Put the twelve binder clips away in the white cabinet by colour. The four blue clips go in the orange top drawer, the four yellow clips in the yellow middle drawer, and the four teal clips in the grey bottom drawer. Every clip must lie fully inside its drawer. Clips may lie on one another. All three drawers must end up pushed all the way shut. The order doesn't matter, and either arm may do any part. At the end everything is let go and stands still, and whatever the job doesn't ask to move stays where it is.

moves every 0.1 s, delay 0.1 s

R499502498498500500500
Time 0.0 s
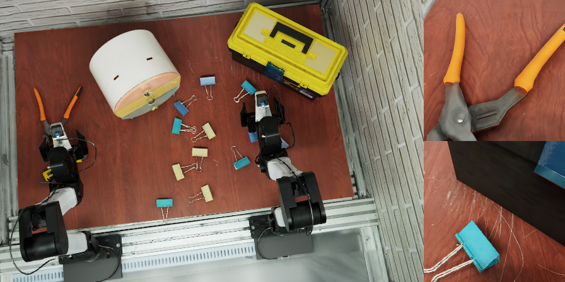C578 R539837351490544589599492515093 L379841324467550580594519527092

R498503496497500499500
R492503492494500499500
R486499488491500498500
R476487486491499498500
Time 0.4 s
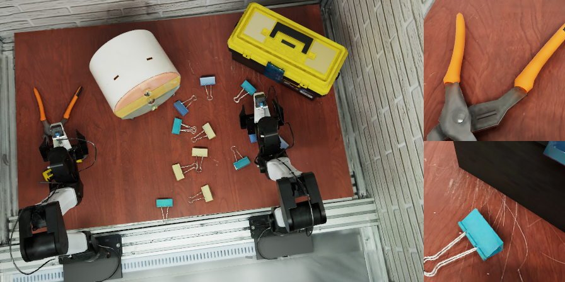C578 R538839349490549587598492517093 L379841324467550580594519527092

R471477486492499499500
R465470486493498499500
R463470483492498498500
R459468482491498498476
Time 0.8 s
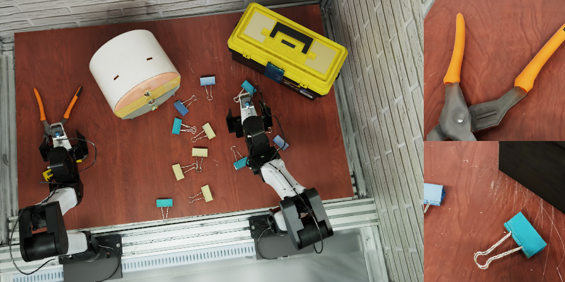C578 R525831344484553583597492524093 L379841324467550580594519527092

R456466482491497498476
R453464483491497498463
R452463483492496498475
R452465483491496497487
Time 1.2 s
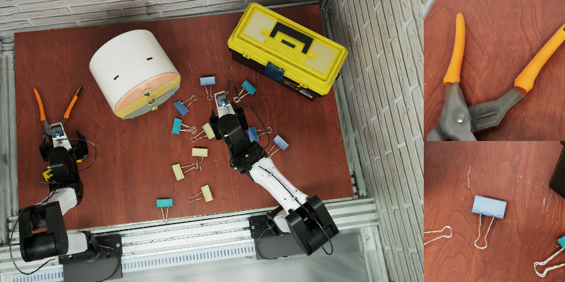C578 R507818340476558578594494533051 L379841324467550580594519527092

R453469482490496496500
R456470481490496496500
R458469479491496496500
R461467480493496497500
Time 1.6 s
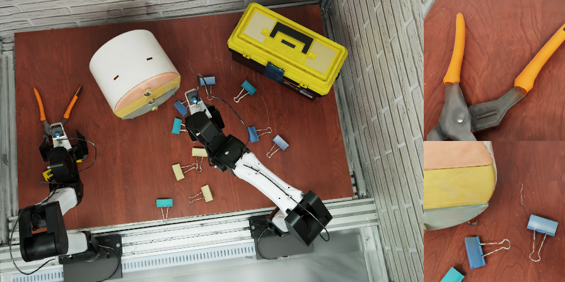C578 R487804335469562572590496543045 L379841324467550580594519527092

R462466481494496497500
R463469487496496499500
R463471493498496500500
R475486499
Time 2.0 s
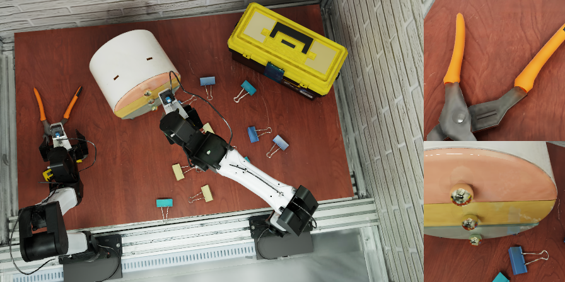C578 R471791330462564567587499550045 L379841324467550580594519527092

R485497502498499499500
R493503503497500498500
R493502503
R491498504
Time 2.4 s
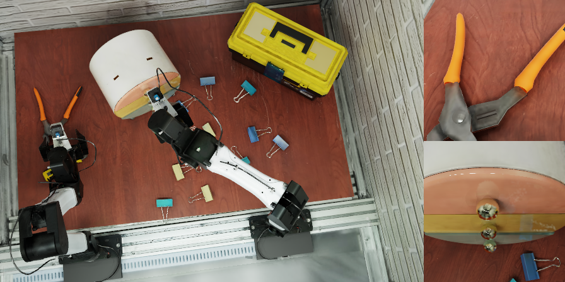C578 R466789330461566565585499552045 L379841324467550580594519527092

R493499505
R494501506
R495501504
R495499503
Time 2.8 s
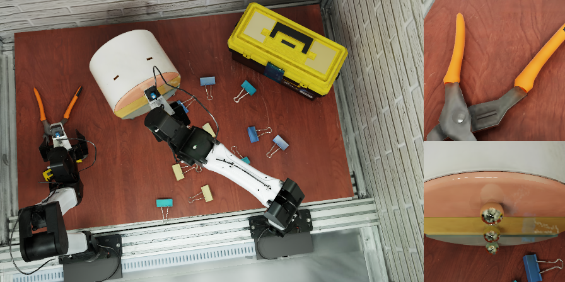C578 R464790331462567564585499552045 L379841324467550580594519527092

R496496503
R496495503
R496495503
R496496503
R498497502
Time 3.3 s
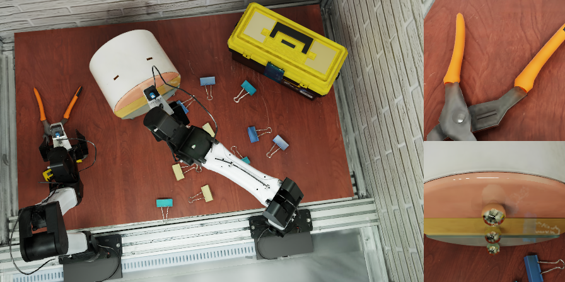C578 R464790331462567564585499552045 L379841324467550580594519527092

R499499501
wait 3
R495501505501499502500
R491502509501499503500
R486509517502499503500
R483515522502499502500
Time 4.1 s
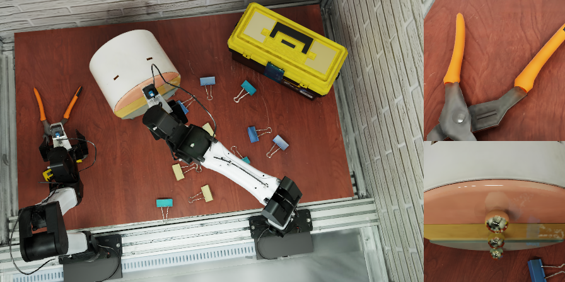C578 R462791333460566564585501552045 L379841324467550580594519527092

R481521526
R482520525502498501500
R486513520503498501500
R488508516503498501500
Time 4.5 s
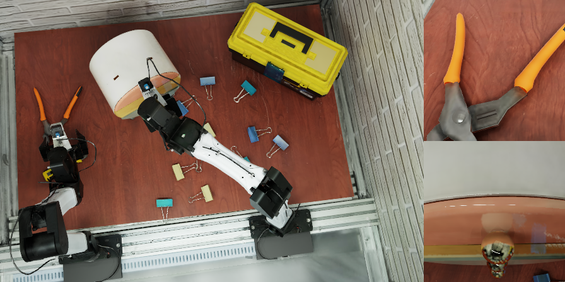C578 R457800340461567563586501551045 L379841324467550580594519527092

R490504514503498501500
R491505513502498501500
R493505511
R495506509
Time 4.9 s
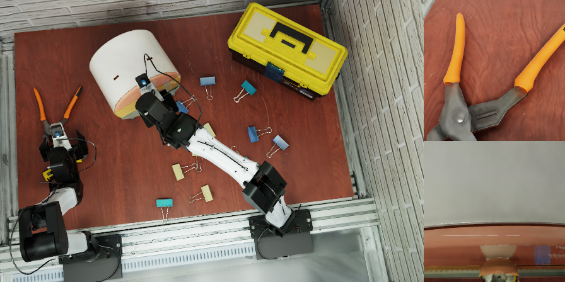C578 R455803344461567563586502551045 L379841324467550580594519527092

R495504507
R495504507502499499500
R495504508
R496503507
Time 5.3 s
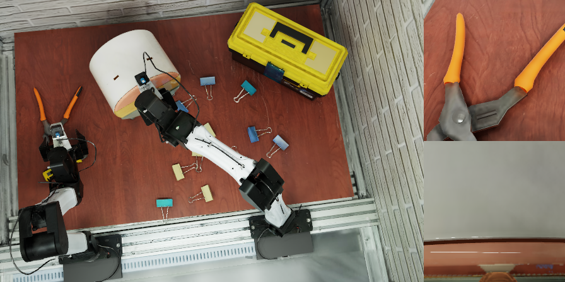C578 R454805346461567563586502552045 L379841324467550580594519527092

R497504507
R498503507
R498501506
R498500505
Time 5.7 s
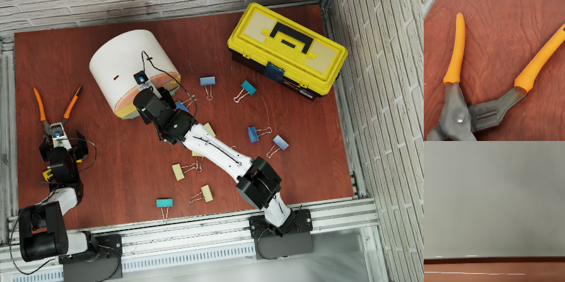C578 R453807347461567563586502551045 L379841324467550580594519527092

R499499504
R499498503
R499499503
R499499502
R499499502
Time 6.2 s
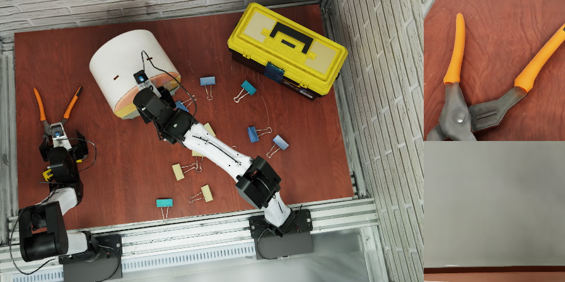C578 R453807348461567563586501552045 L379841324467550580594519527092

hold
hold
hold
hold
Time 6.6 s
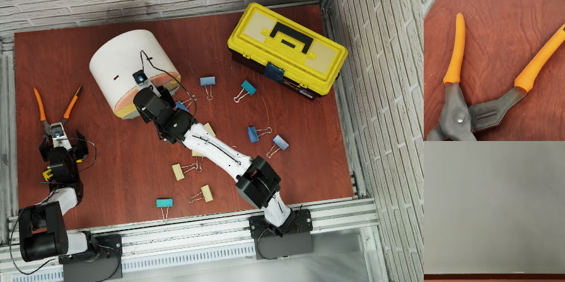C578 R453807348461566564585500552045 L379841324467550580594519527092

R500500500500500500464
R500500500500500500464
R500500500500500500483
R500500500500500500487
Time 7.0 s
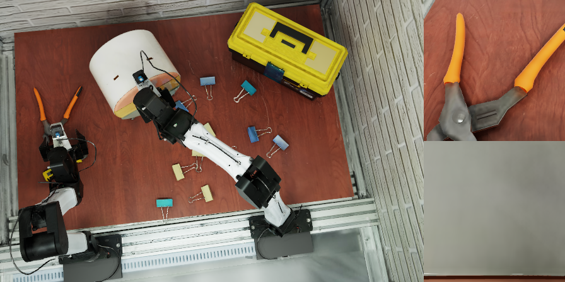C578 R453807348461566564585500552023 L379841324467550580594519527092

R502500498500500500487
R503499496500501501487
R508499489
R512499481
R519499471
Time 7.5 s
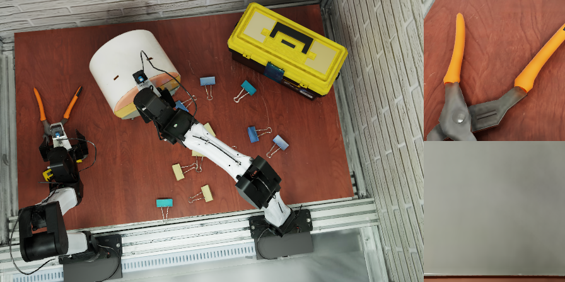C578 R453807348460566564585500553023 L379841324467550580594519527092

R525499465
R528500462499503500490
R528500462499503500490
R522499472499503500490
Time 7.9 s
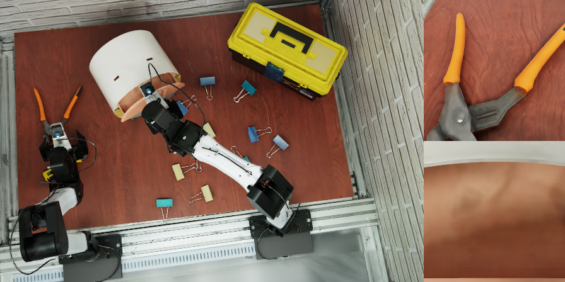C578 R459807339460565564585500553023 L379841324467550580594519527092

R519499475499503500490
R517499477
R518499476
R515499480
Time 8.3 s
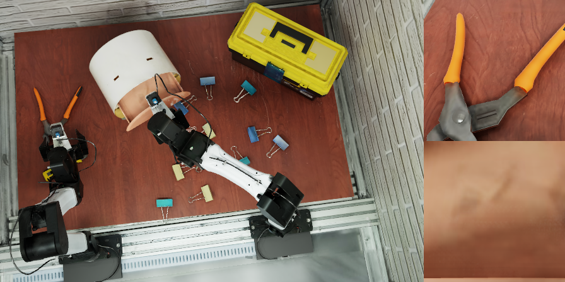C578 R463807332460566564585500553023 L379841324467550580594519527092

R514499483
R513499484499502500490
R514499483
R513499483
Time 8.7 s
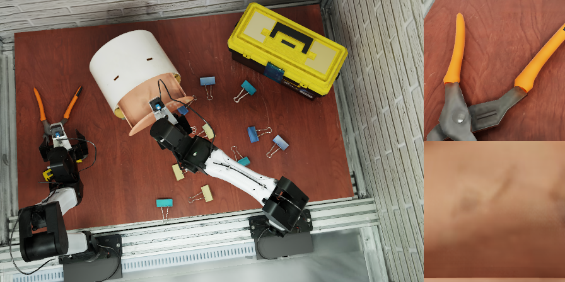C578 R465807329460566564585500553023 L379841324467550580594519527092

R513499484
R513499484
R513499484499501499490
R511499486
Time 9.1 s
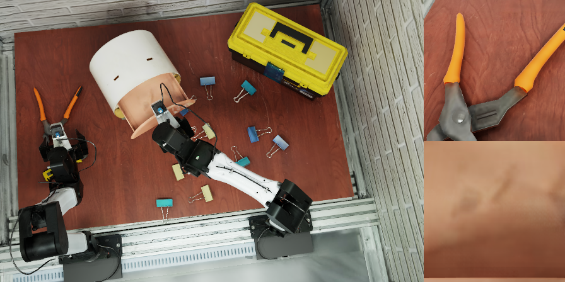C578 R466807326460566564585500553023 L379841324467550580594519527092

R510499488
R509499489
R509499489
R509499490
R509499490
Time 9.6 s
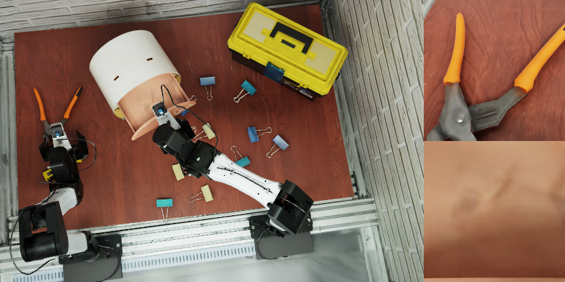C578 R467807326460566564585500553023 L379841324467550580594519527092

R508498492
R506499495
R504500498
R503500500
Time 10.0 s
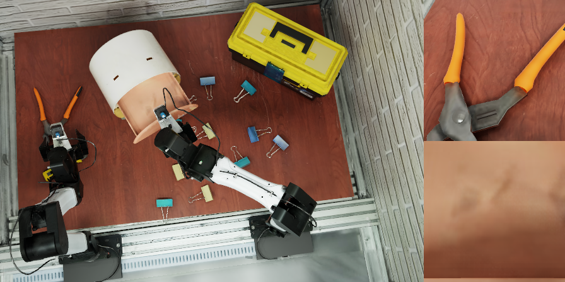C578 R468806323461566564585500553023 L379841324467550580594519527092

R502500501
R502500501
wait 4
R501500500500500500521
R501499500500500500521
R499498501501500501516
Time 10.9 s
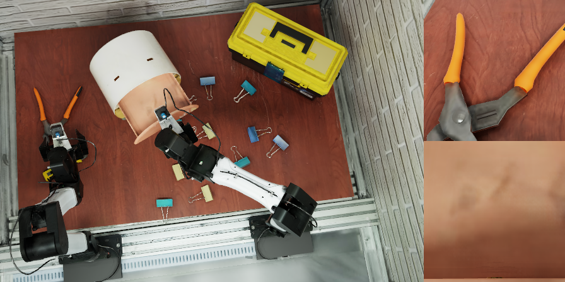C578 R469807323461567563585500552035 L379841324467550580594519527092

R497500502
R498502499
R500502497500500500500
R505499493499500500500
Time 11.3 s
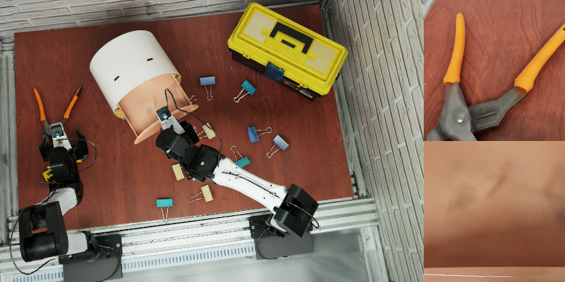C578 R470807322462567564585499552043 L379841324467550580594519527092

R510494489
R514494485497499500500
R516495484496498499500
R519499486493498498500
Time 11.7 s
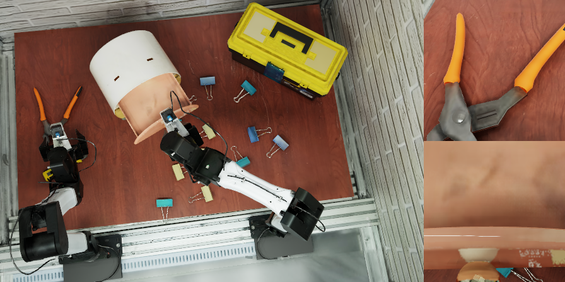C578 R473804320462567564586500551043 L379841324467550580594519527092

R523505487491497498500
R530507492487496498500
R538508499485496498500
R538507508484496498523
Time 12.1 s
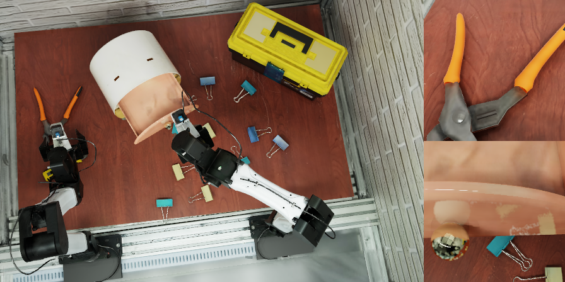C578 R482803318462571559586504550043 L379841324467550580594519527092

R534508511485496498523
R527507511486495499512
R522502516487496500523
R519500522488497501523
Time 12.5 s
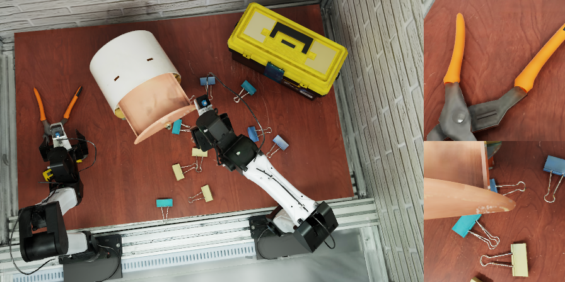C578 R497804324466579551589509545071 L379841324467550580594519527092

R518503527488499500512
R510507517490497500500
R508509518490499499500
R509509523490501499500
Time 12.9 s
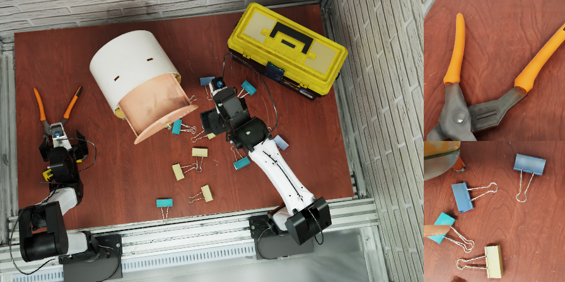C578 R505804333470583546592512538088 L379841324467550580594519527092

R512509533490504499500
R511509527492503499500
R506514526491503500500
R500517528490503500500
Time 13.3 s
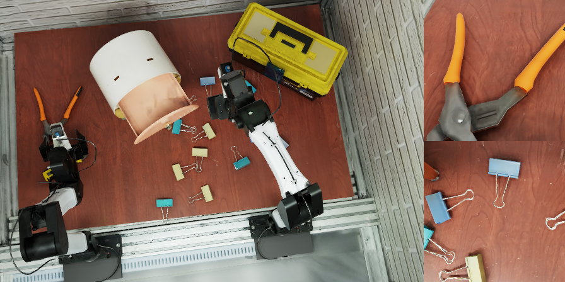C578 R511806343475587542595513529088 L379841324467550580594519527092

R497517531490503501500
R495524532490506499500
R492529530489507499500
R490527526491507499500
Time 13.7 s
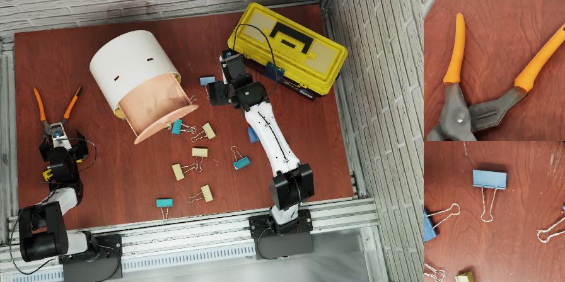C578 R511811353478590537596514523088 L379841324467550580594519527092

R487531525492507498500
R485534523493507496500
R482534525494507496500
R479539524495506495500
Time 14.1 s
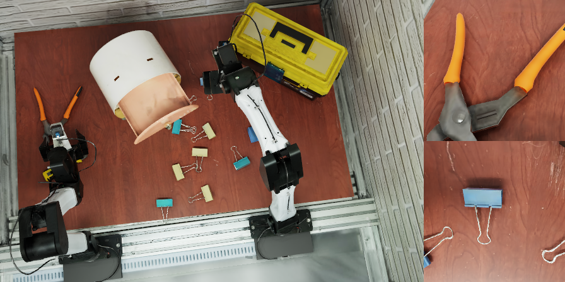C578 R508819362483593533598512514088 L379841324467550580594519527092

R480540519496505494500
R483537516497505494500
R489526511498503496500
R490522510499502497500
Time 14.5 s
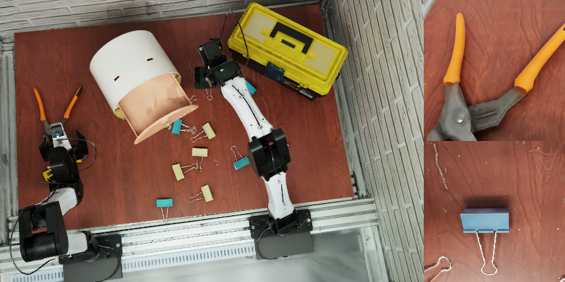C578 R502829367491595531599507509088 L379841324467550580594519527092

R491521509500501497500
R490522509
R489524508500500497500
R490521507
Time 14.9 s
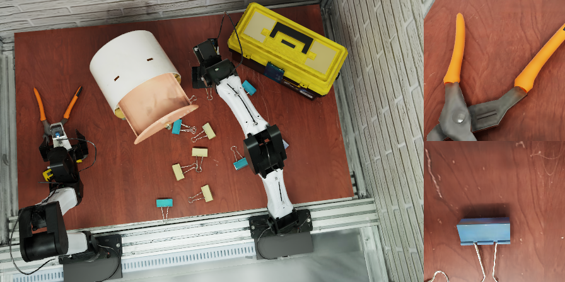C578 R501833369494595532600504507088 L379841324467550580594519527092

R492519506
R492518506500500499500
R493518505500500498500
R493521504
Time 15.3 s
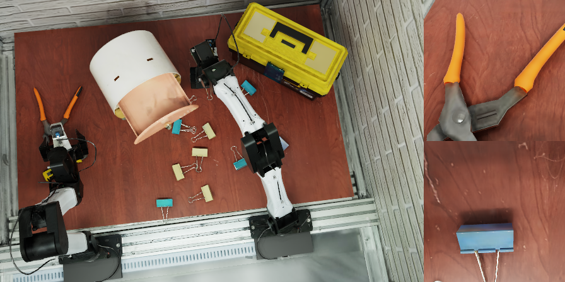C578 R500835370496594533600502506088 L379841324467550580594519527092

R493522502498499498500
R494521502498499498500
R495520501
R495518501
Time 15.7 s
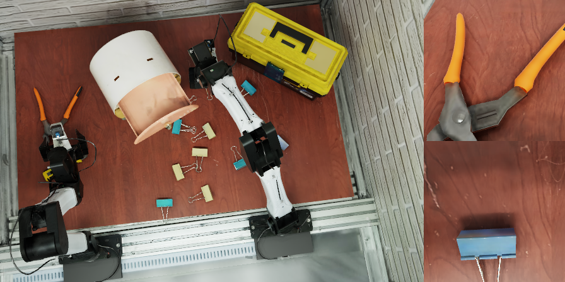C578 R499837371497594534600501506088 L379841324467550580594519527092

R495518500
R496518500497499499500
R496518499497499499500
R496518499497499499500
R496518499497499499500
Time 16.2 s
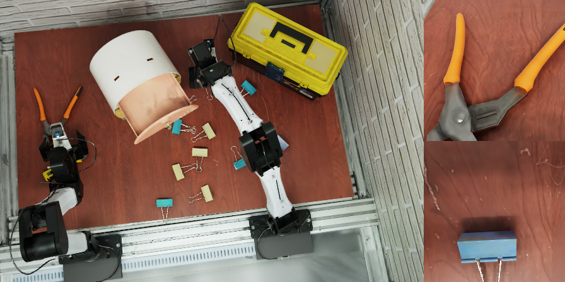C578 R499837371497594534600501506088 L379841324467550580594519527092

R496516499497499499500
R497510499
R498502500
R498496501
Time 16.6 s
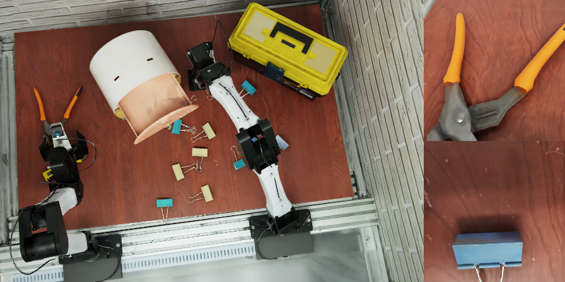C578 R499843370499595531600499507088 L379841324467550580594519527092

R499495501
R499495501
R499496501
R499496501
R499496501
R499496501
R499496501
R499496501
R500497501
R500497500
hold
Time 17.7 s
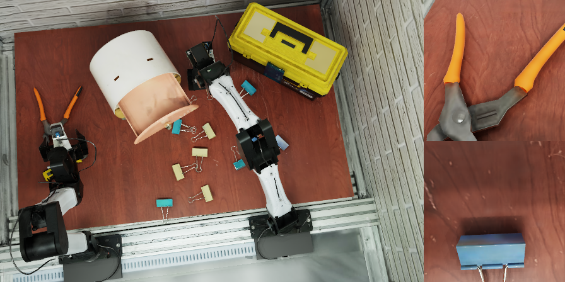C578 R498842371498595531600500507088 L379841324467550580594519527092

hold
R497508505502498501500
R493517511503496501500
R493529512503496501500
R496542509500496499500
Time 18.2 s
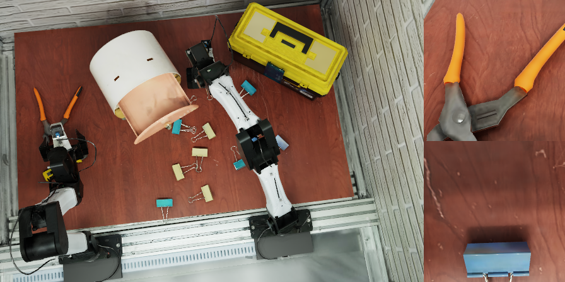C578 R497841373495594535600502508088 L379841324467550580594519527092

R500551505497498498500
R502553501495498497500
R503546499496499497500
R503539498497499498500
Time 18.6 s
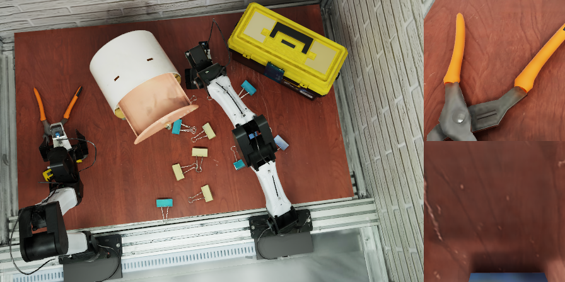C578 R495850375495593535599502510088 L379841324467550580594519527092

R504533496497499498485
R505533494496499497485
R506529494495499497460
R506526494495499497460
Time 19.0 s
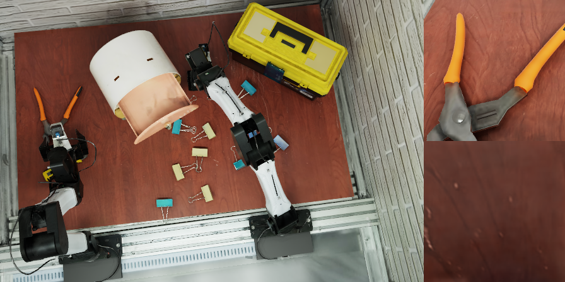C578 R495854376494593535599502510067 L379841324467550580594519527092

R506524494496499497467
R506523494496499497476
R508509488494499496476
R511494483492499495476
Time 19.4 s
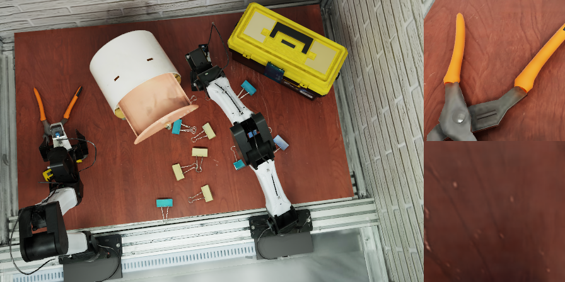C578 R495855375494593535599502510050 L379841324467550580594519527092

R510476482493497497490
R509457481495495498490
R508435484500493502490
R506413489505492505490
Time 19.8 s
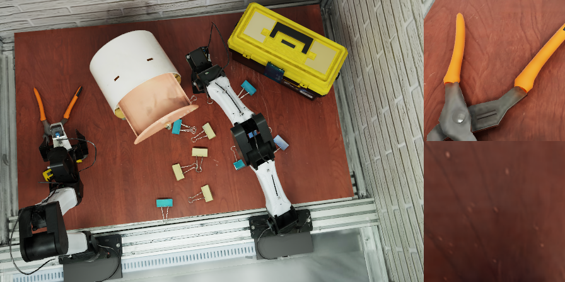C578 R497854371496596528599500513050 L379841324467550580594519527092

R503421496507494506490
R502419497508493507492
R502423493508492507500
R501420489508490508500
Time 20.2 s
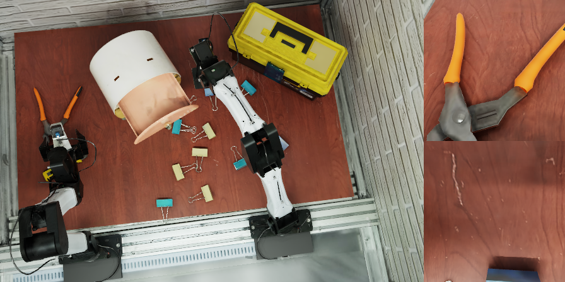C578 R497833371488593534598505520026 L379841324467550580594519527092

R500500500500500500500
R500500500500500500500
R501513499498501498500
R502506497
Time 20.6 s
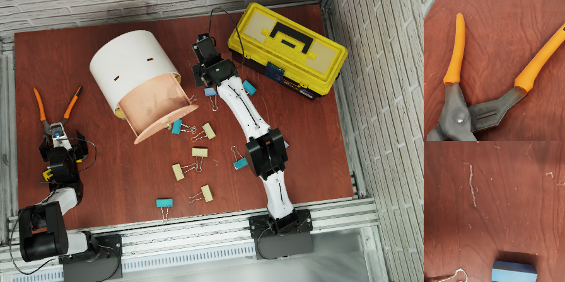C578 R496826371485592536597507524026 L379841324467550580594519527092

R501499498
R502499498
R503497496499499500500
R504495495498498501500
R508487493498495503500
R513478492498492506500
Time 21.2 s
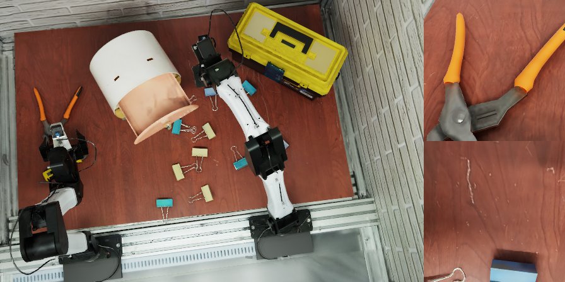C578 R497827370485592535597507525026 L379841324467550580594519527092

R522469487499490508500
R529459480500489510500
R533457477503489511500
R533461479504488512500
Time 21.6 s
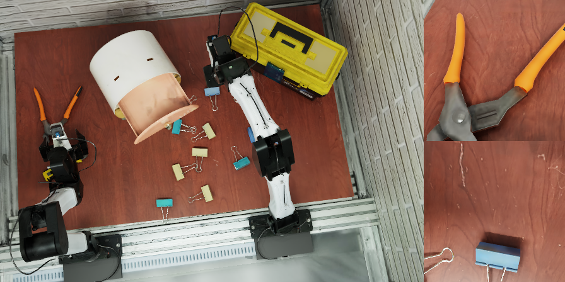C578 R505824368477593530594514530026 L379841324467550580594519527092

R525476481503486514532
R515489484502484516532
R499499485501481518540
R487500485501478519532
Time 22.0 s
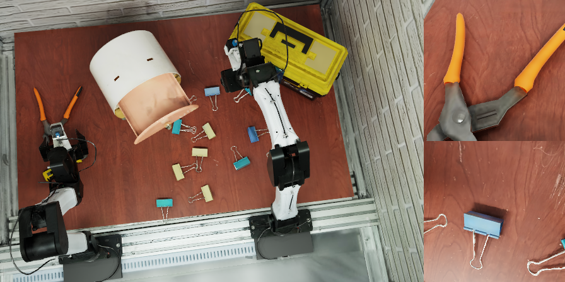C578 R516821362464590526589525537062 L379841324467550580594519527092

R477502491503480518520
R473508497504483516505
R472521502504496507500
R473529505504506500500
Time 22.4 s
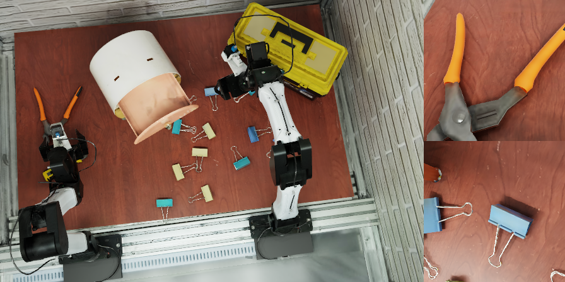C578 R512825360449584519579536550088 L379841324467550580594519527092

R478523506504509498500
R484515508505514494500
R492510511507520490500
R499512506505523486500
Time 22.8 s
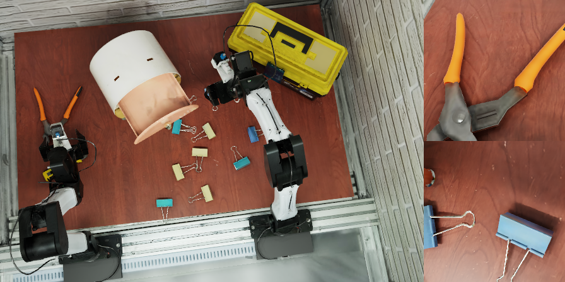C578 R505834359454586523583532546088 L379841324467550580594519527092

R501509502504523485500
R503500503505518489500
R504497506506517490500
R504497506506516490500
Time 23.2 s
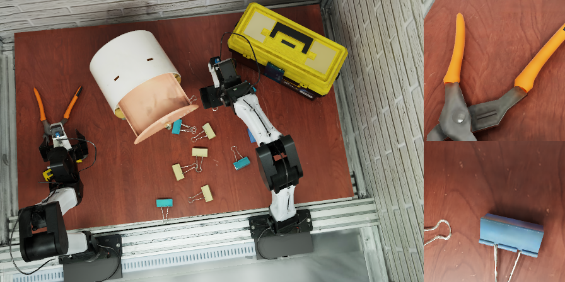C578 R503840358471591530593519532088 L379841324467550580594519527092

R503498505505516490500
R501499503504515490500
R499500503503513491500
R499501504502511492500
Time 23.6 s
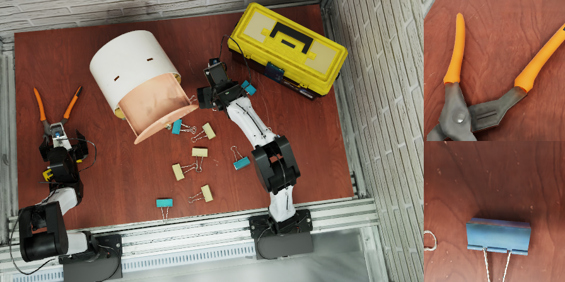C578 R503841358484592536597508521088 L379841324467550580594519527092

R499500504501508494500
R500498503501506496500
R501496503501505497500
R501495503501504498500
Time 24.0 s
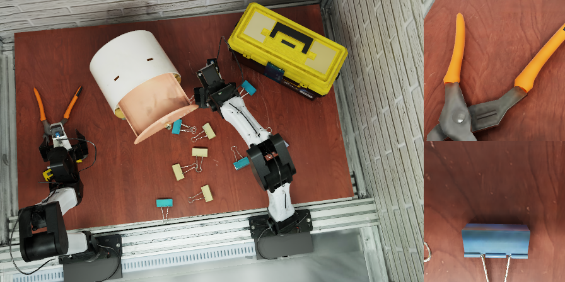C578 R503842358491592538599503516088 L379841324467550580594519527092

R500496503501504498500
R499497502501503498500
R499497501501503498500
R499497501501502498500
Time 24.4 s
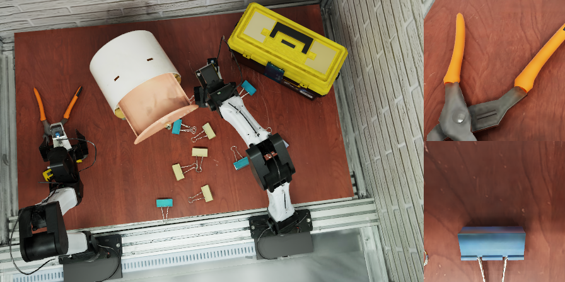C578 R503842359493592538599502513088 L379841324467550580594519527092

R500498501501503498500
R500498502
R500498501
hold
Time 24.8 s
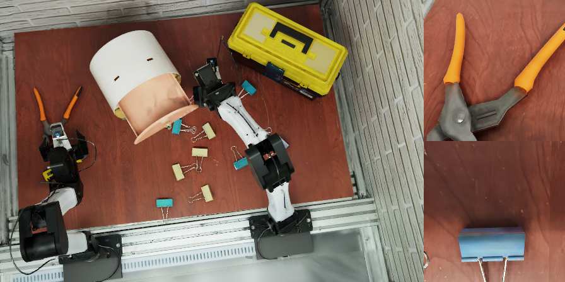C578 R502842359495592539599500511088 L379841324467550580594519527092

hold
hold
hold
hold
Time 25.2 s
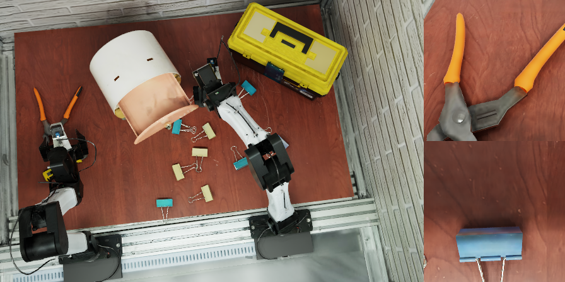C578 R503841359496592539599499510088 L379841324467550580594519527092

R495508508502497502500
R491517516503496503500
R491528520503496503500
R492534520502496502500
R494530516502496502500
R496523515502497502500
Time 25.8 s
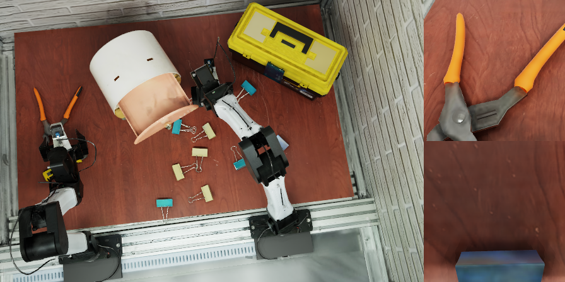C578 R501851362496592539599499512088 L379841324467550580594519527092

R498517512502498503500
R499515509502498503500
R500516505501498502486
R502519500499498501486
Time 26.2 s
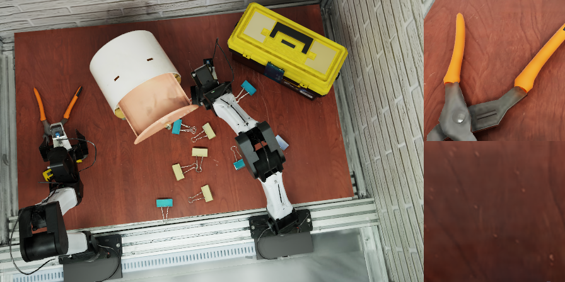C578 R500856365495591541599500513085 L379841324467550580594519527092

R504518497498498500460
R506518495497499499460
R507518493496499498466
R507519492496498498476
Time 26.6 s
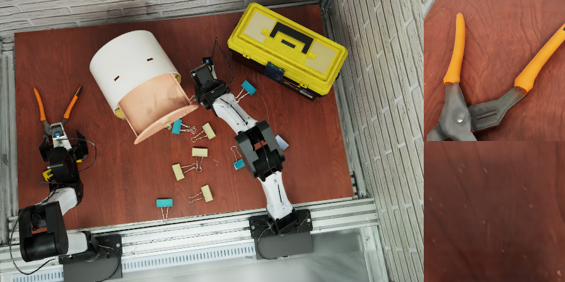C578 R499856367493590543599501513050 L379841324467550580594519527092

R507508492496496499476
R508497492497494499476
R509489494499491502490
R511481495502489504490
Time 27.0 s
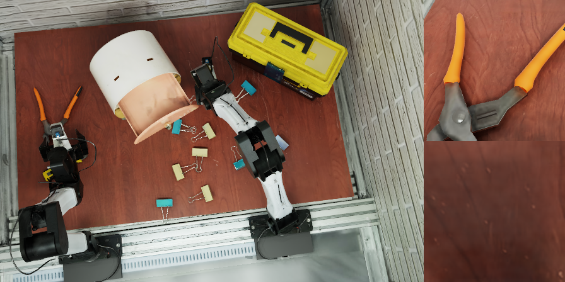C578 R499856367492590542599501516050 L379841324467550580594519527092

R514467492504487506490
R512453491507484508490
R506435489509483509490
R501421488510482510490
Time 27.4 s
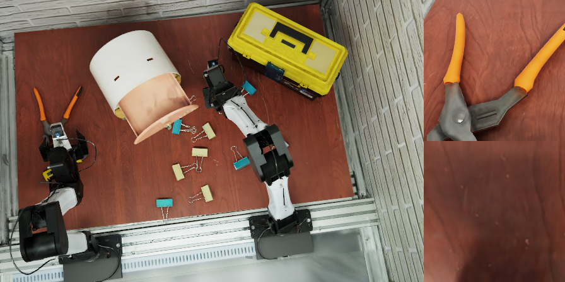C578 R505852363486591540597504525050 L379841324467550580594519527092

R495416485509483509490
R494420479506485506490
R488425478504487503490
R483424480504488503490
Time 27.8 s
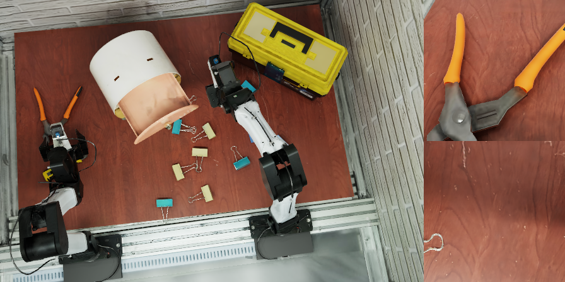C578 R505830360475586544592507538050 L379841324467550580594519527092

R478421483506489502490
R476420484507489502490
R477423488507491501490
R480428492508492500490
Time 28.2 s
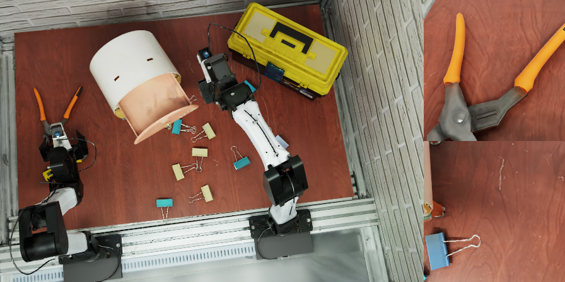C578 R497809358470583546588506547050 L379841324467550580594519527092

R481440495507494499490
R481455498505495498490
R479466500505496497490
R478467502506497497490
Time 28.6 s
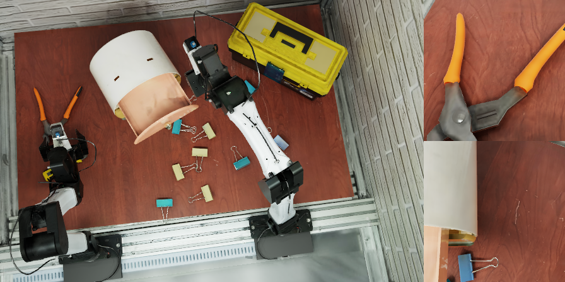C578 R489789359465578552585503552050 L379841324467550580594519527092

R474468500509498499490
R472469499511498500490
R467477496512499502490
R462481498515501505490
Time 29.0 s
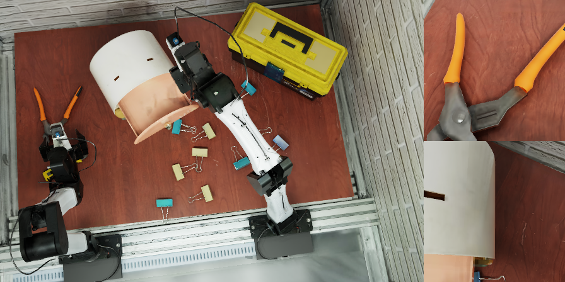C578 R479781359464574557583497555050 L379841324467550580594519527092

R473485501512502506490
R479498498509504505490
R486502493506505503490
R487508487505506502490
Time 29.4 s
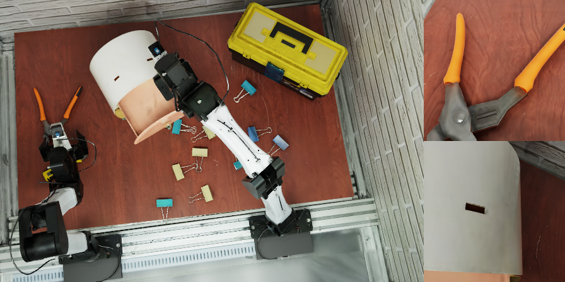C578 R469786357465572560583493556050 L379841324467550580594519527092

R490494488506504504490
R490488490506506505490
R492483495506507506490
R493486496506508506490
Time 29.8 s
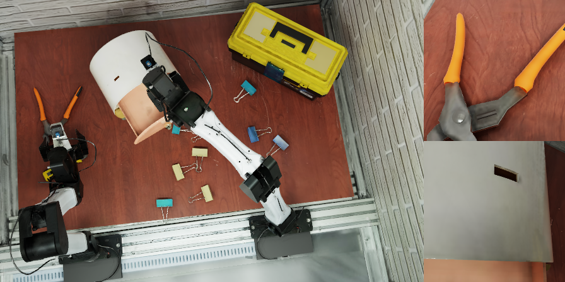C578 R465795352471575559583490554050 L379841324467550580594519527092

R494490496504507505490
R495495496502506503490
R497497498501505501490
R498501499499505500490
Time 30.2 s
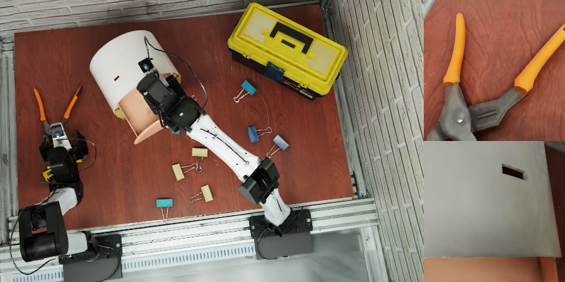C578 R463795350474574562586489549050 L379841324467550580594519527092

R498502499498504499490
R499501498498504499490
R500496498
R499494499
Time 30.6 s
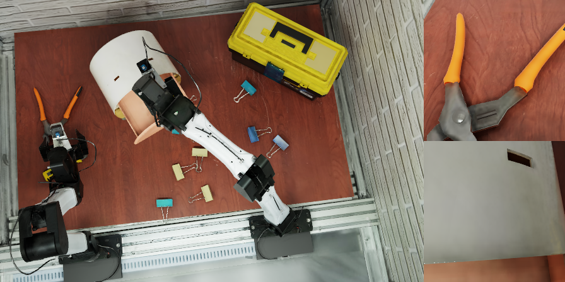C578 R463799350478577560587488547050 L379841324467550580594519527092

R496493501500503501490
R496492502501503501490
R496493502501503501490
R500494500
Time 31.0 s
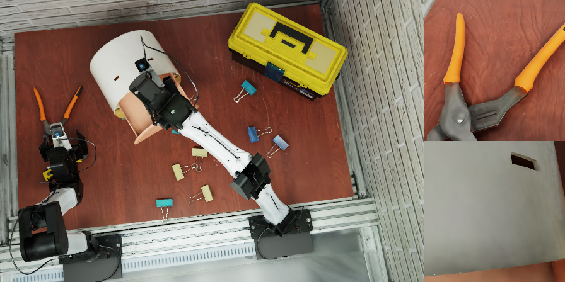C578 R461799350480578560588488546050 L379841324467550580594519527092

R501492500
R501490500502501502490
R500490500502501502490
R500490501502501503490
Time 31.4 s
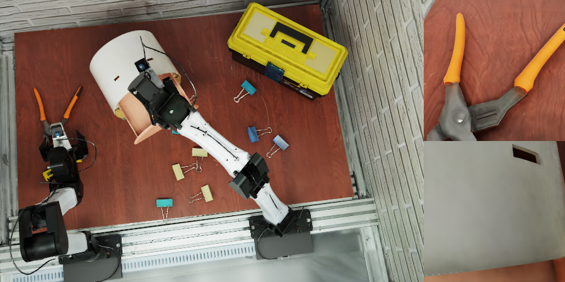C578 R462800350481578559588488545050 L379841324467550580594519527092

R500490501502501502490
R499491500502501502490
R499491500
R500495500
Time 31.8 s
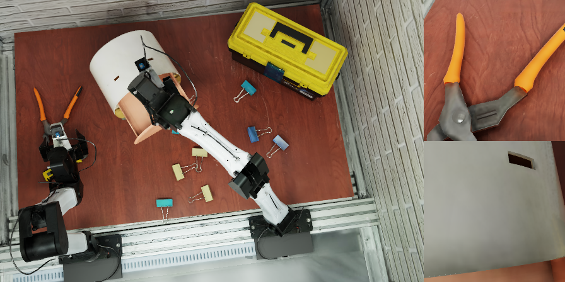C578 R461799350481578560589488544050 L379841324467550580594519527092

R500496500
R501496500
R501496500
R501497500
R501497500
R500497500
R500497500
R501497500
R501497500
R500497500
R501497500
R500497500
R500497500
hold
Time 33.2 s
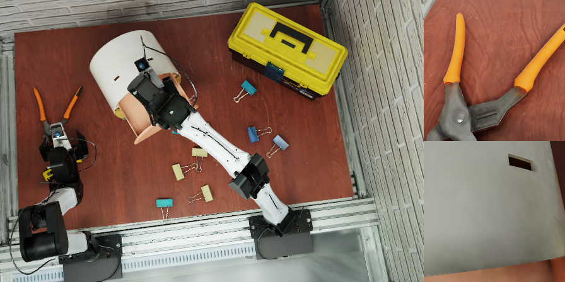C578 R461798350481577560589488544050 L379841324467550580594519527092

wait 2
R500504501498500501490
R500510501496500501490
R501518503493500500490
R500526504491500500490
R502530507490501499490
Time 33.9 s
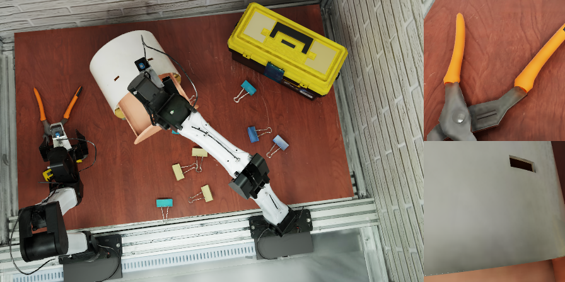C578 R461798350479577560589490544050 L379841324467550580594519527092

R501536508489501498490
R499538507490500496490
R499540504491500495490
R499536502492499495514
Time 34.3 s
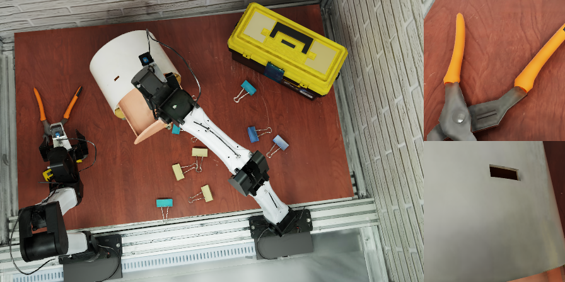C578 R462799353479579558590493542050 L379841324467550580594519527092

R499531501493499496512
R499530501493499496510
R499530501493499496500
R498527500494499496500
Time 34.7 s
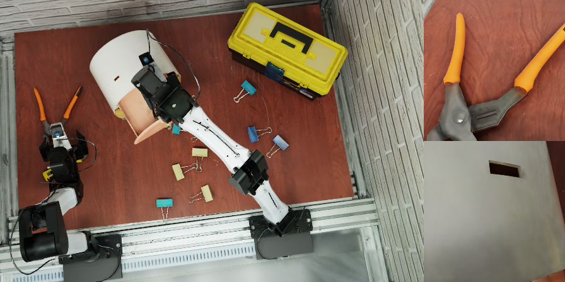C578 R462800353479579557590494542061 L379841324467550580594519527092

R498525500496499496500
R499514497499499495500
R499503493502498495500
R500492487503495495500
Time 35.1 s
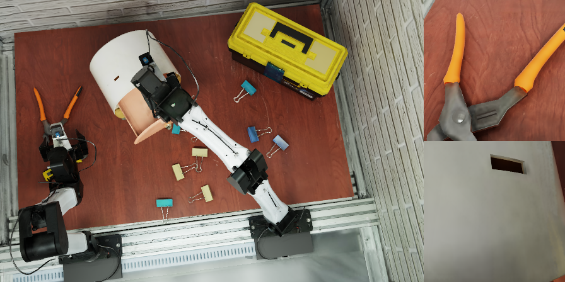C578 R462802353480580556590493542061 L379841324467550580594519527092

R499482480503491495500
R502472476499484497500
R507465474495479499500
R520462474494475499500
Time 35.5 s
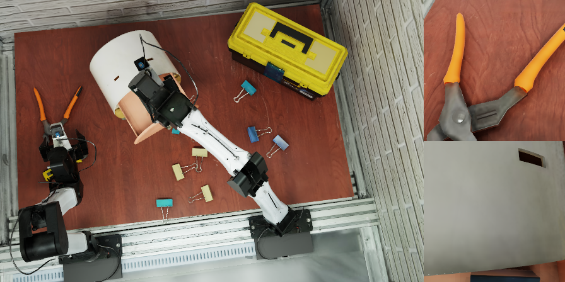C578 R461798349477580555586490550061 L379841324467550580594519527092

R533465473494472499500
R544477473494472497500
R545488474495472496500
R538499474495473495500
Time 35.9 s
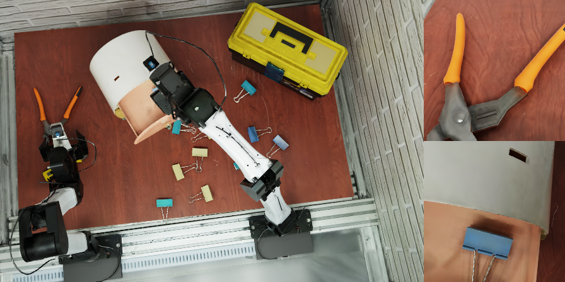C578 R472784344465581547574493567061 L379841324467550580594519527092

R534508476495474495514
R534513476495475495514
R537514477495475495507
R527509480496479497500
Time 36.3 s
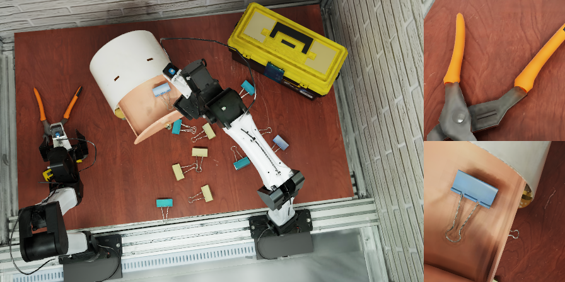C578 R486784340461584538560492580074 L379841324467550580594519527092

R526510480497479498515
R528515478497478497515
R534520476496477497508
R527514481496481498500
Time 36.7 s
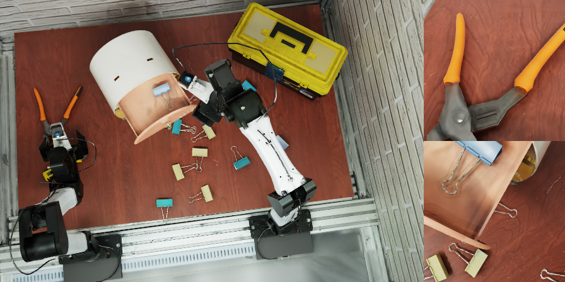C578 R497786337458586530547492588089 L379841324467550580594519527092

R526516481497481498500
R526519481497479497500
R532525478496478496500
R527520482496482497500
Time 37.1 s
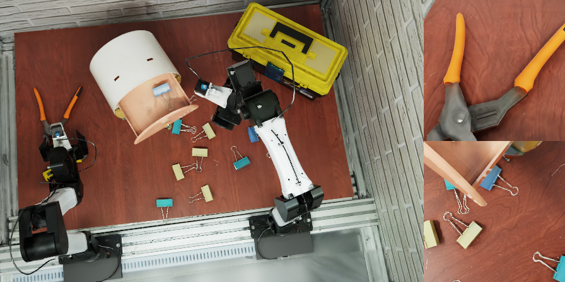C578 R508790334458587524534490594089 L379841324467550580594519527092

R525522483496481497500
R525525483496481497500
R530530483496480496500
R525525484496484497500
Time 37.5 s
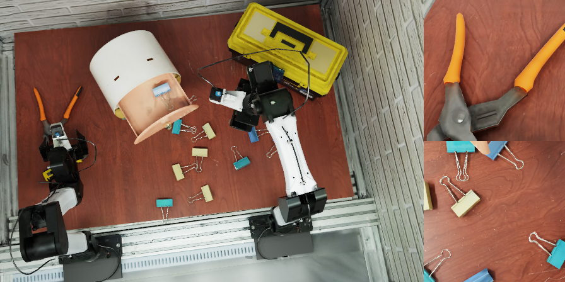C578 R519796333460590519521489597089 L379841324467550580594519527092

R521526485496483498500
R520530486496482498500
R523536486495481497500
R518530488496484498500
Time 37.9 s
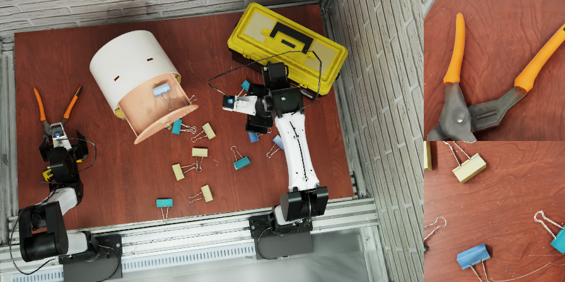C578 R529804332464592513509490599089 L379841324467550580594519527092

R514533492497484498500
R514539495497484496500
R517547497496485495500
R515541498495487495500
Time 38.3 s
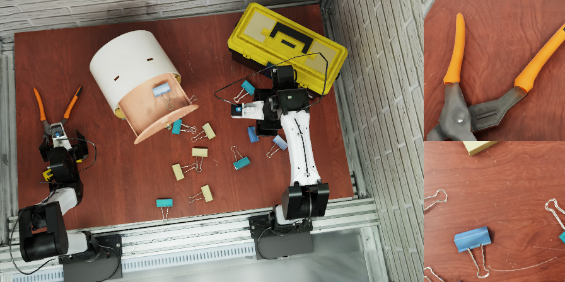C578 R534812331467594509496489599089 L379841324467550580594519527092

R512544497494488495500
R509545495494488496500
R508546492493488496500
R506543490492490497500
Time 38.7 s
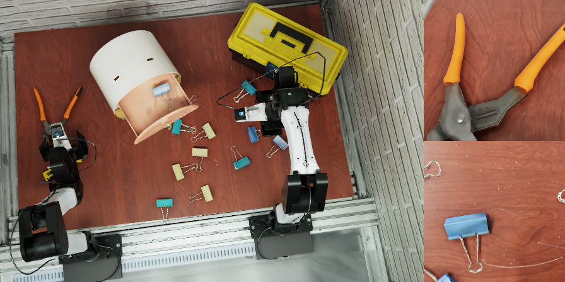C578 R538823333472596506485490598089 L379841324467550580594519527092

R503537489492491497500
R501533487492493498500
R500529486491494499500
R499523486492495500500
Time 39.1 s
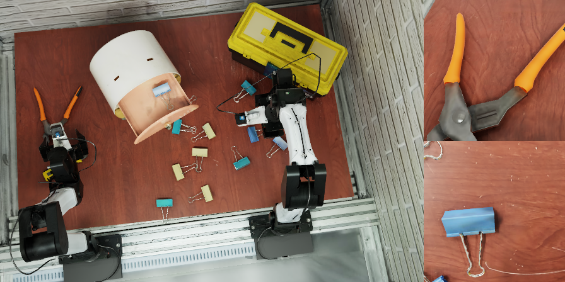C578 R540831333475597503479492597089 L379841324467550580594519527092

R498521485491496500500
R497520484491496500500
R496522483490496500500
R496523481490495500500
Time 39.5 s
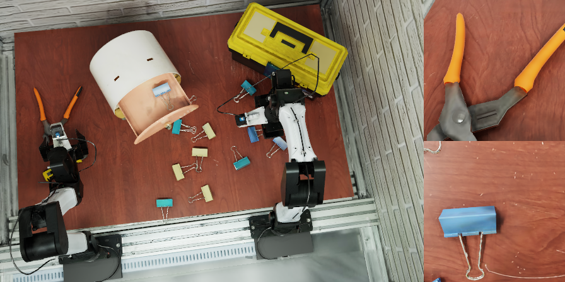C578 R541834333476597502478493597089 L379841324467550580594519527092

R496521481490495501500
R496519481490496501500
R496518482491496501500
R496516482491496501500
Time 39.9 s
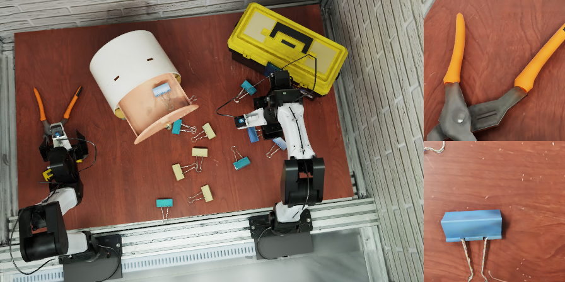C578 R540836333477597500476494597089 L379841324467550580594519527092

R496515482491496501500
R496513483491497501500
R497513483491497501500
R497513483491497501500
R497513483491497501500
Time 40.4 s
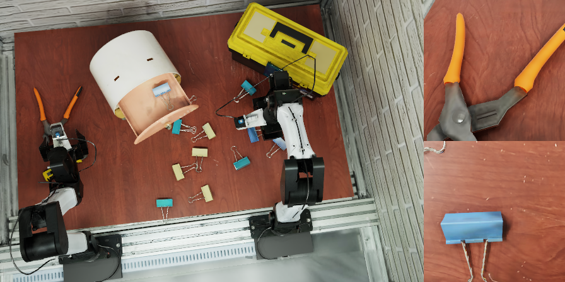C578 R540837333477597500475494597089 L379841324467550580594519527092

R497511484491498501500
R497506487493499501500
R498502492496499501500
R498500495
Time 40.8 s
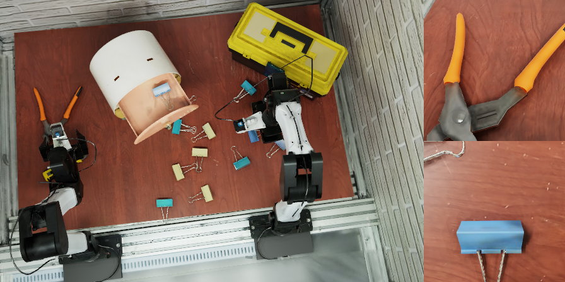C578 R540840329477597493473501596089 L379841324467550580594519527092

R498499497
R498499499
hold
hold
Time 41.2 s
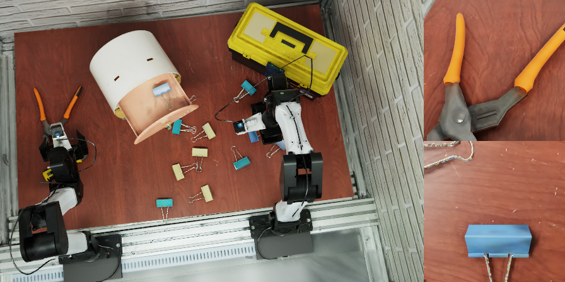C578 R539840328477597491472502596089 L379841324467550580594519527092

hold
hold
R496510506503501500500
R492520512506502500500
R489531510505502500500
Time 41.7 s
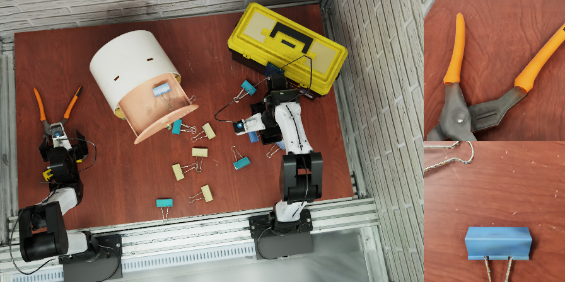C578 R539841328476597491472502596089 L379841324467550580594519527092

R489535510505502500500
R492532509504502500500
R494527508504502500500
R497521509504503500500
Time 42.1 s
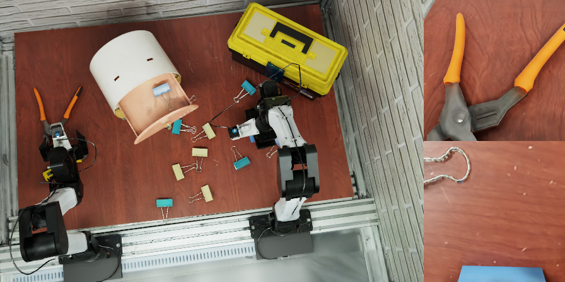C578 R535852327477597490471503596089 L379841324467550580594519527092

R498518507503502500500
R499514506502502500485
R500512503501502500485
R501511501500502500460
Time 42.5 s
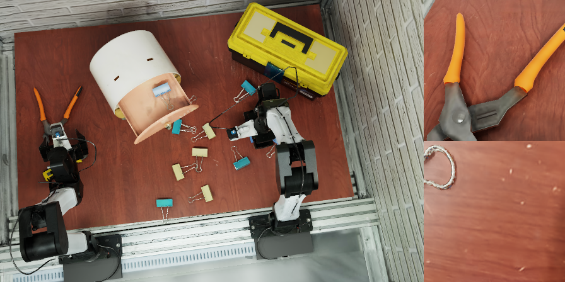C578 R535856327476597492471501596079 L379841324467550580594519527092

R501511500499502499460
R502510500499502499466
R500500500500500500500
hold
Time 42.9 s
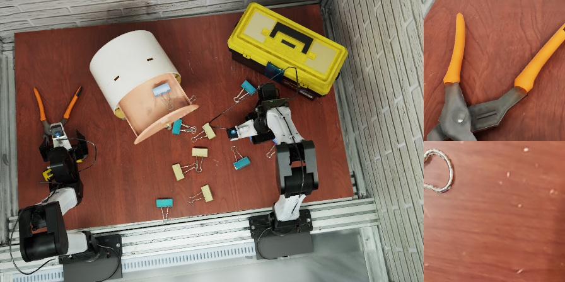C578 R534856327475597492471501596050 L379841324467550580594519527092

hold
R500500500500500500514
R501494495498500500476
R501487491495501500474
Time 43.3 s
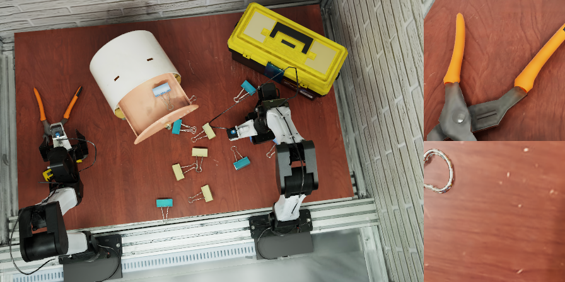C578 R534856327475597492471501596050 L379841324467550580594519527092

R498472490494503501476
R495458492495506503476
R487442499498510506476
R480431501499514508490
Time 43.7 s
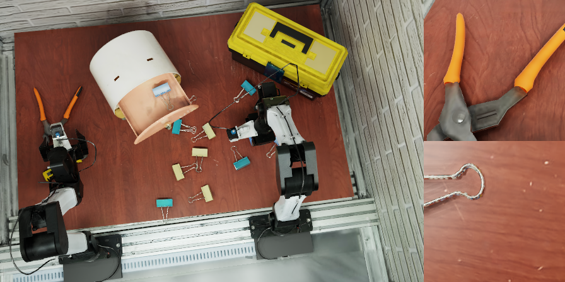C578 R534851324474595485473508596050 L379841324467550580594519527092

R472426503499517510490
R467427503499519511490
R463431505499520512490
R460433507500521513490
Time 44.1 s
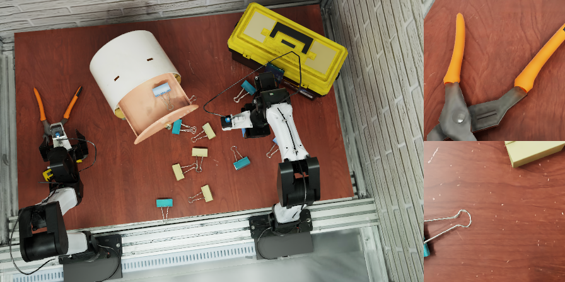C578 R525831327464593491485504599050 L379841324467550580594519527092

R457434510500521514490
R456435511501522514490
R453436515502521514490
R452438517503521514490
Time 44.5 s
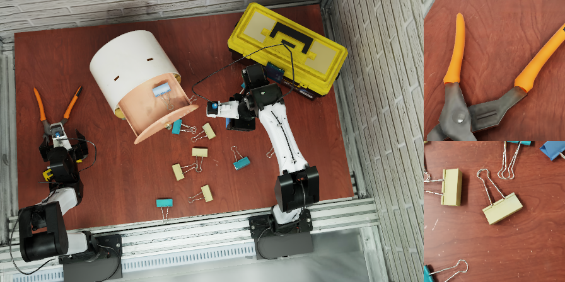C578 R512814330453588497501504600050 L379841324467550580594519527092

R449439520504521514490
R448442521503520514490
R445447526504520514490
R444452530504520514490
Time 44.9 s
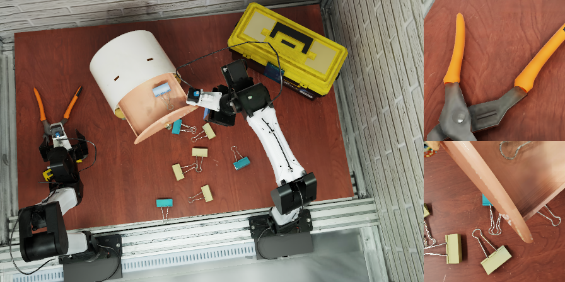C578 R496797332444583507516503599050 L379841324467550580594519527092

R450460529504520512490
R456464529505519510490
R461465528506518509490
R460466528507517509490
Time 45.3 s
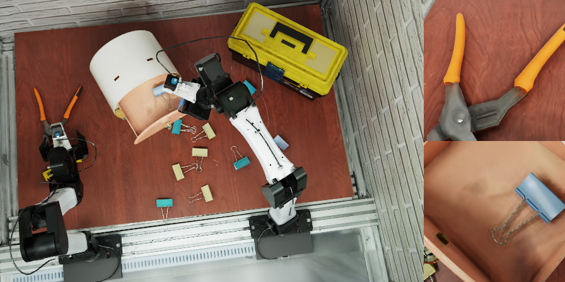C578 R479788336439578514528505596050 L379841324467550580594519527092

R458468527507517510490
R459470525507516510490
R458474522507516509490
R456476520507516509490
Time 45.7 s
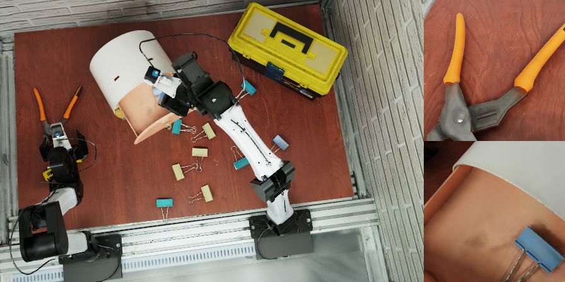C578 R466784338437575521538506592050 L379841324467550580594519527092

R465478518507514509490
R468485515506513508490
R473489514505513507490
R477487515505512507490
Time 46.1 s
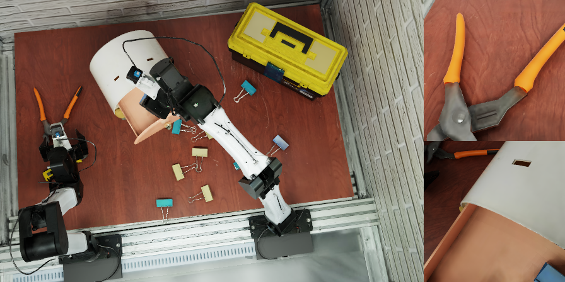C578 R455784338438575525545507589050 L379841324467550580594519527092

R479490513505510507490
R483491513504509506490
R485492513504508506490
R486494513504508505490
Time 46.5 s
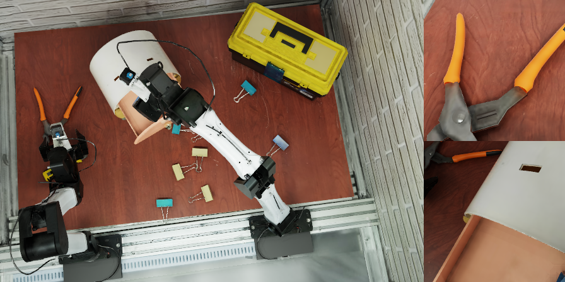C578 R451787337440576526549509586050 L379841324467550580594519527092

R488491513505507506490
R489490513505506506490
R490491514505506506490
R491493514505506505490
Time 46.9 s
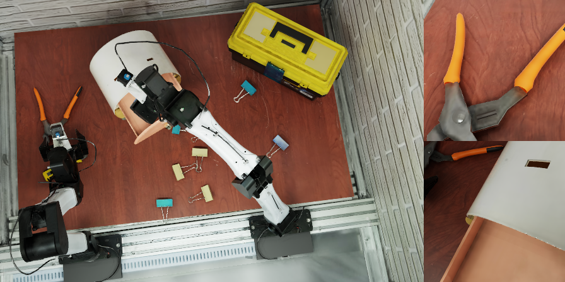C578 R449789336441577526552511585050 L379841324467550580594519527092

R490496513504505505490
R490496513504505504490
R491495514504505504490
R491493514505505505490
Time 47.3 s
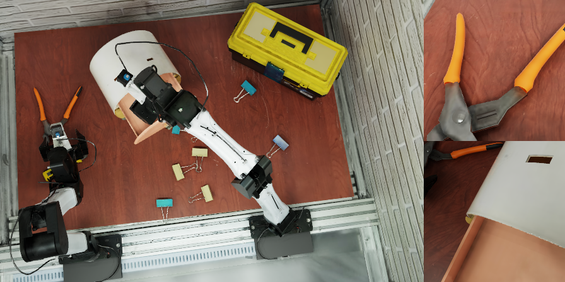C578 R449791336442578526553512584050 L379841324467550580594519527092

R492489514506505505490
R493486513506504506490
R493485513507504506490
R493485513507504506490
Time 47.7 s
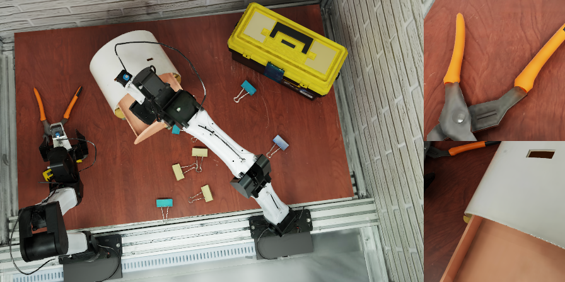C578 R448792336443578525554512583050 L379841324467550580594519527092

R494486512506503505490
R495488509505502504490
R497491506503501503490
R497492504502501503490
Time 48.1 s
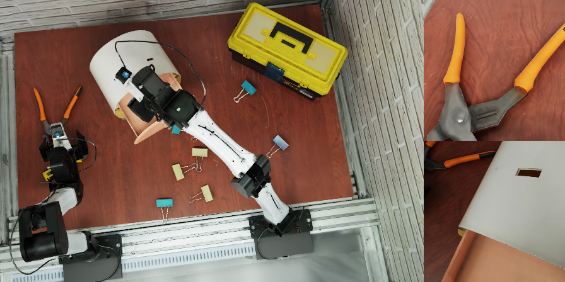C578 R447791338442576530556510582050 L379841324467550580594519527092

R498494502
R499495501
R500497500
R501498500
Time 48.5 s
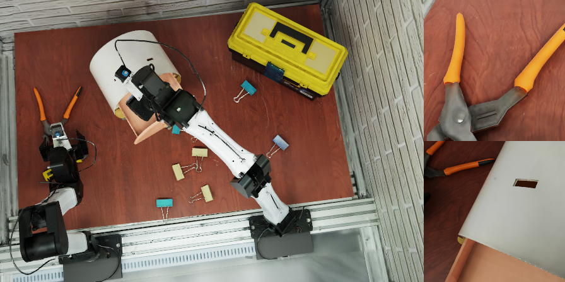C578 R446789339440574531556511582050 L379841324467550580594519527092

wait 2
R500504499499498500490
R499508498498496499490
R497518497495494498490
R496527496493493497490
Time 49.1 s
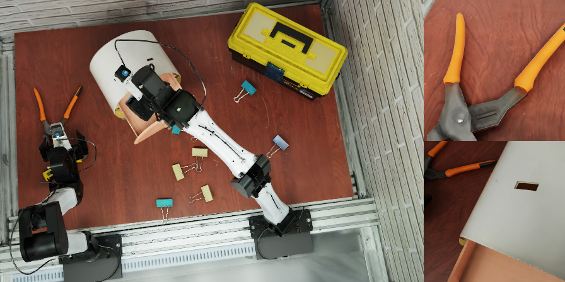C578 R446789339440574531555511582050 L379841324467550580594519527092

R497527497494494496490
R499530499494495495490
R500529499494495495490
R501530499493495495490
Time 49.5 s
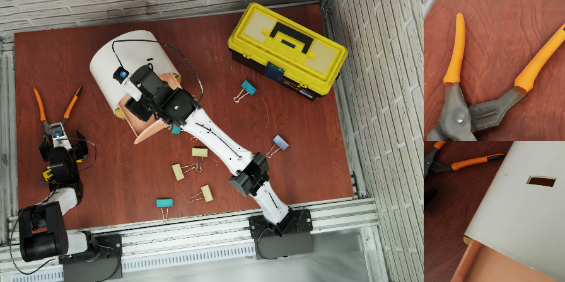C578 R444793338439575526553514584050 L379841324467550580594519527092

R502528499494496495490
R502526499494496495490
R503523498495496496490
R503524498494496496490
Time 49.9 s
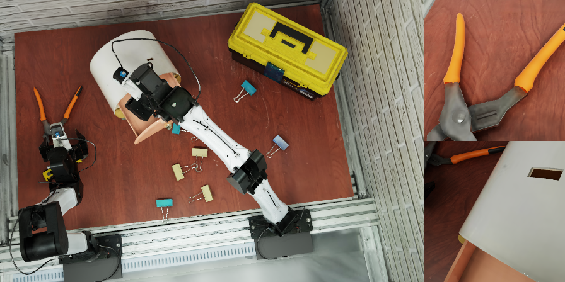C578 R444797339440577523551515585050 L379841324467550580594519527092

R503523498495497495490
R503525498494497495490
R502526498494497495490
R503521497495497496490
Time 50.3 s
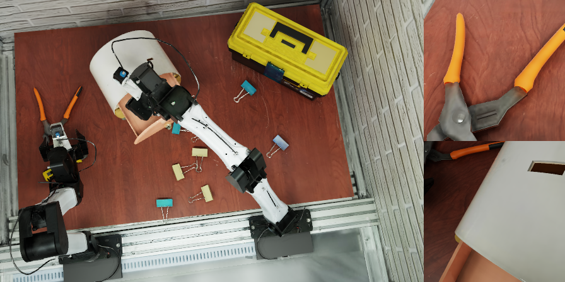C578 R444800340440578521551516585050 L379841324467550580594519527092

R504516497496497496490
R504513497497497497490
R504513497497497497490
R504513497496497497490
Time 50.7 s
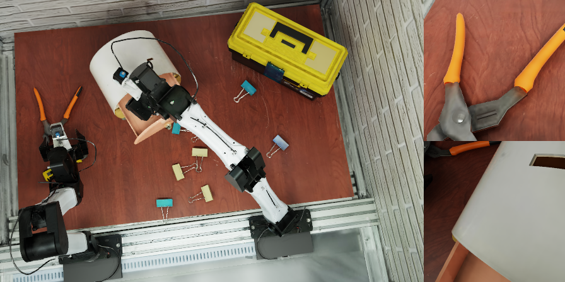C578 R443801340441578520550517585050 L379841324467550580594519527092

R504513497496497497490
R504513497497498497490
R503510497497499497490
R501507497
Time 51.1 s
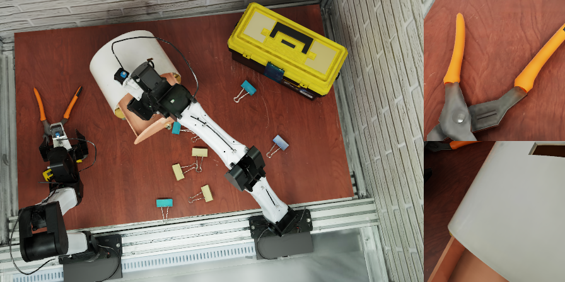C578 R444803339442579517549518585050 L379841324467550580594519527092

R500504498
hold
R499498500
R499496500
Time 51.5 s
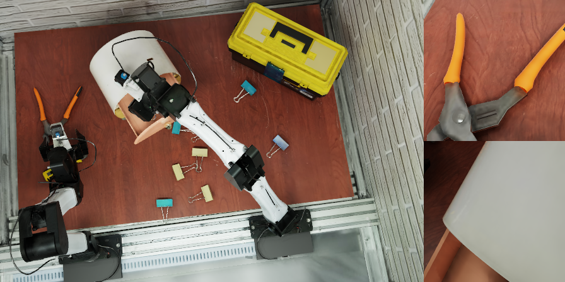C578 R445805339443581515549518585050 L379841324467550580594519527092

R499496500
R499496500
R499497501
R500497501
R500498501
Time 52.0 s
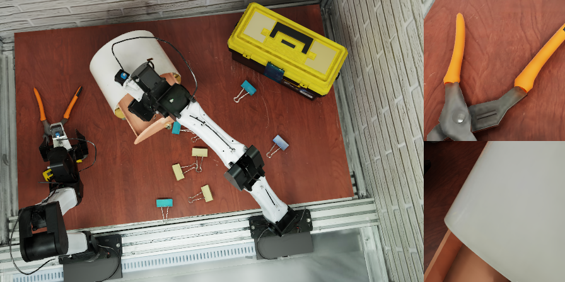C578 R445805339443581516549518585050 L379841324467550580594519527092

hold
hold
R500500500501500500514
R500500500501500500512
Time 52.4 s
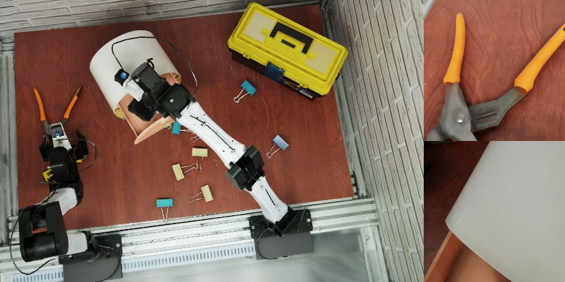C578 R445804339443580516549518585050 L379841324467550580594519527092

R500500500501500500510
hold
R501499501
R501498502501501500500
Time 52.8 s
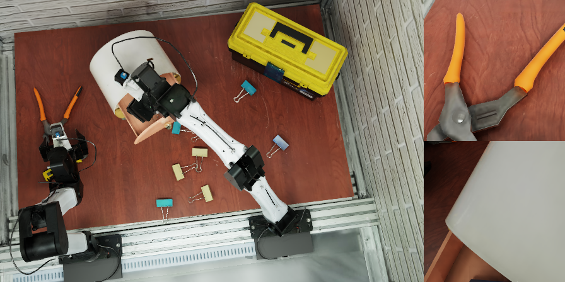C578 R445805339443580516549518585061 L379841324467550580594519527092

R502491502503503501500
R503485503505504501500
R505473502507506503500
R507458501509508504500
R507446497510509507500
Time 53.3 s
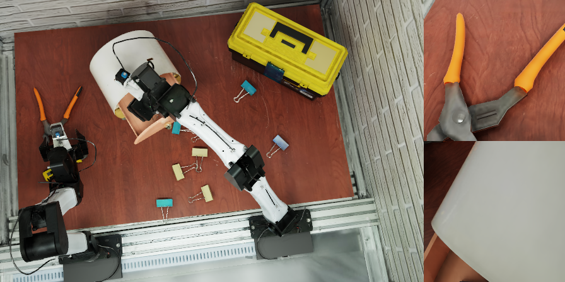C578 R446805340445581519552515584061 L379841324467550580594519527092

R505439494510509509500
R508444493504512510500
R512452494497516510500
R521465498491520509500
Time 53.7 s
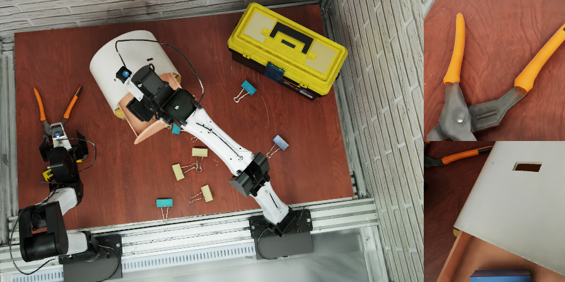C578 R447793339442576528557513581061 L379841324467550580594519527092

R529476499488522507500
R539488498485522505500
R546497501484523503500
R549504504482523502500
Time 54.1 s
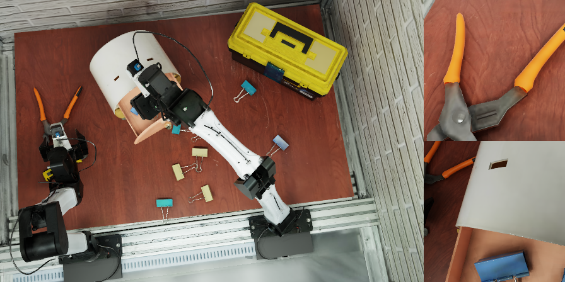C578 R453788339443576531570525567061 L379841324467550580594519527092

R547507505482523501500
R533504501486516501500
R532504499486515502489
R534503500485516502489
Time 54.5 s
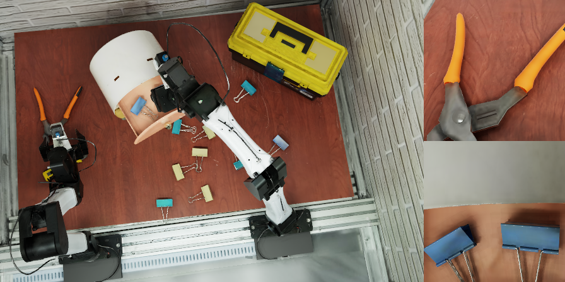C578 R466792343450581531582533546059 L379841324467550580594519527092

R539504502483519503482
R543504507482522503487
R541505506482523503493
R537506505482522503500
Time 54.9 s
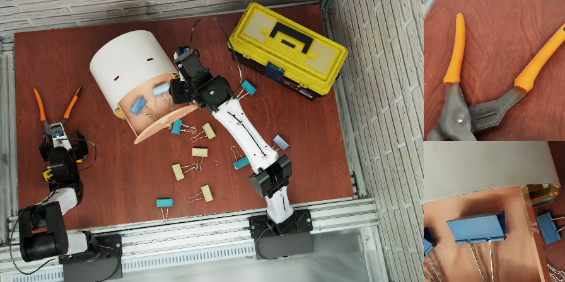C578 R477796347455585527589539524038 L379841324467550580594519527092

R532509504481522503500
R530512505481523503500
R526517507481523503500
R521521510480523502500
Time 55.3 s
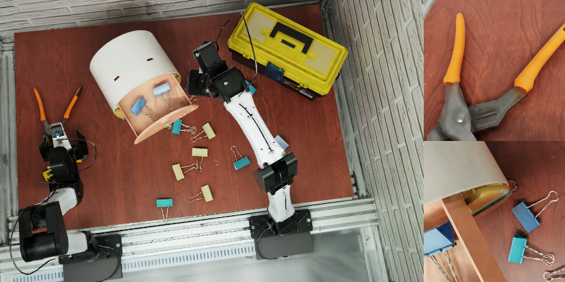C578 R488798350458587525590544498038 L379841324467550580594519527092

R516526510480523502500
R513528510480524502500
R510530507480524502500
R507530507480524502500
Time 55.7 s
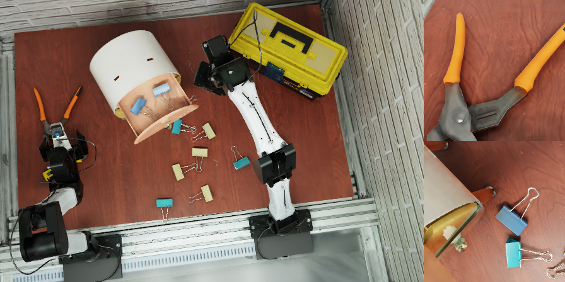C578 R493805355461590519585543470038 L379841324467550580594519527092

R503531506480524502500
R501532506480524502500
R499534504479524501500
R497535503479524501500
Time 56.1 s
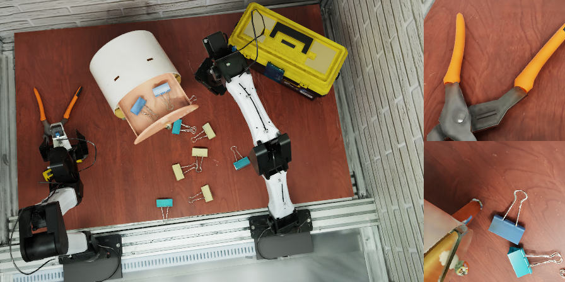C578 R493815358463592512576537446038 L379841324467550580594519527092

R495536501480525501500
R495535499480524501500
R497524499485518501500
R496522499487516500500
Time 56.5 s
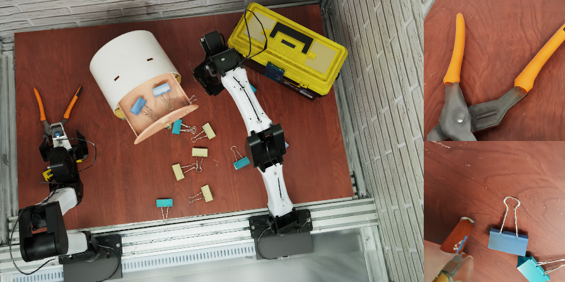C578 R492826359464593503561526426038 L379841324467550580594519527092

R495519500489514500500
R495517501491513500500
R496514500492510500500
R497513498493508500500
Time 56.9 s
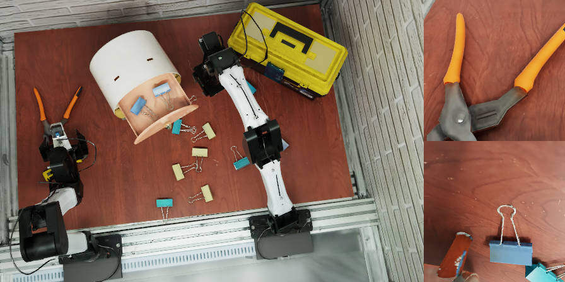C578 R491831360464593500551520417038 L379841324467550580594519527092

R498512497493507500500
R498513497493506500500
R498515496493505499500
R499517495492504498500
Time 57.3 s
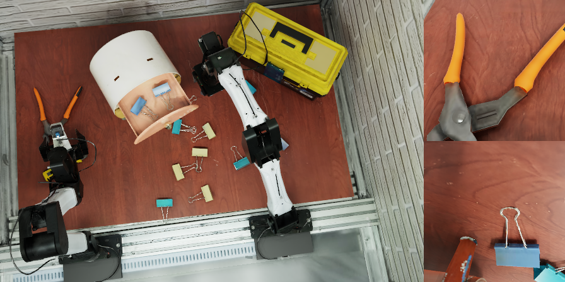C578 R490833361463593500546518413038 L379841324467550580594519527092

R499516495493504498500
R499512495494503499500
R500508495495503499500
R500506495495502499500
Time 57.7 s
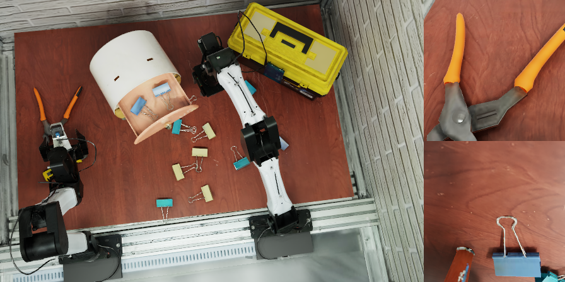C578 R489836361464593498544515412038 L379841324467550580594519527092

R500507494495502499500
R500507494495502499500
R501507494495502499500
R501506494496501498500
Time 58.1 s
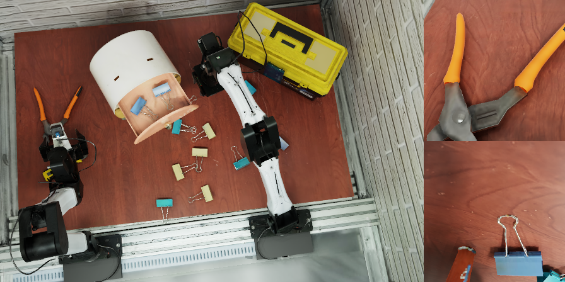C578 R489836361463593498543515411038 L379841324467550580594519527092

R501505495497500499500
R500502496
R500500497
R500499498
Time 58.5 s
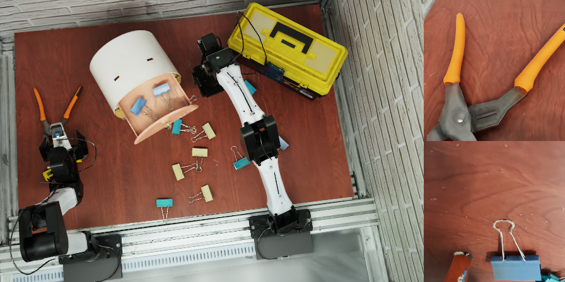C578 R489838361464593496542513410038 L379841324467550580594519527092

hold
hold
hold
hold
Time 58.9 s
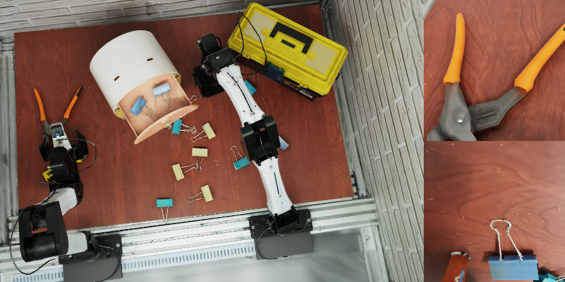C578 R489838360464593495542512410038 L379841324467550580594519527092

hold
R495505503501499502500
R491510506502498503500
R489522505501498503500
R489532503500497503500
R492532501500497502500
R493529501500498501500
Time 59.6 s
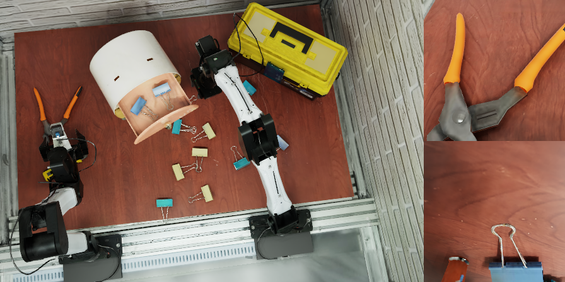C578 R487843360462592494543512411038 L379841324467550580594519527092

R493522502
R493519503
R494518501501499501500
R496515502
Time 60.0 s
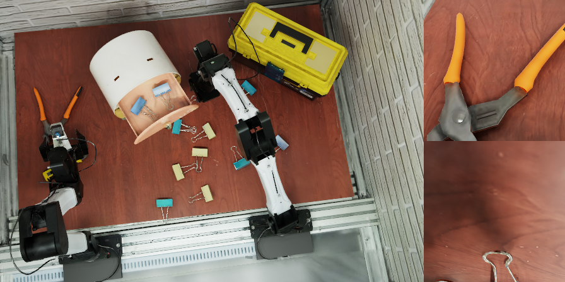C578 R485849359462592493545511411038 L379841324467550580594519527092

R497515502
R498515501
R497516500499500500500
R497516500
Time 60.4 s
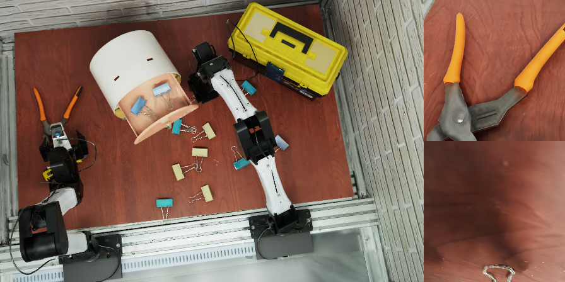C578 R485851359462592493545512411038 L379841324467550580594519527092

R497514500
R498509501
R499506501
R500506501
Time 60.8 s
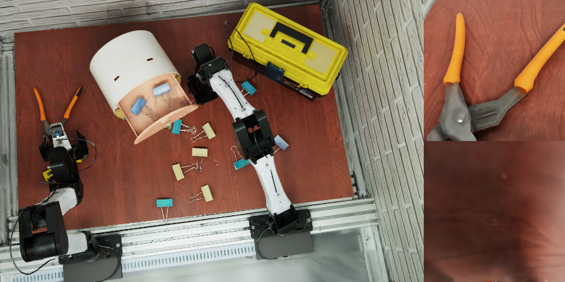C578 R484854359462592492545511412038 L379841324467550580594519527092

R500506500
R500505500
R500503500
R500503500
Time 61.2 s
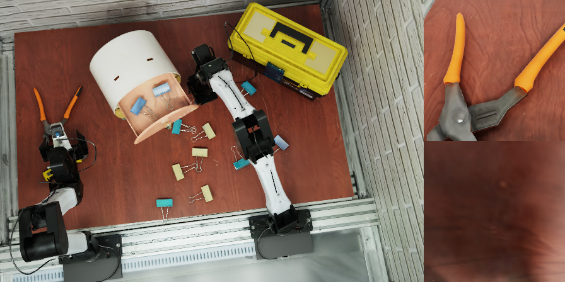C578 R484855359462592492545511411038 L379841324467550580594519527092

R500503500
R500503500
R501502500500500499462
R501502500500500499462
R501502500500500499485
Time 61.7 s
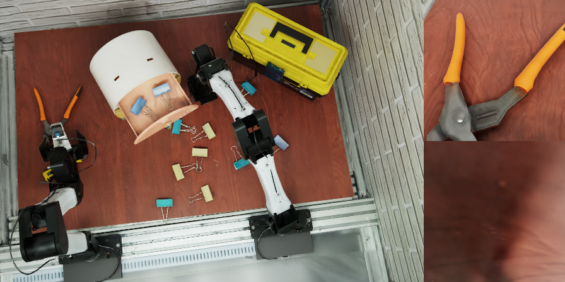C578 R484855359461592492545511411008 L379841324467550580594519527092

hold
R502497499
R503494497500499500500
R506489493500498501500
R510484490499497502500
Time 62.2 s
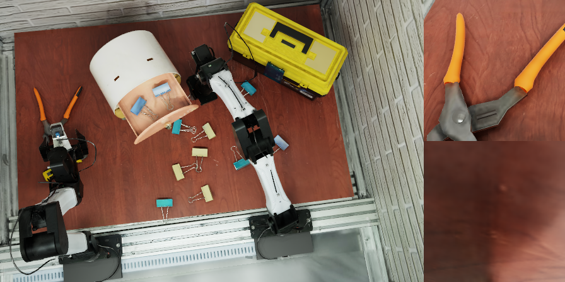C578 R483855359461592492545511411000 L379841324467550580594519527092

R518472482499495503500
R524461475499494504500
R532444468499494505500
R535429469502494507500
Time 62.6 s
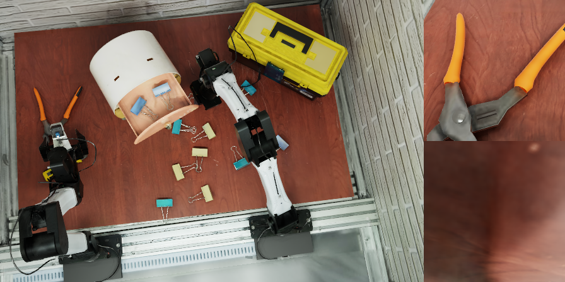C578 R488854352461591487548508412000 L379841324467550580594519527092

R524436481504495507500
R523437477505495507500
R525441470504495507500
R529438460504497506500
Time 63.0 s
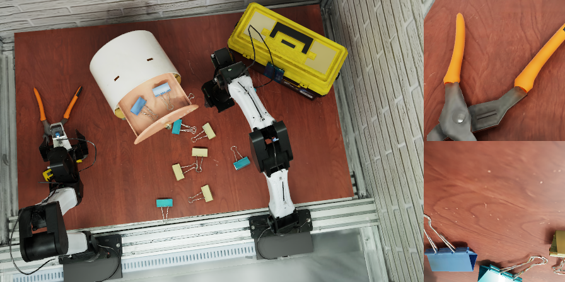C578 R497839346457590488550512414000 L379841324467550580594519527092

R530429462507499506500
R522425466511500507500
R514427468512500507500
R502433473511501507500
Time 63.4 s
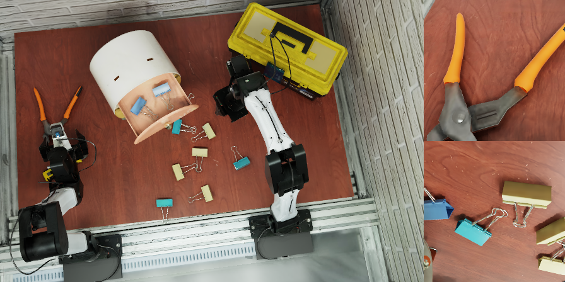C578 R505821335454588494549519415000 L379841324467550580594519527092

R495437479509504506500
R484437490508505506500
R474430499508506507500
R469430509510506508500
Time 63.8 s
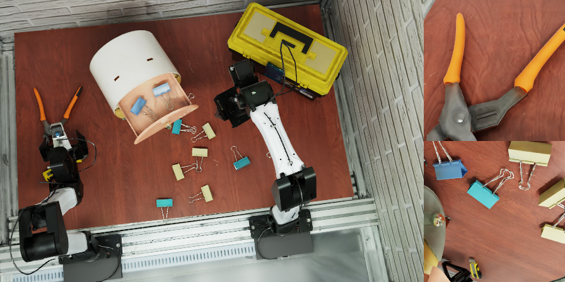C578 R502805331450586502546529416000 L379841324467550580594519527092

R470440513508507507500
R471457518504508505500
R470466521503508504500
R469473522505508503500
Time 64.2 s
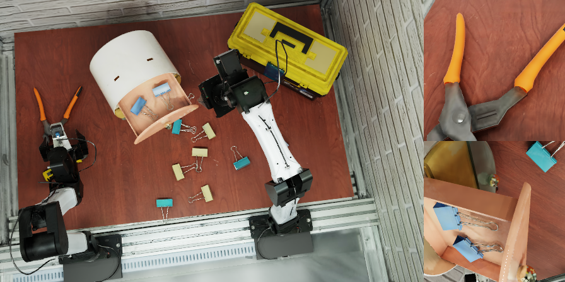C578 R490787337443581513539541417000 L379841324467550580594519527092

R469477521506507503500
R480482514505506502500
R479489516507504502500
R478496518509503501500
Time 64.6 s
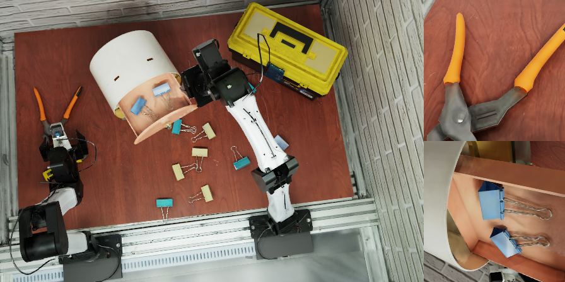C578 R479784343442579518535544417000 L379841324467550580594519527092

R481494516510502501500
R482498514511498499500
R487500511510496498500
R489501510510495497500
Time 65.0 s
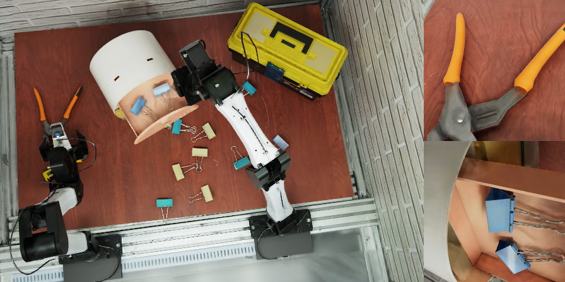C578 R473789346445581520536545418000 L379841324467550580594519527092

R490500509510495498500
R492498507510494498500
R494495507509493499500
R496498506508493498500
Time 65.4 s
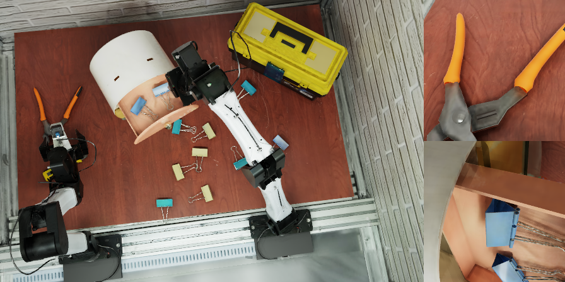C578 R470793347447582520542546422000 L379841324467550580594519527092

R496499506507494498500
R497496504507495499500
R497493503507494499500
R498493503507494499500
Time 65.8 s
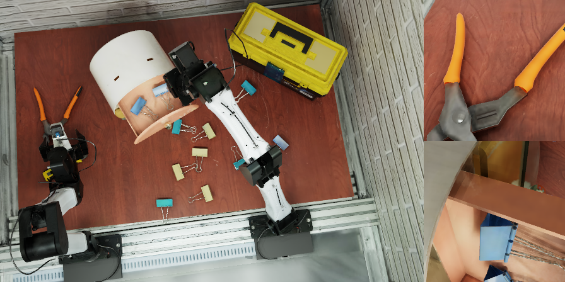C578 R469797348449584519547545424000 L379841324467550580594519527092

R498493504506495499500
R499492503506496500500
R500489502506497500500
R501488501505497501500
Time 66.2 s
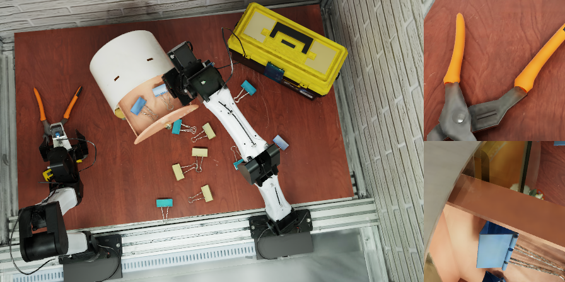C578 R468799348450585518550545426000 L379841324467550580594519527092

R501487501505498501500
R501487501505498501500
R501487501505498501500
R501487501505498501500
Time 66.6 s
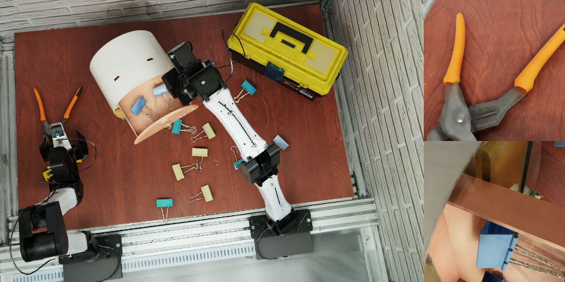C578 R468799348450585518551546427000 L379841324467550580594519527092

R500488501504499501500
R500488501504499502500
R500489500503500502500
R501492500
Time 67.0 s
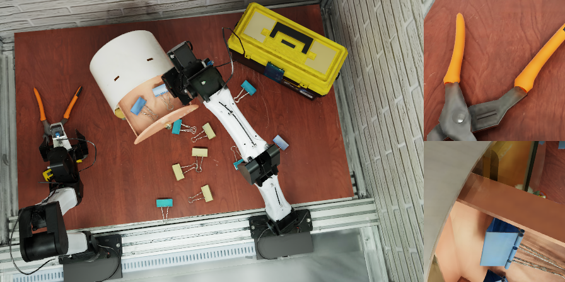C578 R468798349450584519552547429000 L379841324467550580594519527092

R501492500
R501492499
R501492500
R500494500
hold
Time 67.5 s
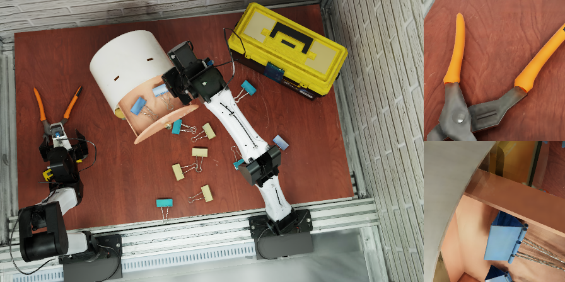C578 R469796348449583521551549429000 L379841324467550580594519527092

hold
R500503500
R500503500
R500503500
R500503500
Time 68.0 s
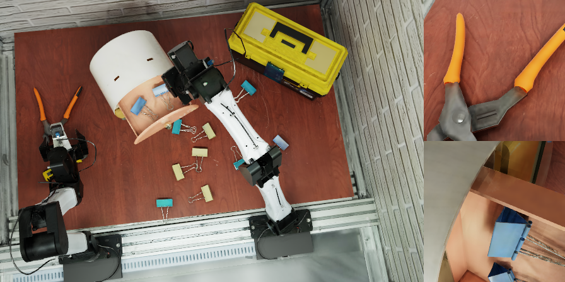C578 R468795349448583521551550430000 L379841324467550580594519527092

R500502500
R500502500
R500502500
R500502499
R500502500
R500502499
R503501500
R505500500498499500500
R513496502498499501500
R521492503498499503500
R533490506499500505500
R541488505499501506500
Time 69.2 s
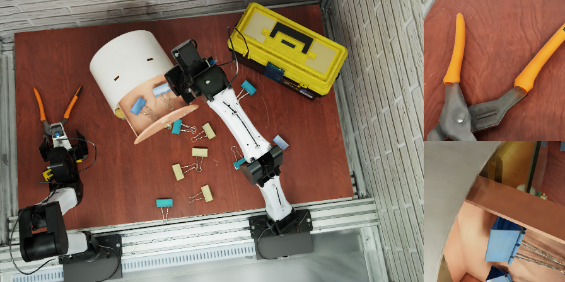C578 R472796350448583520550548428000 L379841324467550580594519527092

R542493504499501505500
R537499505499500505500
R531507504498499503500
R527519507496499502518
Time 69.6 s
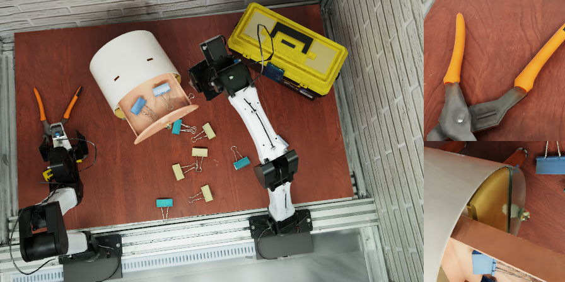C578 R487796351448583520544546423000 L379841324467550580594519527092

R524524510494499501518
R518519509496499501513
R511526509493499500519
R505540507488498498519
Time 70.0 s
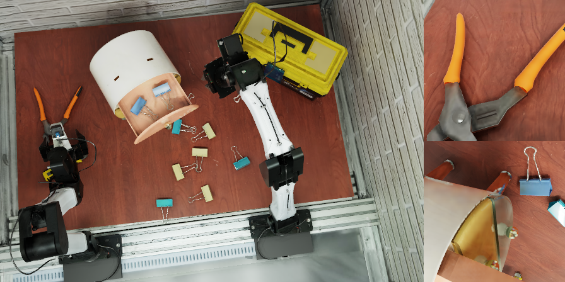C578 R495801354448584518542543420022 L379841324467550580594519527092

R502543506487498498510
R499549506485499496500
R496545505486499496500
R493543506487500496500
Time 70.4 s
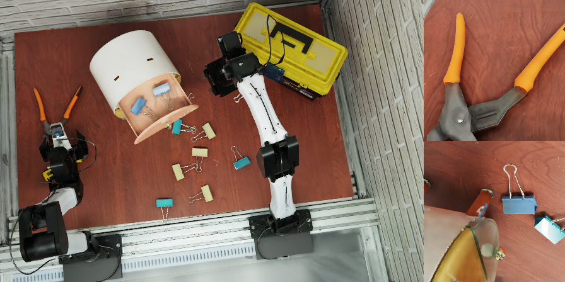C578 R496813357451587508543532416036 L379841324467550580594519527092

R490545505487501495500
R490545503488502494500
R489540501489503494500
R493528499492502495500
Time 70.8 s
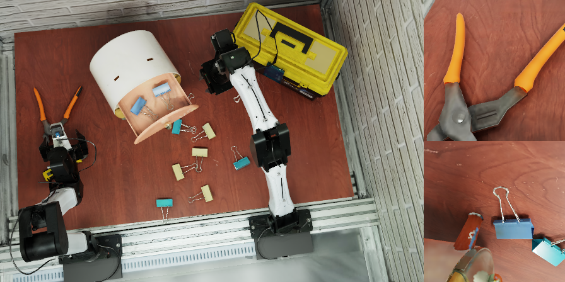C578 R493825360455589501543522413036 L379841324467550580594519527092

R495523499493503495500
R497521499494503495500
R496523498494502495500
R496525497493502495500
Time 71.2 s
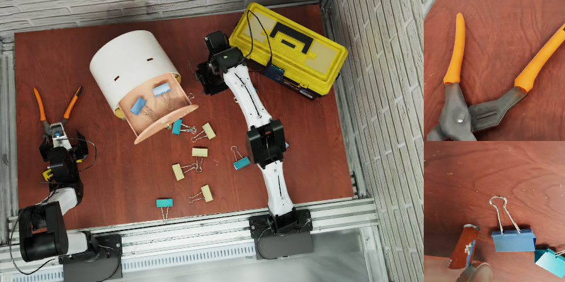C578 R491830360458591499542518411036 L379841324467550580594519527092

R497522497494501496500
R498520498494501497500
R498518497495501497500
R497518497495501496500
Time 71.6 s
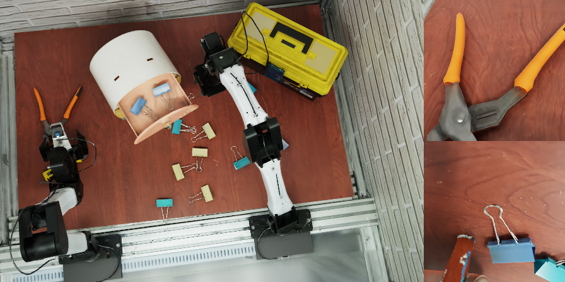C578 R490833360460592497542515411036 L379841324467550580594519527092

R497519496495501496500
R497518496495501497500
R499517497495501497500
R500515498495501498500
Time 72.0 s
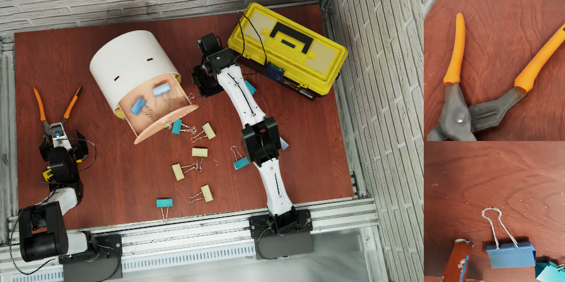C578 R488835360461592496542514410036 L379841324467550580594519527092

R501515498495501498500
R501514497496501498500
R501512497496501498500
R501512497496500498500
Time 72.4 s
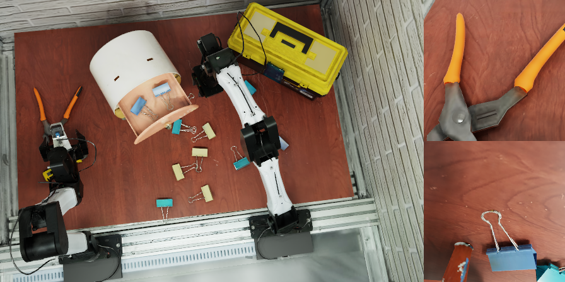C578 R488836360462592496541513410036 L379841324467550580594519527092

R501512497496500498500
R501509497497500498500
R500503498
R500497498
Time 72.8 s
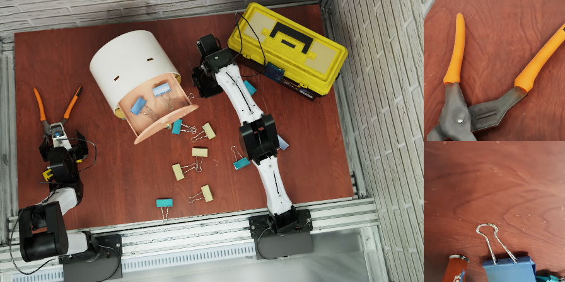C578 R488840360463593494541510409036 L379841324467550580594519527092

R500496499
R500497499
R500497500
R500498500
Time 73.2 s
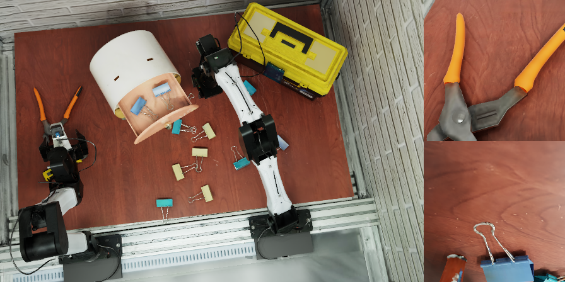C578 R488839359463593493541510409036 L379841324467550580594519527092

R500497500
R500498501
R500498501
R500498500
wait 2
R500504495498497501528
R501510490495494501528
R501517487492491500515
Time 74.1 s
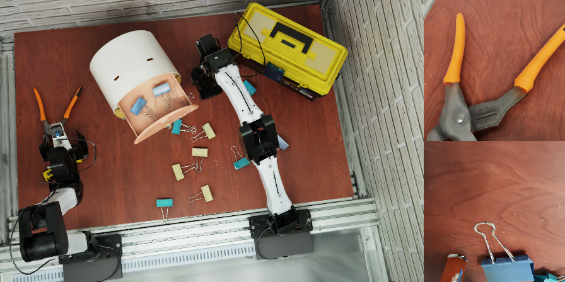C578 R488839359464593493541509409056 L379841324467550580594519527092

R502525485490490500500
R500531485490491500500
R500533484489492499500
R497530487491494500500
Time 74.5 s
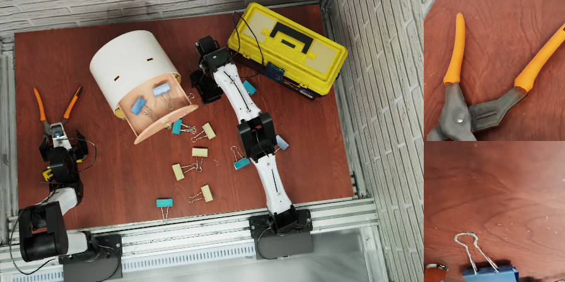C578 R489844357465593485547504412064 L379841324467550580594519527092

R495527490492495500500
R493522492493496501500
R493516494495497501500
R495514494496497501500
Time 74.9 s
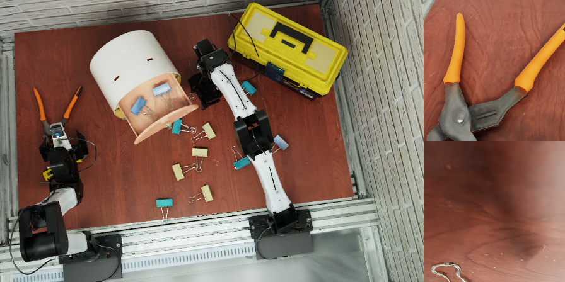C578 R488850355467592479550499414064 L379841324467550580594519527092

R496514493496498501500
R495516494497498501500
R496517494497498501500
R496519493496499501500
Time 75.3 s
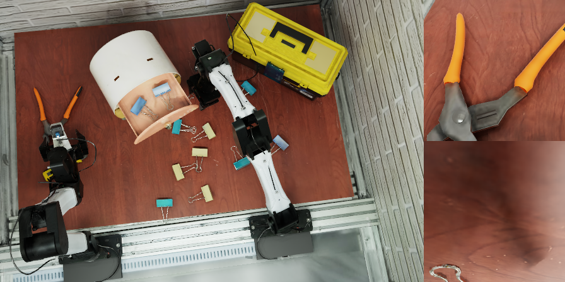C578 R487851355467592479551499414064 L379841324467550580594519527092

R497519493496499501500
R497517494496499501500
R498515494496499501500
R498514495496499501500
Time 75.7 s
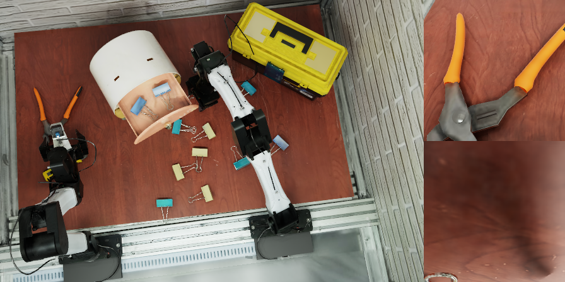C578 R486852354467592479551499414064 L379841324467550580594519527092

R499514495496499501500
R499514495496499501500
R499513495497499501500
R499511496
R500507497
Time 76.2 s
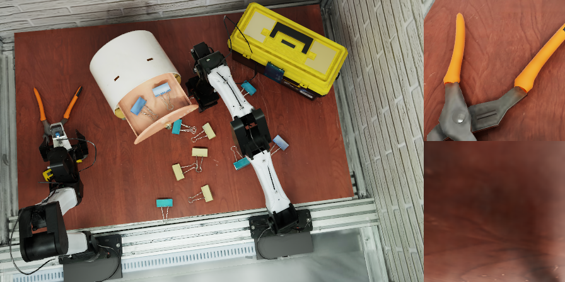C578 R486854353466591477551497414064 L379841324467550580594519527092

R500504498
R500504498
R501504498
R502504498
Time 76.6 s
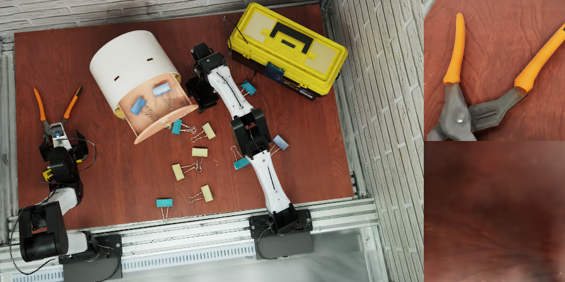C578 R485855353465591476552498415064 L379841324467550580594519527092

R502504499
R502503499
R502503498
R503503498
R505503499
R508503499499500497500
R513503502500501497500
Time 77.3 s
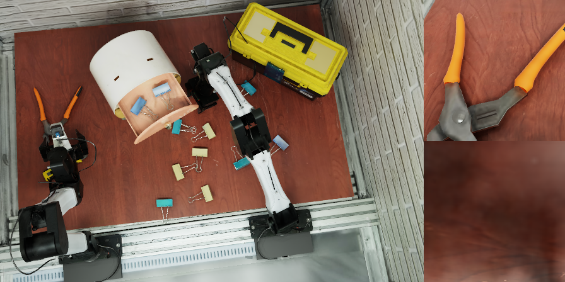C578 R485855353464590476552498415064 L379841324467550580594519527092

R517504505502502497500
R524504504504506494500
R530505505504510490500
R537504504504512486500
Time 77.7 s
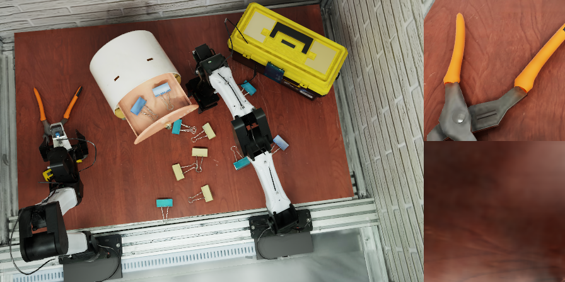C578 R485855353462590478552501415064 L379841324467550580594519527092

R541504505504514484500
R544503504504513483500
R545503504505512483500
R545502504504511483500
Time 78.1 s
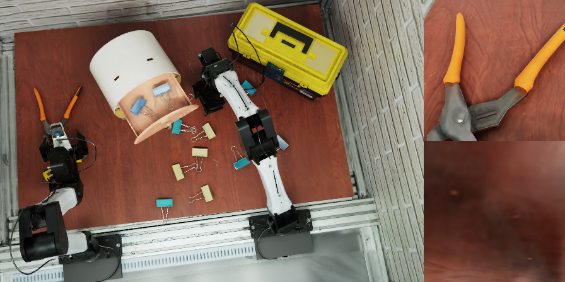C578 R491855352466592483544500410064 L379841324467550580594519527092

R546502504503511484500
R543502504502510485500
R540501502501509487500
R537501501500508488500
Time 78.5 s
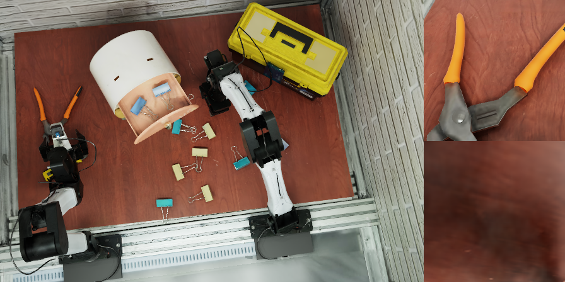C578 R497855351471595487540500408064 L379841324467550580594519527092

R534501501499507489500
R531495498498506489500
R529489495496505489500
R528477494496507490500
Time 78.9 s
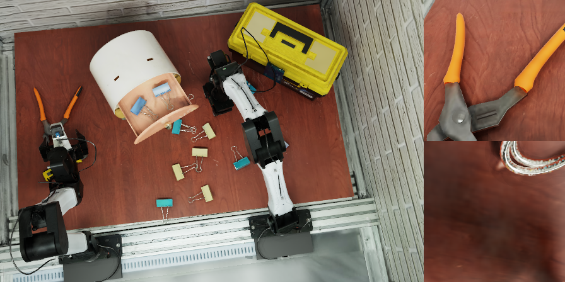C578 R500855352472595488538500407064 L379841324467550580594519527092

R525465494496510490500
R509457502498512494525
R491449511502512498525
R479453519505511502513
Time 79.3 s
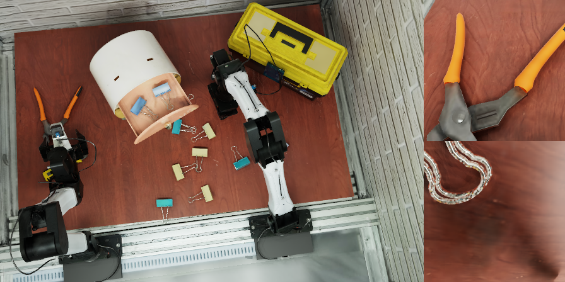C578 R505851350480597485531492405082 L379841324467550580594519527092

R478467515504510502500
R482482508501508501500
R487488505500508501500
R489486507502507502500
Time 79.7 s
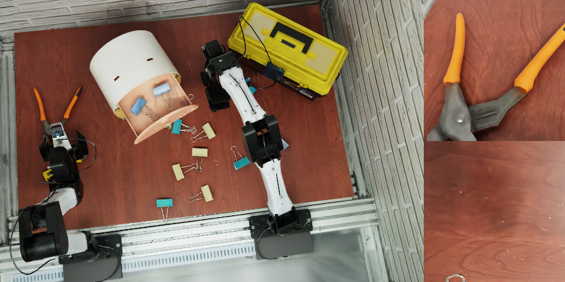C578 R498844355477597491525496403088 L379841324467550580594519527092

R490482509503506502500
R489481510504505503500
R489482510504504503500
R490484507503503502500
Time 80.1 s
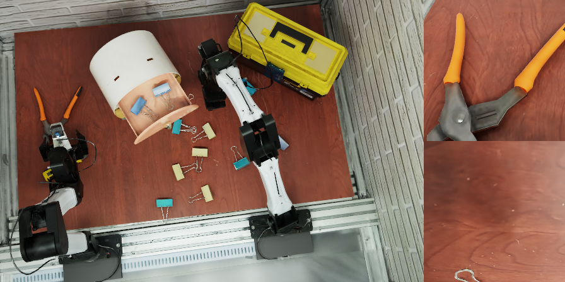C578 R495844357477597492522497402088 L379841324467550580594519527092

R491484508503503502500
R491484507503503502500
R495485505503503502500
R497485505503503502500
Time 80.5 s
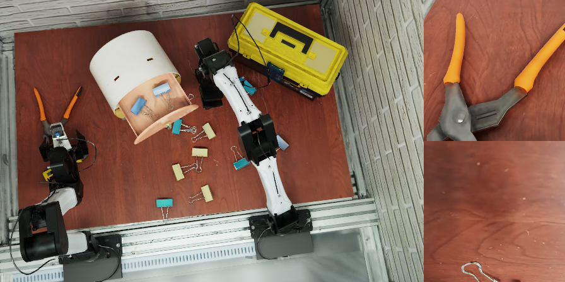C578 R493843358476597493521498402088 L379841324467550580594519527092

R498485505503503502500
R498485505503503502500
R498485505503502502500
R498485505503502502500
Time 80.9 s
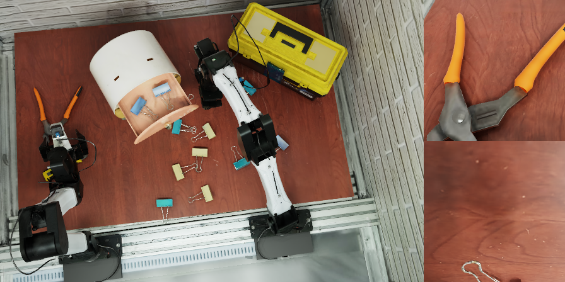C578 R493843358476597493520498402088 L379841324467550580594519527092

R498485505503502502500
R498487504503501502500
R499489502
R500491501
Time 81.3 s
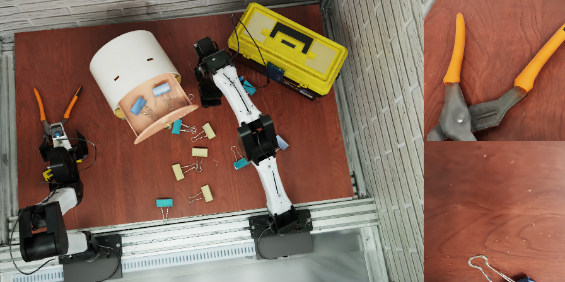C578 R492842359475597494519499402088 L379841324467550580594519527092

R500491501
R500491501
R500492501
R500492501
R500495501
hold
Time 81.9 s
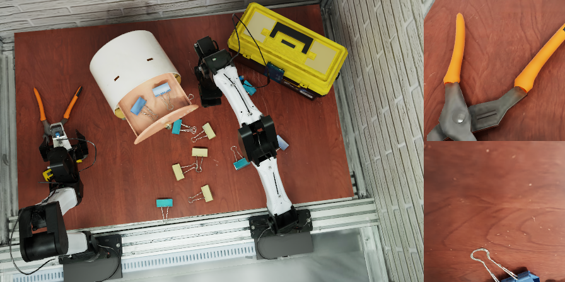C578 R492840359475597496519501402088 L379841324467550580594519527092

hold
R500502499
R500502499
R500502499
R500502500
R500502500
R500502500
R500502499
R500502500
R493507497498495503500
R486511495497490507500
R481518494496486510500
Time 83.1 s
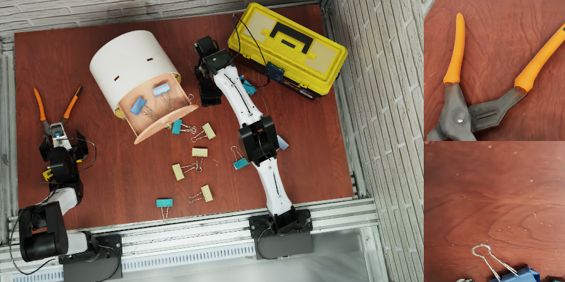C578 R492839359473596496520501402088 L379841324467550580594519527092

R477526493495483511500
R478534495495485508500
R480539496494488506500
R486532497495492503500
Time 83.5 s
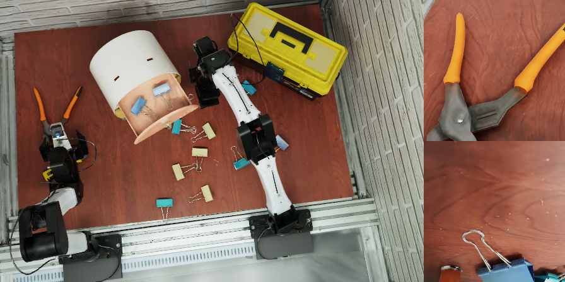C578 R487842357466593489532501405088 L379841324467550580594519527092

R488528498497495502500
R490525498498496501500
R491526498498497501500
R492527498497497500500
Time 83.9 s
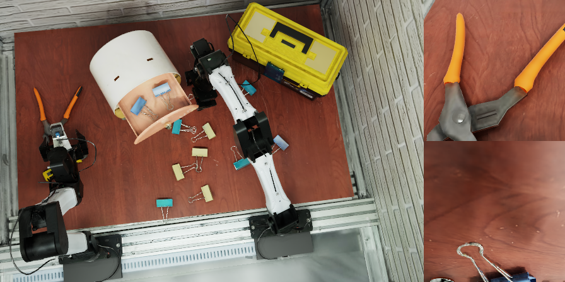C578 R484846357465593486536500407088 L379841324467550580594519527092

R494529496497498500500
R495530495496498499500
R495528495497498500500
R495526495497498500500
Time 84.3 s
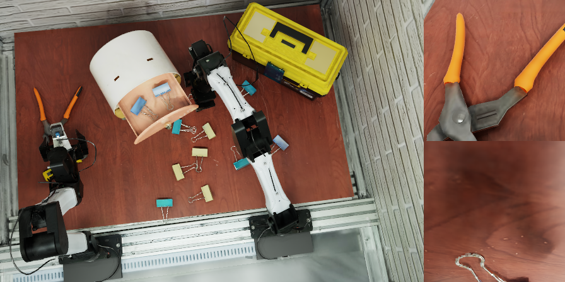C578 R483849357464592486536500407088 L379841324467550580594519527092

R496528494496499499500
R496527493496499499500
R496526494496499499500
R497525493496499499500
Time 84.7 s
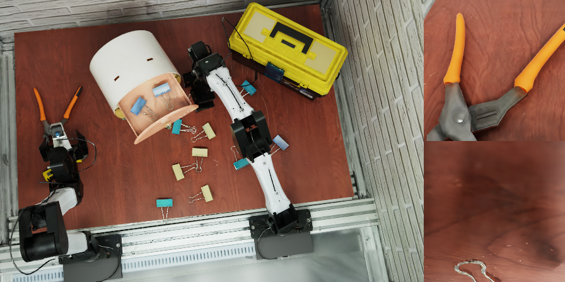C578 R483851357464592486537500407088 L379841324467550580594519527092

R498523495496499499500
R498522494496499499500
R498521495496499499500
R498521495496499499500
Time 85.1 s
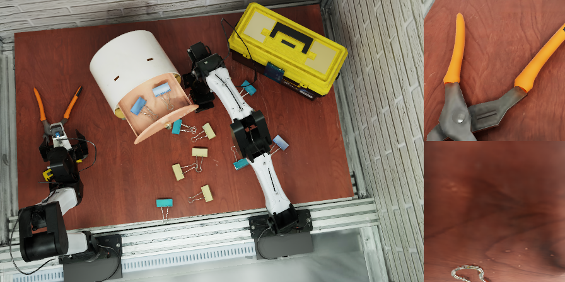C578 R482852356464592486537500407088 L379841324467550580594519527092

R499519495496499499500
R499513496
R499508497
R500507497
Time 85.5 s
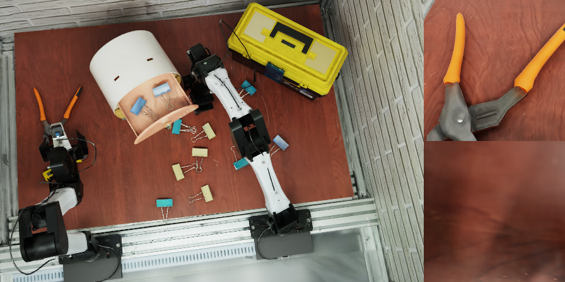C578 R482855356464592484537498407088 L379841324467550580594519527092

R500507497
R501507497
R501510497
R501513496
R501514496
R502514496
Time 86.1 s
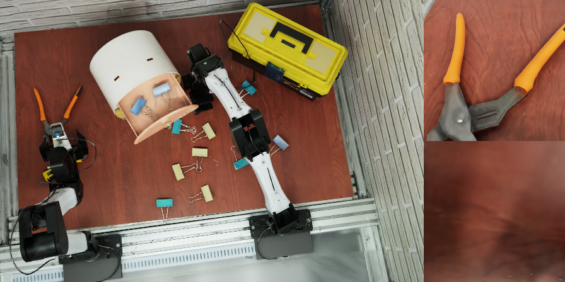C578 R481855356463592484538499407088 L379841324467550580594519527092

R503513495498500497500
R504513495498500497500
R504513494498500497500
R504513494498500496500
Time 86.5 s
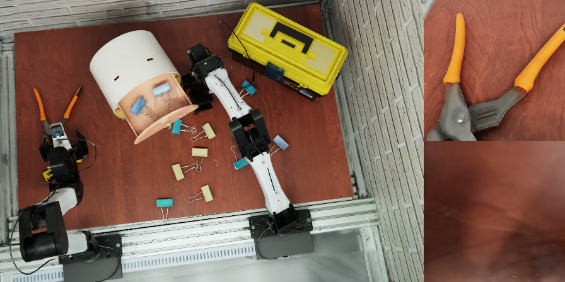C578 R481855356462591484538500407088 L379841324467550580594519527092

R504513494498500496500
R504513494498500496500
R504513494498500496500
R505513494497500496500
R505513494497500496500
R505510494498500496491
R506508495498500496491
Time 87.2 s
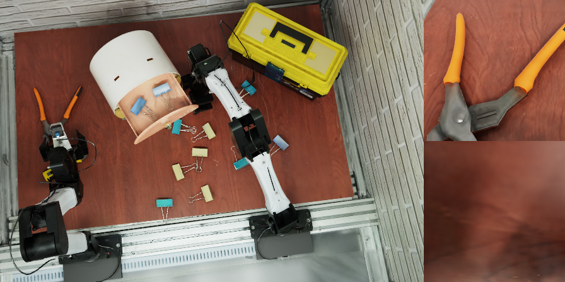C578 R481855356461591484538500407087 L379841324467550580594519527092

R506508495498500496460
R506508495498500495460
R507508496498500495460
R508507496498500495460
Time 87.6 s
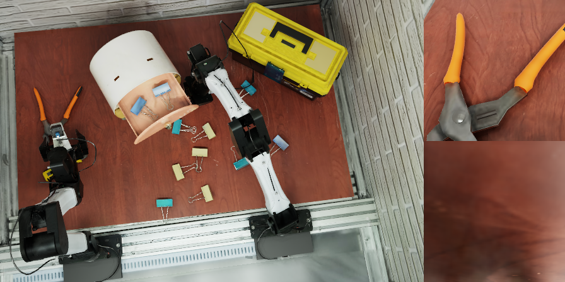C578 R480855356460590484538500407038 L379841324467550580594519527092

R509507497499500494467
R509507497499500494481
R509507497499500494482
R509507497499500494482
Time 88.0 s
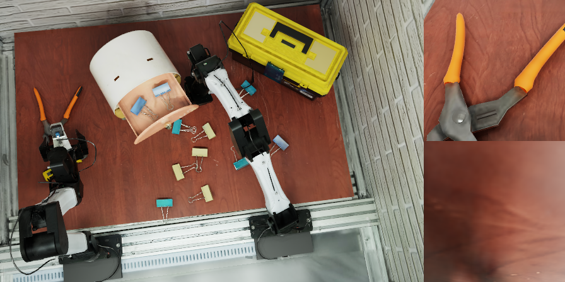C578 R480855356460590483538500408019 L379841324467550580594519527092

R509507497499500494490
R509507497499500494490
R510501496499499495490
R511494495499498496490
R515489492500497498490
R519483490501496500490
R528471482501494503490
R533460479502493505490
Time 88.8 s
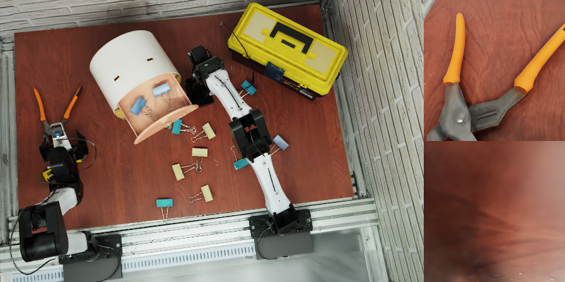C578 R482855352460590481542499409019 L379841324467550580594519527092

R540444478505493507490
R542429480508494510490
R527434489509496510490
R523429486510496511490
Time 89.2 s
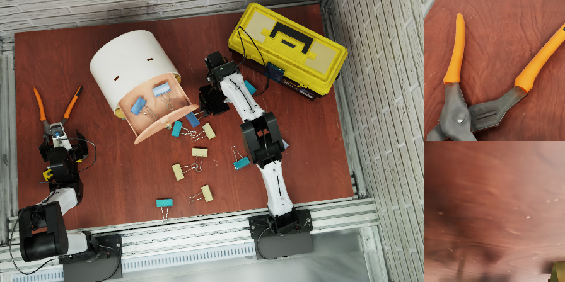C578 R494848344459588476547498412019 L379841324467550580594519527092

R524432479510496511490
R526427469509496511490
R525417469512497512490
R516432481512498510490
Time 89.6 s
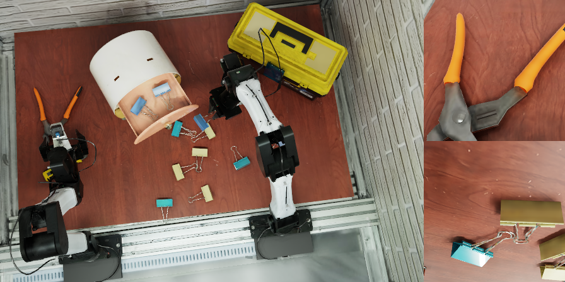C578 R501832337452586480550507413019 L379841324467550580594519527092

R509454487508498507490
R504476492504499504490
R503486495
R503486496
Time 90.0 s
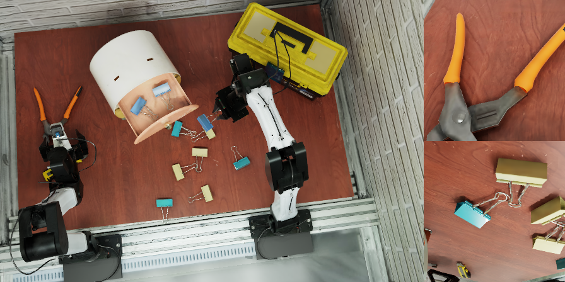C578 R503822334448584485550516415019 L379841324467550580594519527092

R503484498503500502490
R503485498503501502490
R502486499503501502490
R501488500503501502490
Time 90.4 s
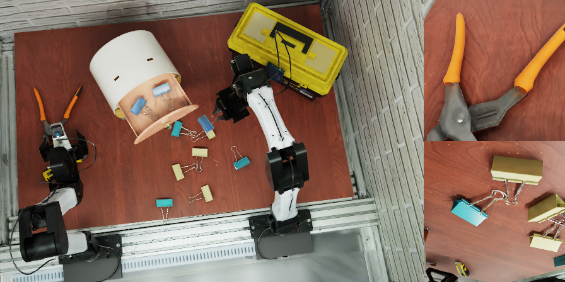C578 R504820333447584484550516415019 L379841324467550580594519527092

R500493500
hold
hold
R500502501
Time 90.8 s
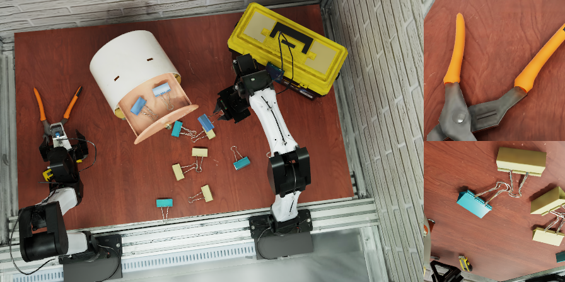C578 R504818333446583487550519415019 L379841324467550580594519527092

R500502501
R500502501
R500502501
R500501501
R500502501
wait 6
R501495498
R501489496500501500490
R500475494502502500490
R499461491503503501490
R493443491507503503490
R487430492511503505490
R477432497511503505490
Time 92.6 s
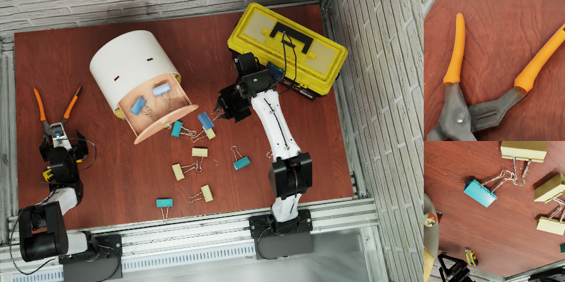C578 R504809333445583491547522414019 L379841324467550580594519527092

R470440501510504505490
R461451511509506505490
R456459522509508504490
R457473529509508502490
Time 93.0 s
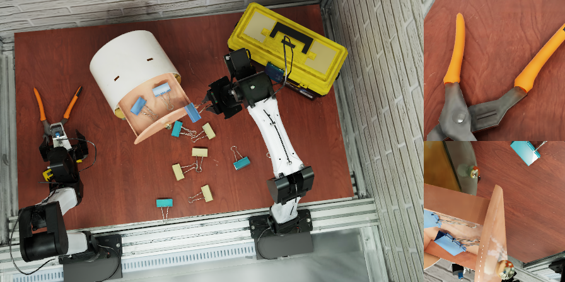C578 R494789334439579503542536417018 L379841324467550580594519527092

R459485532509508501490
R464492531510508500490
R463495531514506499490
R462496531517504499490
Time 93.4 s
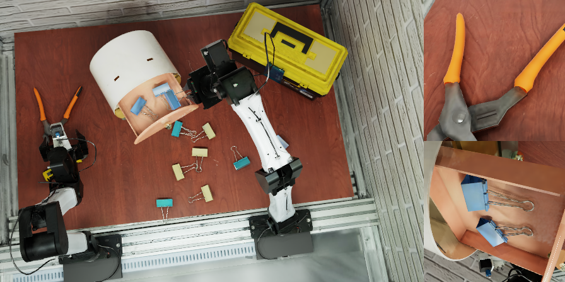C578 R481784341438577512538543418018 L379841324467550580594519527092

R472497525514503499490
R478505520513500497490
R483511516511498495490
R483514513511496494490
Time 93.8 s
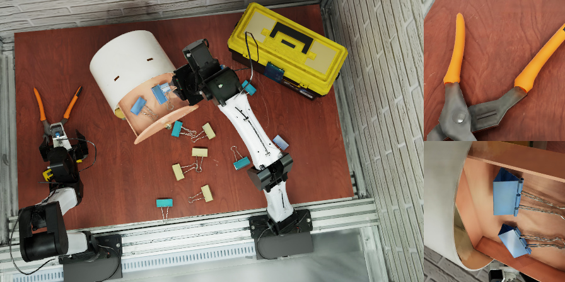C578 R473785345439577519538549422018 L379841324467550580594519527092

R485512510509496495490
R488513509508495495490
R491512509507494495490
R492513509507494495490
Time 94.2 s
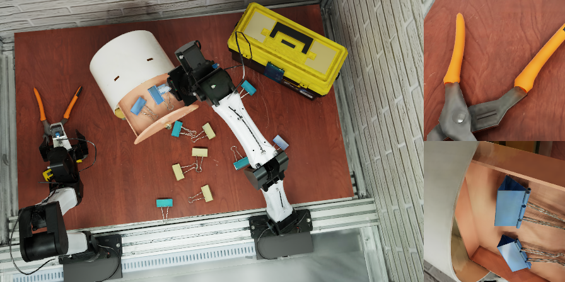C578 R470789346442579520543551425018 L379841324467550580594519527092

R491514507506494495490
R491509506506494496490
R492507505506494496490
R493508506506495496490
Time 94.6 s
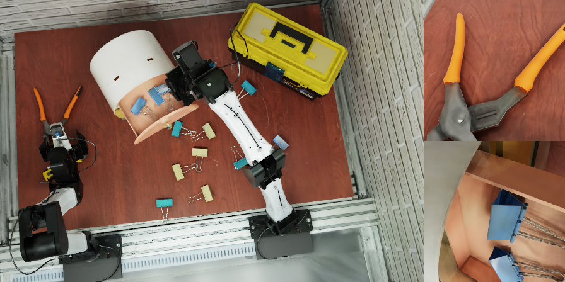C578 R469793347444581518548550428018 L379841324467550580594519527092

R494507505505495496490
R495504504505496497490
R495503504505496497490
R495501503504497498490
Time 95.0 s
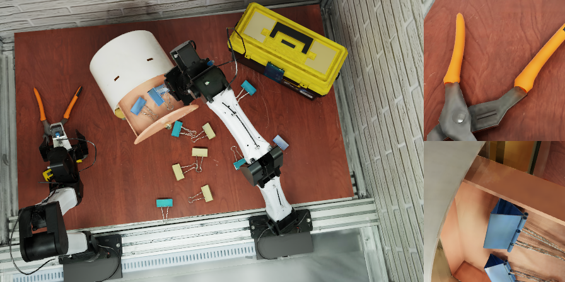C578 R468795347445582517552550430018 L379841324467550580594519527092

R495501503504498498490
R495500503504498498490
R495500503504498498490
R496500503503499499490
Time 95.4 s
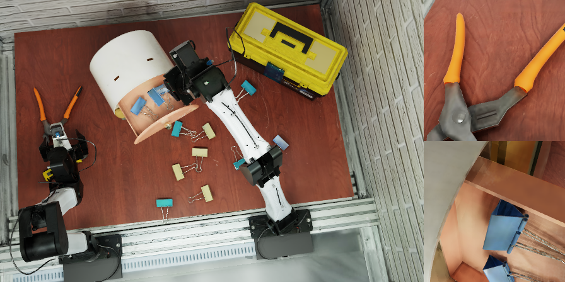C578 R468795347445582518553550432018 L379841324467550580594519527092

R498501502
R500501502
hold
hold
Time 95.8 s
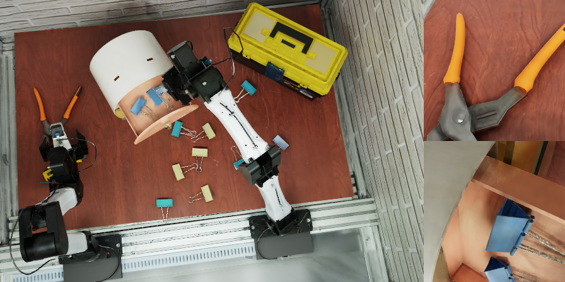C578 R467795348446582519554551433018 L379841324467550580594519527092

hold
R499505501500498500490
R499510500499496499490
R500517501498495498490
R501523501496495497490
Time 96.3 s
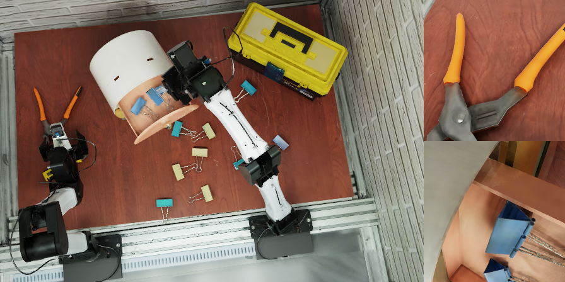C578 R467796348447582518556551434018 L379841324467550580594519527092

R502523501496496497490
R501519500496497497490
R501511500497499499515
R501505500498499500515
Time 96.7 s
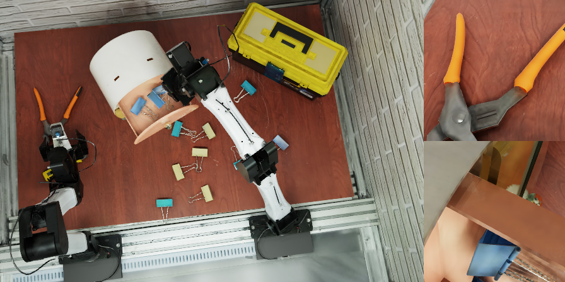C578 R467802348449585515560547436019 L379841324467550580594519527092

R502501500498500501512
R502501500
R502498500498501501500
R502496500499502502500
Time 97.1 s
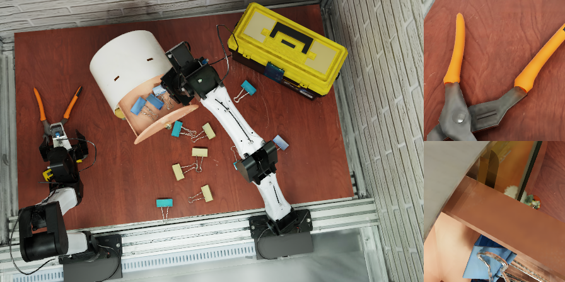C578 R467803348449585514561547436032 L379841324467550580594519527092

R502487500500505503500
R502479500501507504500
R504469499504508504500
R506460499507507504500
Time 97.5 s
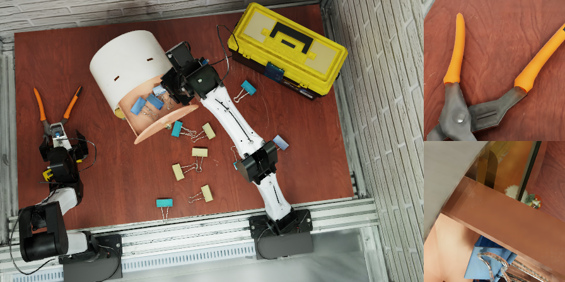C578 R467803348449585514559546434032 L379841324467550580594519527092

R515456499510506502500
R523455498511505500500
R537464497510503496500
R547476497509502493500
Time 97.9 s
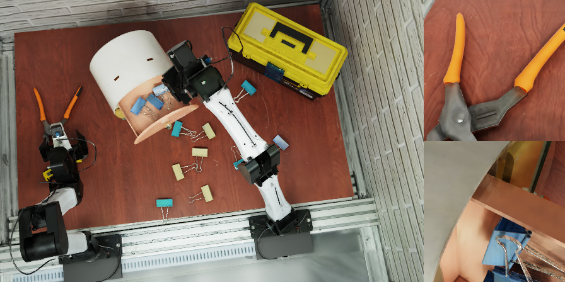C578 R469796349449583522556551435032 L379841324467550580594519527092

R543488498506501492500
R545497497504502491500
R543501495504501490500
R545503492504501490500
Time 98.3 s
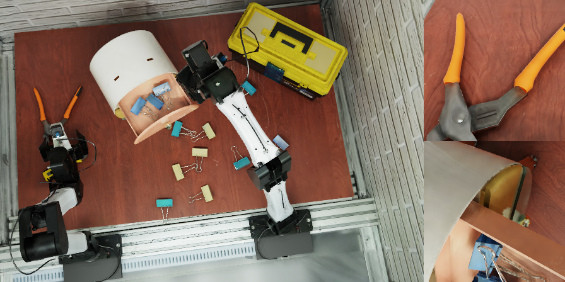C578 R481795349456586526559549436032 L379841324467550580594519527092

R546501492505501490529
R546500491506501491529
R540500491506501492515
R539502489506501491529
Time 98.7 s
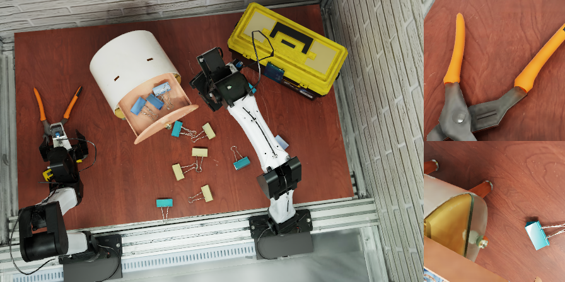C578 R494800346466591525564541435060 L379841324467550580594519527092

R538504488506501490529
R538505487505502490515
R539506485505502490500
R540507485505502490500
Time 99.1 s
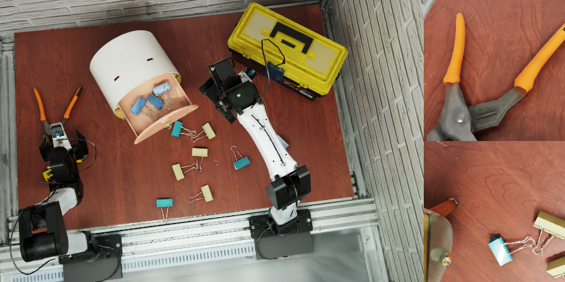C578 R505806341476594525568535435088 L379841324467550580594519527092

R541509483504502490500
R541509483504502489500
R541510483504502489500
R541511482504501489500
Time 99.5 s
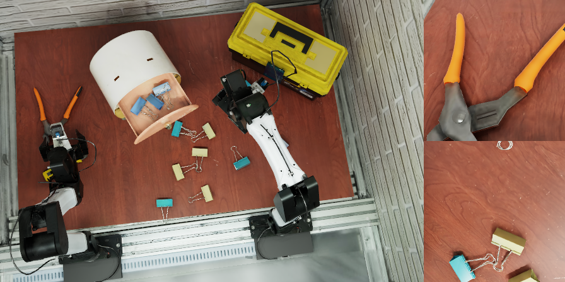C578 R516812334486596525570528434088 L379841324467550580594519527092

R531505489504501492500
R531505489504501492500
R533507488504500491500
R540512482503501489500
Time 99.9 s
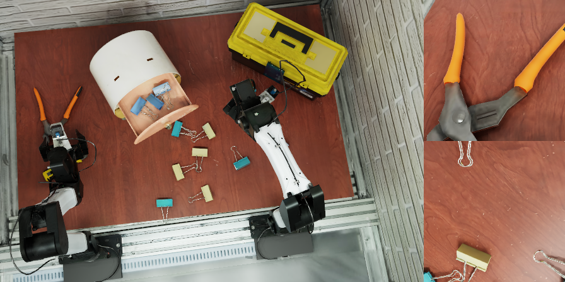C578 R525816330494596526572522434088 L379841324467550580594519527092

R543513482503501488500
R543513485504501488500
R542514486504501488500
R541517488504501488500
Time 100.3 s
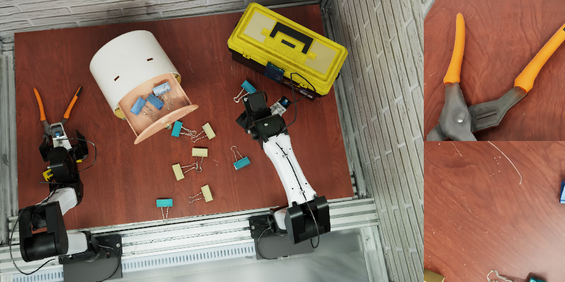C578 R537823323504597525574514434088 L379841324467550580594519527092

R539518490504501488500
R534515494504501489500
R527514496503502491500
R521512498503502493500
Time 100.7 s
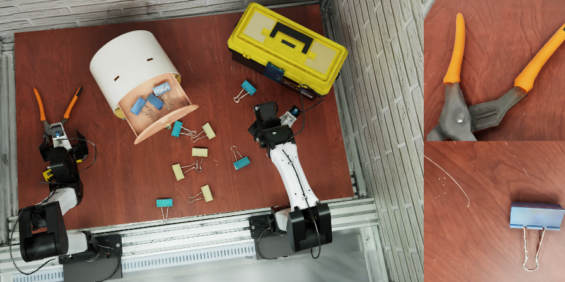C578 R548831319513596524574507433088 L379841324467550580594519527092

R518511497502502494500
R516509497502502495500
R513507497502502495500
R511506497502502496500
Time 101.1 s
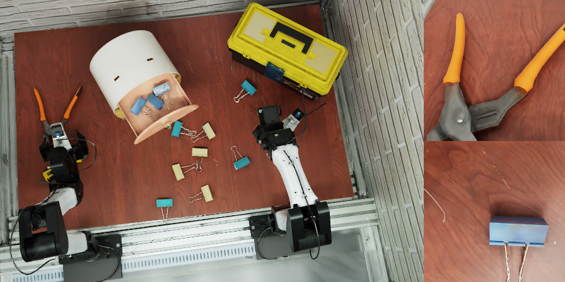C578 R552836318518596524574503433088 L379841324467550580594519527092

R509505497501502496500
R509505497501502496500
R509505497500502496500
R509506496500502496500
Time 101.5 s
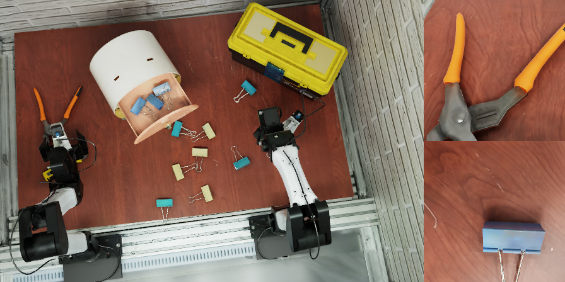C578 R553838318519595524574502433088 L379841324467550580594519527092

R508506496499502496500
R508504497499502497500
R507502497499502497500
R507501497500502497500
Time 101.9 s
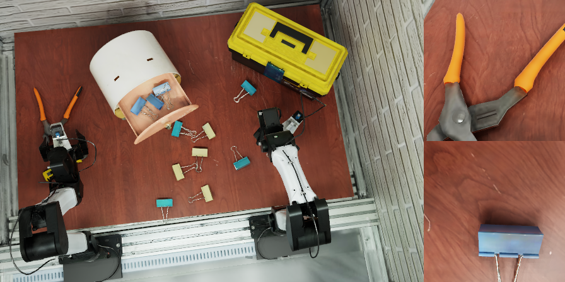C578 R553840318520595524574501432088 L379841324467550580594519527092

R506500496500502497500
R506500496500502497500
R505500496
R504500497
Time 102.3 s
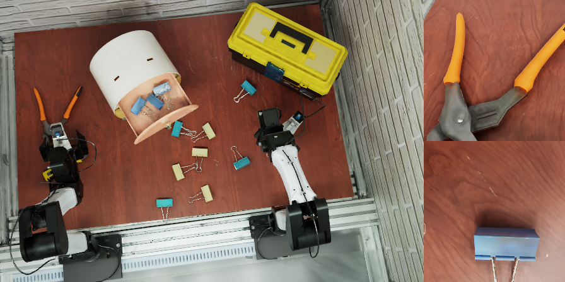C578 R554840317522595523573500432088 L379841324467550580594519527092

R503499498
R501498499
R501498499
hold
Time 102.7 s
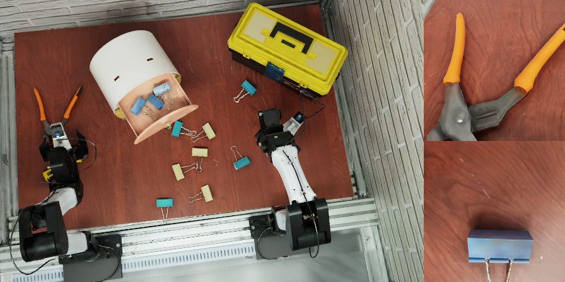C578 R555840317524594523573498432088 L379841324467550580594519527092

hold
hold
hold
hold
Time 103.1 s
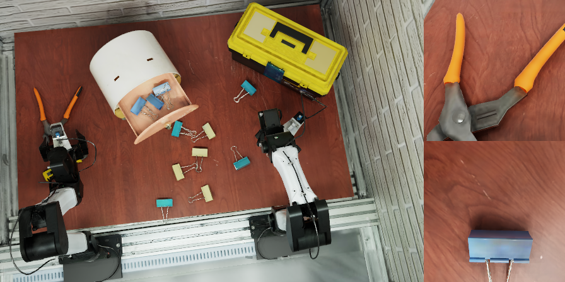C578 R555840317524594524573499431088 L379841324467550580594519527092

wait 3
R501509509503500501500
R503518518506501502500
R505528520505501502500
R505534519504500501500
R503531516503498501500
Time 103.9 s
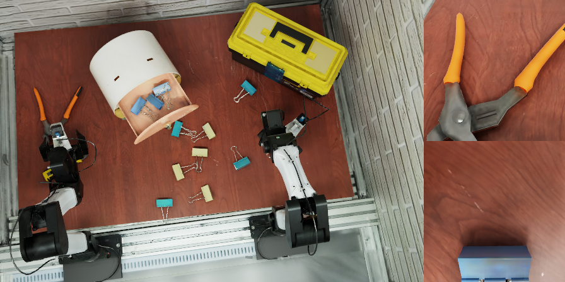C578 R558846318524594524570500428088 L379841324467550580594519527092

R501526513502498501500
R499520512502498502500
R497518510502497502500
R497517505500497502486
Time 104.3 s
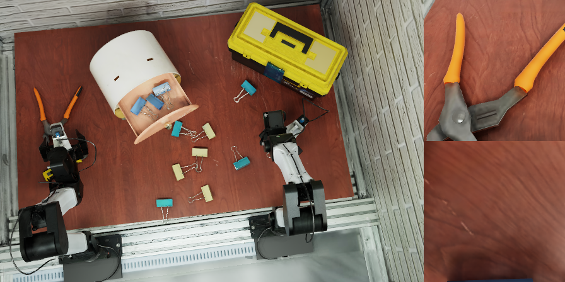C578 R560854319525594523569499428088 L379841324467550580594519527092

R497515501499497501486
R496510502499497501460
R497510499498497501460
R498510497497497501466
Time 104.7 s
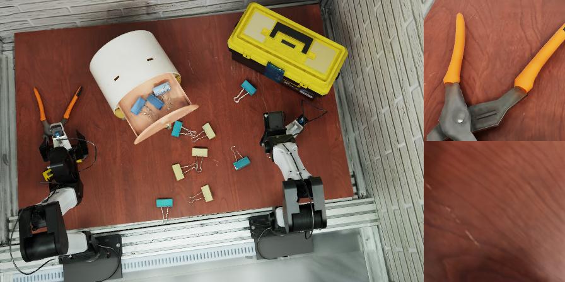C578 R559856321525594525569501428055 L379841324467550580594519527092

R497510496496497501476
R498498487492497500476
R498485477488497500476
R496468477489495499490
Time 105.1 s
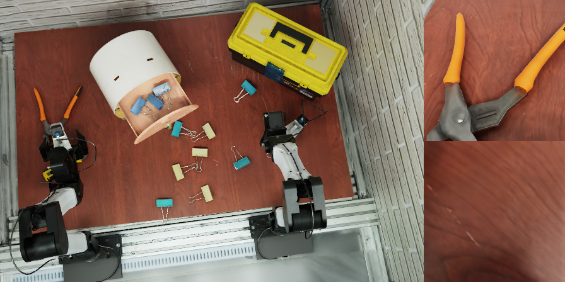C578 R560856320525594524569500428050 L379841324467550580594519527092

R492452482494494499490
R486436493501490498490
R481429496503487498490
R478428497505485497490
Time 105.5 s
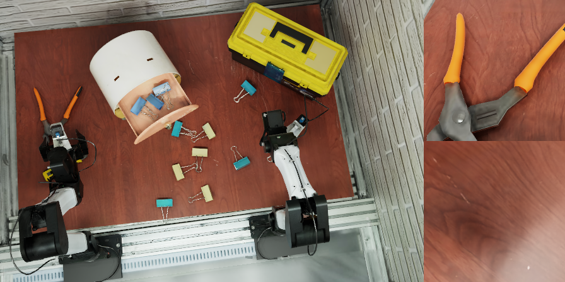C578 R557842316524595521573497432050 L379841324467550580594519527092

R476430497506484496490
R472433498506483496490
R469434500507482496490
R465435502509483497490
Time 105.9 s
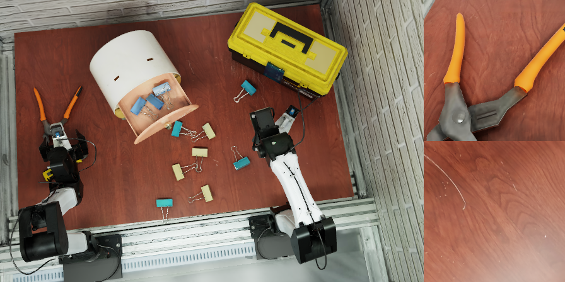C578 R547820317520592533584502446050 L379841324467550580594519527092

R462437504510483497490
R457440506510483498490
R453444508510483498490
R449450510509484499490
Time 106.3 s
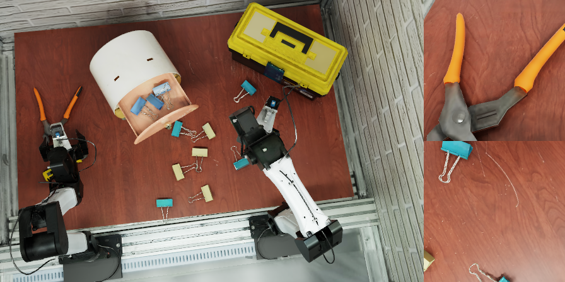C578 R533801319512588547593507464050 L379841324467550580594519527092

R446453511509484500490
R451460511508486501490
R457467510508488501490
R462472509507488500490
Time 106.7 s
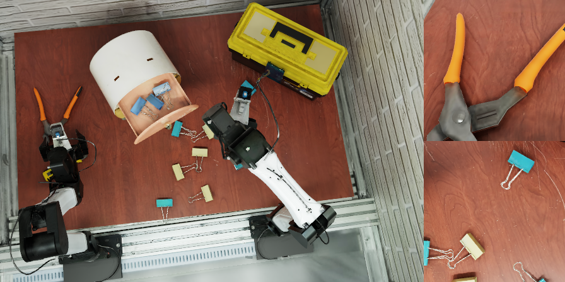C578 R515788322501584555598510482050 L379841324467550580594519527092

R471477507506491500490
R468477508506490501490
R465477508507490501490
R458474510507488502490
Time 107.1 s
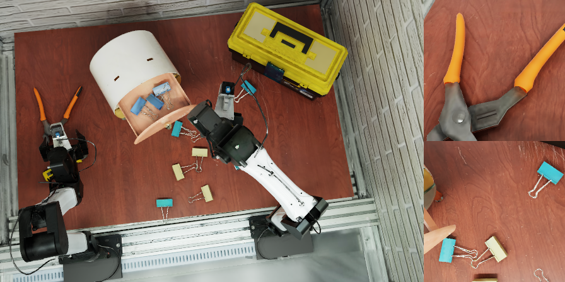C578 R505782325495582558599512492050 L379841324467550580594519527092

R464478508507490502490
R464480509507490502490
R461480508507489503490
R454477511508487504490
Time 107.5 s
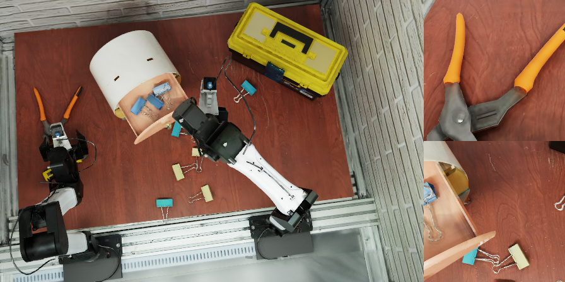C578 R494778327489579560599513502050 L379841324467550580594519527092

R460480509507489504490
R458482510507488505490
R454483510507487506490
R446481511507485508490
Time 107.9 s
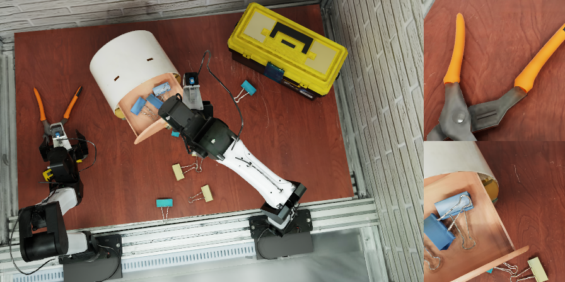C578 R484775330482577562598513512050 L379841324467550580594519527092

R452484509507486508490
R451487509507485508490
R450489509507484508490
R442488511508482509490
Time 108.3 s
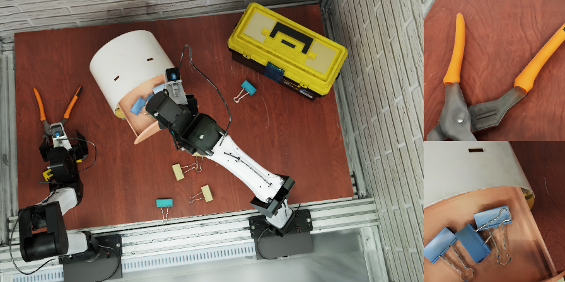C578 R473774333473574562596515524050 L379841324467550580594519527092

R448489509508484509490
R450495508507483508490
R450499508507482508490
R447504509507481507490
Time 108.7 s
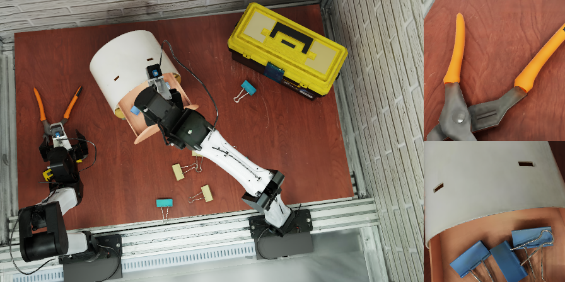C578 R461776336463571560592517537050 L379841324467550580594519527092

R456504507505485506490
R465511507503488502490
R473512505502491501490
R476510505503493501490
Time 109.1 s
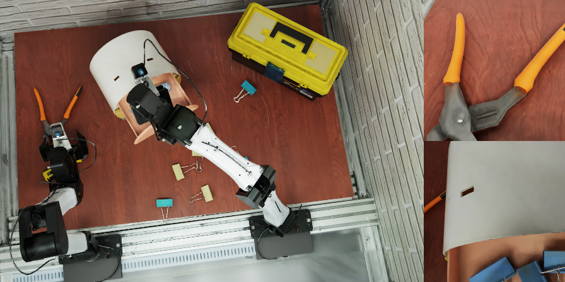C578 R453782338457571556587516547050 L379841324467550580594519527092

R478507506503494501490
R480505505503495502490
R482506504502495501490
R483502503502496501490
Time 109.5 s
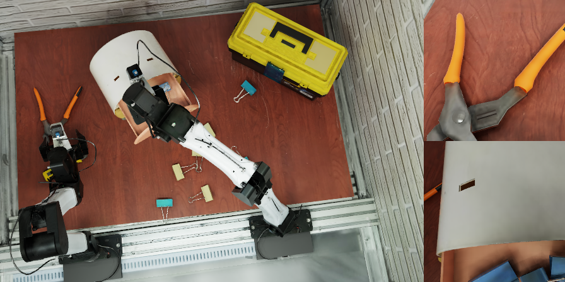C578 R450787339458573554586513549050 L379841324467550580594519527092

R484501502502496501490
R485500502502497501490
R488501500501497500490
R488498499501497500490
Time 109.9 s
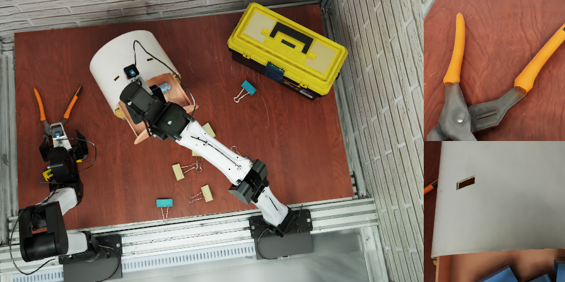C578 R449790340459574553586511550050 L379841324467550580594519527092

R488497499502497501490
R489496499502497501490
R489496499502497501490
R489496499502498501490
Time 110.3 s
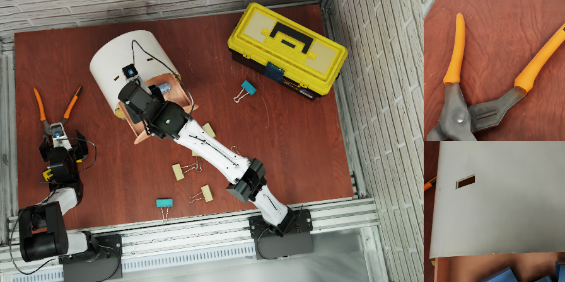C578 R448791340460575552586510550050 L379841324467550580594519527092

R489495499502498502490
R490495498502498502490
R490494499503498502490
R491494499503498502490
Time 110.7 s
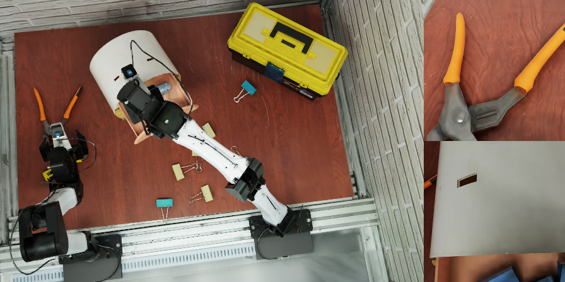C578 R448791340460576552586510551050 L379841324467550580594519527092

R494496500502499502490
R496496502
R497497503
R498498503
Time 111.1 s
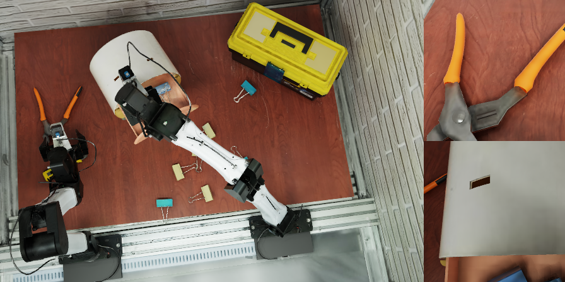C578 R446790339459575552585510552050 L379841324467550580594519527092

R499498502
hold
hold
hold
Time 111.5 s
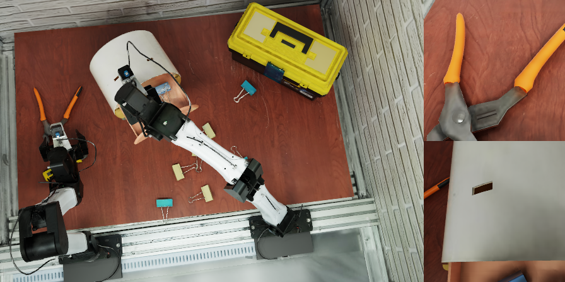C578 R445790340458574553585511552050 L379841324467550580594519527092

R499504499498498500490
R498509498496496500490
R497517496493493500490
R496524495490491499490
R499532497488492498490
R501536497487492497490
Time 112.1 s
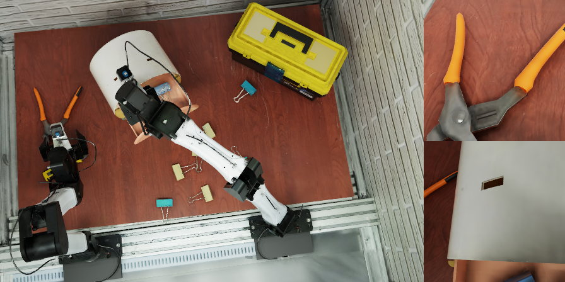C578 R444792339455575548582513556050 L379841324467550580594519527092

R502534496488494496490
R502530495489494497490
R503524495491496497490
R505520495493497497490
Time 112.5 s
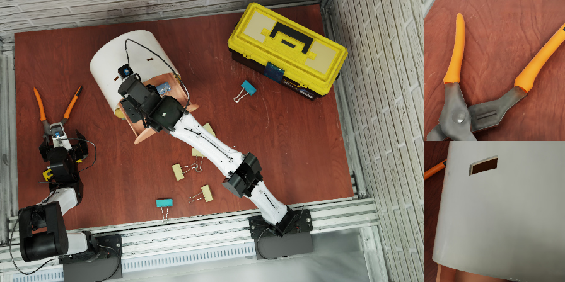C578 R444800340454580540580516558050 L379841324467550580594519527092

R505515496494498497514
R505514495495498497512
R504511495495499498510
R504510495496499498500
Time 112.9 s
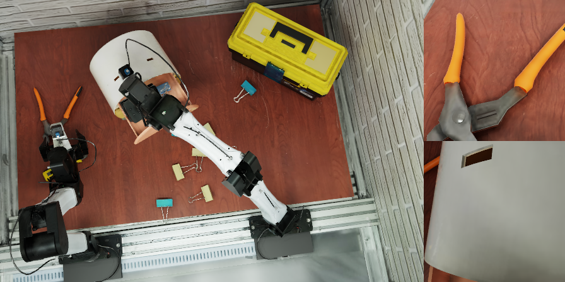C578 R444802341455581538579517559061 L379841324467550580594519527092

R505509496496499498500
R505508496497500498500
R506499499500503498500
R507492501504505498500
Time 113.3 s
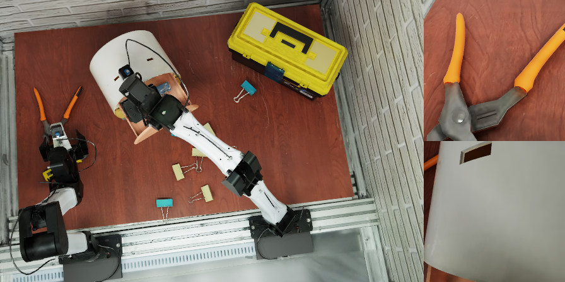C578 R444802341455581538579517559061 L379841324467550580594519527092

R508479500508508499500
R509467500511510500500
R506457496512509503500
R504447494513507505500
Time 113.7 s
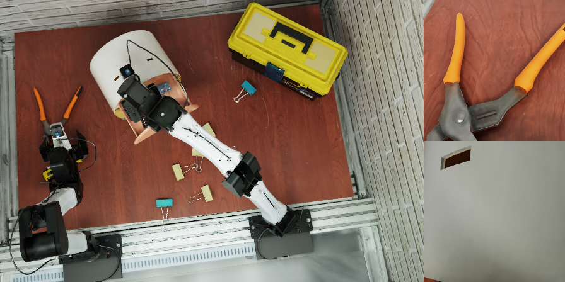C578 R446801342460580545583510555061 L379841324467550580594519527092

R508443491512506508500
R513441489512505509500
R523450483510504508500
R529460478509504506500
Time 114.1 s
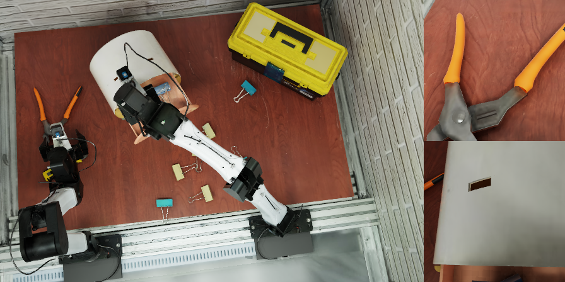C578 R446791340459574554584507554061 L379841324467550580594519527092

R533474473508505503500
R534481471507505502500
R524485479506504502500
R525486480506504503492
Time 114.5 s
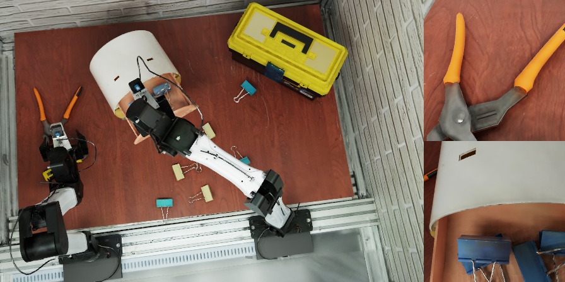C578 R456787331461571558585503553061 L379841324467550580594519527092

R528488478507504503492
R525490480505503502500
R521489481506502505492
R518491483507502507492
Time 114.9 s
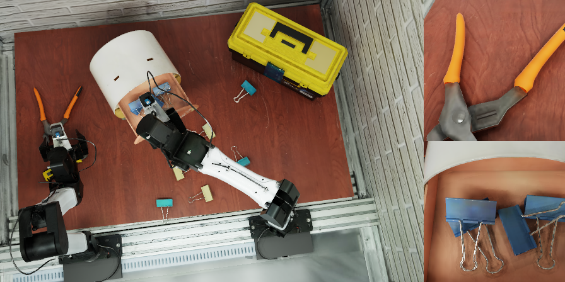C578 R462788325463570561585499552052 L379841324467550580594519527092

R522507479505501506500
R521512477504501507500
R519515482503501507500
R515514487503501507500
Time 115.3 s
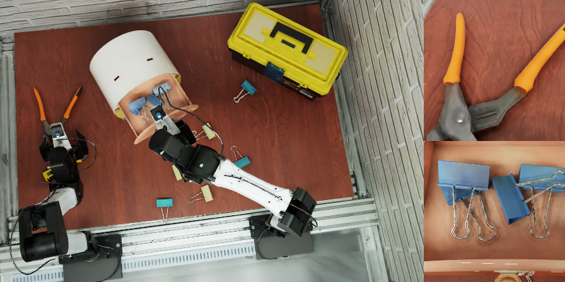C578 R469794318462568563585498553046 L379841324467550580594519527092

R511511491503502506500
R508506493502502506500
R505503496502501505500
R504501499502501505500
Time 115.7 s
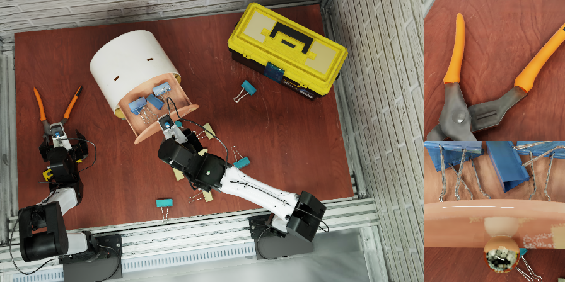C578 R473802315461568563584499554046 L379841324467550580594519527092

R504502500502501504500
R505502500501501503500
R505501500
R504500500
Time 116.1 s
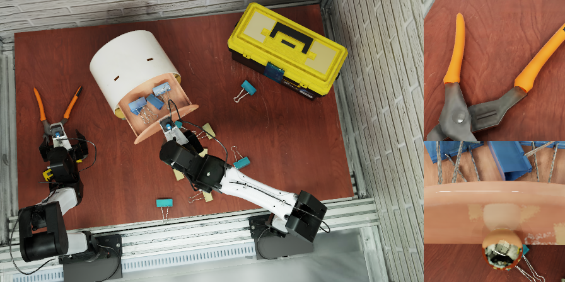C578 R473805315461567563584499554046 L379841324467550580594519527092

R504501501501501502500
R504502502
R504501503
R504501502
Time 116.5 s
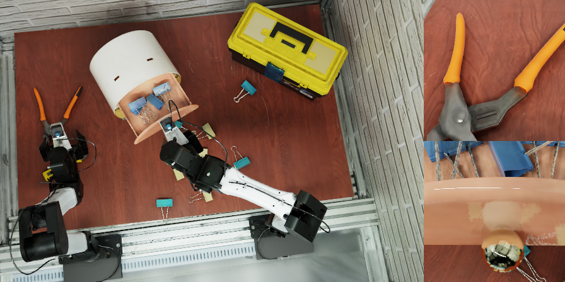C578 R472806315460566563585500553046 L379841324467550580594519527092

R504500501
R503500499
R504501499
R504500499
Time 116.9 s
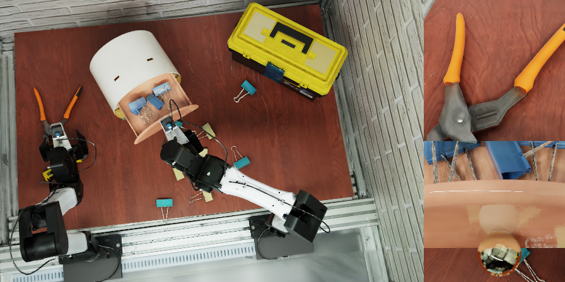C578 R473807316460566564585500553046 L379841324467550580594519527092

R503498500
R502495500
R501494500
R500496499
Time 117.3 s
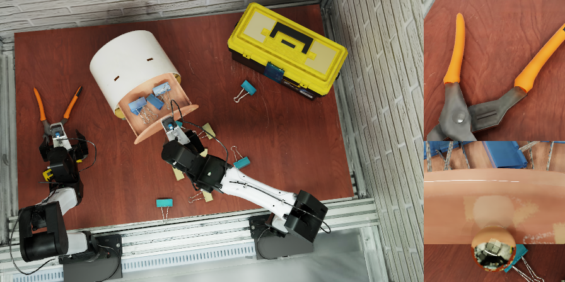C578 R473807316461566564585500553046 L379841324467550580594519527092

hold
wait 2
R494500506499499499500
R489500512499498500500
R482500521
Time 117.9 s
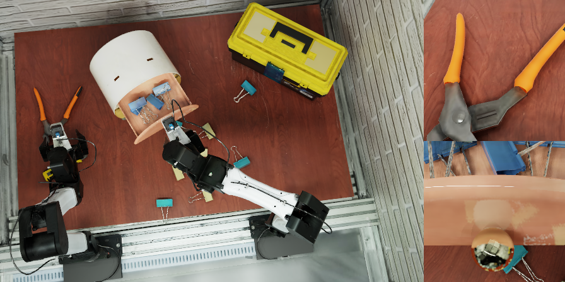C578 R473806316460566564585500553046 L379841324467550580594519527092

R477501527
R473500531
R473500533500498500500
R472499535
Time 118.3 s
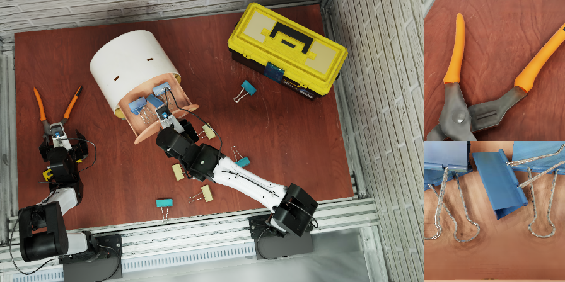C578 R468807325461567563585500553046 L379841324467550580594519527092

R471500537500498499500
R472500537
R475501533
R482502523
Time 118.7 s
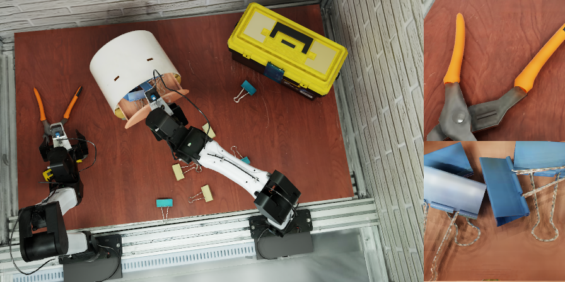C578 R461807336461566564585500553046 L379841324467550580594519527092

R485503518
R487503516499499499500
R487504516
R490506513
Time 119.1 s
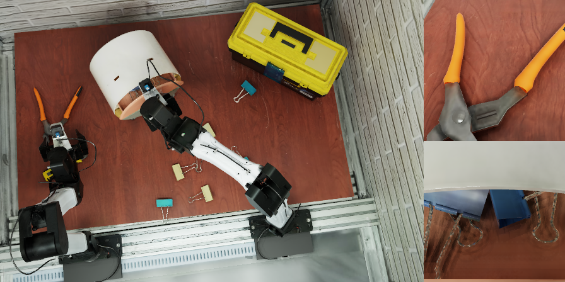C578 R457806342460566564585500553046 L379841324467550580594519527092

R491506511
R492506509
R492506510499500499500
R492506509
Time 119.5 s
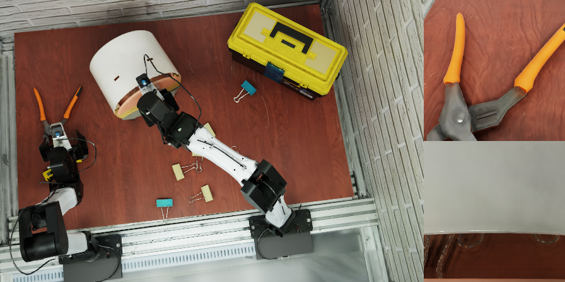C578 R455805345460566564585500553046 L379841324467550580594519527092

R493507509
R492507510
R494507508
R495507505
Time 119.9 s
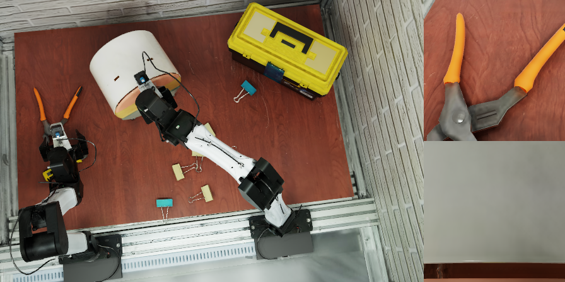C578 R453805347460565564585501553046 L379841324467550580594519527092

R496507503
R496507503
R497507503
R497507503
R497507502
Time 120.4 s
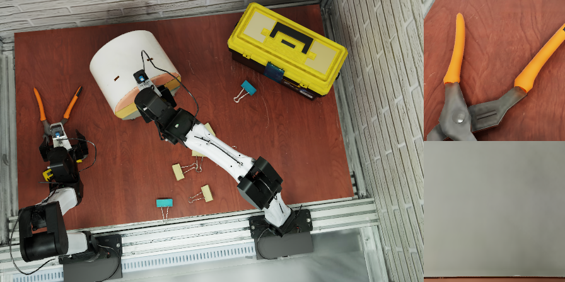C578 R453805348460565564585501553046 L379841324467550580594519527092

R498506501
R499505501
R499502501
hold
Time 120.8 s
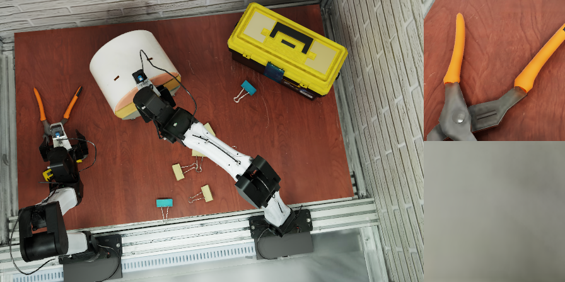C578 R453807348461567563585500553046 L379841324467550580594519527092

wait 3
R499499502
R498499503
R498499503
R498499503
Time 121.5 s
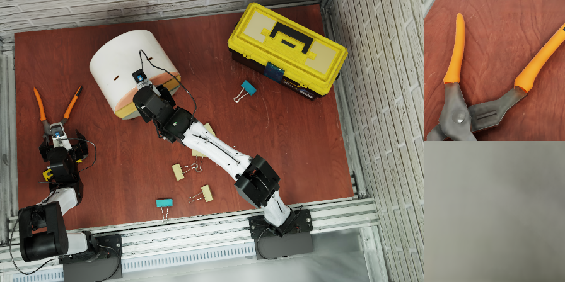C578 R452807349461567563585500553046 L379841324467550580594519527092

R499499502
R499499502
R499499501
hold
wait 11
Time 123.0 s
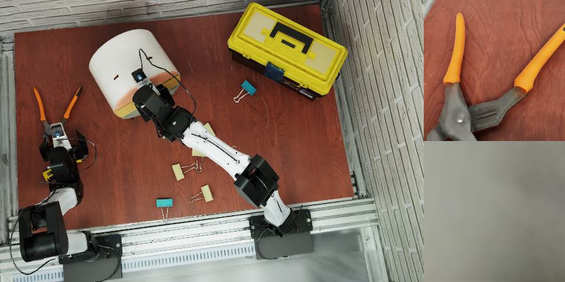C578 R452807349461567563585500553046 L379841324467550580594519527092

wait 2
R501498499
R502497498501501501500
R505496492503501503500
R508494487505501504500
R510494484507501506500
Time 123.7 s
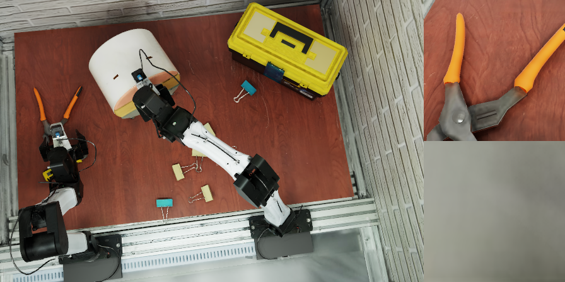C578 R452809349460566564585500553046 L379841324467550580594519527092

R510486483508501508500
R506484485511501510500
R503488488512500510500
R502496493511500508500
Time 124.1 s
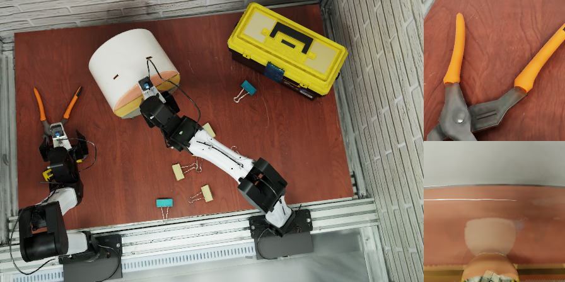C578 R455811346457560568585501552046 L379841324467550580594519527092

R501502497510500506500
R502499496510501507500
R503497493511501507500
R504500490512500508500
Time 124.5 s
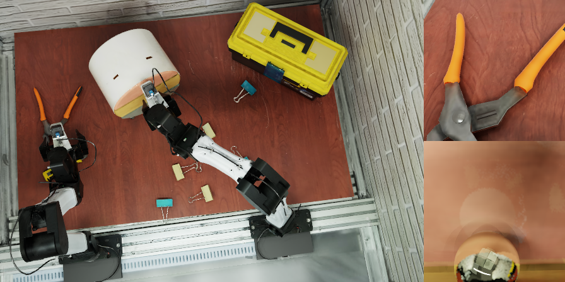C578 R455815347455551573585502552046 L379841324467550580594519527092

R504500488513499509500
R502502491512499508500
R500502495511499507500
R498497497508499505500
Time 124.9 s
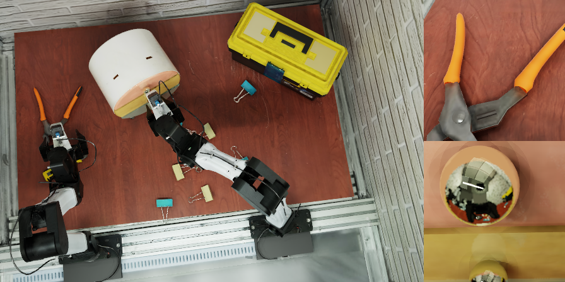C578 R456820345452541577585501552046 L379841324467550580594519527092

R498507499504499501500
R499517499500500498500
R500522499498500496500
R501522499497500495500
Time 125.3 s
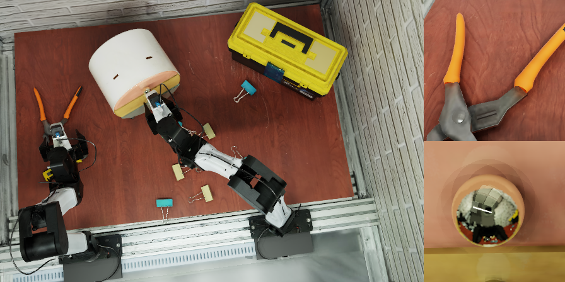C578 R454820346449534579585502553046 L379841324467550580594519527092

R500514500498500496500
R498507502
R497503504
R497502505
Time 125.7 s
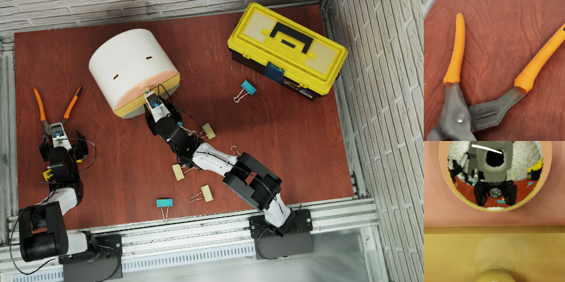C578 R453825347450536579585501553046 L379841324467550580594519527092

R498503504
R499504502
R500505500
R501505498
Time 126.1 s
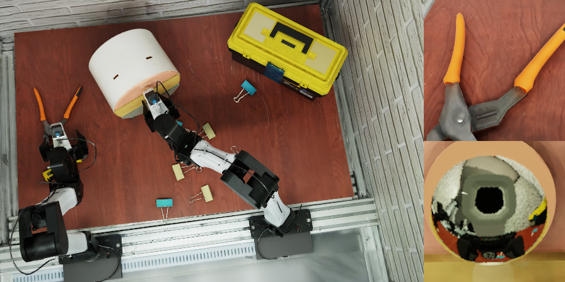C578 R452824350451535580585501552046 L379841324467550580594519527092

R501505497
R501505497
R501505497
R501505497
R501505497
R501504498
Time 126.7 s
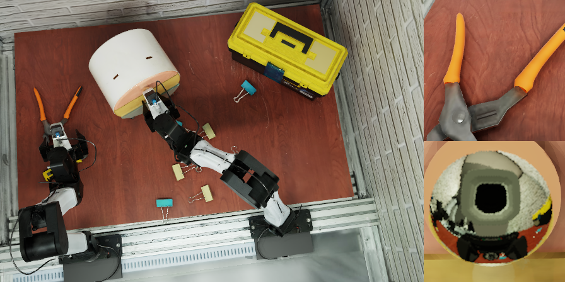C578 R452825349451536579585500553046 L379841324467550580594519527092

R501502498
hold
hold
hold
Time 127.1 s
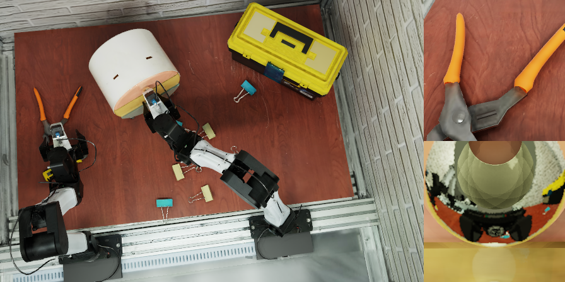C578 R452826349451538578585500553046 L379841324467550580594519527092

R500498500
R500498500
R500498500
R500498500
R500498500
R500498500
R500498500
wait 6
R500498500501500501463
R500498500501500501463
R500498500501500501481
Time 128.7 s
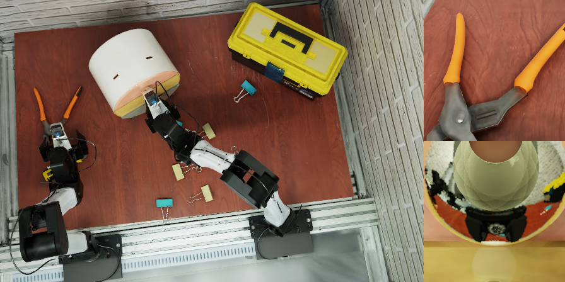C578 R452826349451538578585500553025 L379841324467550580594519527092

R501498500501500501487
R502497498501501501487
R504497496501501502487
R509496488
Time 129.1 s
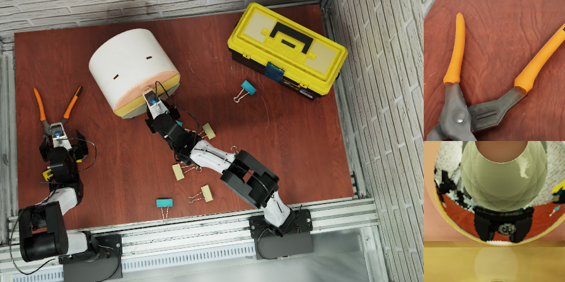C578 R452826349451538578585500553023 L379841324467550580594519527092

R514496482
R519496475501503502490
R522496472501503502490
R524496469501504501490
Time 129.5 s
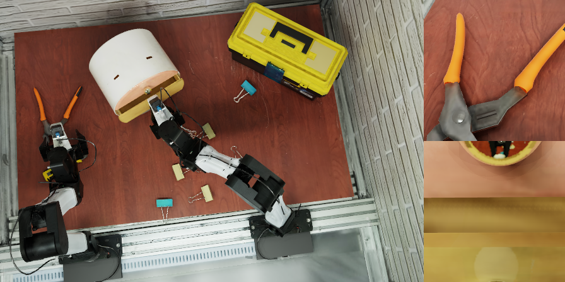C578 R457826343450538578584500554023 L379841324467550580594519527092

R524496469501504501490
R518496479501504501490
R515496482501503501490
R513496484501503501490
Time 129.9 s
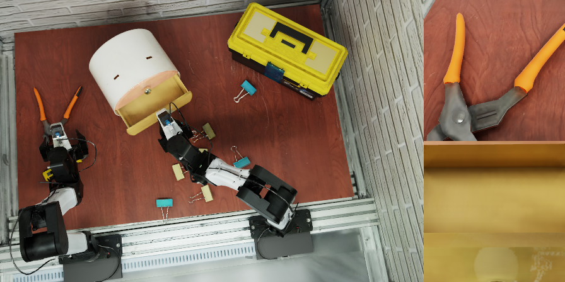C578 R463826333450538578584500554023 L379841324467550580594519527092

R514496483501503501490
R511496488501503501490
R509496490
R508496491
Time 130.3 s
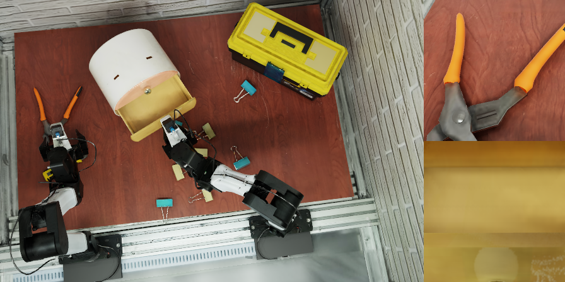C578 R466826329450538578584500554023 L379841324467550580594519527092

R509496491
R508496491
R507496493501502501490
R507496493
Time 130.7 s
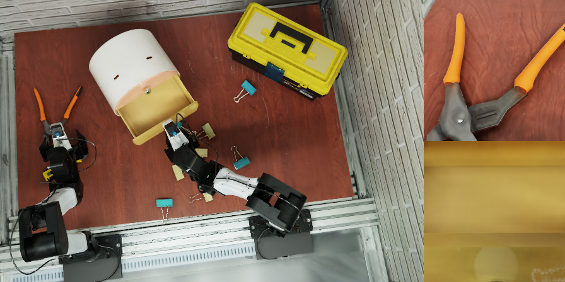C578 R467826326450538578584500554023 L379841324467550580594519527092

R507495492
R506495494
R504495496
R503495498
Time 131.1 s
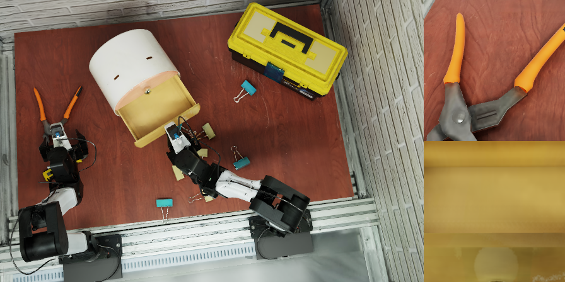C578 R469826324450538578584500554023 L379841324467550580594519527092

R502496498
R502496498
R502495499
R502495499
R502496500
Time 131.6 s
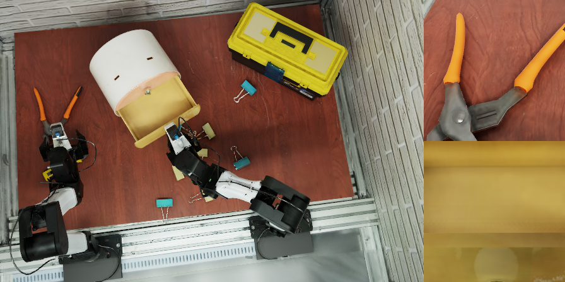C578 R469826323451538578584500554023 L379841324467550580594519527092

R502496501
R501496502
R501496502
R501496502
R501496502
R501496502
R500496502
R500496502
R500496502
R500497502
R500497502
R500497502
R500497502
R500497502
R500497502
R500497502
R500497501
R499497501
R499497501501500501522
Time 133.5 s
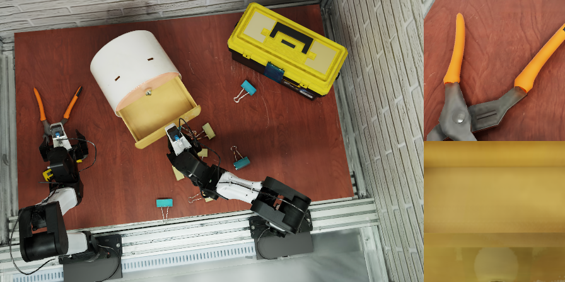C578 R469826323451538578585500553023 L379841324467550580594519527092

R500497501501500501522
R498499500500499500516
R496513495496495497500
R497522492494494494500
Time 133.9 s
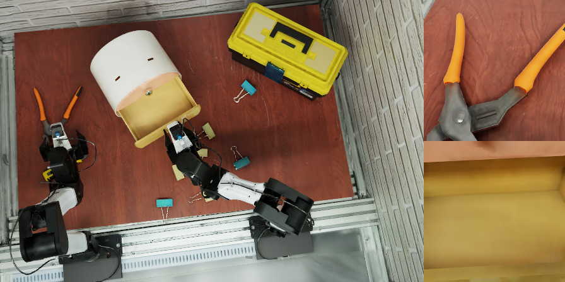C578 R470819325453530583587502549044 L379841324467550580594519527092

R499522489493494493500
R505523481492493491500
R511523472491490489500
R517522464490484487500
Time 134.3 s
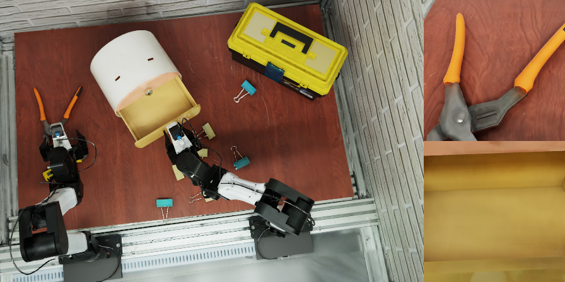C578 R470820324452533581586501551044 L379841324467550580594519527092

R519524457489478486500
R518530458488473483500
R518536460487470481500
R519541463487469479500
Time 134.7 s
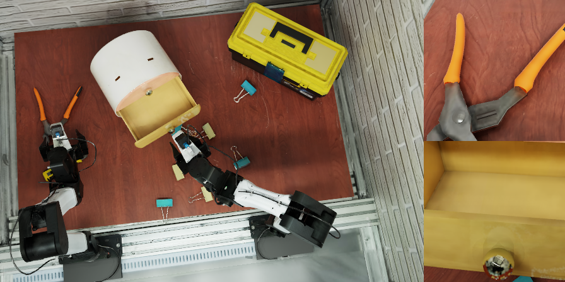C578 R475817315441538571577499564044 L379841324467550580594519527092

R520544462487468478500
R521545458488468478523
R523545455488467478523
R526544451487467478534
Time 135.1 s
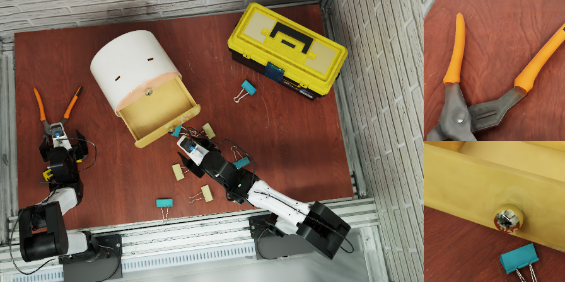C578 R481821310432549555559492580060 L379841324467550580594519527092

R529543450487468478523
R532540447487468478512
R534537445486469479500
R535532445486469480500
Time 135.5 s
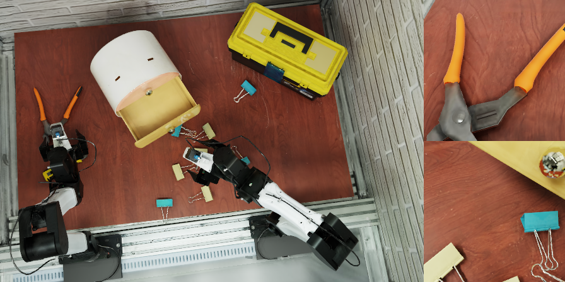C578 R489825302430562536536487592088 L379841324467550580594519527092

R534526445486469482500
R532519449487470483500
R530515451488470485500
R528515455489471485500
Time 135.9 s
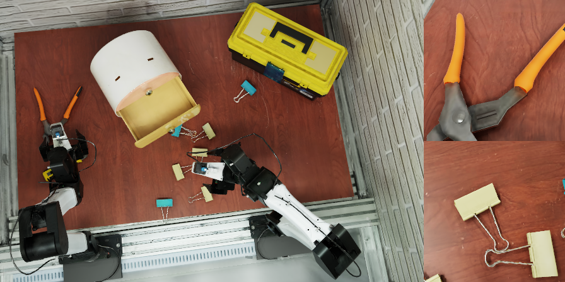C578 R498829293435574518511486598088 L379841324467550580594519527092

R526517458489473486500
R518519464489474487500
R511522468489476488500
R506522471488480490500
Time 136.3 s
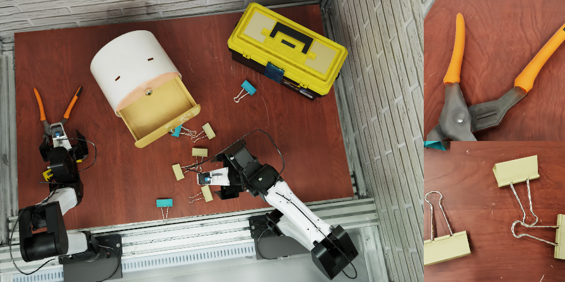C578 R503832288443582505487486598088 L379841324467550580594519527092

R504520472487485492500
R503516474487489494500
R503513475487491495500
R503512476487493495500
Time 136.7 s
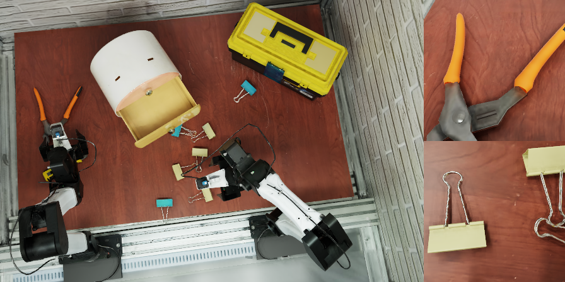C578 R503837286449586496475489596088 L379841324467550580594519527092

R502512477487493495500
R502511477487494495500
R503510478488495496500
R504508479489496497500
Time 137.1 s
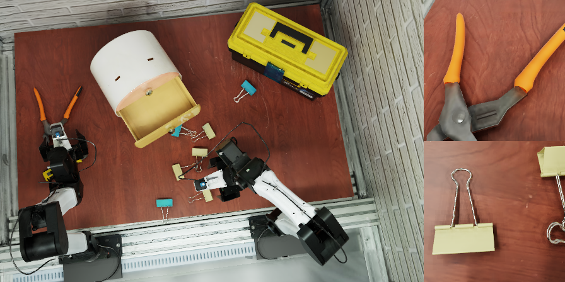C578 R503839285452588492470492595088 L379841324467550580594519527092

R504506480489497497500
R505506480489497497500
R505506481489497497500
R505505481489497497500
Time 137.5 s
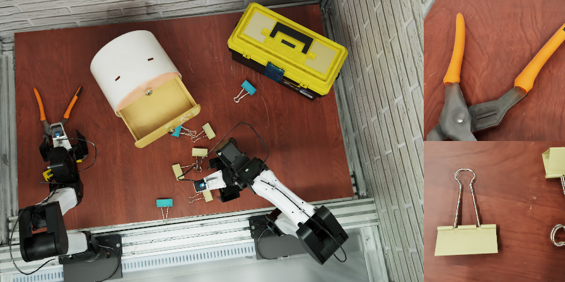C578 R503839285453588492469493595088 L379841324467550580594519527092

R505505481489498497500
R505504482490498498500
R504502485492499499500
R503502489494499499500
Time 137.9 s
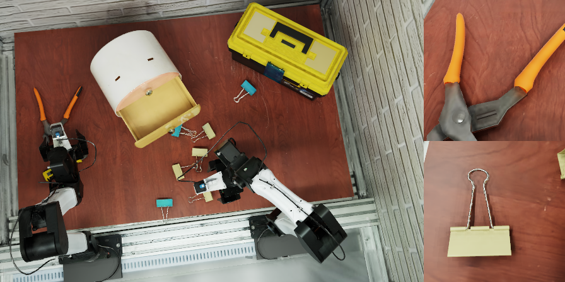C578 R503840282454588486468498595088 L379841324467550580594519527092

R503502493496500499500
R502502496
R501502499
hold
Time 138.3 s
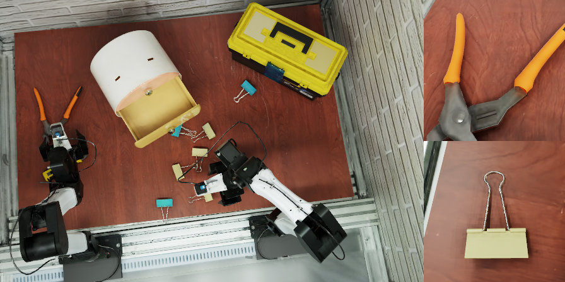C578 R504840280455587482467502594088 L379841324467550580594519527092

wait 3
R492509505503501502500
R482517509505502504500
R480526506504502504500
R480529505504502503500
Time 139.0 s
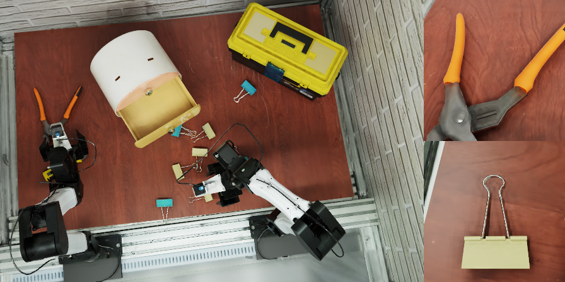C578 R502844279454587482466502594088 L379841324467550580594519527092

R484525505504502502500
R487521505504501502500
R491517506504502501500
R495517505504501501500
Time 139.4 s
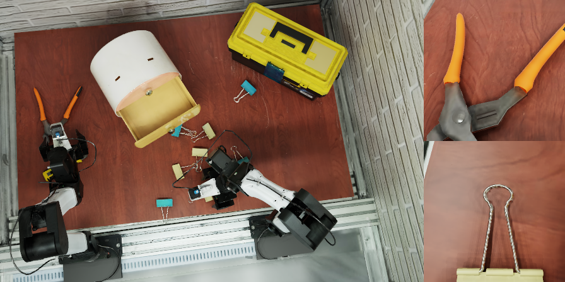C578 R498853278454587480465503594088 L379841324467550580594519527092

R499515504503502499485
R502513503502502498485
R502509503501502498460
R505508500501501497460
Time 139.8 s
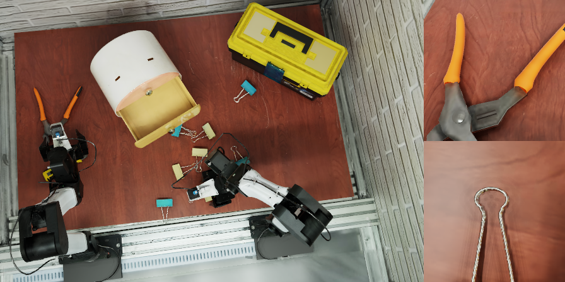C578 R497856278453586482465501594067 L379841324467550580594519527092

R507509499500501496466
R507509499500501496476
R514499494498501493476
R521489489495500490476
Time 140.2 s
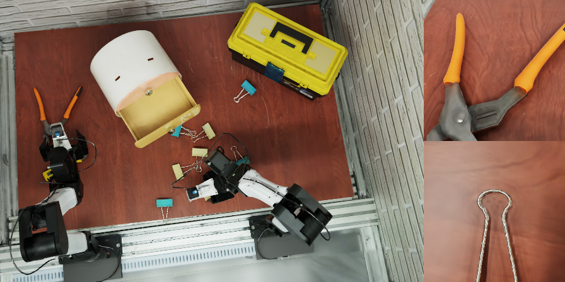C578 R496856278452586482466501594050 L379841324467550580594519527092

R521477495497499490490
R515466504501499492490
R505457522507497495490
R502454534511497494490
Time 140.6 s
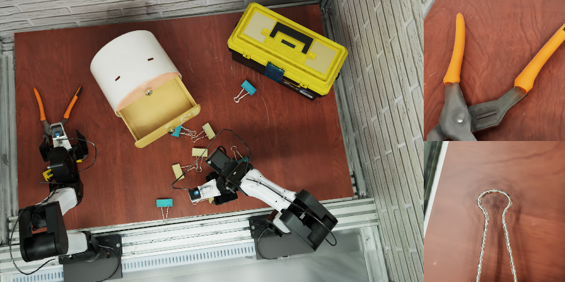C578 R500849277458588478465507593050 L379841324467550580594519527092

R497456544513496493490
R495459548514495493490
R495464548513495491490
R496466547513495491490
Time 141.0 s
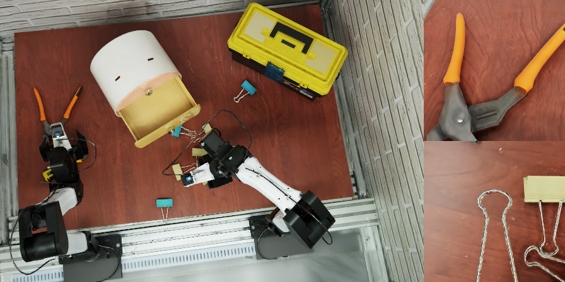C578 R495833291460591488462495592050 L379841324467550580594519527092

R496464544512494492490
R497463542512494493490
R498463539511495493490
R499464537510495493490
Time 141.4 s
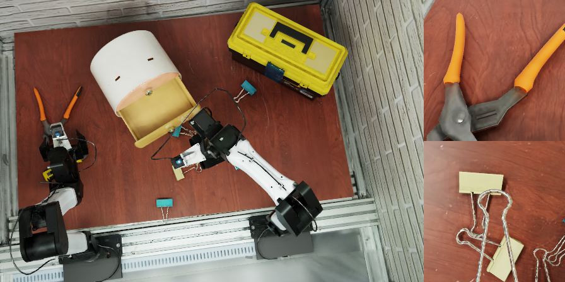C578 R489821305463593497457486589050 L379841324467550580594519527092

R500466536509496493490
R500469536509497493490
R500472537509498492490
R500474538510498492490
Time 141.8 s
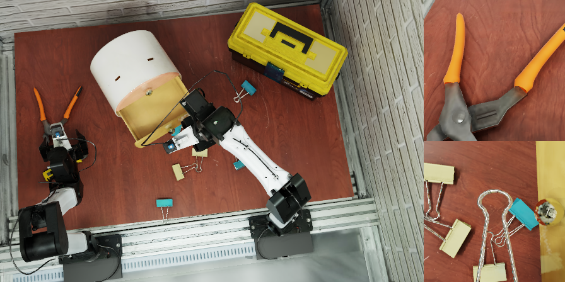C578 R485809317465594505454478586050 L379841324467550580594519527092

R499479540510499493490
R500483541511500493490
R504490531508501493490
R502494533509502493490
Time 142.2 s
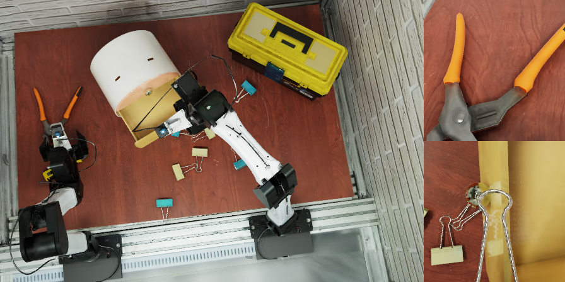C578 R481801329467594513452471583050 L379841324467550580594519527092

R501496535509502493490
R500497534509502494490
R500502532508502494490
R501505527507502493490
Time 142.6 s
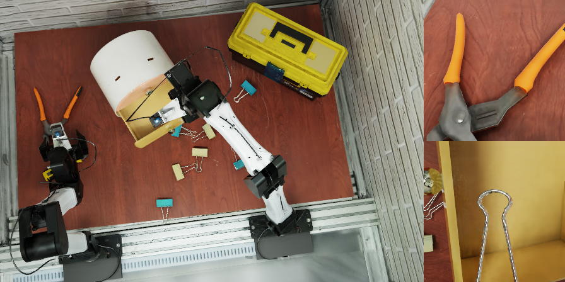C578 R478800338470593520451468581050 L379841324467550580594519527092

R499504526507502494490
R499504524507502495490
R501505518506501495490
R502505514505501495490
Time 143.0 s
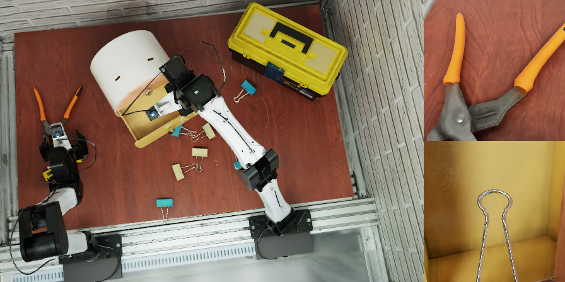C578 R476802344474594524451466580050 L379841324467550580594519527092

R501505513505501496490
R500505514504501496490
R500505513504501497490
R500505511504500497490
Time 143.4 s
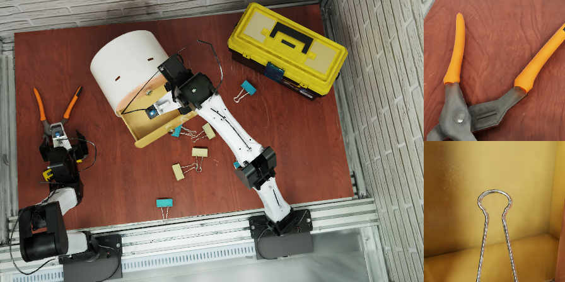C578 R476804346477594524451467581050 L379841324467550580594519527092

R501505508504500496490
R501504508504500496490
R501504508503500497490
R501504508503500497490
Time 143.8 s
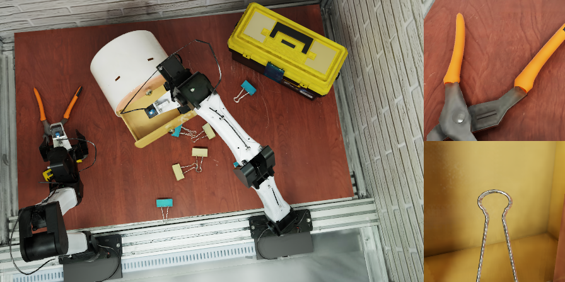C578 R476805346478594525450467580050 L379841324467550580594519527092

R501503508503500498490
R501501507503500498490
R501500507503500498490
R501500507503500498490
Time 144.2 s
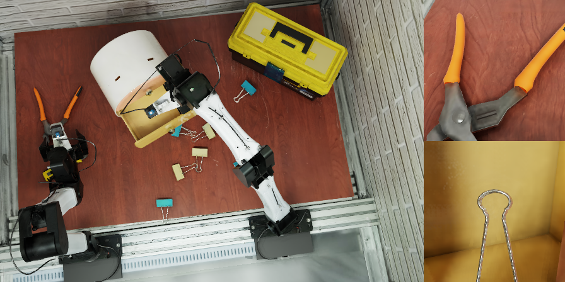C578 R476805347479594525450467580050 L379841324467550580594519527092

R501500505
R501499503
R500498502
R500498501
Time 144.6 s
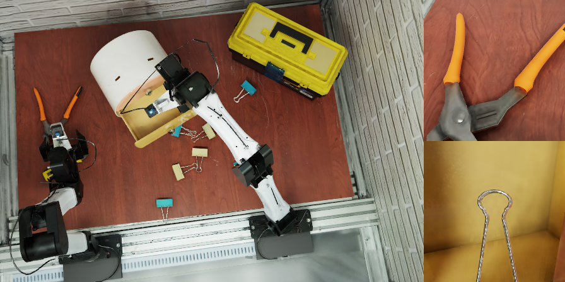C578 R476806348481594527449467579050 L379841324467550580594519527092

R499498501
hold
hold
hold
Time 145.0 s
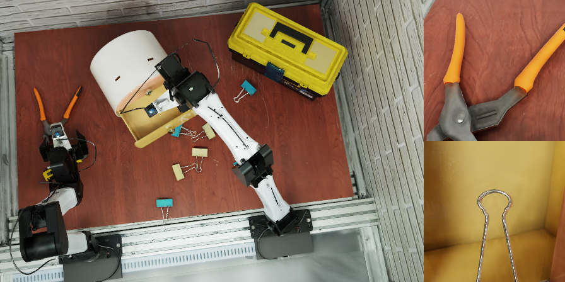C578 R476805348480594528449466579050 L379841324467550580594519527092

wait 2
R498506501
R497510503
R495519504498500499490
R494529503496500497490
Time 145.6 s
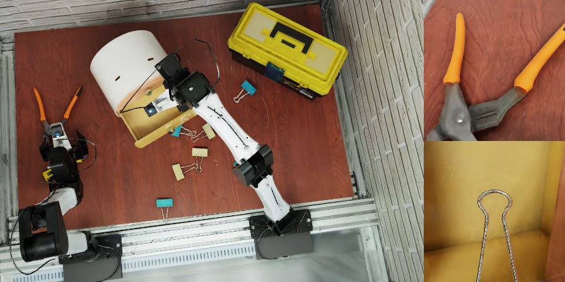C578 R476806349479594528450465579050 L379841324467550580594519527092

R494536503494500496490
R495539502494500496490
R496534500494500496490
R496528499495499497490
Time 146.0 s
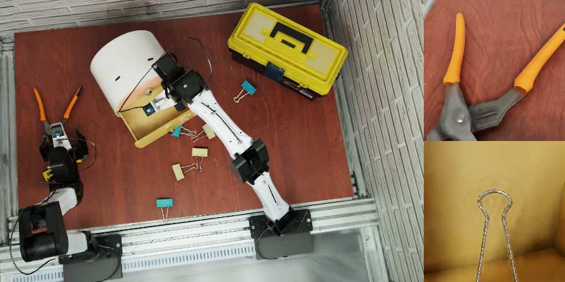C578 R474815351483595524448470580050 L379841324467550580594519527092

R496519499496499498490
R497513498497500499490
R498507497498500499514
R498502497499500500512
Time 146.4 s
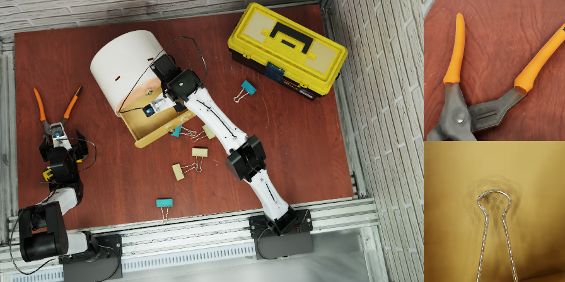C578 R473821351486597521447474581050 L379841324467550580594519527092

R498501497499500500510
R499501497
R499500496
R499499496
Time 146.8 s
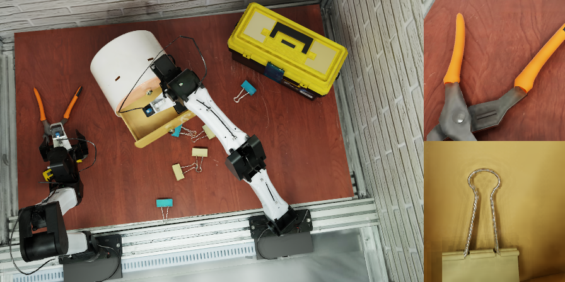C578 R473821351486597521447474581061 L379841324467550580594519527092

R501492494500500501500
R504485493
R508474491502500502500
R511462489503501504500
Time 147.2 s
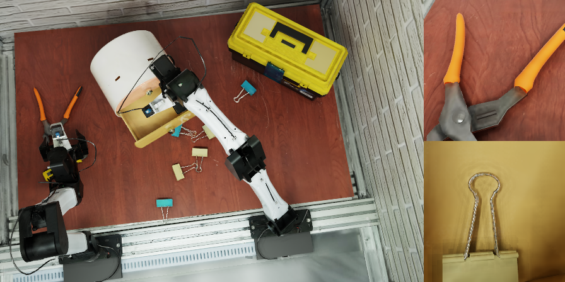C578 R473821351486597521447474581061 L379841324467550580594519527092

R512448488505501506500
R513439488507501507500
R513445487505501509500
R513453487503500511500
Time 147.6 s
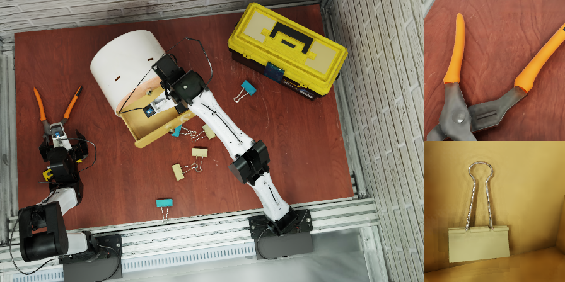C578 R474811349481595526448468580061 L379841324467550580594519527092

R520470484498499511500
R525484483494498511500
R532496484491497511500
R534502485490496512500
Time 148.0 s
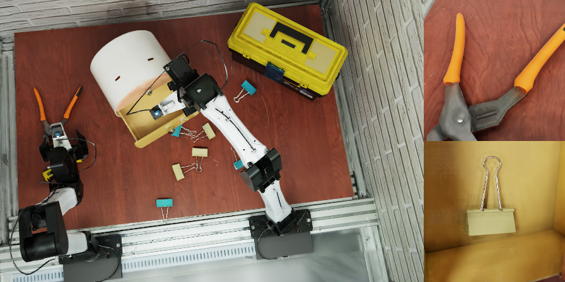C578 R480805345474594523451467581061 L379841324467550580594519527092

R525500486493496510500
R524499486493496511500
R526499486493497511500
R532503483491497511500
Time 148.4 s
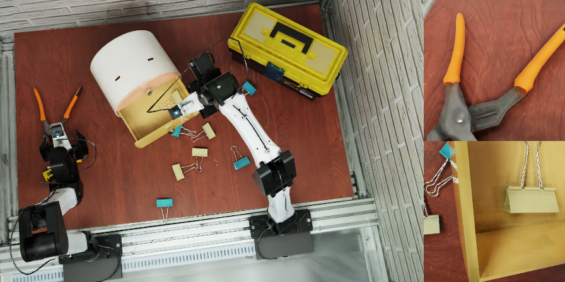C578 R491809342468594512453473584061 L379841324467550580594519527092

R535507486491498511514
R533511487490498511514
R522508488492497510508
R515515489491496510515
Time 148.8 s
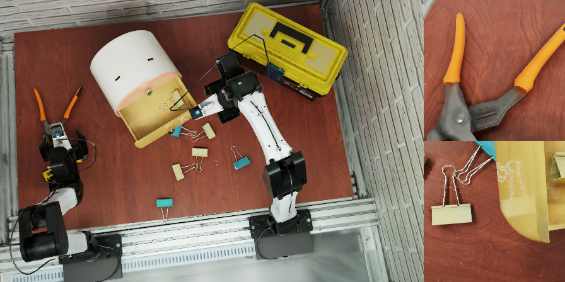C578 R503816340462593502456480588074 L379841324467550580594519527092

R510522489490496510514
R508523489490496508507
R504532490487497507500
R500535491486497506500
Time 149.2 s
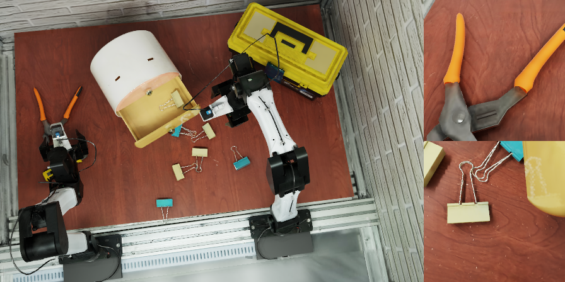C578 R507822339457590494455485588088 L379841324467550580594519527092

R498534489486498506500
R498530488487498505500
R497522488489499505500
R497517489490499504500
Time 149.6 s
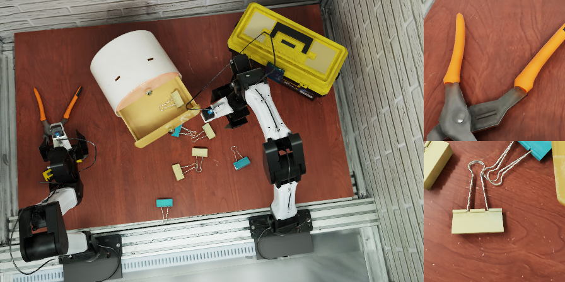C578 R507833338455588483453493588088 L379841324467550580594519527092

R497515488491500504500
R499511489492500503500
R499508489493500503500
R499508489493500503500
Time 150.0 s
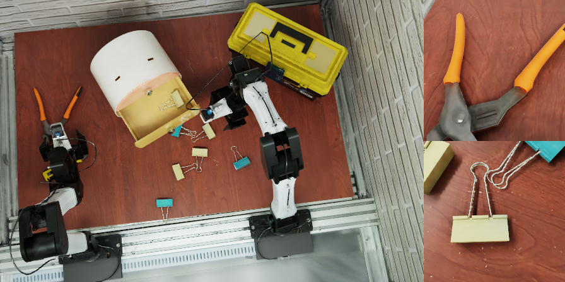C578 R506838338454586479453496588088 L379841324467550580594519527092

R498509488492500503500
R498510487492500503500
R499508487492500502500
R499506487493500502500
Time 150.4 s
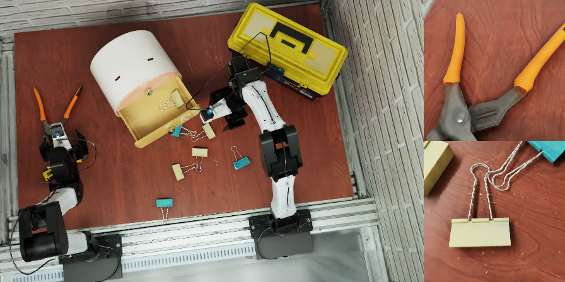C578 R505840337453585477453498588088 L379841324467550580594519527092

R499505488493500502500
R499503488494500502500
R500503489494500502500
R500502489494500502500
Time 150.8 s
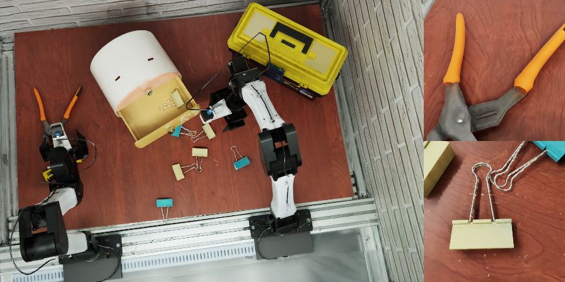C578 R505841337453585476453499588088 L379841324467550580594519527092

R500502489494500502500
R500501489494500502500
R500501489494500502500
R501501489495500502500
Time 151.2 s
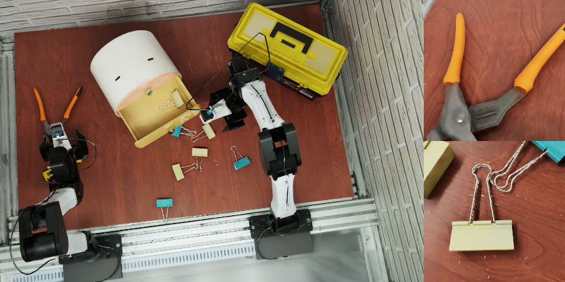C578 R505841337452584475452499588088 L379841324467550580594519527092

R501501490495500501500
R501500493497500500500
R501498497
hold
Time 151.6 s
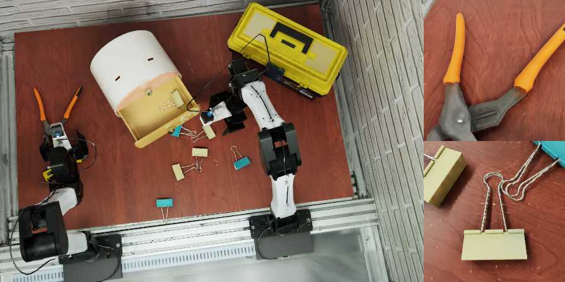C578 R505842334451583472452502588088 L379841324467550580594519527092

hold
hold
hold
R494508502502500501500
R489517505504500501500
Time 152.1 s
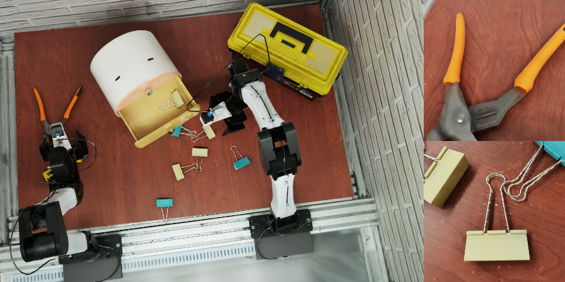C578 R505842334451582471452503588088 L379841324467550580594519527092

R485525503504500501500
R481530502504500501500
R483530500
R485527500502501501500
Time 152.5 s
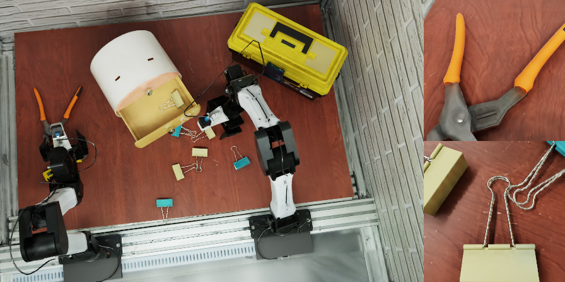C578 R502849332452583471451502587088 L379841324467550580594519527092

R490521503
R492519505502502501500
R494516504501501500486
R496515503500501500486
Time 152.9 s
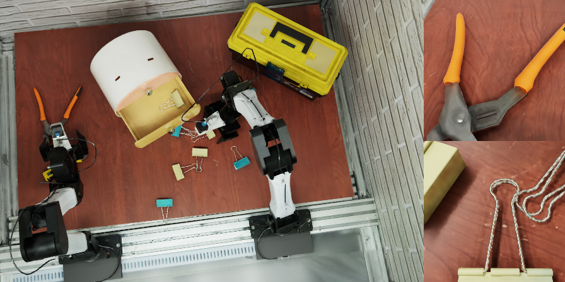C578 R500855330452583470450502587085 L379841324467550580594519527092

R496510503500501500460
R498509501500501499460
R499509500500501498466
R499509501500501498476
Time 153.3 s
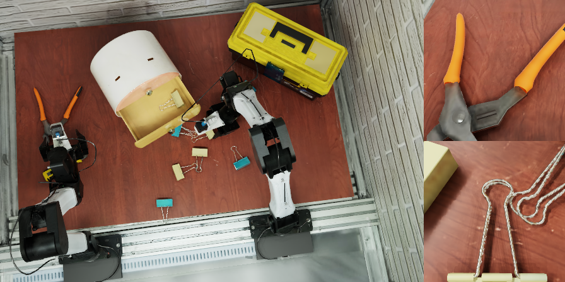C578 R499856330450582471451501587050 L379841324467550580594519527092

R501499500501501498476
R504488499502502498476
R508478495504503499490
R512469492506504499490
R513454491510504499490
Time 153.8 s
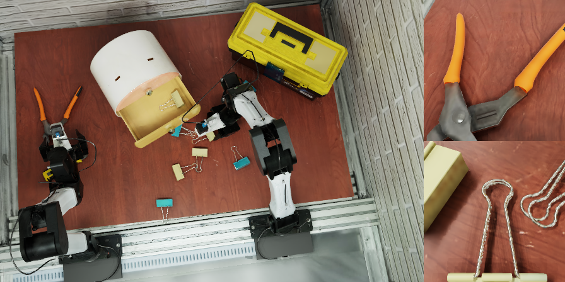C578 R500855328450582470451502587050 L379841324467550580594519527092

R511443492512504498490
R505434491512503496490
R499432490511502494490
R491431492511501494490
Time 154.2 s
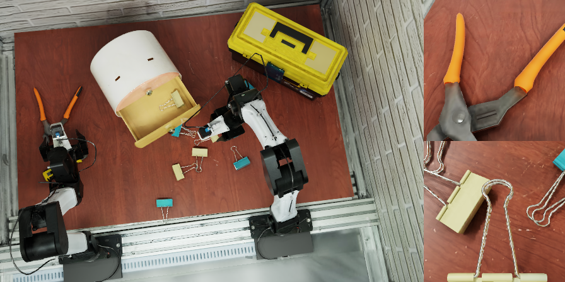C578 R503839324450584480453494588050 L379841324467550580594519527092

R485428496512499494490
R484431504514500496490
R486435509514501497490
R485445516514503496490
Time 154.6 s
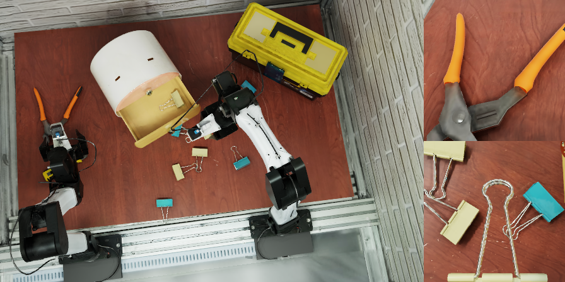C578 R496819324454588488449485585050 L379841324467550580594519527092

R482452523515503496490
R477464528514503496490
R475478532512503494490
R483489526509504495490
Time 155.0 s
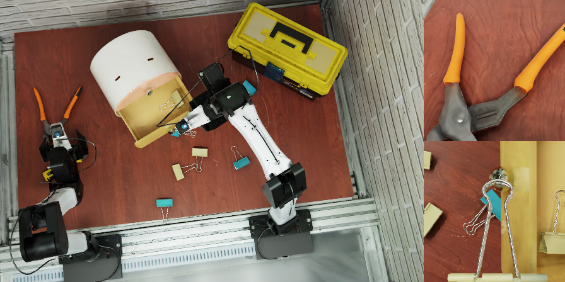C578 R488804330455589500448474582050 L379841324467550580594519527092

R482491527510504494490
R482490527511504495490
R483487526511503497490
R484492523510502497490
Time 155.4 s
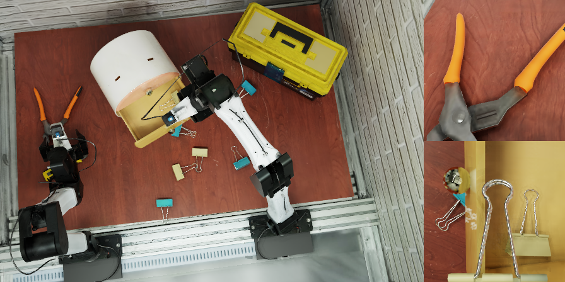C578 R481803337460591506447472580050 L379841324467550580594519527092

R488495521508503497490
R486495521509502498490
R487495519508502498490
R491494514507502499490
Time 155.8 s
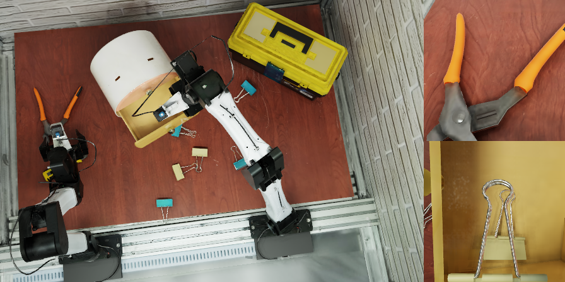C578 R477804341463592510446470579050 L379841324467550580594519527092

R493494513507502499490
R495495511506502499490
R493496512506502499490
R492498512506502499490
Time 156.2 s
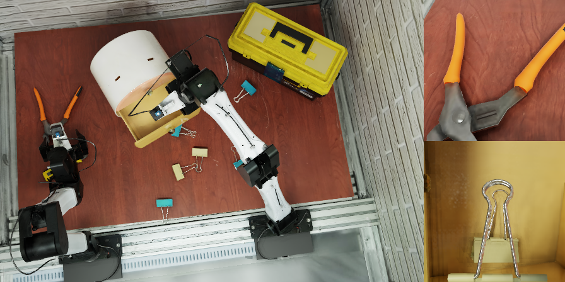C578 R475805343465593512445470578050 L379841324467550580594519527092

R493497511506502500490
R494497510506502500490
R495495511506503500490
R495495511506503500490
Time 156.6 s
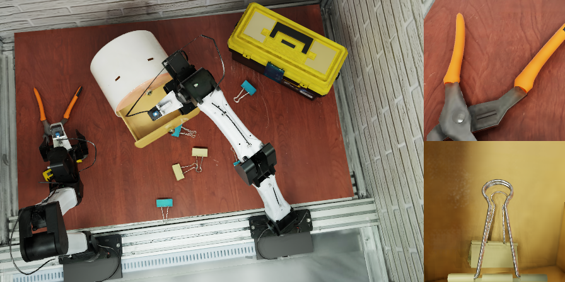C578 R474807343467594512444471578050 L379841324467550580594519527092

R495494511505502501490
R496493510505502502490
R496491509505502502490
R497490508505502502490
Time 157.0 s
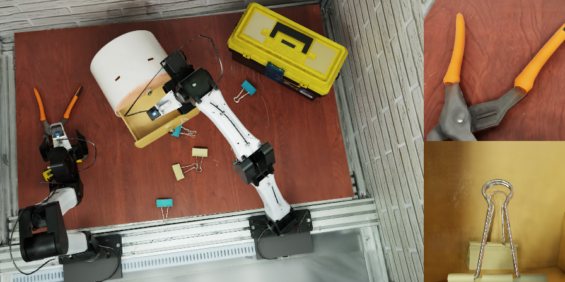C578 R474808344468594512444471578050 L379841324467550580594519527092

R497491508505502502490
R497493507504501502490
R497496505503501501490
R498497503
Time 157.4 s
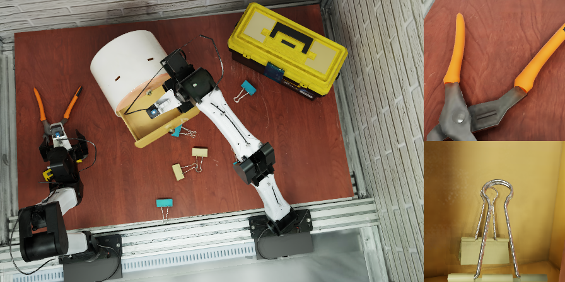C578 R473806345468593515445468578050 L379841324467550580594519527092

R498498501
hold
hold
hold
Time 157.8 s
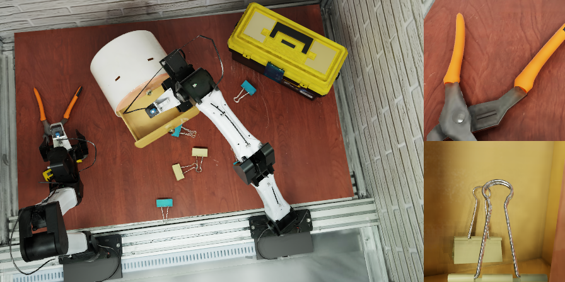C578 R473805346467593517446467577050 L379841324467550580594519527092

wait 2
R500506501
R499511503499499499490
R498522505498498498490
R497530507497498496490
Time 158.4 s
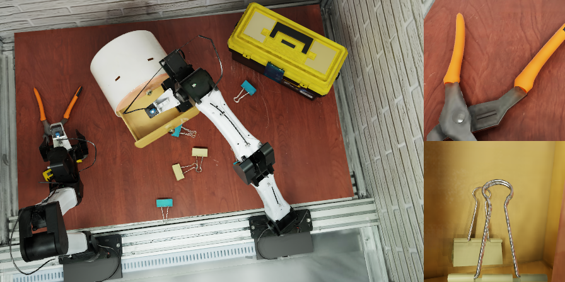C578 R472806346467593517446467577050 L379841324467550580594519527092

R498537507495498495490
R499539507494498494490
R501530505495498495490
R501521503497498497490
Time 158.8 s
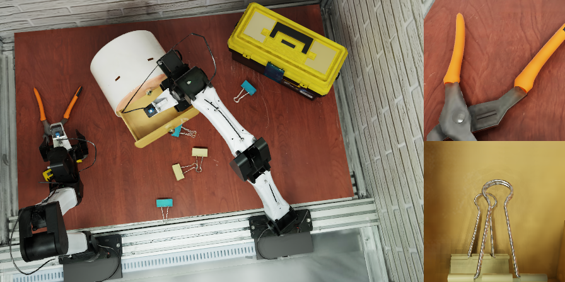C578 R471816348471595513445472579050 L379841324467550580594519527092

R502509502499498498514
R502504502500498499512
R503504501500498499510
R503504501
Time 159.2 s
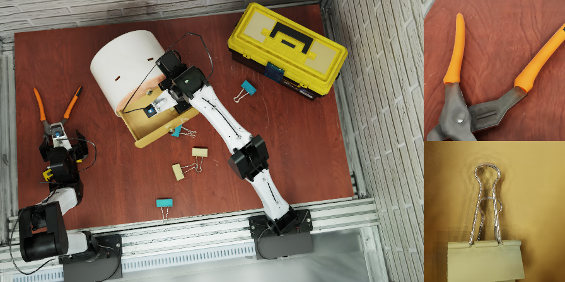C578 R471818348472595512444474579061 L379841324467550580594519527092

R503503500
R504501499
R505493496500500500500
R506486494
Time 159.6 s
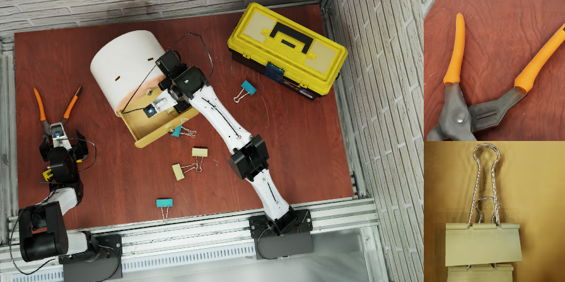C578 R470818349472595512444473578061 L379841324467550580594519527092

R508472490502501502500
R510458488503502504500
R511448485505504506500
R511443483505505507500
R511453477502505504500
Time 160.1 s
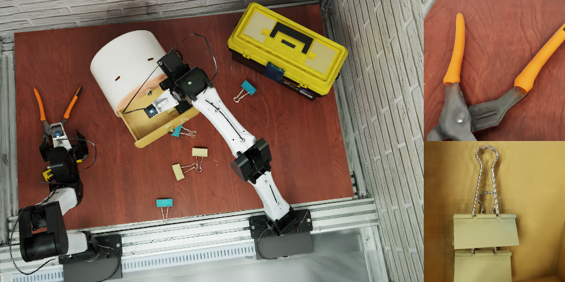C578 R472811347469594515446470578061 L379841324467550580594519527092

R510467471497504501500
R509485462493504498500
R509495455491503497500
R508500451490504498500
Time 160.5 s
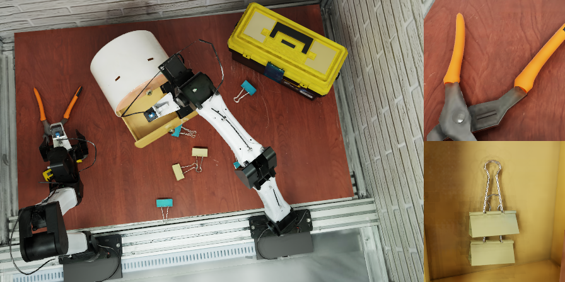C578 R473804340468594514448470580061 L379841324467550580594519527092

R506500453492505500500
R504503456493506503514
R502506459494507505514
R500509461494508507522
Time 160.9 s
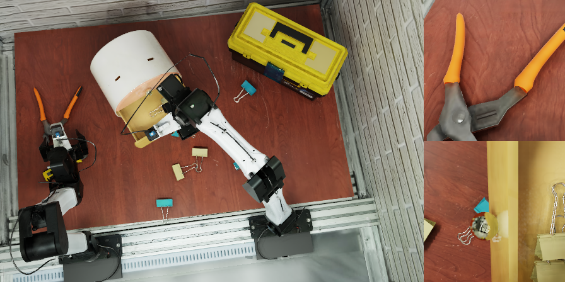C578 R476808324473596506450481584071 L379841324467550580594519527092

R497510463494508508515
R495504475496506508507
R493508478495506508500
R492514477495506508500
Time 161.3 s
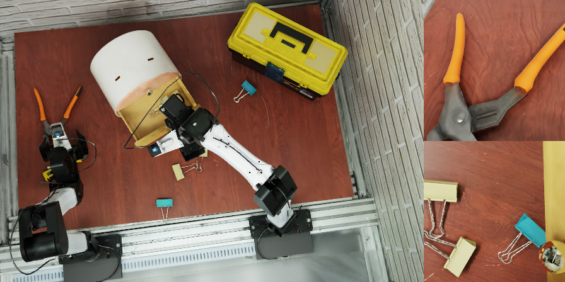C578 R477814313472596501455486588088 L379841324467550580594519527092

R495516475494505506500
R494519475493504506500
R492520479494504507500
R493523480494504506500
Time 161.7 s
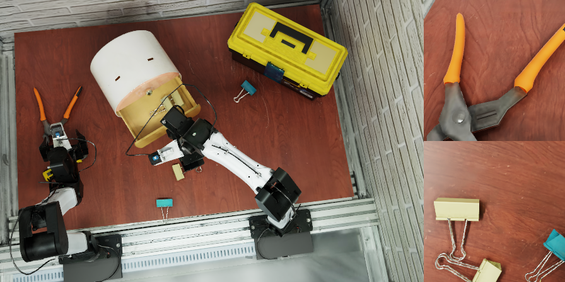C578 R477823306471596496459491591088 L379841324467550580594519527092

R494521482494503504500
R493516487495502504500
R495513490495502504500
R497513490495502503500
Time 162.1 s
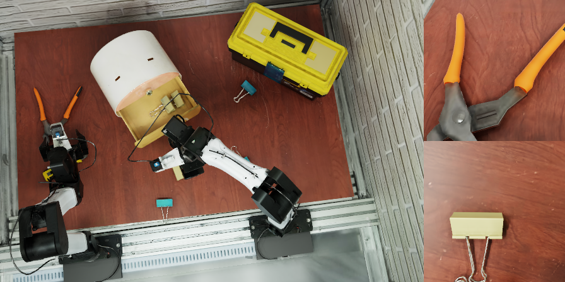C578 R477832301471595492461496592088 L379841324467550580594519527092

R497509491496501502500
R497508492496500501500
R497508492496500501500
R499511492495500500500
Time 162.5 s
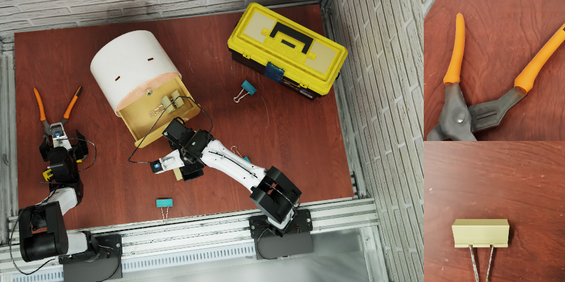C578 R476835300470595492462496593088 L379841324467550580594519527092

R501513491495500499500
R500513491495500499500
R500510491495500499500
R500509492495501500500
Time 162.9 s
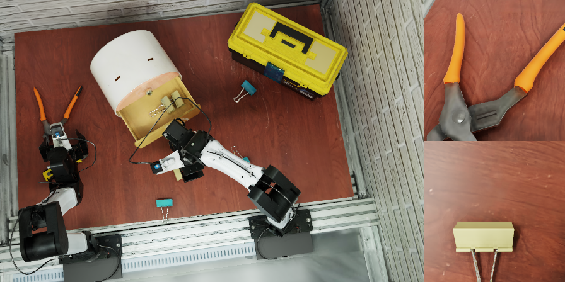C578 R477837299471595490463498593088 L379841324467550580594519527092

R500509492495501500500
R500508492496500500500
R500506493496500500500
R500504493496500500500
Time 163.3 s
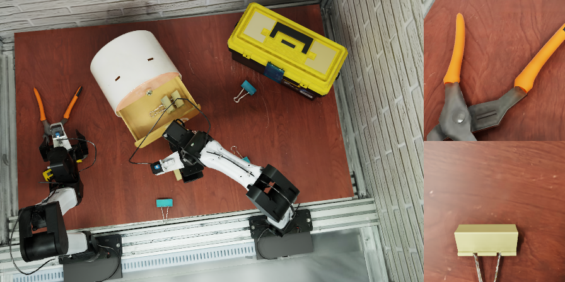C578 R476839299471595489463499593088 L379841324467550580594519527092

R500504493496500500500
R501504493496500500500
R501504493496500500500
R501504494497500499500
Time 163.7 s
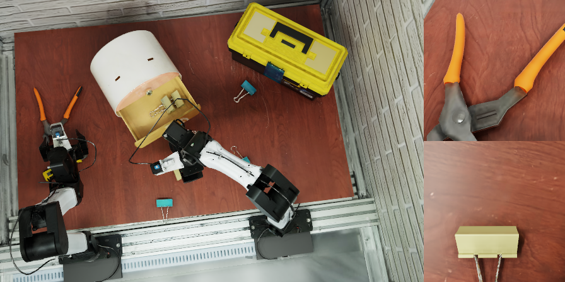C578 R476839298470595489463500593088 L379841324467550580594519527092

R500503496
R500501498
hold
hold
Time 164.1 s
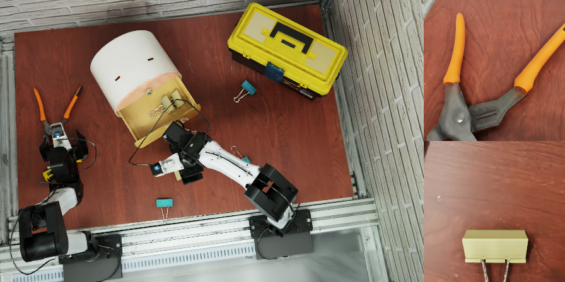C578 R476840297471595487463502593088 L379841324467550580594519527092

hold
R494508502501501502500
R486516504503502504500
R484527501502502503500
R484533499502501502500
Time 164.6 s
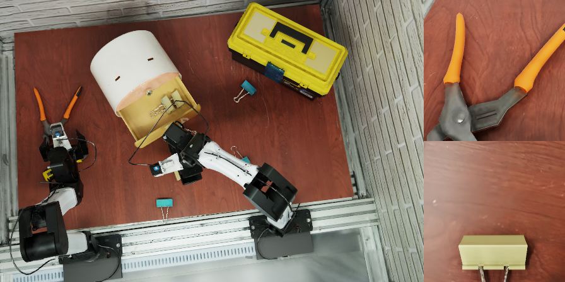C578 R475843297470594487464502593088 L379841324467550580594519527092

R487529500
R490523502502500502500
R492518504503500502500
R493516504503500502500
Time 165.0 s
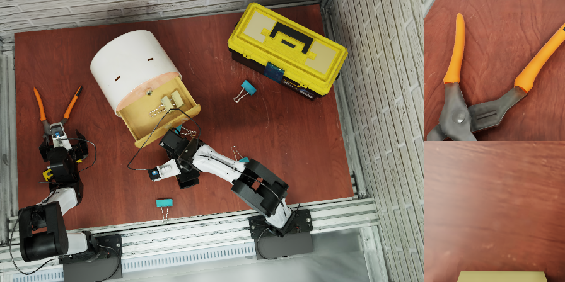C578 R473853295471595486464503593088 L379841324467550580594519527092

R497515502502500501486
R500513501501500500486
R501510500501500499460
R503510499500500498460
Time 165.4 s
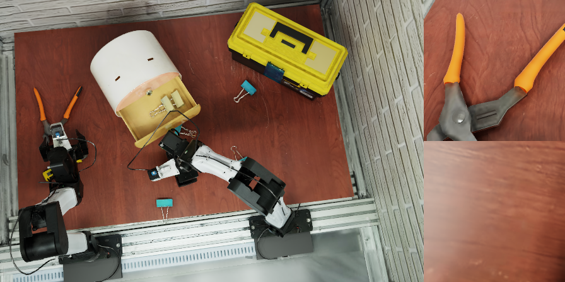C578 R471856295469594487464501593067 L379841324467550580594519527092

R505510499500500497466
R505510499500500497476
R507499498499502497476
R509488498498505496476
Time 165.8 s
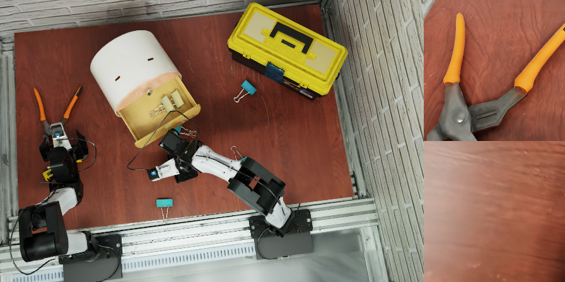C578 R471856295468594487464501593050 L379841324467550580594519527092

R509479501498509498490
R508470505499513500490
R508455510501517504490
R506443515503521507490
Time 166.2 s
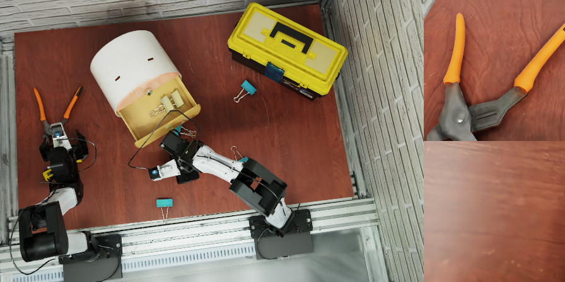C578 R473853294471594485471506595050 L379841324467550580594519527092

R507433520504525509490
R508430521504527509490
R507430524504528510490
R504428528505528512490
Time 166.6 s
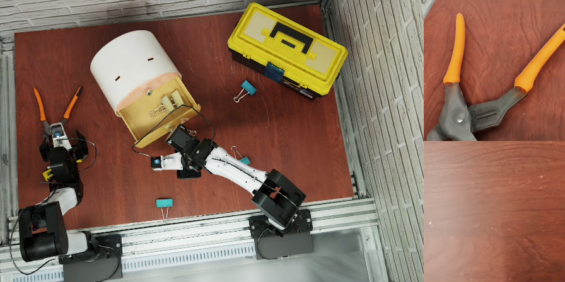C578 R475837297461592494492503600050 L379841324467550580594519527092

R501430535506528513490
R500432540506528513490
R498438547506528513490
R498442551506528514490
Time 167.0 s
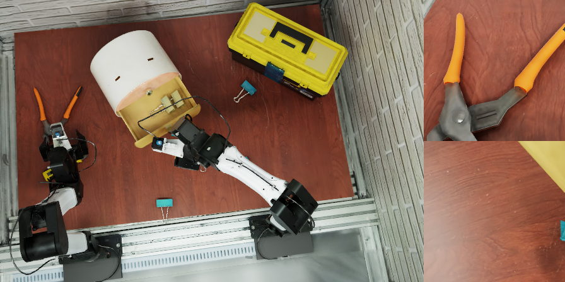C578 R475820306452588508518501598050 L379841324467550580594519527092

R498449552506526513490
R497455551506523512490
R496462548505520510490
R495466549505519509490
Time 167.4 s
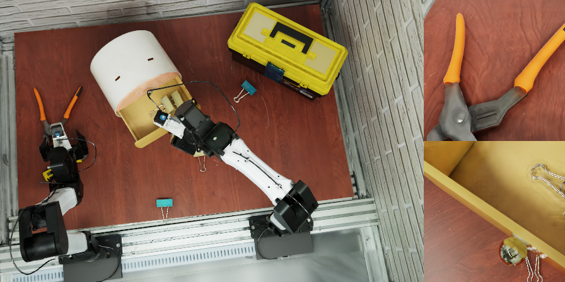C578 R474809319447582521540502591050 L379841324467550580594519527092

R495466551506519509490
R495465550506518509490
R496464550507518509490
R496465547507517509490
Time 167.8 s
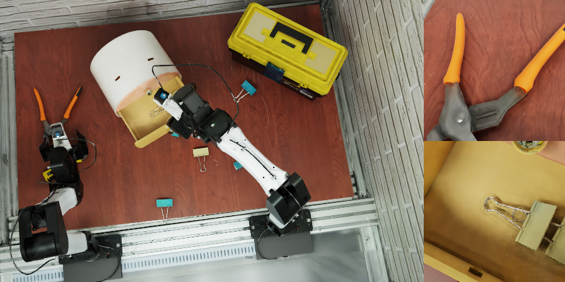C578 R472804331447580530555505584050 L379841324467550580594519527092

R497468541507514508490
R497472537508513508490
R497474533508511507490
R496475531509510507490
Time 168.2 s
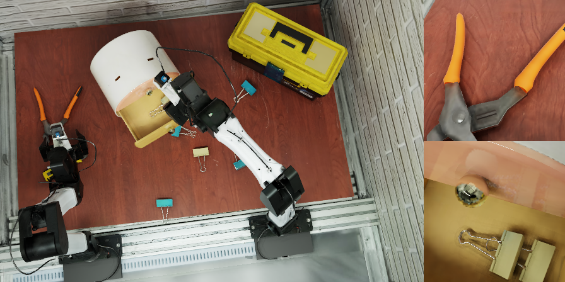C578 R471801340448577536564507577050 L379841324467550580594519527092

R496474528510508507490
R496477524510508507490
R497480522509507506490
R497483520509507506490
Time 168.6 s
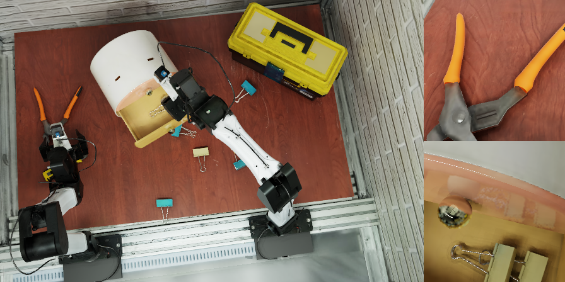C578 R470801344448576539567508573050 L379841324467550580594519527092

R497486518508506505490
R498489516507505504490
R498493514506505504490
R499493512506504503490
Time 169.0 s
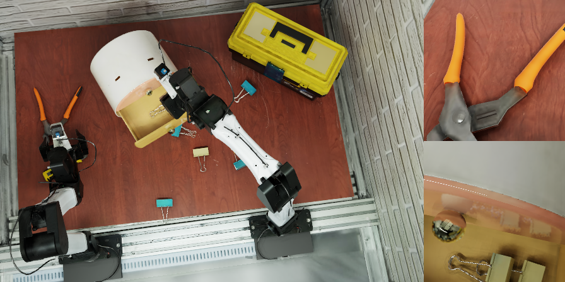C578 R469800345447574542569509572050 L379841324467550580594519527092

R499491512506504503490
R500487513507504503490
R500485513507503503490
R500486512507503503490
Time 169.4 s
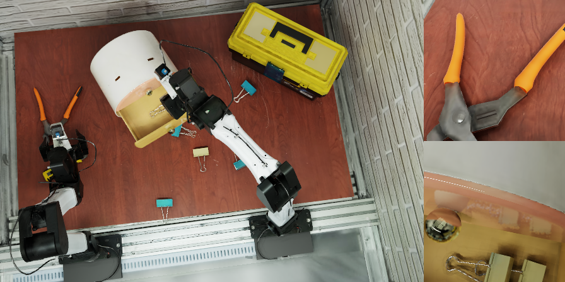C578 R469802345448574542570509571050 L379841324467550580594519527092

R500486512507503503490
R499487510506502503490
R500490507505502502490
R500492503503501501490
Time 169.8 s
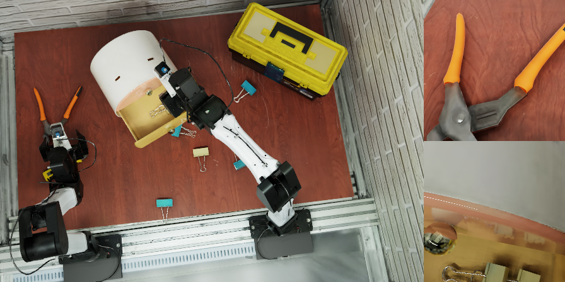C578 R468800348447572546571508570050 L379841324467550580594519527092

R501494501
R501496499
R501496499
R500496499
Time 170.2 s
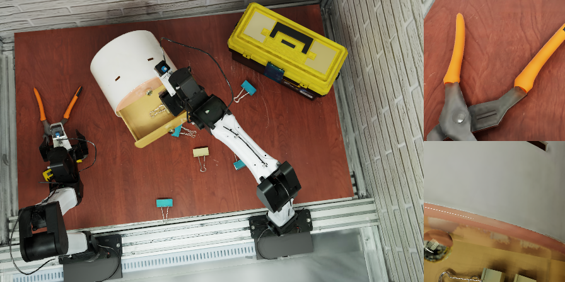C578 R468800349448571547572507569050 L379841324467550580594519527092

R500496499
R500496499
R500496499
R500496499
R501497499
R501497499
R500497499
R500497499
R500497499
R501497499
R501497500
R501499500
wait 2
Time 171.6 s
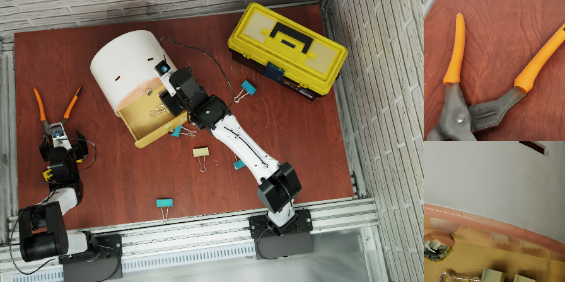C578 R468799348447570548572507569050 L379841324467550580594519527092

hold
R497503502501501501490
R493505504503501503490
R490515504503501503490
R488525503503502503490
R487535500
R485537498501501502490
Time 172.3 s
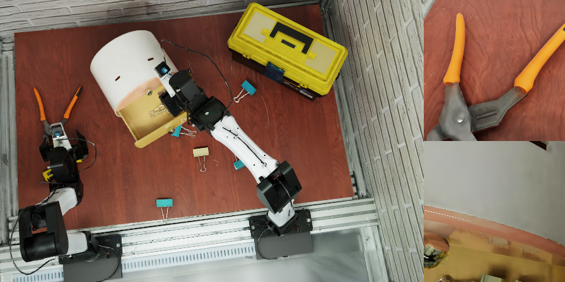C578 R467803349447569549572506569050 L379841324467550580594519527092

R487534498500501501490
R489532499
R491531500499501500490
R494532498497500498490
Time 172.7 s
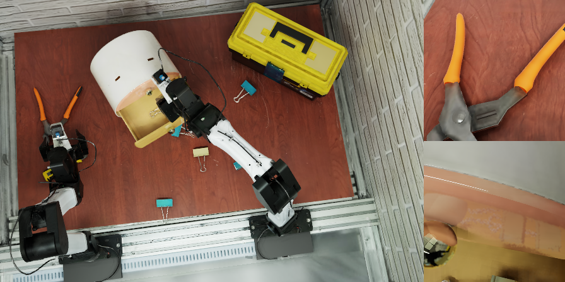C578 R465810347446568550572506569050 L379841324467550580594519527092

R495527499497500498514
R496525500497500498512
R496526500497500498510
R496527499497500497500
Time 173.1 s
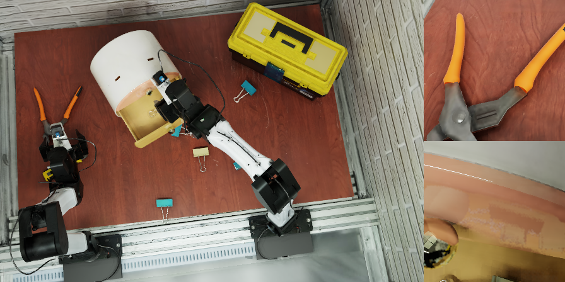C578 R464810347446568550572507569061 L379841324467550580594519527092

R497526498496500497500
R499526497496500496500
R503519496495500495514
R508505495495500495514
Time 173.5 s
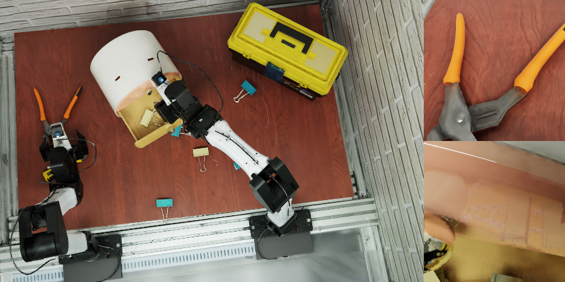C578 R464814347447569548572507569064 L379841324467550580594519527092

R512486496496499496521
R514473498497499497515
R515460501498500499508
R518454503
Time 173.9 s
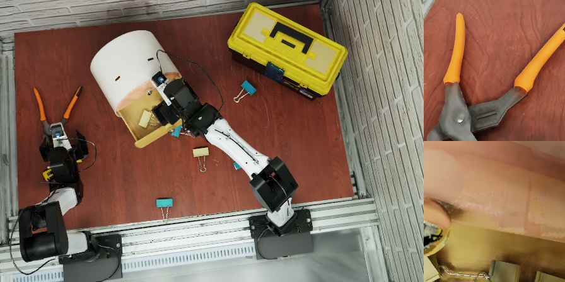C578 R466812346450573546572507569088 L379841324467550580594519527092

R519453502500503500500
R518454501501505500500
R519467492501508499500
R521477487500511499500
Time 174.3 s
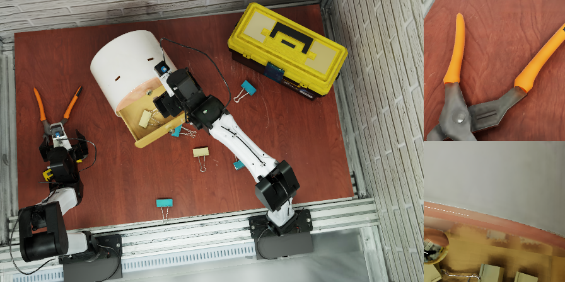C578 R468801348450572548574507567089 L379841324467550580594519527092

R526492477499515499500
R527505468498518499500
R521508473498514499500
R518509477499514499500
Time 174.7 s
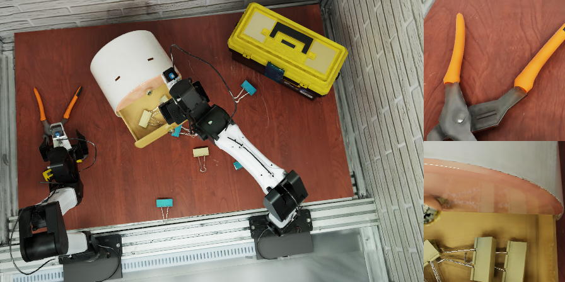C578 R475800341458574552582506557089 L379841324467550580594519527092

R519510479499515500500
R523516473498517499500
R518509478499514500500
R518508479499514500500
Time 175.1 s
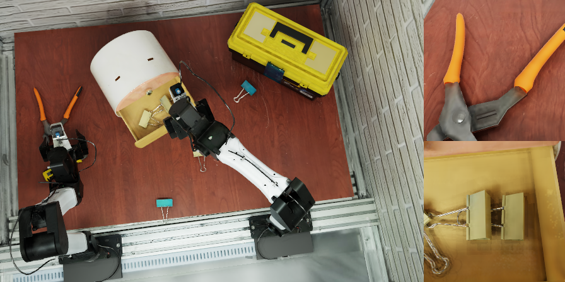C578 R479807332467578553588505547089 L379841324467550580594519527092

R520511478499515500500
R523518471497515499500
R520513476498513499500
R519514477498513499500
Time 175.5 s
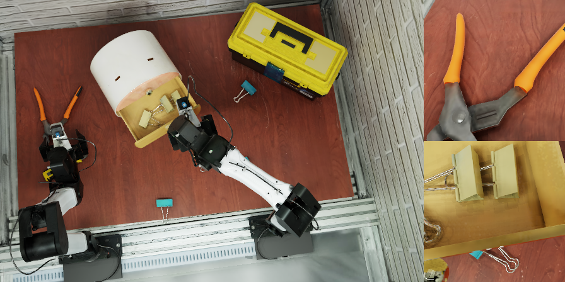C578 R483813323474580554593505537089 L379841324467550580594519527092

R520517475498514499500
R522523470497514498500
R518516478498511499500
R517517482498511498500
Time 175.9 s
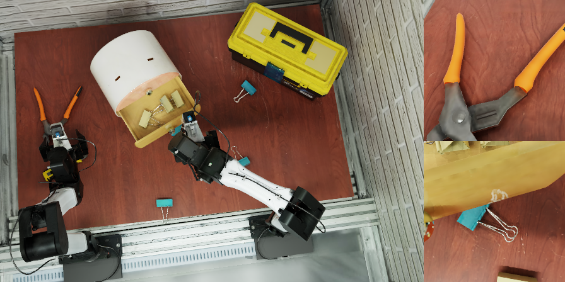C578 R486820314480582553596506528089 L379841324467550580594519527092

R516521482497511498500
R516525479497510497500
R514526484497508497500
R512522492499507497500
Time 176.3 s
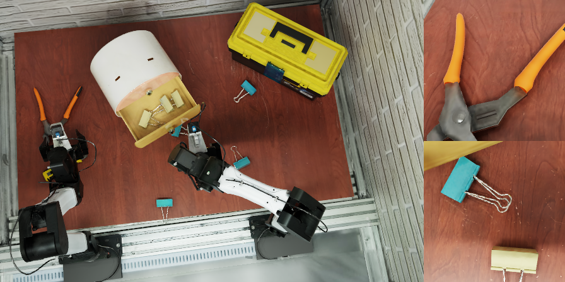C578 R489828308485585550598505521089 L379841324467550580594519527092

R509519497500506497500
R507518499500504497500
R506517500500504496500
R507514502500503496500
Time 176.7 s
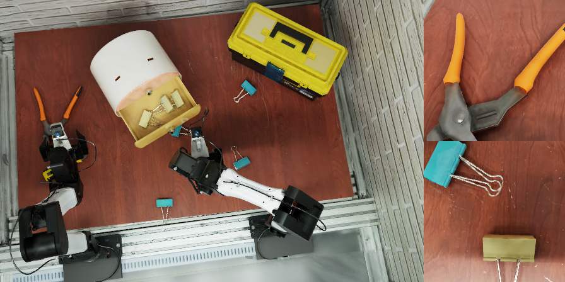C578 R490834306488586549599504517089 L379841324467550580594519527092

R507512502500503496500
R508512502500503495500
R508512503500503495500
R509512503500503495500
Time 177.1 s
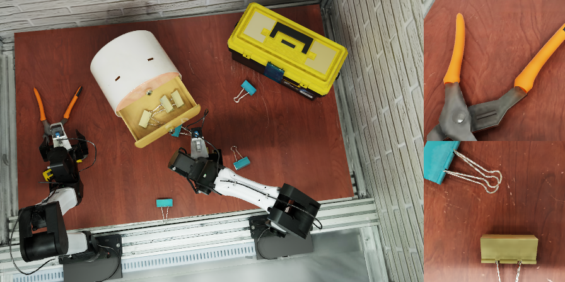C578 R490837306489587548599504515089 L379841324467550580594519527092

R509510503500503495500
R509507502500502496500
R509506502501502496500
R509504502501502496500
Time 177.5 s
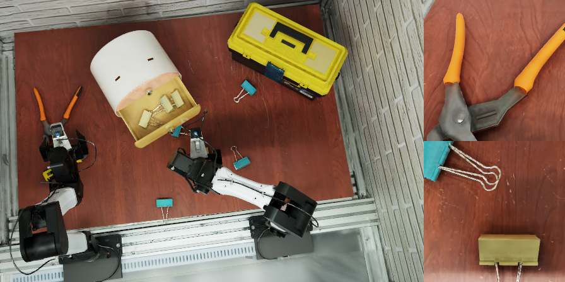C578 R490839306491588547599503515089 L379841324467550580594519527092

R509504502501502496500
R509504502501502496500
R509504502501502496500
R509504502500502496500
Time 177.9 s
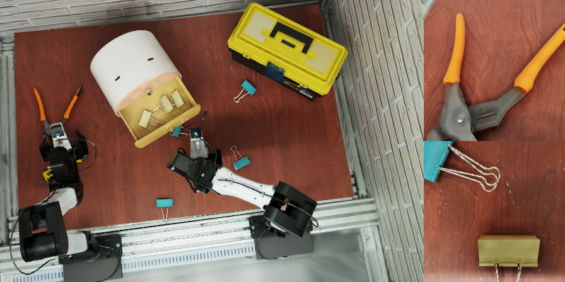C578 R490839306491587548599502514089 L379841324467550580594519527092

R507502501500501497500
R506501500
R504501499
R503501499
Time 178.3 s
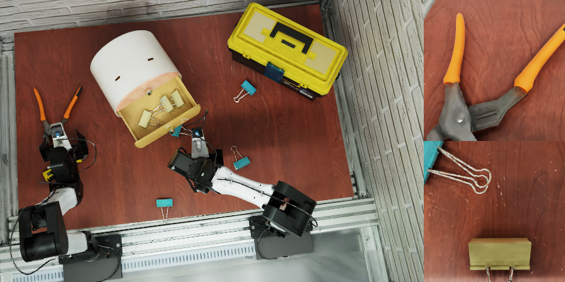C578 R492840307494587548599500513089 L379841324467550580594519527092

hold
hold
hold
hold
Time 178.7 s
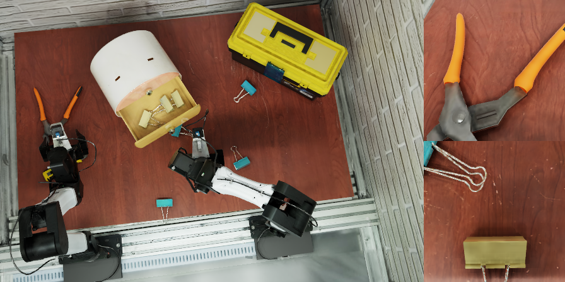C578 R492840306495587548599499513089 L379841324467550580594519527092

hold
R494507506501499503500
R488515513503498505500
R488525516502498505500
R487530517502497504500
R488526514501497504500
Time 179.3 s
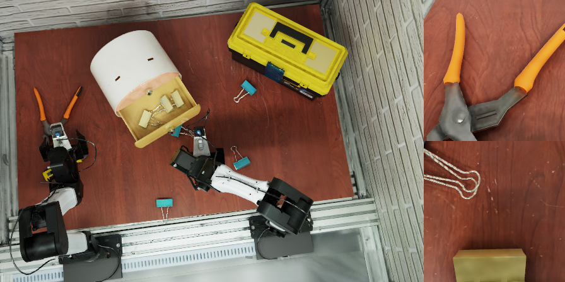C578 R493846309495587549599499512089 L379841324467550580594519527092

R488521511501497504500
R488517508501498504500
R489516505500498504500
R492515502499498503485
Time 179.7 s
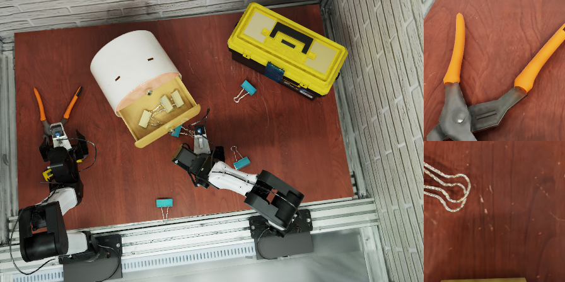C578 R493854312496587549599498512089 L379841324467550580594519527092

R495514499499498502485
R496508498498498501460
R496507498498498501460
R499507496498498499466
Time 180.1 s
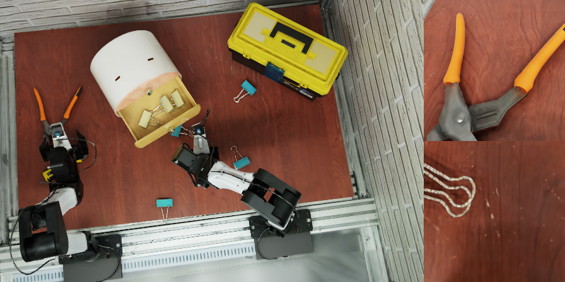C578 R492855313494586550599500511054 L379841324467550580594519527092

R499508496497498499476
R505496492496498496476
R511485488494498494476
R509471488496497494490
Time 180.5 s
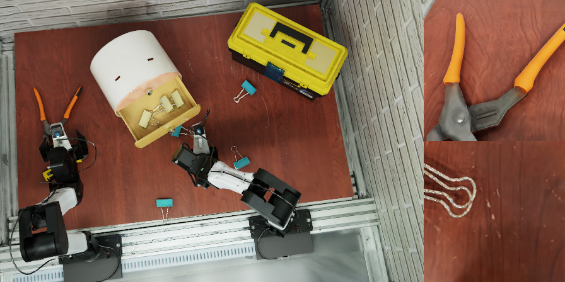C578 R493855312495587549599499511050 L379841324467550580594519527092

R504458490499496497490
R489441498505492502490
R480429503509489505490
R474423507513486506490
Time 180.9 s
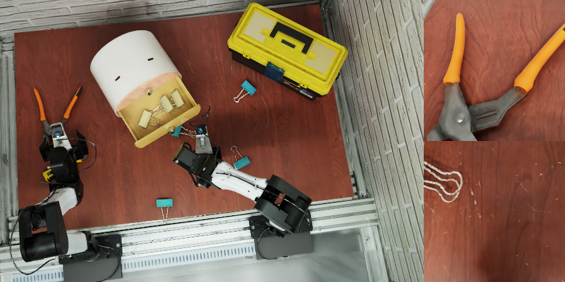C578 R495844310497587549599496514050 L379841324467550580594519527092

R472421509515485506490
R468423513517484506490
R464425517518483506490
R457429524519484506490
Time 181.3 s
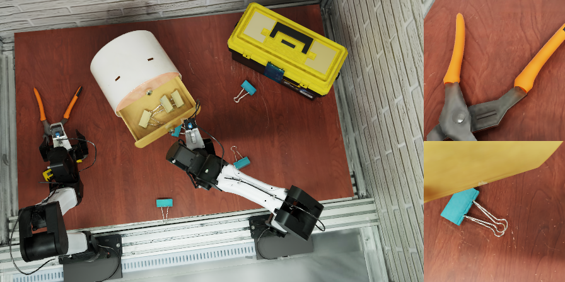C578 R486823314484579559596500527050 L379841324467550580594519527092

R451432529519485507490
R447439534518487506490
R445449537516489505490
R450455535514491505490
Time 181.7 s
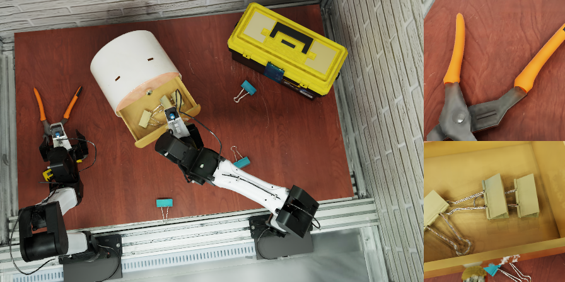C578 R473805322472569567592499539050 L379841324467550580594519527092

R455454534513493506490
R460455529512495507490
R462457526512495509490
R471472519510496508490
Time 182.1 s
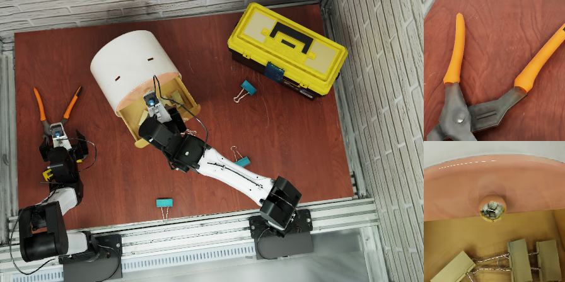C578 R461796332467562572590496544050 L379841324467550580594519527092

R479483514508496507490
R483489510506497506490
R485490509505497506490
R486494506504497506490
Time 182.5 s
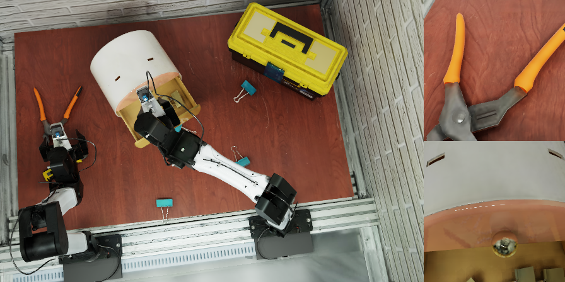C578 R458794335465557574589496546050 L379841324467550580594519527092

R488498505504497505490
R489500504503497504490
R489497503503497504490
R489492503503497505490
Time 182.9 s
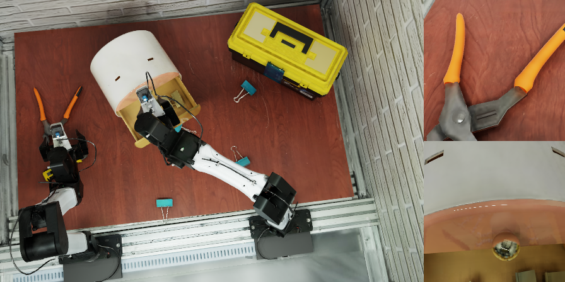C578 R457796336465557574589495546050 L379841324467550580594519527092

R489492503503497505490
R489493502502497505490
R489493502502498505490
R490494502502498505490
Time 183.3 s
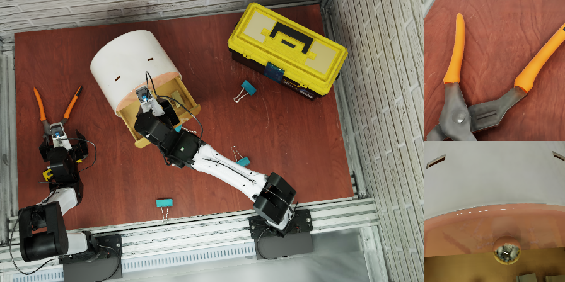C578 R457795337463555575588496546050 L379841324467550580594519527092

R492495501501498503490
R495497500
R497498500
R499498500
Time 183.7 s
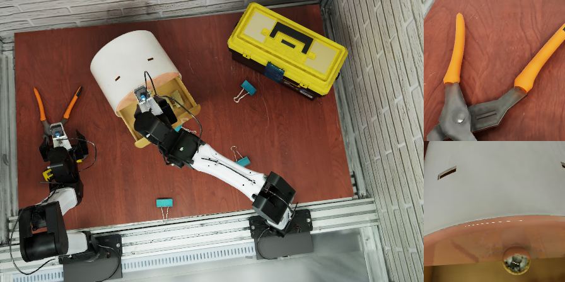C578 R455794337461554575588498548050 L379841324467550580594519527092

R500498500
R500497500
R500497500
R500497500
R500497500
R500497500
R500498500
hold
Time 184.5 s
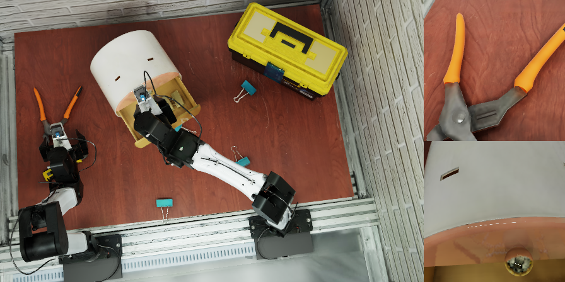C578 R454794337460553575588498548050 L379841324467550580594519527092

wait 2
R500505500499500500490
R498510500497499500490
R497521501495498499490
R496531502493497498490
R497539503491498496490
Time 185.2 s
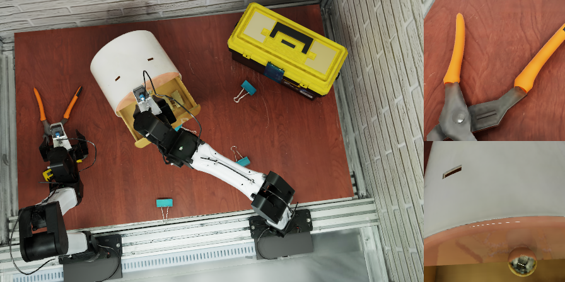C578 R454795337459555573587499549050 L379841324467550580594519527092

R497545503490498496490
R498546502490498495490
R499544502490498496490
R501539501491499496490
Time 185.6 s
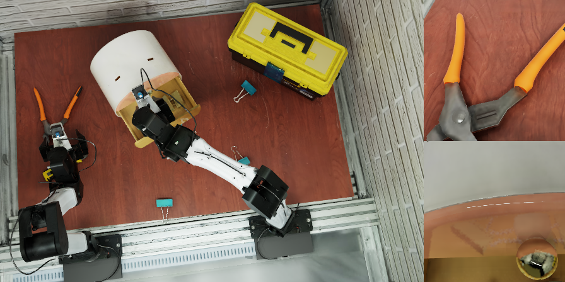C578 R452806339460562568586499551050 L379841324467550580594519527092

R502535501492499496490
R503528499494500497490
R503523499495500497490
R504518498496501498514
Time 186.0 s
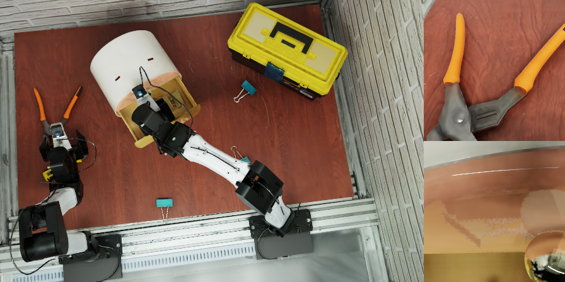C578 R452813340461566565585499552050 L379841324467550580594519527092

R504515498496501498512
R504514498497501499510
R504514498497501499500
R505513498497501499500
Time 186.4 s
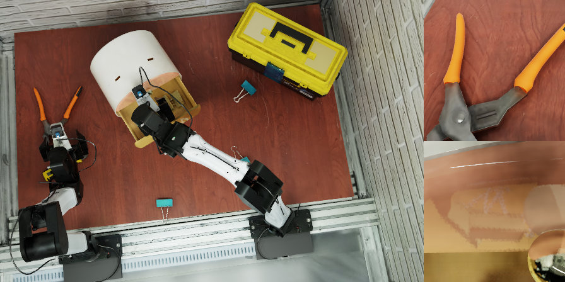C578 R452813340461566564585499552061 L379841324467550580594519527092

R505511498
R505505499499502499493
R505497499501502500493
R505485498504502501488
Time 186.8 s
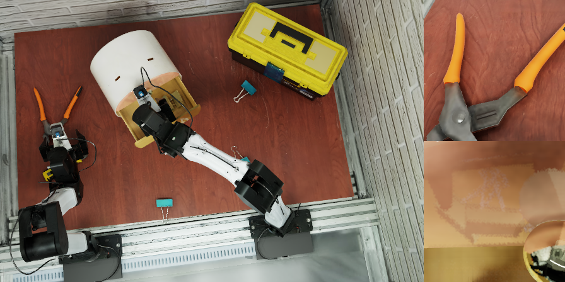C578 R452815340462567564586499552056 L379841324467550580594519527092

R507474497507503502491
R508462495509504503500
R509451494511504505500
R507441491513503506500
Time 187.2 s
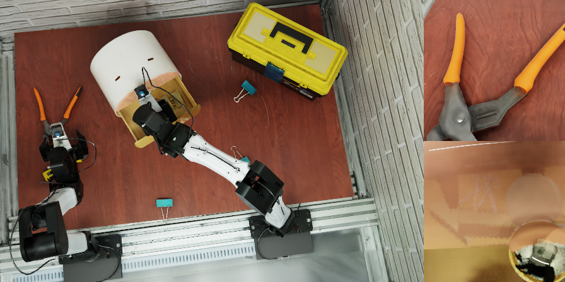C578 R454812340464565566587497550046 L379841324467550580594519527092

R506438490513503507500
R507443491511502506500
R508448491509501505500
R509455490509501507500
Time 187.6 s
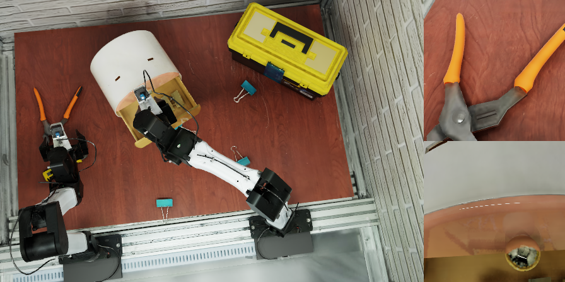C578 R454800338462557572588498548046 L379841324467550580594519527092

R510461488509500508500
R513477483510500509500
R516493480510499508500
R519505477510499507500
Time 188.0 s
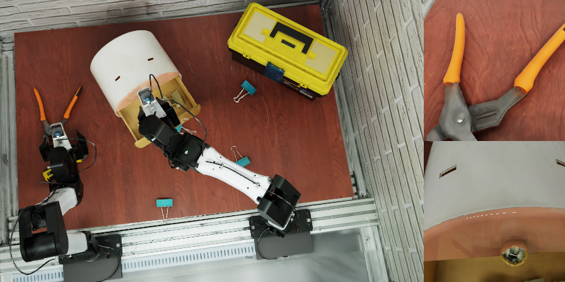C578 R457795334458551575588501548046 L379841324467550580594519527092

R519506476510499508500
R520502475511498509500
R520498475511498511500
R514489483510499510500
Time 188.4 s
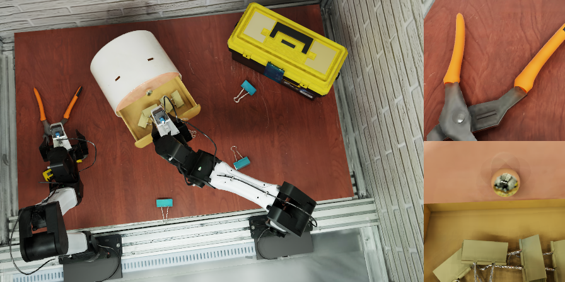C578 R465805326456548576586500550046 L379841324467550580594519527092

R513491484510499510500
R514497482509499510500
R515501482508499508500
R513506484507499506500
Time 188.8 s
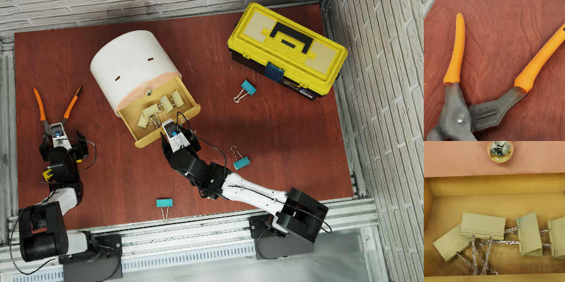C578 R470810319452542577585502552046 L379841324467550580594519527092

R510505489507499506500
R510508490506499505500
R507502493505499504500
R503497497505500504500
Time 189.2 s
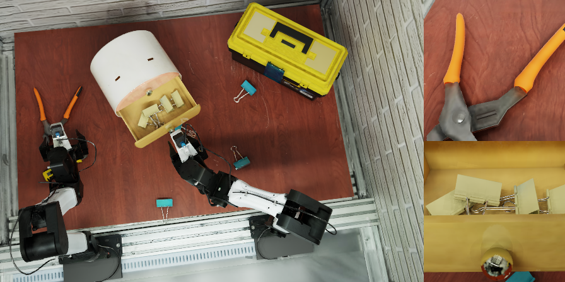C578 R474818315450540577584501554046 L379841324467550580594519527092

R500496500505500504500
R500501500504500502500
R501505500503500500500
R501507501
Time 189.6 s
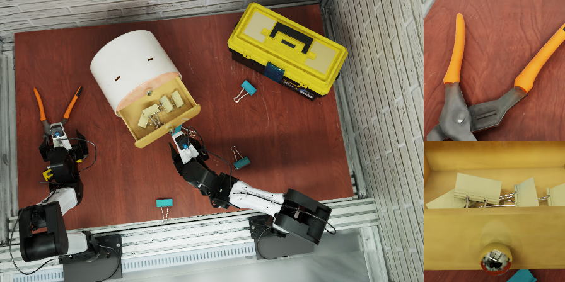C578 R474820315449537578584503554046 L379841324467550580594519527092

R502506501
R501506502
R500506502502500499500
R500504503
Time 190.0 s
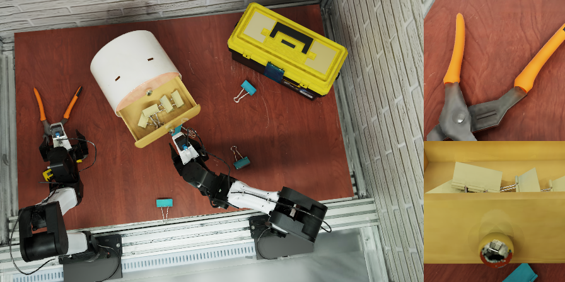C578 R474823315449538578584502554046 L379841324467550580594519527092

R501501502
R501498501
R501497500
R501498500
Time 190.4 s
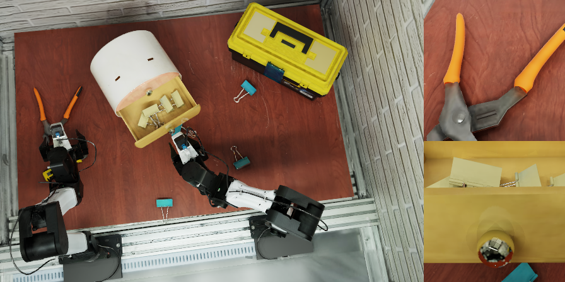C578 R474824316450538578584501554046 L379841324467550580594519527092

R502498500
R502498500
R502499500
R501498500
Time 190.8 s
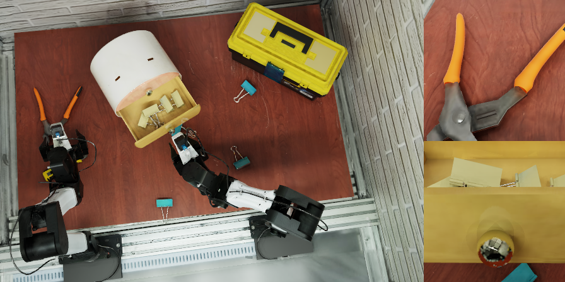C578 R474824316449537578584500554046 L379841324467550580594519527092

R501497500
R501498500
R501498500
R501498500
R500497500
R500497500
R500498500
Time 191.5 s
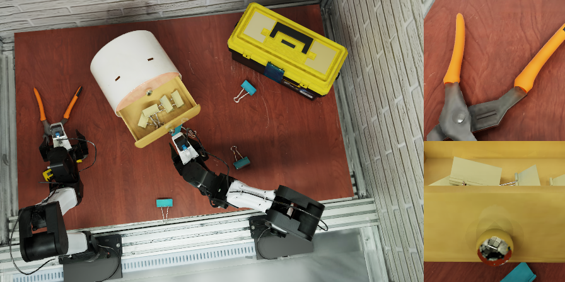C578 R474824316450537578584500554046 L379841324467550580594519527092

hold
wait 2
R494499506
R488498512500498500500
R481499521
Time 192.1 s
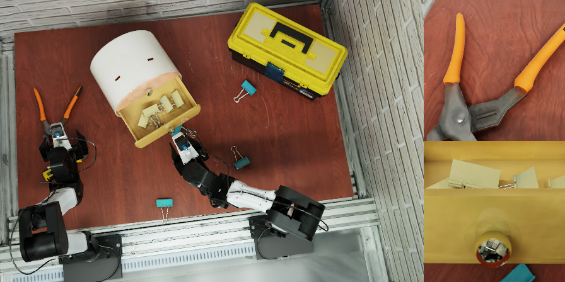C578 R474823316450537578584500554046 L379841324467550580594519527092

R475501528
R471502531500497500500
R470501532500497500500
R469501535499497500500
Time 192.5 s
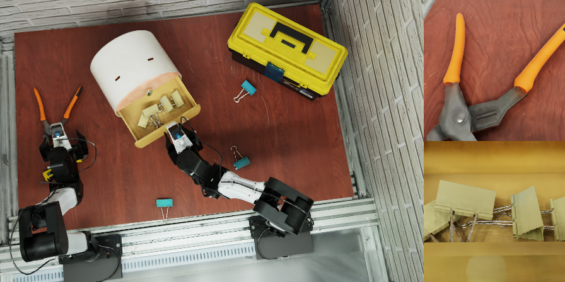C578 R469824325451537579585499553046 L379841324467550580594519527092

R469502537499496500500
R470503536499497500500
R474505531499497499500
R480506523498497498500
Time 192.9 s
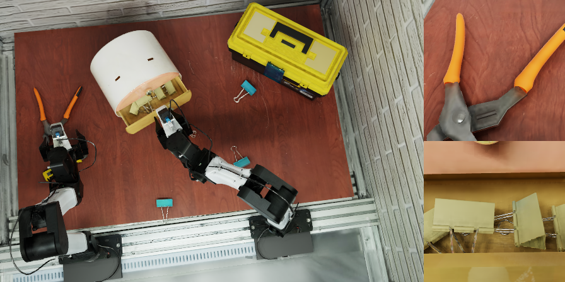C578 R461823337451536579585500552046 L379841324467550580594519527092

R483506518498497498500
R485506516498498498500
R485507516
R488509513498498499500
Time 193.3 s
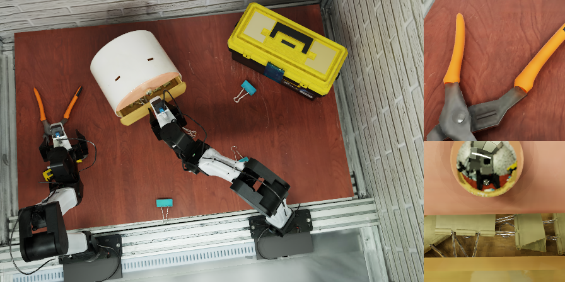C578 R457822343451535580585500553046 L379841324467550580594519527092

R490509511498498499500
R491509509498498498500
R490509510
R490509510
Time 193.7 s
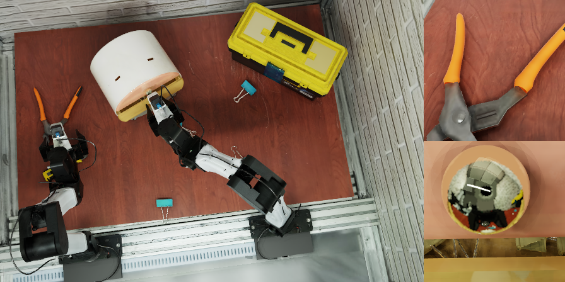C578 R455822346451535580585501552046 L379841324467550580594519527092

R491509510
R491509509498498499500
R492509507
R493509506
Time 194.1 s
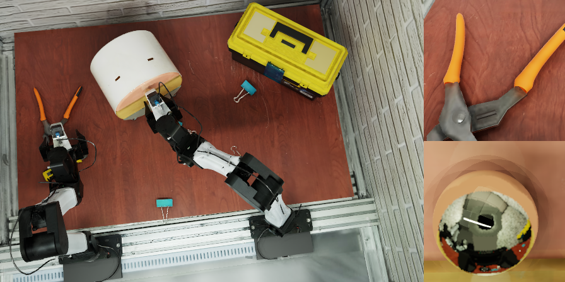C578 R454822348451535580585501552046 L379841324467550580594519527092

R494509504
R495509504
R495509503
R495509503
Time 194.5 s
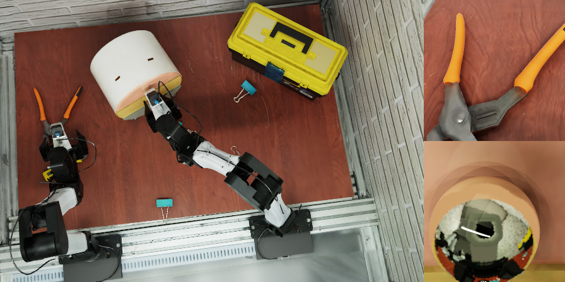C578 R454822349451535579585501553046 L379841324467550580594519527092

R496509502
R498508501
R499506501
R500504501
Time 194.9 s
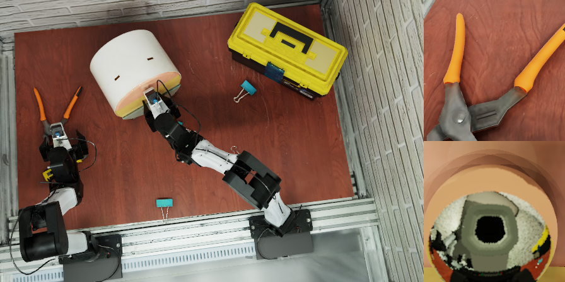C578 R453823349450536579585501553046 L379841324467550580594519527092

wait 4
R502499498
R503499495
R507502486499498498500
R512505477497495497500
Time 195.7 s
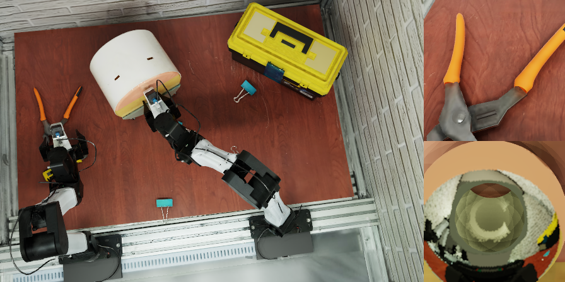C578 R453825349450537578584500554046 L379841324467550580594519527092

R519509468493490493500
R523504465491485491500
R521497471490482490500
R522498477489480488500
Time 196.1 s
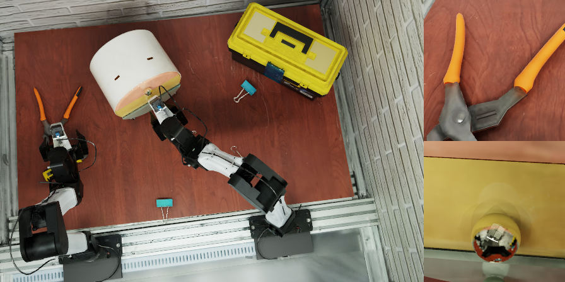C578 R458829342447548570579498561046 L379841324467550580594519527092

R522506479488479486500
R521512477487477484500
R521510472487476484500
R523504467488475484500
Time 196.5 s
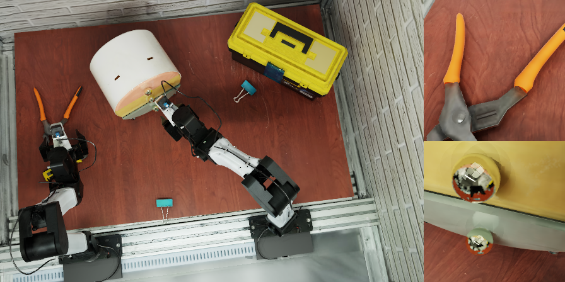C578 R466833340444563554567496574046 L379841324467550580594519527092

R528499464489475485521
R529496464489476486521
R522495470491481490512
R517499474491481490523
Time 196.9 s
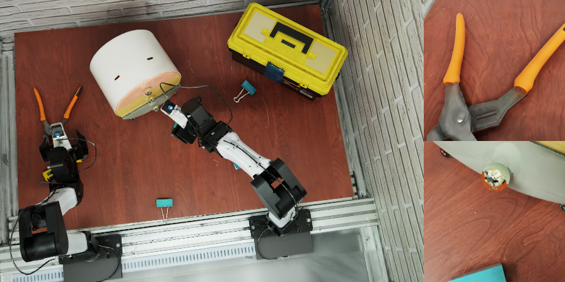C578 R475834334446577534550497586066 L379841324467550580594519527092

R515504476491480488522
R511503481493484491511
R505509486494488493500
R502516488494491493500
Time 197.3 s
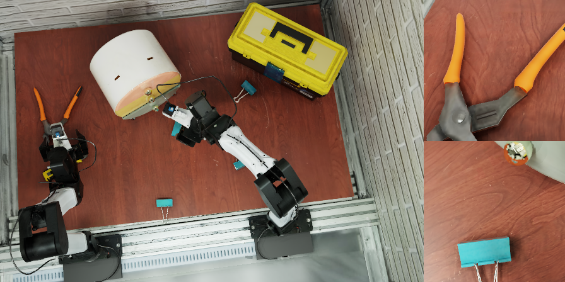C578 R478833331449583523537497593088 L379841324467550580594519527092

R498515492494493494500
R498510494495495496500
R497506495496495498500
R497506494497496498500
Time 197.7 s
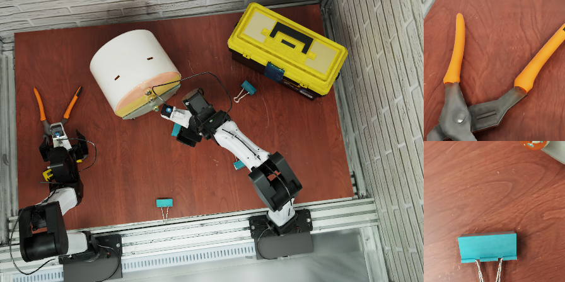C578 R478838331452586517531499595088 L379841324467550580594519527092

R496507495496496498500
R497507494496497498500
R498505493496497499500
R499504492497497499500
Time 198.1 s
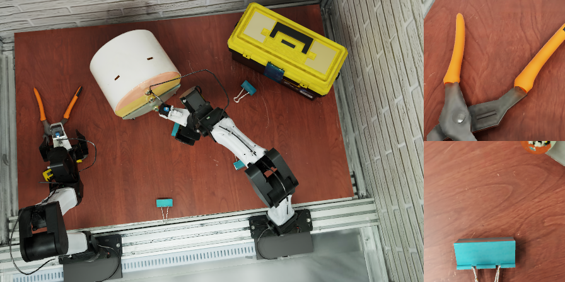C578 R477839332453587515529499596088 L379841324467550580594519527092

R499502491497498499500
R499502492497498499500
R499501492497498500500
R500501492497498500500
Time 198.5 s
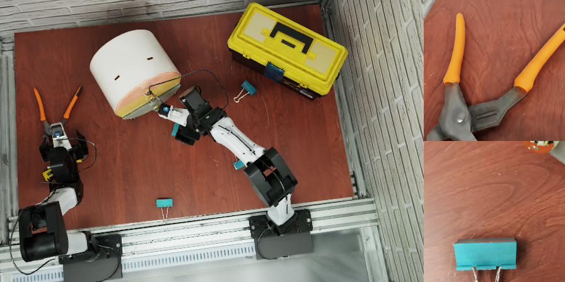C578 R476840332454587514529499596088 L379841324467550580594519527092

R500502491497498500500
R500502491497499500500
R500502492
R500502493
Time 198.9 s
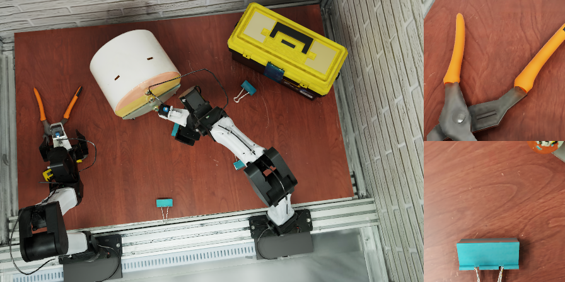C578 R476840332453587513528500596088 L379841324467550580594519527092

R501501495
R502501496
R501501497
R501501498
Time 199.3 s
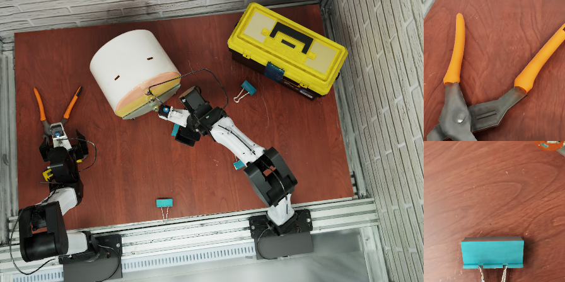C578 R476840331453588512528501596088 L379841324467550580594519527092

hold
hold
hold
hold
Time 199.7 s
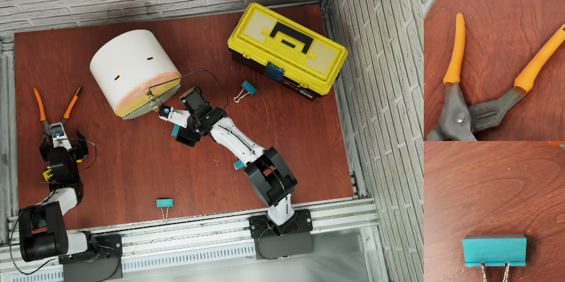C578 R477841331454588512528502596088 L379841324467550580594519527092

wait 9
R493508505503501501500
R487517510504502503500
R484528510504502502500
R485538510502502501500
R489542508
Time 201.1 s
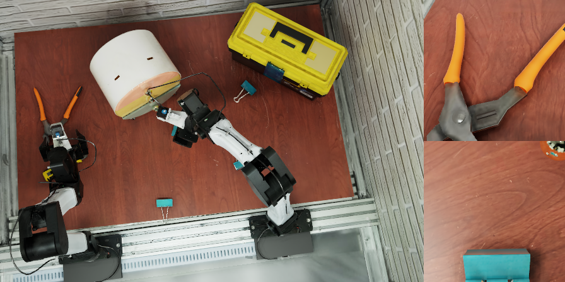C578 R473843331451586513528501596088 L379841324467550580594519527092

R492538506500501498500
R494530507
R495526508
R498525506501501498486
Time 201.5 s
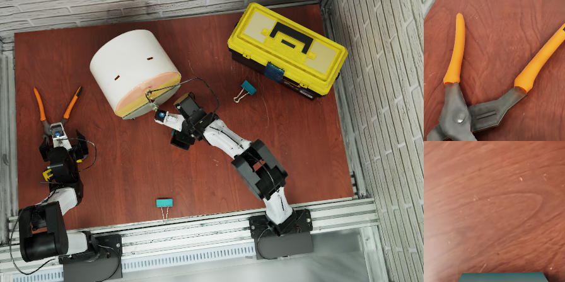C578 R471853331452587512528502596088 L379841324467550580594519527092

R502526503500501497486
R503521502500501497460
R503517502500501497460
R503516501499501497466
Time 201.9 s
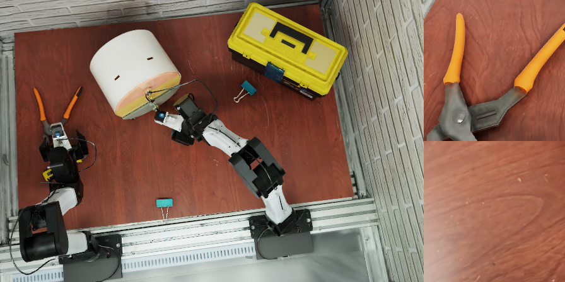C578 R471856332452586513528501596055 L379841324467550580594519527092

R503516501499501497476
R506505496497501495476
R510494491496501494476
R511483486497502495490
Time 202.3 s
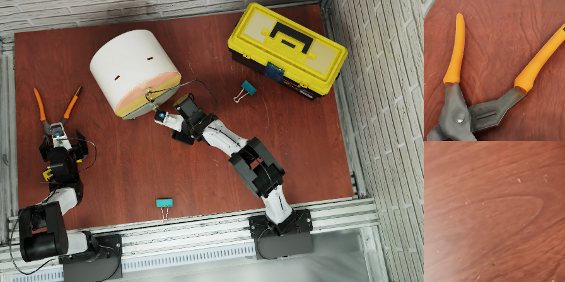C578 R471855332452587513528501596050 L379841324467550580594519527092

R512472482498502496490
R510466478
R509464476502502501490
R510474468502503501490
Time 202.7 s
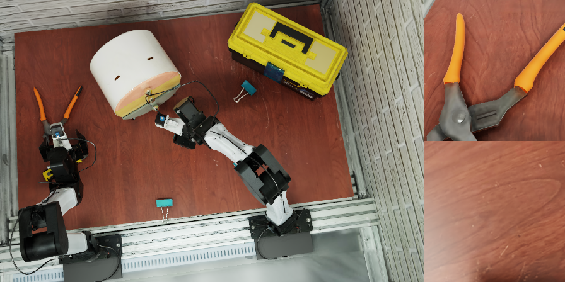C578 R473849326454588512529502596050 L379841324467550580594519527092

R510484462502504501490
R507491472502504501490
R503494474503503502490
R501494476504504502490
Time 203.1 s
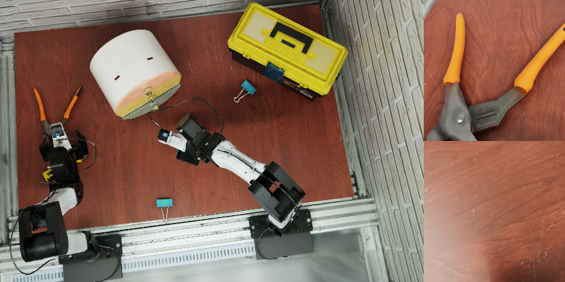C578 R476845312454588511529503596050 L379841324467550580594519527092

R500494477504503502490
R496494476504502503490
R493495480504502504490
R494496488504502504490
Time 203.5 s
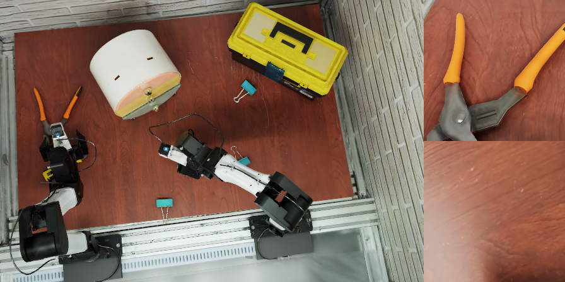C578 R477846301455589511529503596050 L379841324467550580594519527092

R493501492504501503490
R492504498504500503490
R492504499504500503490
R493506501503500503490
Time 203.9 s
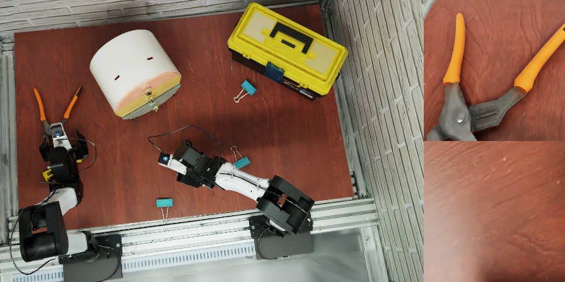C578 R476848296454588511527502596050 L379841324467550580594519527092

R495508504503501502490
R497510505
R497511504
R497510504502501500490
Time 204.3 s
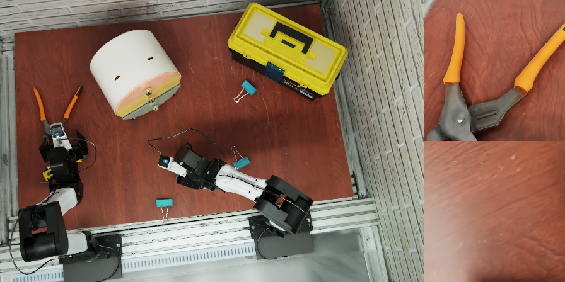C578 R476850295453588511527502596050 L379841324467550580594519527092

R497507504
R497507505
R499508504501501500490
R499508504
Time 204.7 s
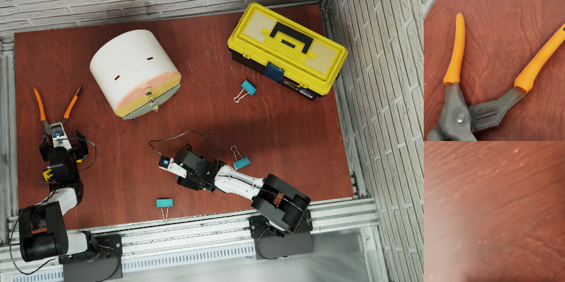C578 R476853294453588511527502596050 L379841324467550580594519527092

R498506504
R498503504
R498502505
R498502504
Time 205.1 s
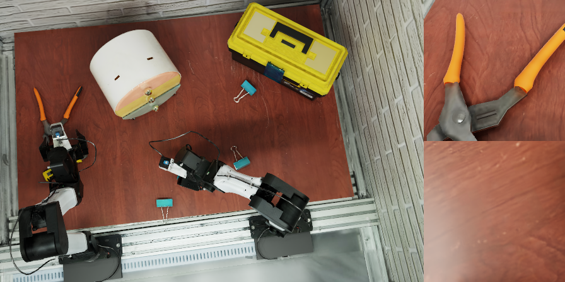C578 R476854294454588511527502596050 L379841324467550580594519527092

R498502504
R499502504
R499501503
R500500503
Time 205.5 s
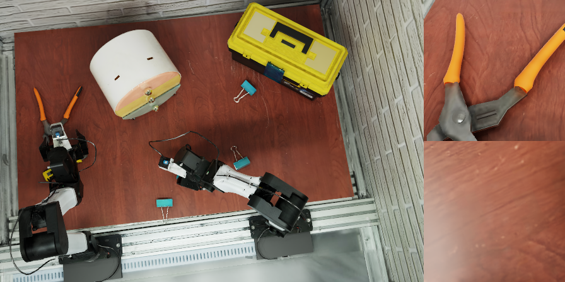C578 R476854295454588512527502596050 L379841324467550580594519527092

R500500502
hold
hold
hold
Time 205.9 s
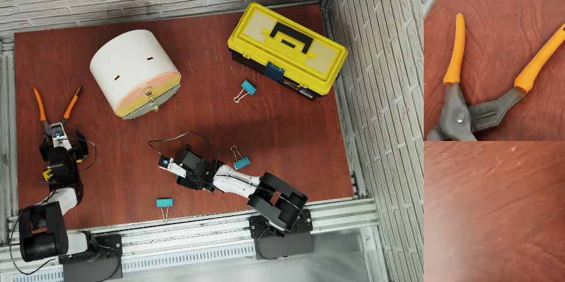C578 R476854295453588512527501596050 L379841324467550580594519527092

hold
R500499500500500499514
R500499500500500499512
R500499500500500500510
hold
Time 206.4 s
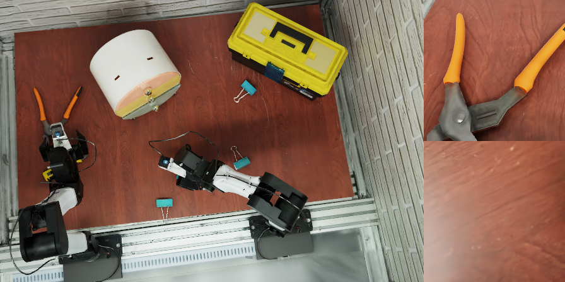C578 R476855295454588513528501596061 L379841324467550580594519527092

R502499499499500499500
R504497497499499498500
R503487500500501500500
R501477503501502502500
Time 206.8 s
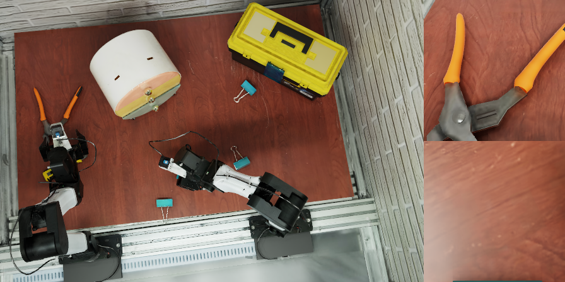C578 R476855295455588512528501596061 L379841324467550580594519527092

R493464516506507509500
R485454527510511515500
R482459537512515519500
R479466543513518521500
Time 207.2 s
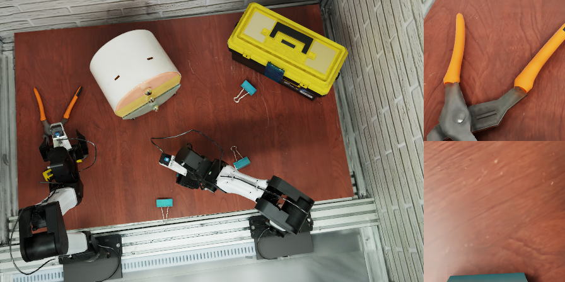C578 R476849298451585518533499594061 L379841324467550580594519527092

R477473546514519522500
R478480546514519522500
R479486548513519520491
R480487550513520520491
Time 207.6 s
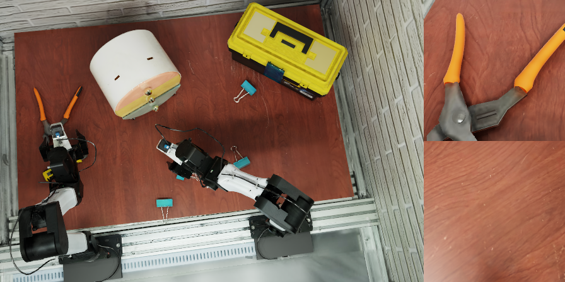C578 R469843310441572536549496587059 L379841324467550580594519527092

R484485541511515517495
R484479543512516519491
R483475546513517521491
R486476538511514517500
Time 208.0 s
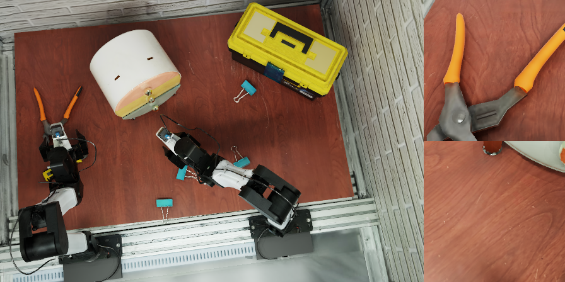C578 R465844320440562551562496578046 L379841324467550580594519527092

R487475537512515518500
R488472538514517520500
R487478540515518520500
R489484539515518518500
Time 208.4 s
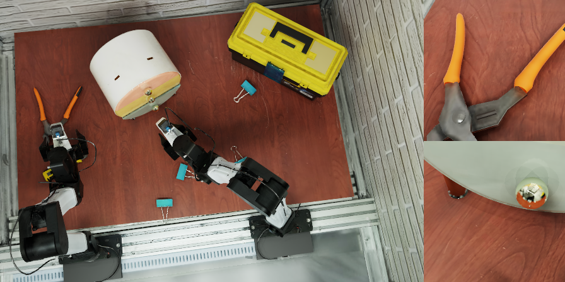C578 R462844330441549564573497569044 L379841324467550580594519527092

R488488537513515514500
R487488533511512512500
R489485525509509510500
R491485522507507508500
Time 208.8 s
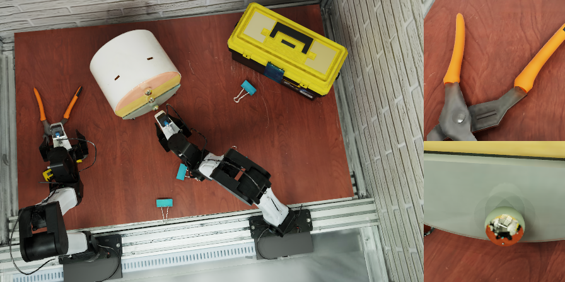C578 R459847339446539575581498559044 L379841324467550580594519527092

R492486520506505507500
R491488519505504506500
R494491516504503505500
R495492514503503504500
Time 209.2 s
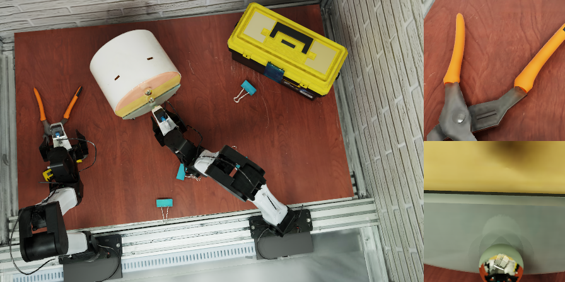C578 R456846343448535578583499556044 L379841324467550580594519527092

R495492513503503504500
R495491514503502504500
R496493512503502503500
R497494511502502503500
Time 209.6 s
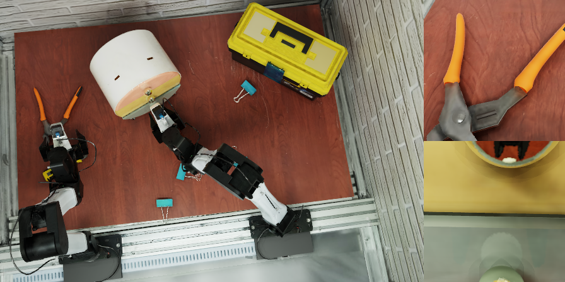C578 R454845346448533579583499555044 L379841324467550580594519527092

R497494509502502502500
R498494508502501502500
R499495507
R500497505
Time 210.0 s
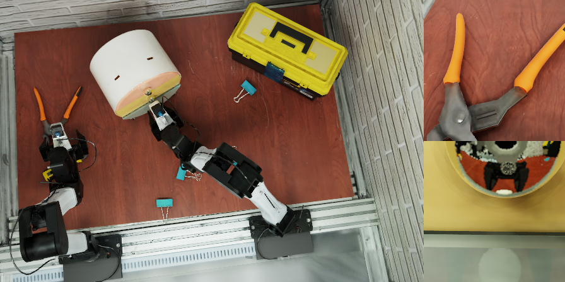C578 R453844347448532579584500555044 L379841324467550580594519527092

R500497505
R499497504
R499497504
R499496504
R499496503
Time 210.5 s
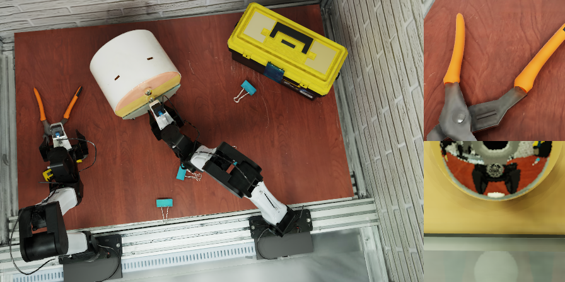C578 R453845348448532580584500555044 L379841324467550580594519527092

R499496502
R499496501
R500496501
R500496501
R500497501
R500498501
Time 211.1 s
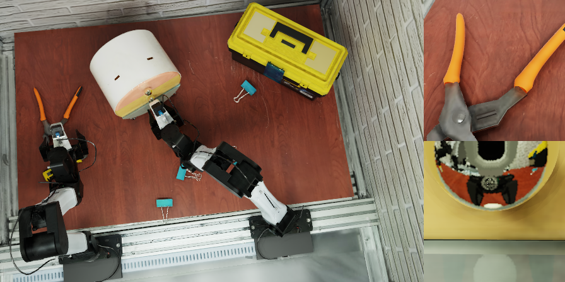C578 R453844348448531580584500554044 L379841324467550580594519527092

hold
hold
hold
hold
R500500500500501500465
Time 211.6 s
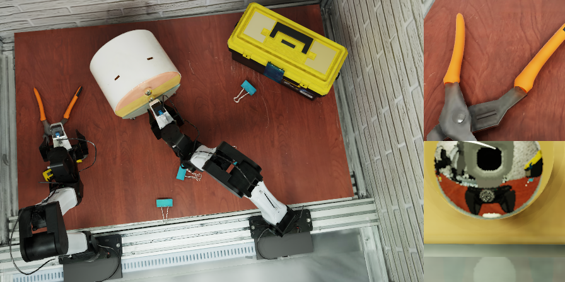C578 R453844348448530580584500554044 L379841324467550580594519527092

R500500500500501500465
R500500500500500500482
R500501500500500500487
R502499498500501500487
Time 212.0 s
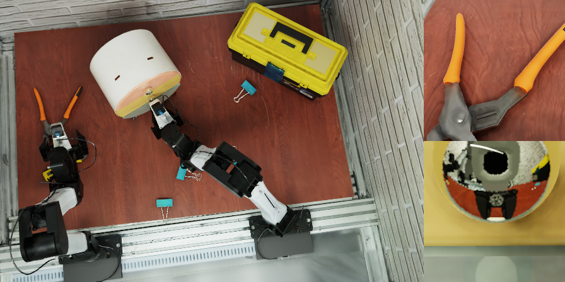C578 R453844349448530580584500554023 L379841324467550580594519527092

R504498496501501501487
R509497489
R513496482502501502490
R520495474
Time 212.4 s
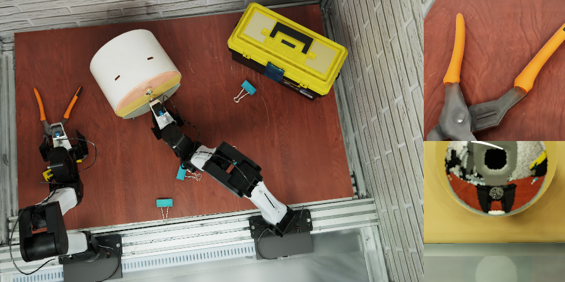C578 R454844348448529580584500554023 L379841324467550580594519527092

R525495469
R527495466500502501490
R526495467
R519495476
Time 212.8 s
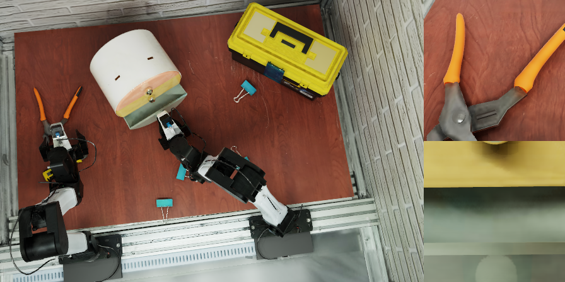C578 R460844338448528581584500554023 L379841324467550580594519527092

R517496479499502500490
R516496480
R517497479
R513497484
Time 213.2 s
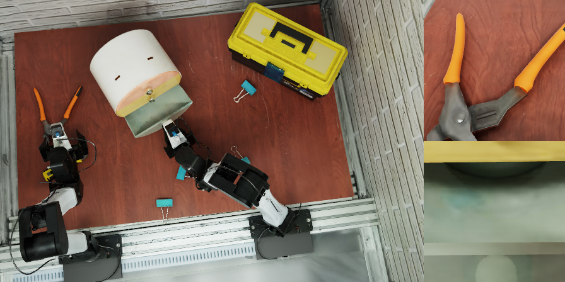C578 R464844332448528581584500554023 L379841324467550580594519527092

R512497486499502499490
R511498487
R512498486
R511498487499501499490
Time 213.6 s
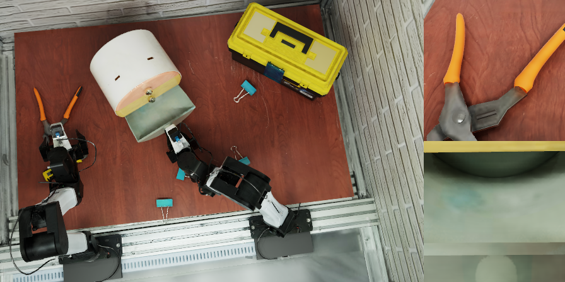C578 R466844329448528581584500554023 L379841324467550580594519527092

R511498488
R511499488
R511499488499500498490
R509499490
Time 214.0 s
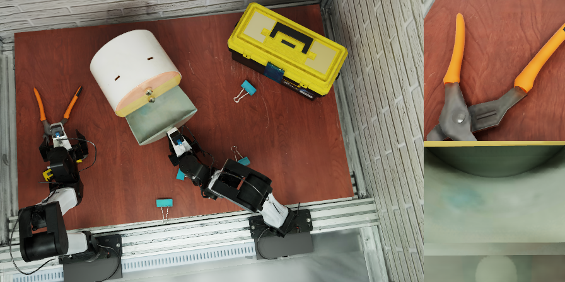C578 R467844326448528581584500554023 L379841324467550580594519527092

R508499493
R506499494
R506499494
R506499494
R506499494
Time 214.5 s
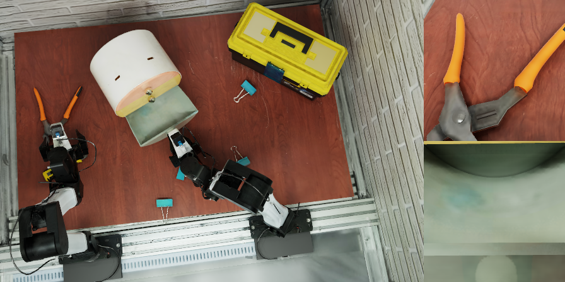C578 R468844325448529581584500554023 L379841324467550580594519527092

R505499496
R503499498
R502500499
hold
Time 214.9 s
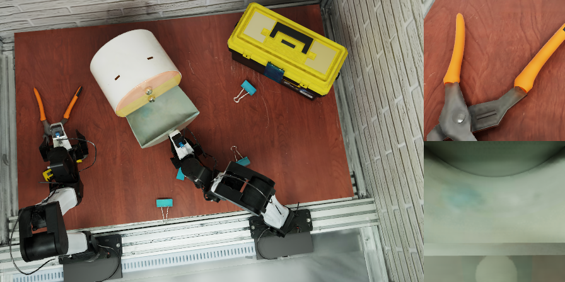C578 R469843324448530580584500554023 L379841324467550580594519527092

hold
hold
hold
R501500500500500500522
R501500500500500500522
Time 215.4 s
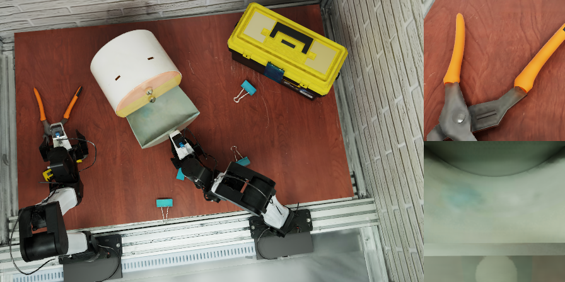C578 R470843324449530580584500554026 L379841324467550580594519527092

R500499501500500500516
R497499500
R498500498
R499499496
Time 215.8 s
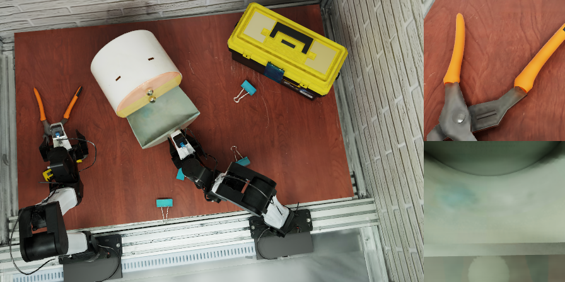C578 R471843324450530581585499552044 L379841324467550580594519527092

R506503487496498497500
R512507479493497493500
R513508473490493490500
R512510472487490488500
R509511475485489487500
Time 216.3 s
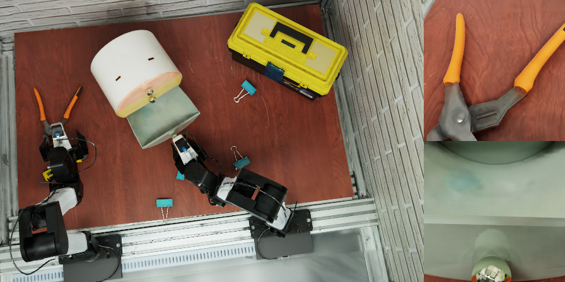C578 R474841319449536578583496556044 L379841324467550580594519527092

R506513476484488486500
R505516478484487485500
R504516481484487484500
R501511483484486484500
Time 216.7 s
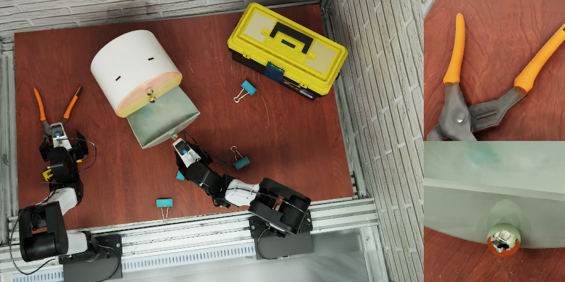C578 R476841312447550568576494564044 L379841324467550580594519527092

R502508485485487484500
R503506484486486484500
R505508481486486483500
R508507479485486482500
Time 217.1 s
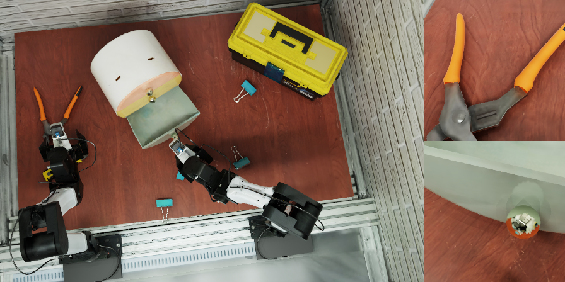C578 R477840309447564556568492573044 L379841324467550580594519527092

R509504477485486482500
R510500475485487483523
R512498472485487483523
R513495471485487483534
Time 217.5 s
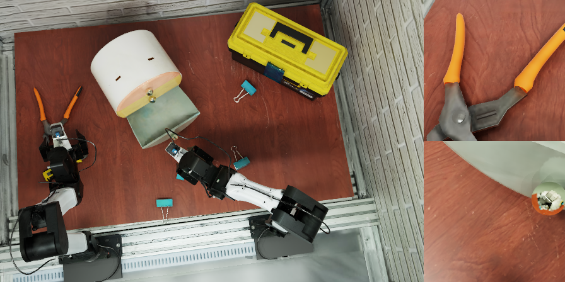C578 R479839304453577543558490581060 L379841324467550580594519527092

R514493470485486483523
R512492471484485483512
R510492471484484483500
R505498475484484483500
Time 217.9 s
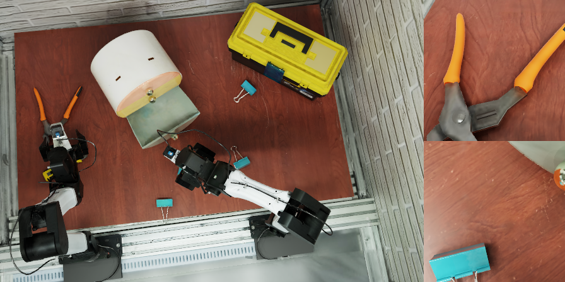C578 R481834299461587530547491588088 L379841324467550580594519527092

R501507478484484483500
R499517483486487485500
R499519486488490488500
R498516490491493491500
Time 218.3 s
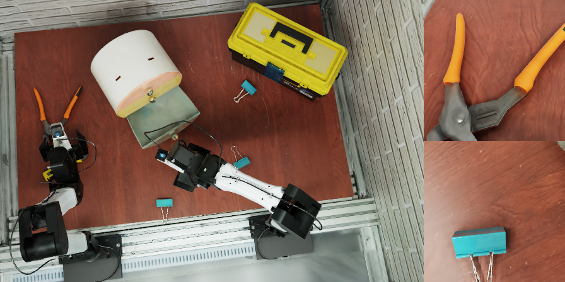C578 R481833296470594517535494594089 L379841324467550580594519527092

R496511493492495494500
R495510495493496496500
R495511495493496496500
R495512495493497496500
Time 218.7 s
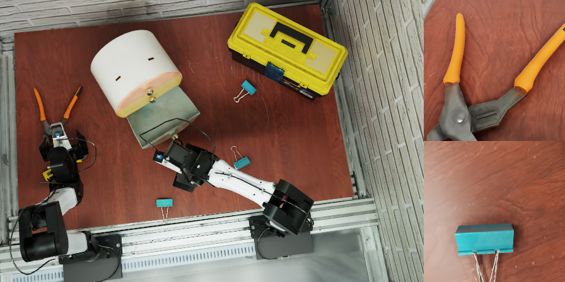C578 R480836295474596513530495595089 L379841324467550580594519527092

R496510496493498497500
R497508495494498497500
R498506495494498498500
R497505495495499498500
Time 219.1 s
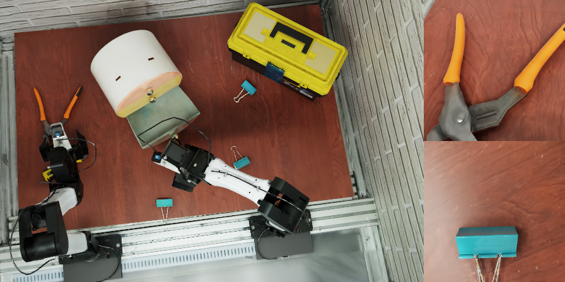C578 R480838295476596511529496596089 L379841324467550580594519527092

R498506495495499498500
R498506495495499498500
R499505496495500499500
R500503497496500499500
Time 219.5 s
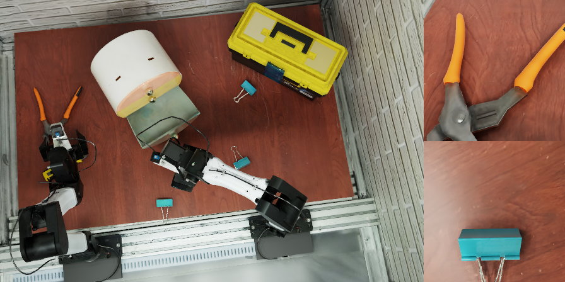C578 R479839295477597509528498596089 L379841324467550580594519527092

R500500498
hold
hold
hold
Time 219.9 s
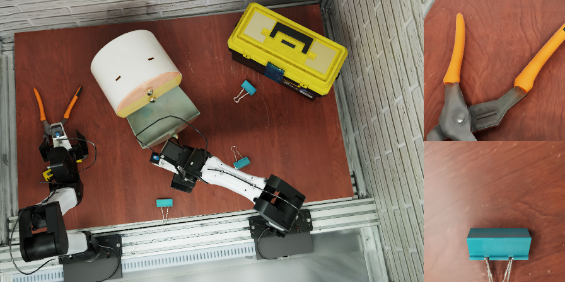C578 R479839294478597506527501596089 L379841324467550580594519527092

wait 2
R493510505502500503500
R486520509503500505500
R486531508503500504500
R490539506502500502500
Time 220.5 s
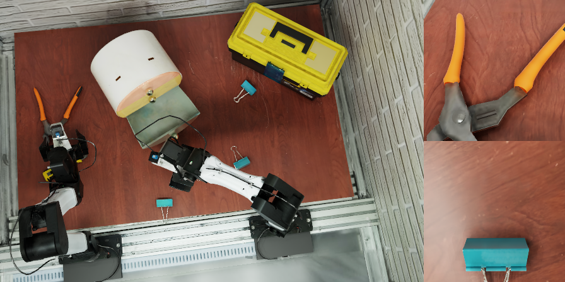C578 R477842295476597507528500596089 L379841324467550580594519527092

R493535503
R494529502501500502500
R495522502
R497520501501500502500
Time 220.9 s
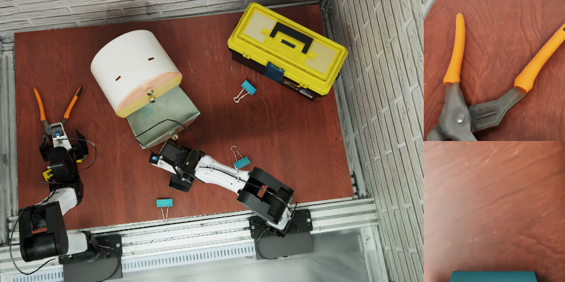C578 R476852296477597506528501596089 L379841324467550580594519527092

R500519499501500500485
R503518497500500499485
R503512497500500499460
R505511498500500499460
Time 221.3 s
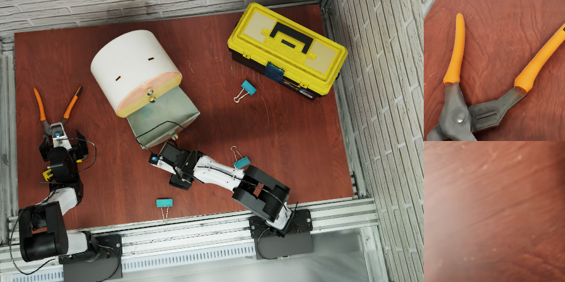C578 R475856296476597506528501596067 L379841324467550580594519527092

R506511497500500498466
R507511496500500498476
R513500493498499495476
R519489490497499492476
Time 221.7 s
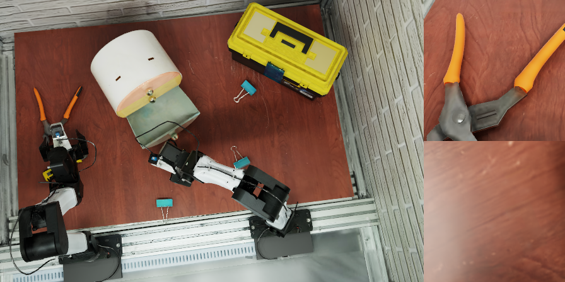C578 R474856296475597507528501596050 L379841324467550580594519527092

R519477491498497491490
R517464493500494492490
R506452503505488494490
R497443510509482496490
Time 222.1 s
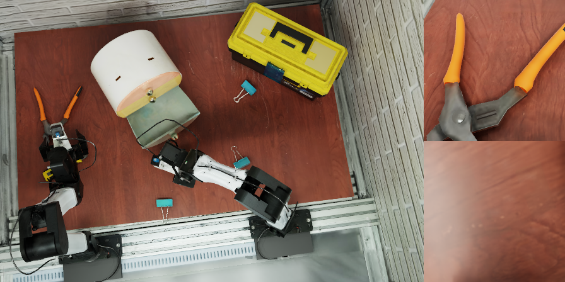C578 R478852294483599503525502597050 L379841324467550580594519527092

R488446517512477497490
R487453518513475496490
R486462519513474494490
R485470520512474492490
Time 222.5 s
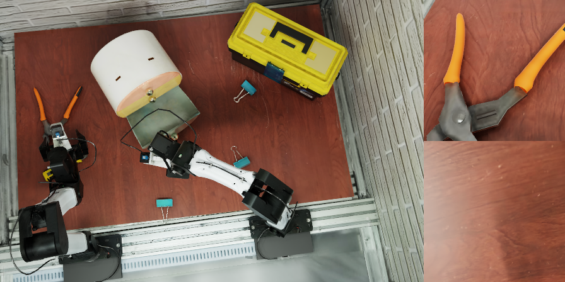C578 R472836301481598510506491599050 L379841324467550580594519527092

R483477521511475491490
R482478522510476490490
R482478524509478491490
R483478525508480492490
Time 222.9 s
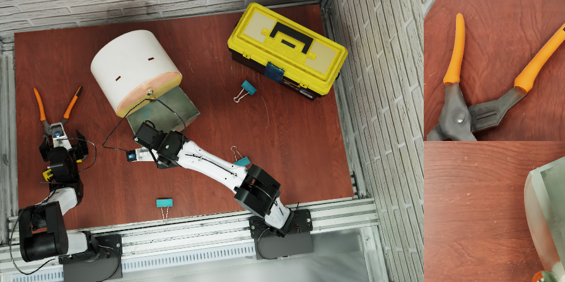C578 R463828309482597516482481596050 L379841324467550580594519527092

R486482523507482493490
R488484523507484493490
R487488525508485494490
R486490523508486495490
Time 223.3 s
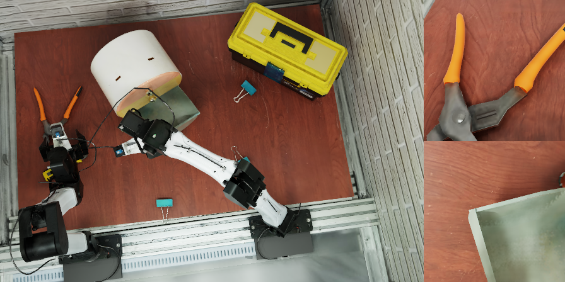C578 R454822317482596520465474590050 L379841324467550580594519527092

R490493518506489496490
R493498515505490496490
R494500513505491496490
R494502513505493497490
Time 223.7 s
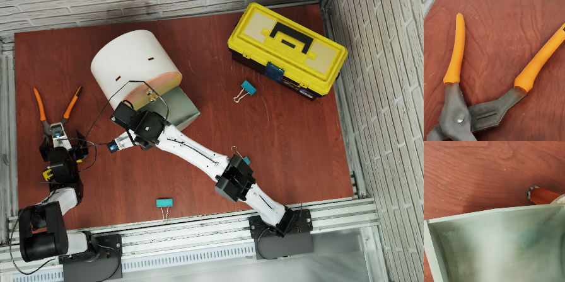C578 R449820323481595524454470584050 L379841324467550580594519527092

R495502511504494497490
R498503509503496498490
R498502508503497499490
R499503507503497499490
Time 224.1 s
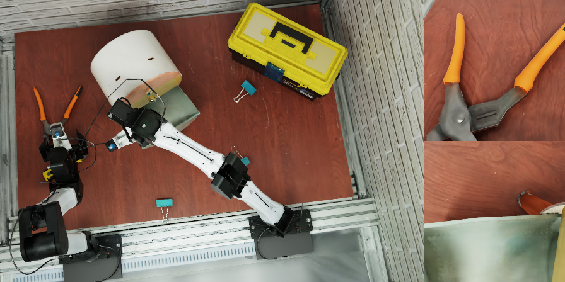C578 R447822326481595525449469580050 L379841324467550580594519527092

R497505507504497500490
R497505506503498500490
R499507505503499499490
R499505504
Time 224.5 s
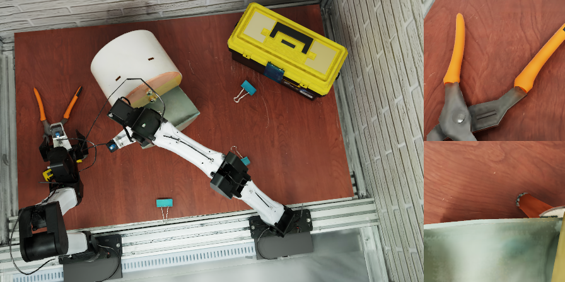C578 R446823327480595525447468578050 L379841324467550580594519527092

R500504504
R500502503
R500499503
R500499503
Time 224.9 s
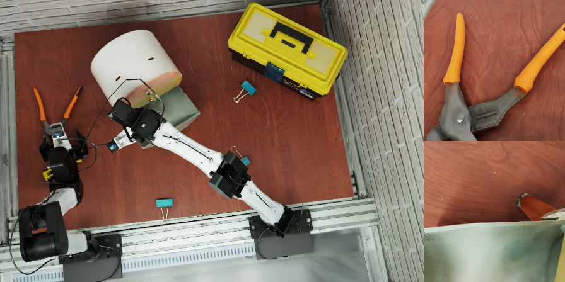C578 R446825327481595526446468578050 L379841324467550580594519527092

R500499502
R500497502
R500497502
R500497500
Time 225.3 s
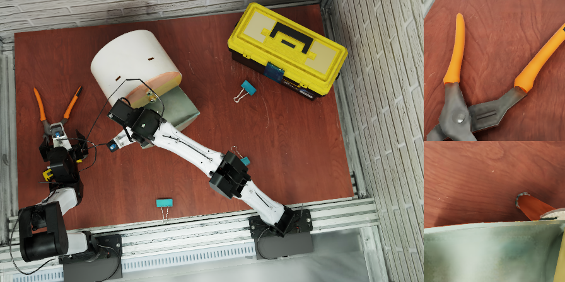C578 R446825328481594527446467578050 L379841324467550580594519527092

R500497500
R500497499
R500497499
R500497499
R500497500
R500497500
R500497500
R500497499
R500497500
R500497500
R500497500
R500497500
R500497500
R500498500
R500498500
R500498500
R500498500
R498503502
R496508504501499500490
R495516506
R494522507500499499490
R495528507
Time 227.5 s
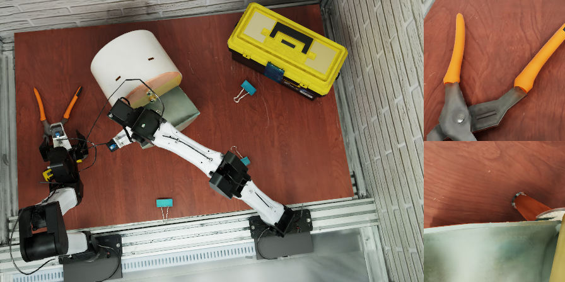C578 R446825329480594528446466577050 L379841324467550580594519527092

R497528505499500497490
R498533505498500496490
R499535504498500495490
R499538504497500494490
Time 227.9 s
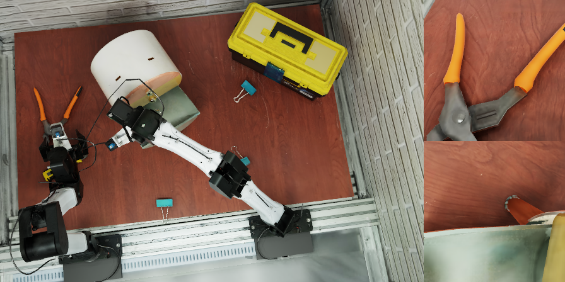C578 R445826329479593529446464576050 L379841324467550580594519527092

R500539504497500494490
R500537504497500494490
R500534504498500495490
R499532504498500496490
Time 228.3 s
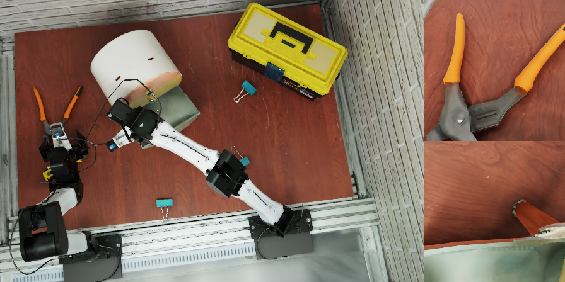C578 R444830330481594528445466577050 L379841324467550580594519527092

R499530504498500496490
R500530504498500496490
R501529503498500496490
R501527503498501496490
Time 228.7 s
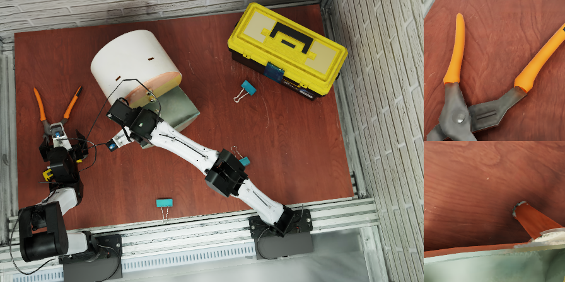C578 R444831330481594528445466576050 L379841324467550580594519527092

R501526502498501496490
R502527502498501496490
R502524501498500496490
R502516501498500497490
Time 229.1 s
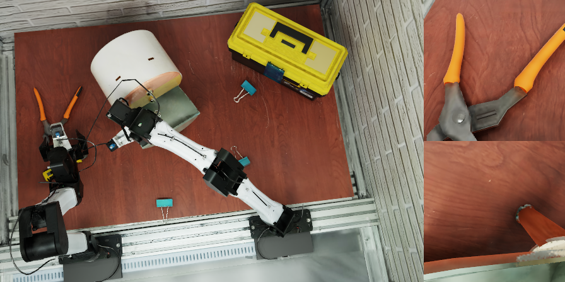C578 R444835331483595527444468577050 L379841324467550580594519527092

R500506501
hold
R498495500
R498494500
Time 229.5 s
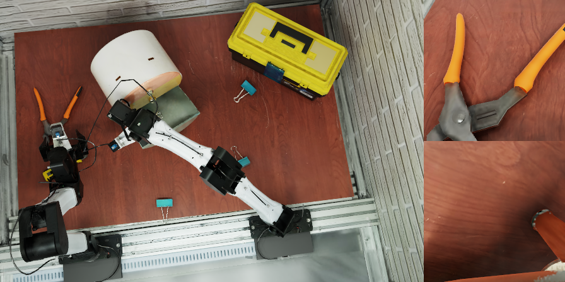C578 R445839331486596526444471577050 L379841324467550580594519527092

R498494500
R499495500
R501498499
R502500498
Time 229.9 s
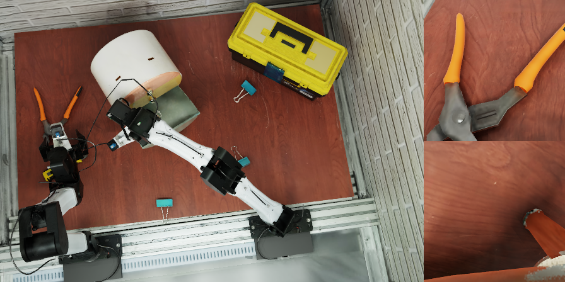C578 R444838331484595527444469577050 L379841324467550580594519527092

R502500498
R502500499
hold
hold
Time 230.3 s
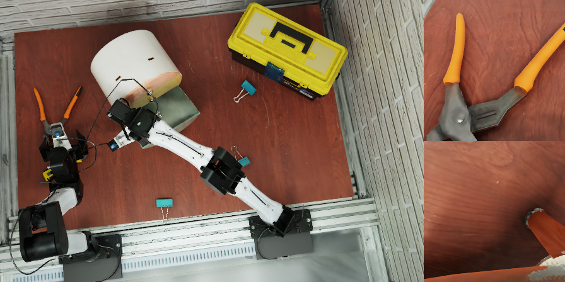C578 R444838331485595526444470577050 L379841324467550580594519527092

hold
hold
R500500500500500500514
R500500500500500500512
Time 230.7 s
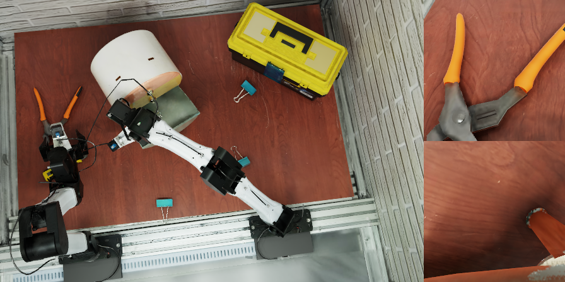C578 R444838331485595526444470577050 L379841324467550580594519527092

R500500500500500500510
hold
R501498499
R502497498
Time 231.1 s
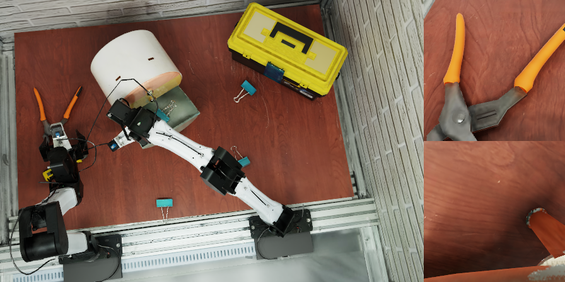C578 R444838331485595526444470577061 L379841324467550580594519527092

R505488495500501501500
R507480492
R508463490500503504500
R506446491502505507500
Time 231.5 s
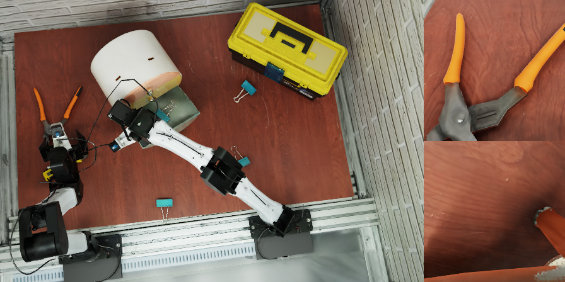C578 R446838330487596525443472577061 L379841324467550580594519527092

R505444490502514510500
R504448488501521512500
R503461483500526512500
R503472478499528512500
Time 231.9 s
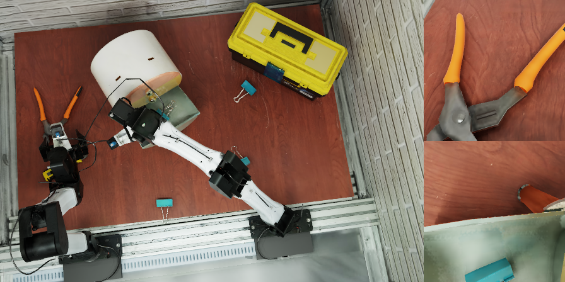C578 R448825328483594528455467583061 L379841324467550580594519527092

R505484473498529512500
R504490472498530512500
R501491473500531514500
R499491474501532515500
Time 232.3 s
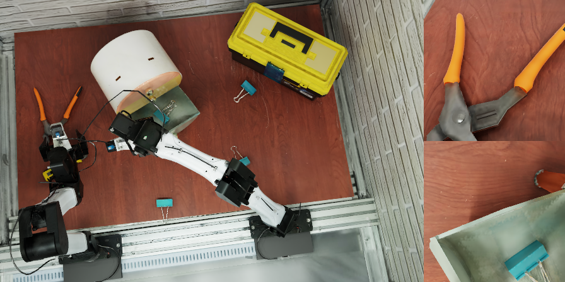C578 R451823319485594529479468592061 L379841324467550580594519527092

R500493473501532516500
R500493474501533516500
R501494475501533516514
R501494476501533516514
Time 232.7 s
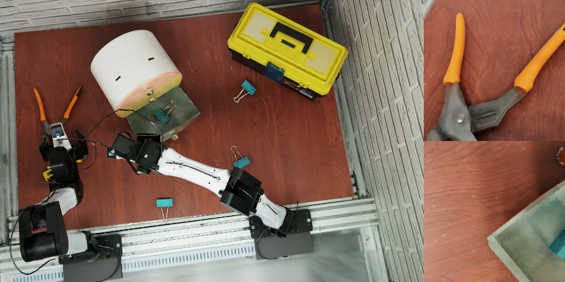C578 R453825308487594533507468595064 L379841324467550580594519527092

R503495475501533516522
R503495475501533515515
R504495475501533515508
R504495475501533515500
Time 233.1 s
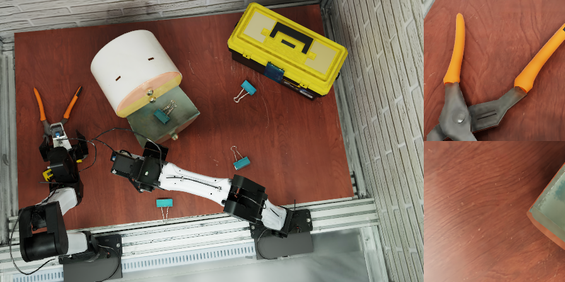C578 R455828298489593535535470589088 L379841324467550580594519527092

R507496475501534515500
R508496474501534515500
R509495473502534514500
R510495473502534513500
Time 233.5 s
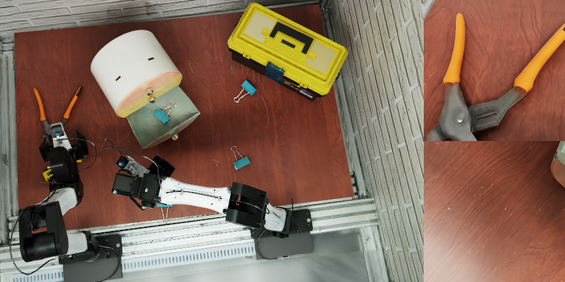C578 R457830289491592538561475575089 L379841324467550580594519527092

R512495472501534513500
R515496471501534512500
R515496471501533512500
R514496470501532512500
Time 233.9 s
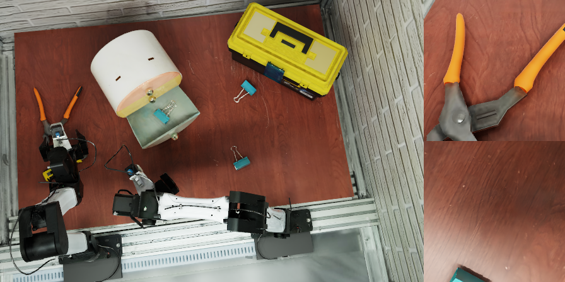C578 R459831278494592539582482555089 L379841324467550580594519527092

R512498473501531512500
R511500475501531512500
R509505482502529511500
R508509488502526510500
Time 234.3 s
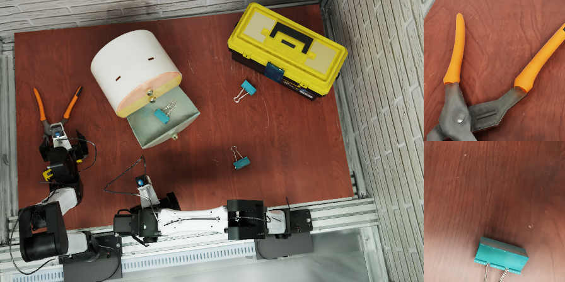C578 R460832267494592539595493532089 L379841324467550580594519527092

R507510494502521507500
R505511500503516505500
R502511502503512503500
R503514502503509502500
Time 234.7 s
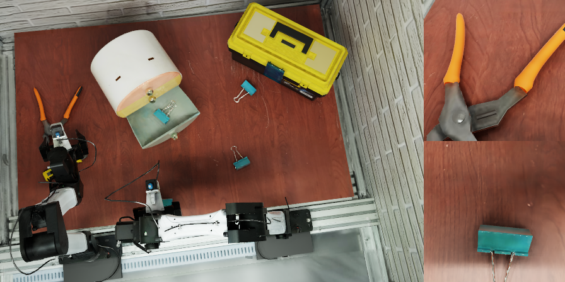C578 R461834264495592539599499514089 L379841324467550580594519527092

R503514502503507501500
R504514503503506500500
R503514504503505499500
R503513504503504499500
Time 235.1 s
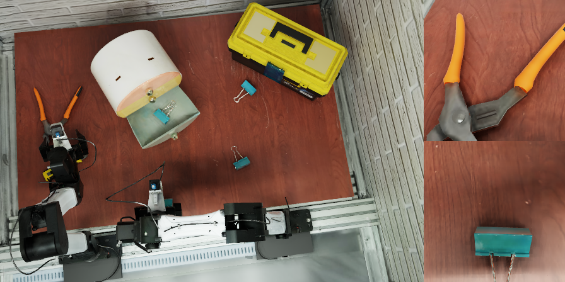C578 R461836264496592539600501508089 L379841324467550580594519527092

R504512504503504499500
R504510504503503499500
R503508504503503499500
R503507504503502499500
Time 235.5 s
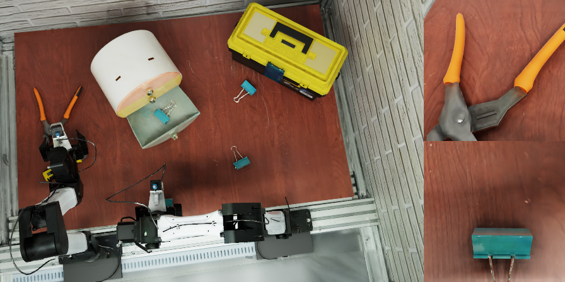C578 R461838264497592539600501506089 L379841324467550580594519527092

R503507504503502499500
R503507504503502498500
R503506504503502498500
R503505504503502498500
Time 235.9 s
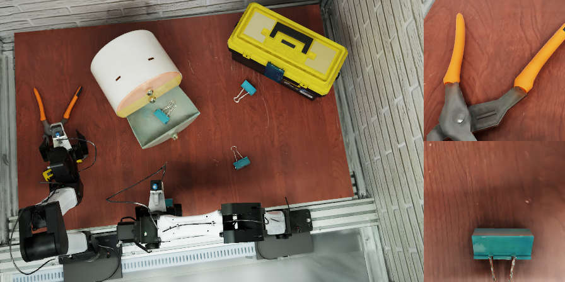C578 R461839264497592539600501505089 L379841324467550580594519527092

R503502503503501499500
R502500502
hold
hold
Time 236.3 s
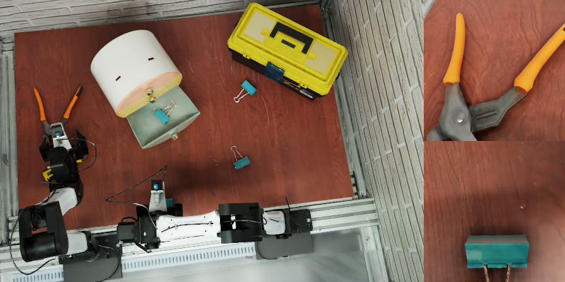C578 R462840265499591542600500504089 L379841324467550580594519527092

hold
hold
hold
R495510502499499502500
R489520505499498505500
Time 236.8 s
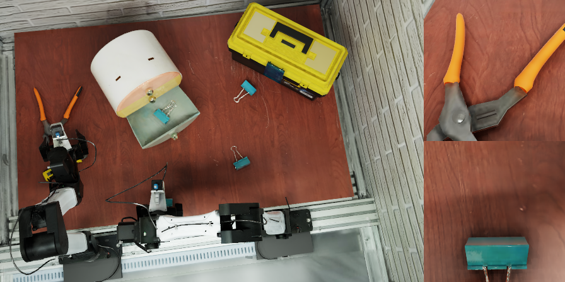C578 R462840266499591542600500504089 L379841324467550580594519527092

R491530507499498504500
R492534510499497503500
R494531510499498502500
R495526509499498501500
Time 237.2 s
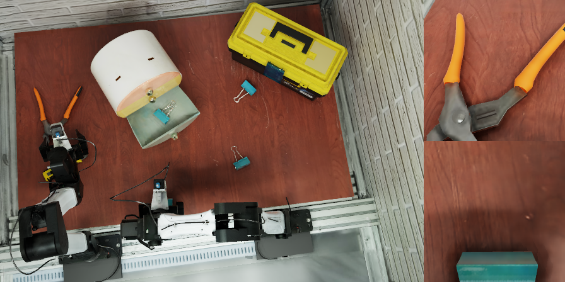C578 R462849268498591542600501504089 L379841324467550580594519527092

R494521505
R495518503
R498516501499499500485
R500514500499499499485
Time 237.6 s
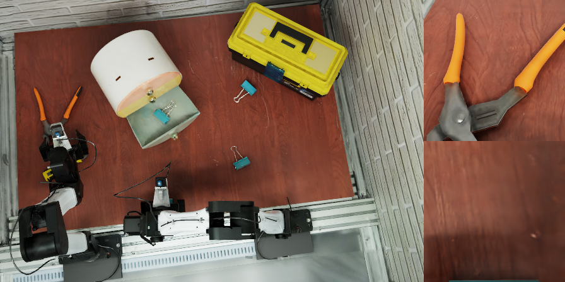C578 R463855270497591542600501504086 L379841324467550580594519527092

R499511500499499499460
R500511499499499498460
R501511499498499498466
R501511498498499498476
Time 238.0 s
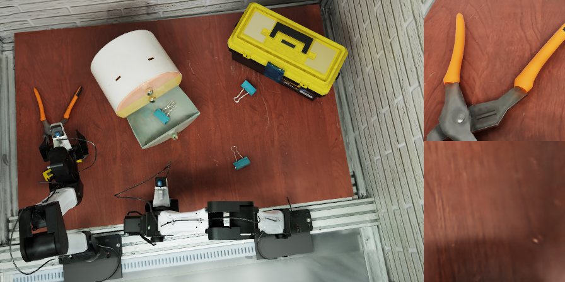C578 R462856270497590543600501504050 L379841324467550580594519527092

R506498498498499496476
R511485498498499493476
R505471501500497495490
R497459505502495499490
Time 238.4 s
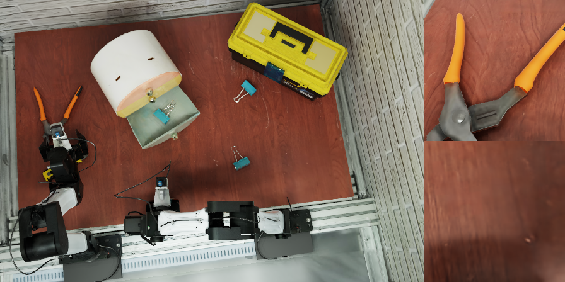C578 R464855270500590543600498504050 L379841324467550580594519527092

R489451516505490502490
R487445527508486503490
R484449537510485504490
R482455541511485505490
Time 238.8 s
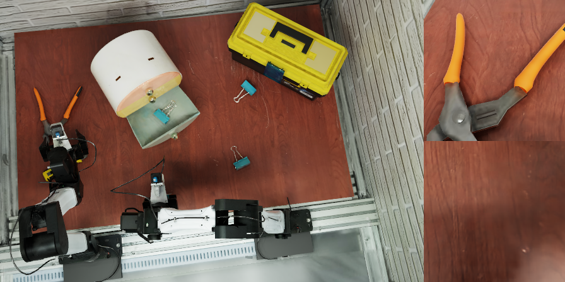C578 R462845274497588547599497511050 L379841324467550580594519527092

R478462542511485507490
R479468531509487507490
R477468532509487509490
R478468534510487509490
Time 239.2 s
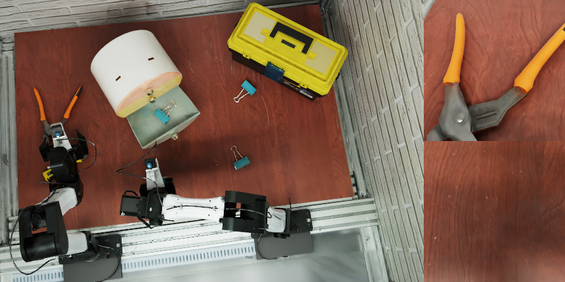C578 R459838286491584553598496522050 L379841324467550580594519527092

R478466540511486509490
R482470533509489508490
R482468533510489508490
R482466534510489508490
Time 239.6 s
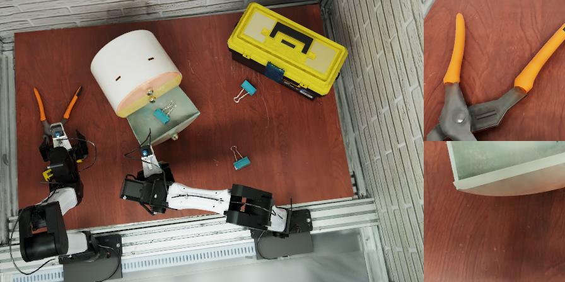C578 R456834297484580558595498530050 L379841324467550580594519527092

R482463539511488508490
R485466532509491508490
R484464532509490509490
R482462532509489509490
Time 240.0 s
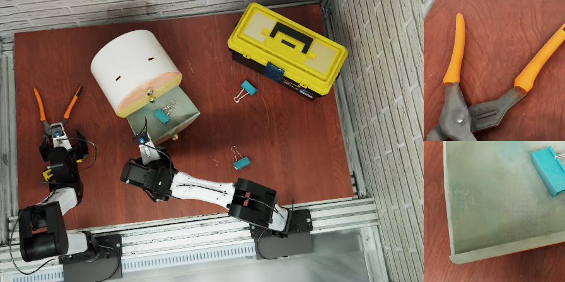C578 R455830308479575562593496536050 L379841324467550580594519527092

R480459535509488510490
R480456539509489511490
R478452539509489512490
R475450534509489513490
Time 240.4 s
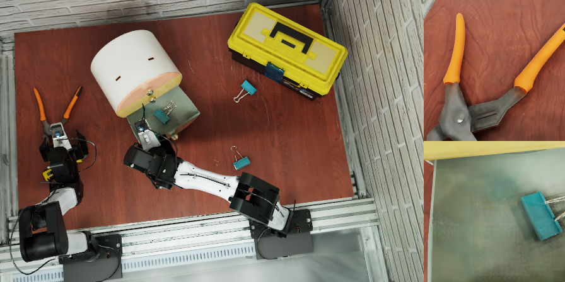C578 R454827319475572565591493542050 L379841324467550580594519527092

R474454530509490514490
R476461526508491513490
R479467522508492512490
R480470517507493511490
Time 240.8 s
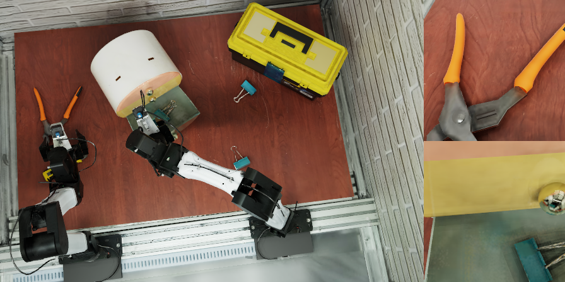C578 R452821328469567567589495545050 L379841324467550580594519527092

R481477513506494511490
R482482510505494510490
R484487510504495509490
R487492510504495508490
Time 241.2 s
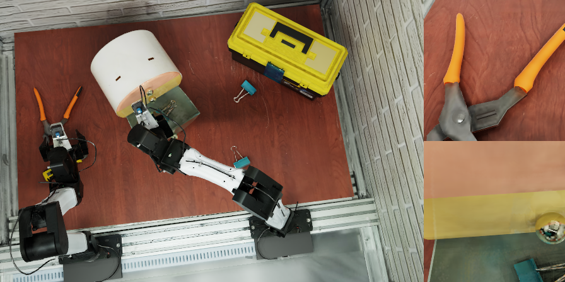C578 R451818332465564569588497547050 L379841324467550580594519527092

R488494507503495507490
R489498505502495506490
R488498504502495506490
R488497503502495506490
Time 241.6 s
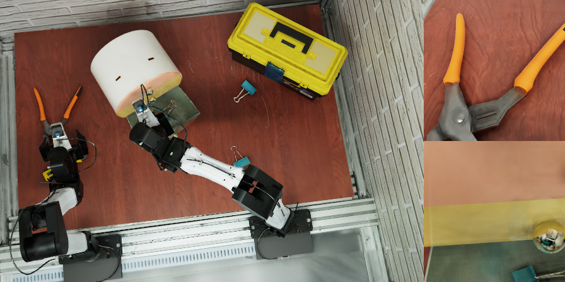C578 R451819333464562569588497548050 L379841324467550580594519527092

R489496503502496505490
R488494503502496505490
R488492503502496506490
R488491503502496506490
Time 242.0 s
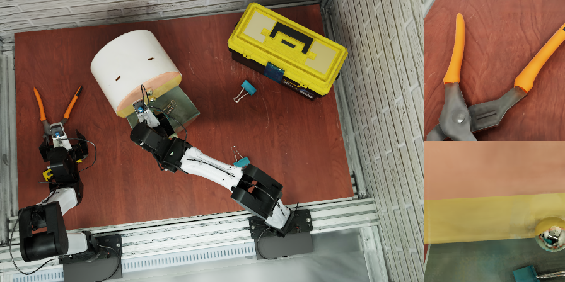C578 R451821333464563569588497548050 L379841324467550580594519527092

R488491503502496506490
R490492503502497505490
R493494502502498504490
R496496501
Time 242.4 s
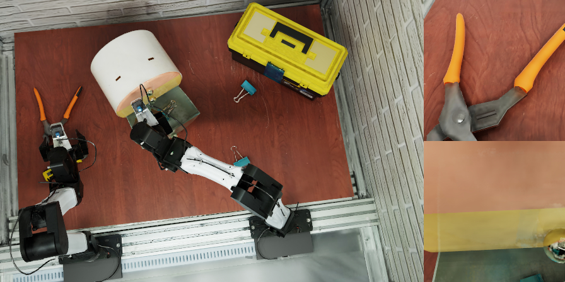C578 R449819334460560569586499550050 L379841324467550580594519527092

R498498500
hold
hold
hold
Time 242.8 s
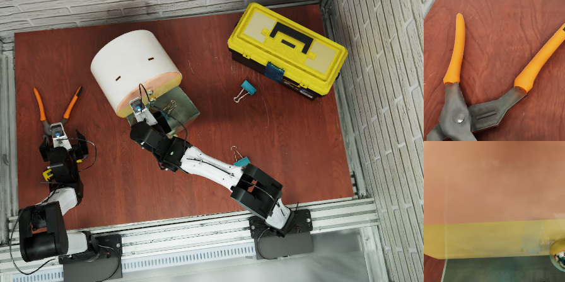C578 R448818334458559569586501551050 L379841324467550580594519527092

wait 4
R500505501
R499510502499501500490
R499520504498502499490
R499528506497502498490
R500534507496502498490
R500536507496503498490
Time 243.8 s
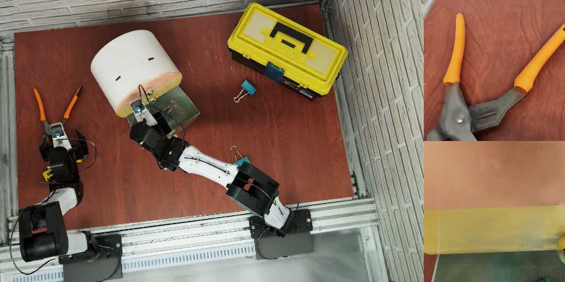C578 R448825335460561568586499551050 L379841324467550580594519527092

R499530506496503499490
R498525504497502499490
R498516503497502500490
R499510503
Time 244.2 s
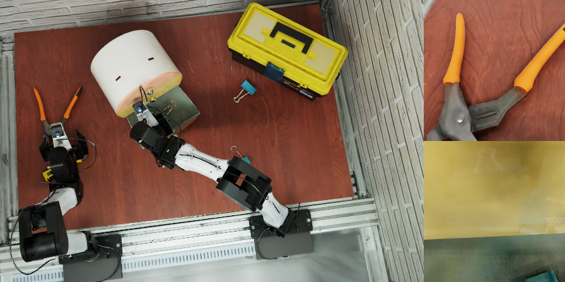C578 R449835336465566567587496550050 L379841324467550580594519527092

R498504503499501502514
R498501502499501502512
R498501502499501502510
R498502501
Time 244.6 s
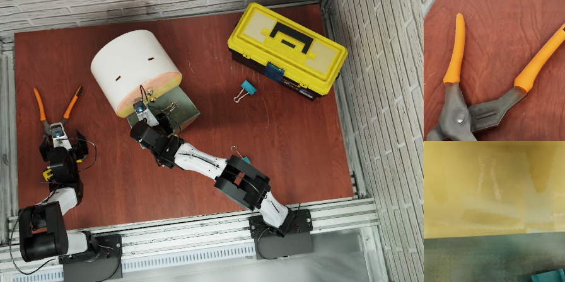C578 R449837337465566566587497549061 L379841324467550580594519527092

R498501500
R499499500
R499493499500500501514
R500486498501500501514
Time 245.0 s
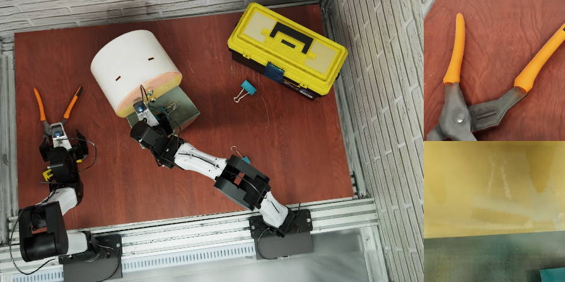C578 R449837337465566566587497549064 L379841324467550580594519527092

R500474496502499502521
R501462494503498503515
R502452492504498504508
R502445490505498504500
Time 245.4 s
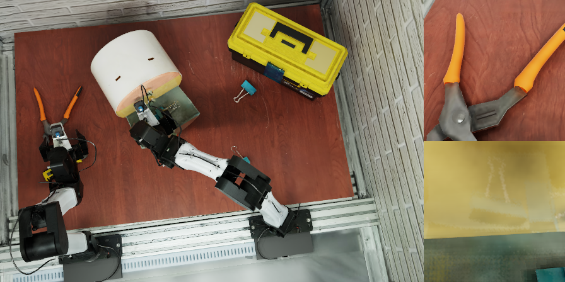C578 R449835337465566567587498549088 L379841324467550580594519527092

R504447488502498502500
R506454486500498500500
R512463484496498498500
R518469482494498497500
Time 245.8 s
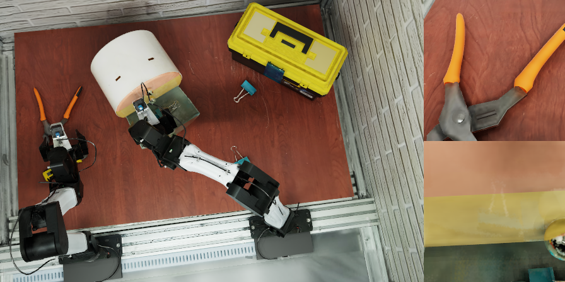C578 R450824335463564567587499549089 L379841324467550580594519527092

R528479478491499496500
R536486476489499496500
R532490480491500497500
R537500480490500496500
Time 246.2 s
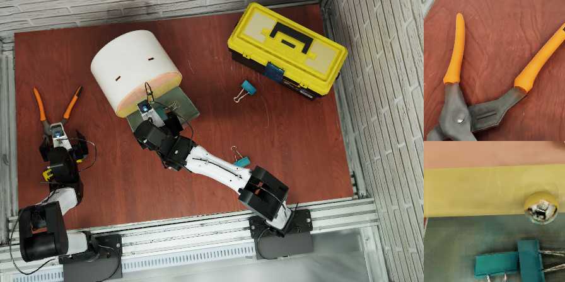C578 R457820329464570561586500551089 L379841324467550580594519527092

R540508479489500495500
R546512476488500493500
R536506480490500495500
R535502480491500496500
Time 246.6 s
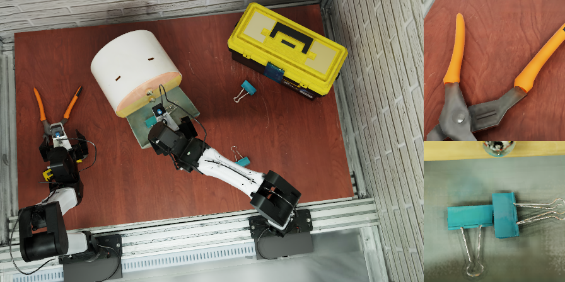C578 R468824325469578554586500550089 L379841324467550580594519527092

R536503479490500496500
R544506476488500494500
R537504479490500494500
R538503478489500494500
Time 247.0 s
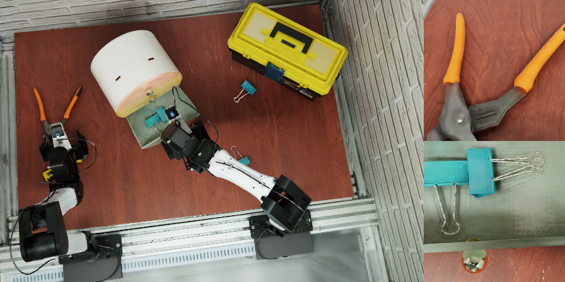C578 R478826320473584547587501549089 L379841324467550580594519527092

R540504475488499493500
R547505473487499492500
R539503476489498493500
R539502475489497493500
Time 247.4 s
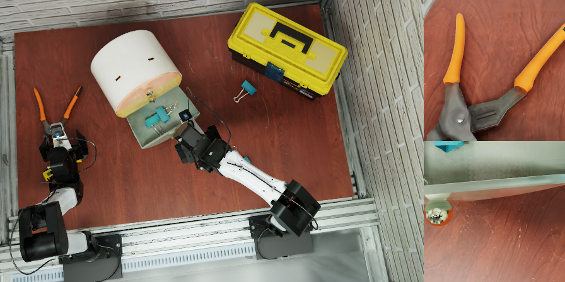C578 R489828316478590538588501547089 L379841324467550580594519527092

R541502473489497493500
R548503471487497492500
R538501475490497493500
R538500475490496493500
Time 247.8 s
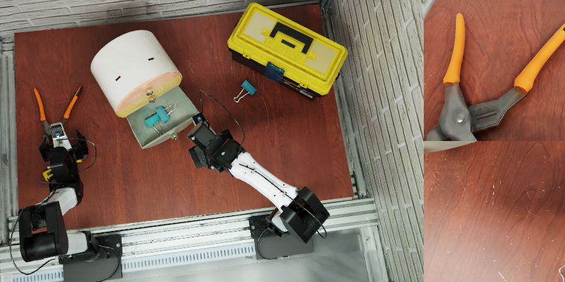C578 R500829311483594530589501546089 L379841324467550580594519527092

R541501473489496493500
R548501471488497492500
R549501474489498493500
R545503477490497494500
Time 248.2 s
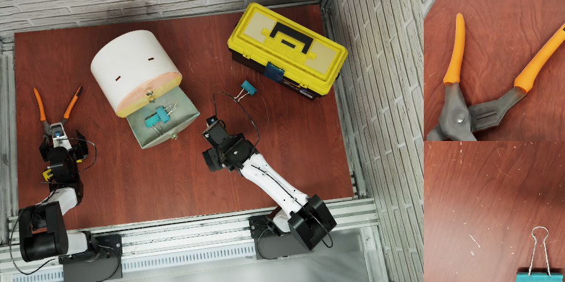C578 R512830307488597522589501545089 L379841324467550580594519527092

R534503481492497496500
R526507481492497496500
R520510482492497496500
R519512482492498496500
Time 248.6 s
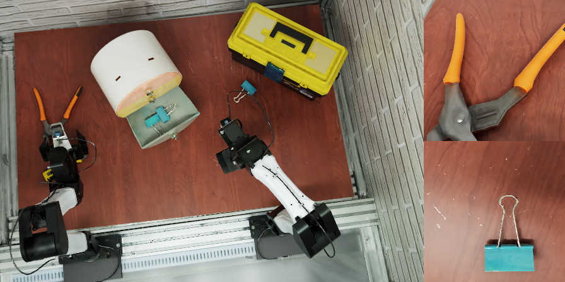C578 R521831305492598517590500544089 L379841324467550580594519527092

R517509484492499496500
R513508486493499497500
R509508488494498497500
R508510488494498497500
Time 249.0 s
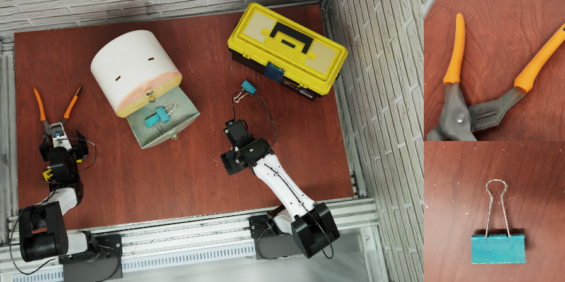C578 R525834303494599513590500543089 L379841324467550580594519527092

R506510489494498497500
R505509491495498498500
R504507492496498498500
R504507492496498498500
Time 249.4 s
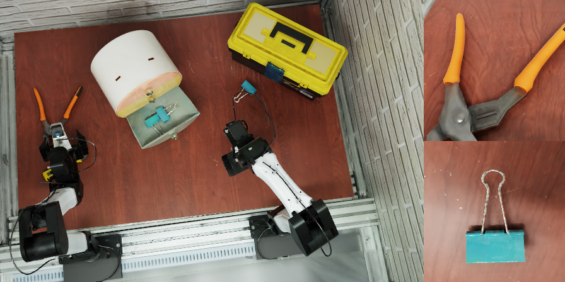C578 R526837302496599509590500543089 L379841324467550580594519527092

R504504492496498498500
R504503492497498499500
R504501492497498499500
R504500492497499499500
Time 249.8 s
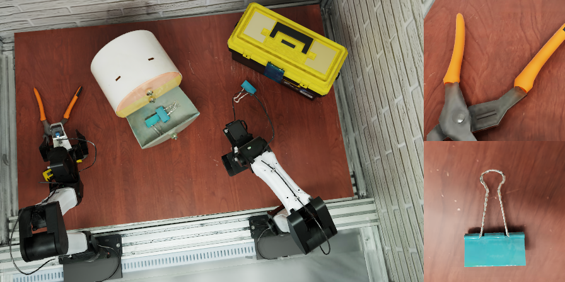C578 R526839302497600509590499543089 L379841324467550580594519527092

R504500491497498499500
R504500491497498499500
R504500492497499499500
R504499493
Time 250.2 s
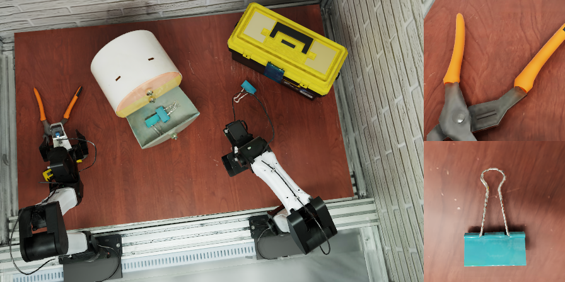C578 R526839302497600508590500543089 L379841324467550580594519527092

R503499495
R502499497
R501499498
hold
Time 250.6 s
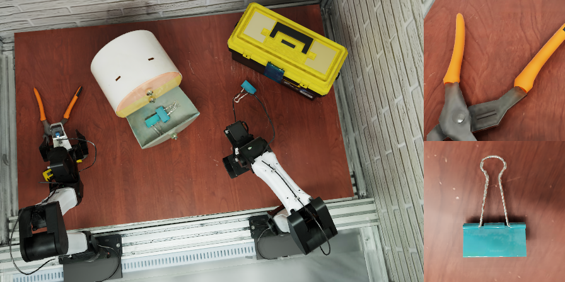C578 R527839300497600506590500544089 L379841324467550580594519527092

hold
hold
hold
R495511507503499502500
R491522513506499504500
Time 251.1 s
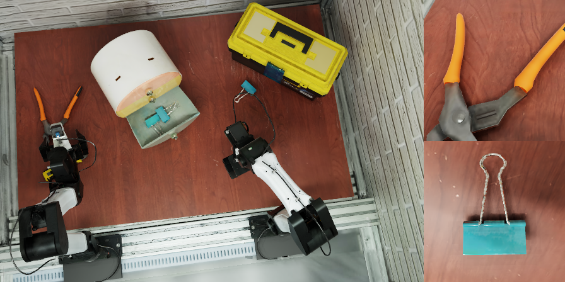C578 R527839300497600506590500544089 L379841324467550580594519527092

R491533513506499503500
R491537513505499502500
R493533511503499501500
R494527509503499501500
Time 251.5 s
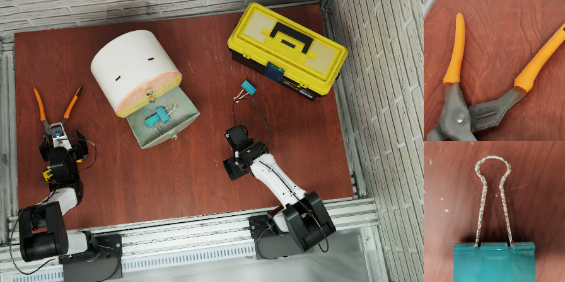C578 R527849300497600506590500544089 L379841324467550580594519527092

R494520509503499502500
R495518507502499501500
R497515505501499500485
R499513502500500500485
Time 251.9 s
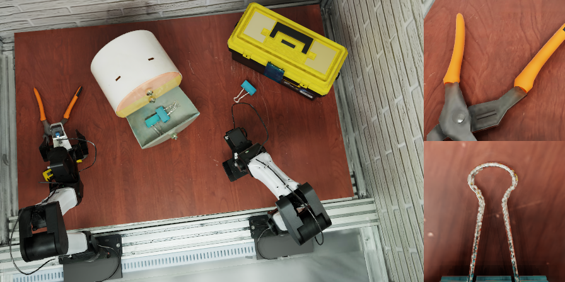C578 R527856300497600506590500545085 L379841324467550580594519527092

R499509502500500499460
R500509501500500499460
R500509500499500499466
R501509499499500499476
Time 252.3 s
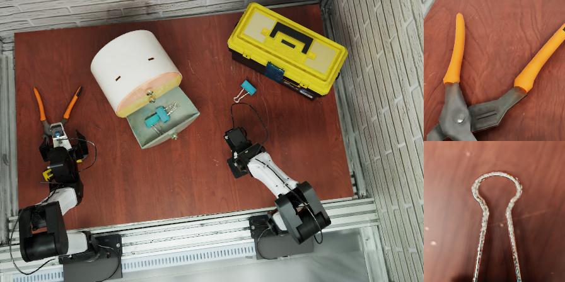C578 R526856301496600507589501545050 L379841324467550580594519527092

R504498493497500497476
R508487487494500495476
R504475490495501496490
R497464497499502498490
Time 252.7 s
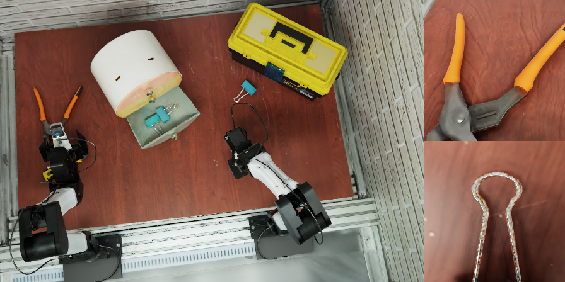C578 R528855299498600504589500545050 L379841324467550580594519527092

R481459510505502503490
R470460516509502505490
R463468516509502505490
R461475516509502505490
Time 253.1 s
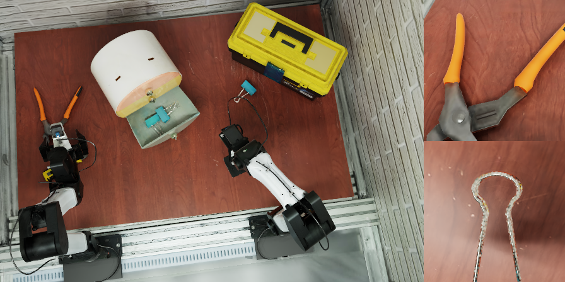C578 R522844301494600508589502546050 L379841324467550580594519527092

R460479517509502505490
R459484518509502504490
R456485520510501505490
R452484522511500506490
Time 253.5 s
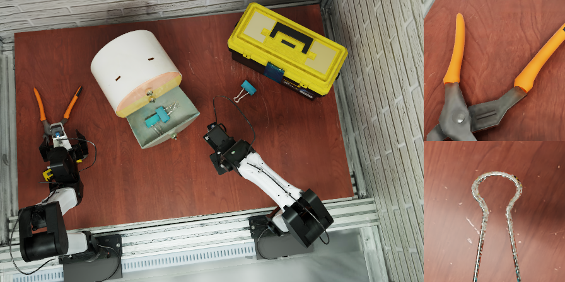C578 R510838303489598514588503548050 L379841324467550580594519527092

R464487520509501505490
R462486521509501505490
R460486521509501505490
R452484521510500506490
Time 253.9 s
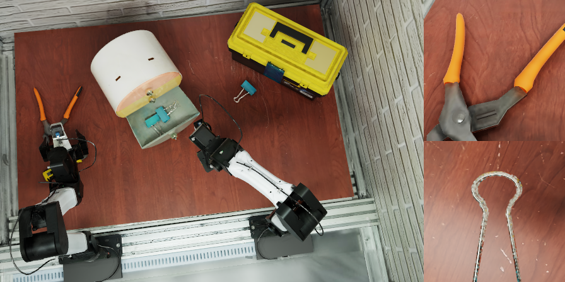C578 R500835306486597519586503550050 L379841324467550580594519527092

R449483522510499507490
R449482522510499507490
R450482523510499507490
R449482522510499507490
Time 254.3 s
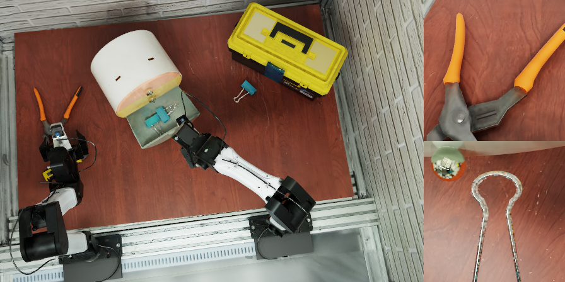C578 R487831310481595524584504554050 L379841324467550580594519527092

R449482521510499506490
R449482521510499506490
R449482521509499507490
R451484520509500507490
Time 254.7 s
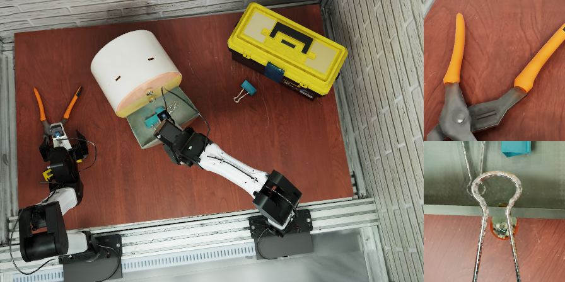C578 R473827314476593529582504558050 L379841324467550580594519527092

R456486519508500507490
R460490517508500507490
R464492516507500507490
R467494516507501506490
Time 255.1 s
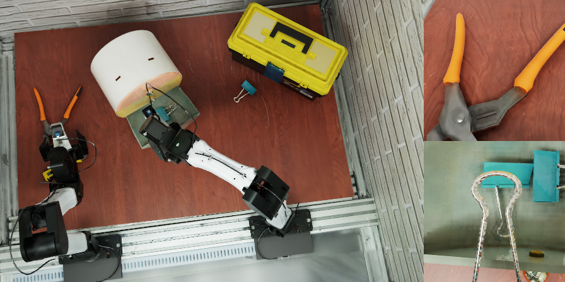C578 R463824318471590532580505560050 L379841324467550580594519527092

R470494515507501506490
R474497513507501506490
R478500512506501505490
R480501512506501505490
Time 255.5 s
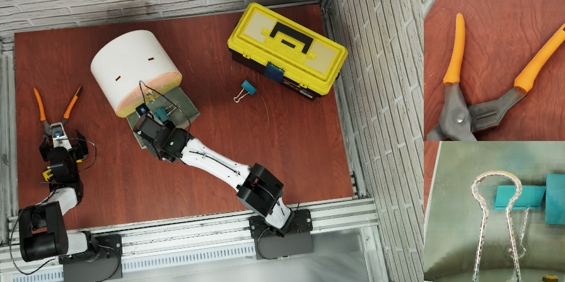C578 R458825320469589534580505560050 L379841324467550580594519527092

R480503512505501504490
R482502511505501504490
R484503510505501504490
R485503510505501504490
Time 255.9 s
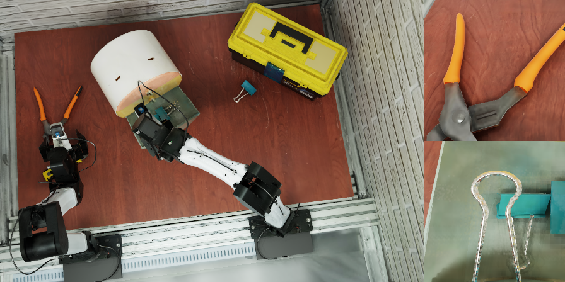C578 R456827321468588535580505560050 L379841324467550580594519527092

R486502509505501503490
R488504508504501502490
R490505507504501501490
R490504506504501502490
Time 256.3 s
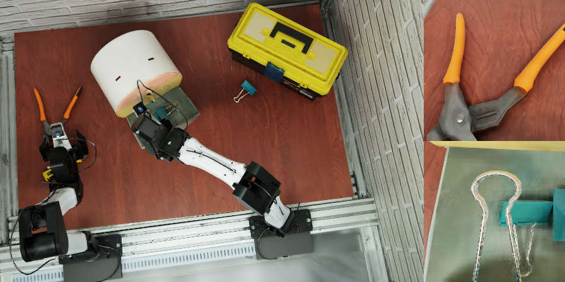C578 R455826322467587536580506560050 L379841324467550580594519527092

R490503506504501502490
R490503506504500502490
R492503505
R494502503
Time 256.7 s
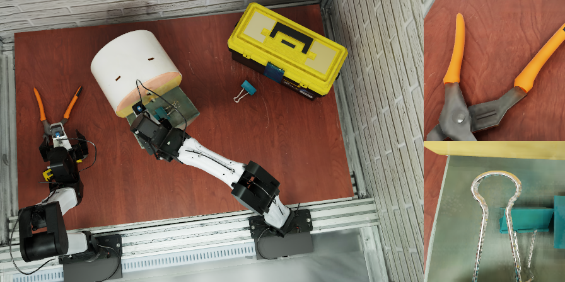C578 R454827323466586538580505560050 L379841324467550580594519527092

R497500501
hold
hold
hold
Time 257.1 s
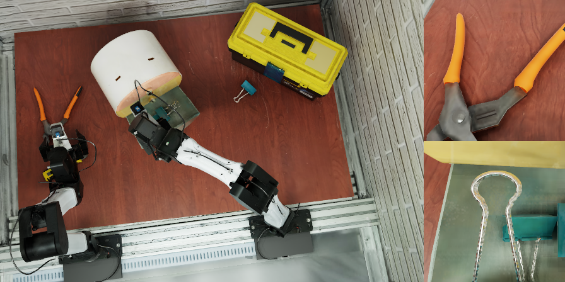C578 R452827324465585539580505560050 L379841324467550580594519527092

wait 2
R499504502
R497507504
R496514507499501500490
R496520509498501499490
R496520510
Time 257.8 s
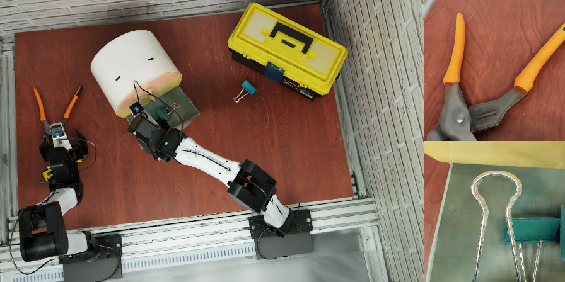C578 R452830324466586539579504561050 L379841324467550580594519527092

R497518510498501500490
R498511509498502501490
R499507508
R499503506499501501514
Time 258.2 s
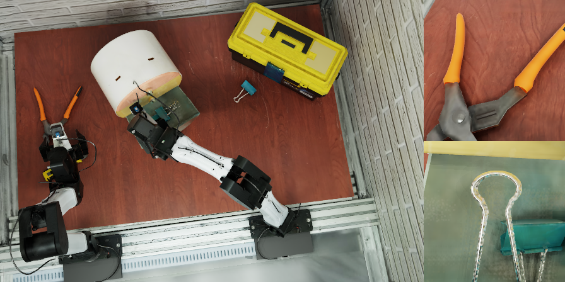C578 R451836326468587538580503560050 L379841324467550580594519527092

R498501504499501501512
R499500504499501501510
R499500504
R500497502
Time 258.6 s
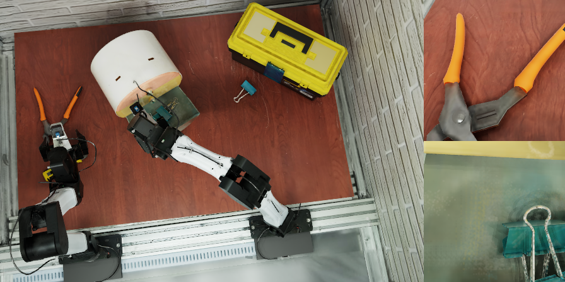C578 R451837326468587538580503560061 L379841324467550580594519527092

R501495501
R505486496
R508476491500500500500
R512465488501504501500
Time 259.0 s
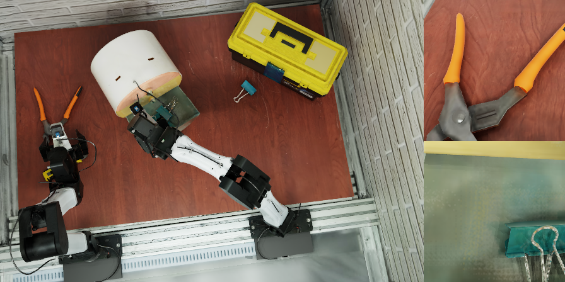C578 R451837326469587538580503560061 L379841324467550580594519527092

R516454488502509502500
R519450494504514505500
R523454500506519506500
R534466509506523505500
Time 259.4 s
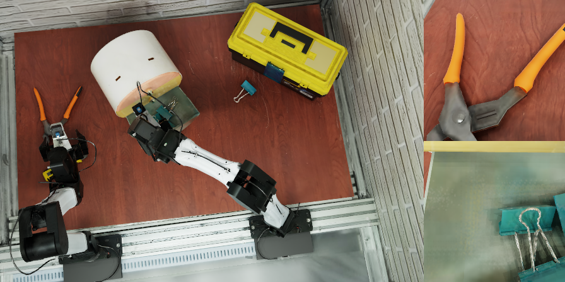C578 R454828324470586541584503555061 L379841324467550580594519527092

R544478514506525503500
R540487511504520501500
R542490515504521501500
R544490519505522501500
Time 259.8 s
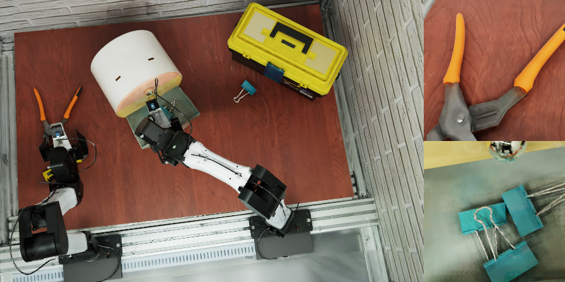C578 R463824326477583551592502539061 L379841324467550580594519527092

R541489517505520501500
R543488519506521502514
R544487520507522502514
R540488517507520502508
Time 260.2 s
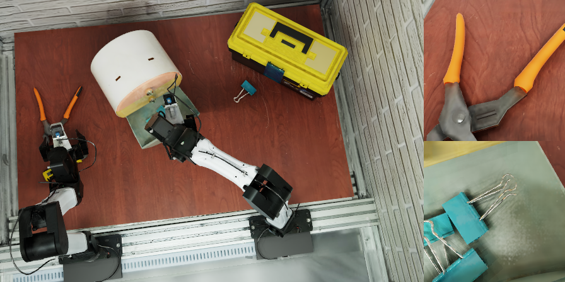C578 R474825331488582556598499522070 L379841324467550580594519527092

R541488520508521502515
R542489520508522502515
R538488518508520502507
R541489519508521502500
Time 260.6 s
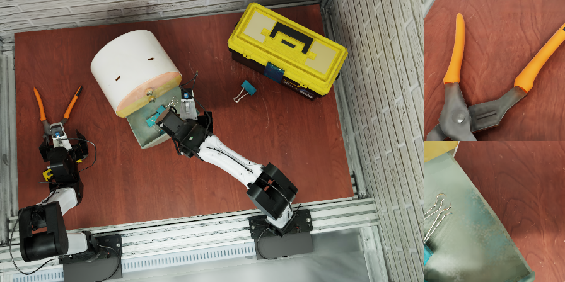C578 R486826337500579561600497503089 L379841324467550580594519527092

R542489520509522503500
R537489517508519503500
R539491519508521502500
R540492520509522502500
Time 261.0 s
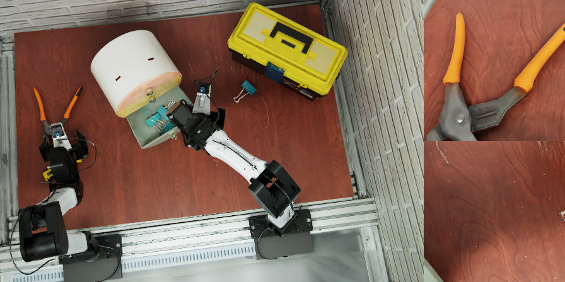C578 R496827342512577563599497485089 L379841324467550580594519527092

R535494517508520502500
R537500518508521501500
R537507519507522501500
R533509517506520500500
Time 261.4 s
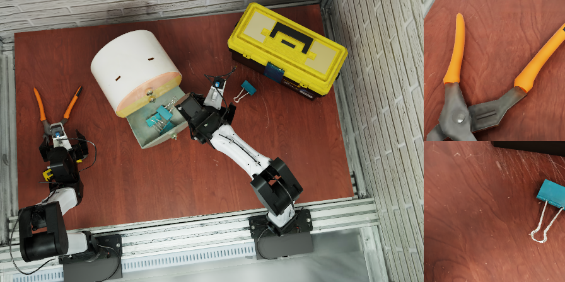C578 R506826348522573565594501467089 L379841324467550580594519527092

R535516517506521498500
R535518518508522498500
R531515516508519498500
R530516515508518496500
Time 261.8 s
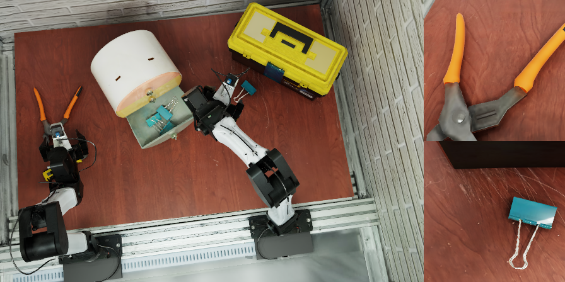C578 R514832354534570563587502450089 L379841324467550580594519527092

R526513512508516495500
R523513511507515494500
R518507508506512496500
R516503507505510496500
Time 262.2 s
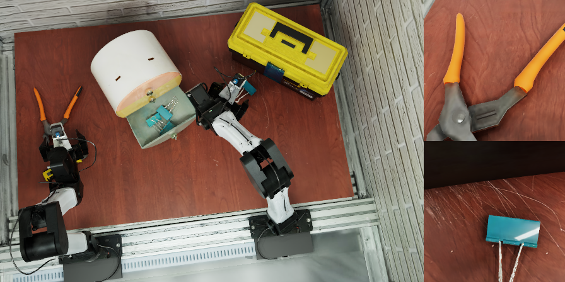C578 R521839358545565561580501440089 L379841324467550580594519527092

R512499508506508496500
R511500508505508496500
R511502507504507496500
R511500506503506496500
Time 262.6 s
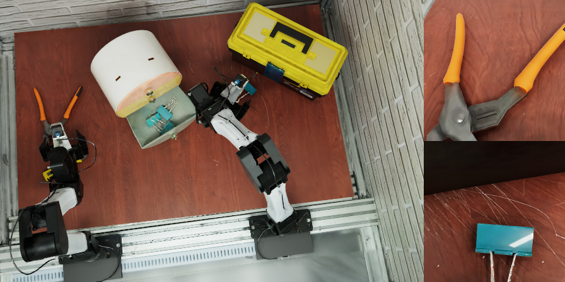C578 R523842359550563559576500435089 L379841324467550580594519527092

R510499505503506497500
R509498506504506497500
R508499506504506497500
R509499505503505496500
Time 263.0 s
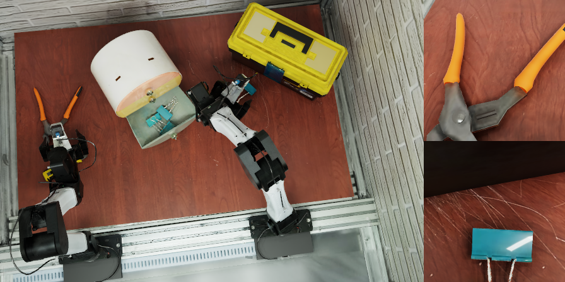C578 R524844360553562559575500433089 L379841324467550580594519527092

R508497504503505497500
R508495503503504497500
R507494503503504498500
R507494503502503498500
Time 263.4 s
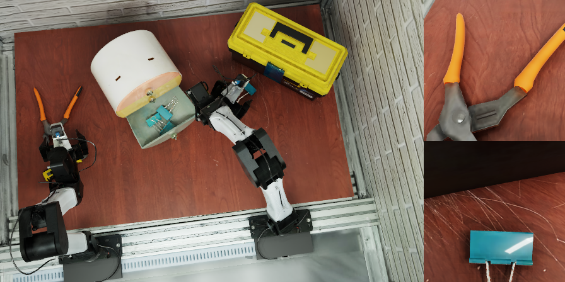C578 R524845361554561558574499432089 L379841324467550580594519527092

R507494502502503498500
R507494502502503498500
R505495501502503498500
R504497500
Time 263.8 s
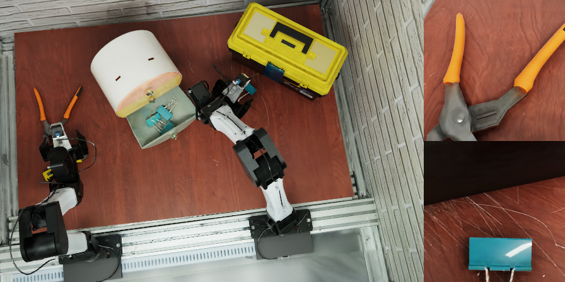C578 R525844361556559558572500431089 L380841324467550580594519527092

R503499499
R502501498
R501502498
hold
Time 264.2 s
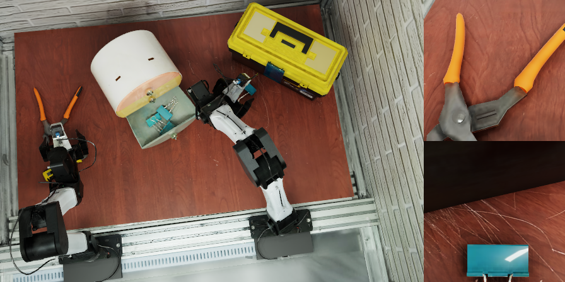C578 R526843362557558558571500430089 L380841324467550580594519527092

hold
hold
hold
R502507509501499501500
R505513517502499502500
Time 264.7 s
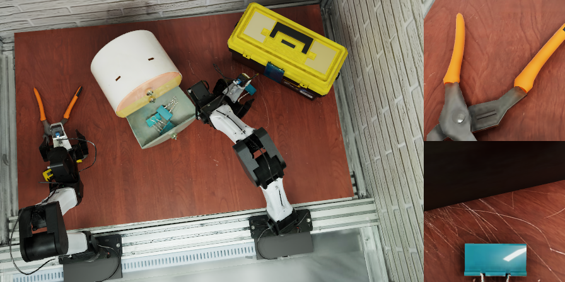C578 R526844361557558558571499430089 L380841324467550580594519527092

R504513516
R506515514
R505515511500498501500
R505516510
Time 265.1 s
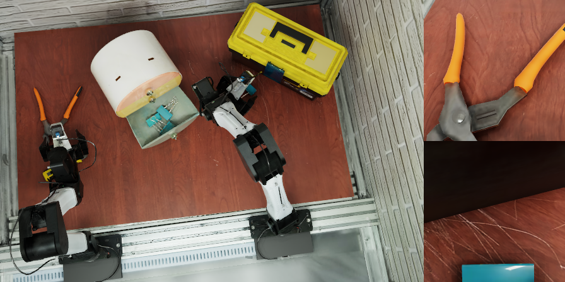C578 R529847366558557558570501428089 L380841324467550580594519527092

R506518507
R505517504498498501500
R503515502498498501500
R501514501497498501500
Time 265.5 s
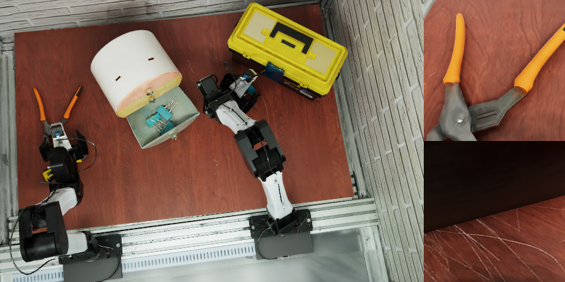C578 R532850368559556558569501428089 L380841324467550580594519527092

R502515501497498501500
R502514500497497501500
R501513501498497502500
R500513500498497502500
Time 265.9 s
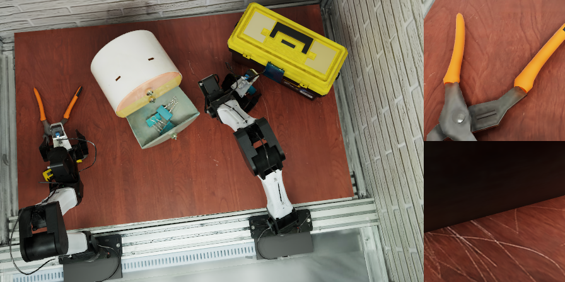C578 R534852369560556557569500427089 L380841324467550580594519527092

R498512499497497502500
R498511499497497502500
R498509498497498502500
R498508498498498502500
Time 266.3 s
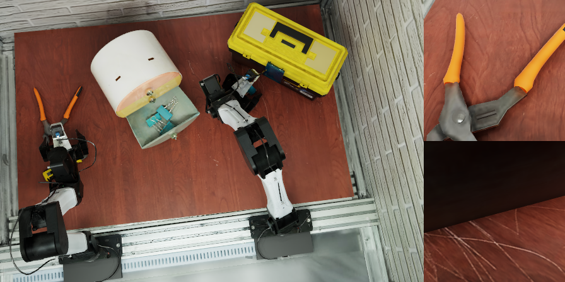C578 R534853369560556557569500428089 L380841324467550580594519527092

R497508498498498502500
R497508498498498502500
R498507498498498501500
R499506498
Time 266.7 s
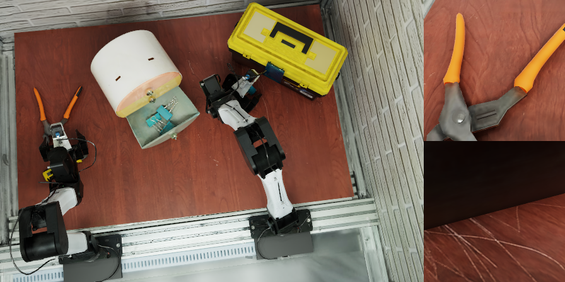C578 R534854369559557557569500428089 L380841324467550580594519527092

R499503499
hold
hold
hold
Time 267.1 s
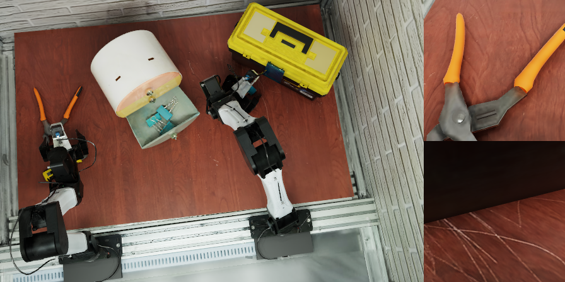C578 R534855369558558557570500429089 L380841324467550580594519527092

R500501499499500500460
R500500499499500500460
R500500499499500500460
R501500499499500499475
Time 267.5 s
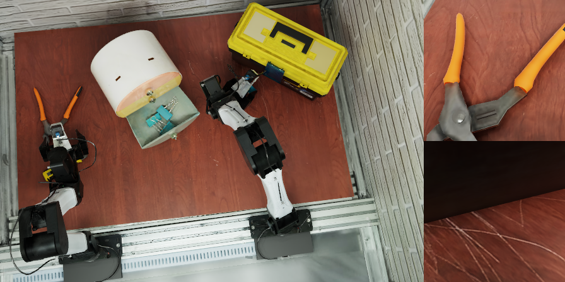C578 R533855369558558557570500429050 L380841324467550580594519527092

R498497498499497499476
R495493497498495499476
R490487494498490500476
R485480491498486501490
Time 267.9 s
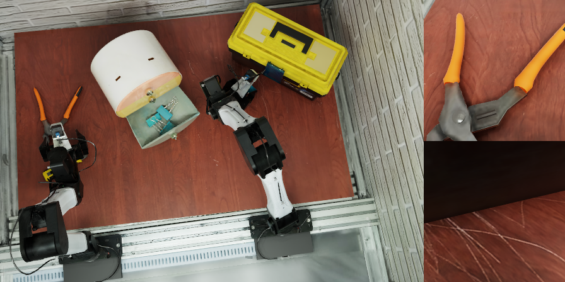C578 R533855369557558558572499430050 L380841324467550580594519527092

R478470486496480501490
R471459486497475502490
R468450487499473503490
R468443489501472504490
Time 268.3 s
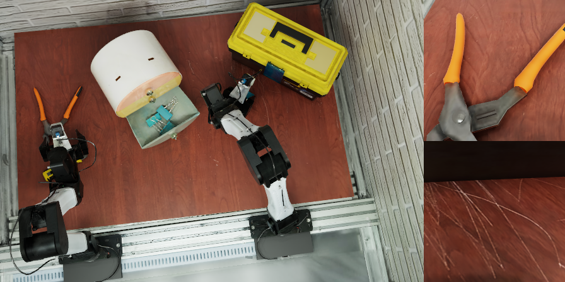C578 R530852361547563561583491445050 L380841324467550580594519527092

R468445489501472503490
R468449488500471502490
R467455486499471502490
R467459484499472501490
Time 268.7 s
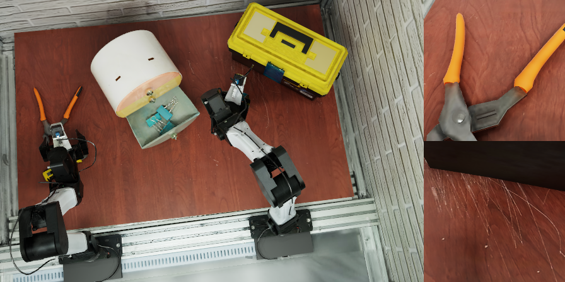C578 R523839356528566569595491469050 L380841324467550580594519527092

R466463482498472501490
R464465480498472500490
R461468480498472500490
R460469479498472500490
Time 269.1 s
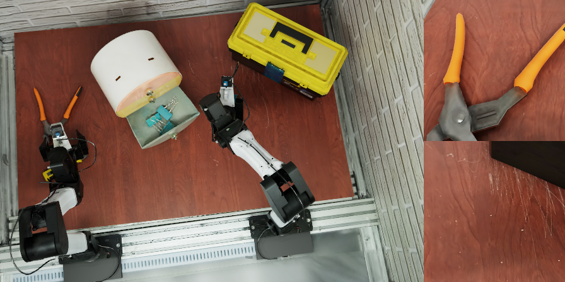C578 R514831351510570571599490496050 L380841324467550580594519527092

R458470480499472501490
R456467482500472502490
R454464485501471502490
R452463486502471503490
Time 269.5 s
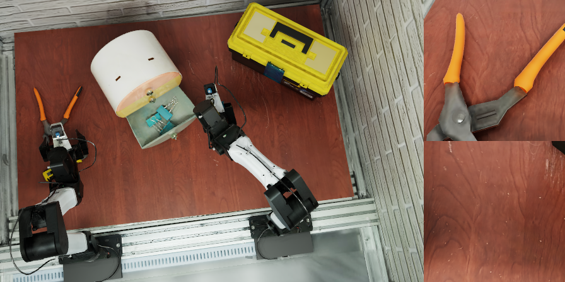C578 R503829343494575565596487524050 L380841324467550580594519527092

R453465487502471503490
R454467486501471502490
R456469487501471502490
R456473488501471501490
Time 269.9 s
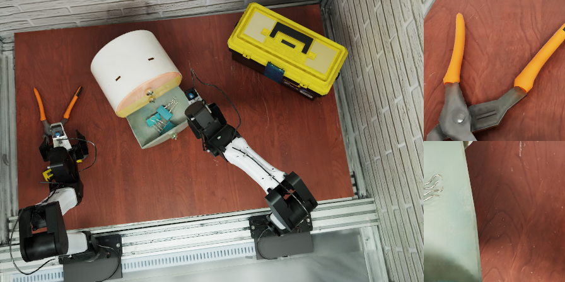C578 R492824339478578559585486550050 L380841324467550580594519527092

R459481488500471500490
R460486488499470499490
R463488490499470498490
R464487491500470499490
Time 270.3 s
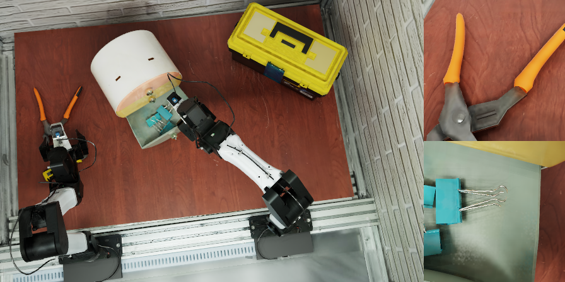C578 R482823336466581548568486572050 L380841324467550580594519527092

R465488492501470499490
R467490492501469499490
R469493495501470499490
R472493497501472500490
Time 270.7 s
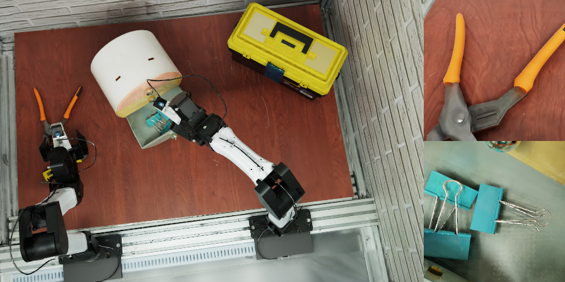C578 R474824334460584535546485588050 L380841324467550580594519527092

R478492498501479502490
R483491500501483503490
R486490502501487503490
R486489506502490504490
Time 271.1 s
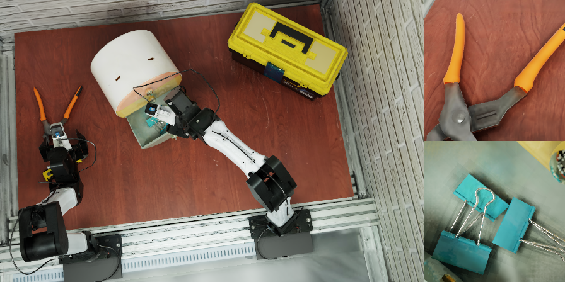C578 R470827333457587525527486595050 L380841324467550580594519527092

R487489506502492504490
R488490506502493504490
R489490508501494504490
R490489507501495505490
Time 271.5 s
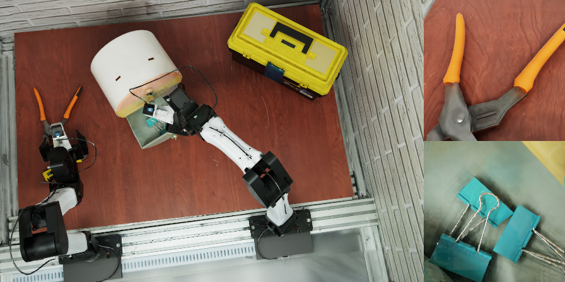C578 R468828335456587522520486597050 L380841324467550580594519527092

R491488506501496505490
R491487504502497505490
R490485504502497505490
R490485504502498505490
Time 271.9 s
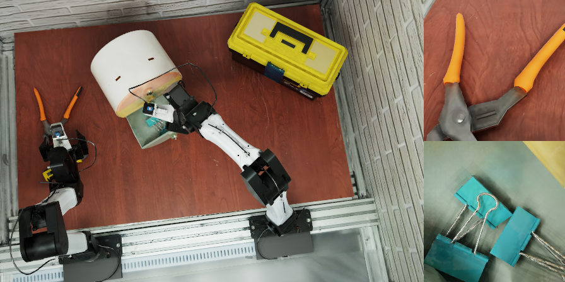C578 R468829335456588520517486598050 L380841324467550580594519527092

R490485504502498505490
R491485503502499505490
R491485503502499505490
R492487503501499505490
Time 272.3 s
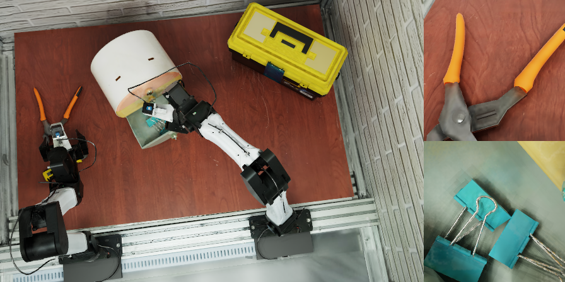C578 R467828336455587520516486598050 L380841324467550580594519527092

R494490502501499504490
R496494501
R499497501
R499498501
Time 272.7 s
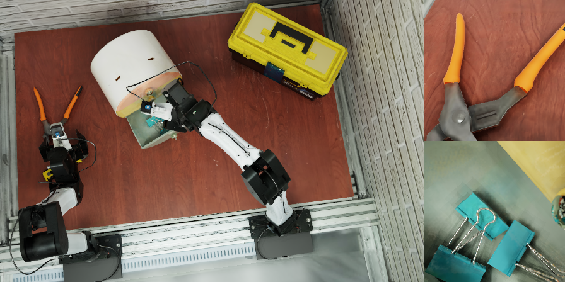C578 R466826336453586520516486598050 L380841324467550580594519527092

R499498502
R500498502
R500498501
hold
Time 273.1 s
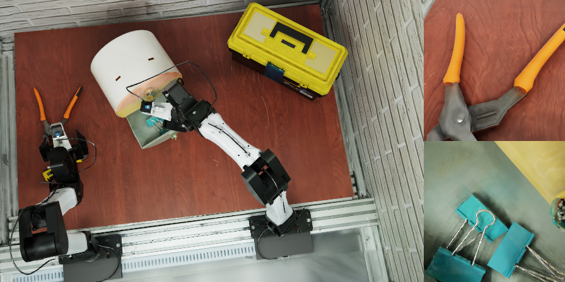C578 R465826336452585520516486598050 L380841324467550580594519527092

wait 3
R498503503
R495507506501500501490
R491515510
R488524513500499500490
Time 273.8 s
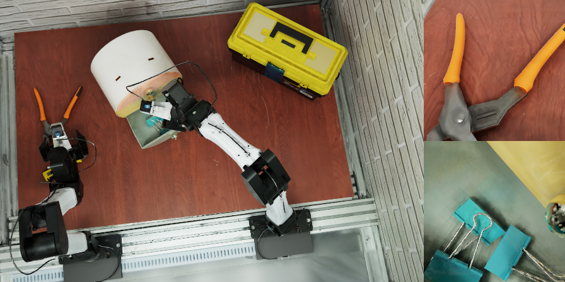C578 R465825337451584521516485598050 L380841324467550580594519527092

R489532512
R490532510497499498490
R492522508
R493514506
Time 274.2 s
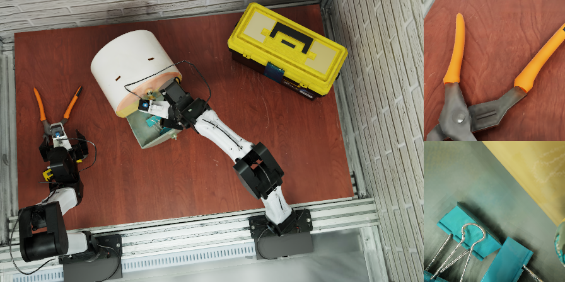C578 R462834340452586520516486598050 L380841324467550580594519527092

R495507505500499500514
R496505503500499500512
R497506502499499499510
R498508501
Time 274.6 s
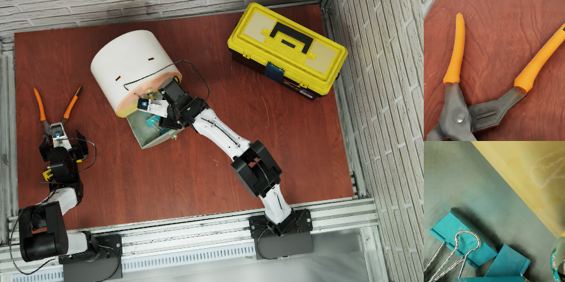C578 R461834341451585520516486598061 L380841324467550580594519527092

R500507499
R502507497
R507500492498500497500
R512493488497501497500
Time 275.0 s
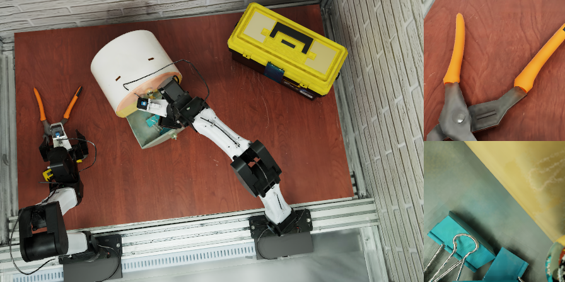C578 R461834341451585520516486598061 L380841324467550580594519527092

R514478486499502499500
R516463485502503501500
R516456485505509507500
R515457485506514512500
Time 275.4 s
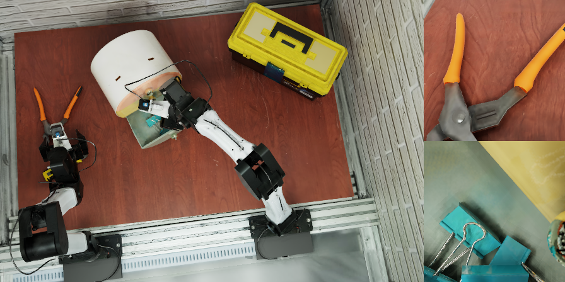C578 R463829339451584521516485598061 L380841324467550580594519527092

R513470486506518516500
R508478489507520518500
R505487489508521519500
R504489489509521520500
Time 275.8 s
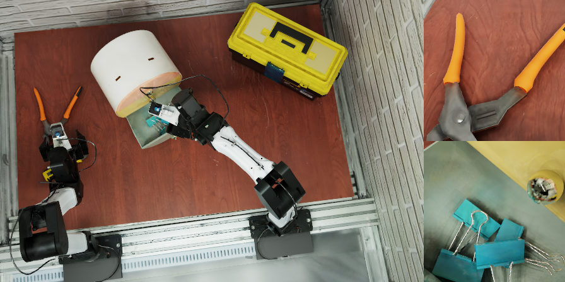C578 R469822333444576533533484593061 L380841324467550580594519527092

R505490490510521520500
R505489491510521521500
R505489493511521522500
R505490494511521522500
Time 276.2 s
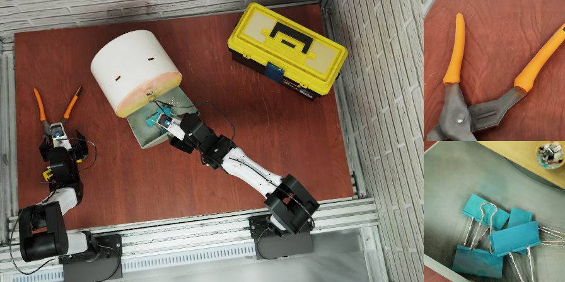C578 R472825326441566546549485586061 L380841324467550580594519527092

R506491495511521522493
R506490496510521523493
R506490496510520523488
R507490496510520523491
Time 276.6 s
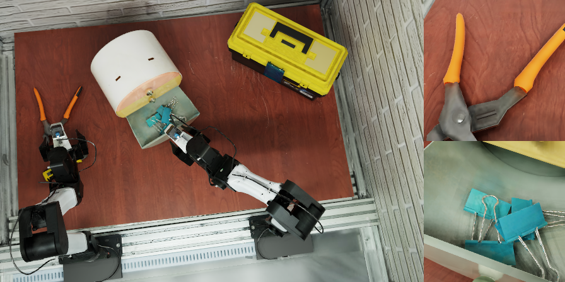C578 R474829320440554559564487576053 L380841324467550580594519527092

R507492495509518522495
R507496494508517521500
R507502496507516519500
R506506497506515517500
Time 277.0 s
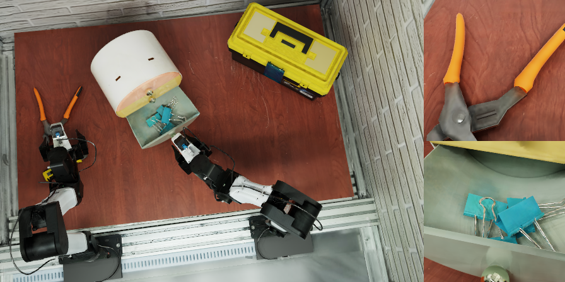C578 R475832316441541569574493567046 L380841324467550580594519527092

R505508500505513514500
R504506502504511512500
R503505504504510510500
R504500503503508508500
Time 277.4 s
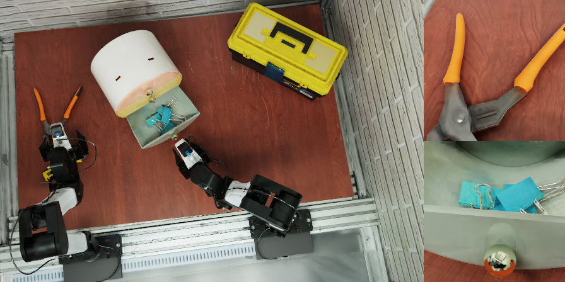C578 R475838315444535575579497561046 L380841324467550580594519527092

R503501503503506506500
R504501503502506505500
R504506502501505503500
R504507502501505502500
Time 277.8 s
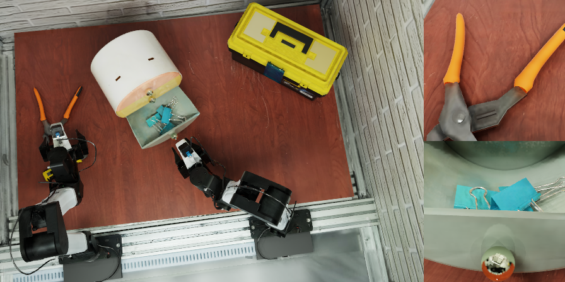C578 R475840316445531577581499558046 L380841324467550580594519527092

R502506502501505502500
R502504501501504502500
R501502502501504503500
R500500503502504503500
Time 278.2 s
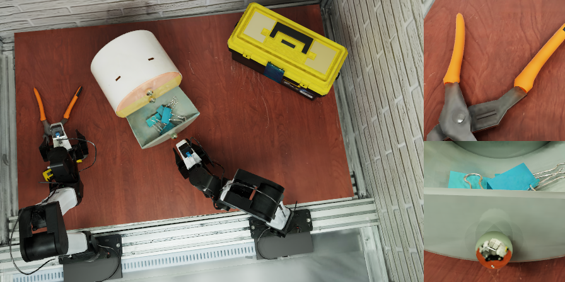C578 R475844316447533578582498557046 L380841324467550580594519527092

R500499503502504503500
R501498502501504503500
R501496502501504503500
R501495501501504503500
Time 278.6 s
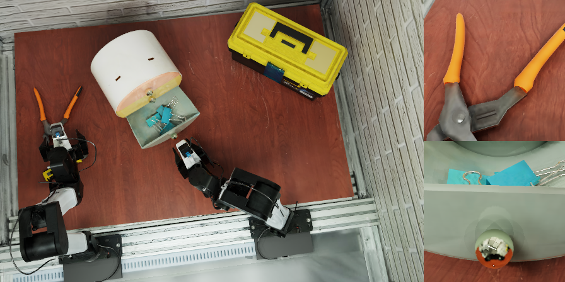C578 R475844316447532578582498557046 L380841324467550580594519527092

R501496501501503503500
R502496501501503502500
R502497501501503502500
R502499500
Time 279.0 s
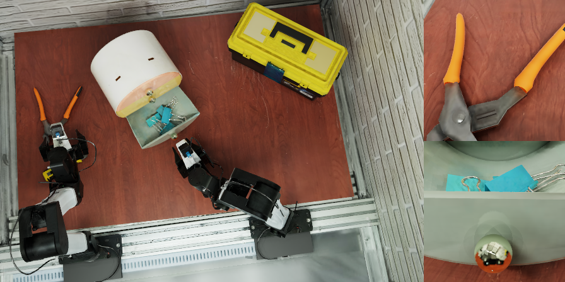C578 R475844317448531579583499555046 L380841324467550580594519527092

hold
hold
R501502500
hold
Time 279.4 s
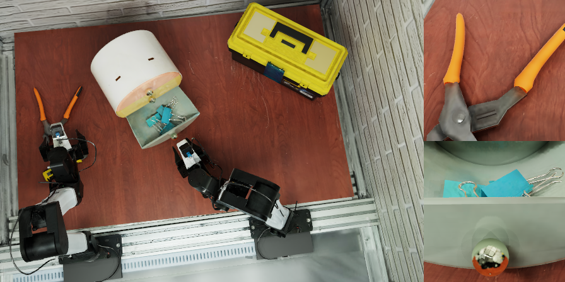C578 R475843317449529581584500554046 L380841324467550580594519527092

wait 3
R495503505499498498500
R489505510499498497500
R482505518499497497500
R478506524499497497500
R478508529498497496500
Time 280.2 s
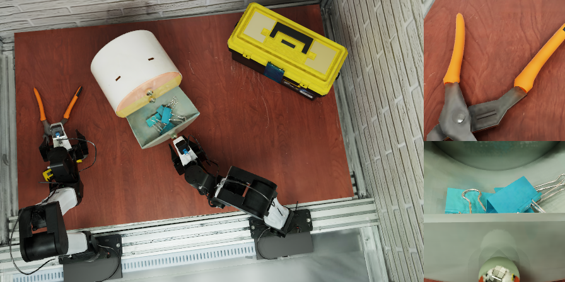C578 R471843320448529581584501554046 L380841324467550580594519527092

R478509531498497495500
R477509533498497495500
R477509535498497494500
R484509523498497494500
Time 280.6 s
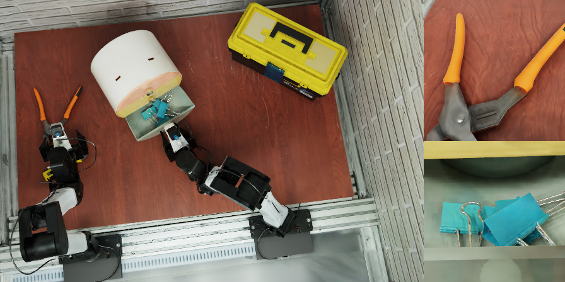C578 R464843331448529581585502553046 L380841324467550580594519527092

R485509521498497494500
R486508520498497495500
R487507521498498496500
R489505520499498496500
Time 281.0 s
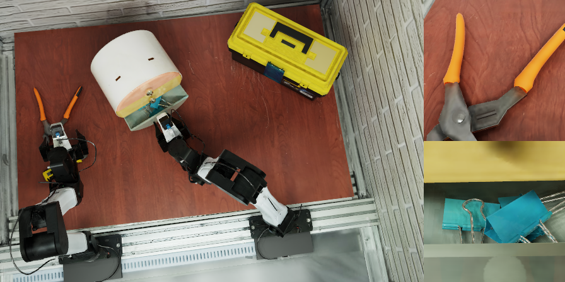C578 R458844339448530580584502554046 L380841324467550580594519527092

R491504517499499497500
R492504516500499497500
R494504513500499497500
R495503511500499497500
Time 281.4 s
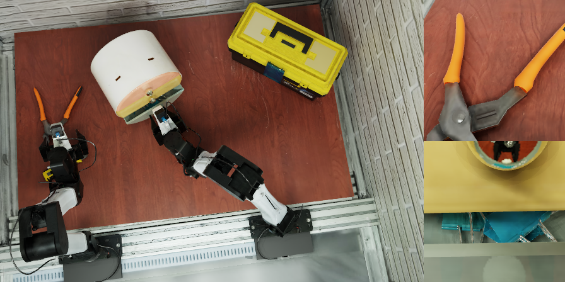C578 R455844344448530580584502554046 L380841324467550580594519527092

R496503511500499497500
R495502511
R495502511
R496502511
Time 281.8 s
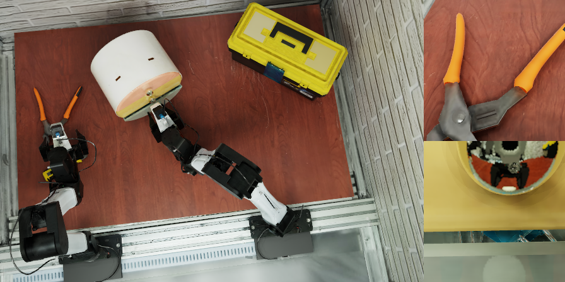C578 R453844346449529581585502553046 L380841324467550580594519527092

R496502510
R497502508
R499502506
R500502505
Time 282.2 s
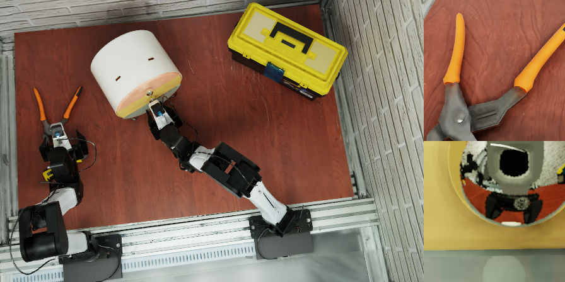C578 R452844348449529581585501553046 L380841324467550580594519527092

R500502504
R500502504
R500502504
R500502504
R500502502
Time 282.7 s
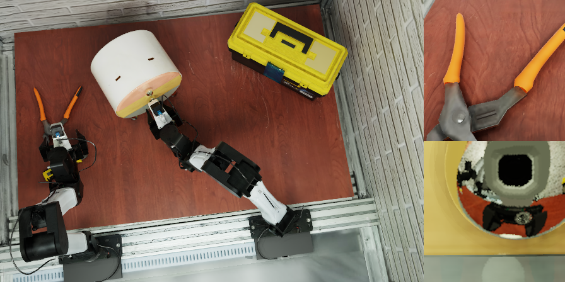C578 R452844349448530580584501554046 L380841324467550580594519527092

R500502502
hold
hold
hold
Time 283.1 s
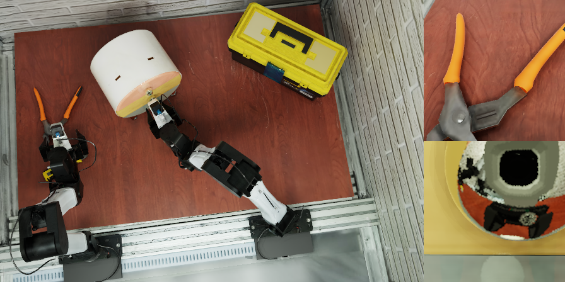C578 R452844349448531580584500554046 L380841324467550580594519527092

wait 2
R502499498500500501500
R503498496501501502500
R507497491
R512497485500501501500
R517492477
R518481473500502502500
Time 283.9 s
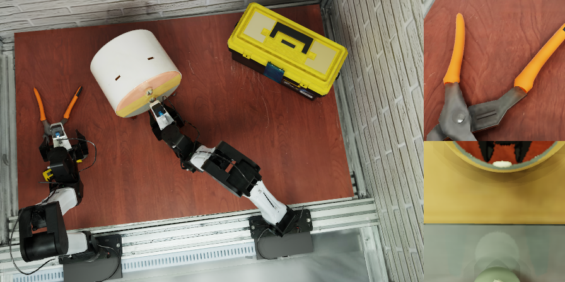C578 R455848347449534579584498554046 L380841324467550580594519527092

R519464470500502502500
R518456466499502501500
R515464473
R518467474497502499523
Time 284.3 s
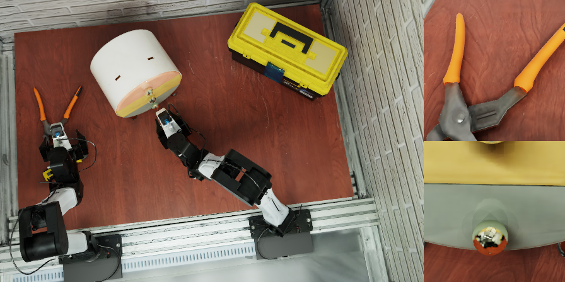C578 R461841339450536579584497554046 L380841324467550580594519527092

R522470472495502496523
R524462467496501497535
R521451465499501501524
R519456467500501503512
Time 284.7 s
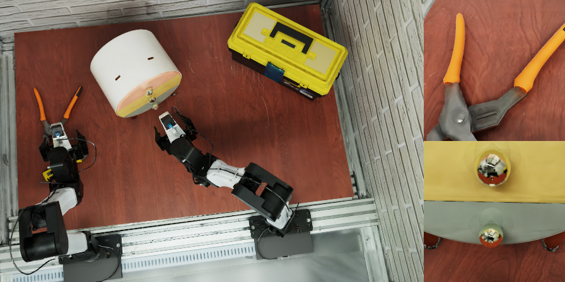C578 R465829332450538578584497555085 L380841324467550580594519527092

R519468469
R517482477498501500500
R514488483
R511495488
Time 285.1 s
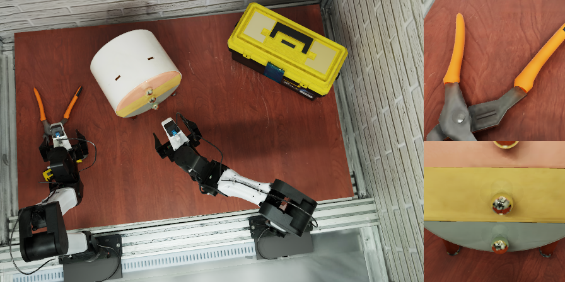C578 R468816325448535578583499556091 L380841324467550580594519527092

R509499490
R506498492
R506496493
R505495494500502503500
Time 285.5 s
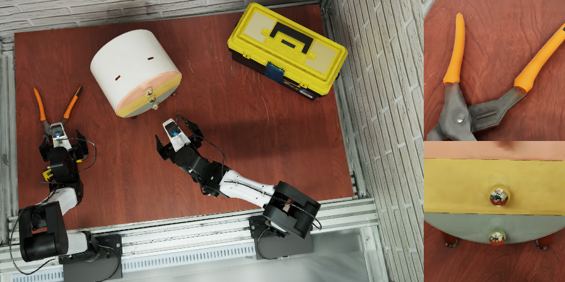C578 R469817324449538577583498555091 L380841324467550580594519527092

R505494494500502503500
R504494495500501503500
R504496497
R502499499
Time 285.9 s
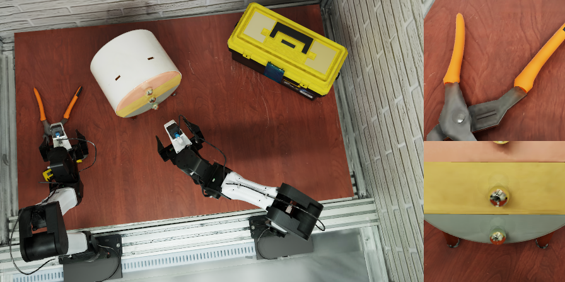C578 R470815323449537578584500555091 L380841324467550580594519527092

R501502499
hold
hold
hold
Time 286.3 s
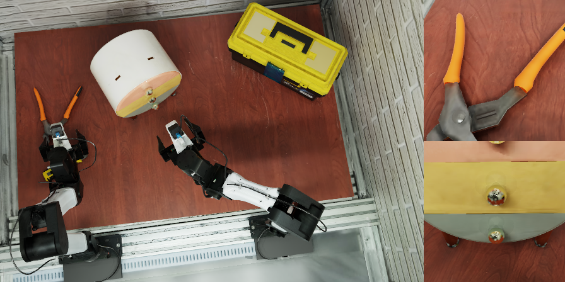C578 R471815322450537578584500554091 L380841324467550580594519527092

hold
hold
hold
hold
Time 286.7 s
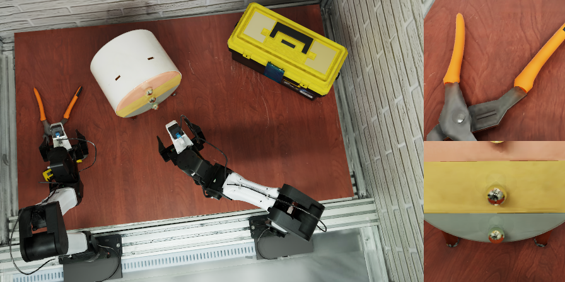C578 R471815322450537578584500554091 L380841324467550580594519527092

hold
hold
hold
hold
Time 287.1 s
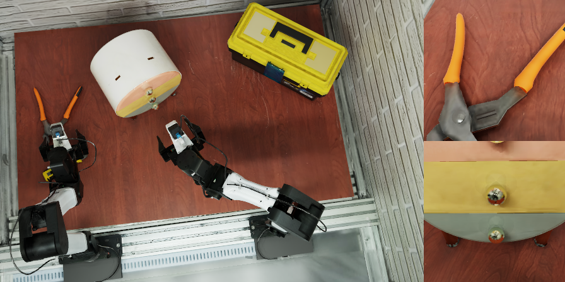C578 R471815322450537578584500554091 L380841324467550580594519527092

hold
hold
hold
hold
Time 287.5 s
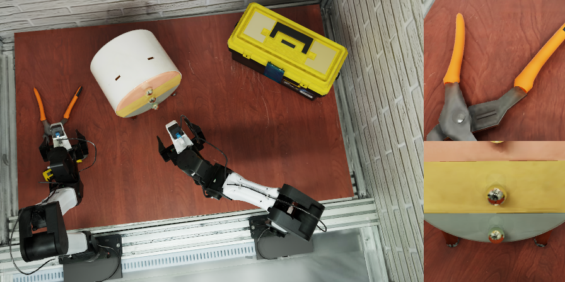C578 R471815322450537578584500554091 L380841324467550580594519527092

done
